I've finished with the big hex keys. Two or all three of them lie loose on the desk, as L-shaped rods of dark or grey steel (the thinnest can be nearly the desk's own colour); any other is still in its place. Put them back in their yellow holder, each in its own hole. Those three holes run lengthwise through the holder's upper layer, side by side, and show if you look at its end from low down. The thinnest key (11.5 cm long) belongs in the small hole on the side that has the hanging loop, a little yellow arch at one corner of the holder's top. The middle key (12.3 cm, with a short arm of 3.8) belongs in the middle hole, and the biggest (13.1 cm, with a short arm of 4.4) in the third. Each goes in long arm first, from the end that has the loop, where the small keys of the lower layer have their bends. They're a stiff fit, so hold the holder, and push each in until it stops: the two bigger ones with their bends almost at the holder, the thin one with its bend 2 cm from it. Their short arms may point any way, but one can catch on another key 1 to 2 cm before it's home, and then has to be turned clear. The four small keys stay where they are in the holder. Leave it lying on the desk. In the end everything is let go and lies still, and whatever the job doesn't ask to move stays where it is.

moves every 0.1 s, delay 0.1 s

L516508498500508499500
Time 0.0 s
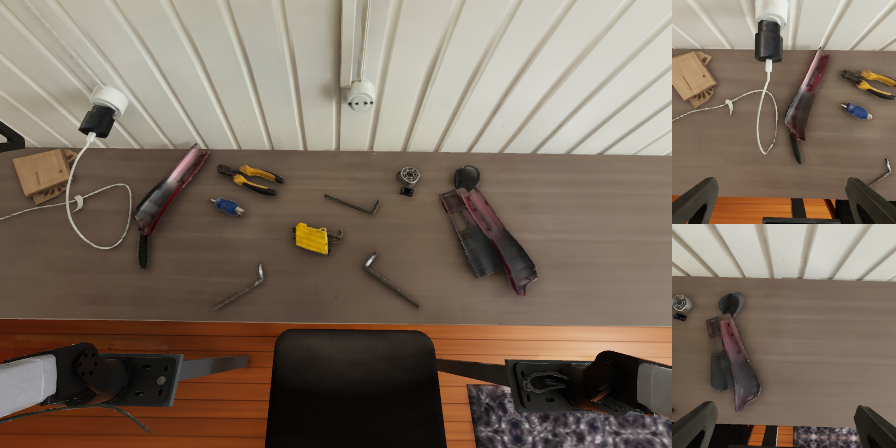C565 R612562305500588548600500500092 L389564306499590544600501502092

L533516496500517499500
L556522497504529498491
L569518500510538497491
L575517500512541495490
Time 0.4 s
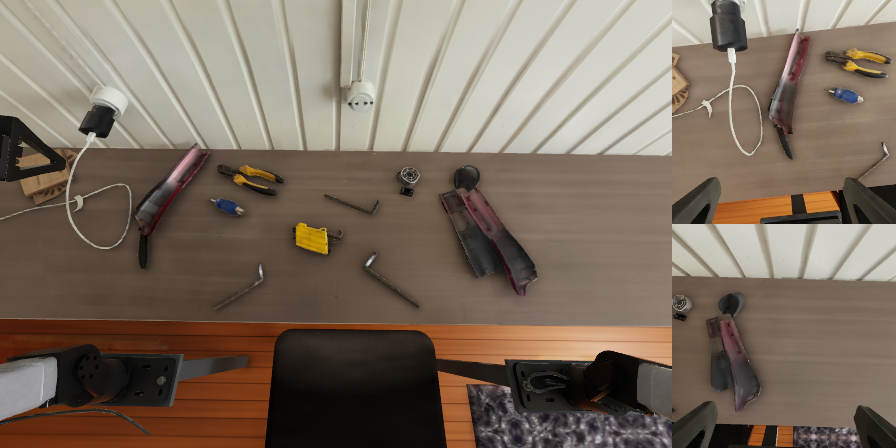C565 R612562305500588548600500500092 L400573305507592540599500484086

L576518500511541494495
L577521499510541494492
L577521498509541493494
L577520497509541493492
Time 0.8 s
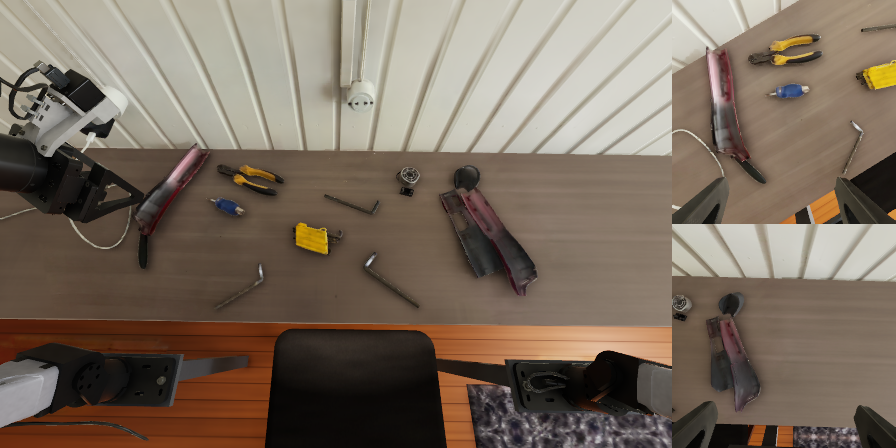C565 R612562305500588548600500500092 L423583302527590535583498444075

L578520497509541492495
L579525496507542492492
L579529494505542493494
L578528493505542493492
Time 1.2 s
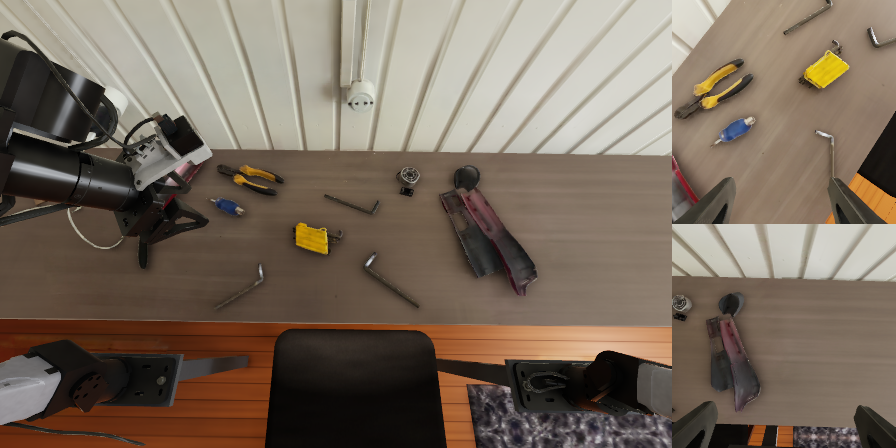C565 R612562305500588548600500500092 L447593299543587524553497415066

L578528491505543492495
L576529489504543492492
L575528488503543492494
L576523488503544491492
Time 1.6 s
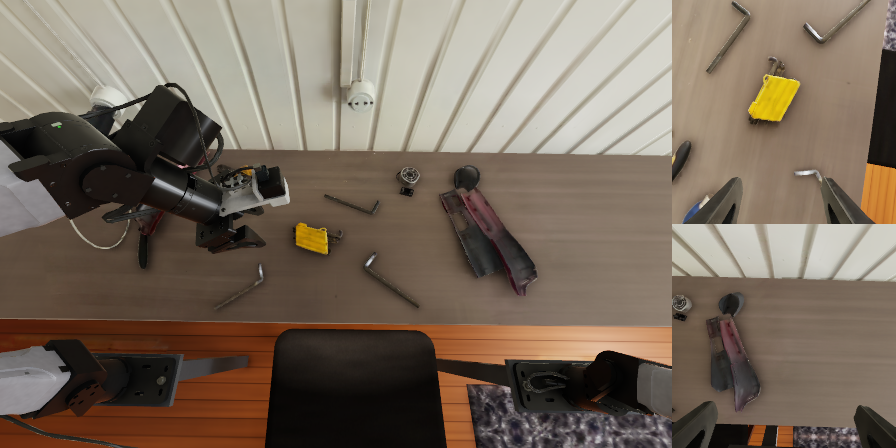C565 R612562305500588548600500500092 L468608295549587503513495401056

L577518489503544490494
L576518488502543490492
L573521486500542491494
L561519486498536493494
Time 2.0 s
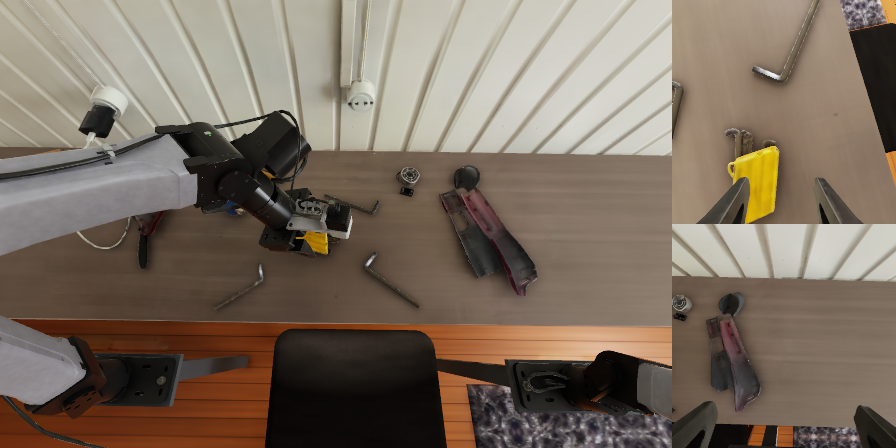C565 R612562305500588548600500500092 L492618294549586483472498404046

L548516485497530495500
L531509486496521497500
L523505488496515498500
L512501489495510499500
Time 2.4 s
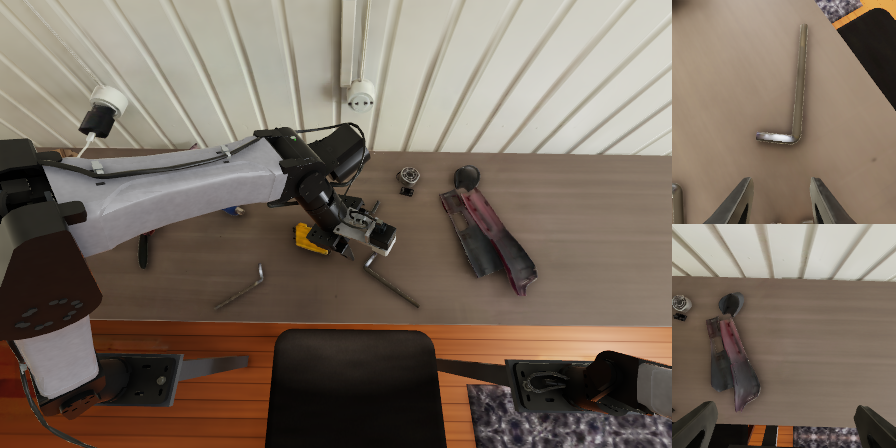C565 R612562305500588548600500500092 L509625293547584473447503415041

L505500489494506500500
L500499488493504500500
L499499488493504500500
L500499489494503500500
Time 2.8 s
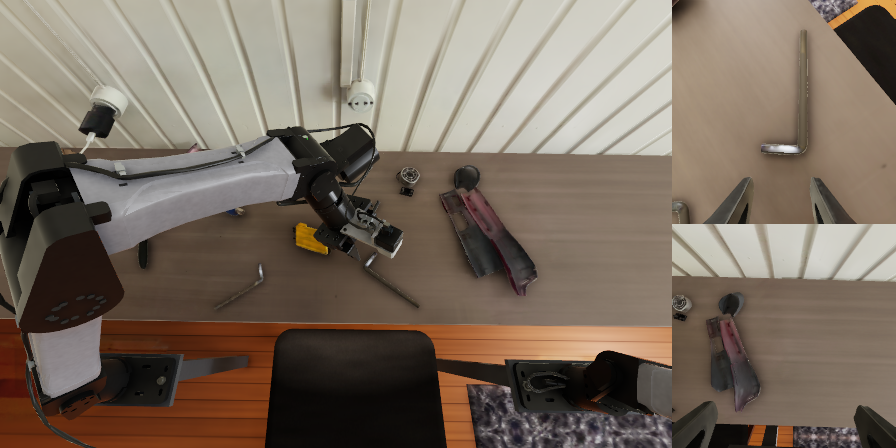C565 R612562305500588548600500500092 L511625293546584472444503418041

L499499489494503500500
L500499491495502500500
L500499493496502500500
L500499496
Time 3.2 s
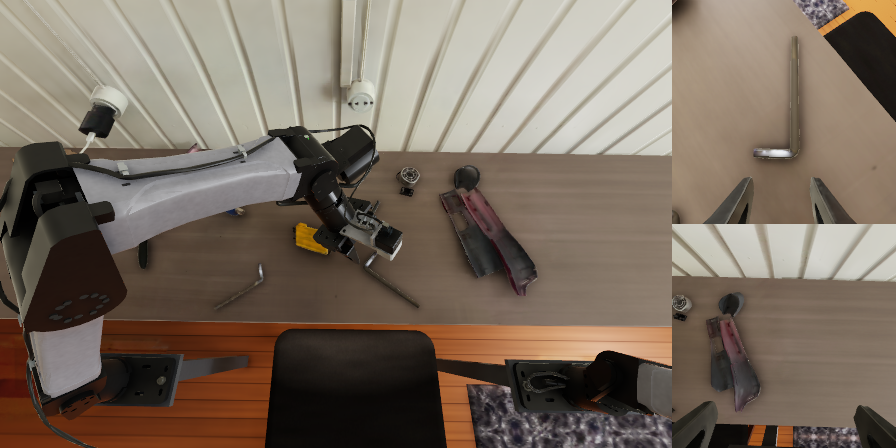C565 R612562305500588548600500500092 L511625291546583467442500419041

L500500498
hold
hold
hold
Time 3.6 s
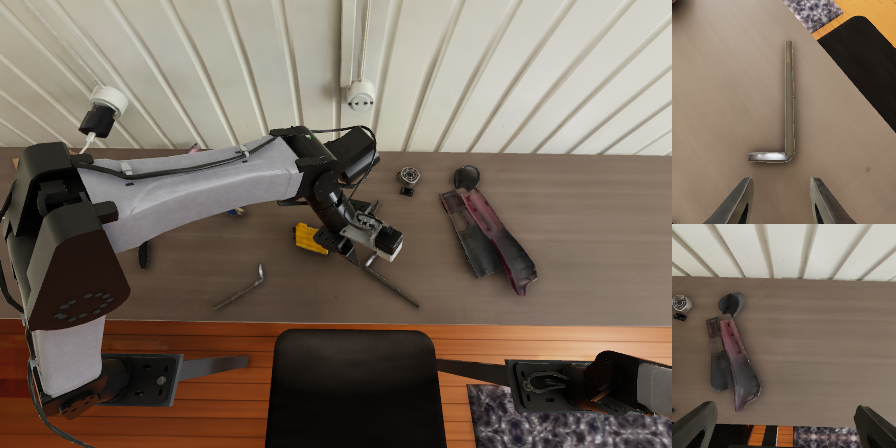C565 R612562305500588548600500500092 L511625290546582465441498419041

hold
L507503495
L513506489
L522509483501498500500
L530509481502496499500
L528510486502496499500
L523512491503496499500
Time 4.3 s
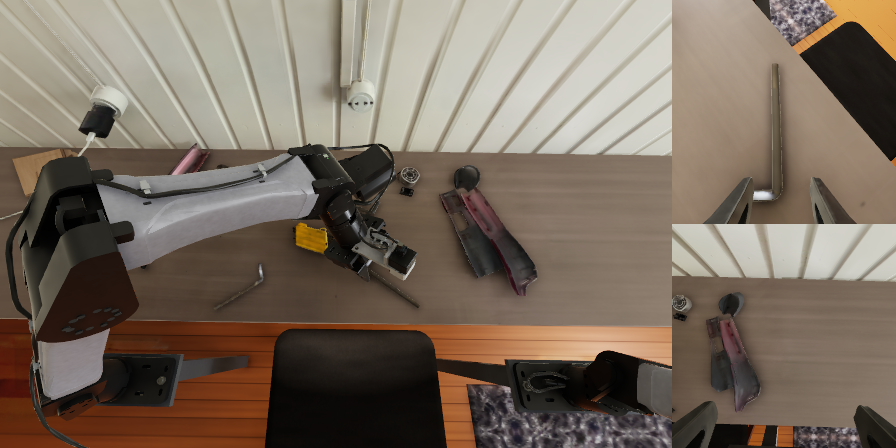C565 R612562305500588548600500500092 L517627282544582462439497421041

L516513499503496499500
L513511504504496499500
L508511508504496499500
L505513509504496499500
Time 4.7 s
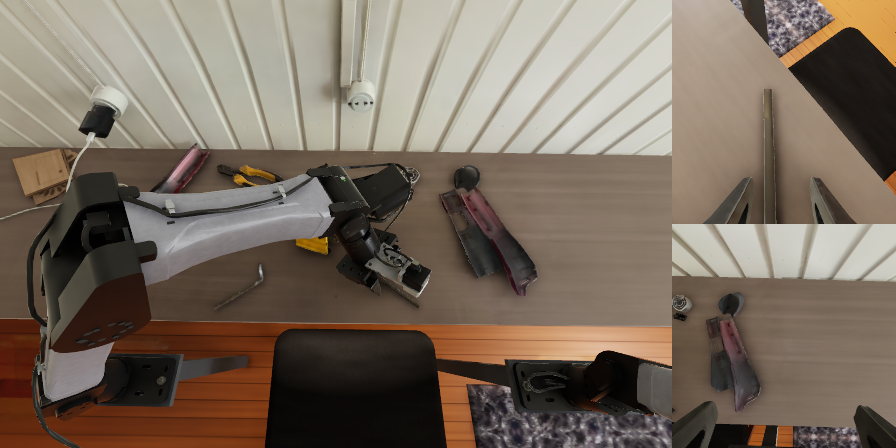C565 R612562305500588548600500500092 L521630278544581462438496421041

L503514509504496500500
L502515508503496500500
L499518506502496502487
L496520505502497503486
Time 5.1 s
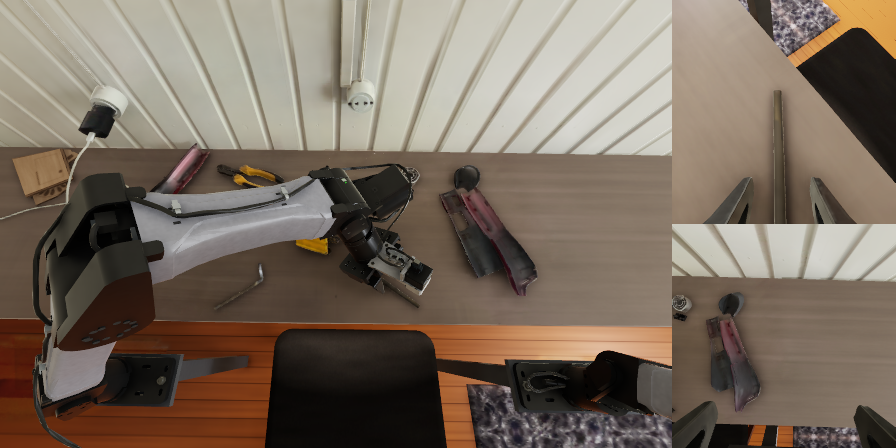C565 R612562305500588548600500500092 L523631279546581463439499421038

L496517504502497502492
L496514505502497502500
L497511505502497502500
L498509505502497501500
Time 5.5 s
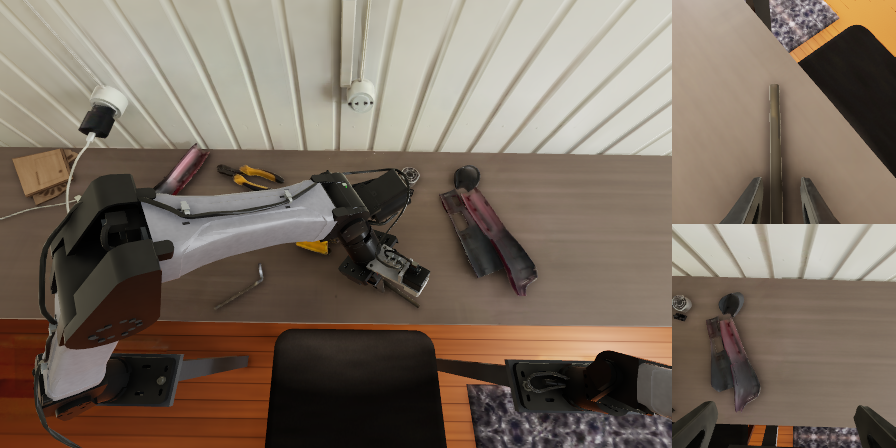C565 R612562305500588548600500500092 L522633279545581463439497421028

L498509506502497501500
L498509505502497501500
L498508505502497501500
L499505504502498501500
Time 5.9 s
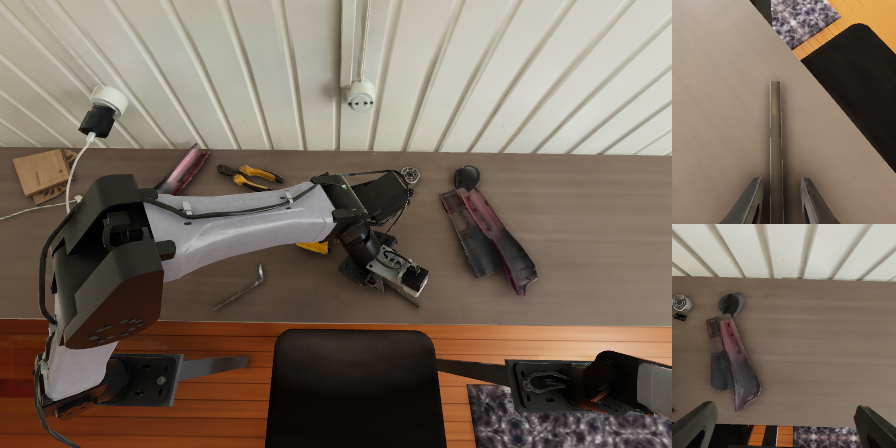C565 R612562305500588548600500500092 L522635279545582464440498420028

L500502504
L499502502
L498502502
L498502501
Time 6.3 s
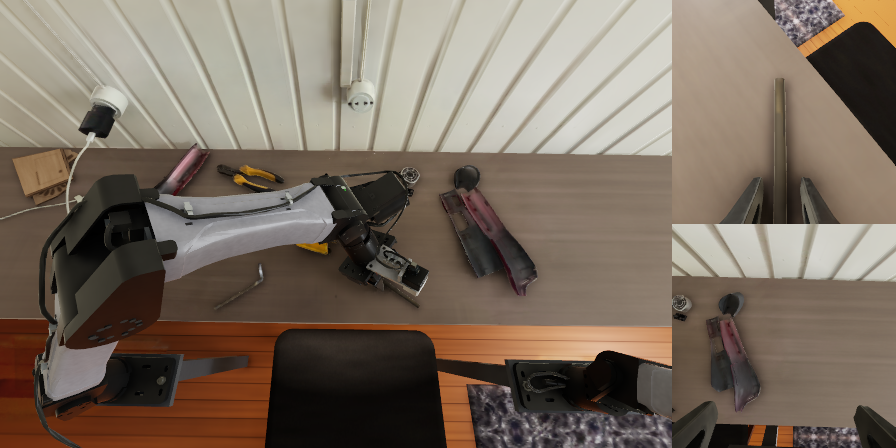C565 R612562305500588548600500500092 L522635279546582465441499420028

L498502501
L498502500
L498502500
L498502500501500501472
L498502501501500501472
L496501499499500502490
L496501498499500502494
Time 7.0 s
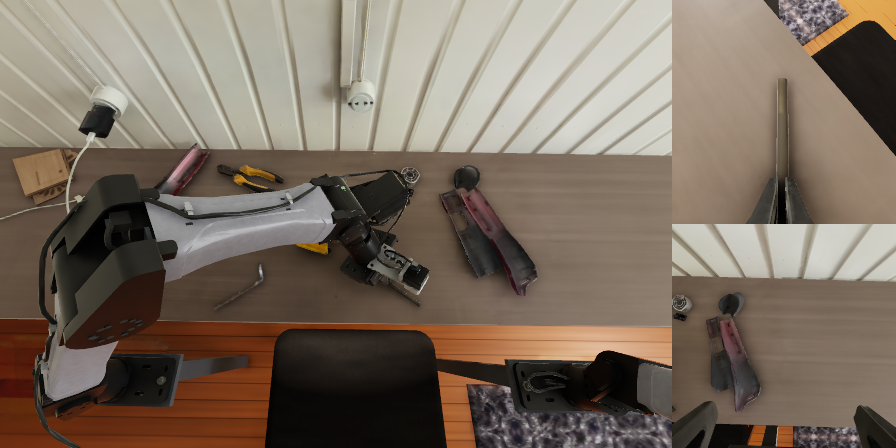C565 R612562305500588548600500500092 L523635280547582467441501419006

L496501498499500502494
L496501498499500502494
L496500498
L496499498
L496489498
L496479498
L494466497498500503494
L493454496498499504494
L503443503500494499494
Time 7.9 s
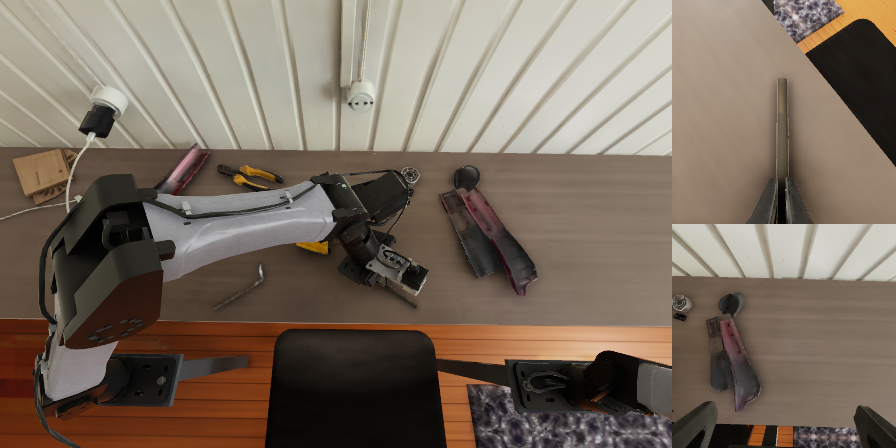C565 R612562305500588548600500500092 L520635279542584465441496419006

L516434510503490493494
L526436517505475488494
L532440521506461485494
L529450519506453485495
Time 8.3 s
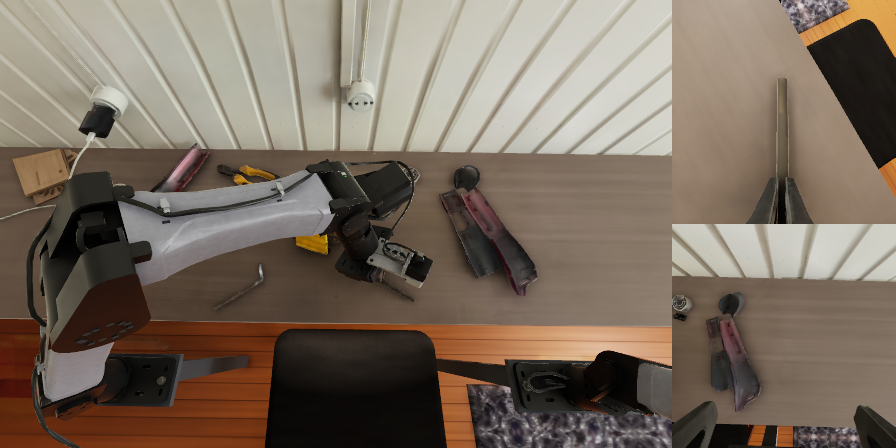C565 R612562305500588548600500500092 L518629281540587471455491411006

L529459517506450485495
L529465518506449485494
L528466520506449485494
L527463522507448485494
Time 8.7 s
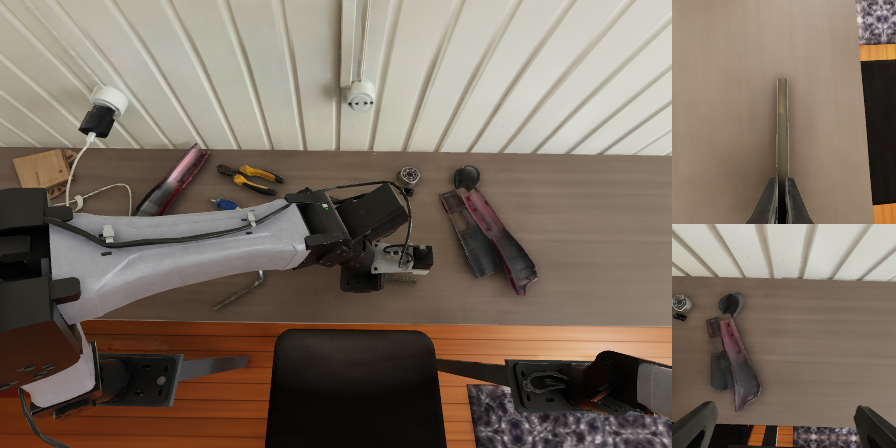C565 R612562305500588548600500500092 L518630281544590495499495400006

L525461522508448484494
L523460521509448484494
L520461520509448485494
L518463519509448486494
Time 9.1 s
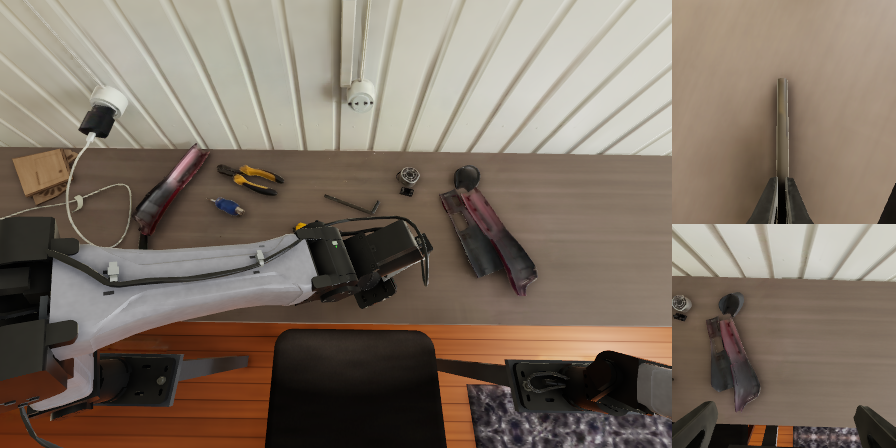C565 R612562305500588548600500500092 L519632283537590521545502411006

L517467519509448488494
L515474517508448490494
L508485514507448493494
L509490512506450494494
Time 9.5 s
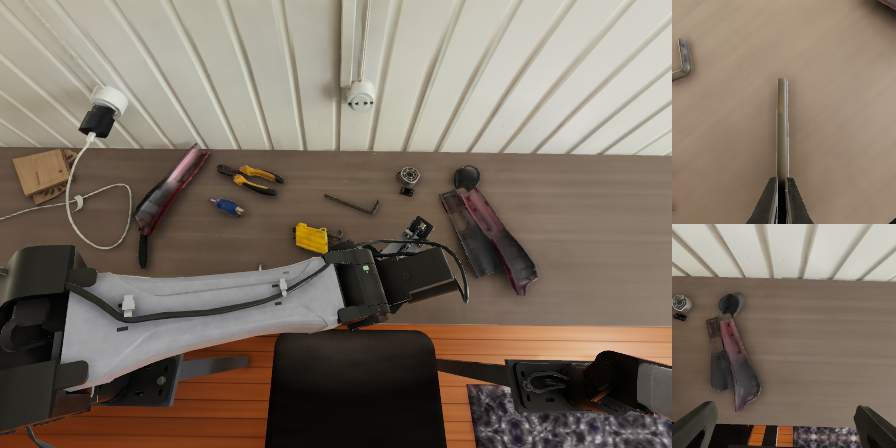C565 R612562305500588548600500500092 L522627285525587543581506441006

L513490512507453493494
L518495510506467491494
L517502508505481490494
L509508506504491493494
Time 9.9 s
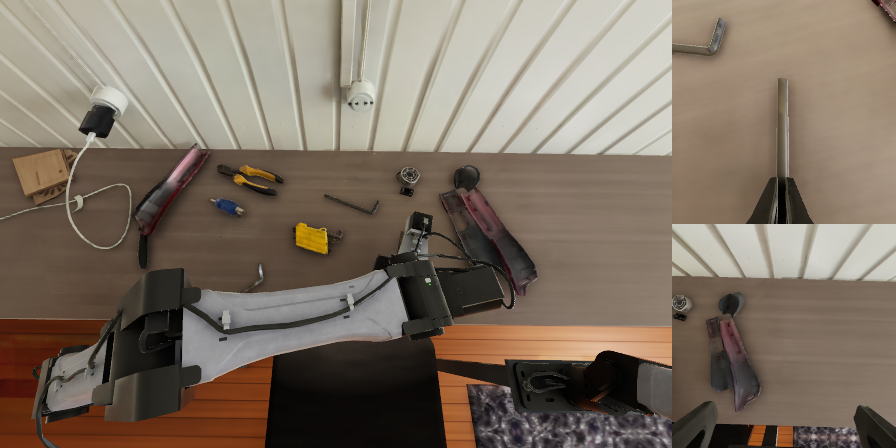C565 R612562305500588548600500500092 L527630287509585552597504477006

L511508506504496493494
L511507505504498494494
L511506505504499495494
L512502504503499495494
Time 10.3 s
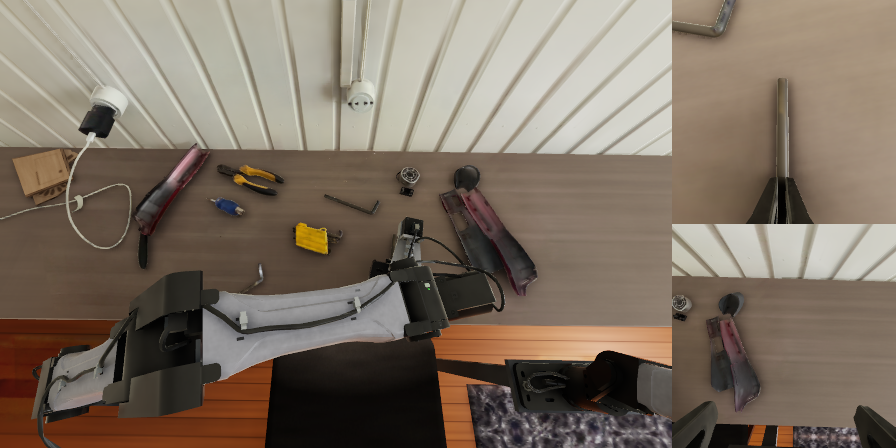C565 R612562305500588548600500500092 L525634287505584553598505482006

L511503503503499495494
L510502503502500495494
L510502502502500495494
L510502501501500496494
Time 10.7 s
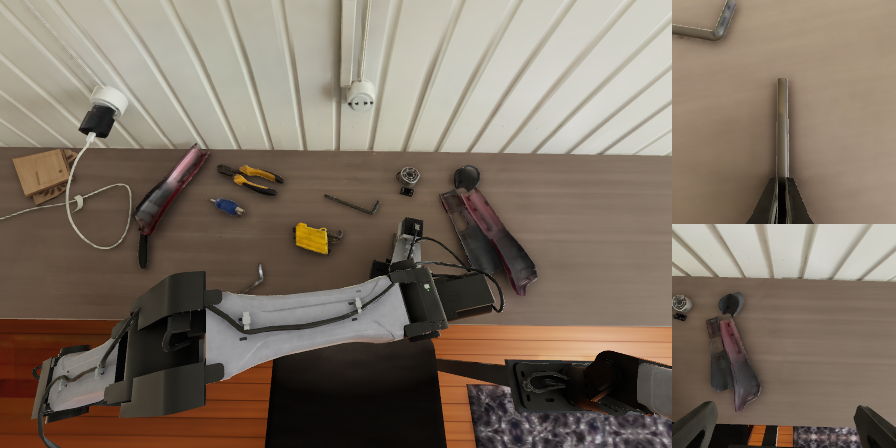C565 R612562305500588548600500500092 L526635288506583555598505482006

L511501500500500496494
L510500500500500496494
L510500500500500496494
L509500500500500496494
L508500500499501497494
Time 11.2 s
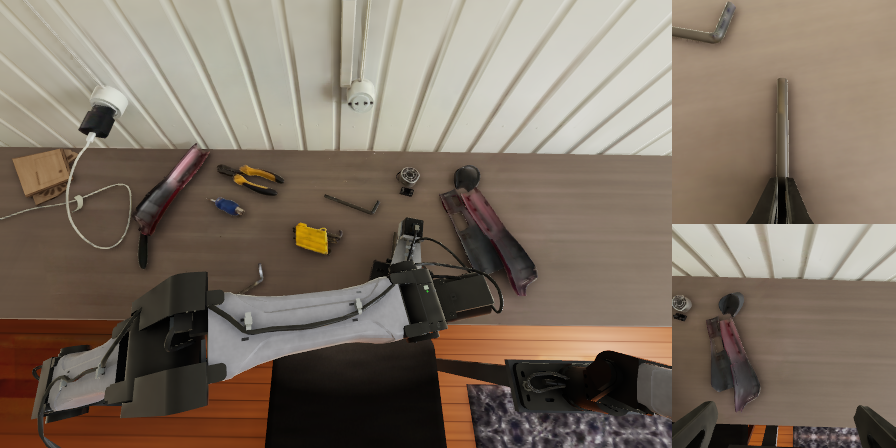C565 R612562305500588548600500500092 L526635288506582556598504483006

L507500499
L505500498
L503500499
hold
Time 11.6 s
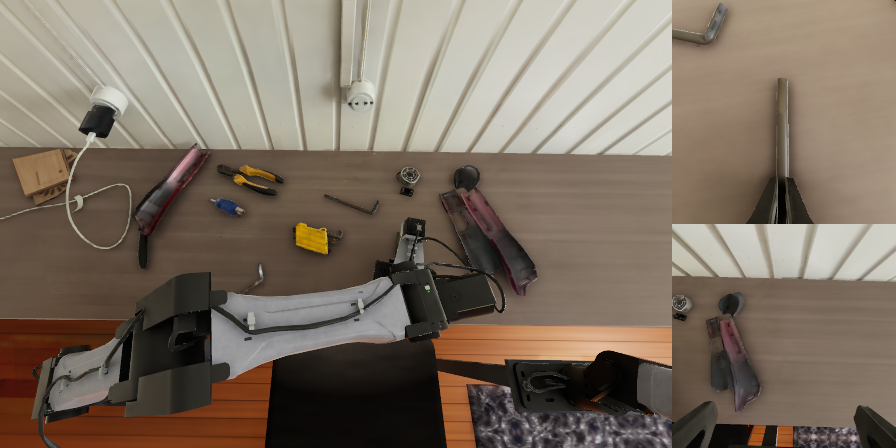C565 R612562305500588548600500500092 L528635289508582556599502483006

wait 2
L500499500500500500514
L500499500500500500508
L500499500500500500506
hold
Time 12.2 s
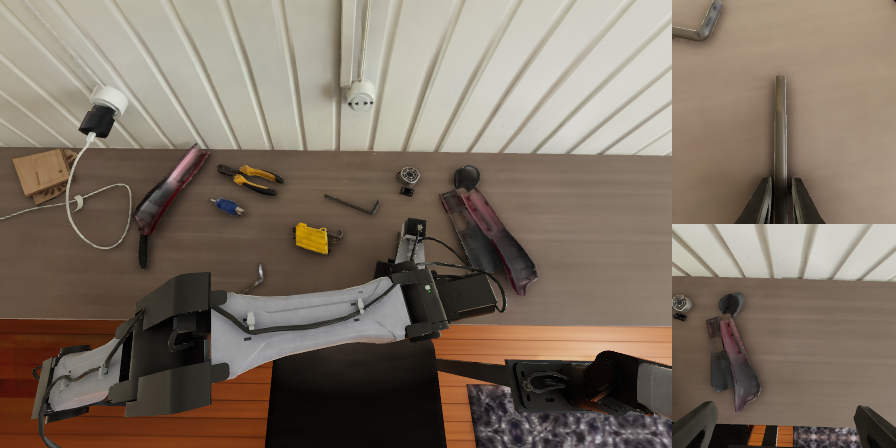C565 R612562305500588548600500500092 L529635288509583555598501483015

L498499501
L498499501
L498499501
R490508498503506500495 L498499501501500501508
R480515497506512500495 L498498501501500501508
R463525489508514500491 L494490500500500503508
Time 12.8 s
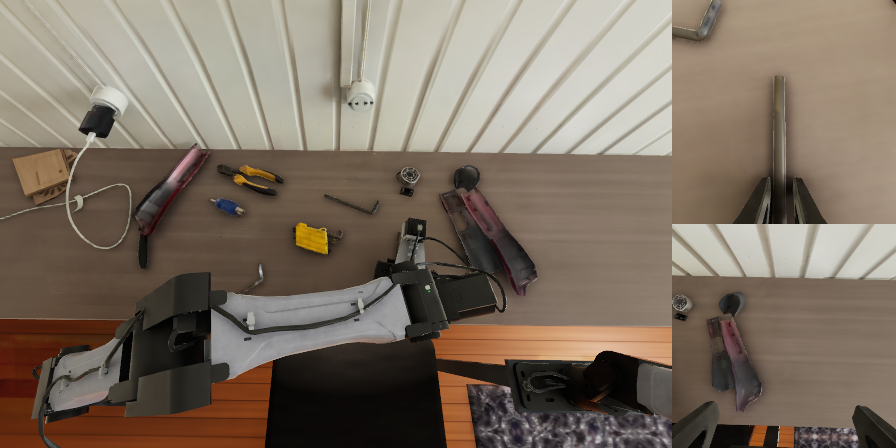C565 R610565305500588547600500500089 L529635288509583555598500482019

R456524485512517500494 L490482499500500505500
R453525484514518501491 L491466499500500504507
R452527486514519502493 L493453500501500503505
R451529488513519503490 L504448503502502498500
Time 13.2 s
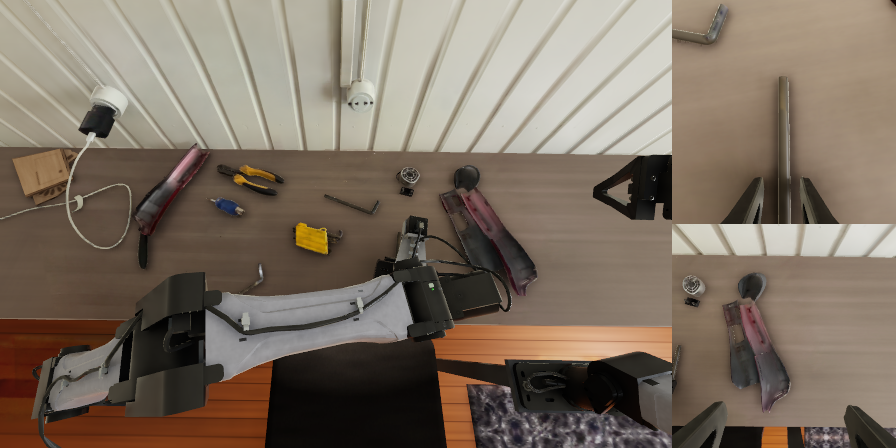C565 R591578297502587549600499498077 L528632288508584554598503482028

R450531489513519505493 L513448504503504494500
R450531489513519506490 L508460507507515493505
R448532489513518506493 L501469510511526492505
R446535489511517505491 L483472512514537493510
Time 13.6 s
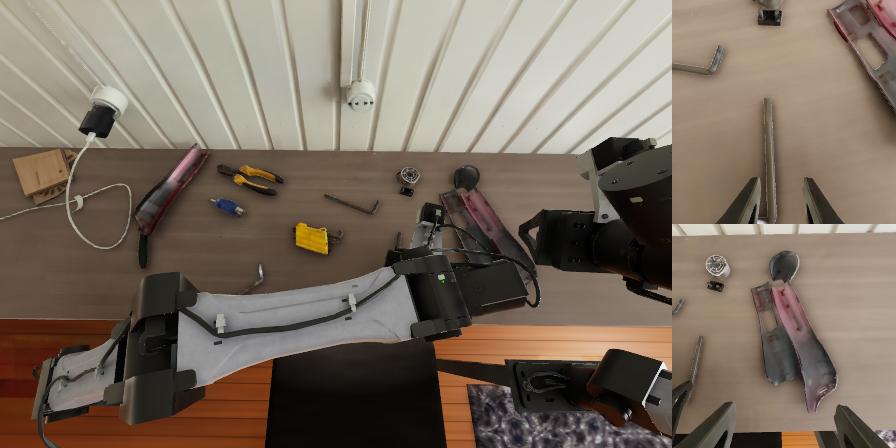C565 R571591288503585553600499495064 L529624288513583554597502474032

R466522496510515505494 L498458515512529486507
R488507504509514505500 L516447518511518481500
R504494509509512505500 L529449515509509481500
R507492508507509502500 L519464506506505487500
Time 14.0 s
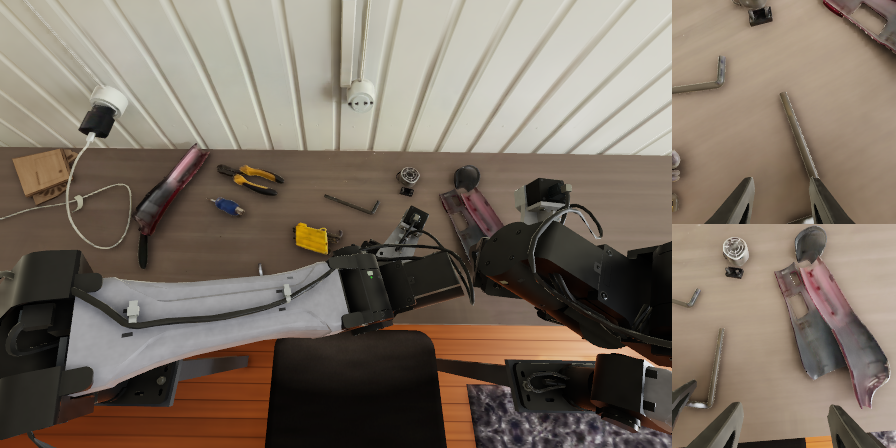C565 R558600285505583556599502488057 L523623290528580553587503450040

R507494506506506501500 L510471504504502491500
R507495505505505500500 L506472504503501492500
R506496503504503499500 L504474503503500493500
R505497502 L502478503502499494500
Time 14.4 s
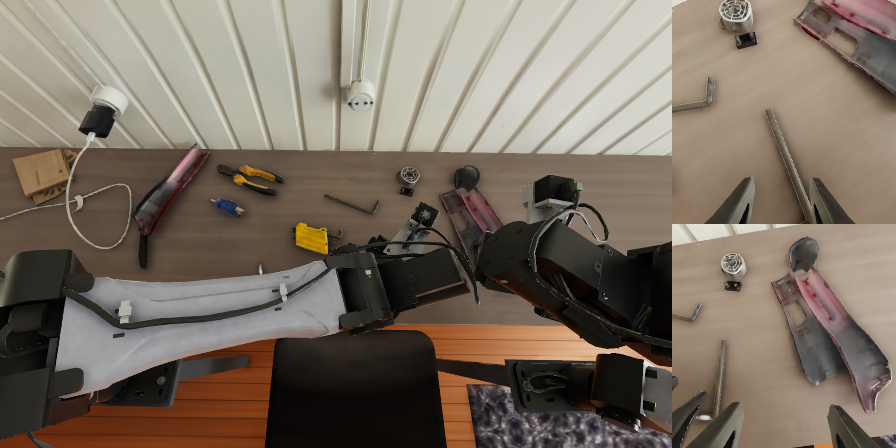C565 R558599286506581559598504483057 L527620290534577554585500447040

R504498500 L501488503501499496500
R503499499 L499499502
R502500498 L497506502
R501501498 L497506502
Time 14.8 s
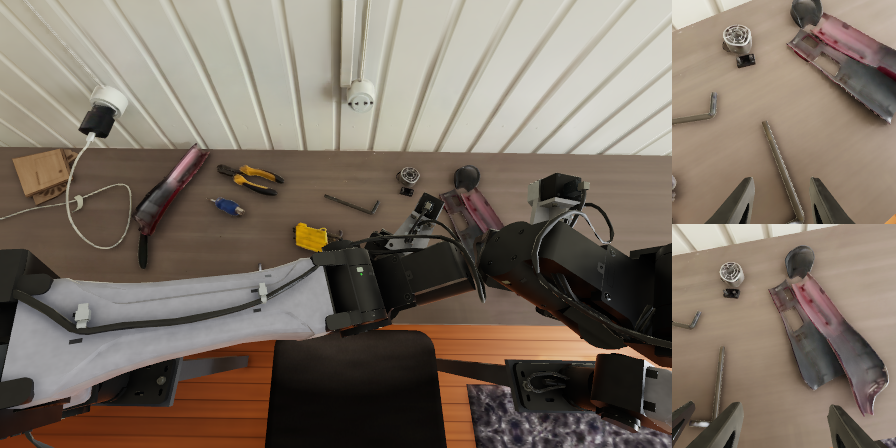C565 R559598287507579561598505482057 L528614291538574555584496447040

R501501498 L498504502
L498504502
L498504501
L499504500
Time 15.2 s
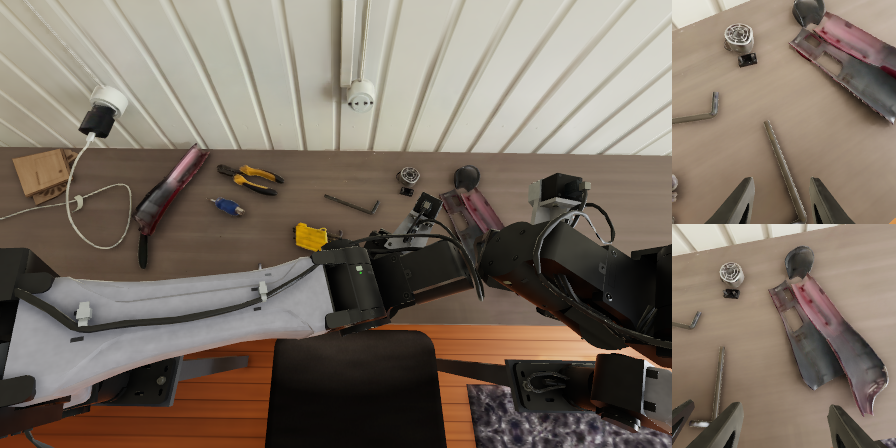C565 R559598287507579561598505482057 L527614291538574555585496447040

L499504500
L499504500
L499504500
L499503500
L499503500
L499503499
L499503500
L499503500
L499503500
R486510494499500500482 L486504504502509501539
R473520489500500499482 L472506507505518501539
R455533483501502500491 L466495507511539498520
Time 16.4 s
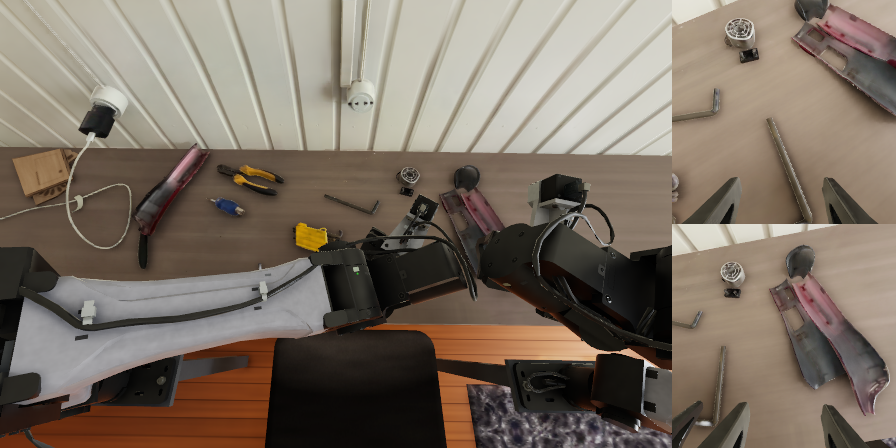C565 R558599285507579561598505483044 L523619291536576554583500445069

R445540482503506502500 L480467507517557489500
R440541482504507503500 L485455505518564483500
R436537483505506504500 L482458503519565483500
R442528487505505505500 L472471498518564486500
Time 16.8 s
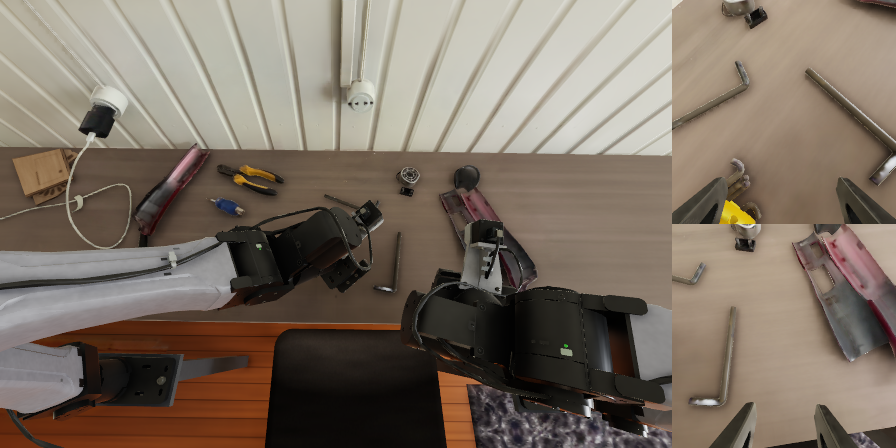C565 R543613277512580559599497484040 L503624296552576540556506417079

R451523490505503504500 L464480495517563489500
R465516494504503503500 L460481495516560489500
R473513496503501501500 L458480496516558488500
R482508499503501501500 L464482494513549489500
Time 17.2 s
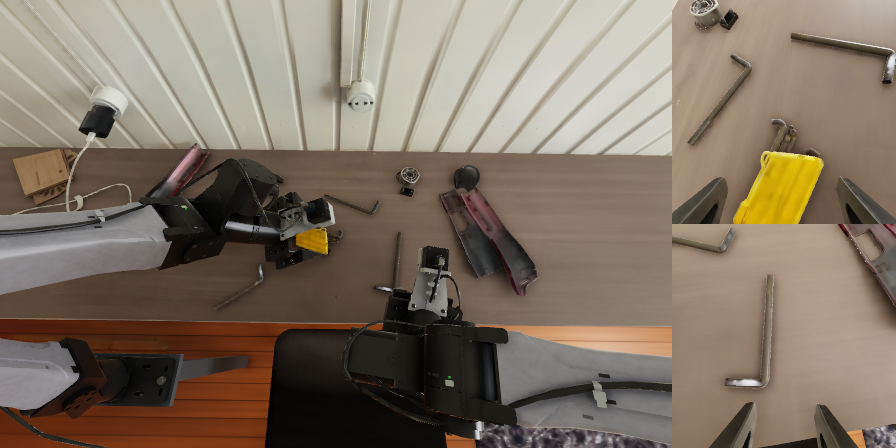C565 R530621272512579560599498483040 L485624302568571518512512402079

R488504501 L470485492510540491500
R492502502 L486483494507530492500
R492502503 L495482501506521492500
R492502502 L502486499503515493500
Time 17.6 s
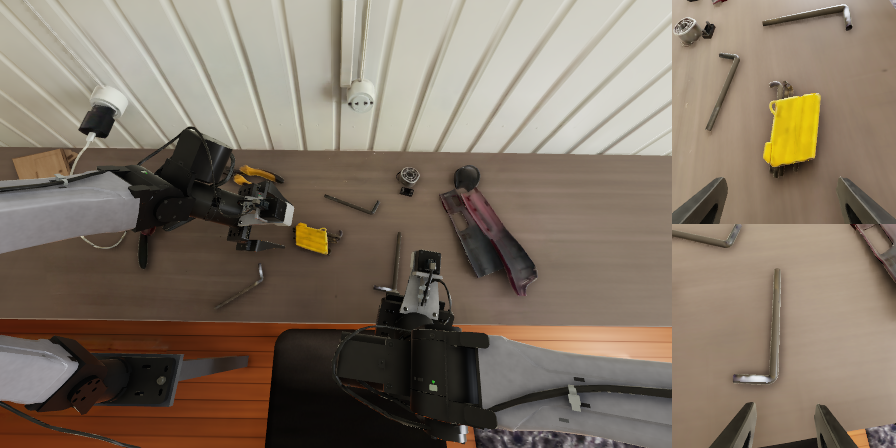C565 R529622272512579560598498483040 L473623305573568503484522404079

R492502502 L504490494500511494500
R494502502 L507490492499509495500
R497501501 L508489494499507495500
L508489495499506494500
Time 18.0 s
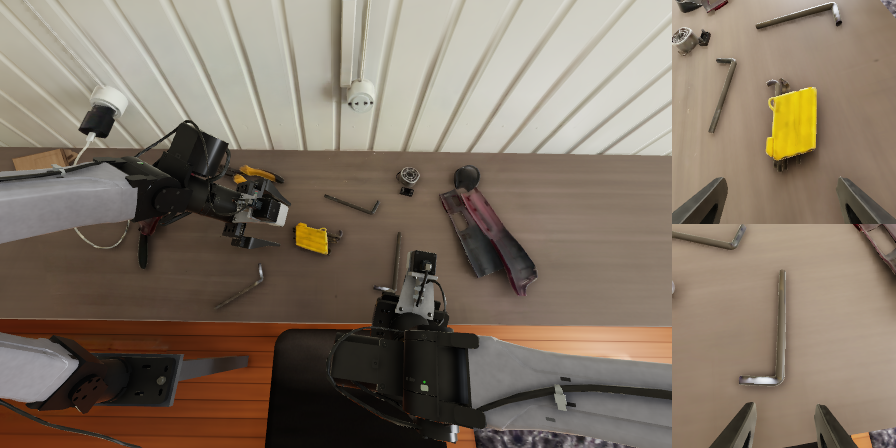C565 R527623272512578562598499482040 L471623305574567500478524405079

L509489496499506494500
L508490496498505495500
L506493497498504496500
L503497496499502498500
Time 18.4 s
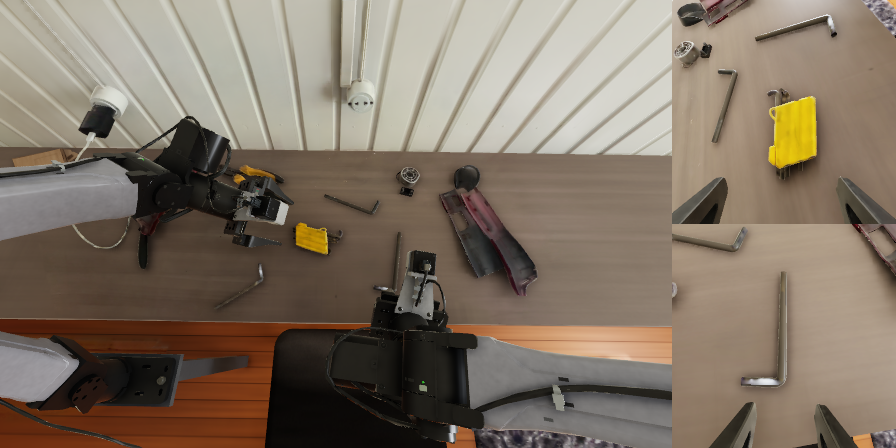C565 R527623272512577562598499482040 L473620305576565497476525406079

L501500497
L500501498
L499501498
L499501498
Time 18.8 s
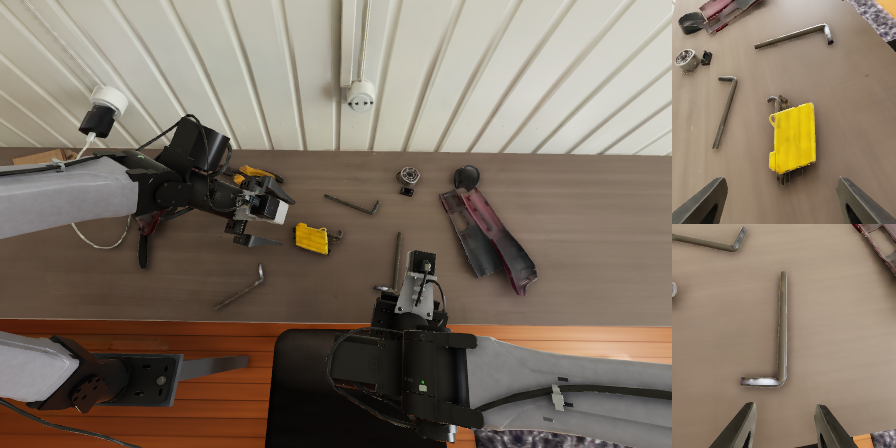C565 R527623272512577562598499482040 L474619305577563496475524406079

L499501498
L499501499
L499501499
L499502499
L499501499
L499501499
L499501499
L499501499
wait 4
R501504509 L507502498
R502508517 L514505495
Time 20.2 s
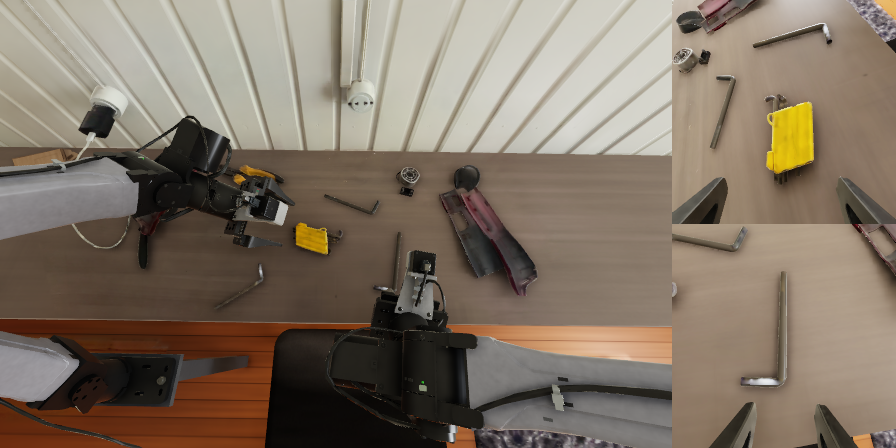C565 R527623272512577562598499482040 L474620304577564495475524406079

R501512529 L525507496501498499500
R501515538500498500500 L533507500503497498500
R505518535500498499500 L531510503503496498500
R506519529500498498500 L526515504502497498500
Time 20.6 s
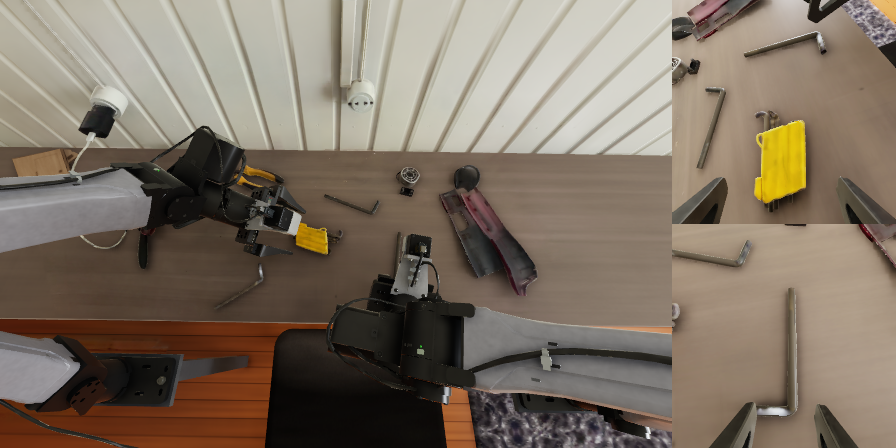C565 R526624281510577562598502481040 L480621301577564494473524407079

R506518519 L518519504501497499500
R506518514499499498500 L514521505502498499500
R507517508 L510521506
R506517505 L507521506
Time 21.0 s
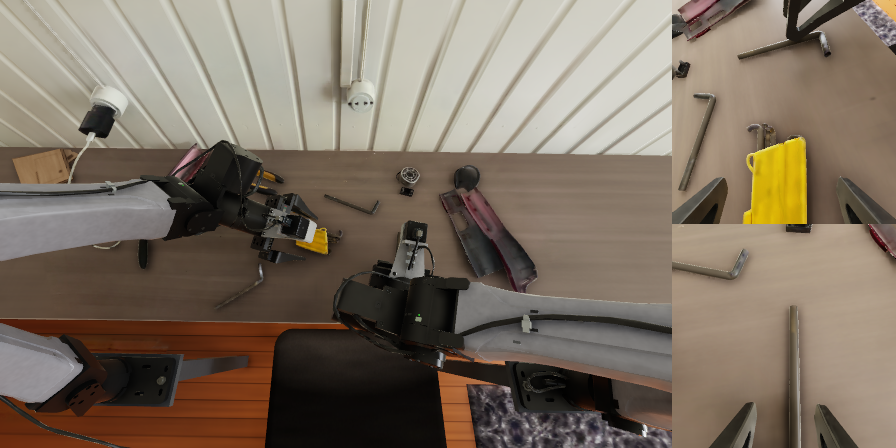C565 R526628287511577563598502481040 L485627299577564494474523406079

R506517502 L505517507501498499493
R507517502 L504514507501499500493
R508517501499500498488 L505510507501499499484
R509516501498500498488 L504508507501499499487
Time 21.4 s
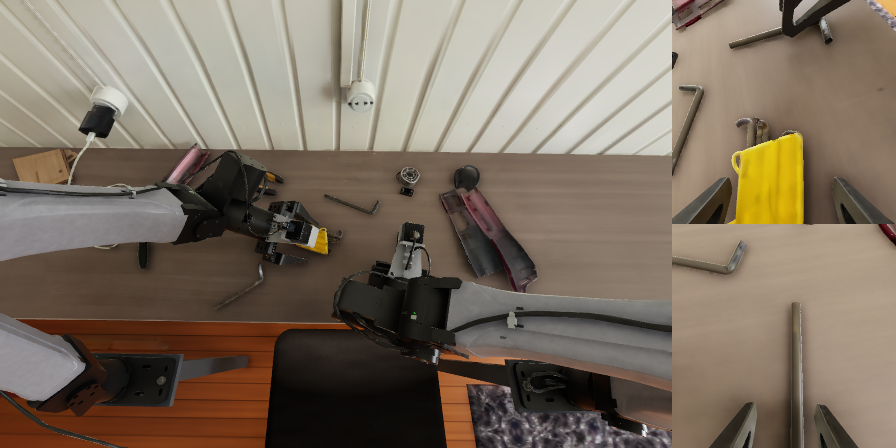C565 R526631287510577563598501482037 L485631299576564494474522406070

R508513501498501498493 L504505507502499499493
R508509501 L504504506
R507508502 L504504506
R507507502 L504504506
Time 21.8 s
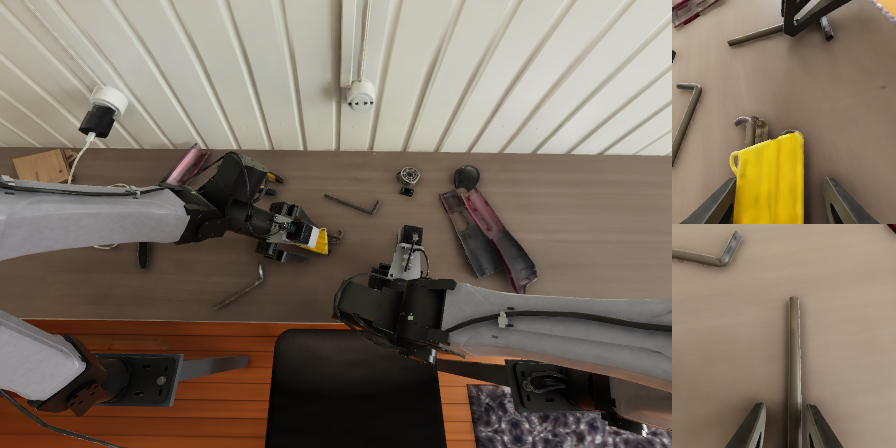C565 R527633287511577563598501482028 L485632299577564494474523406060

R507507502 L504504506
R507506501 L503503505
R506506500 L503501504
R504505499 L502500503
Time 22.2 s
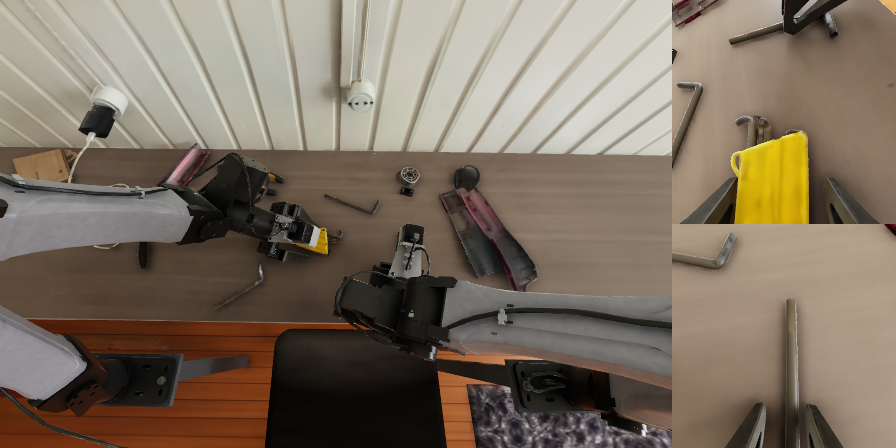C565 R528634288512577562598500481028 L486633300577564495475524406060

R502503499 L501501502
R501502499
hold
hold
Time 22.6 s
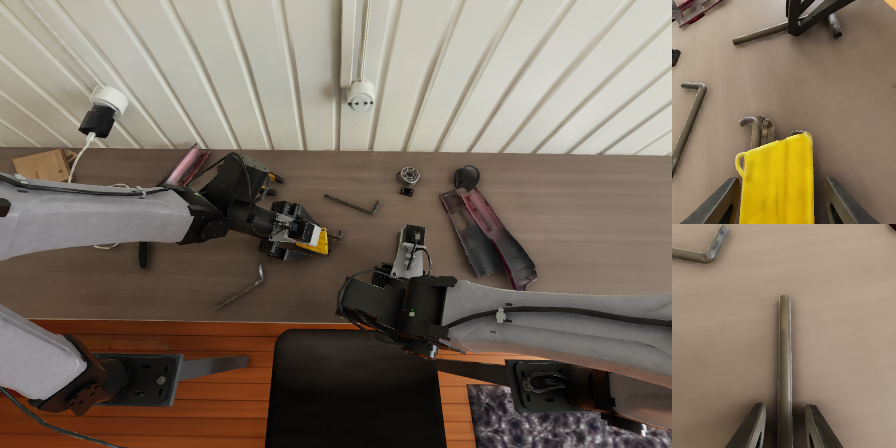C565 R528635287512578562598499481027 L486633301577563496475524406060

hold
R500500500500499500472 L500501500500500501460
R500500500500499500472 L500501500500500501460
R501500500500500499490 L500500500500500501460
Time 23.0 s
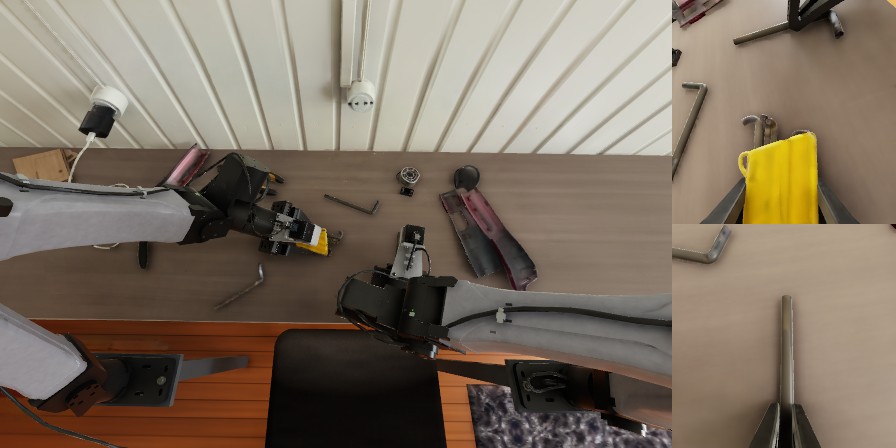C565 R528635287512578562598500481008 L486633301577563496475525406044

R501500499500500499494 L499500499499500501460
R501500499500500500494 L499500499499500501460
R501500499500500499494
R501499500
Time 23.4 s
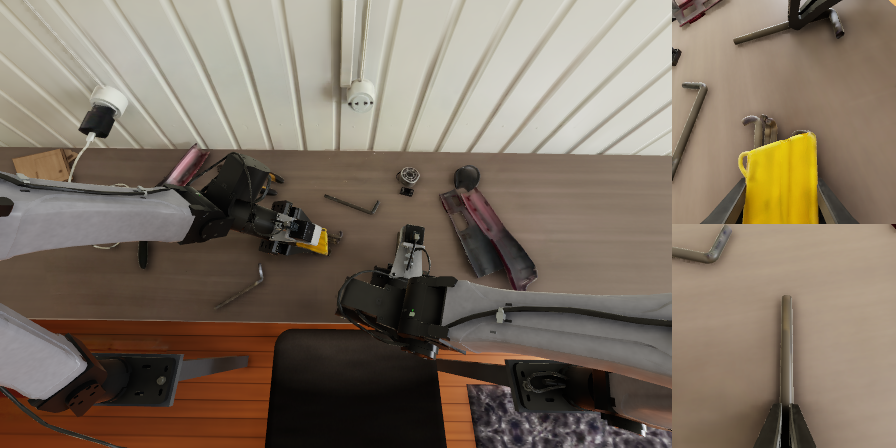C565 R528635287512578562598500481006 L486633301577564496475524406044

R501497500
R501487500 L499491499
R501478500 L500483499
R504464499499500498494 L498473496498500501490
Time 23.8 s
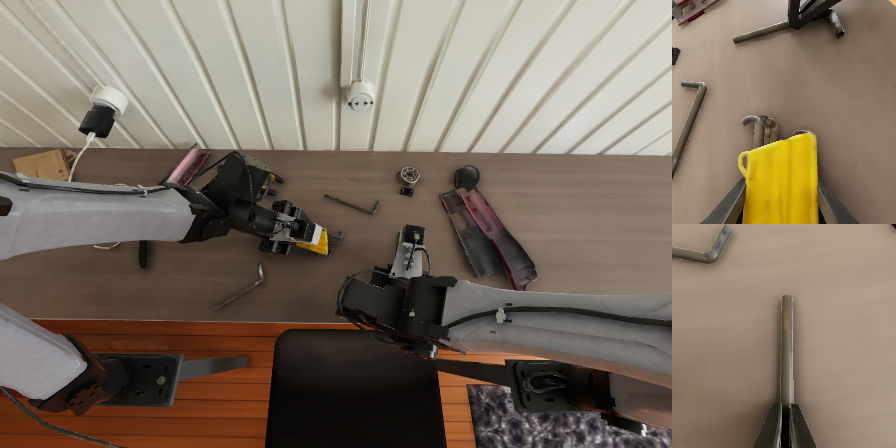C565 R528635287512578562598499481006 L486633301576564496475523406044

R506451498499499496494 L496464493497500502490
R497443499498494501494 L501449500502500497490
R490442500498489504494 L509435509507499492490
R491449496494474508494 L516430511517497483490
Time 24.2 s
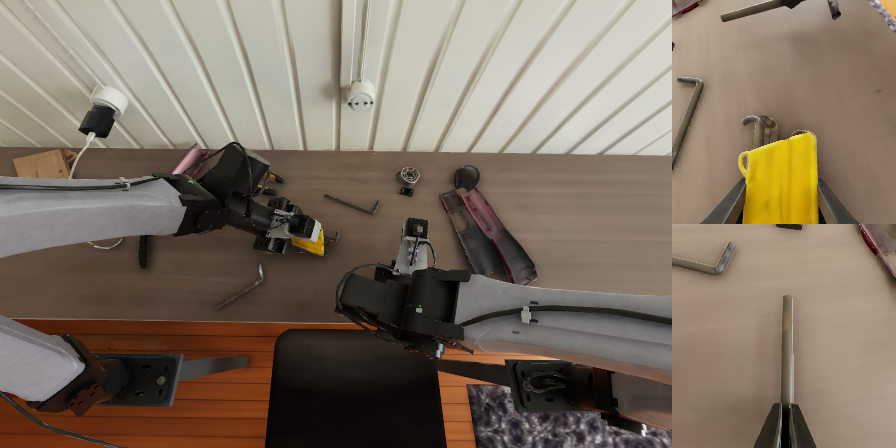C565 R529627287513579560599495484006 L485628300573568494475518405044

R493456493490460511494 L520430508524494475490
R501462489487452513494 L517444499524494474490
R500466487487449516494 L514456495522494476490
R495469485487447518494 L510466496517495481490
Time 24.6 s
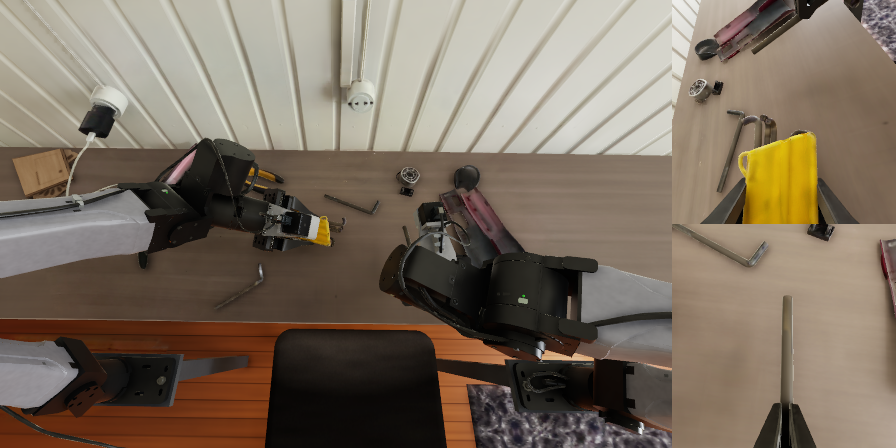C565 R534617284491587549599501515006 L488617299581558506482535408044

R494470481487446519494 L508470497514497484490
R495468480488446520494 L507468501512498486490
R497466477488446521494 L506467504510499488490
R502466474488446521494 L506468505509499489490
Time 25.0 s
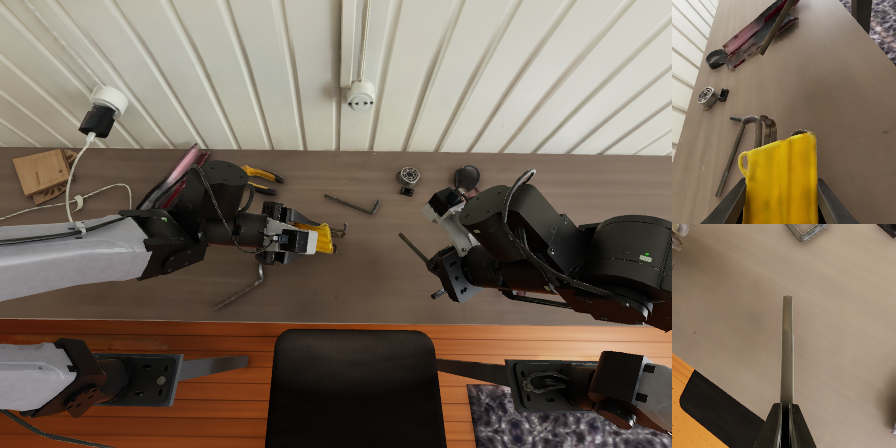C565 R538612283463590523583520553006 L488617297584553512487541410044

R504464472488446521494 L505469504508500490490
R499457481490451522494 L505470504508500490490
R495457490490455523494 L504470503508500490490
R482469499493468518494 L504474503507500491490
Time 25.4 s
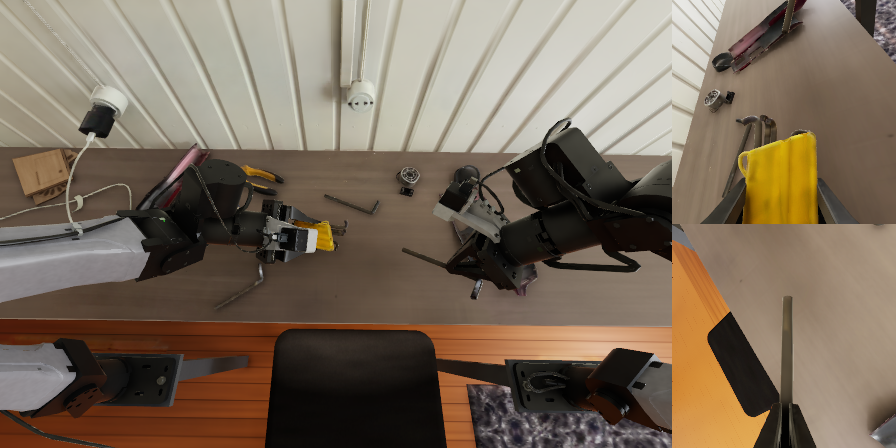C565 R543606281449585491551538577006 L489615297585551513488543411044

R471479504496481513494 L504482502505500493490
R461485504499490510494 L503491502503500496490
R455487505500495509494 L501497500
R454487507501497508494
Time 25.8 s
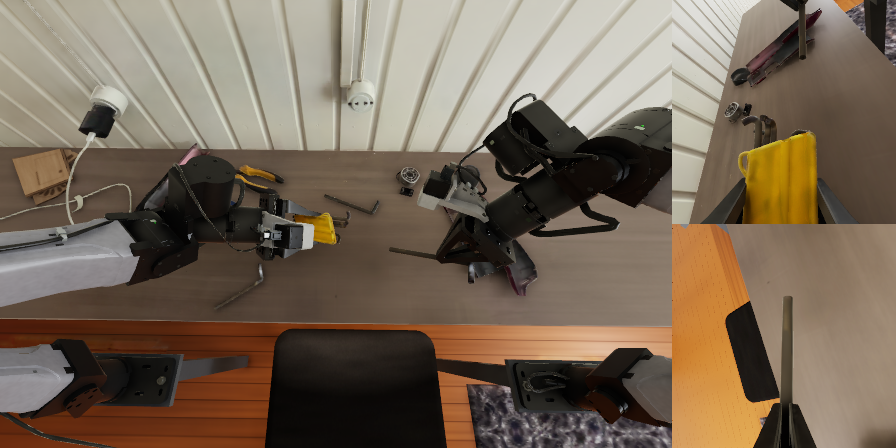C565 R537605283447581476533546583006 L490609298588544516492549413044

R454487511501499509494
R460486511502500509494
R466485510502501509494
R473484507502500508494
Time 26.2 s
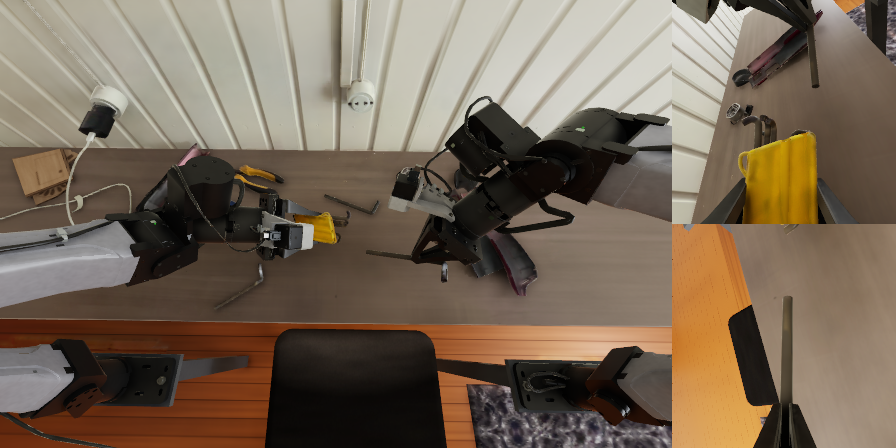C565 R529607284448581474531547583006 L490609298588544517492549413044

R476483507502500508494
R480483507502500508494
R482483506502500508494
R484483505502500508494
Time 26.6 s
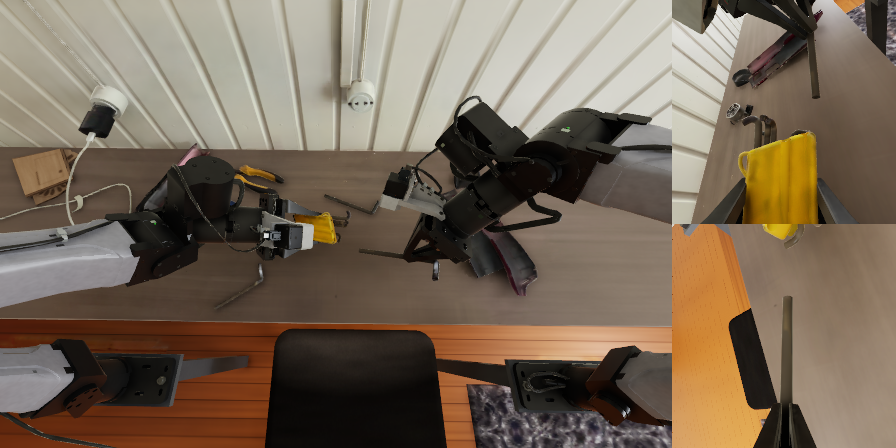C565 R526607285447581474531547583006 L490609298588544517492549413044

R484482505502500508494
R484482505502500508494
R484482504502500508494
R485484503502499507494
R490490501501499505494
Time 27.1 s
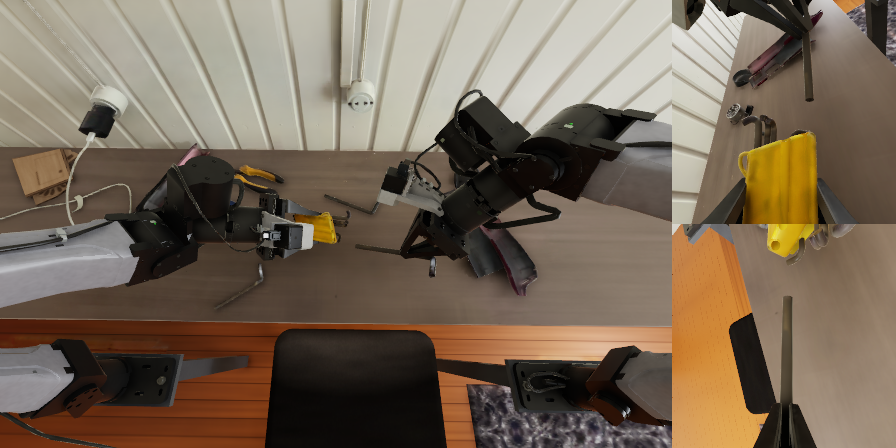C565 R524605286445580475530547583006 L490609298588544517492549413044

R495494500
R499498500
hold
hold
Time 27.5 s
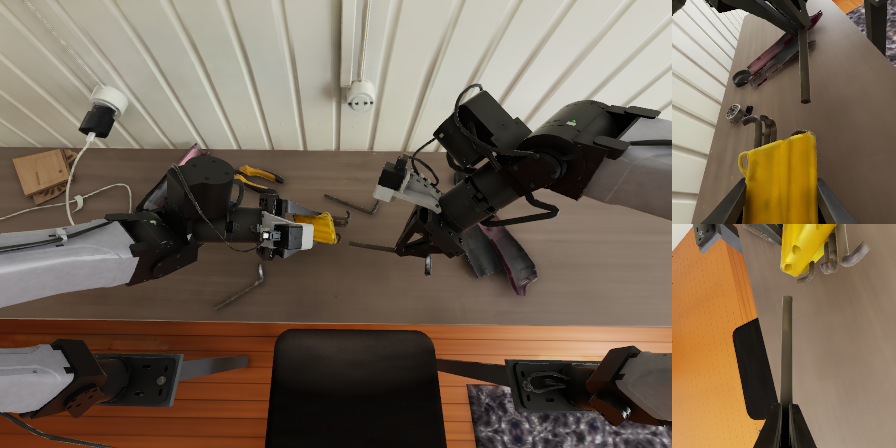C565 R522603286442578475527547584006 L490609298588544516492549413044

hold
R499500500502501501494
R498500500503501503494
R497501500503501502494
R499502498
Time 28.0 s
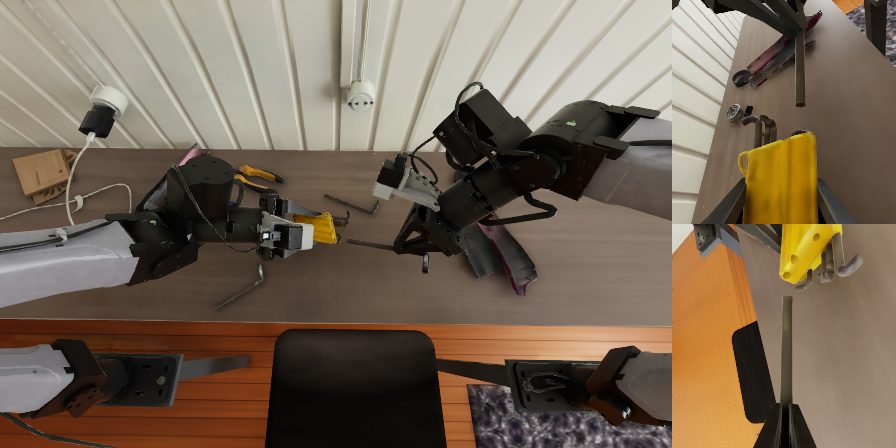C565 R521603287441577476527547584006 L490609298588544516492549413044

R498502497
R497503497
R496504498
R495504499
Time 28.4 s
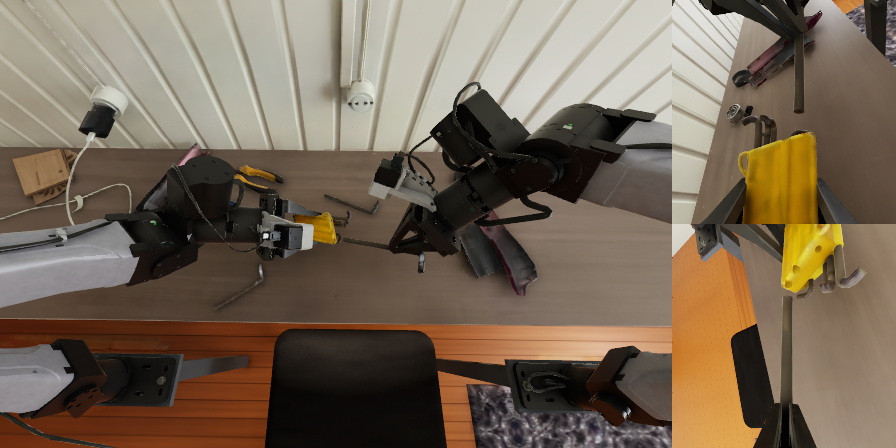C565 R519603287440576477527546585006 L490609298588544516492549413044

R495505500
R495506502
R495506503
R495505504
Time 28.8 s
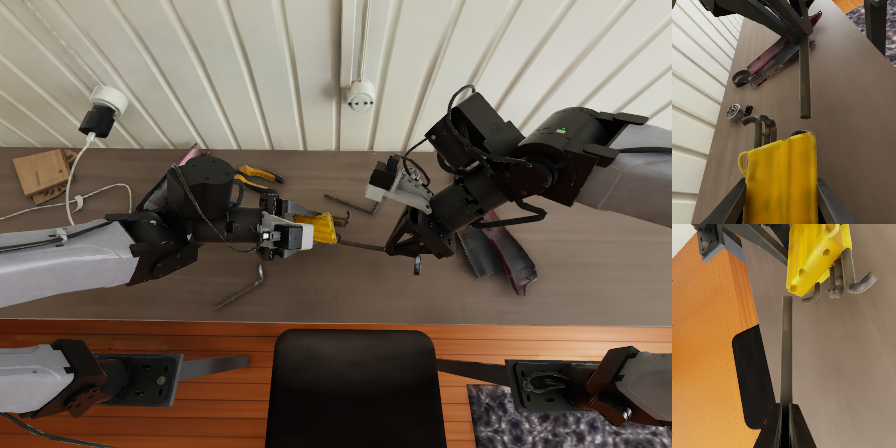C565 R518603286440576477526547584006 L490609298588544516492549413044

R496503503
R496502503
R498503503
R499503503
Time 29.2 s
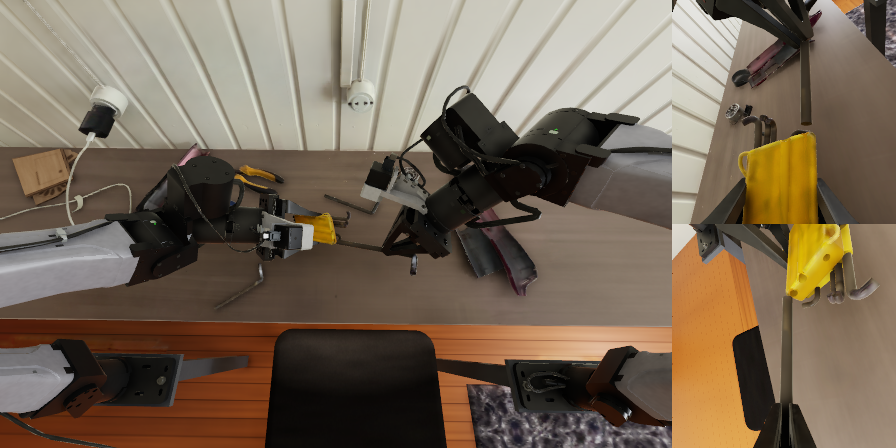C565 R517603286440576477526547584006 L490609298588544516492549413044

R500504503
R500504503
R500503503
R500502502
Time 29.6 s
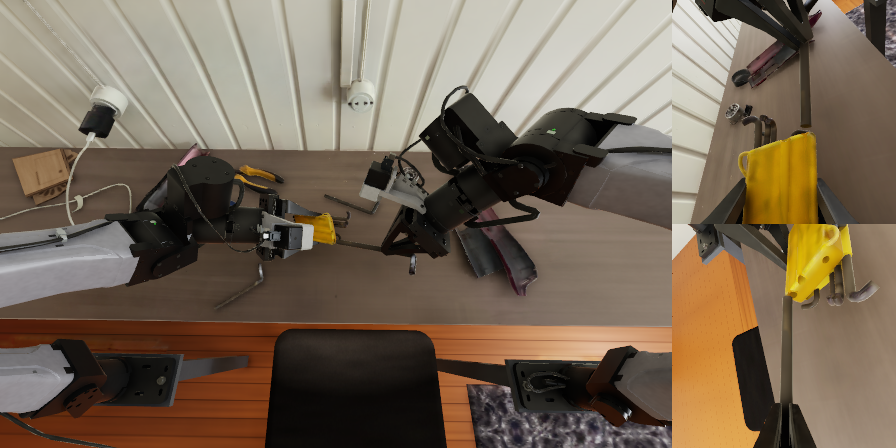C565 R516604286440576477527547584006 L490609298588544516492549413044

R500501502
hold
hold
hold
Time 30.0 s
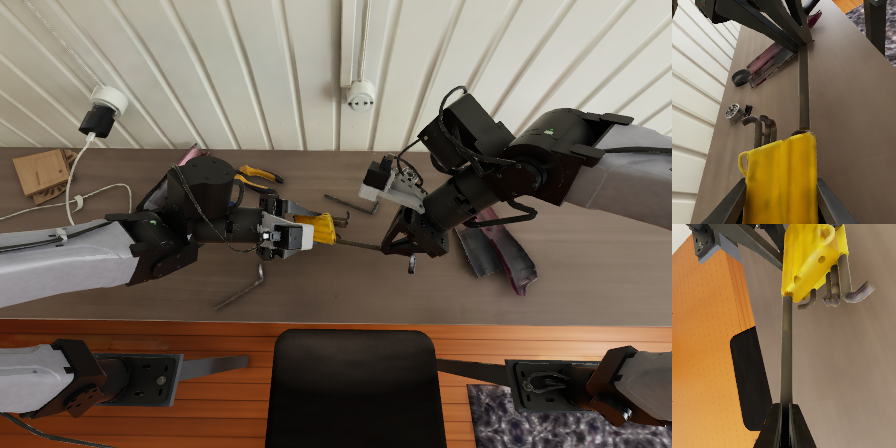C565 R516604287440577477527546585006 L490609298588544516492549413044

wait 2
R499501500
R497501500
R496501500
R495501500
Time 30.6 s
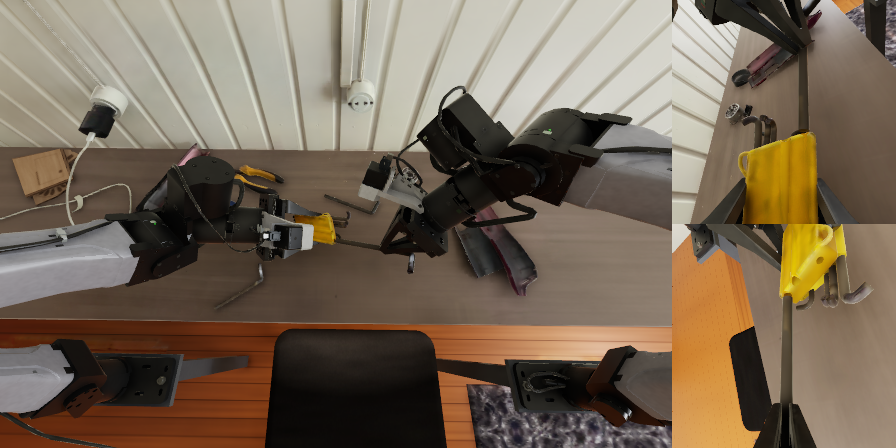C565 R516604287440577478527546585006 L490609298588544516492549413044

R497500500
hold
hold
hold
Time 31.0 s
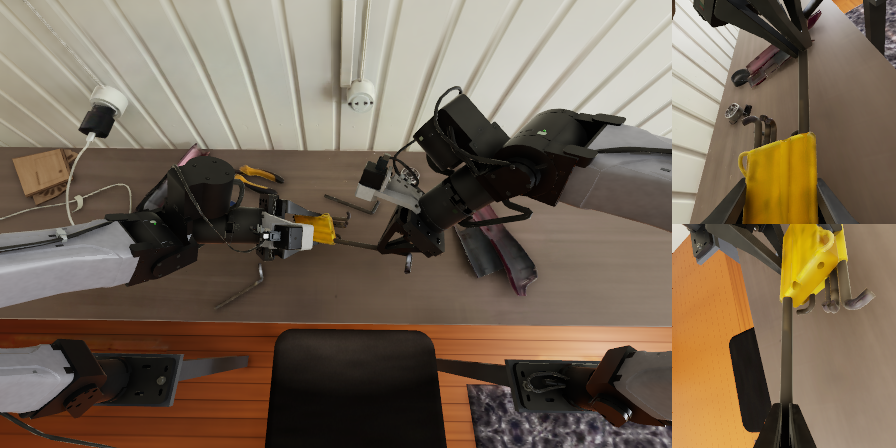C565 R515604287440577478527546585006 L490609298588544516492549413044

hold
R500500500
R499501500
R498501500
R496501500
R495501501
R490501503501500501494 L502498500501501499490
R486501504 L503497500
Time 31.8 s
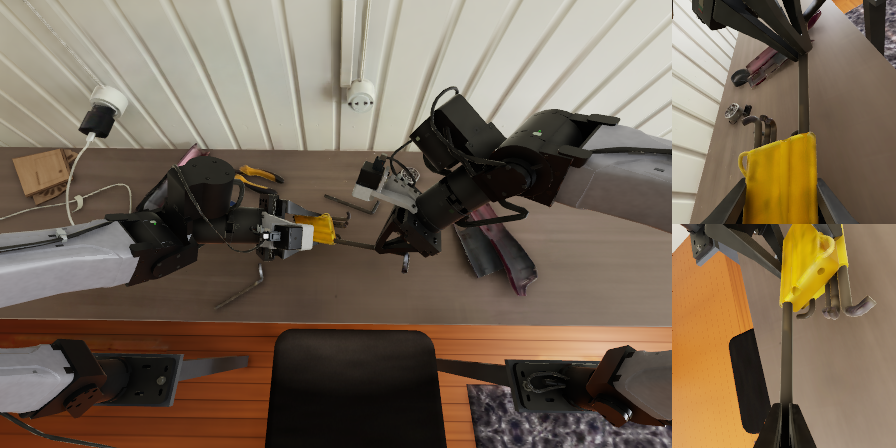C565 R514605287440577478527545585006 L490609298588544516492549413044

R483501505501499502494 L503496499
R482500506 L503495500501501498490
R488500505 L503495501
R493498503 L503495500
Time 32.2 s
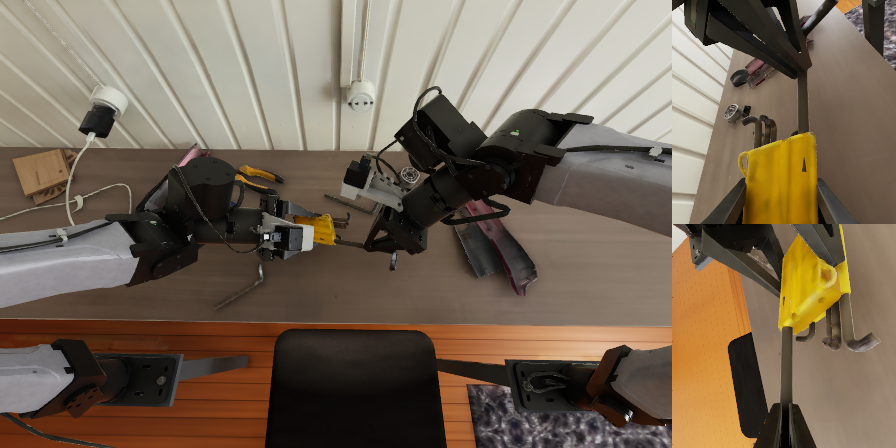C565 R509606289440577478527545585006 L490609298588544516491549413044

R496498502 L503495500
R497498502 L503495500
R497498502 L503495500
R497498502 L503495500
R497498502 L503495500
R497498502 L503495500
R497498502 L503495500
R497499502 L503496500
R498499501 L502496500
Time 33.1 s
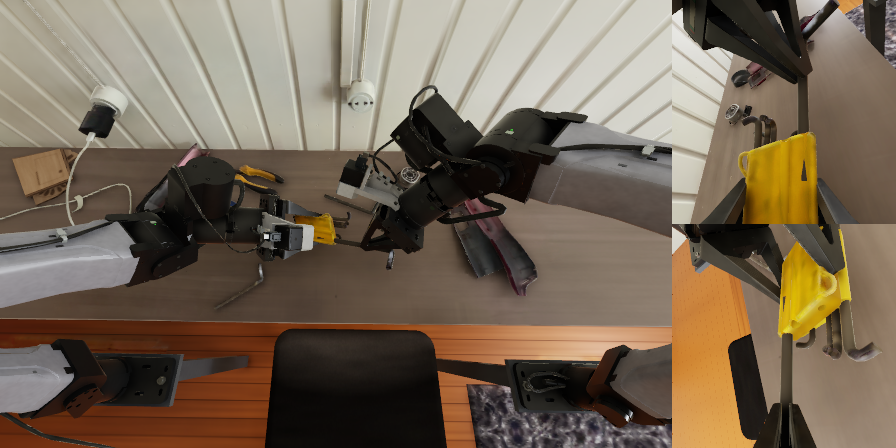C565 R508606289440577478527545585006 L490609298588544516492549413044

R498499501 L502496499
R498499501 L502497499
R498499501 L502497499
R498499501 L502497499
L502497499
L502498499
L502498500
L502498500
L501498500
L501498500
R499501500500500500514 L500500501500500500490
R499502500500500499500 L498502502499499501490
R500502500500501499515 L498502502
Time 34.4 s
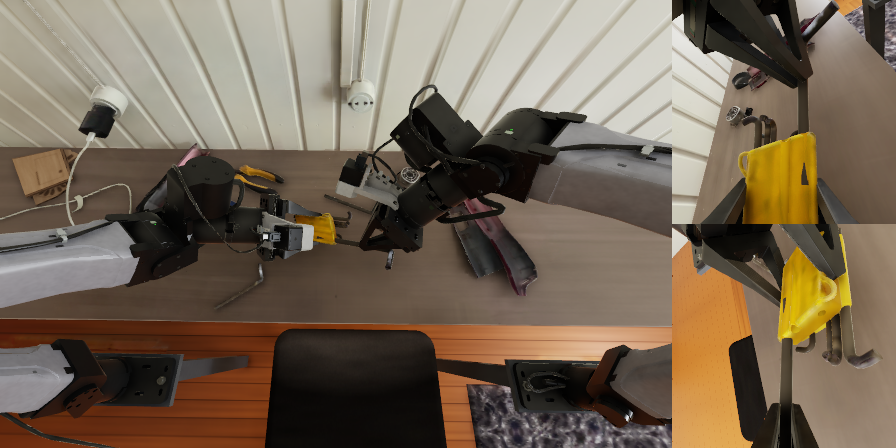C565 R507605289439576478525545585013 L491608297589542515491550414044

R506505496498501496505 L496507503498497503490
R512498499500500495500 L495509504498497504490
R516489502504499495500 L494510505498496505490
R520482507517494498500 L494511505498496505490
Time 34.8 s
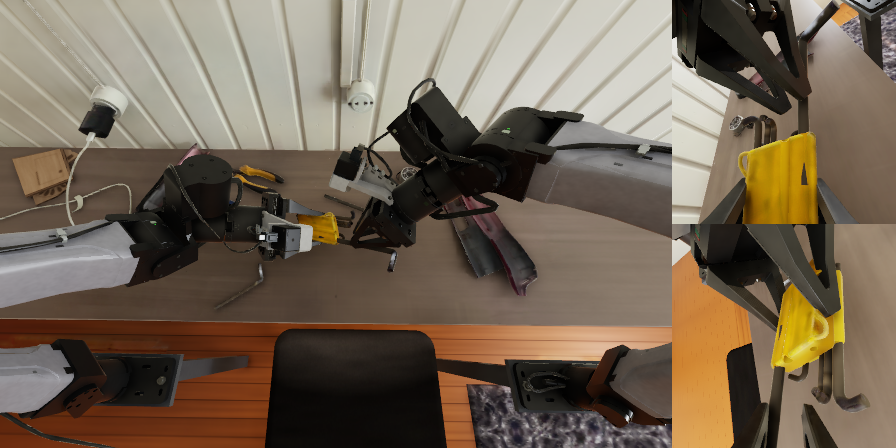C565 R504602291435573480522543587023 L491606297591539513490551415044

R525481508528491501500 L493513506498495506490
R535480504539488504500 L493512506498495506490
R541477500547487507500 L493512506498495506490
R544478495550486508505 L494511506498495505490
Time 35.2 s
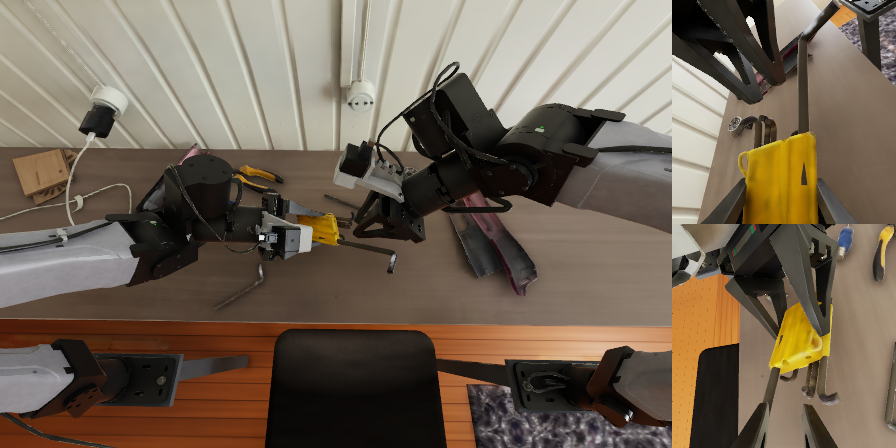C565 R506597293430571492509519598023 L491607297591540513490551414044

R541480495552486509505 L496508505499496504490
R535486497552487510509 L498505503499498502490
R530491498553488511507 L499503502
R523497497553489512514
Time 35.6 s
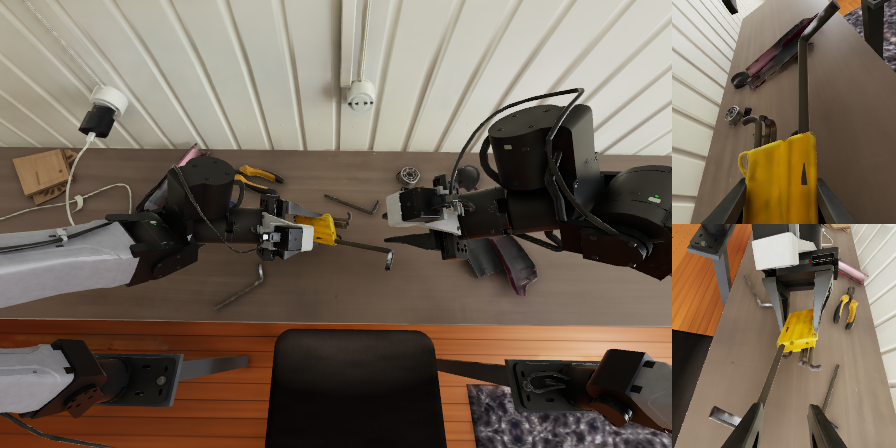C565 R516590289419557512492470595032 L490609297589543515491549413044

R518501495554489513511
R515501493554489514517
R513500491555488515511
R513504491549489514516
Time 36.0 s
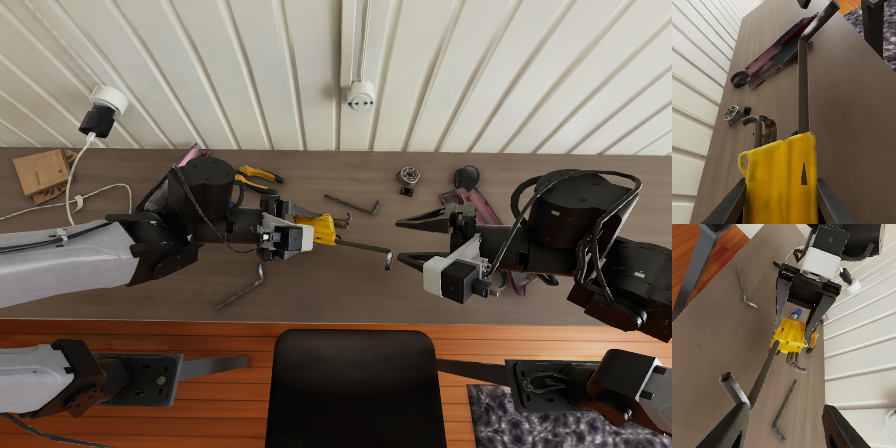C565 R520593286409536522487427567052 L490609297589544515491549413044

R513509492544491512511
R507514497526496506508
R502520500509501500500
R497512503502503498500 L501498500
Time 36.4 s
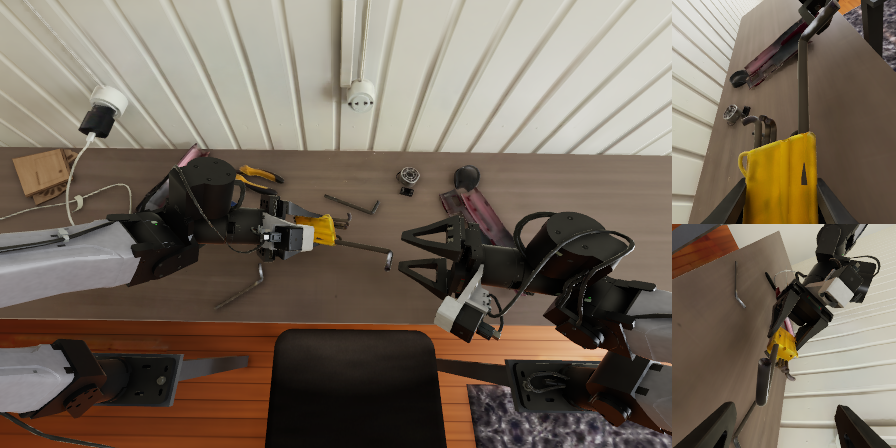C565 R521598284404518521491407536067 L490610297588544515491548413044

R495513504498504497500 L500498500
R491515505497505496500 L500498500
R489514508497506496500
R492512508497506497482
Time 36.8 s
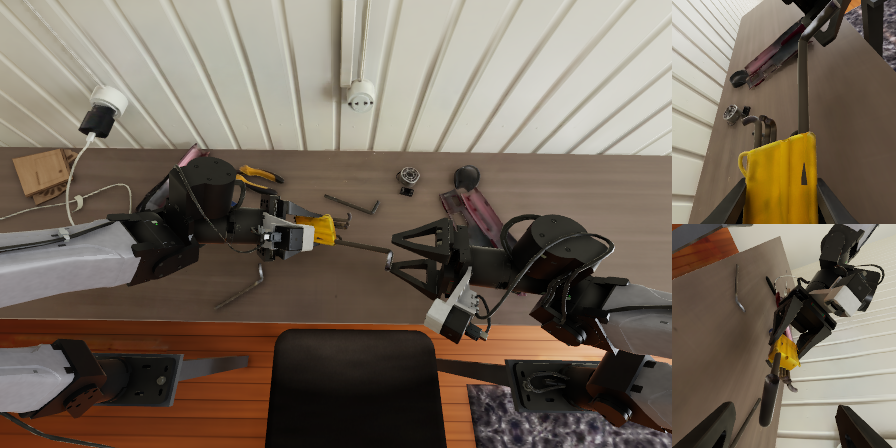C565 R518600283403517518490406533068 L490610297588544515491548413044

R496511508497506496482
R501510507496506496490
R503509506496506496500
R505510506496506496500
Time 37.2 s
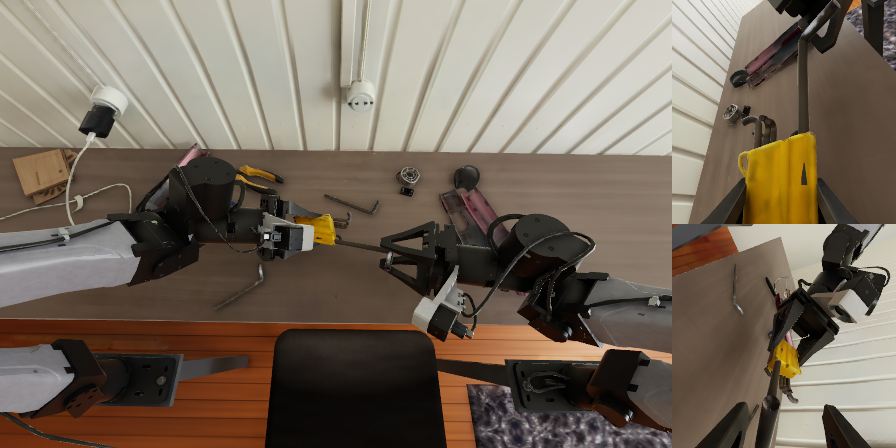C565 R514600284403516518490406532050 L490610298588544515491548413044

R506512505496506496500
R506511505496506496500
R506511505495506496500
R506511504495505496500
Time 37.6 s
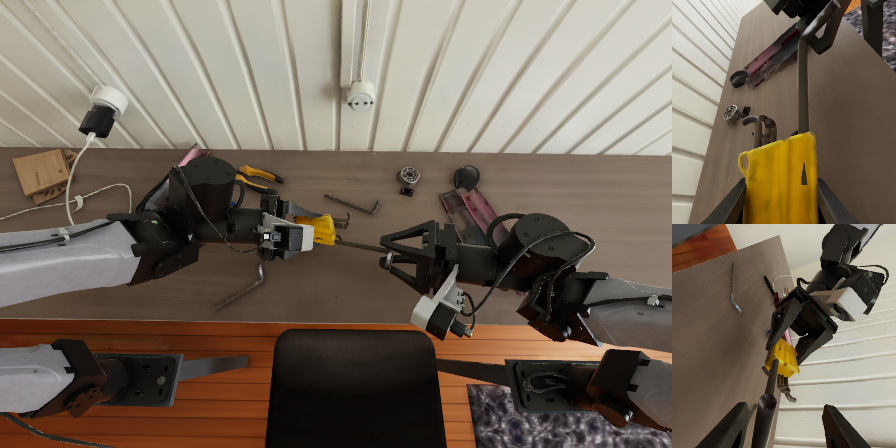C565 R514600284403516519491406532050 L490609297589544515491548413044

R505511502495504496500
R504510500496503497500
R504508498496501497500
R503505497497500498500
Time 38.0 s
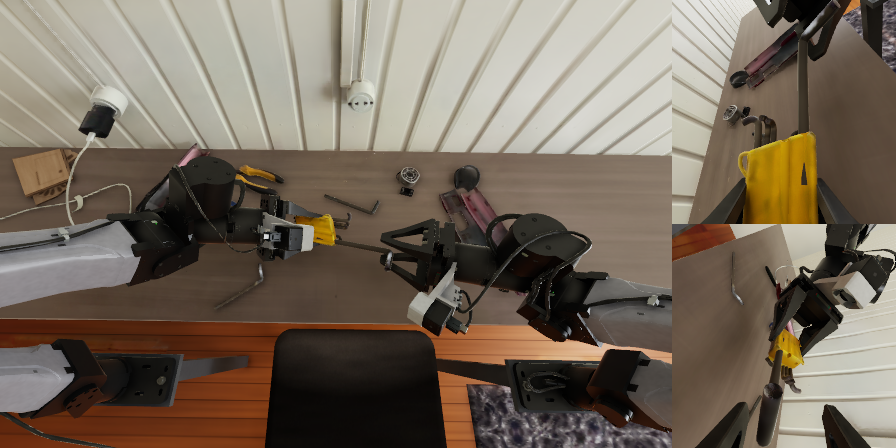C565 R515602286405519523490407535050 L490609297589544515491548413044

R502504496
R502501497
R501500498
R500498499
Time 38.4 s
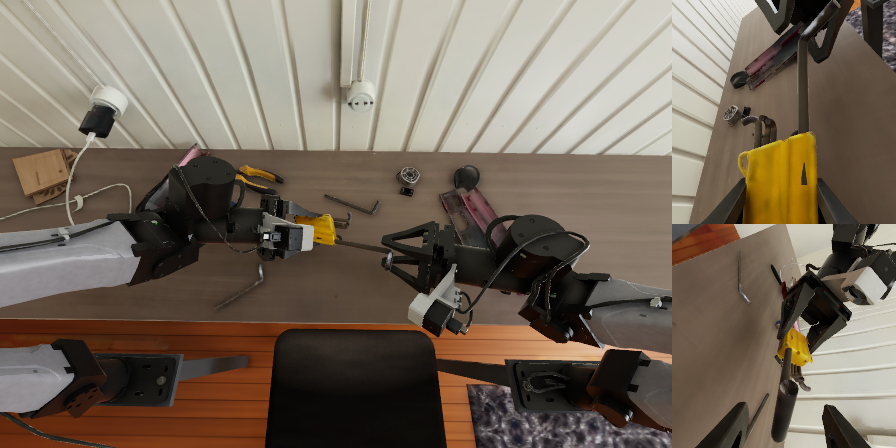C565 R516603285405522523488408537050 L490609297589544515491549413044

R500498500
R500498500
hold
hold
R499501500493501503473
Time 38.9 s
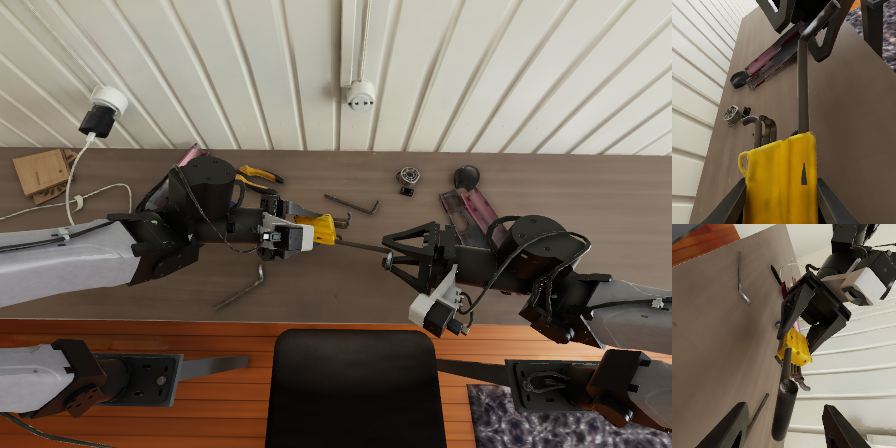C565 R516603285405521523488408537050 L490609298589544515491549413044

R499504499485502505473
R499503499487502505471
R498502500492501504485
R497501500496500503493
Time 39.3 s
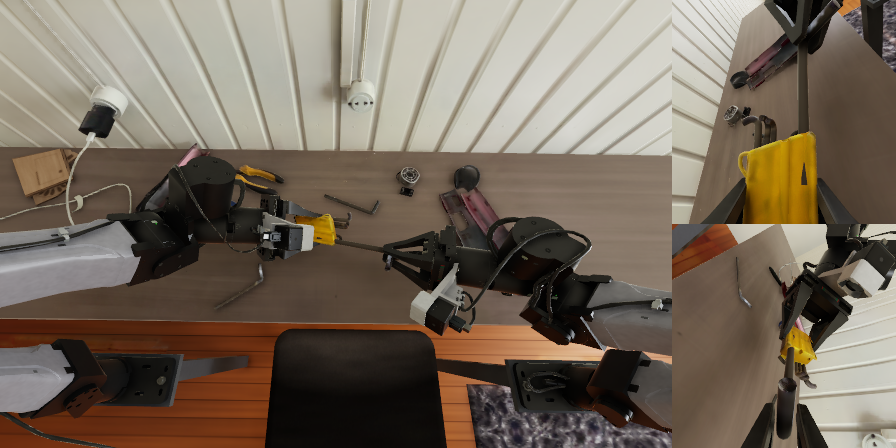C565 R516603285405521523491412546012 L490609298589543515491549413044

R497501500
R498501500
R498501500
R498501500501499501492
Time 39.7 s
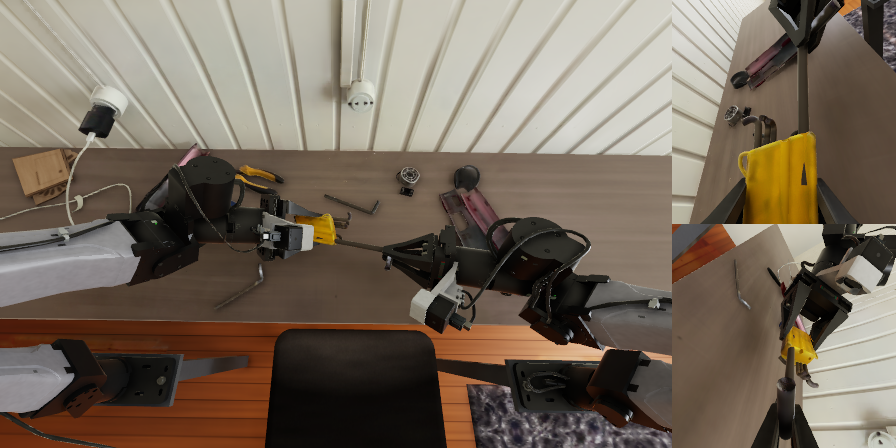C565 R516604285405521523493413549008 L490609298589543515491549413044

R498500500501499501492
R498500499500499500494
R499499499500499500494
R498498498500499500494 L504495497501501499490
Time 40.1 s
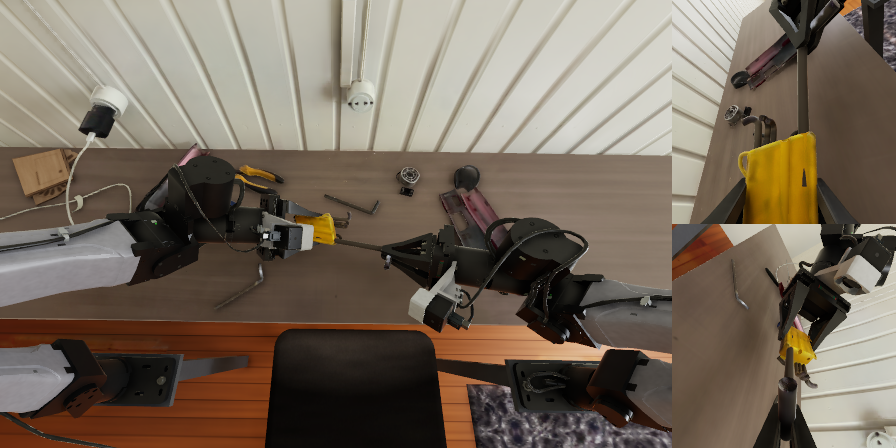C565 R516604285405520523494413548006 L490609298589543515491549413044

R496497497 L507491495502503497490
R495496497501498500494 L511486493503505495490
R493496496501497500494 L513481492504506494490
R488496498502497500494 L513480492504506493490
R483497499503497500494 L513480492504506493490
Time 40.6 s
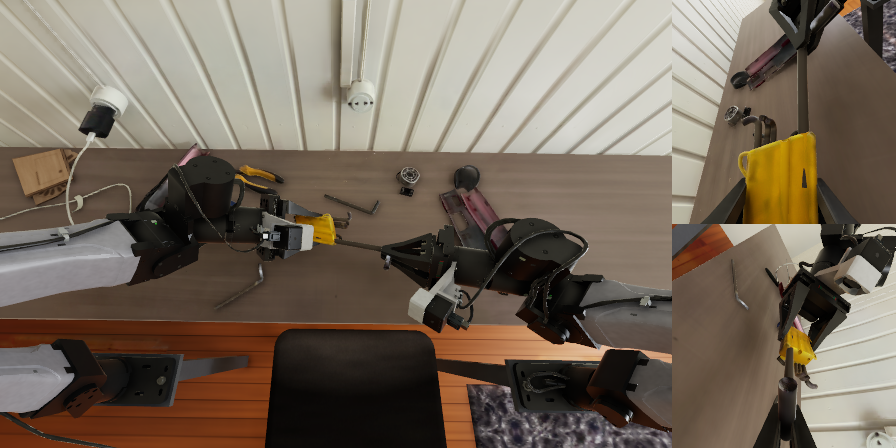C565 R516604285405520523494413548006 L490609298589543515491549413044

R479497501504497500494 L513480492504506493490
R478498502504496499494 L513480493504506493490
R478498502504497499494 L513479493505506493490
R477498503505497499494 L513479493505506493490
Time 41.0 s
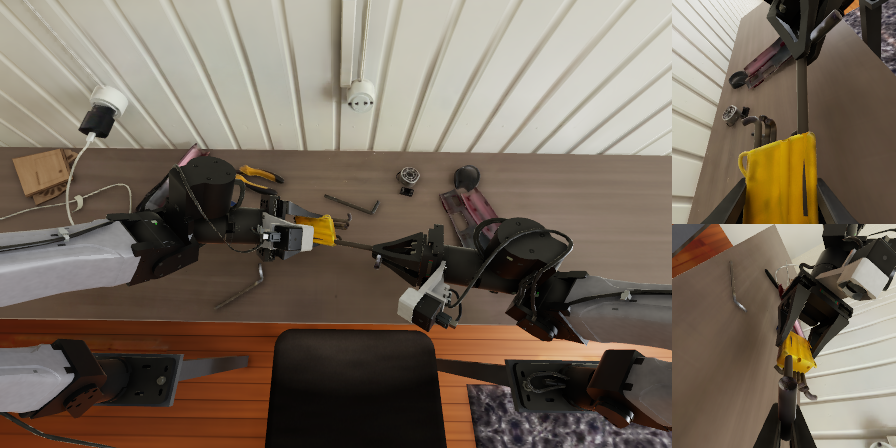C565 R512604286405519523493412547006 L490609297589544514491548413044

R477498503505498499494 L513479494505506493490
R478498504505498499494 L512480495504505493490
R477499504505498499494 L511480496504505494490
R476500505504498499494 L510482496504504494490
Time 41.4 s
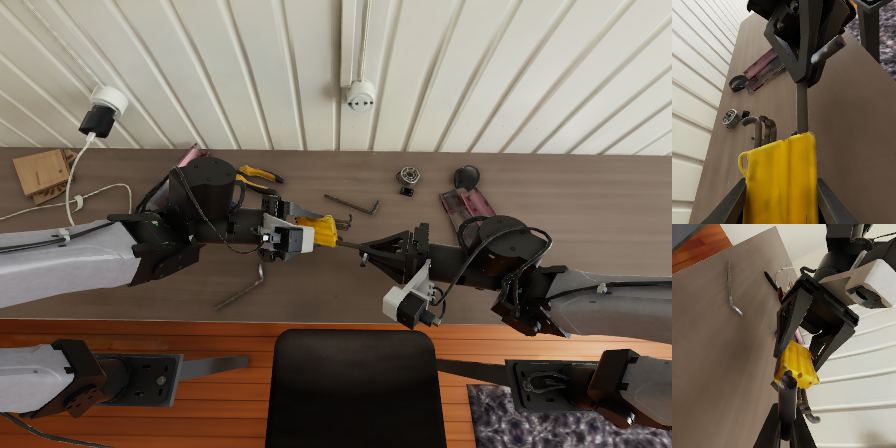C565 R506604287404519522493411545006 L491609297590542514490549413044

R475501505503499499494 L509483496504504495490
R474501505503499499494 L509483496504504495490
R473502505 L509483496503504495490
R473502505 L509483496503504495490
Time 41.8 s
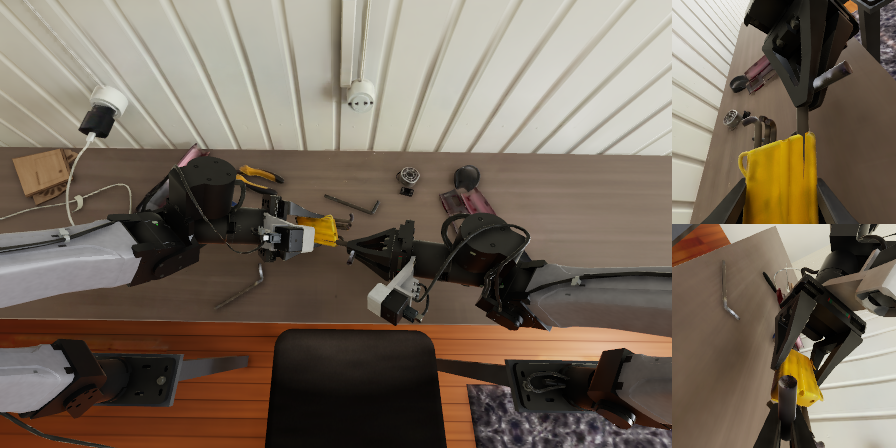C565 R501605288404518521493410544006 L491609297589542514490549413044

R477500503 L512479493504506493490
R482498501 L515474491505507491490
R486498499 L515474491505507491490
R488497500 L515474492505507491490
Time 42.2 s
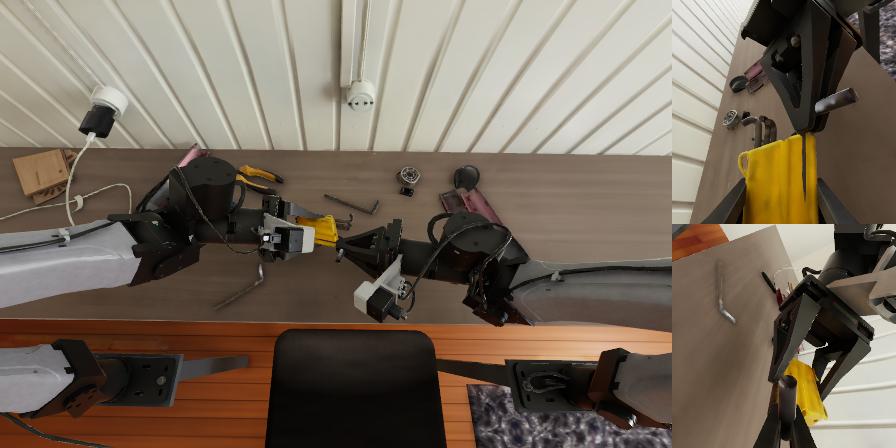C565 R498606289404518522493410543006 L491609297589542514490549413044

R488498500 L514474492505507491490
R488498500 L514474492505507491490
R488498500 L515474492505507491490
R488497499 L515474492505507491490
R488497500 L515474492505507491490
R488498499 L515474492505507491490
R492498501 L508484497503503495490
R495499502501500498494 L501494502502500499490
R498500503 L498499504501498500490
R500501504501501498494 L495504506500497502490
R501501503501501498514 L495504506500497502490
R502500503501501498506 L495504506500497502490
R504500502501501497506 L495503506500497502490
R506501501500501497500 L493507506499496503490
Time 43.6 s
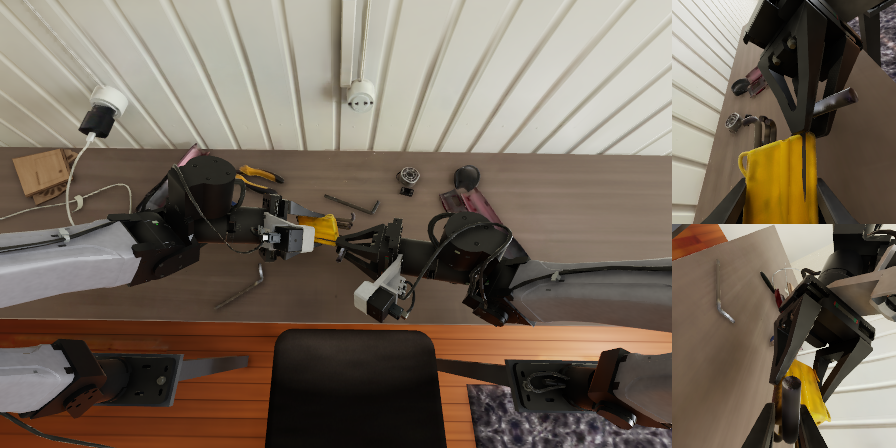C565 R498606289404517522493410543014 L491608297590541514490550414044

R516500499500501497500 L493508505499496504490
R525498496500501497500 L493508505499496504490
R536495493500500497508 L494508504499497504490
R543493492500500497508 L493508505499496503490
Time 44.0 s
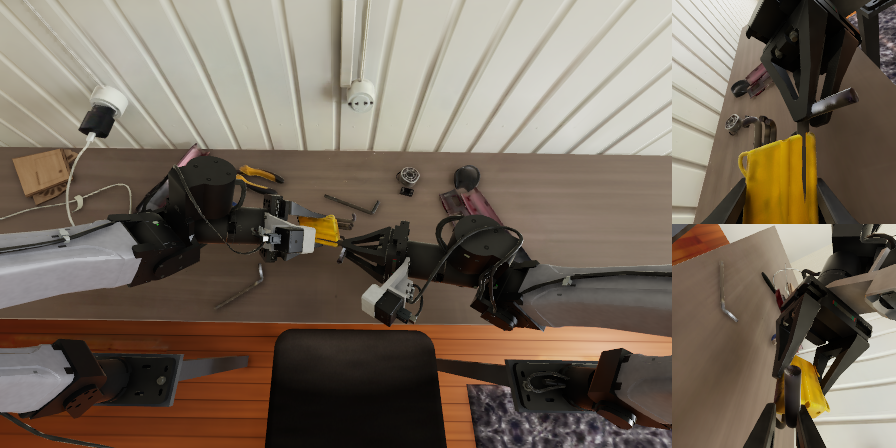C565 R501605287404518522493410543016 L492607296590541513490550414044

R533499502493505495506 L483504516495491505490
R520505511487509493500 L474500526491485506490
R516525521471518486500 L459500536483477509490
R521541530458527480500 L451503538476472511490
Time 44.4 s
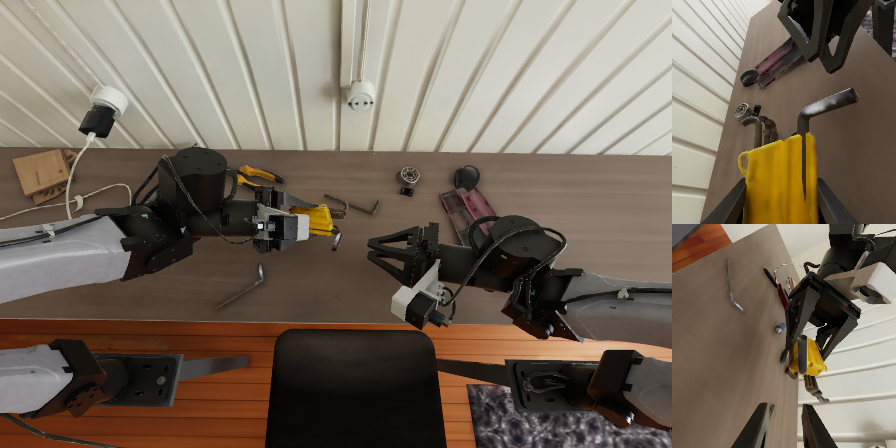C565 R511605287405522524492414550023 L487605302588543520497548413044

R522535536456532480506 L448503540474471511490
R522528536458532481506 L449503539474471510490
R523525533460531482506 L458503532478476508490
R524525530460530482500 L466503525482481507490
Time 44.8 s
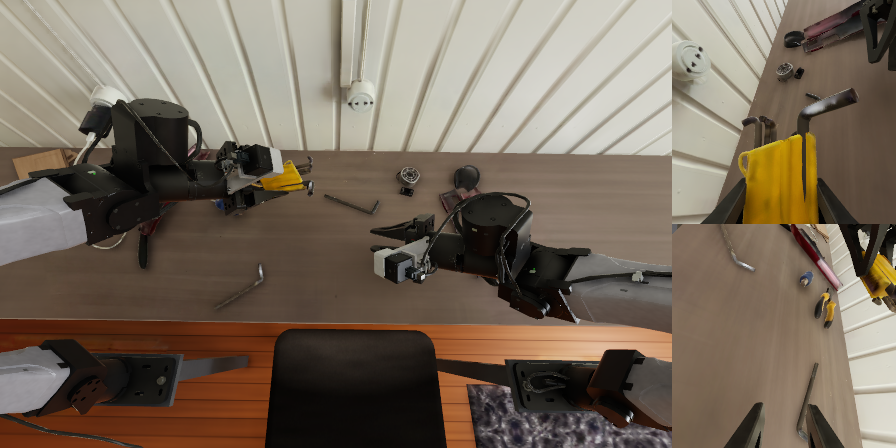C565 R513613296418548532497440580029 L473599319577551537521535409044

R525529527459530481505 L476505516486487505490
R526534524458529479500 L483506512489491504490
R526532523459528479500 L489512504491494503490
R525528522461528480500 L494516500492497503490
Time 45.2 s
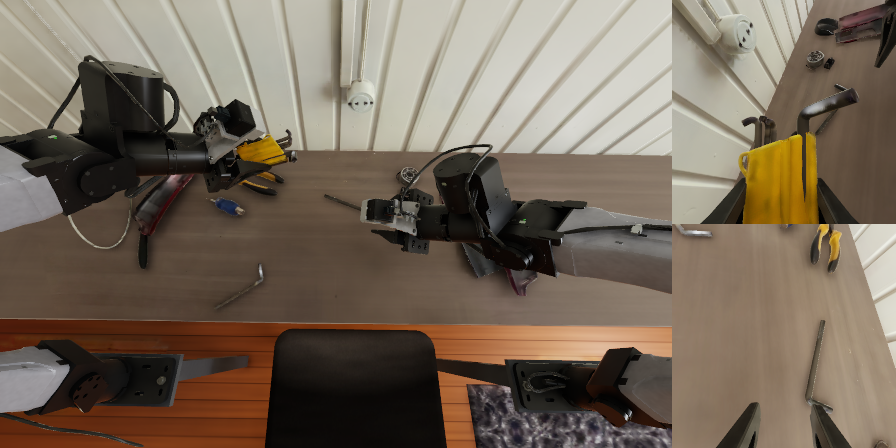C565 R515618307434569531514471595034 L466593326571555544533530410044

R523522520468524483500 L496519497492498503490
R521517516473519486500 L496518497493498503490
R518513511481513489505 L497518498493498503490
R514508510487510492505 L497517498493498503490
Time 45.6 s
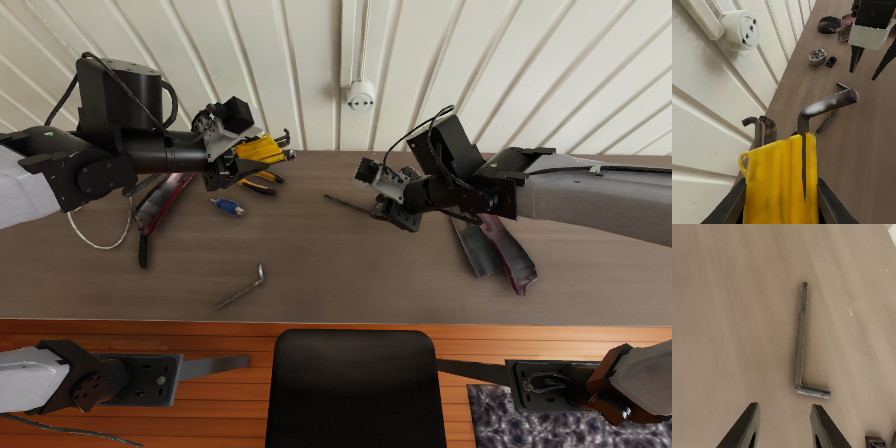C565 R517622316448582522533495594035 L466594326570556544534528410044

R512505504491506493500 L497516498494499502490
R511503501494504494500 L498514499495499502490
R511502500495502495500 L499511500497500502490
R511502500496502495500 L499507500
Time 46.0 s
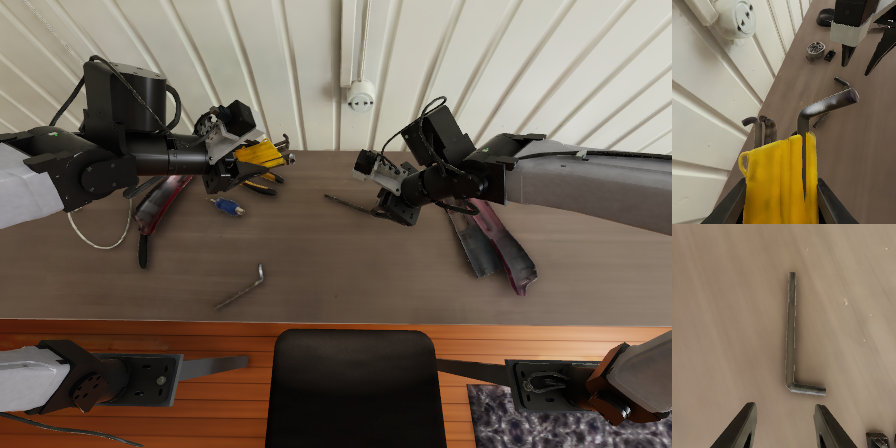C565 R518624317451585519537500593039 L465596326569559543535525410044

R511501501497502495500 L500503500
R510500502497501496500
R509501501497501496500
R507503499498501496500
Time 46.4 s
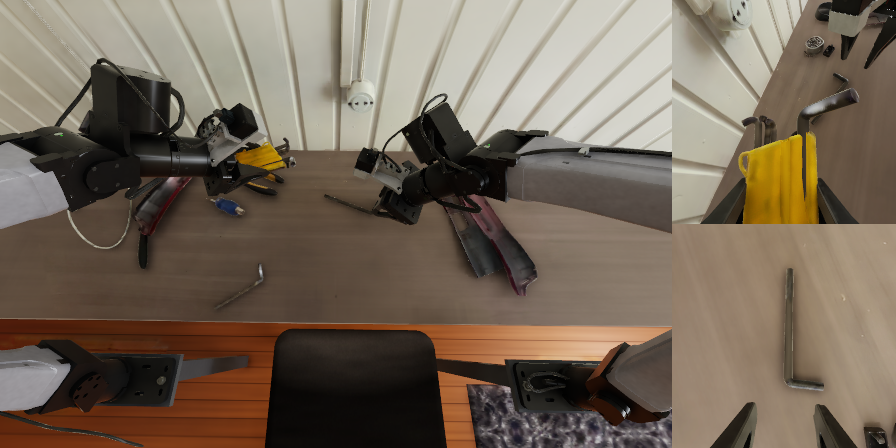C565 R519623318452586519539501592039 L465598326568560542535524409044

R505504497498500497500
R503503497
hold
hold
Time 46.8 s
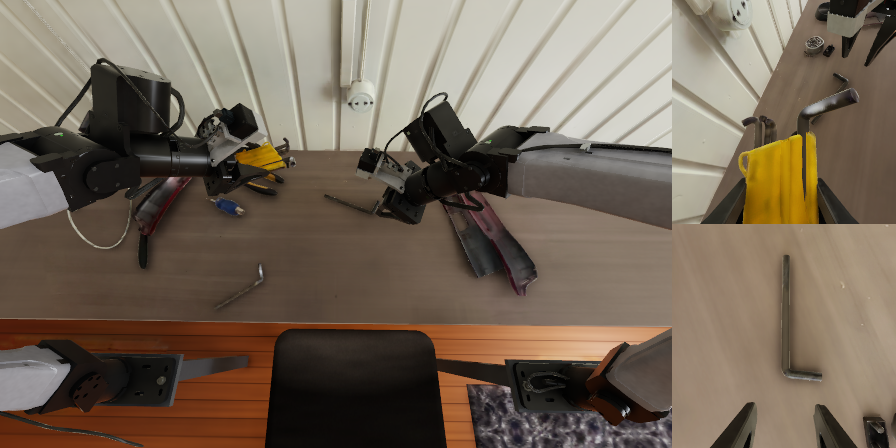C565 R521624318455588517539502592039 L465598326568560542535524409044

hold
R499499501
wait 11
R491503504
R484507507
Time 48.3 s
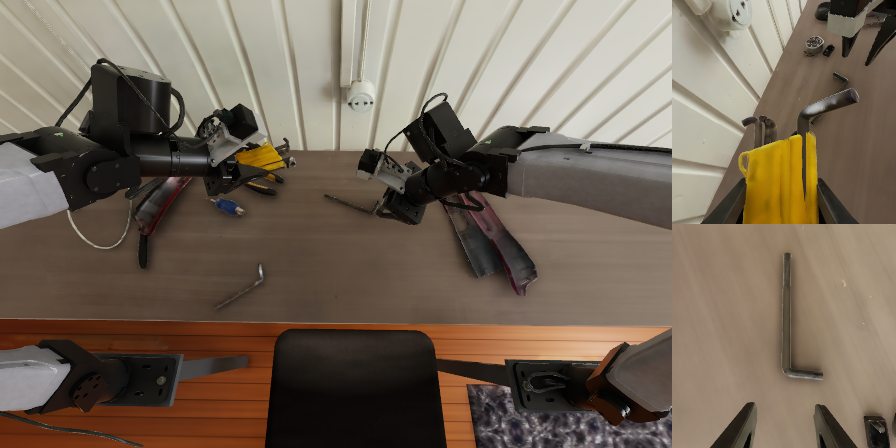C565 R521624318455588517539502592039 L465598326568560542534524409043

R474510511501501500500
R469511512501503500500
R468510510
R472508509501502502500
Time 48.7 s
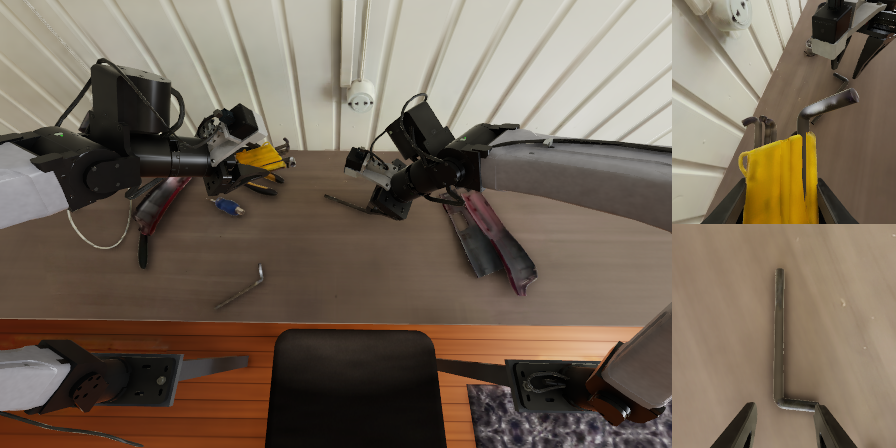C565 R514628321456588517539502592039 L465598326568560542534524409043

R480508507501502502500
R484509506501502502500
R488509503
R490509502
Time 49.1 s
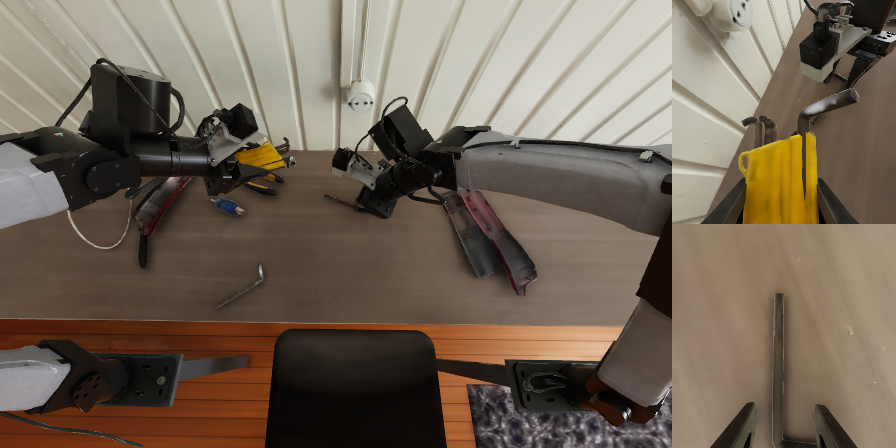C565 R509631324456588517539502592039 L465598326568560542534525409043

R492508501
R494509500
R495510499500502501488
R497513496499502500488
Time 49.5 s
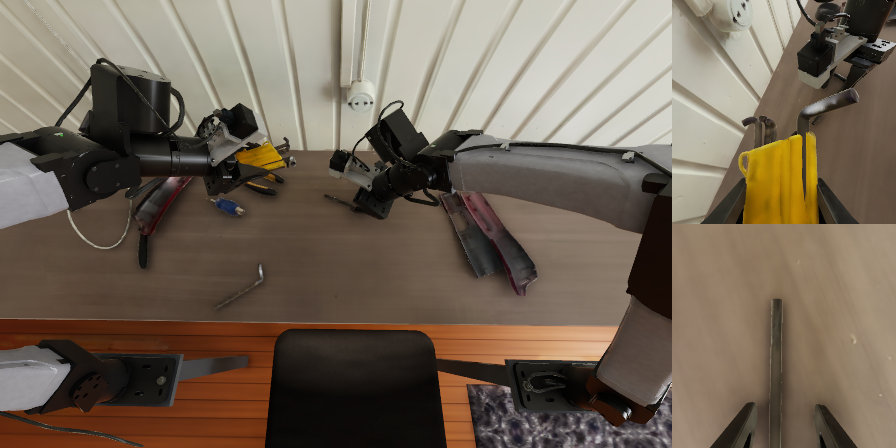C565 R508633325455588518539501592036 L465598326568560542534525409043

R498513495499502500494
R499511494
R499510494
R500510493
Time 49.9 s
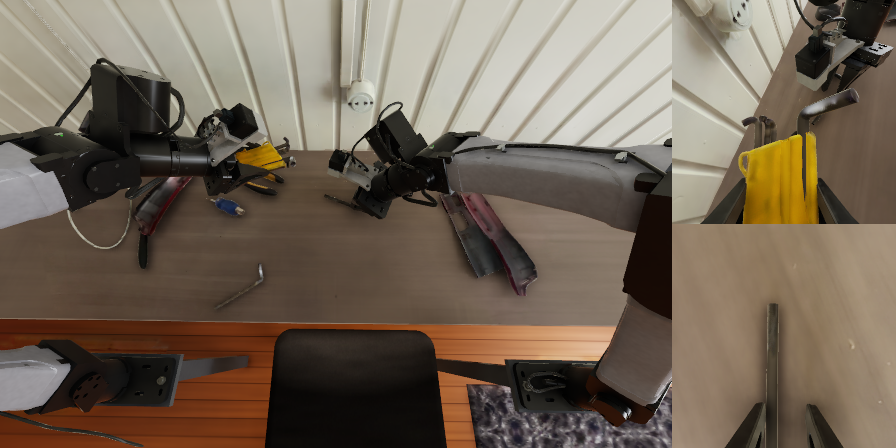C565 R508634325455587519540501592028 L465598326568560542534525409043

R500509493
R500510493
R500508493
R499505496
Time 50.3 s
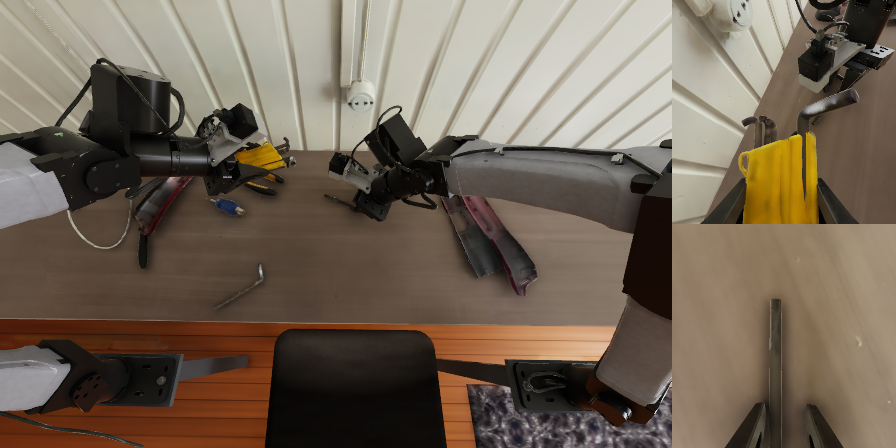C565 R507635324455587519540501592028 L465598326568560542534525409043

R501504497
R502504497
R502504497
R503504497
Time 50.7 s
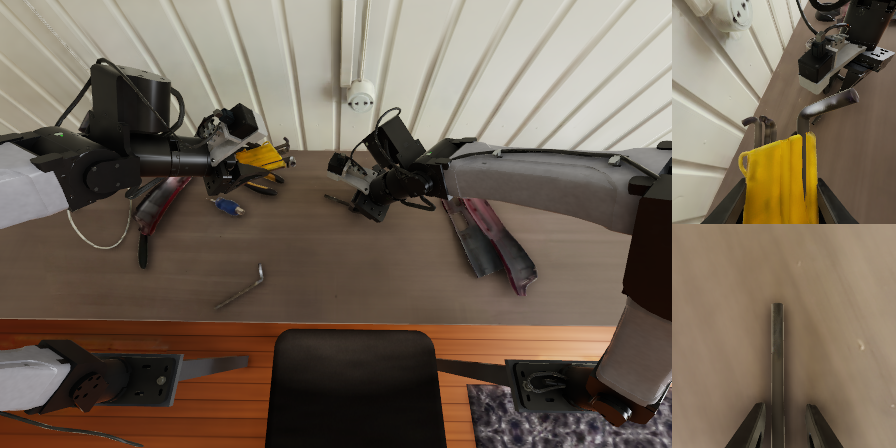C565 R507635324454587520541501591028 L465598326568560542534525409043

R503504497498499498472
R503504497498499498472
R502504496498499498490
R502503496498499498495
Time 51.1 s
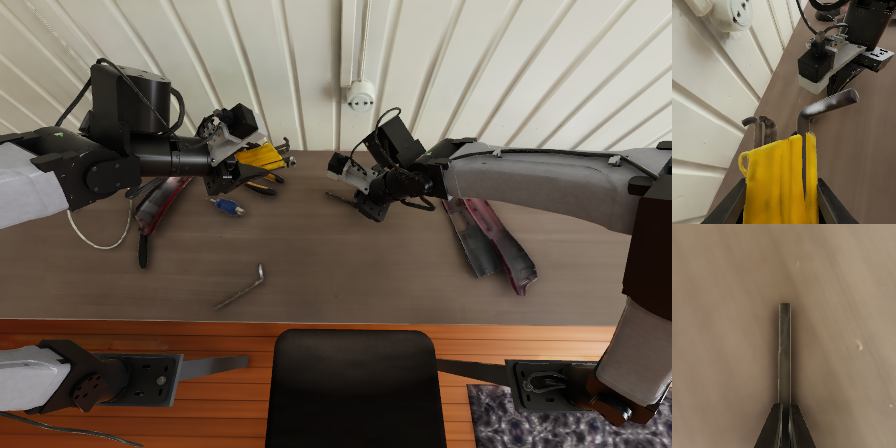C565 R507635325454587520541500591005 L465598326568560542534525409043

R502503496498499498495
R502503496498499498495
R502501497
R501500498
R501489498
R501479498
R504467495497499498495
R506455493497499498495
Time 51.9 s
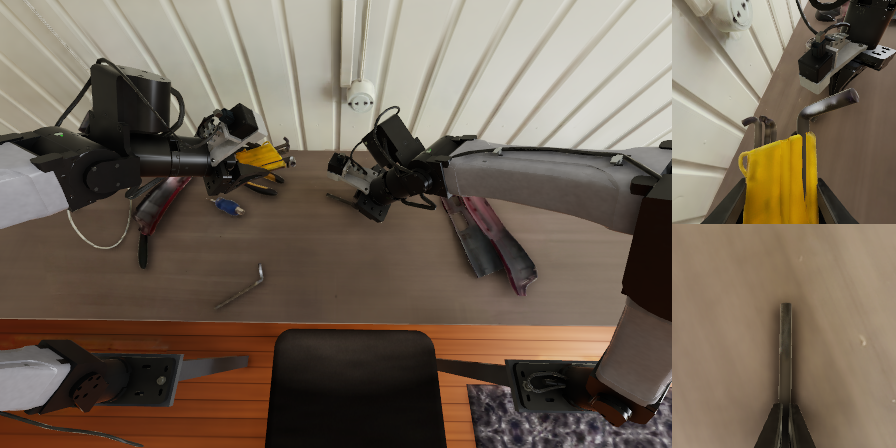C565 R508635323457588518541502591005 L465598326568560542534525409043

R508443488498498500495 L513499491506507497490
R510433484499497502495 L526498482512515494490
R520424470497495504495 L539504466516523492490
R527418459496493506495 L548506452517529491490
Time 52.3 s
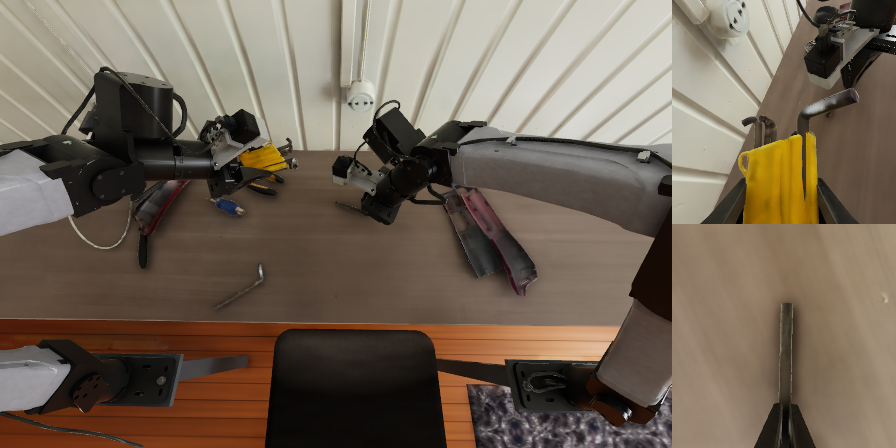C565 R513630317465593507541508591005 L468599324571556542530529409043

R536419448494491506495 L551507446517531491490
R545429439491491505495 L550507446517530491490
R549440437489492503495 L542507454514526492490
R550446440488493502495 L534510461510522494490
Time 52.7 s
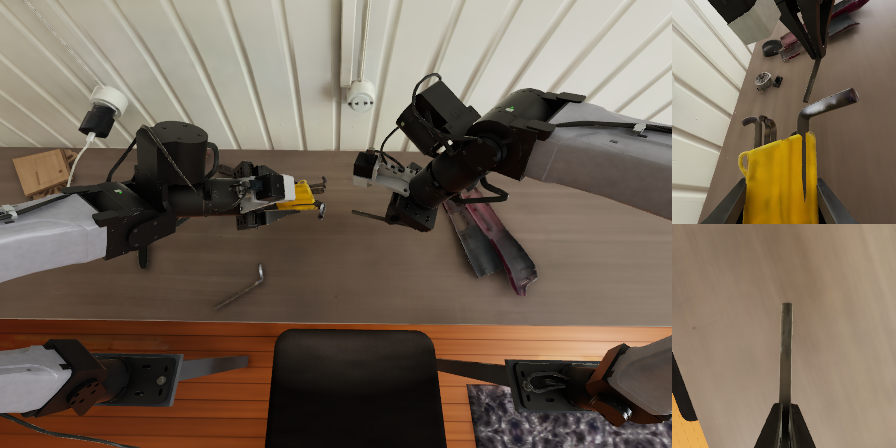C565 R523611302463593497533516593005 L482605308584548526506540408043

R536452452492495503495 L523509471506516496490
R523457463495496505495 L516508477504512497490
R497471482499498506495 L509505483502508498490
R477483497502500507495 L506503486501506498490
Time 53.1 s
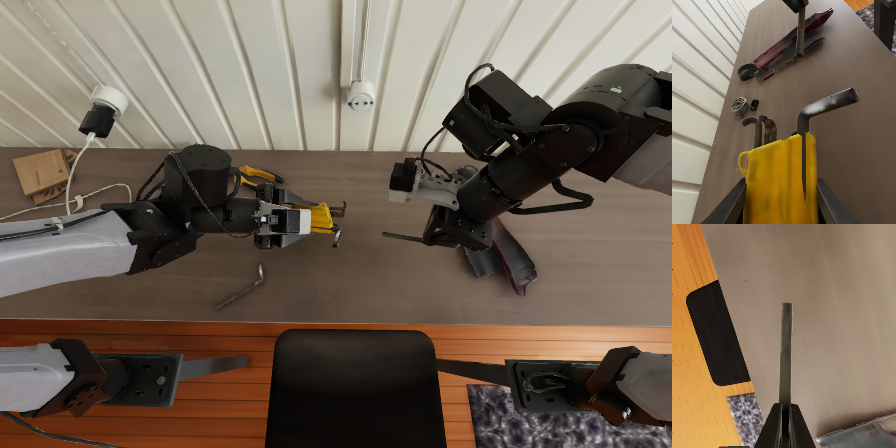C565 R533601289466593486530525592005 L489608302588544517495546411043

R465488506504500507495 L503502489500504499490
R459491511504500507495 L503502489499504499490
R465491513504501507495 L502503489499504500490
R472488514505502508495 L502504489499504500490
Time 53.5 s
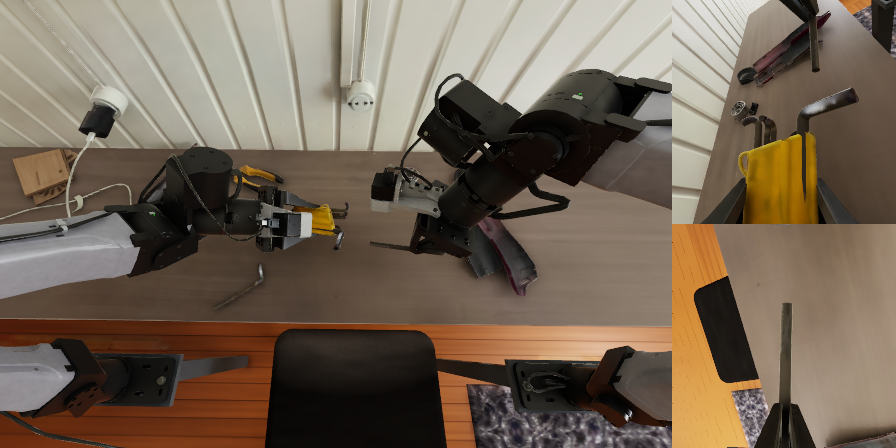C565 R527603286468593482528527592005 L489608301589543517494547412043

R478484514506502509495 L501503491499503500490
R480482513506502509495 L501502494
R482482513506502509495 L501500497
R484482511506502509495
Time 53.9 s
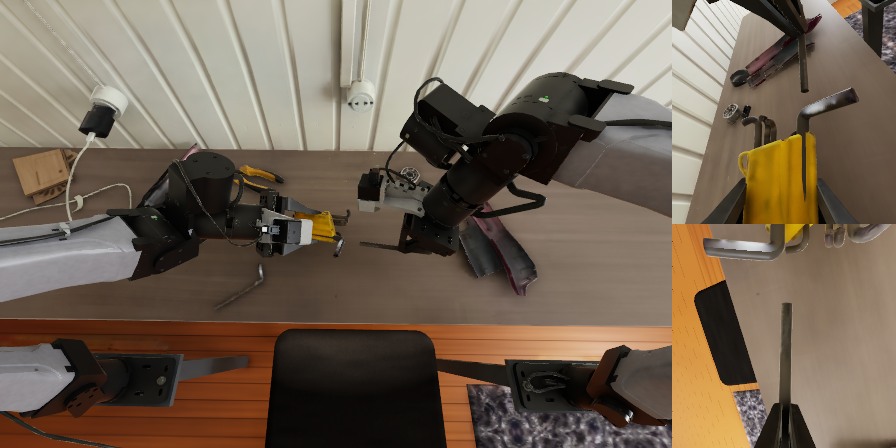C565 R524604287469593481528528592005 L490609299589543514492546412043

R486482511506502509495
R487481511506501509495
R487482511506501508495
R487481511506501508495
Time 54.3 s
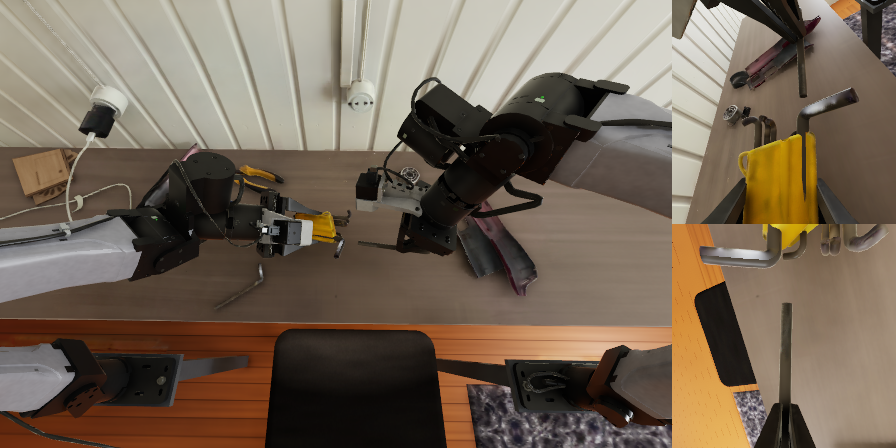C565 R523604288468593482528528592005 L490609298589543514491546412043

R488483509506501508495
R492488506504501506495
R496492502502501504495
R499492500501500503495
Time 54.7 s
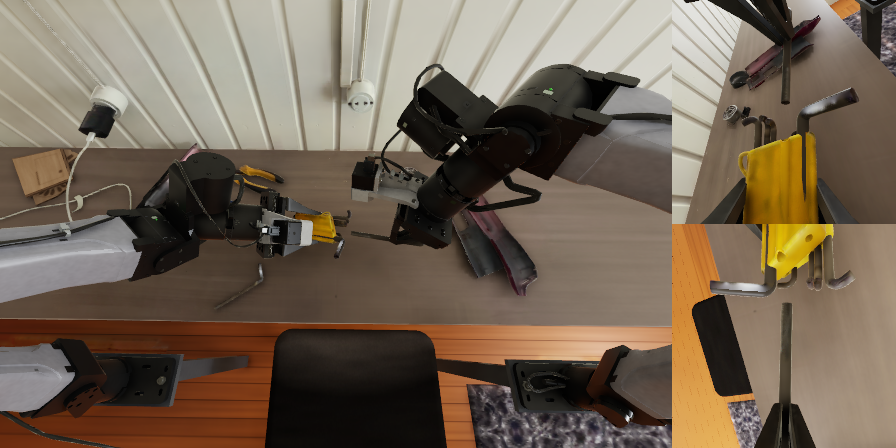C565 R520602290464592486528525593005 L490609298589543514491546412043

R500493499
R501494499
R501494499
R501496499
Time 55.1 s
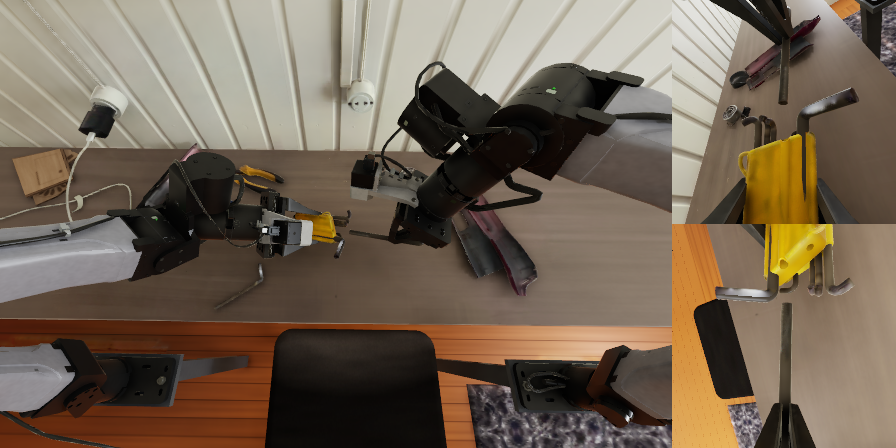C565 R519601290462591486528525593005 L490609298589543514491546412043

R501498500
hold
hold
hold
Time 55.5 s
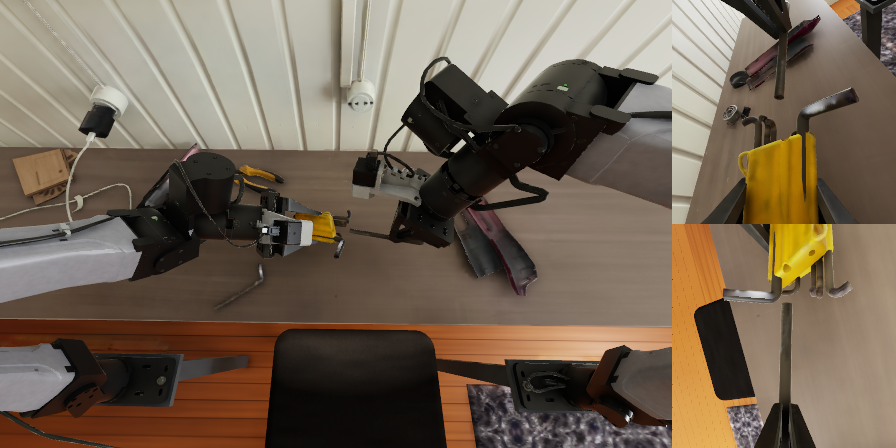C565 R519599290461591487527525593005 L490609298589543514491546412043

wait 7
R501503499499499499495
R501505499498498499495
R500505500498498499495
R499505500498498499495
R496506501
R493508501
R491510502498499498495
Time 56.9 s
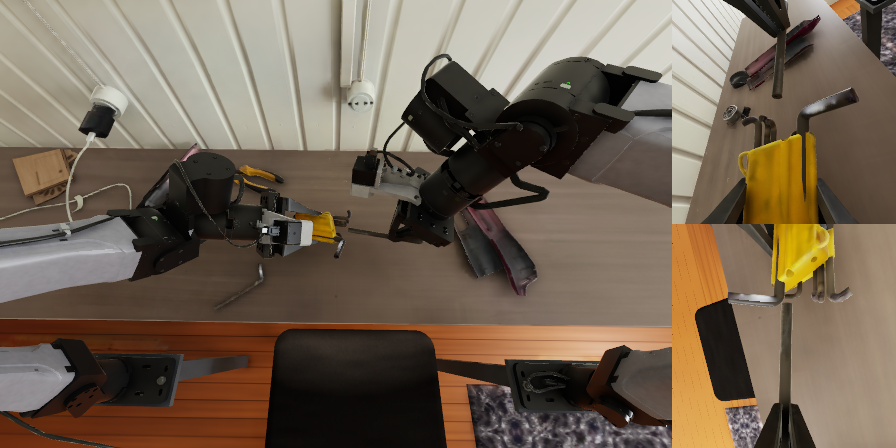C565 R519598290460591487526525593005 L490609298589543514491546412043

R491512502497499497495
R491513501497499497495
R491513500497499497495
R492513499497500497495
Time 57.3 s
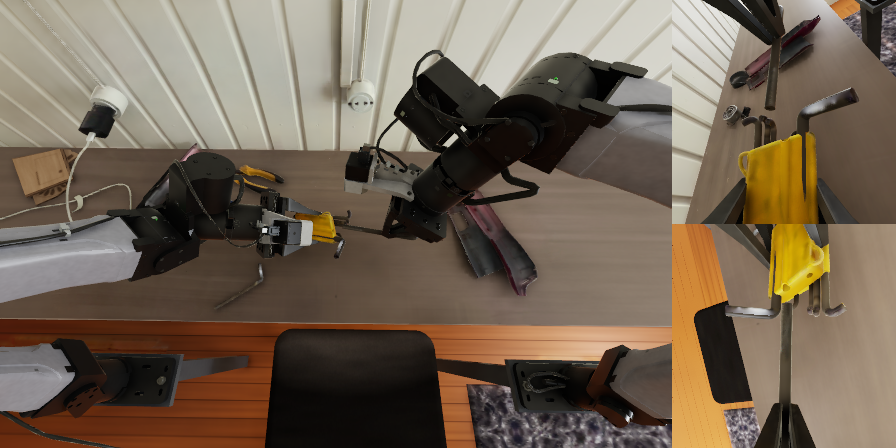C565 R516599292460591487525525594005 L490609298589543514491546412043

R492513500497500497495
R493512500497500497495
R494512500497501497495
R495512500497501497495
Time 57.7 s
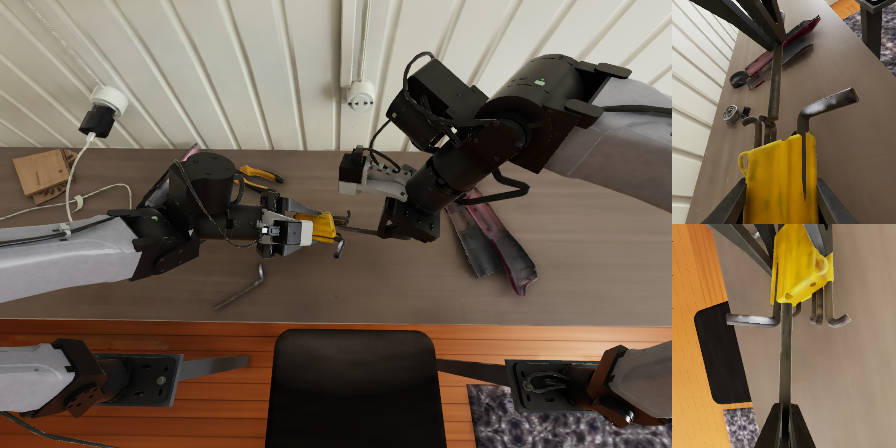C565 R515599292460591487524525594005 L490609298589543514491546412043

R496512499497501497495
R496512500497501497495
R497512500497501497495
R497511500497501497495
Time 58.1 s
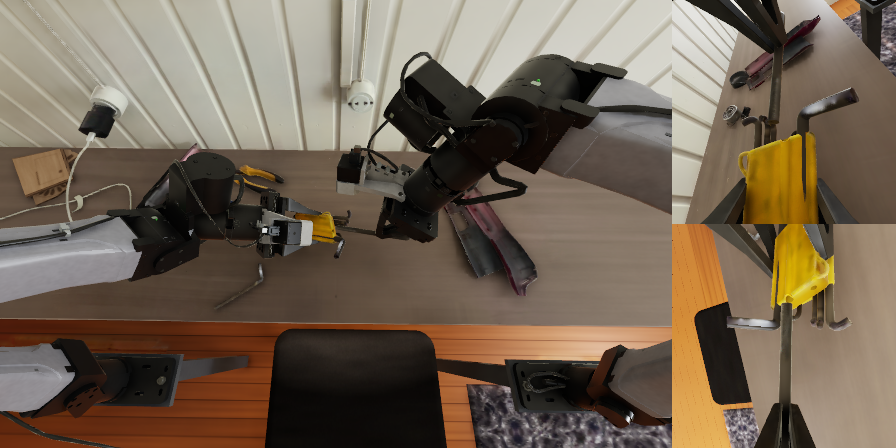C565 R514599292460591487524525594005 L490609298589543514491546412043

R497512500497501497495
R497512500497501497495
R499511499497501497495
R500506499
hold
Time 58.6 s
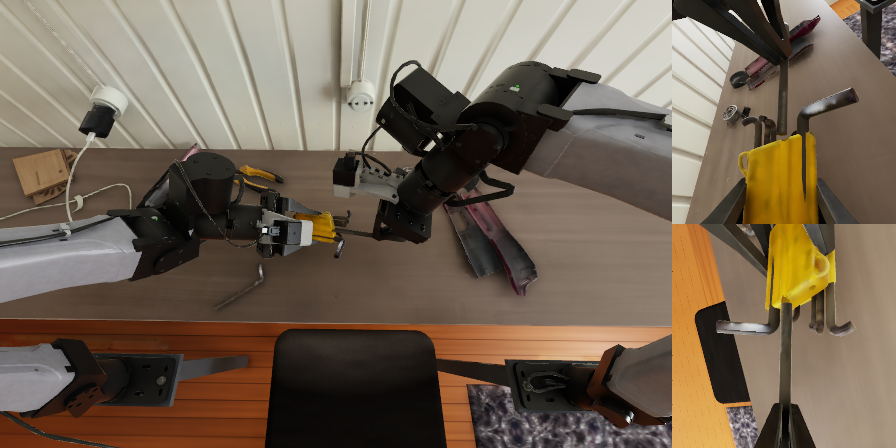C565 R513602292462591485525526593005 L490609298589543514491546412043

hold
hold
R498500499
R497501499
R496502499
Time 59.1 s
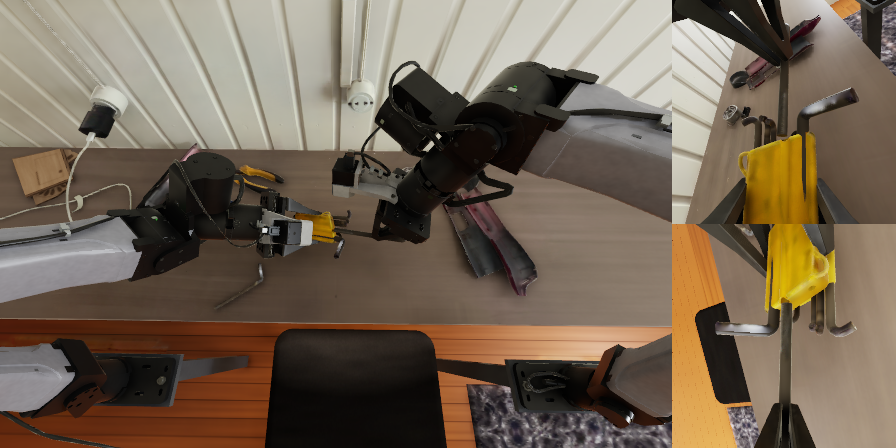C565 R513602292462591485526526593005 L490609298589543514491546412043

R496503500
R498503501
R499502501
hold
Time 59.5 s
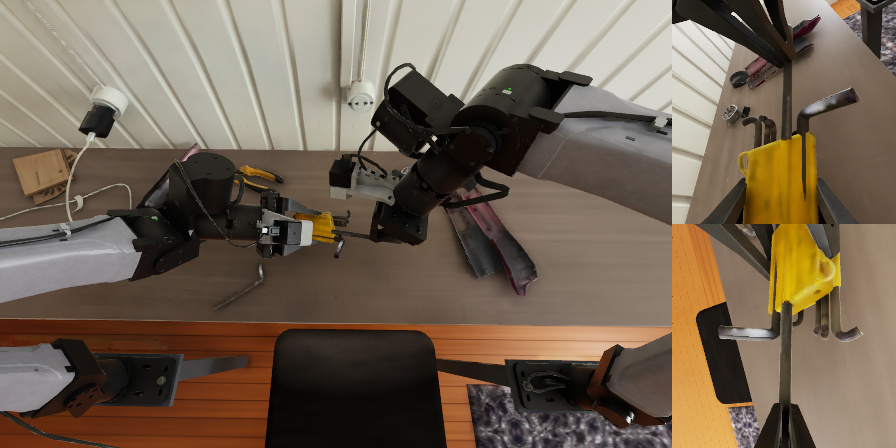C565 R512602291462591484526527593005 L490609298589543514491546412043

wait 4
R500501502
R500502503
R501502503
R501501503
R501502504
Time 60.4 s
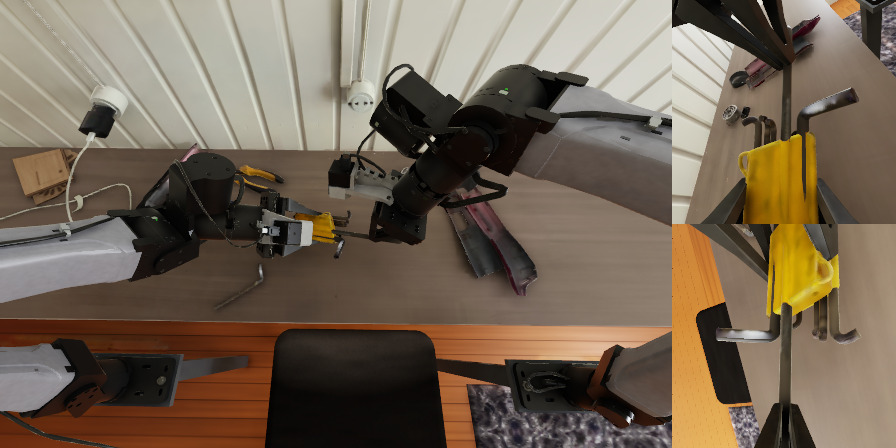C565 R512603292462591484526527593005 L490609298589543514491546412043

R502502505
R501502504
R501502504
R500502503
R501501503
R502501503
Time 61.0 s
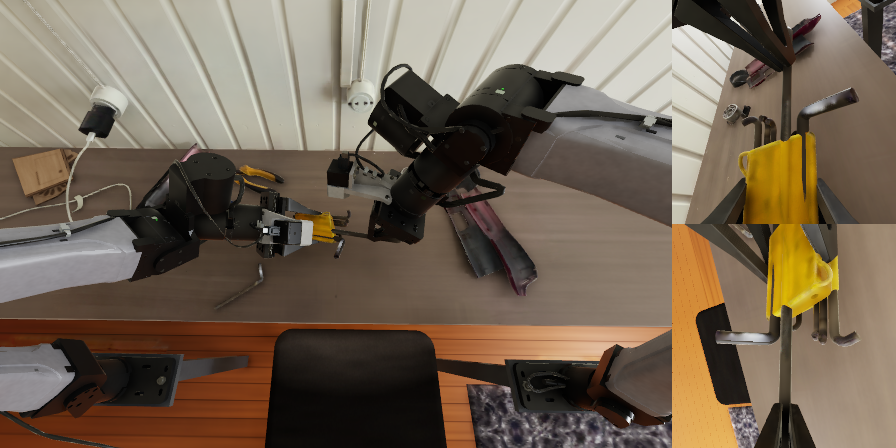C565 R511603292462591484526527593005 L490609298589544514492546412043

R502501503
R502501503
R501501502
R501501501
R501501501
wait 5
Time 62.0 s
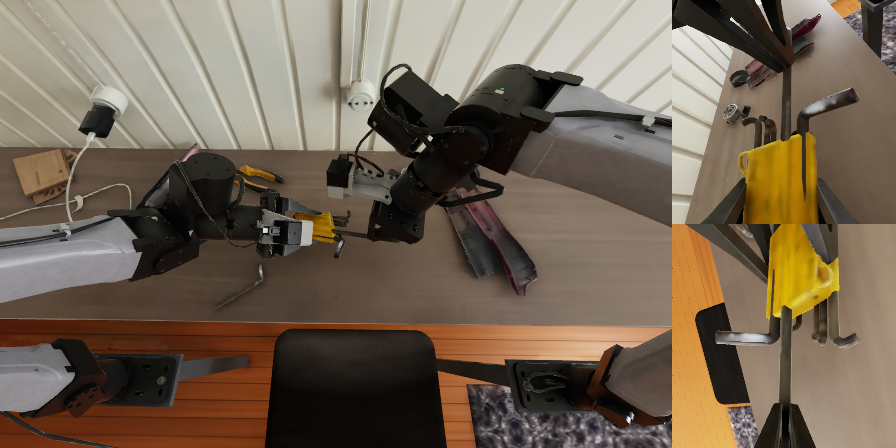C565 R511603292462591484525527593005 L490609298589543514491546412043

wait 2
R500502502
R499503502
R498503503
R496503503
R490502504501501501495 L501497500500501499490
R485502504 L502495499501502498490
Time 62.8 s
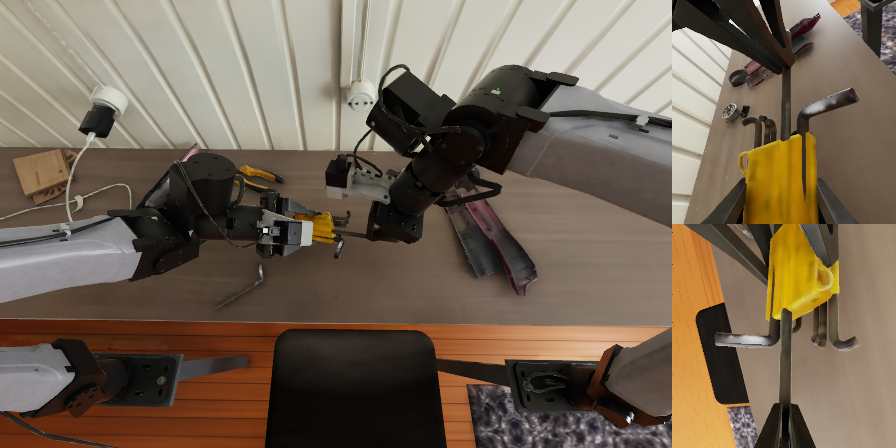C565 R511603292462591483524527593005 L490609298589544514491546411043

R481501503502501501495 L503495498501502498490
R479501504503501502495 L504494498501503498490
R485500503503502501495 L504494498501502497490
R488498503502502501495 L504493499501502497490
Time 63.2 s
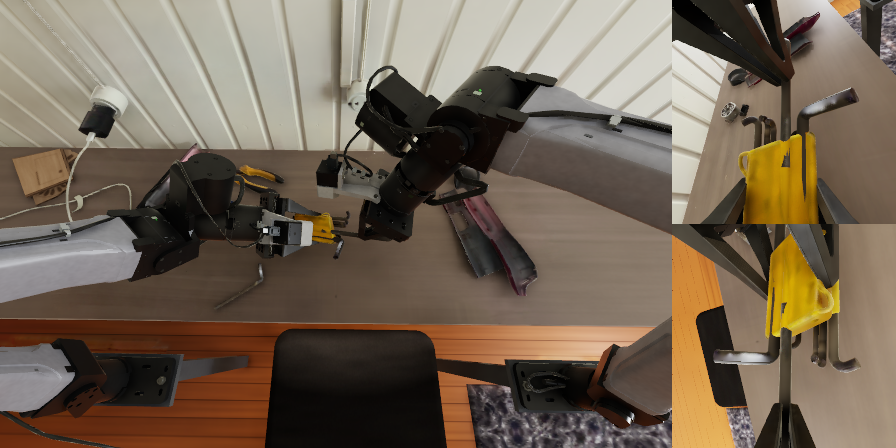C565 R508604293461591483523527593005 L490610298589544514491545411043

R490498503502502502495 L504493499502502497490
R490498503502502502495 L504492499502502497490
R491498503502502502495 L504493499502502497490
R491498503502502502495 L504493499502502497490
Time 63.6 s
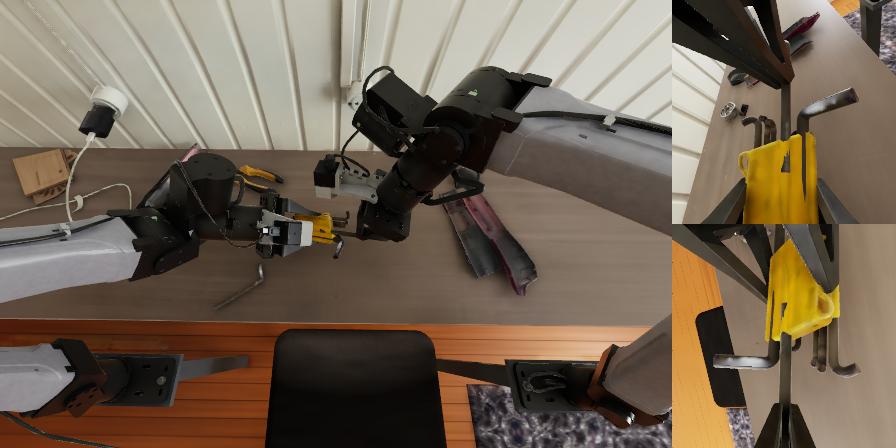C565 R507604293462591483524527593005 L490610298589544514491545411043

R491498503502502502495 L504493499502502497490
R492498503502501502495 L504493499502502497490
R492498503502501502495 L504493499502502497490
R493498503502500502495 L504493499502502497490
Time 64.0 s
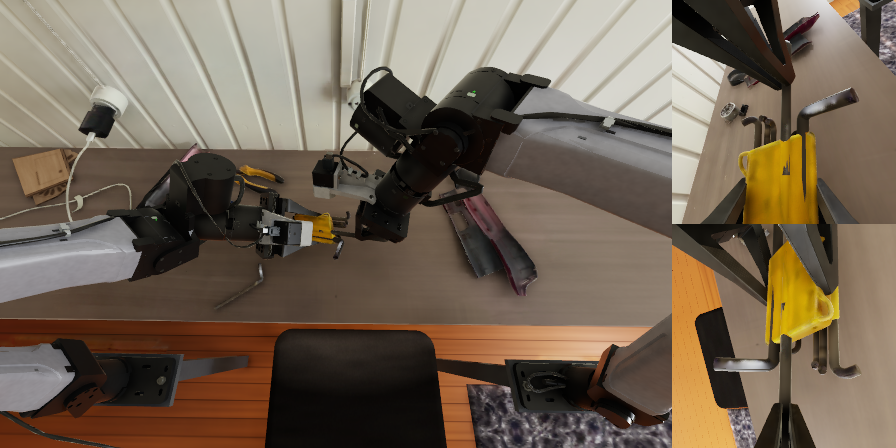C565 R507604293462591484525527593005 L490610298589544514491545411043

R494498503502500503495 L503493499501502497490
R494498503501500503495 L503494499501502498490
R494499503501500503495 L503494499
R495499503501500503495 L503494499
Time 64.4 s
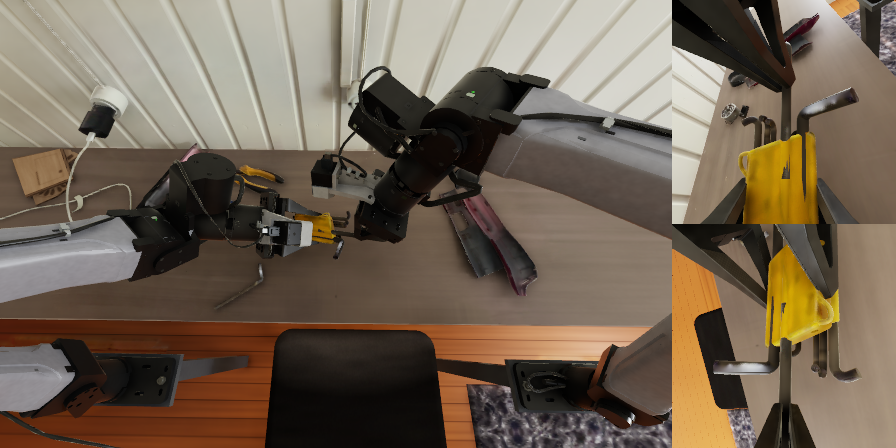C565 R506604293462591484526526593005 L490610298589544513491546411043

R495499503 L503495500
R495499504 L502495500
R495499504 L502495500
R496499504 L502495501
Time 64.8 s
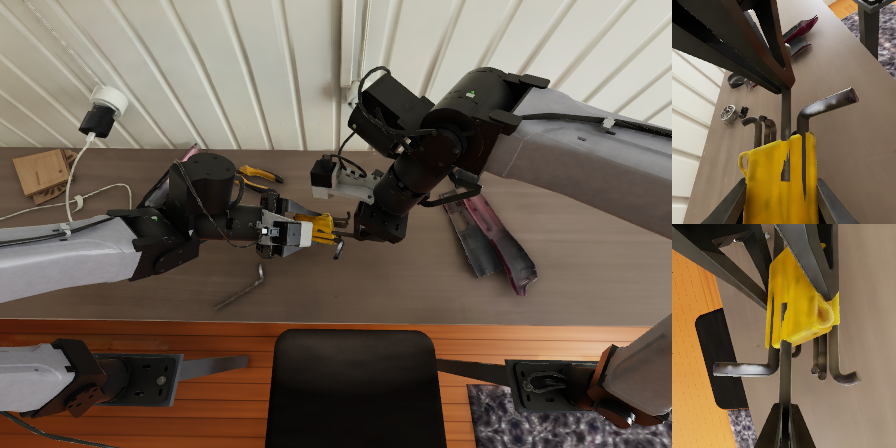C565 R506604292462591484525527593005 L490609298589543513490546412043

R496500504 L502496501
R496500504 L502496501
R496500504 L502496501
R496500505 L502496501
R501501503501500501514 L500499503501499500490
R505501502501500499500 L499501504500498500490
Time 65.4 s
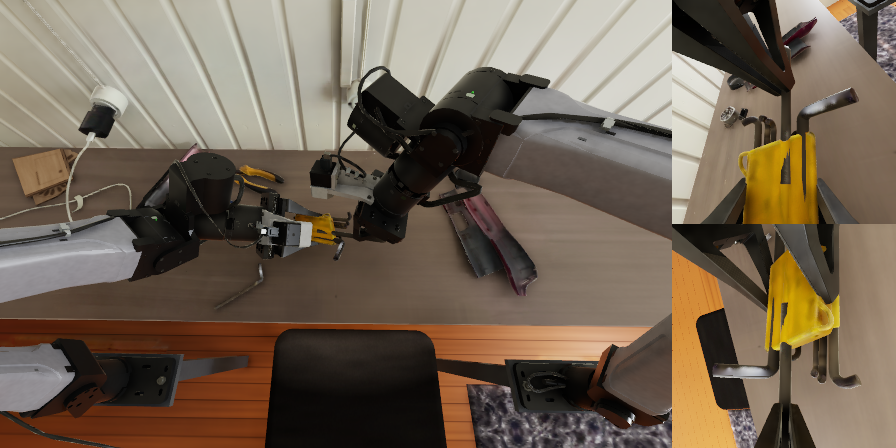C565 R506604292462591484525527593006 L490609298589543512490546412043

R505501502501500499516 L498501503
R509502499499500497506 L493514503497496505490
R510491501496503499500 L492518501496495507490
R511481502494505501500 L491518502496495507490
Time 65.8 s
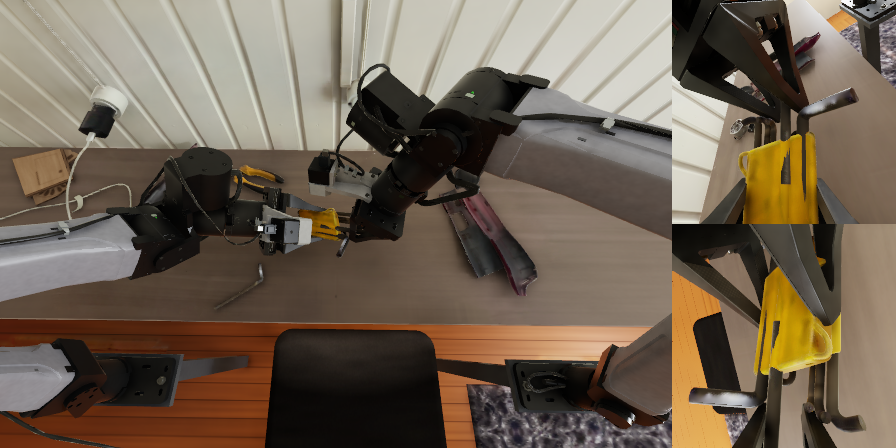C565 R505604293460591486525526593022 L492605298592538511490550414043

R510471501486513508500 L491518502496495507490
R510465501480519515500 L490520501495495508490
R518464500474527521500 L489523500494495509490
R527462499472532525500 L490523500494495508490
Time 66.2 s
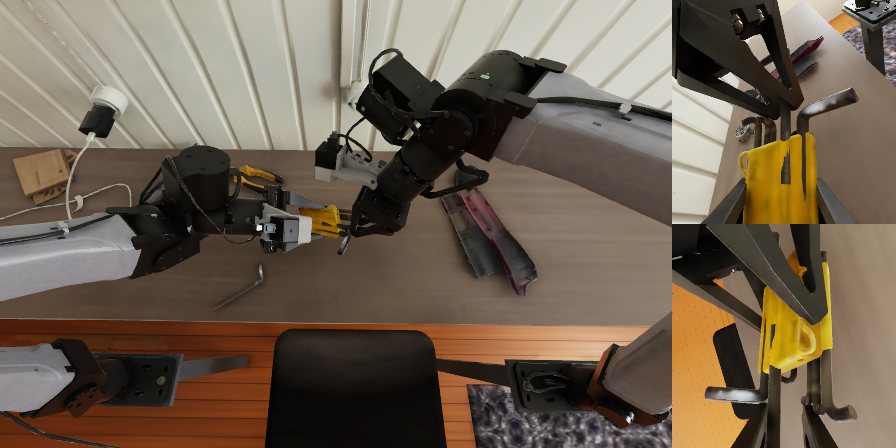C565 R505600295453586481535539585023 L492603299593536512491551415043

R535460498471535527505 L490522499494496508490
R536458499471536528505 L491521499494496507490
R528463499471535529509 L491519499495497507490
R520469498471534530507 L493515500496497505490
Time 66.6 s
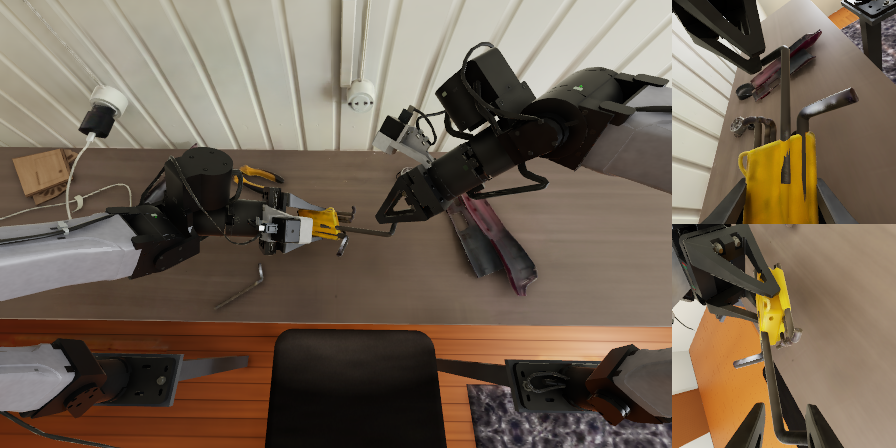C565 R516594297428568484552567553029 L492606298591539512491549413043

R513477496471533531514 L495511500498498503490
R511481497472534532511 L497506500
R510484497473534532516 L499502501
R510483499474535533511
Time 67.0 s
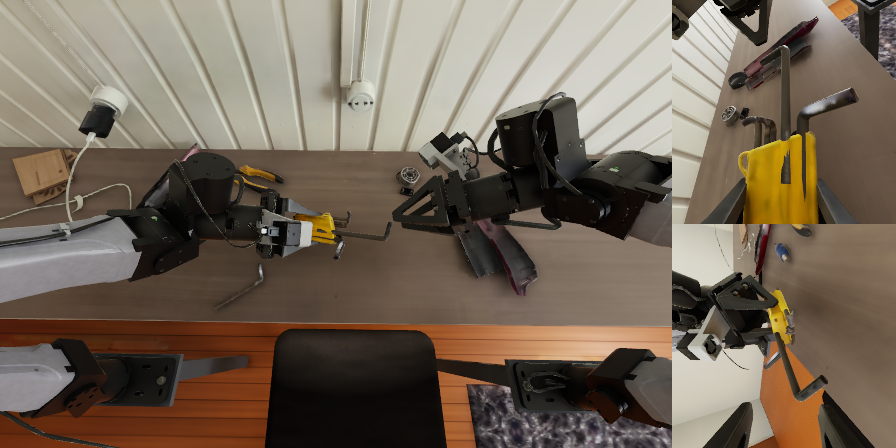C565 R522596295411546498546589509047 L490609298589543513491546412043

R509487498477533530516
R509492497479531526511
R502494498489520516508
R497495499497510509500
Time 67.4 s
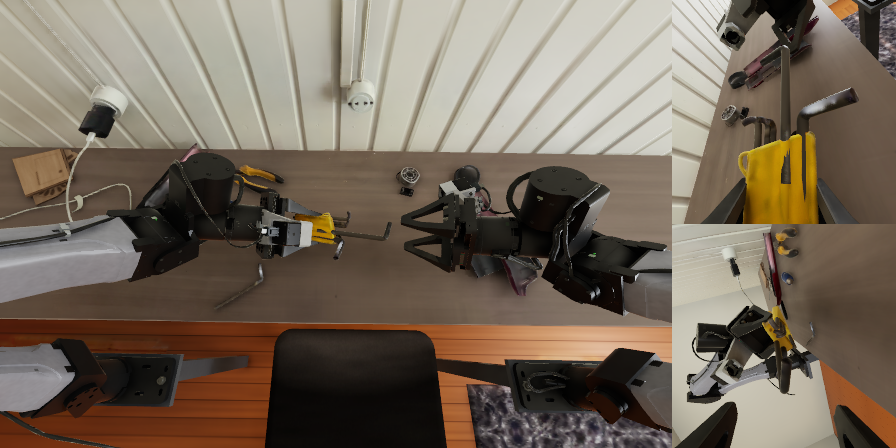C565 R524602292406529517524593471066 L490609298589543513491546412043

R493491504503505505500
R491499504503503502500
R489503504
R487501505502502500500
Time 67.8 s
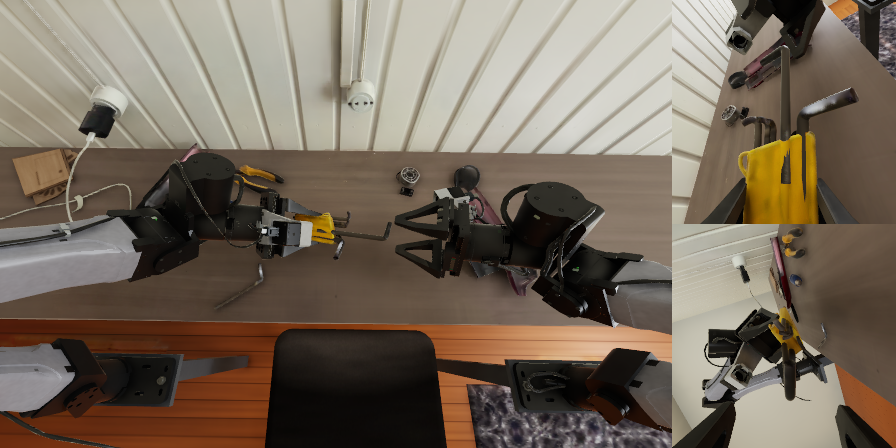C565 R521602292405525520518593467068 L490609298589543513491546412043

R489497506503502500482
R492494505504501501482
R498494504504501501490
R501494503504501501500
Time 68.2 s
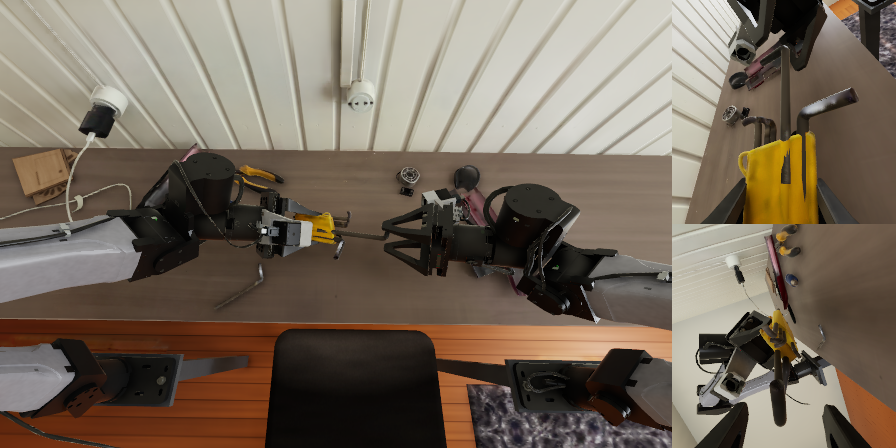C565 R517603292405526519518592466050 L490609298589543513491546412043

R502494503504501501500
R502494502503501500500
R502494502503501500500
R502495502503501500500
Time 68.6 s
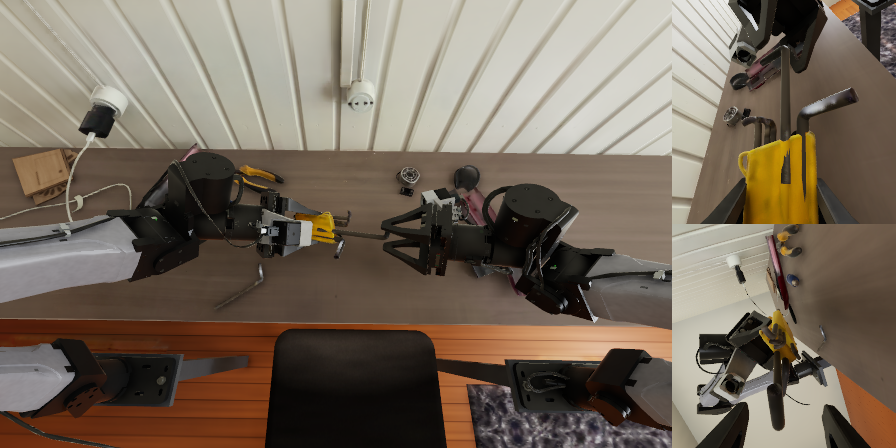C565 R517603292405525520518593467050 L490609298590543513491547412043

R502495501503501500500
R502495501
R502495501
R502495500
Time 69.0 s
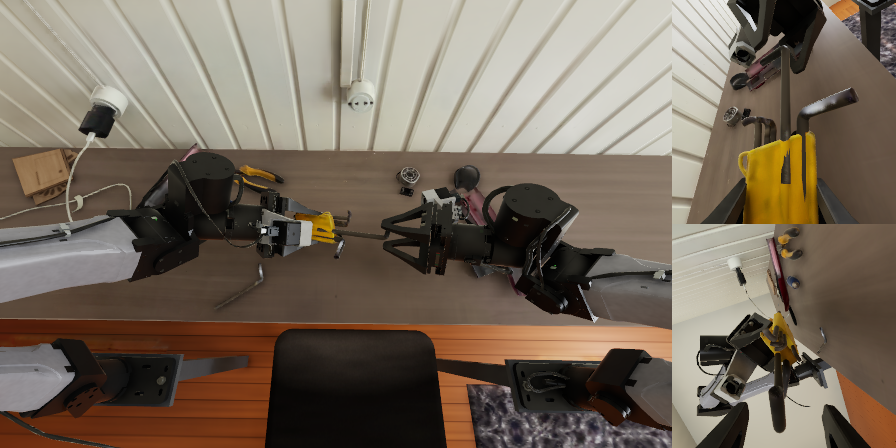C565 R517603293406525521518593467050 L490609298590543513491547412043

R501496499
R501499499
R501502499
R501503500
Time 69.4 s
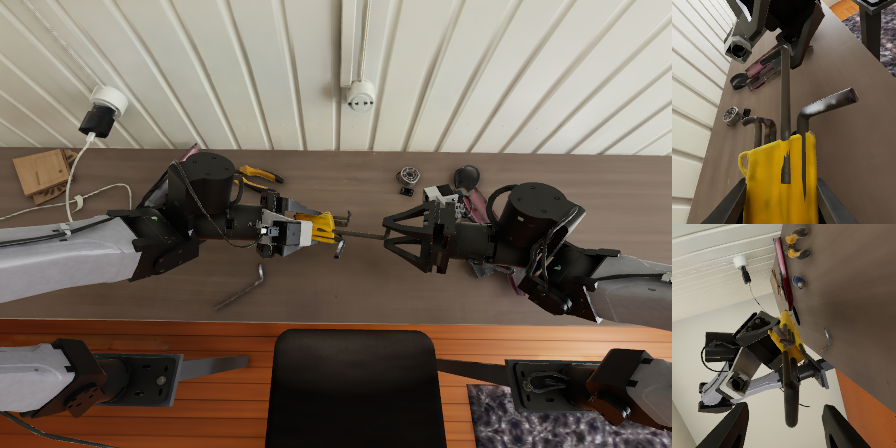C565 R517601293405524521517594470050 L490609298590543513491547412043

R501503499
R500503499
R500503499
R500502500
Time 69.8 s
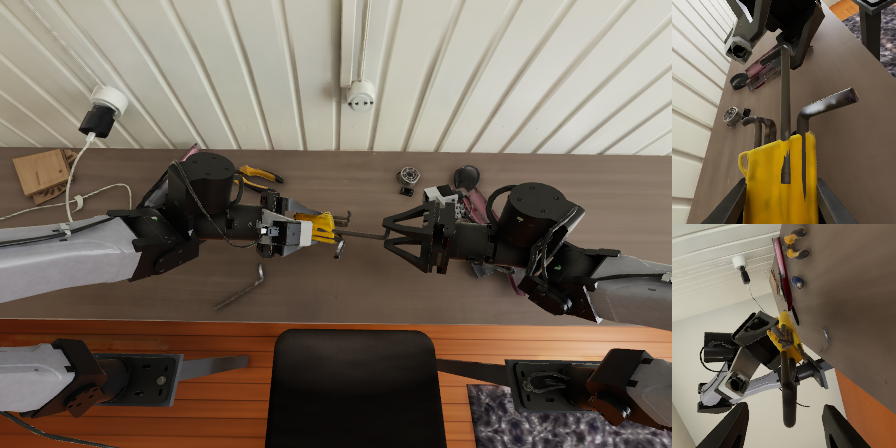C565 R517602293405524521517594470050 L490609298590543513491547412043

hold
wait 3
R499502500500500500474
R499504500500500501474
R499503500500500501471
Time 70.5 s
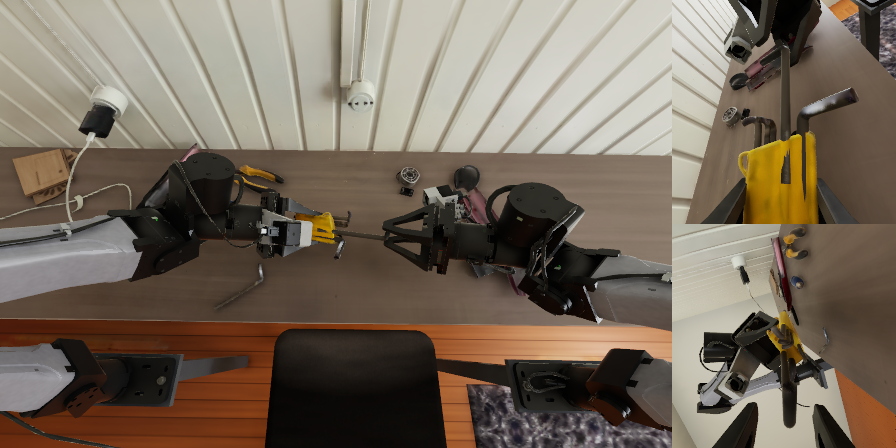C565 R517602293405525521517594469031 L490609298590543513491546412043

R499503501500500501484
R499503501500500501493
R499503501
R499503501
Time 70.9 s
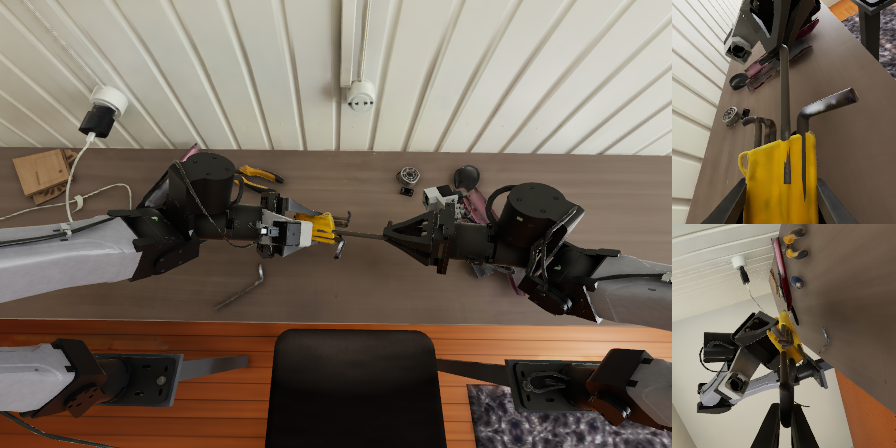C565 R517602293405525521518594469008 L490609298590543513491546412043

R500502501
R500501500500500501491
R500501499500500501491
R500501499499500500495
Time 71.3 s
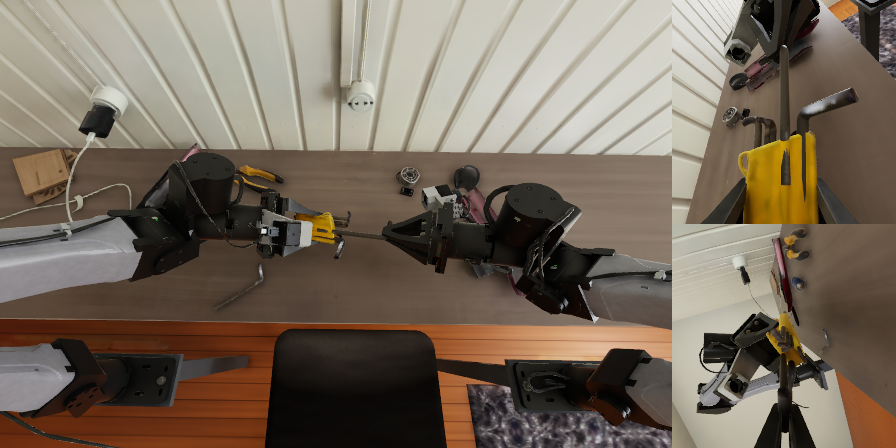C565 R516602293405524521517594470005 L490609298590543513491546412043

R500500499499500500495
R499500499499500500495 L503495498501501499490
R497499498 L507490496502503497490
R495498498514496496495 L510485494503505495490
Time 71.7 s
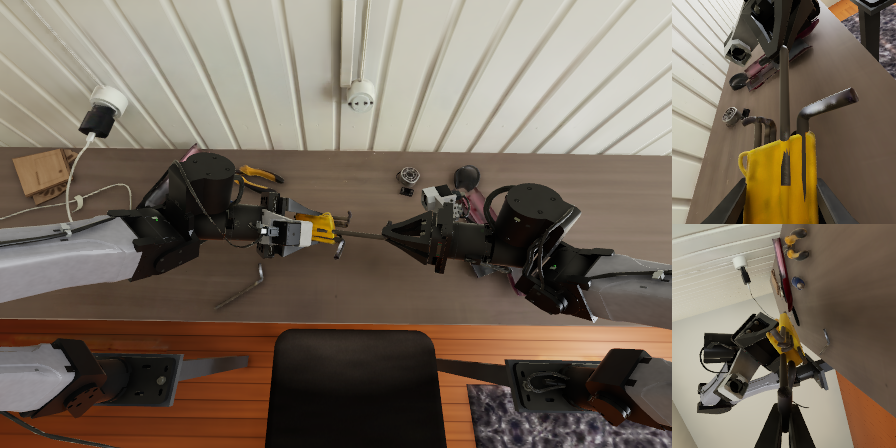C565 R516602293405524521517594470005 L490609298590543513491546412043

R494496498529492493495 L513479492504506493490
R490495498542489490495 L513479492504507493490
R488495499549487488495 L513478492504507493490
R485495499553486487495 L513478492504507493490
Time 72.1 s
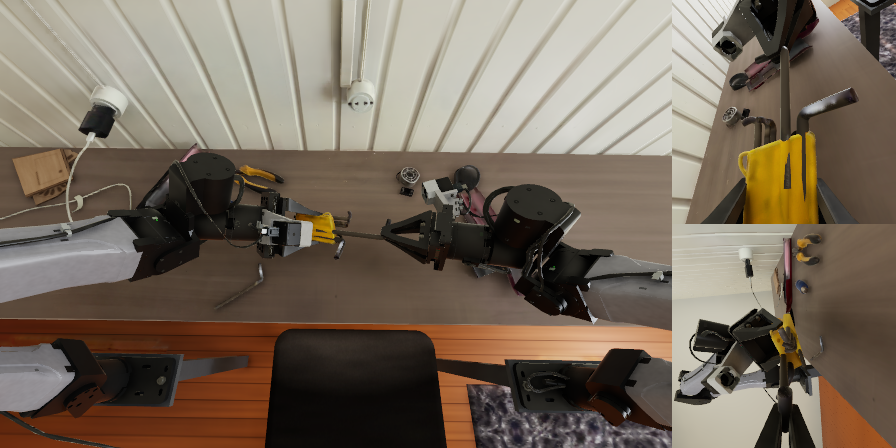C565 R516602293405523523522597493005 L490609298589543513491546412043

R483495499555485486495 L513477491504507492490
R483496498555485486495 L513477491504507492490
R483497499555485486495 L513477491504507492490
R482497498555485486495 L513478491504507493490
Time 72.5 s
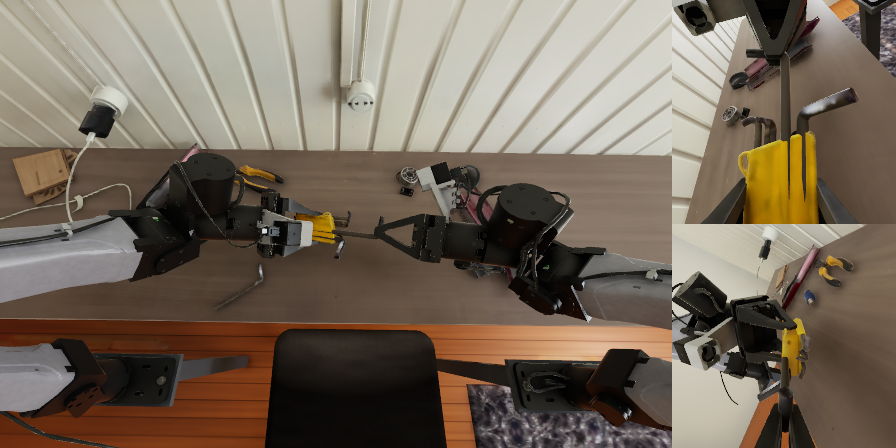C565 R513601293405523522531585544005 L490609298589543513491546412043

R482498498556485486495 L513478492505507493490
R483499497556486486495 L512478492505507493490
R483499497556486486495 L512478492505507493490
R483500497555486486495 L511479494505506493490
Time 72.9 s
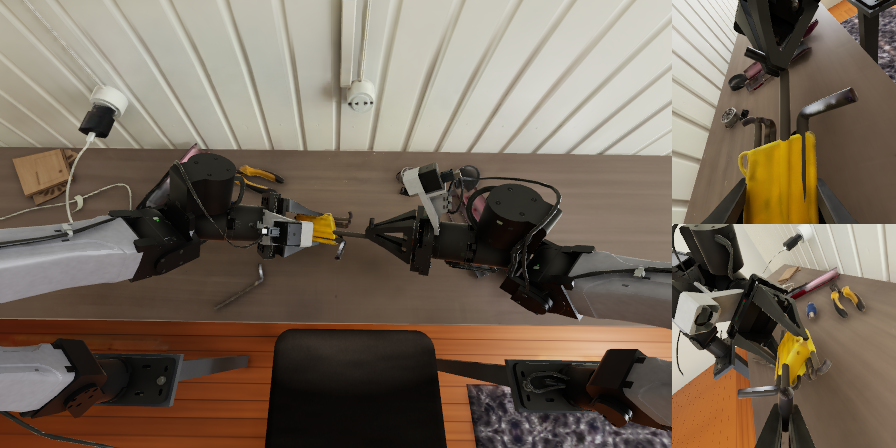C565 R509600293405523521530547583005 L491609297590542512491546411043

R483500499555486486495 L511479495505506493490
R484501499555486486495 L510480496505505494490
R484503499555487486495 L509482496504505494490
R482505500540490490495 L508483496504504495490
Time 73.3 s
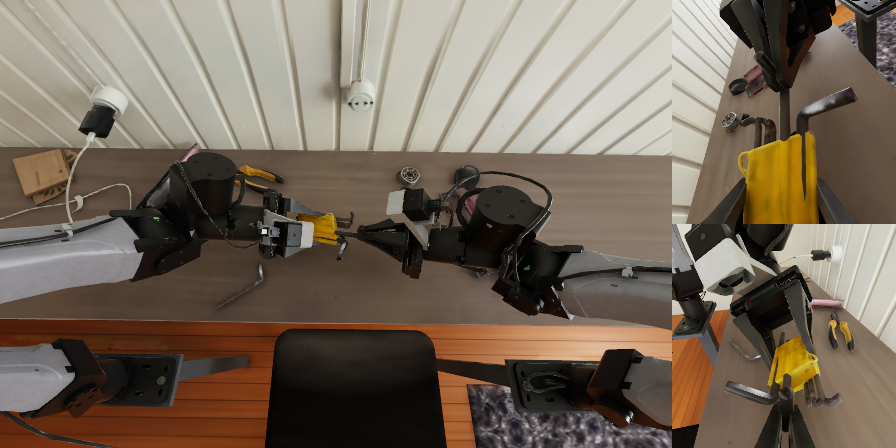C565 R505600292405522520520496598005 L491608297591541511490546412043

R479507502525494493495 L506485497503504495490
R476507504513496495495 L507485496503504495490
R474506504507498496495 L507484495503504495490
R474506504504499497495 L507484495503505494490
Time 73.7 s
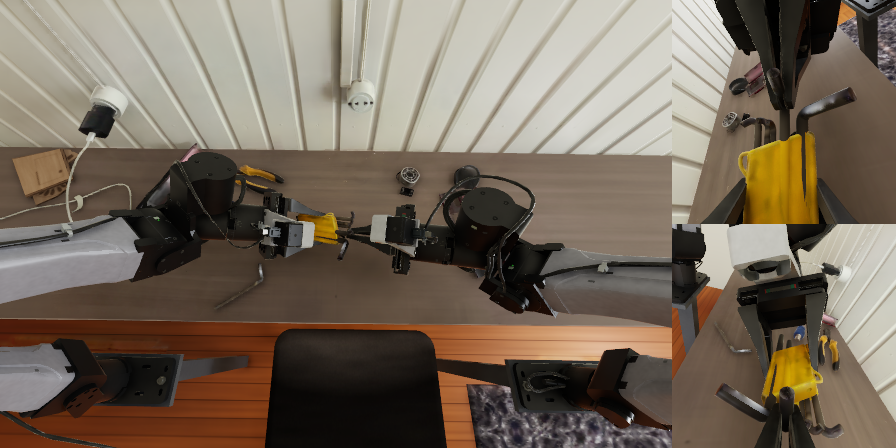C565 R501601292405522520513470594005 L491608297590541512490547412043

R474506504502499497495 L507484495503505494490
R477505501 L512475491505508492490
R480503498501498498495 L517467486507511489490
R483503497 L519467485506511489490
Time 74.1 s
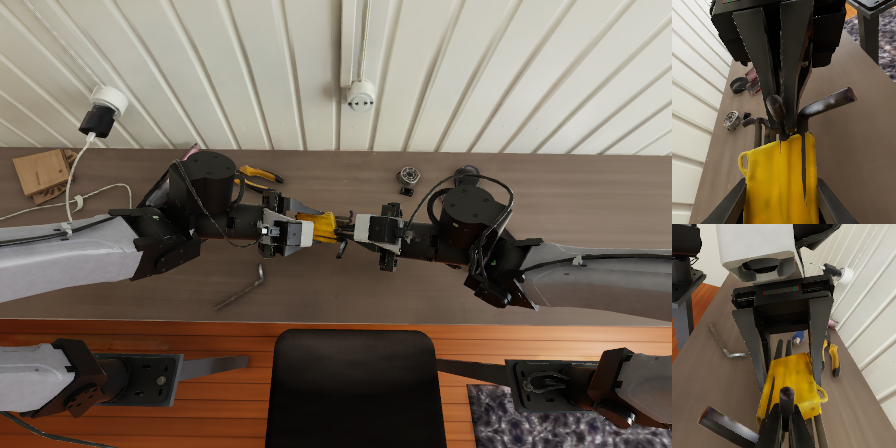C565 R497602294405522520512468594005 L491608298590542512490547412043

R483503496 L519467485506511489490
R484502496 L519467485506511488490
R484502497 L519466485506511488490
R484502496 L519466485506511488490
R484502496 L519466485506511488490
R484502496 L519466485506511488490
R484502497 L519466485506511488490
R489502499501499498495 L510481492503506493490
R493502501500500498495 L502495499501501498490
R496502502500501497495 L498500501500499500490
R498503502500501497495 L495505503499497502490
R499503502500501497514 L495504503499497502490
R500503502500501497507 L495504503499497502490
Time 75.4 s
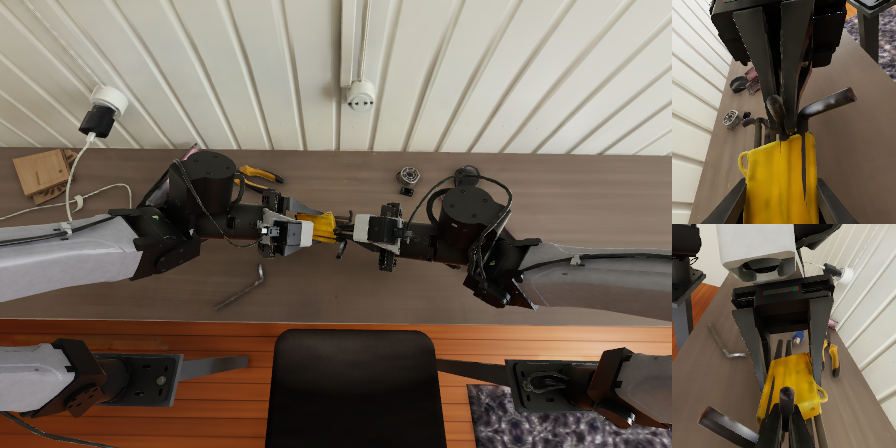C565 R497602294405522520513468594006 L491608298590542512490547412043

R502502501500501497506 L495505503498497502490
R504503500499501496500 L493506506498496503490
R514501498499501496500 L493506506498496503490
R523499495499501497500 L493506506498496503490
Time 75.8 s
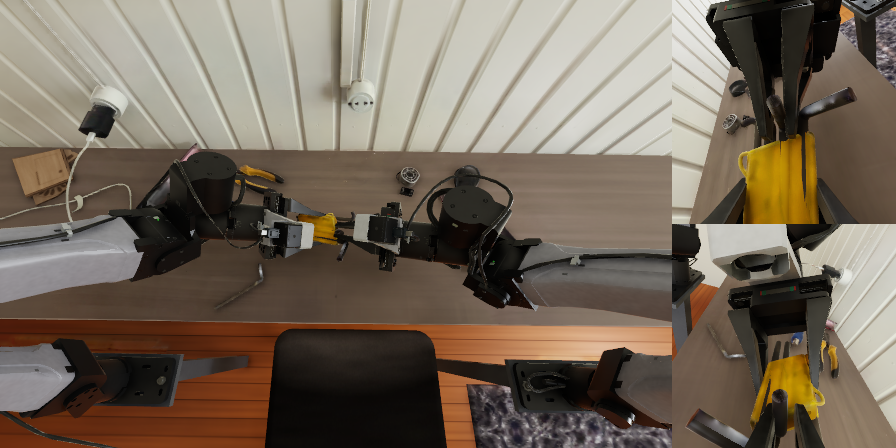C565 R497601294404521521513467594013 L492607297591541511489548413043

R535496490499500496509 L493507506498496503490
R543493490499500497509 L492509507498495504490
R517500489498493491507 L477504517494487505490
R490512488496487485500 L463497527490480506490
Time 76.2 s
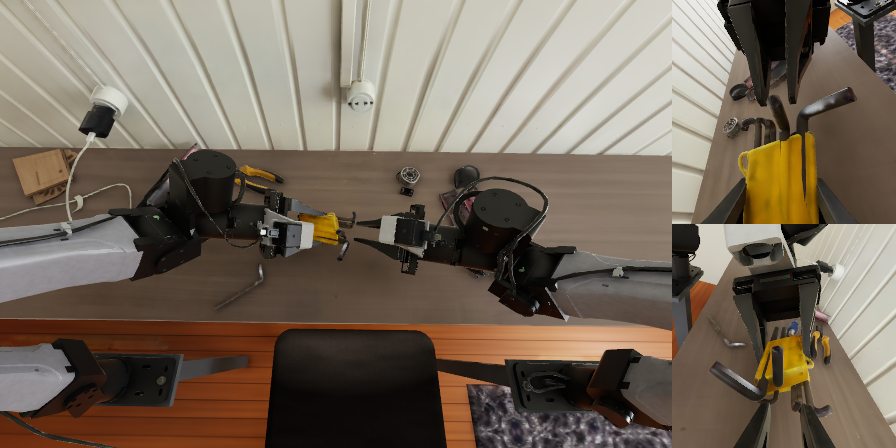C565 R506600293405522524516466593022 L492607297591540510489548413043

R469539479489478471506 L439496538480468511490
R463560471483472461505 L424500541472460515490
R462567466481469456507 L420500542469458516490
R468566464480469456505 L420501540469458515490
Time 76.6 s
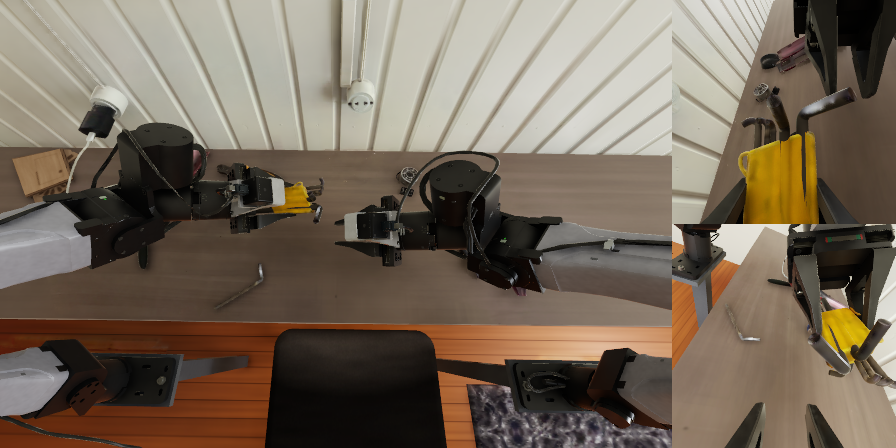C565 R495605293409542507493469595029 L477600309584546529512537408043

R470555465481471459506 L422498539470460514490
R471545466481471461500 L422495538472461512490
R475535470484476467505 L433494531477467510490
R483529473485480472500 L444499525480472508490
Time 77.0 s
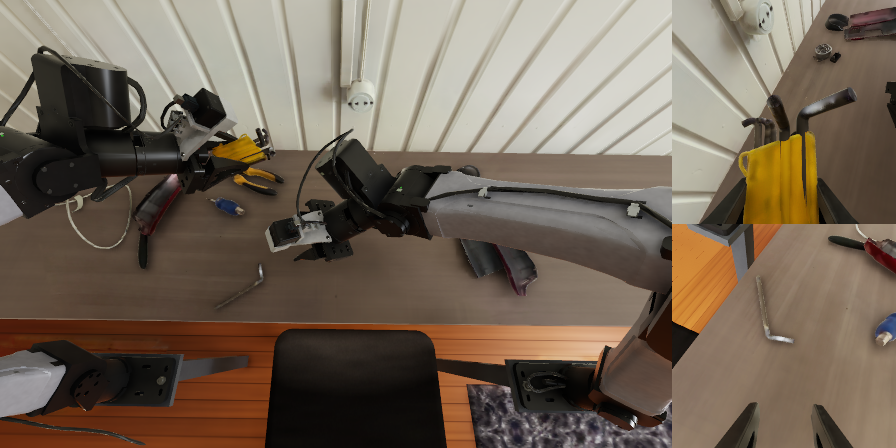C565 R474618291429568482462485591036 L455589326566558548545521413043

R493522476488485479500 L460510516483480507490
R494515482491489486500 L470517513485485506490
R505511482491492489500 L479522507487489506490
R512508481491494490500 L484522503489492505490
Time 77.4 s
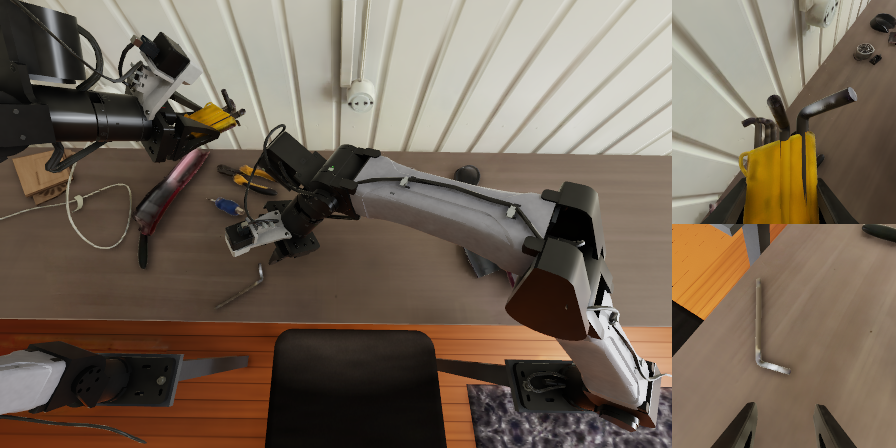C565 R464622290440575472450492586038 L446583333556562555559516421043

R516507481491496491500 L487521500491494505490
R514506482492496492500 L488520500492495505490
R512505483492496493500 L489519501492495504490
R511505484493496494500 L489519501493495504490
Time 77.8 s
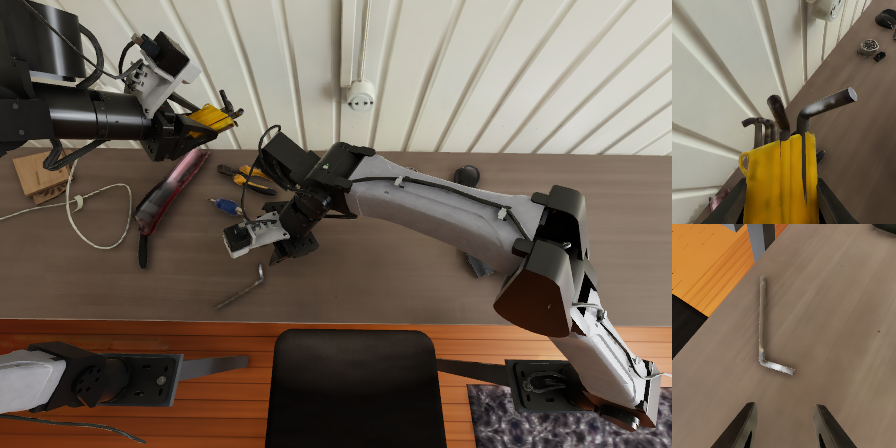C565 R464623290443576470448494585038 L445584333554564554561514422043

R510505485493497495500 L490516500494496504490
R510506487494498495500 L493511499496497503490
R508505490495499496500 L497506499498499501490
R507505494497499496500 L499503499
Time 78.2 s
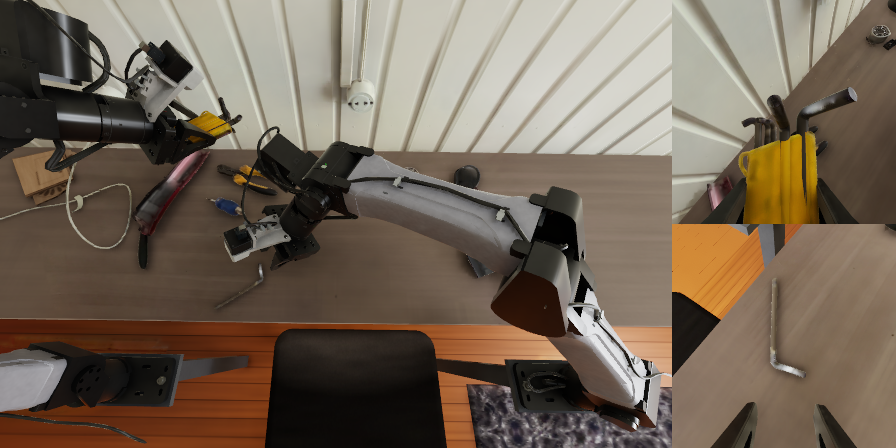C565 R465623287445576466446498584038 L442588333550569553563513424043

R505504497498500497500
R503503499
L501502499
L501502499
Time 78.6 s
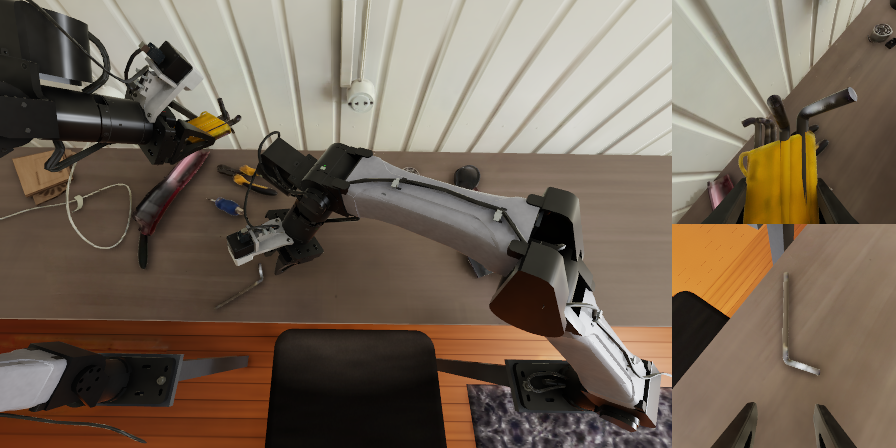C565 R467624286448577464445502584038 L442588333550569553564513424043

R499499501 L501502499
R499499501
hold
L501502499
L501502500
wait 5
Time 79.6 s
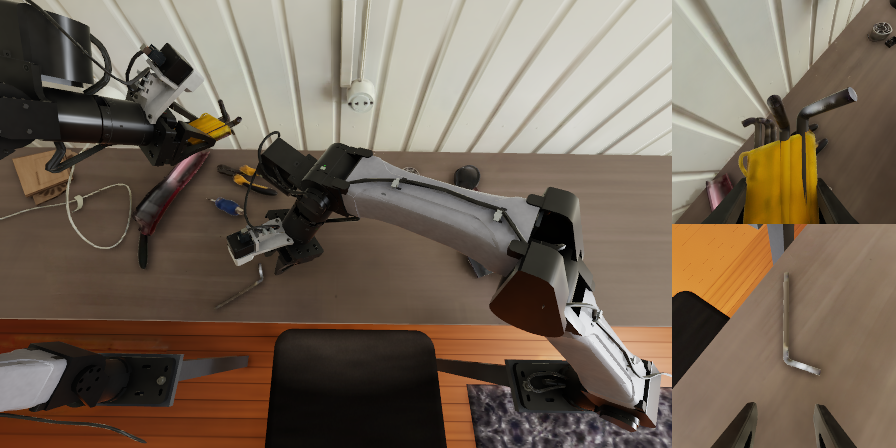C565 R467624286448577464445502584038 L442589333550569552563512424043

hold
hold
hold
hold
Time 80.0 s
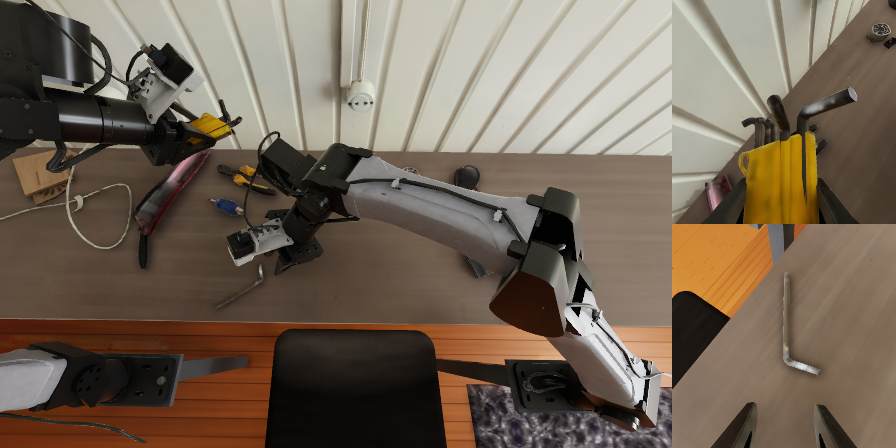C565 R467624286448577464445502584038 L442589333550569552563512423043

hold
R495502497
R489505493
R481507488500502500500
R475509487500503499500
R472510487501503500500
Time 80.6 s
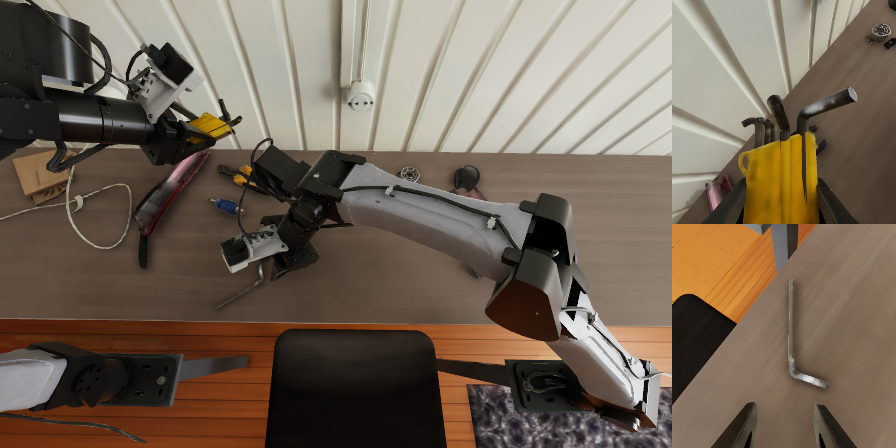C565 R464625282449577462445504584038 L442588333550569552563512423043

R471509489502503501500
R476508493502503501500
R478507497502503502500
R482506501502503502500
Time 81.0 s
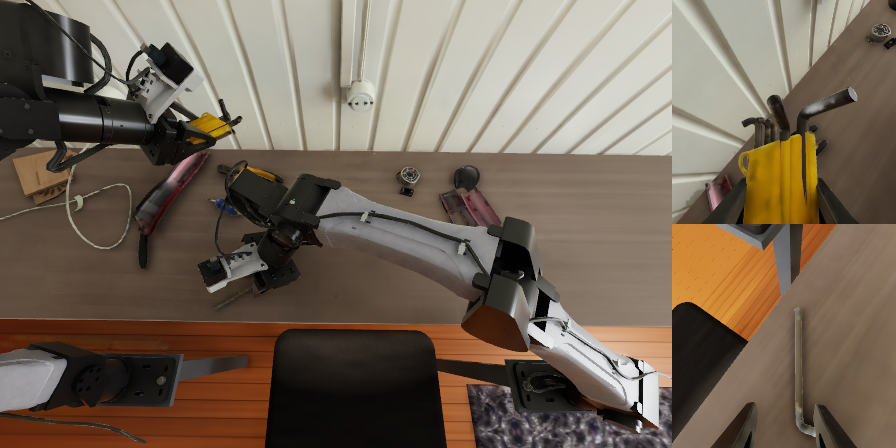C565 R457628276449577463445504584038 L442588333550569552563512423043

R486507503502502502500
R490508504502502502500
R493510505502501502500
R494511505502501502500
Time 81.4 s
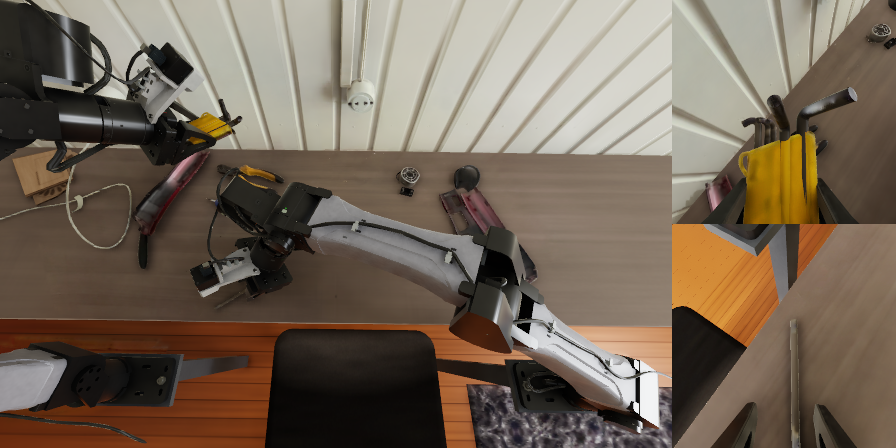C565 R454630275448577463446504584038 L442588333550569552563512423043

R495514505
R496517504502501501489
R497517504502501500489
R497513504502501501494
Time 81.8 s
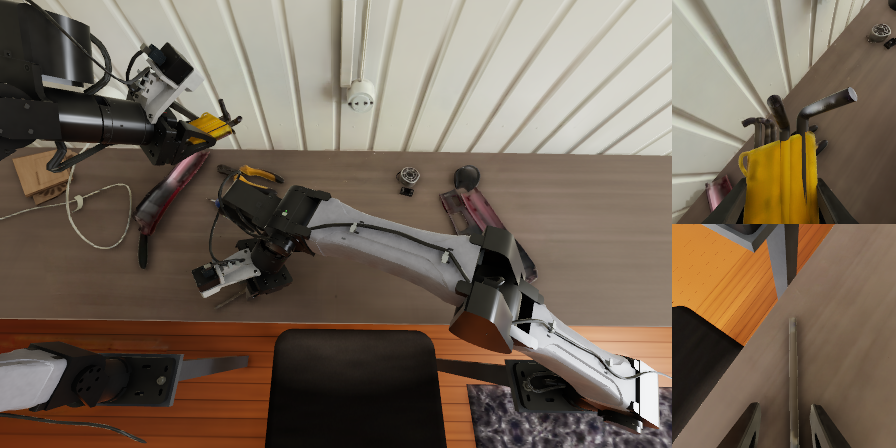C565 R454632275448577463446504584031 L442588333550569552563512423043

R496508504
R496508504
R495503505
R495502505502501502500
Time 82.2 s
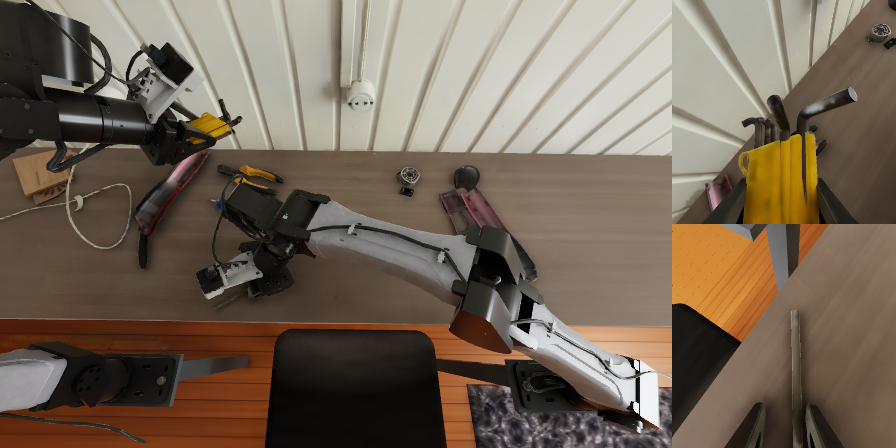C565 R454634274449578463447505584028 L442588333550569552563512423043

R495502504
R496502504
R497503503
R499503502
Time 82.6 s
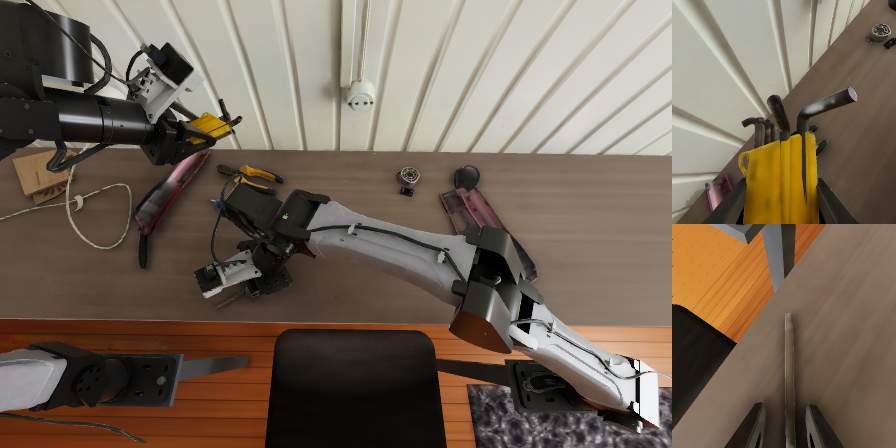C565 R453634275447577465447503585028 L442588333550569552563512423043

R500503501
R500503500
R501503500
hold
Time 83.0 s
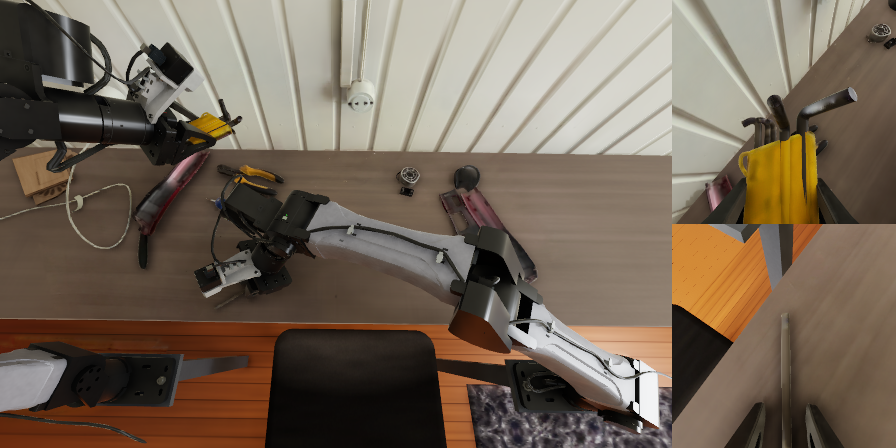C565 R453634276447577465447502585028 L442588333550569552563512423043

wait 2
R500502500
R500504500
R500503500
R500503500
R501504500
R501503500
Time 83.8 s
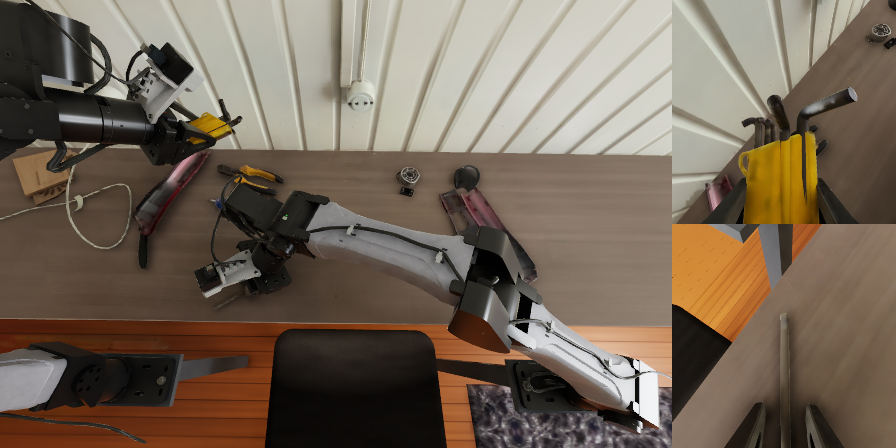C565 R453635276447577465447502585028 L442588333550569552563512423043

R501503500
R501503499
R501503499
R501503499
R501503499
R501503499
R501503500
R501503500
R501503499
R501503500
R501503499
R501503499
R501503499
R501503500
R501503500
R501502499
R501502499
R502502500
R501502500
R501503499500500499471
R501502499500500499471
R503502499499500499490
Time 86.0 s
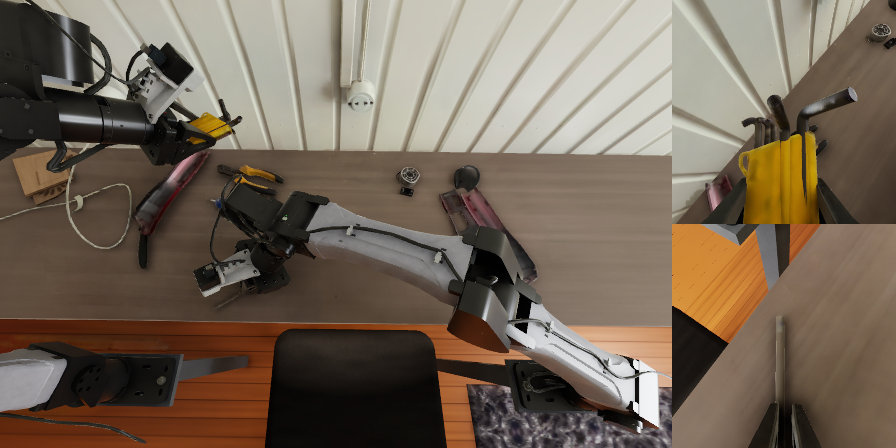C565 R452635276445576466447500585007 L442588333550569552563512423043

R504502499
R504502498
R504502498
R504501499
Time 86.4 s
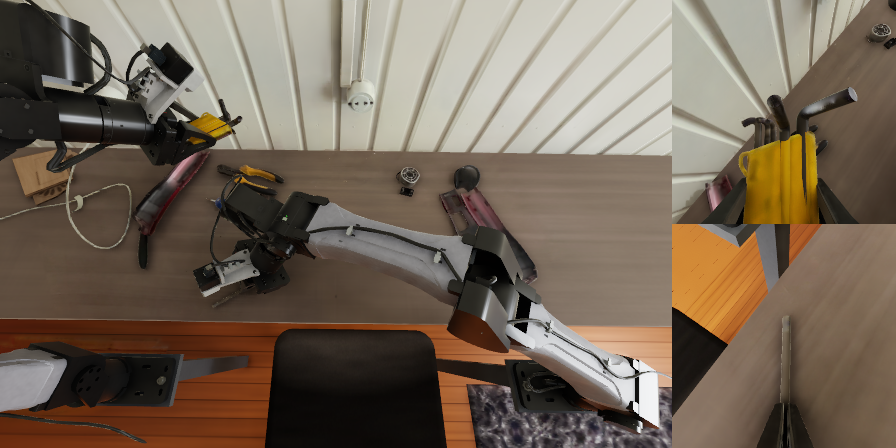C565 R451635276445576465447500585003 L442588333550569552563512423043

R504499499
R508490498
R512481497
R519469495
R525456494500500497497
R529443498
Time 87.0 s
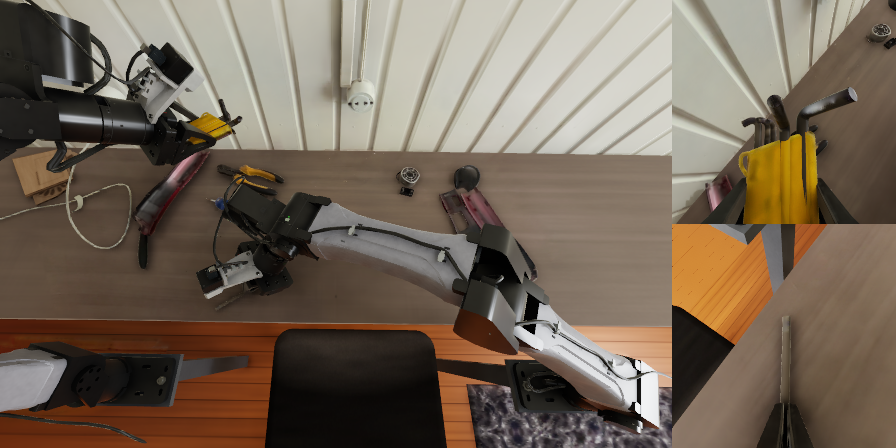C565 R454635274447577464447503585003 L442588333550569552563512423043

R530431503502501501497
R537425509501508502497
R540420517501514503497
R552418525501519503497 L518499493508509498490
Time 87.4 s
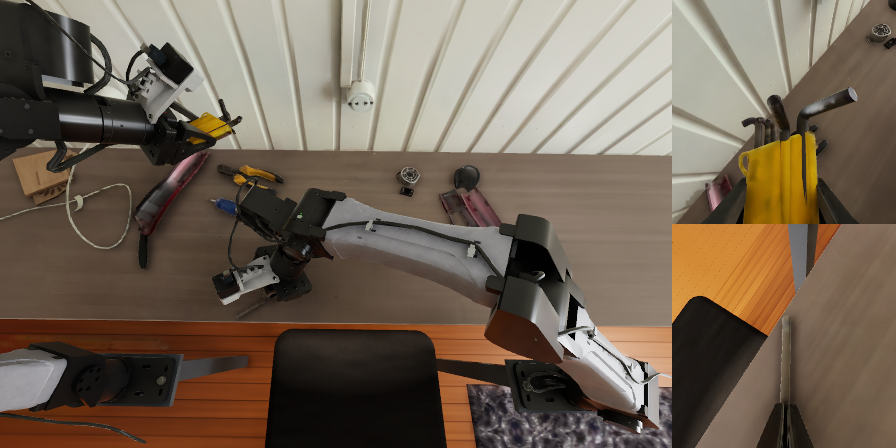C565 R466631271455581461450513586003 L442588333550569552563512423043

R558420530501521503497 L537498486516519495490
R566425529501522502497 L557505470522529493490
R568430528500522501497 L571499458527537491490
R569433525500521500497 L576493454531539489490
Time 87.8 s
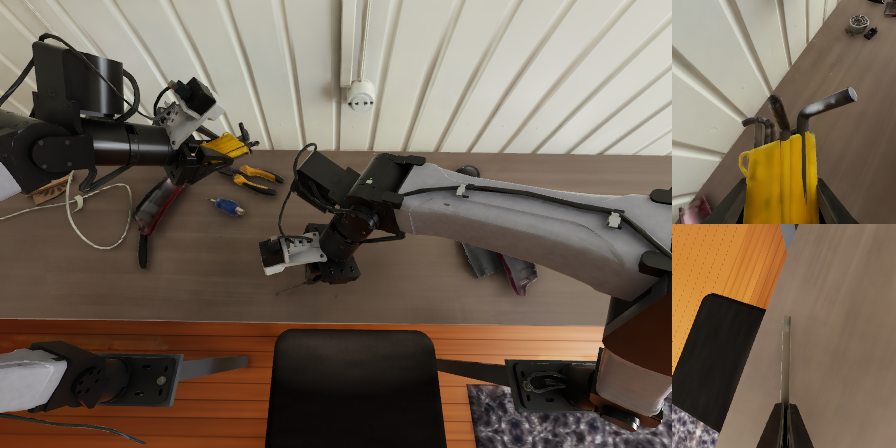C565 R488619278455583467470521593003 L451598327559566547551515415043

R571437522499521499497 L576490455532539488490
R573440519499520498497 L573494455531538487490
R574443516499520497497 L572499454529538487490
R573444516500519497497 L560505461522532490490
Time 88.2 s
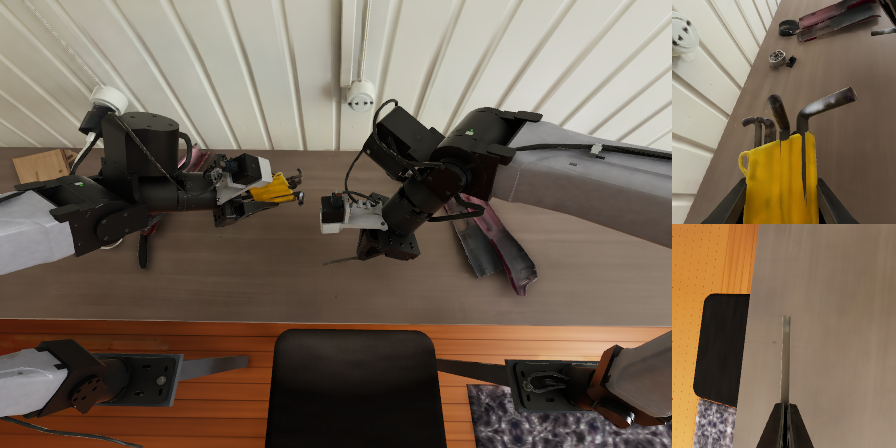C565 R510609286454585474494526596003 L473603311580551532517532407043

R572447514500519497497 L549510466517527493490
R555453514501517498497 L534505475512519494490
R538459513502515500497 L525503481509514495490
R506469509504509502497 L516500487506509496490
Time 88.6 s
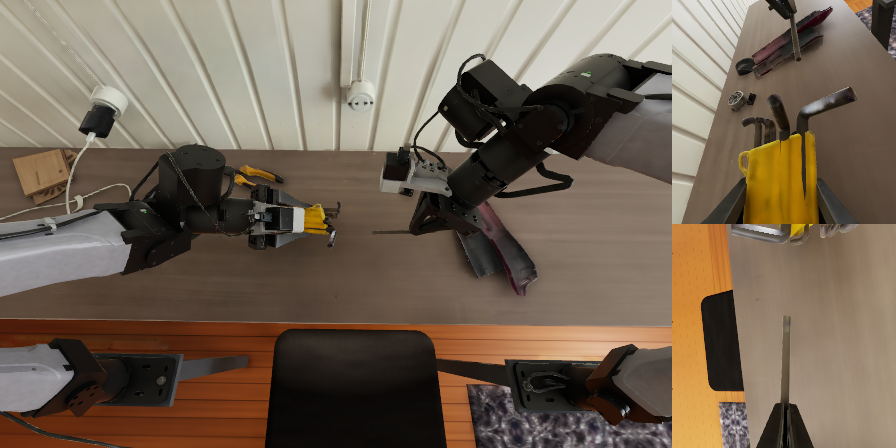C565 R529601294455587480516530594003 L487609301588545516495542409043

R483473509507505504497 L510498490504506497490
R471476508508502506497 L506496493503504498490
R465482509507500506497 L505497493502504498490
R471484510507500506497 L505497493502504499490
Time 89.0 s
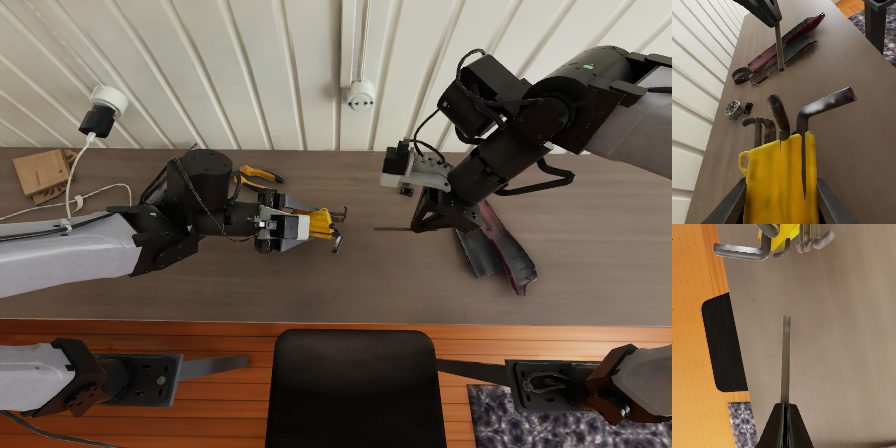C565 R527601294457588480521531593003 L489609300589543514493545411043

R476481513508501507497 L505498493501503499490
R482476512509501508497 L504498494501503499490
R484473512510500508497 L502498496
R486472511510500508497
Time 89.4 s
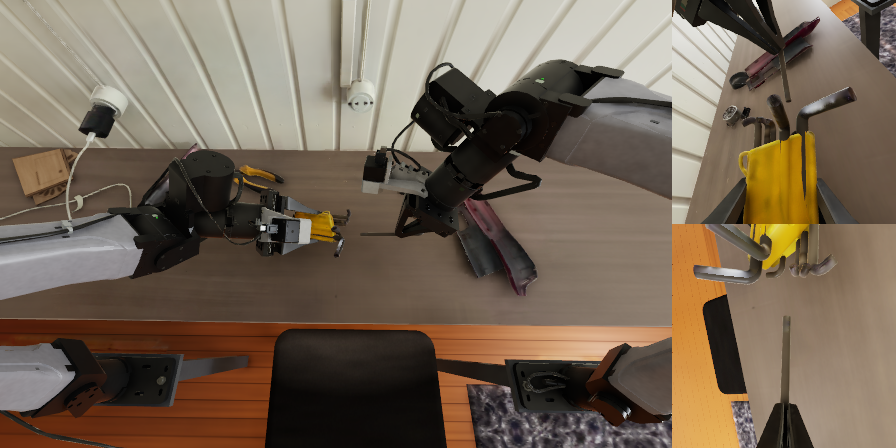C565 R523604294459588478522533592003 L490609299590542512491546412043

R488472511509500508497
R490472511509500508497
R490472511509500508497
R491472511509500508497
R491472511509500508497
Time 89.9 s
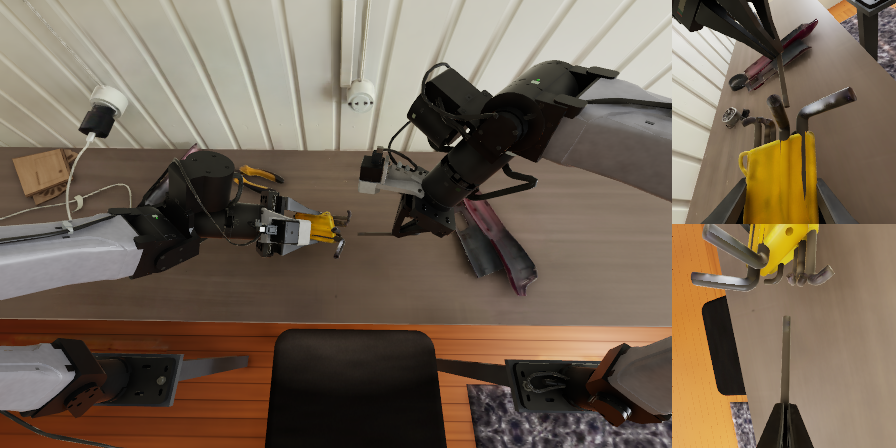C565 R522604294459588479521532592004 L490609298590542512490546412043

R492475509508500507497
R495480505506500505497
R498484502504500504497
R500487500503500503497
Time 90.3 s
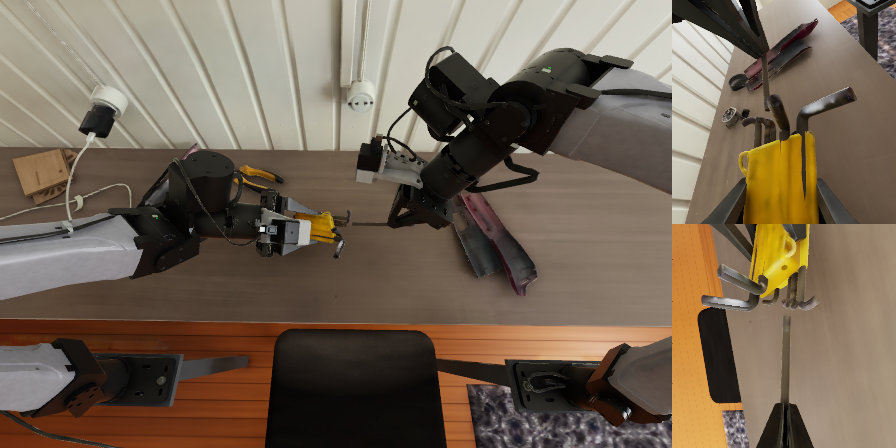C565 R519601297455588483520529594004 L490609298590542512490546412043

R500489499503500502497
R500494500
hold
R500502500
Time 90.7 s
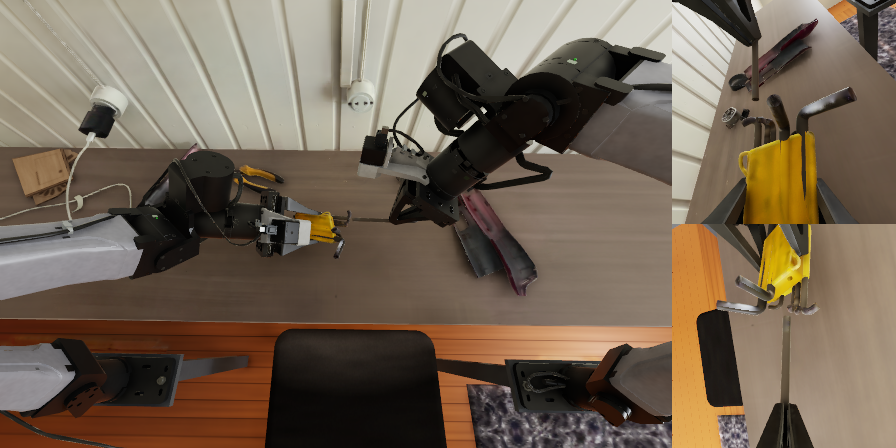C565 R519597297453587486519526595004 L490609298590542512490546412043

R500502500
R500502500
R500502500
R500502500
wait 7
R500503500498499501497
R501505500498499503497
R500505500498499503497
R498505498498499502497
R496506497497499501497
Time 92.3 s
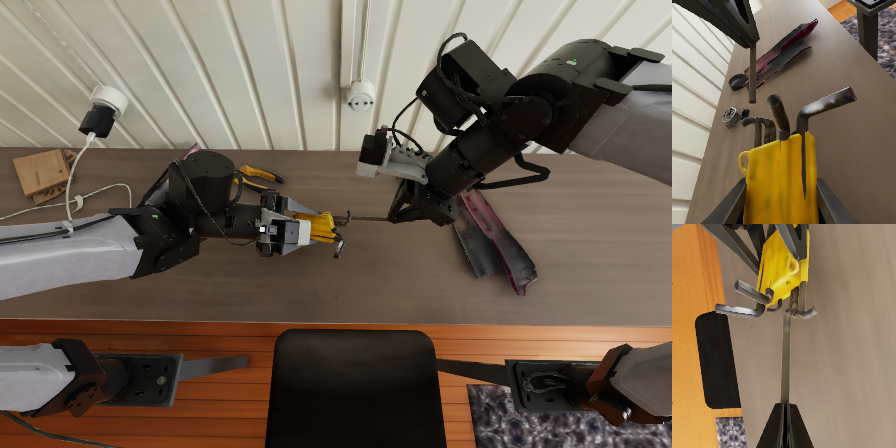C565 R519597297452587487519525595004 L490609298590542512490546412043

R493507497497499501497
R491508498497499501497
R489509499497499501497
R487510500496499500497
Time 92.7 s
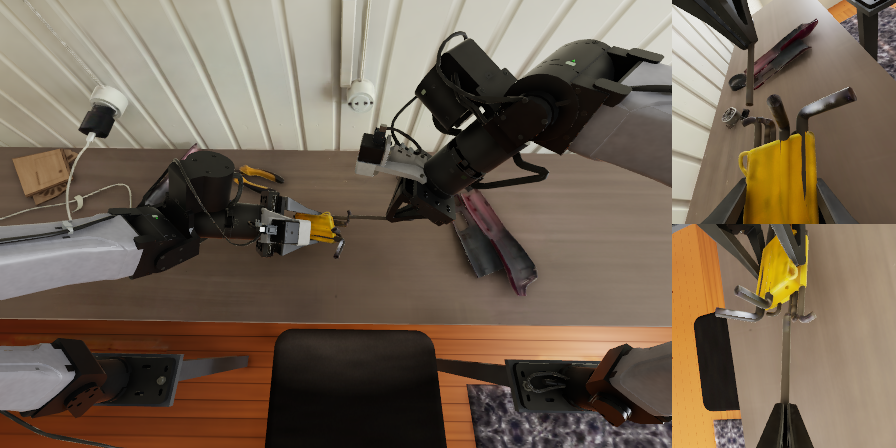C565 R518597298451586487519525595004 L490609298590542512490546412043

R487510501496500500497
R488509502497500500497
R490509501497500500497
R490509501
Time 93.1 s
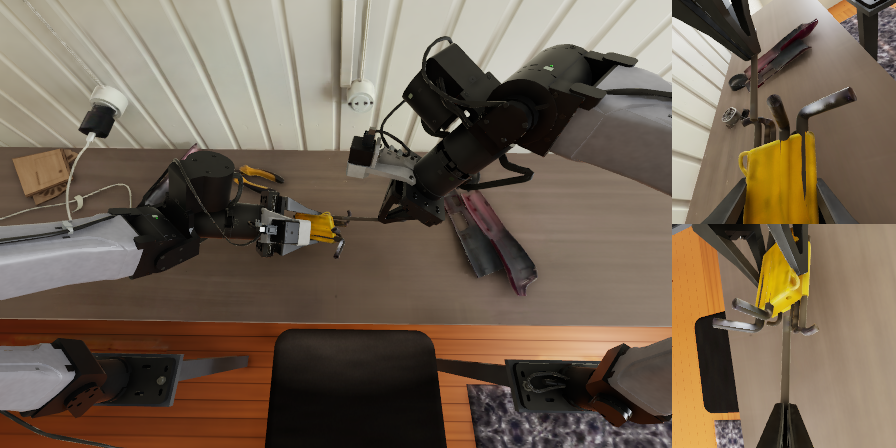C565 R515598298451586486518526595003 L490609298590542512490546412043

R490509502
R491509501
R492508502
R493508501
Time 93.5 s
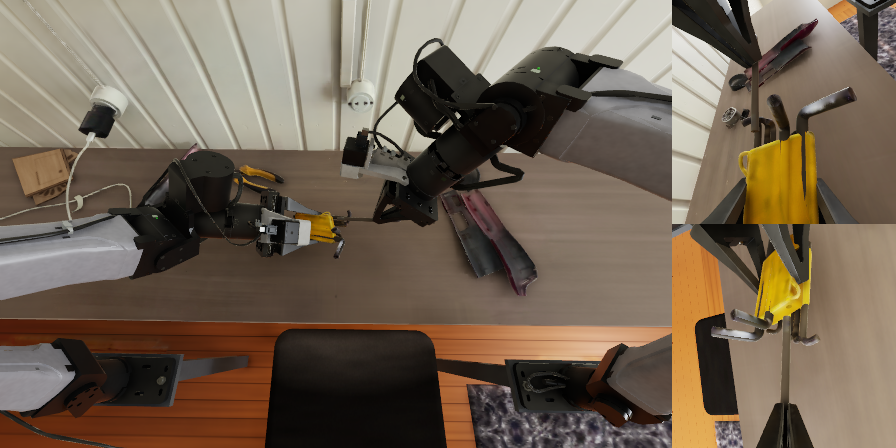C565 R513599298451586486518526595003 L490609298590542512490546412043

R494507501
R495507501
R496507501
R496508501
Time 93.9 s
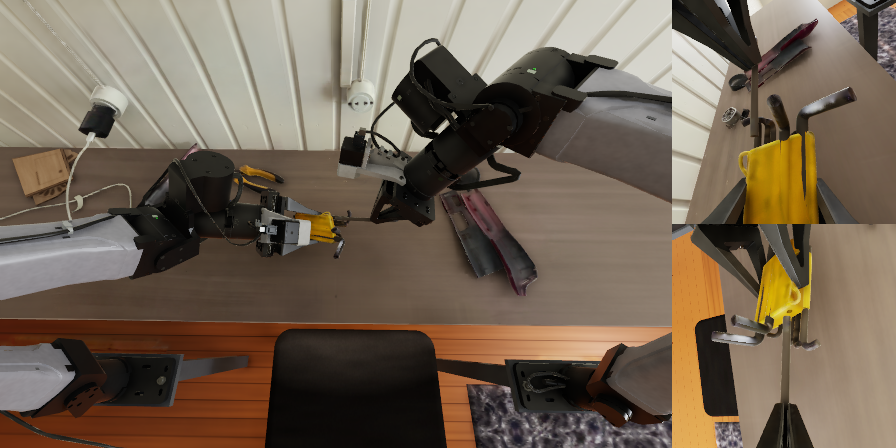C565 R512599298451586486518526595003 L490609298590542512490546412043

R497508501
R497507500
R498503499
R498499499
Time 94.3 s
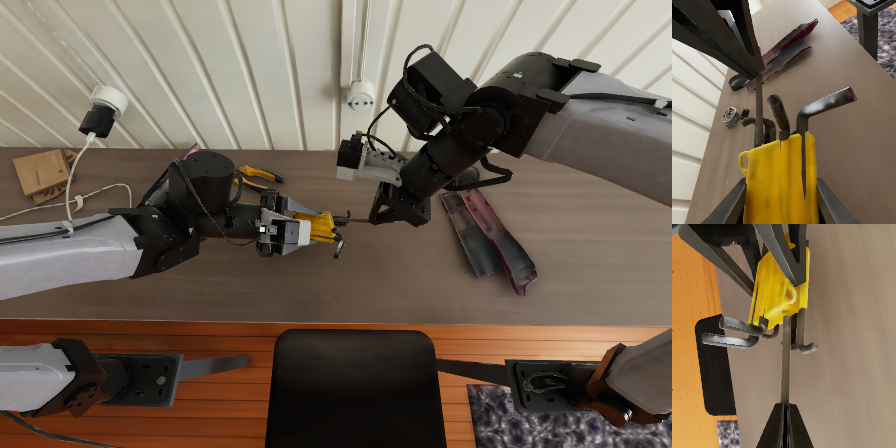C565 R512601298452586485519527594003 L490609298590542512490546412043

R499498499
hold
hold
hold
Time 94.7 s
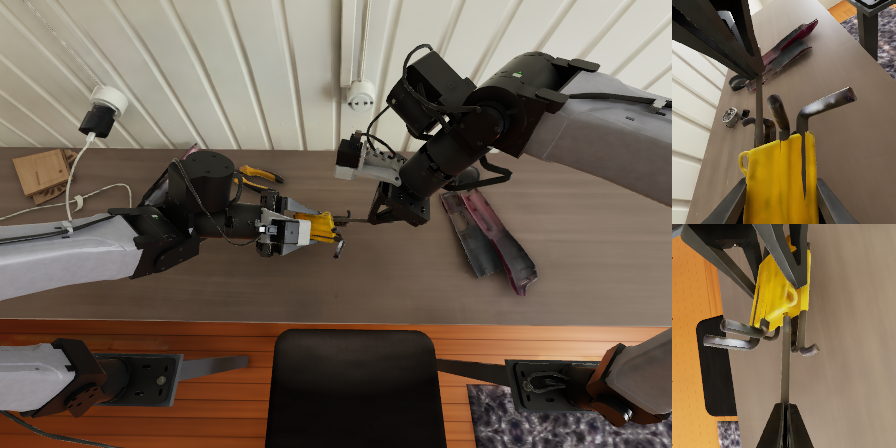C565 R511601298451586484519528594003 L490609298590542512490546412043

hold
R499500500
R497500500
R496500500
R495501500
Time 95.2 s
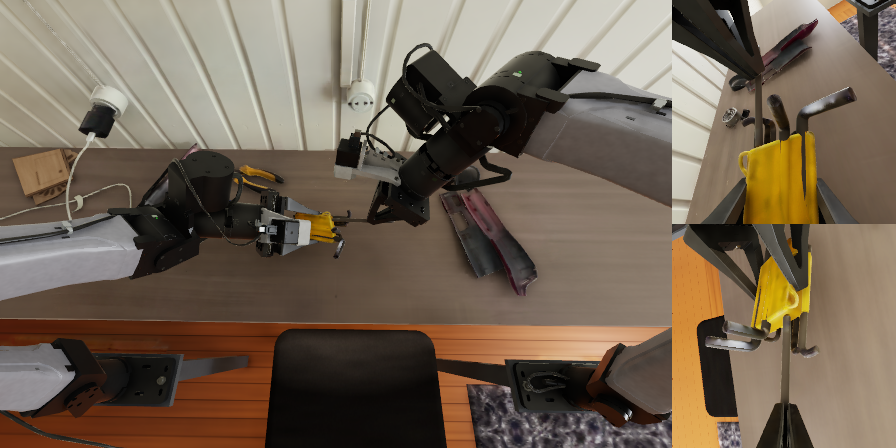C565 R511601298451586484518528594003 L490609298590542512490546412043

R497502500
R498502500
hold
hold
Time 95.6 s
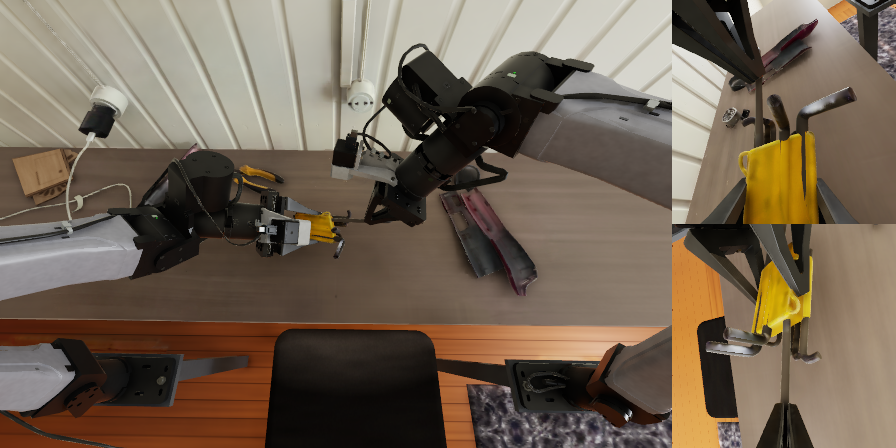C565 R510601298451586484518528594003 L490609298590542512490546412043

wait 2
R500502501
R500502501
R499502501
R498502501
R496502501
R493502502
R491502502
R490503502
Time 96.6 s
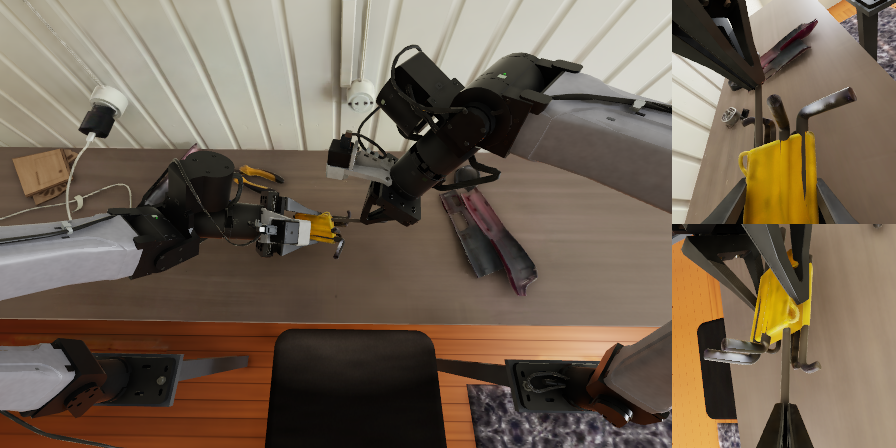C565 R508601299451586484518528594003 L490609298590542512490546412043

R490502502
R494502502
R497501501
hold
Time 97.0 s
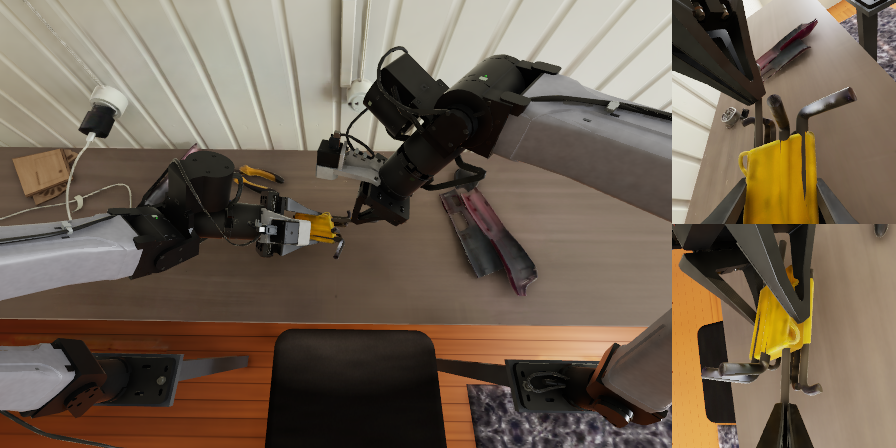C565 R505602299451586483518528594003 L490609298590542512490546412043

hold
hold
R500500501501500500514
R500500501501500500506
R500500501501500500518
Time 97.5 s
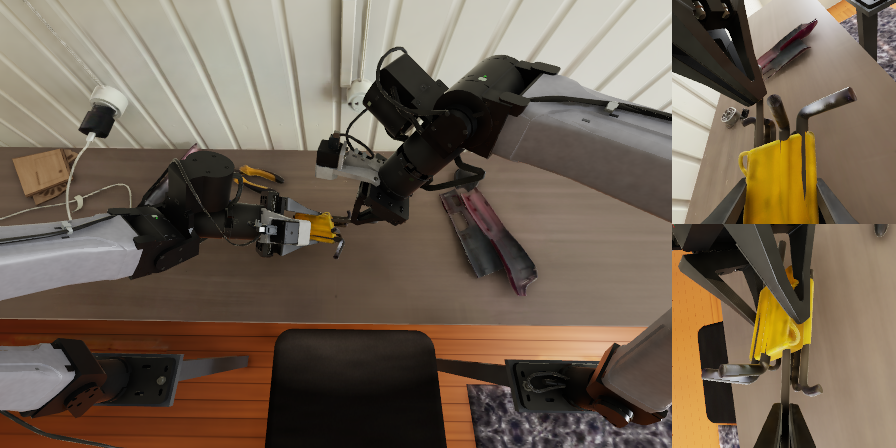C565 R504602299451585483518529594009 L490609298590542512490546412043

R500499502501500500511
R502490504498503501508
R503480506495505502500
R505472506487512507500
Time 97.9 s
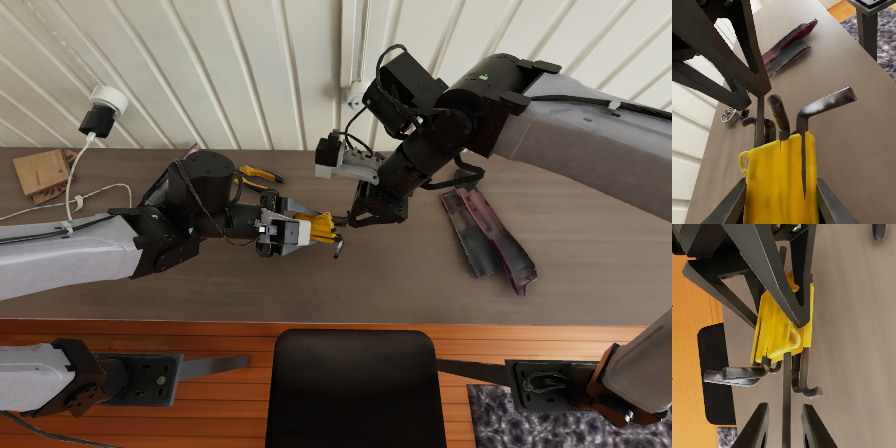C565 R503600300449585485518528594023 L490609298590542512490546412043

R509472501477517511500
R521480500467524514500
R528480499462528517500
R531476499462531520505
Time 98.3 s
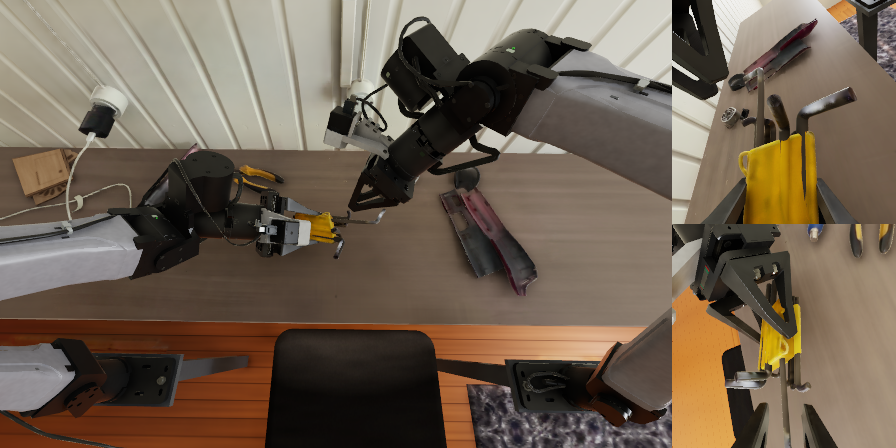C565 R506596303439577480531547583023 L490609298590542512490546412043

R528467503466532524505
R521465505468533526510
R516469507469533527507
R509477505469532527515
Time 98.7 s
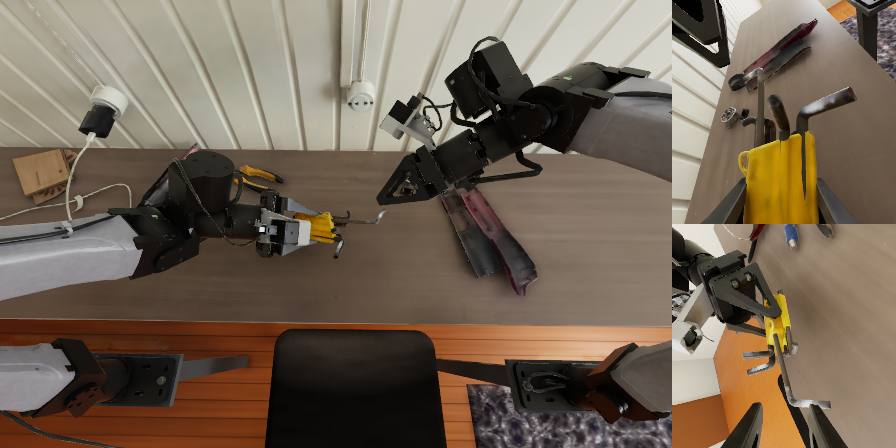C565 R516594304421558482546577545033 L490609298590542512490546412043

R506482505470532528511
R505485503471532528517
R507484503472532528511
R506486502475530525515
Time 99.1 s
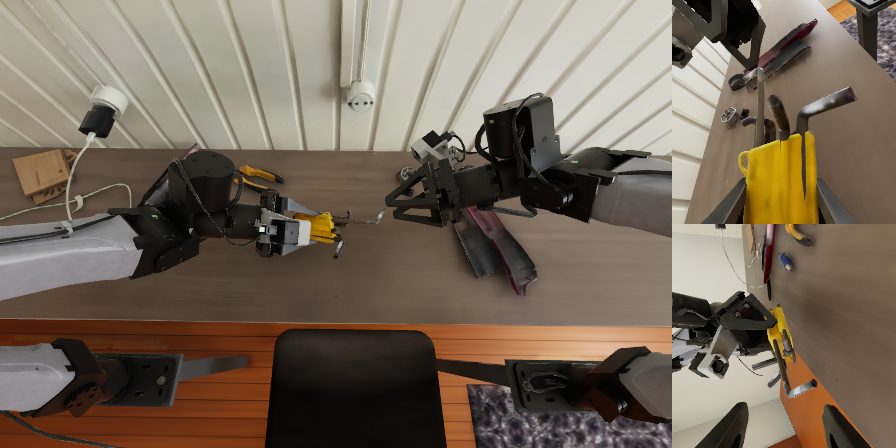C565 R520599302408539495539592498053 L490609298590542512490546412043

R506488502478528522510
R500490503489519514508
R495491502498510508500
R489487505504505506500
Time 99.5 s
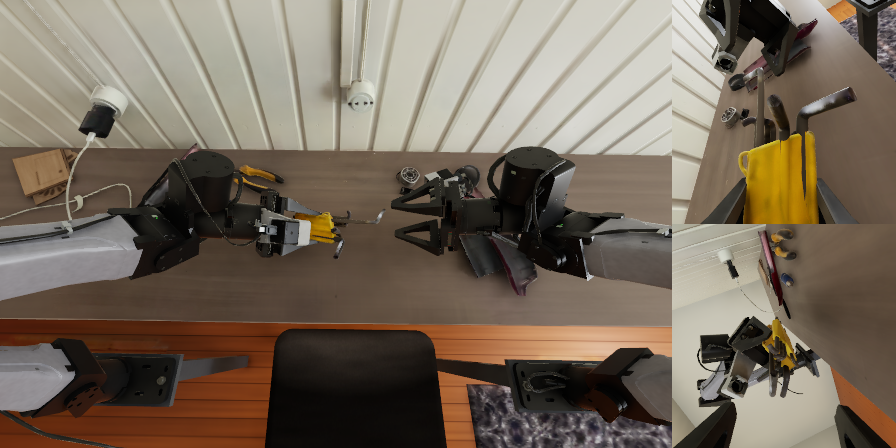C565 R521603300404527510523591466067 L490609298590542512490546412043

R488493505505503504500
R486499506503503502500
R485501507503503501500
R487497507504502502482
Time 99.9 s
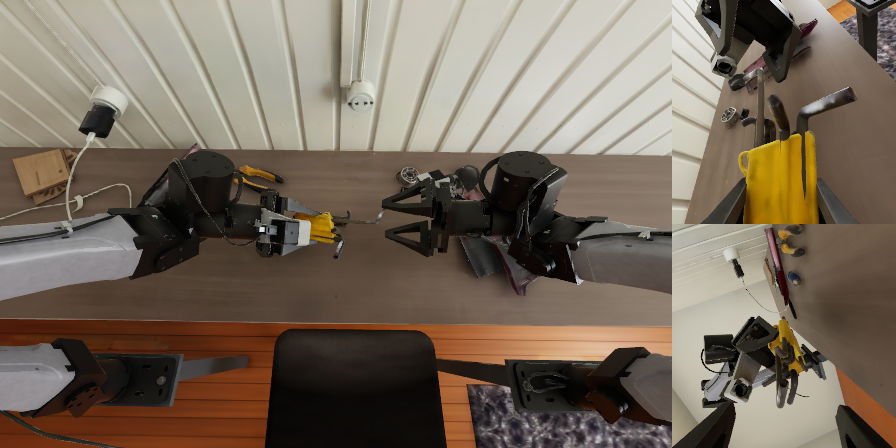C565 R517603299404525510521592466068 L490609298590542512490546412043

R490493508505502502481
R494492508505502502490
R497491507505502502500
R499492506504502502500
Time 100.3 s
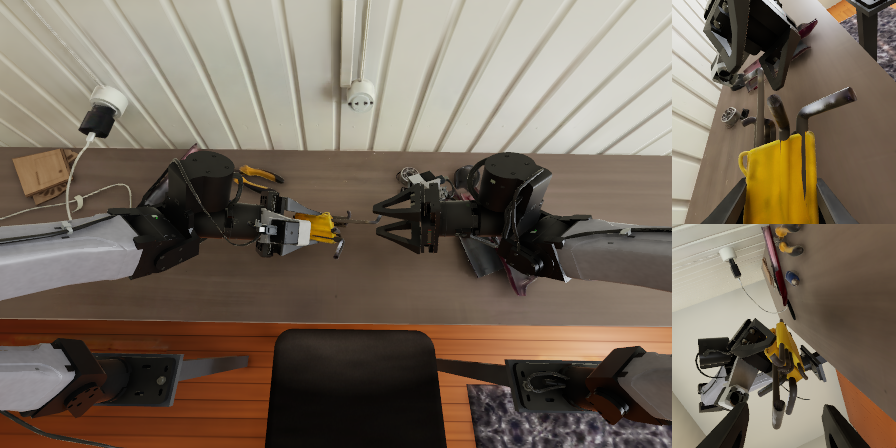C565 R514604300404526510521592466050 L490609298590542512490546412043

R499494505504502502500
R499494505504502502500
R499494505504502502500
R500495504503502502500
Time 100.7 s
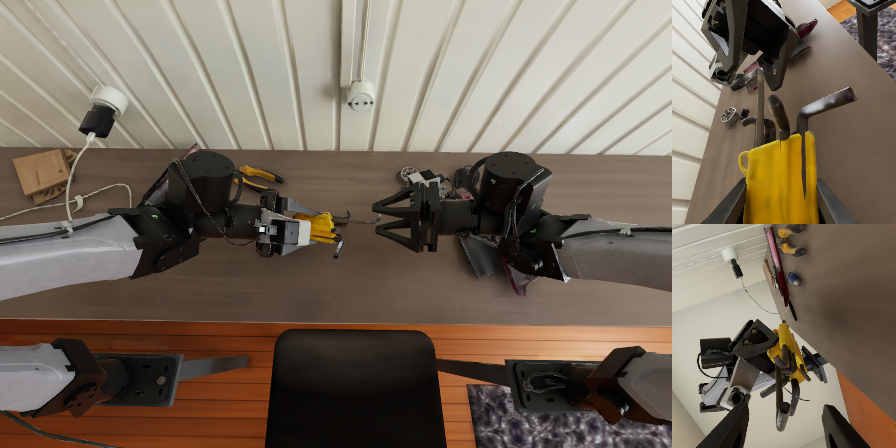C565 R514603300404525511520592467050 L490609298590542512490546412043

R500496503
R500498501
hold
hold
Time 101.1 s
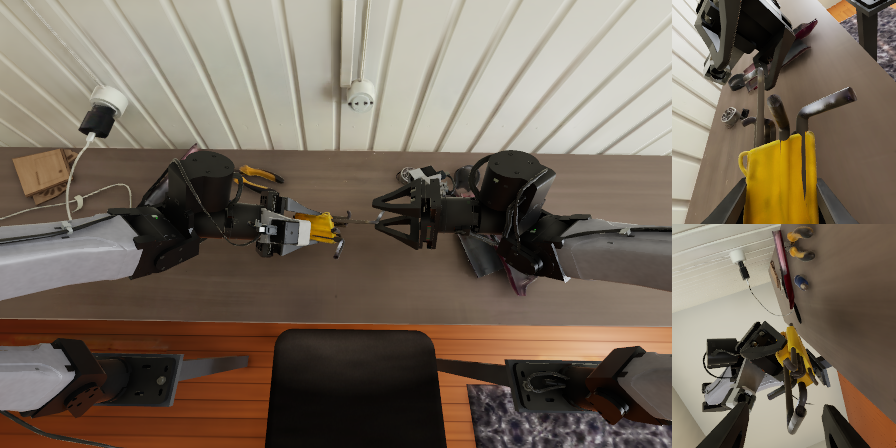C565 R513602301403523513518593469050 L490609298590542512490546412043

R501502499
R501502499
R501502499
R501502499
R501502499
R501502499
R501502499
R501502499
R501502499
R501502499
R501502499
R501502499
R501502499
R500502499
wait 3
R500502499497500501474
R500504498494500502474
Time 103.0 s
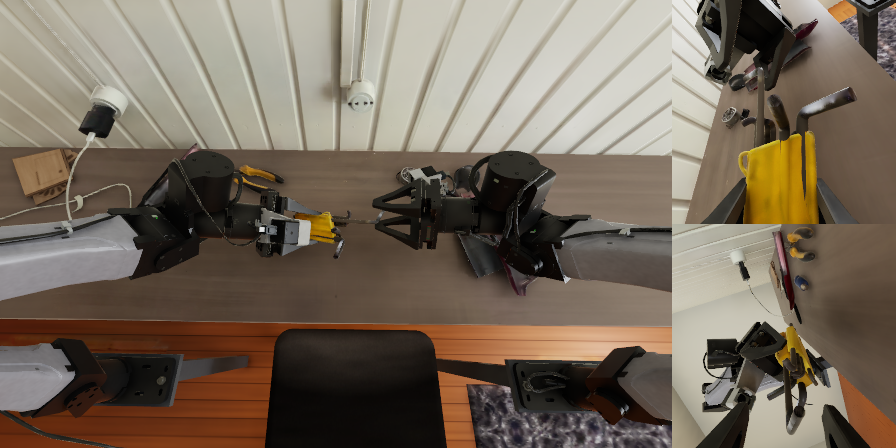C565 R513602301404523513518593469044 L490609298590542512490546412043

R500503499495500502471
R499500499497500502484
R499496499500500502492
R499496499
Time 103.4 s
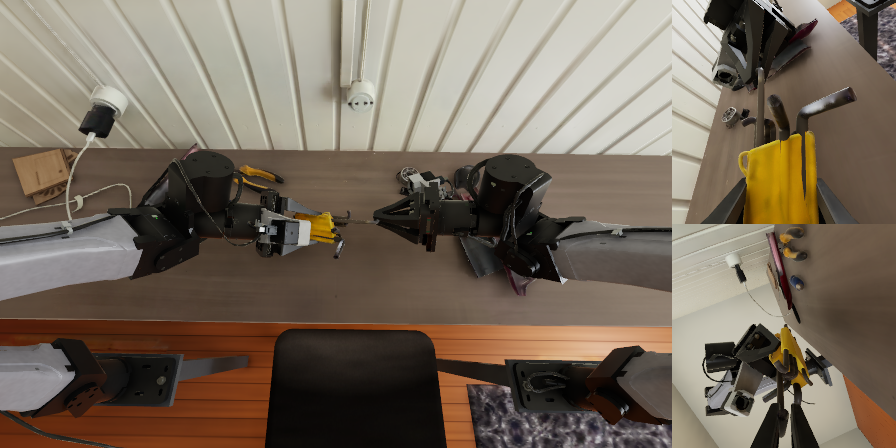C565 R513604301404523513517592464008 L490609298590542512490546412043

R500496500
R500497500
R499497500501499501492
R499497499501499501492
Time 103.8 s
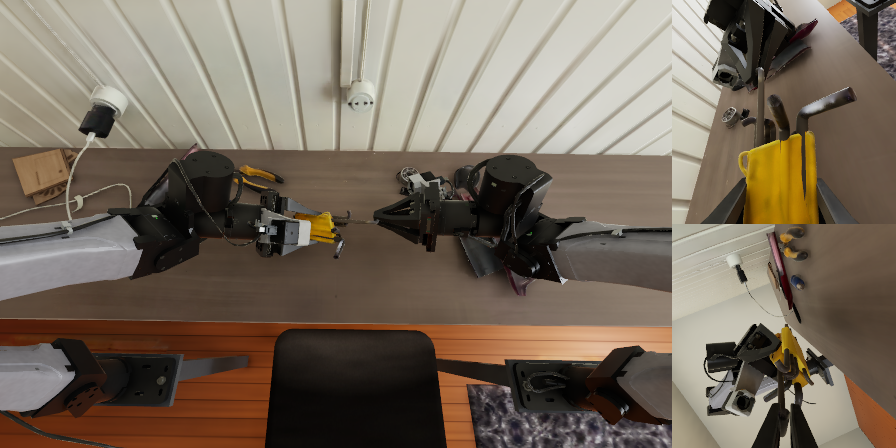C565 R513604301403523513517592464006 L490609298590542512490546412043

R499498499
R499497499
R498497498 L504495498501501498490
R496497498 L507490497502503496490
R494495497513496498496 L510484495504505494490
R492494497527492496496 L514479492505507492490
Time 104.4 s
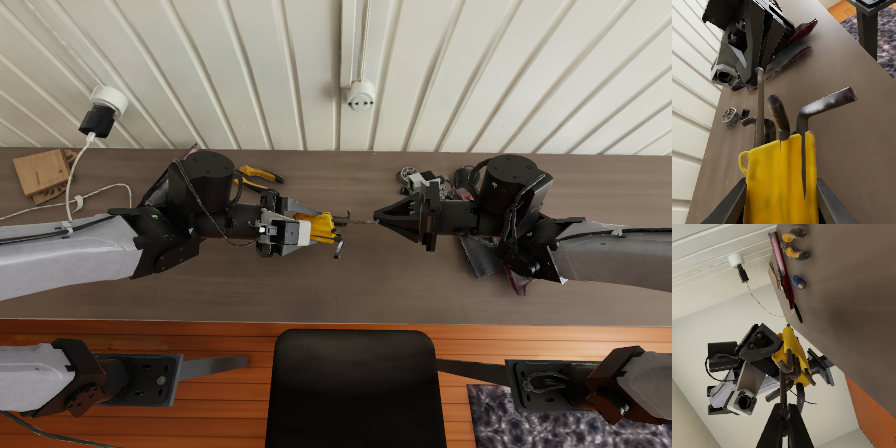C565 R513603301403522513516592464004 L490609298590542512490546412043

R490493497539490495496 L514478492505507492490
R488492497546488494496 L514478492505507492490
R486492496549488493496 L514477493505507492490
R484491496550487493496 L514477493505507492490
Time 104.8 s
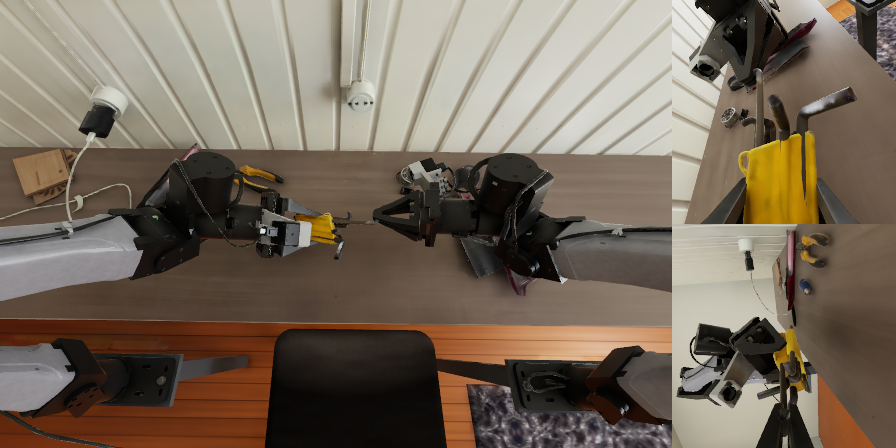C565 R513602302403522513521598496004 L490609298590543512489546412043

R483491495551487493496 L514477493505507491490
R483492494551487493496 L514476493505507491490
R484492492551486493496 L514476492505508491490
R484493491551486492496 L514477492505508491490
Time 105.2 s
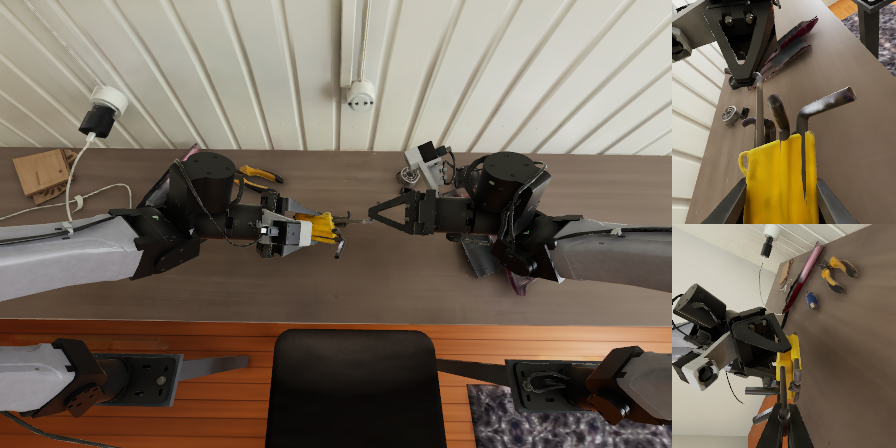C565 R511601302403521514525587542004 L490609298590543512490546412043

R484494491551486492496 L513478493505507492490
R485496492550487492496 L511479495505507492490
R481498493537490494496 L511479495506507492490
R477501495523493495496 L511480494506507493490
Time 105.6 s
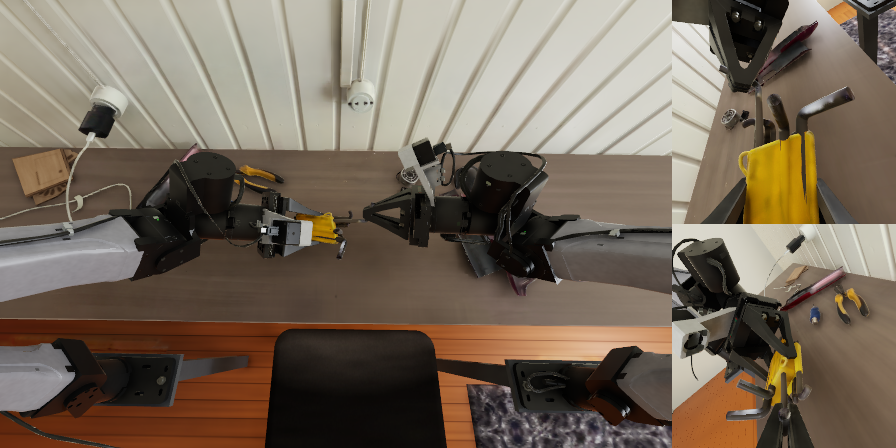C565 R508599301403520513522557579004 L491609298590542512491546412043

R474504497512495496496 L510481494506507493490
R472507498506496497496 L509483495506506494490
R472508498503497497496 L509483495506506494490
R472508498502498497496 L509483494506506495490
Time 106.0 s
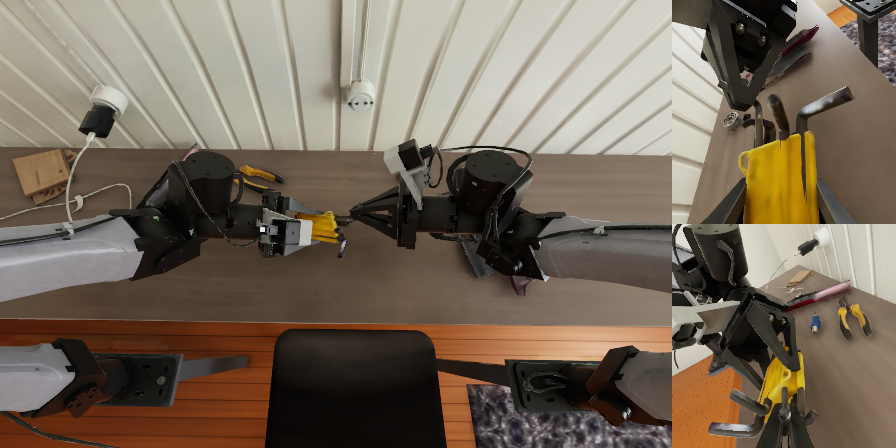C565 R503599301403520512520545587004 L491608298591540512491546412043

R474507495501498497496 L514477490507510492490
R477507493501497498496 L518470486509512490490
R481506492501497498496 L518470486509512490490
R484505492501497498496 L517471487509512490490
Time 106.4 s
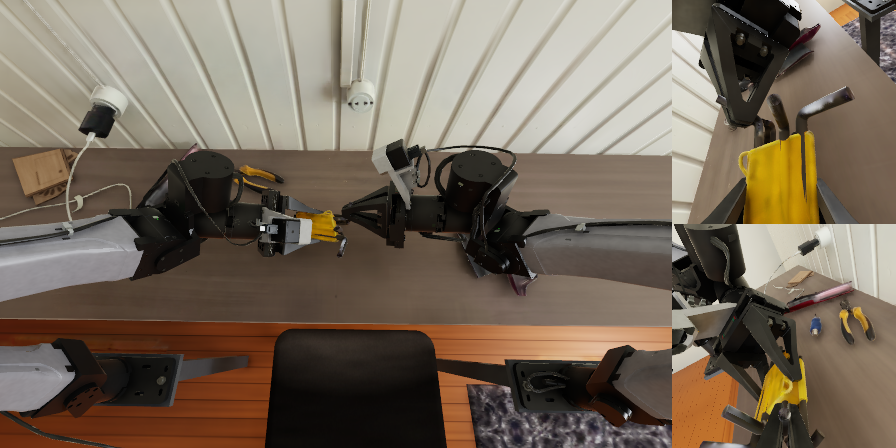C565 R500599302403520513520544588004 L491608298591541512491546412043

R484505492501497498496 L517470487509512490490
R484505492501497498496 L517470487509512490490
R484505492501497498496 L517470487509512490490
R484505492501497498496 L517470487509512490490
R484505492501497498496 L517471487509512490490
R484505493501497498496 L517470487509512490490
R489505495500498498496 L510483492505507494490
R493504498 L503495498502503499490
R496504499500499497496 L499500500501501500490
R499505500500500497496 L496506501500500502490
R499505500500500497514 L496505501
R500504499500500497508 L496505501
R502504499500500497507 L496506501
R505503499 L495508502499499503490
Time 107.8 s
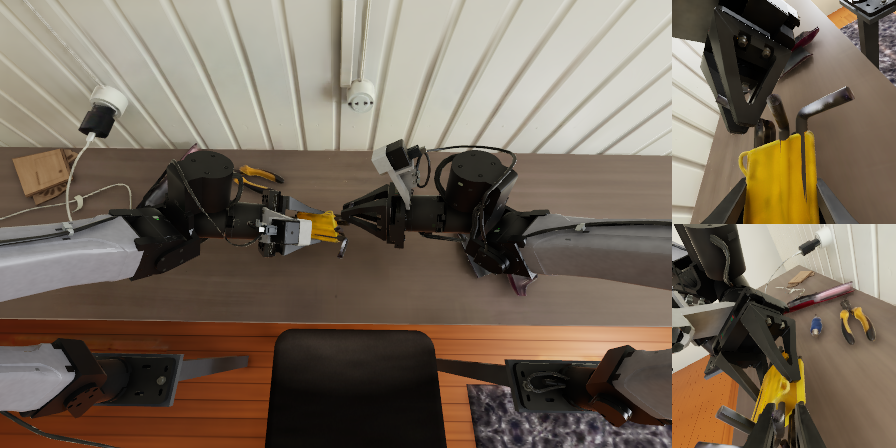C565 R500599302403520512520544588013 L491607298591539511491547412043

R514501498 L494508503499498503490
R524500496499500497500 L495508503498498503490
R536496494499500497509 L495508503498498503490
R544492495500501498508 L495508502498498503490
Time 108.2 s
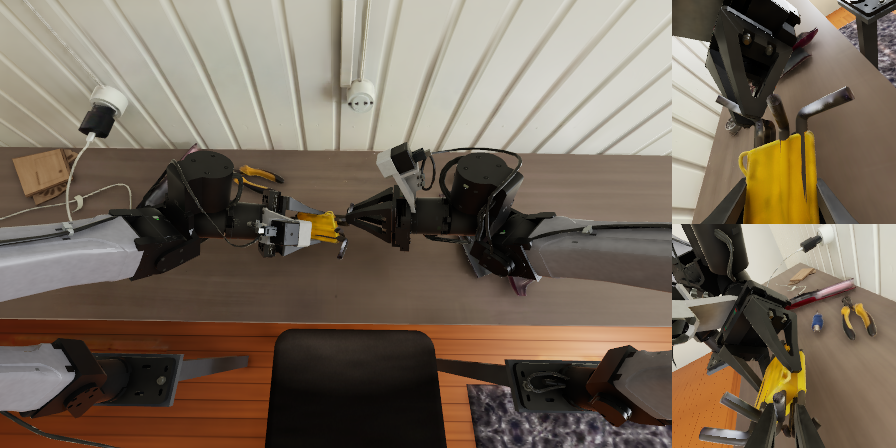C565 R503600300403521511520544588015 L491607298591539511490548413043

R541488494 L492520505491501509490
R534488492 L487531509484504516490
R524492492 L483546510477508521490
R518496493500498498500 L479560505473511524490
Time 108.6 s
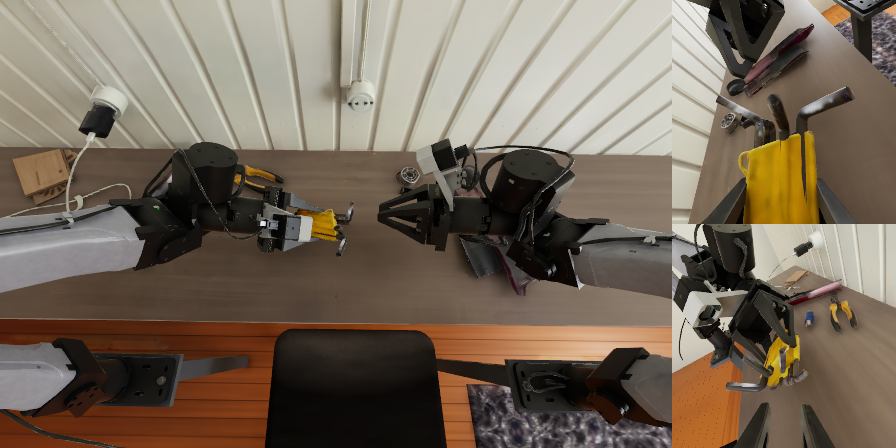C565 R515597300403520514522544587021 L491608301590544507485544412043

R511499494499498498500 L482566497478508519490
R507499495 L486562491484505512490
R505499496 L489551486489502507490
R505498497 L491543488491501505490
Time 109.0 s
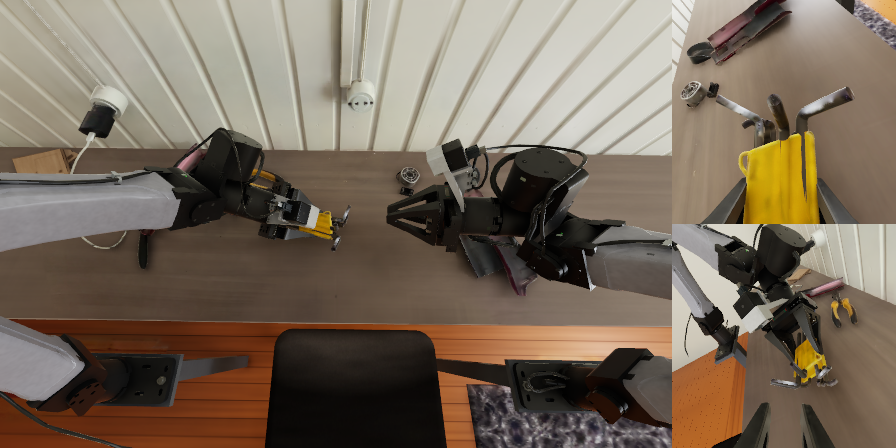C565 R518596299403521512520544587021 L489622305583556496475530408043

R505498498 L490536488492500504490
R504498499 L491532488492500504490
R502499499 L490528488492500504490
L491525489491500504490
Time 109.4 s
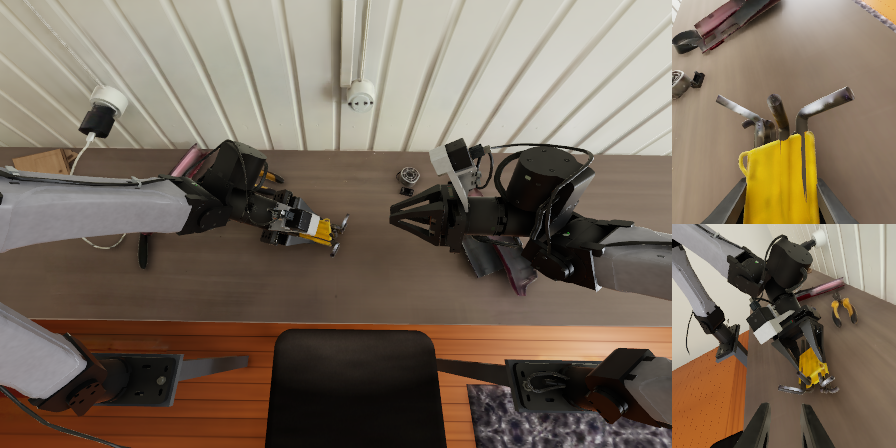C565 R519596299403521512520544588021 L488627304582557495474529408043

L491524488491500505490
L490523488491500505490
L490522488491500505490
L490522488491500505490
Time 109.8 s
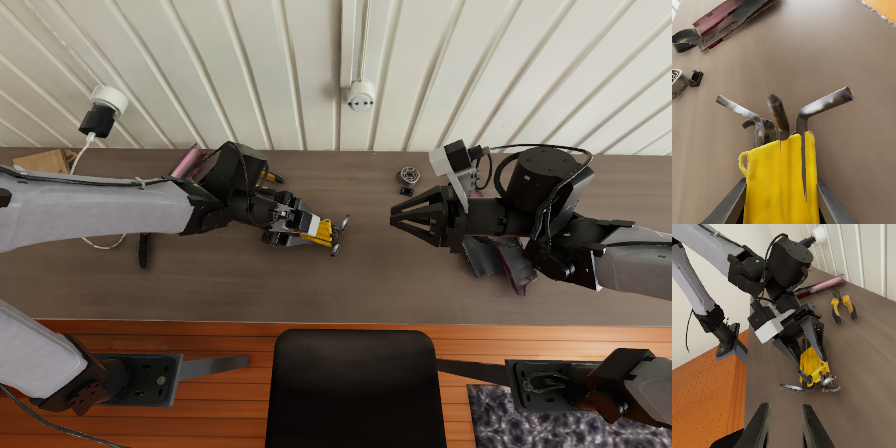C565 R519596298403522512521544587021 L488628304582557495474529408043

L490521488491500505490
L491519489492500504490
L492514491494500503490
L494508494496500502490
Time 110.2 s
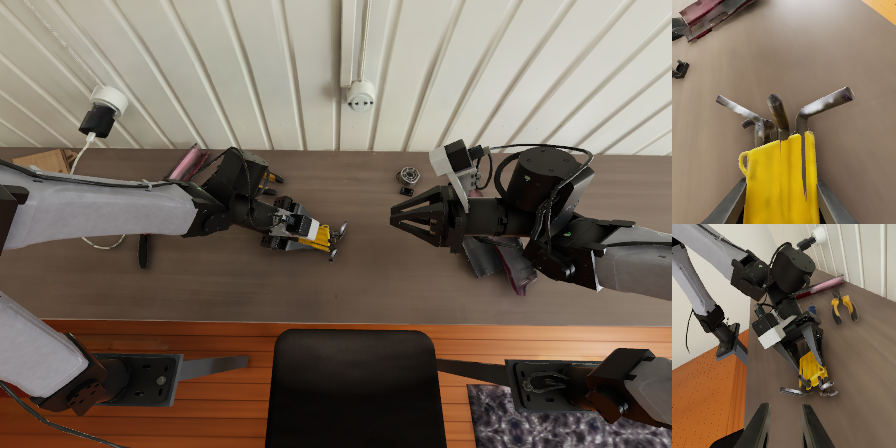C565 R519596298403522512521544587021 L487632302581558492473524407043

L497503497497500501490
L497503498
L498503498
L498503498
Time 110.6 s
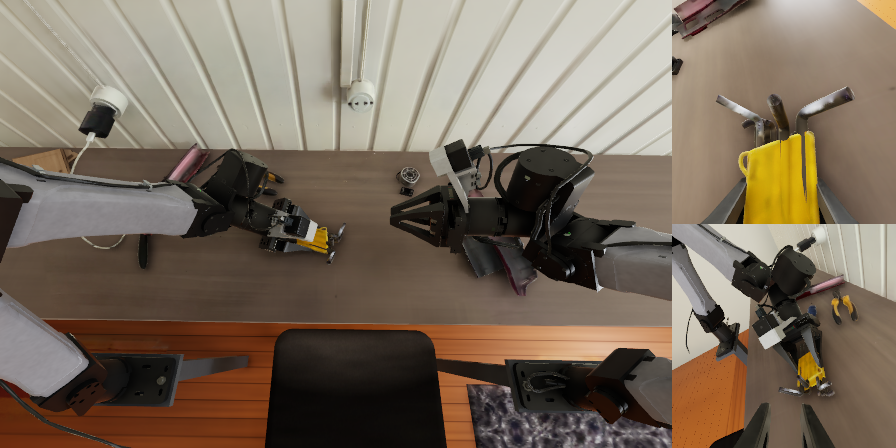C565 R519596298403522512521544587021 L486633302581558491473523406043

L498503498
L498503499
L498503499
L499503499
L499502499
L499502499
L499502499
L499502499
L499502499
L499502499
L499502500
L499502499
L499502500
L499500500500499501514
L499498500500499501513
L498497498496500502530
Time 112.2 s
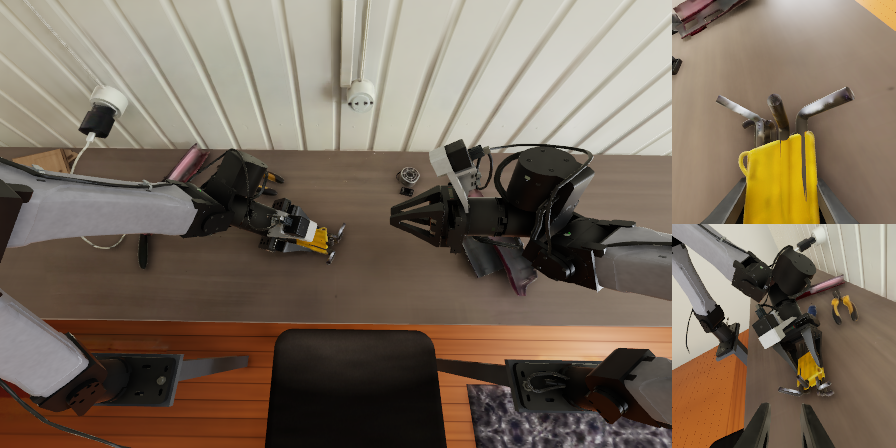C565 R519596298403522512521544587021 L486633301581558490473521406049

L499494498495500503519
L499493498494500503518
L500490500495500502509
L500485502496500501505
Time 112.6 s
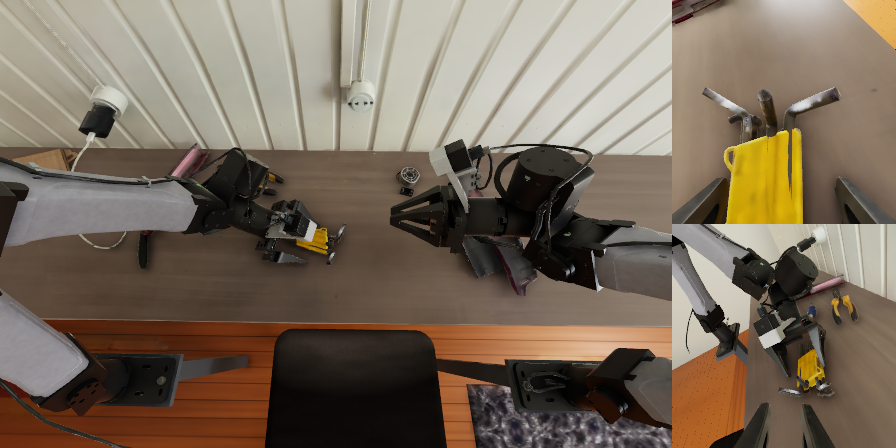C565 R519596298403522512521544587021 L485634299578561485472512405079

L500480505497500500500
L497469507498500499500
L494459508499501498500
L490449509502502496500
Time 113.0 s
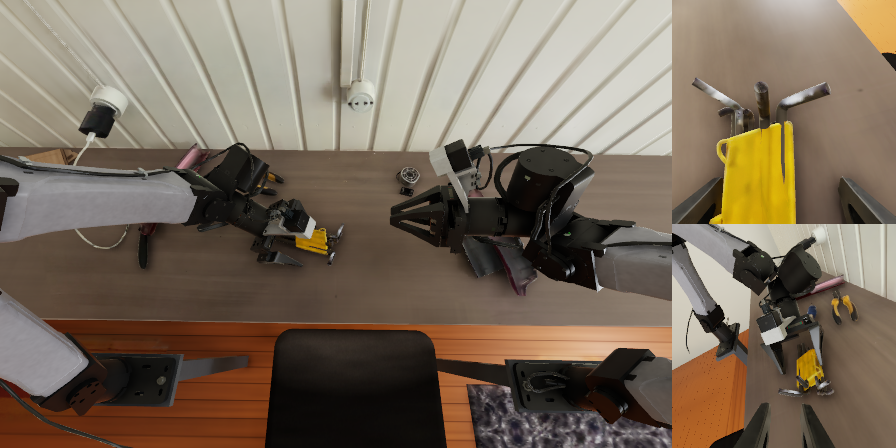C565 R519596298403522512521544587021 L482633298574564479473501404082

L488440511506503493500
L485439512509503492500
L484443512509503492500
L482451511509503493500
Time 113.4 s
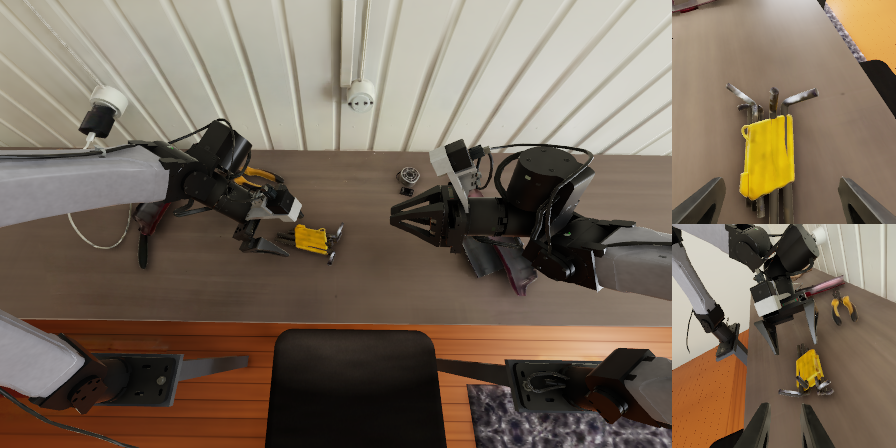C565 R519596298403522512521544587021 L476622300574563479474498403082

L482456510509503493500
L485461511510503493500
L489464512511502493500
L496469511511502493500
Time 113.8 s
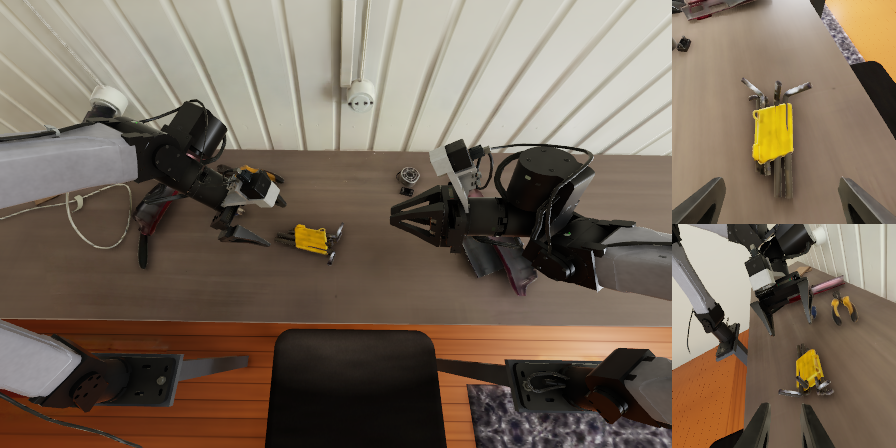C565 R519596298403522512521544588021 L469615303575563479475498403082

L501472509511502493500
L505474508511503493500
L506474508511502493500
L506474509511502493500
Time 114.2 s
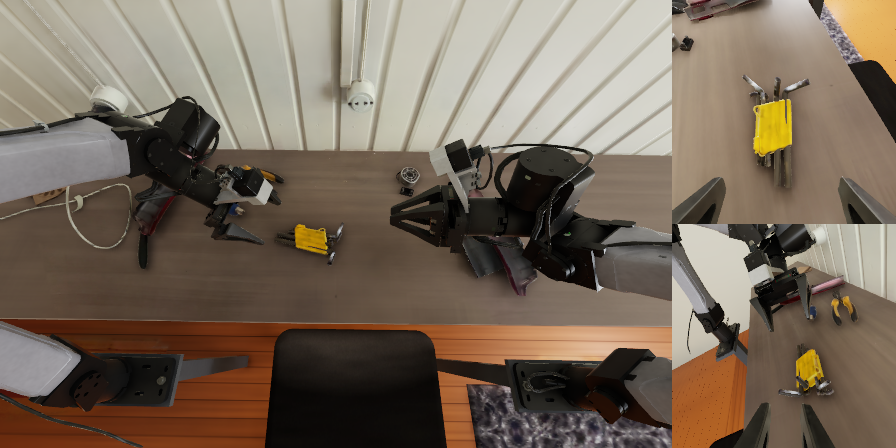C565 R519596298403522512521544588021 L467615303575563479474499403082

L506474509511502493500
L506477509510502494500
L504485507507501496500
L502495505503500498500
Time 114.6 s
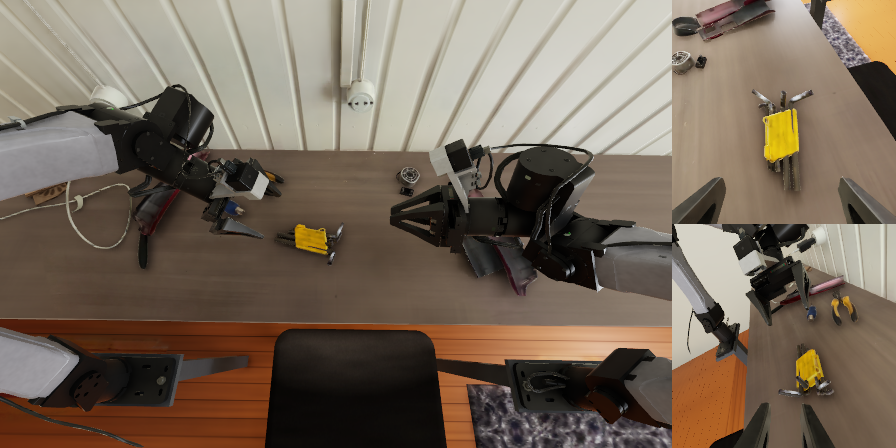C565 R519596298403522512521544588021 L468609304577561482473507404082

L501500503
L501501503
L501502502
L500502502
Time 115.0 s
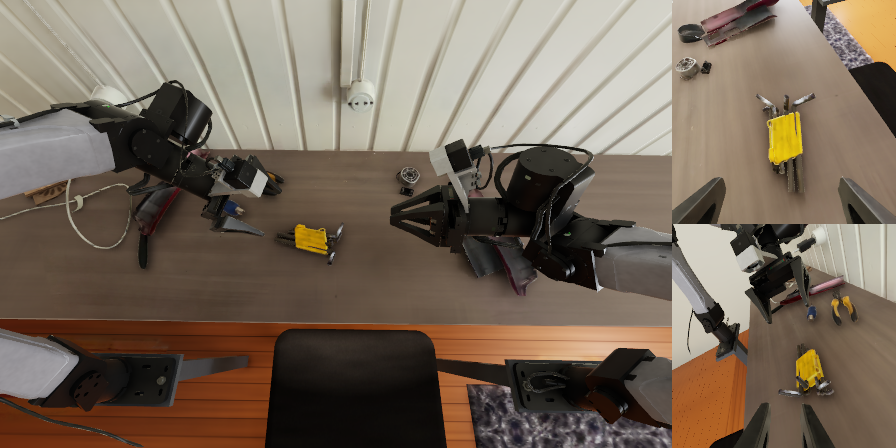C565 R519596298403522512521544588021 L469608305578560483473508404082

L500502501
hold
L500502500
L500502500
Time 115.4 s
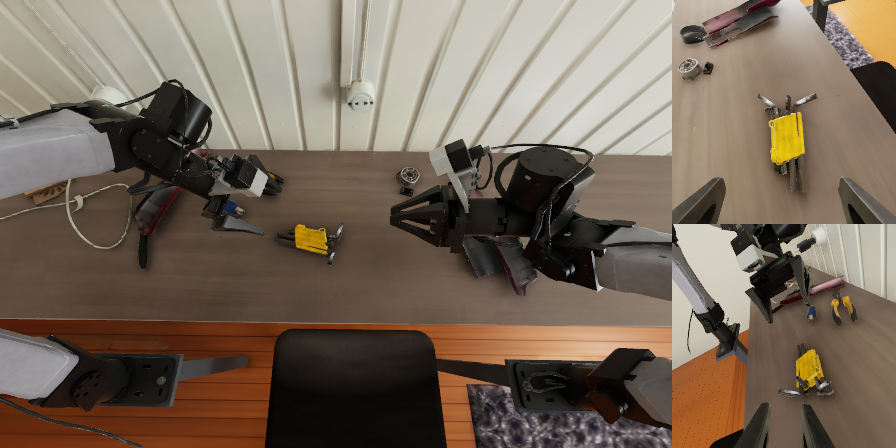C565 R519596298403522512521544588021 L469608305578560483473509404082

hold
hold
hold
hold
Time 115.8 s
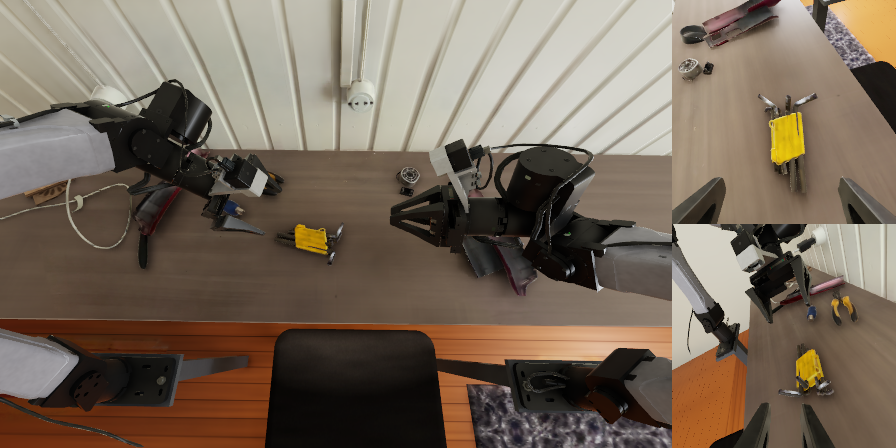C565 R519596298403522512521544588021 L469608305578560483473509404082

hold
hold
hold
hold
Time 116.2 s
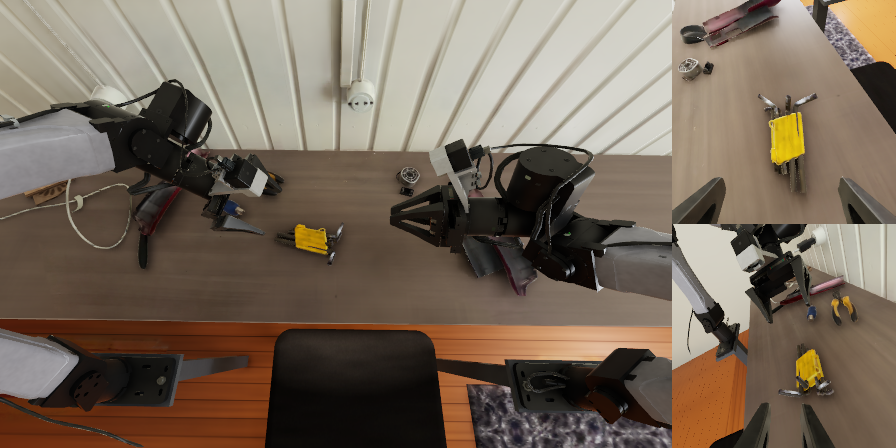C565 R519596298403522512521544588021 L469608305578560483473509404082

hold
hold
hold
hold
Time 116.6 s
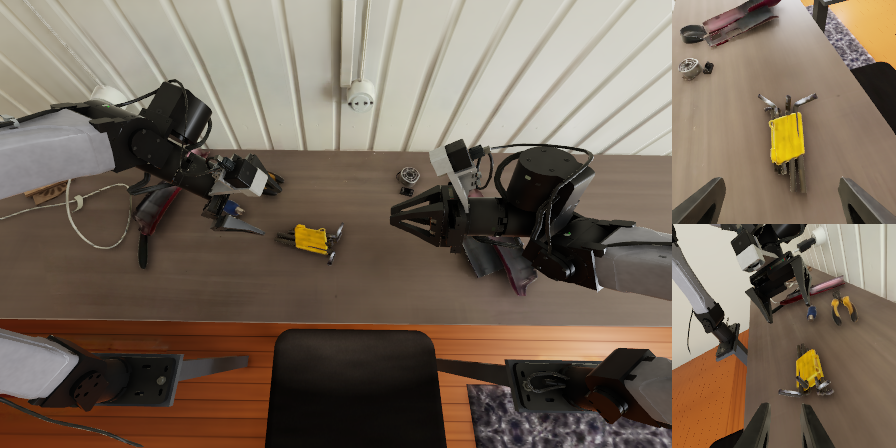C565 R519596298403522512521544588021 L469608305578560483473509404082

done
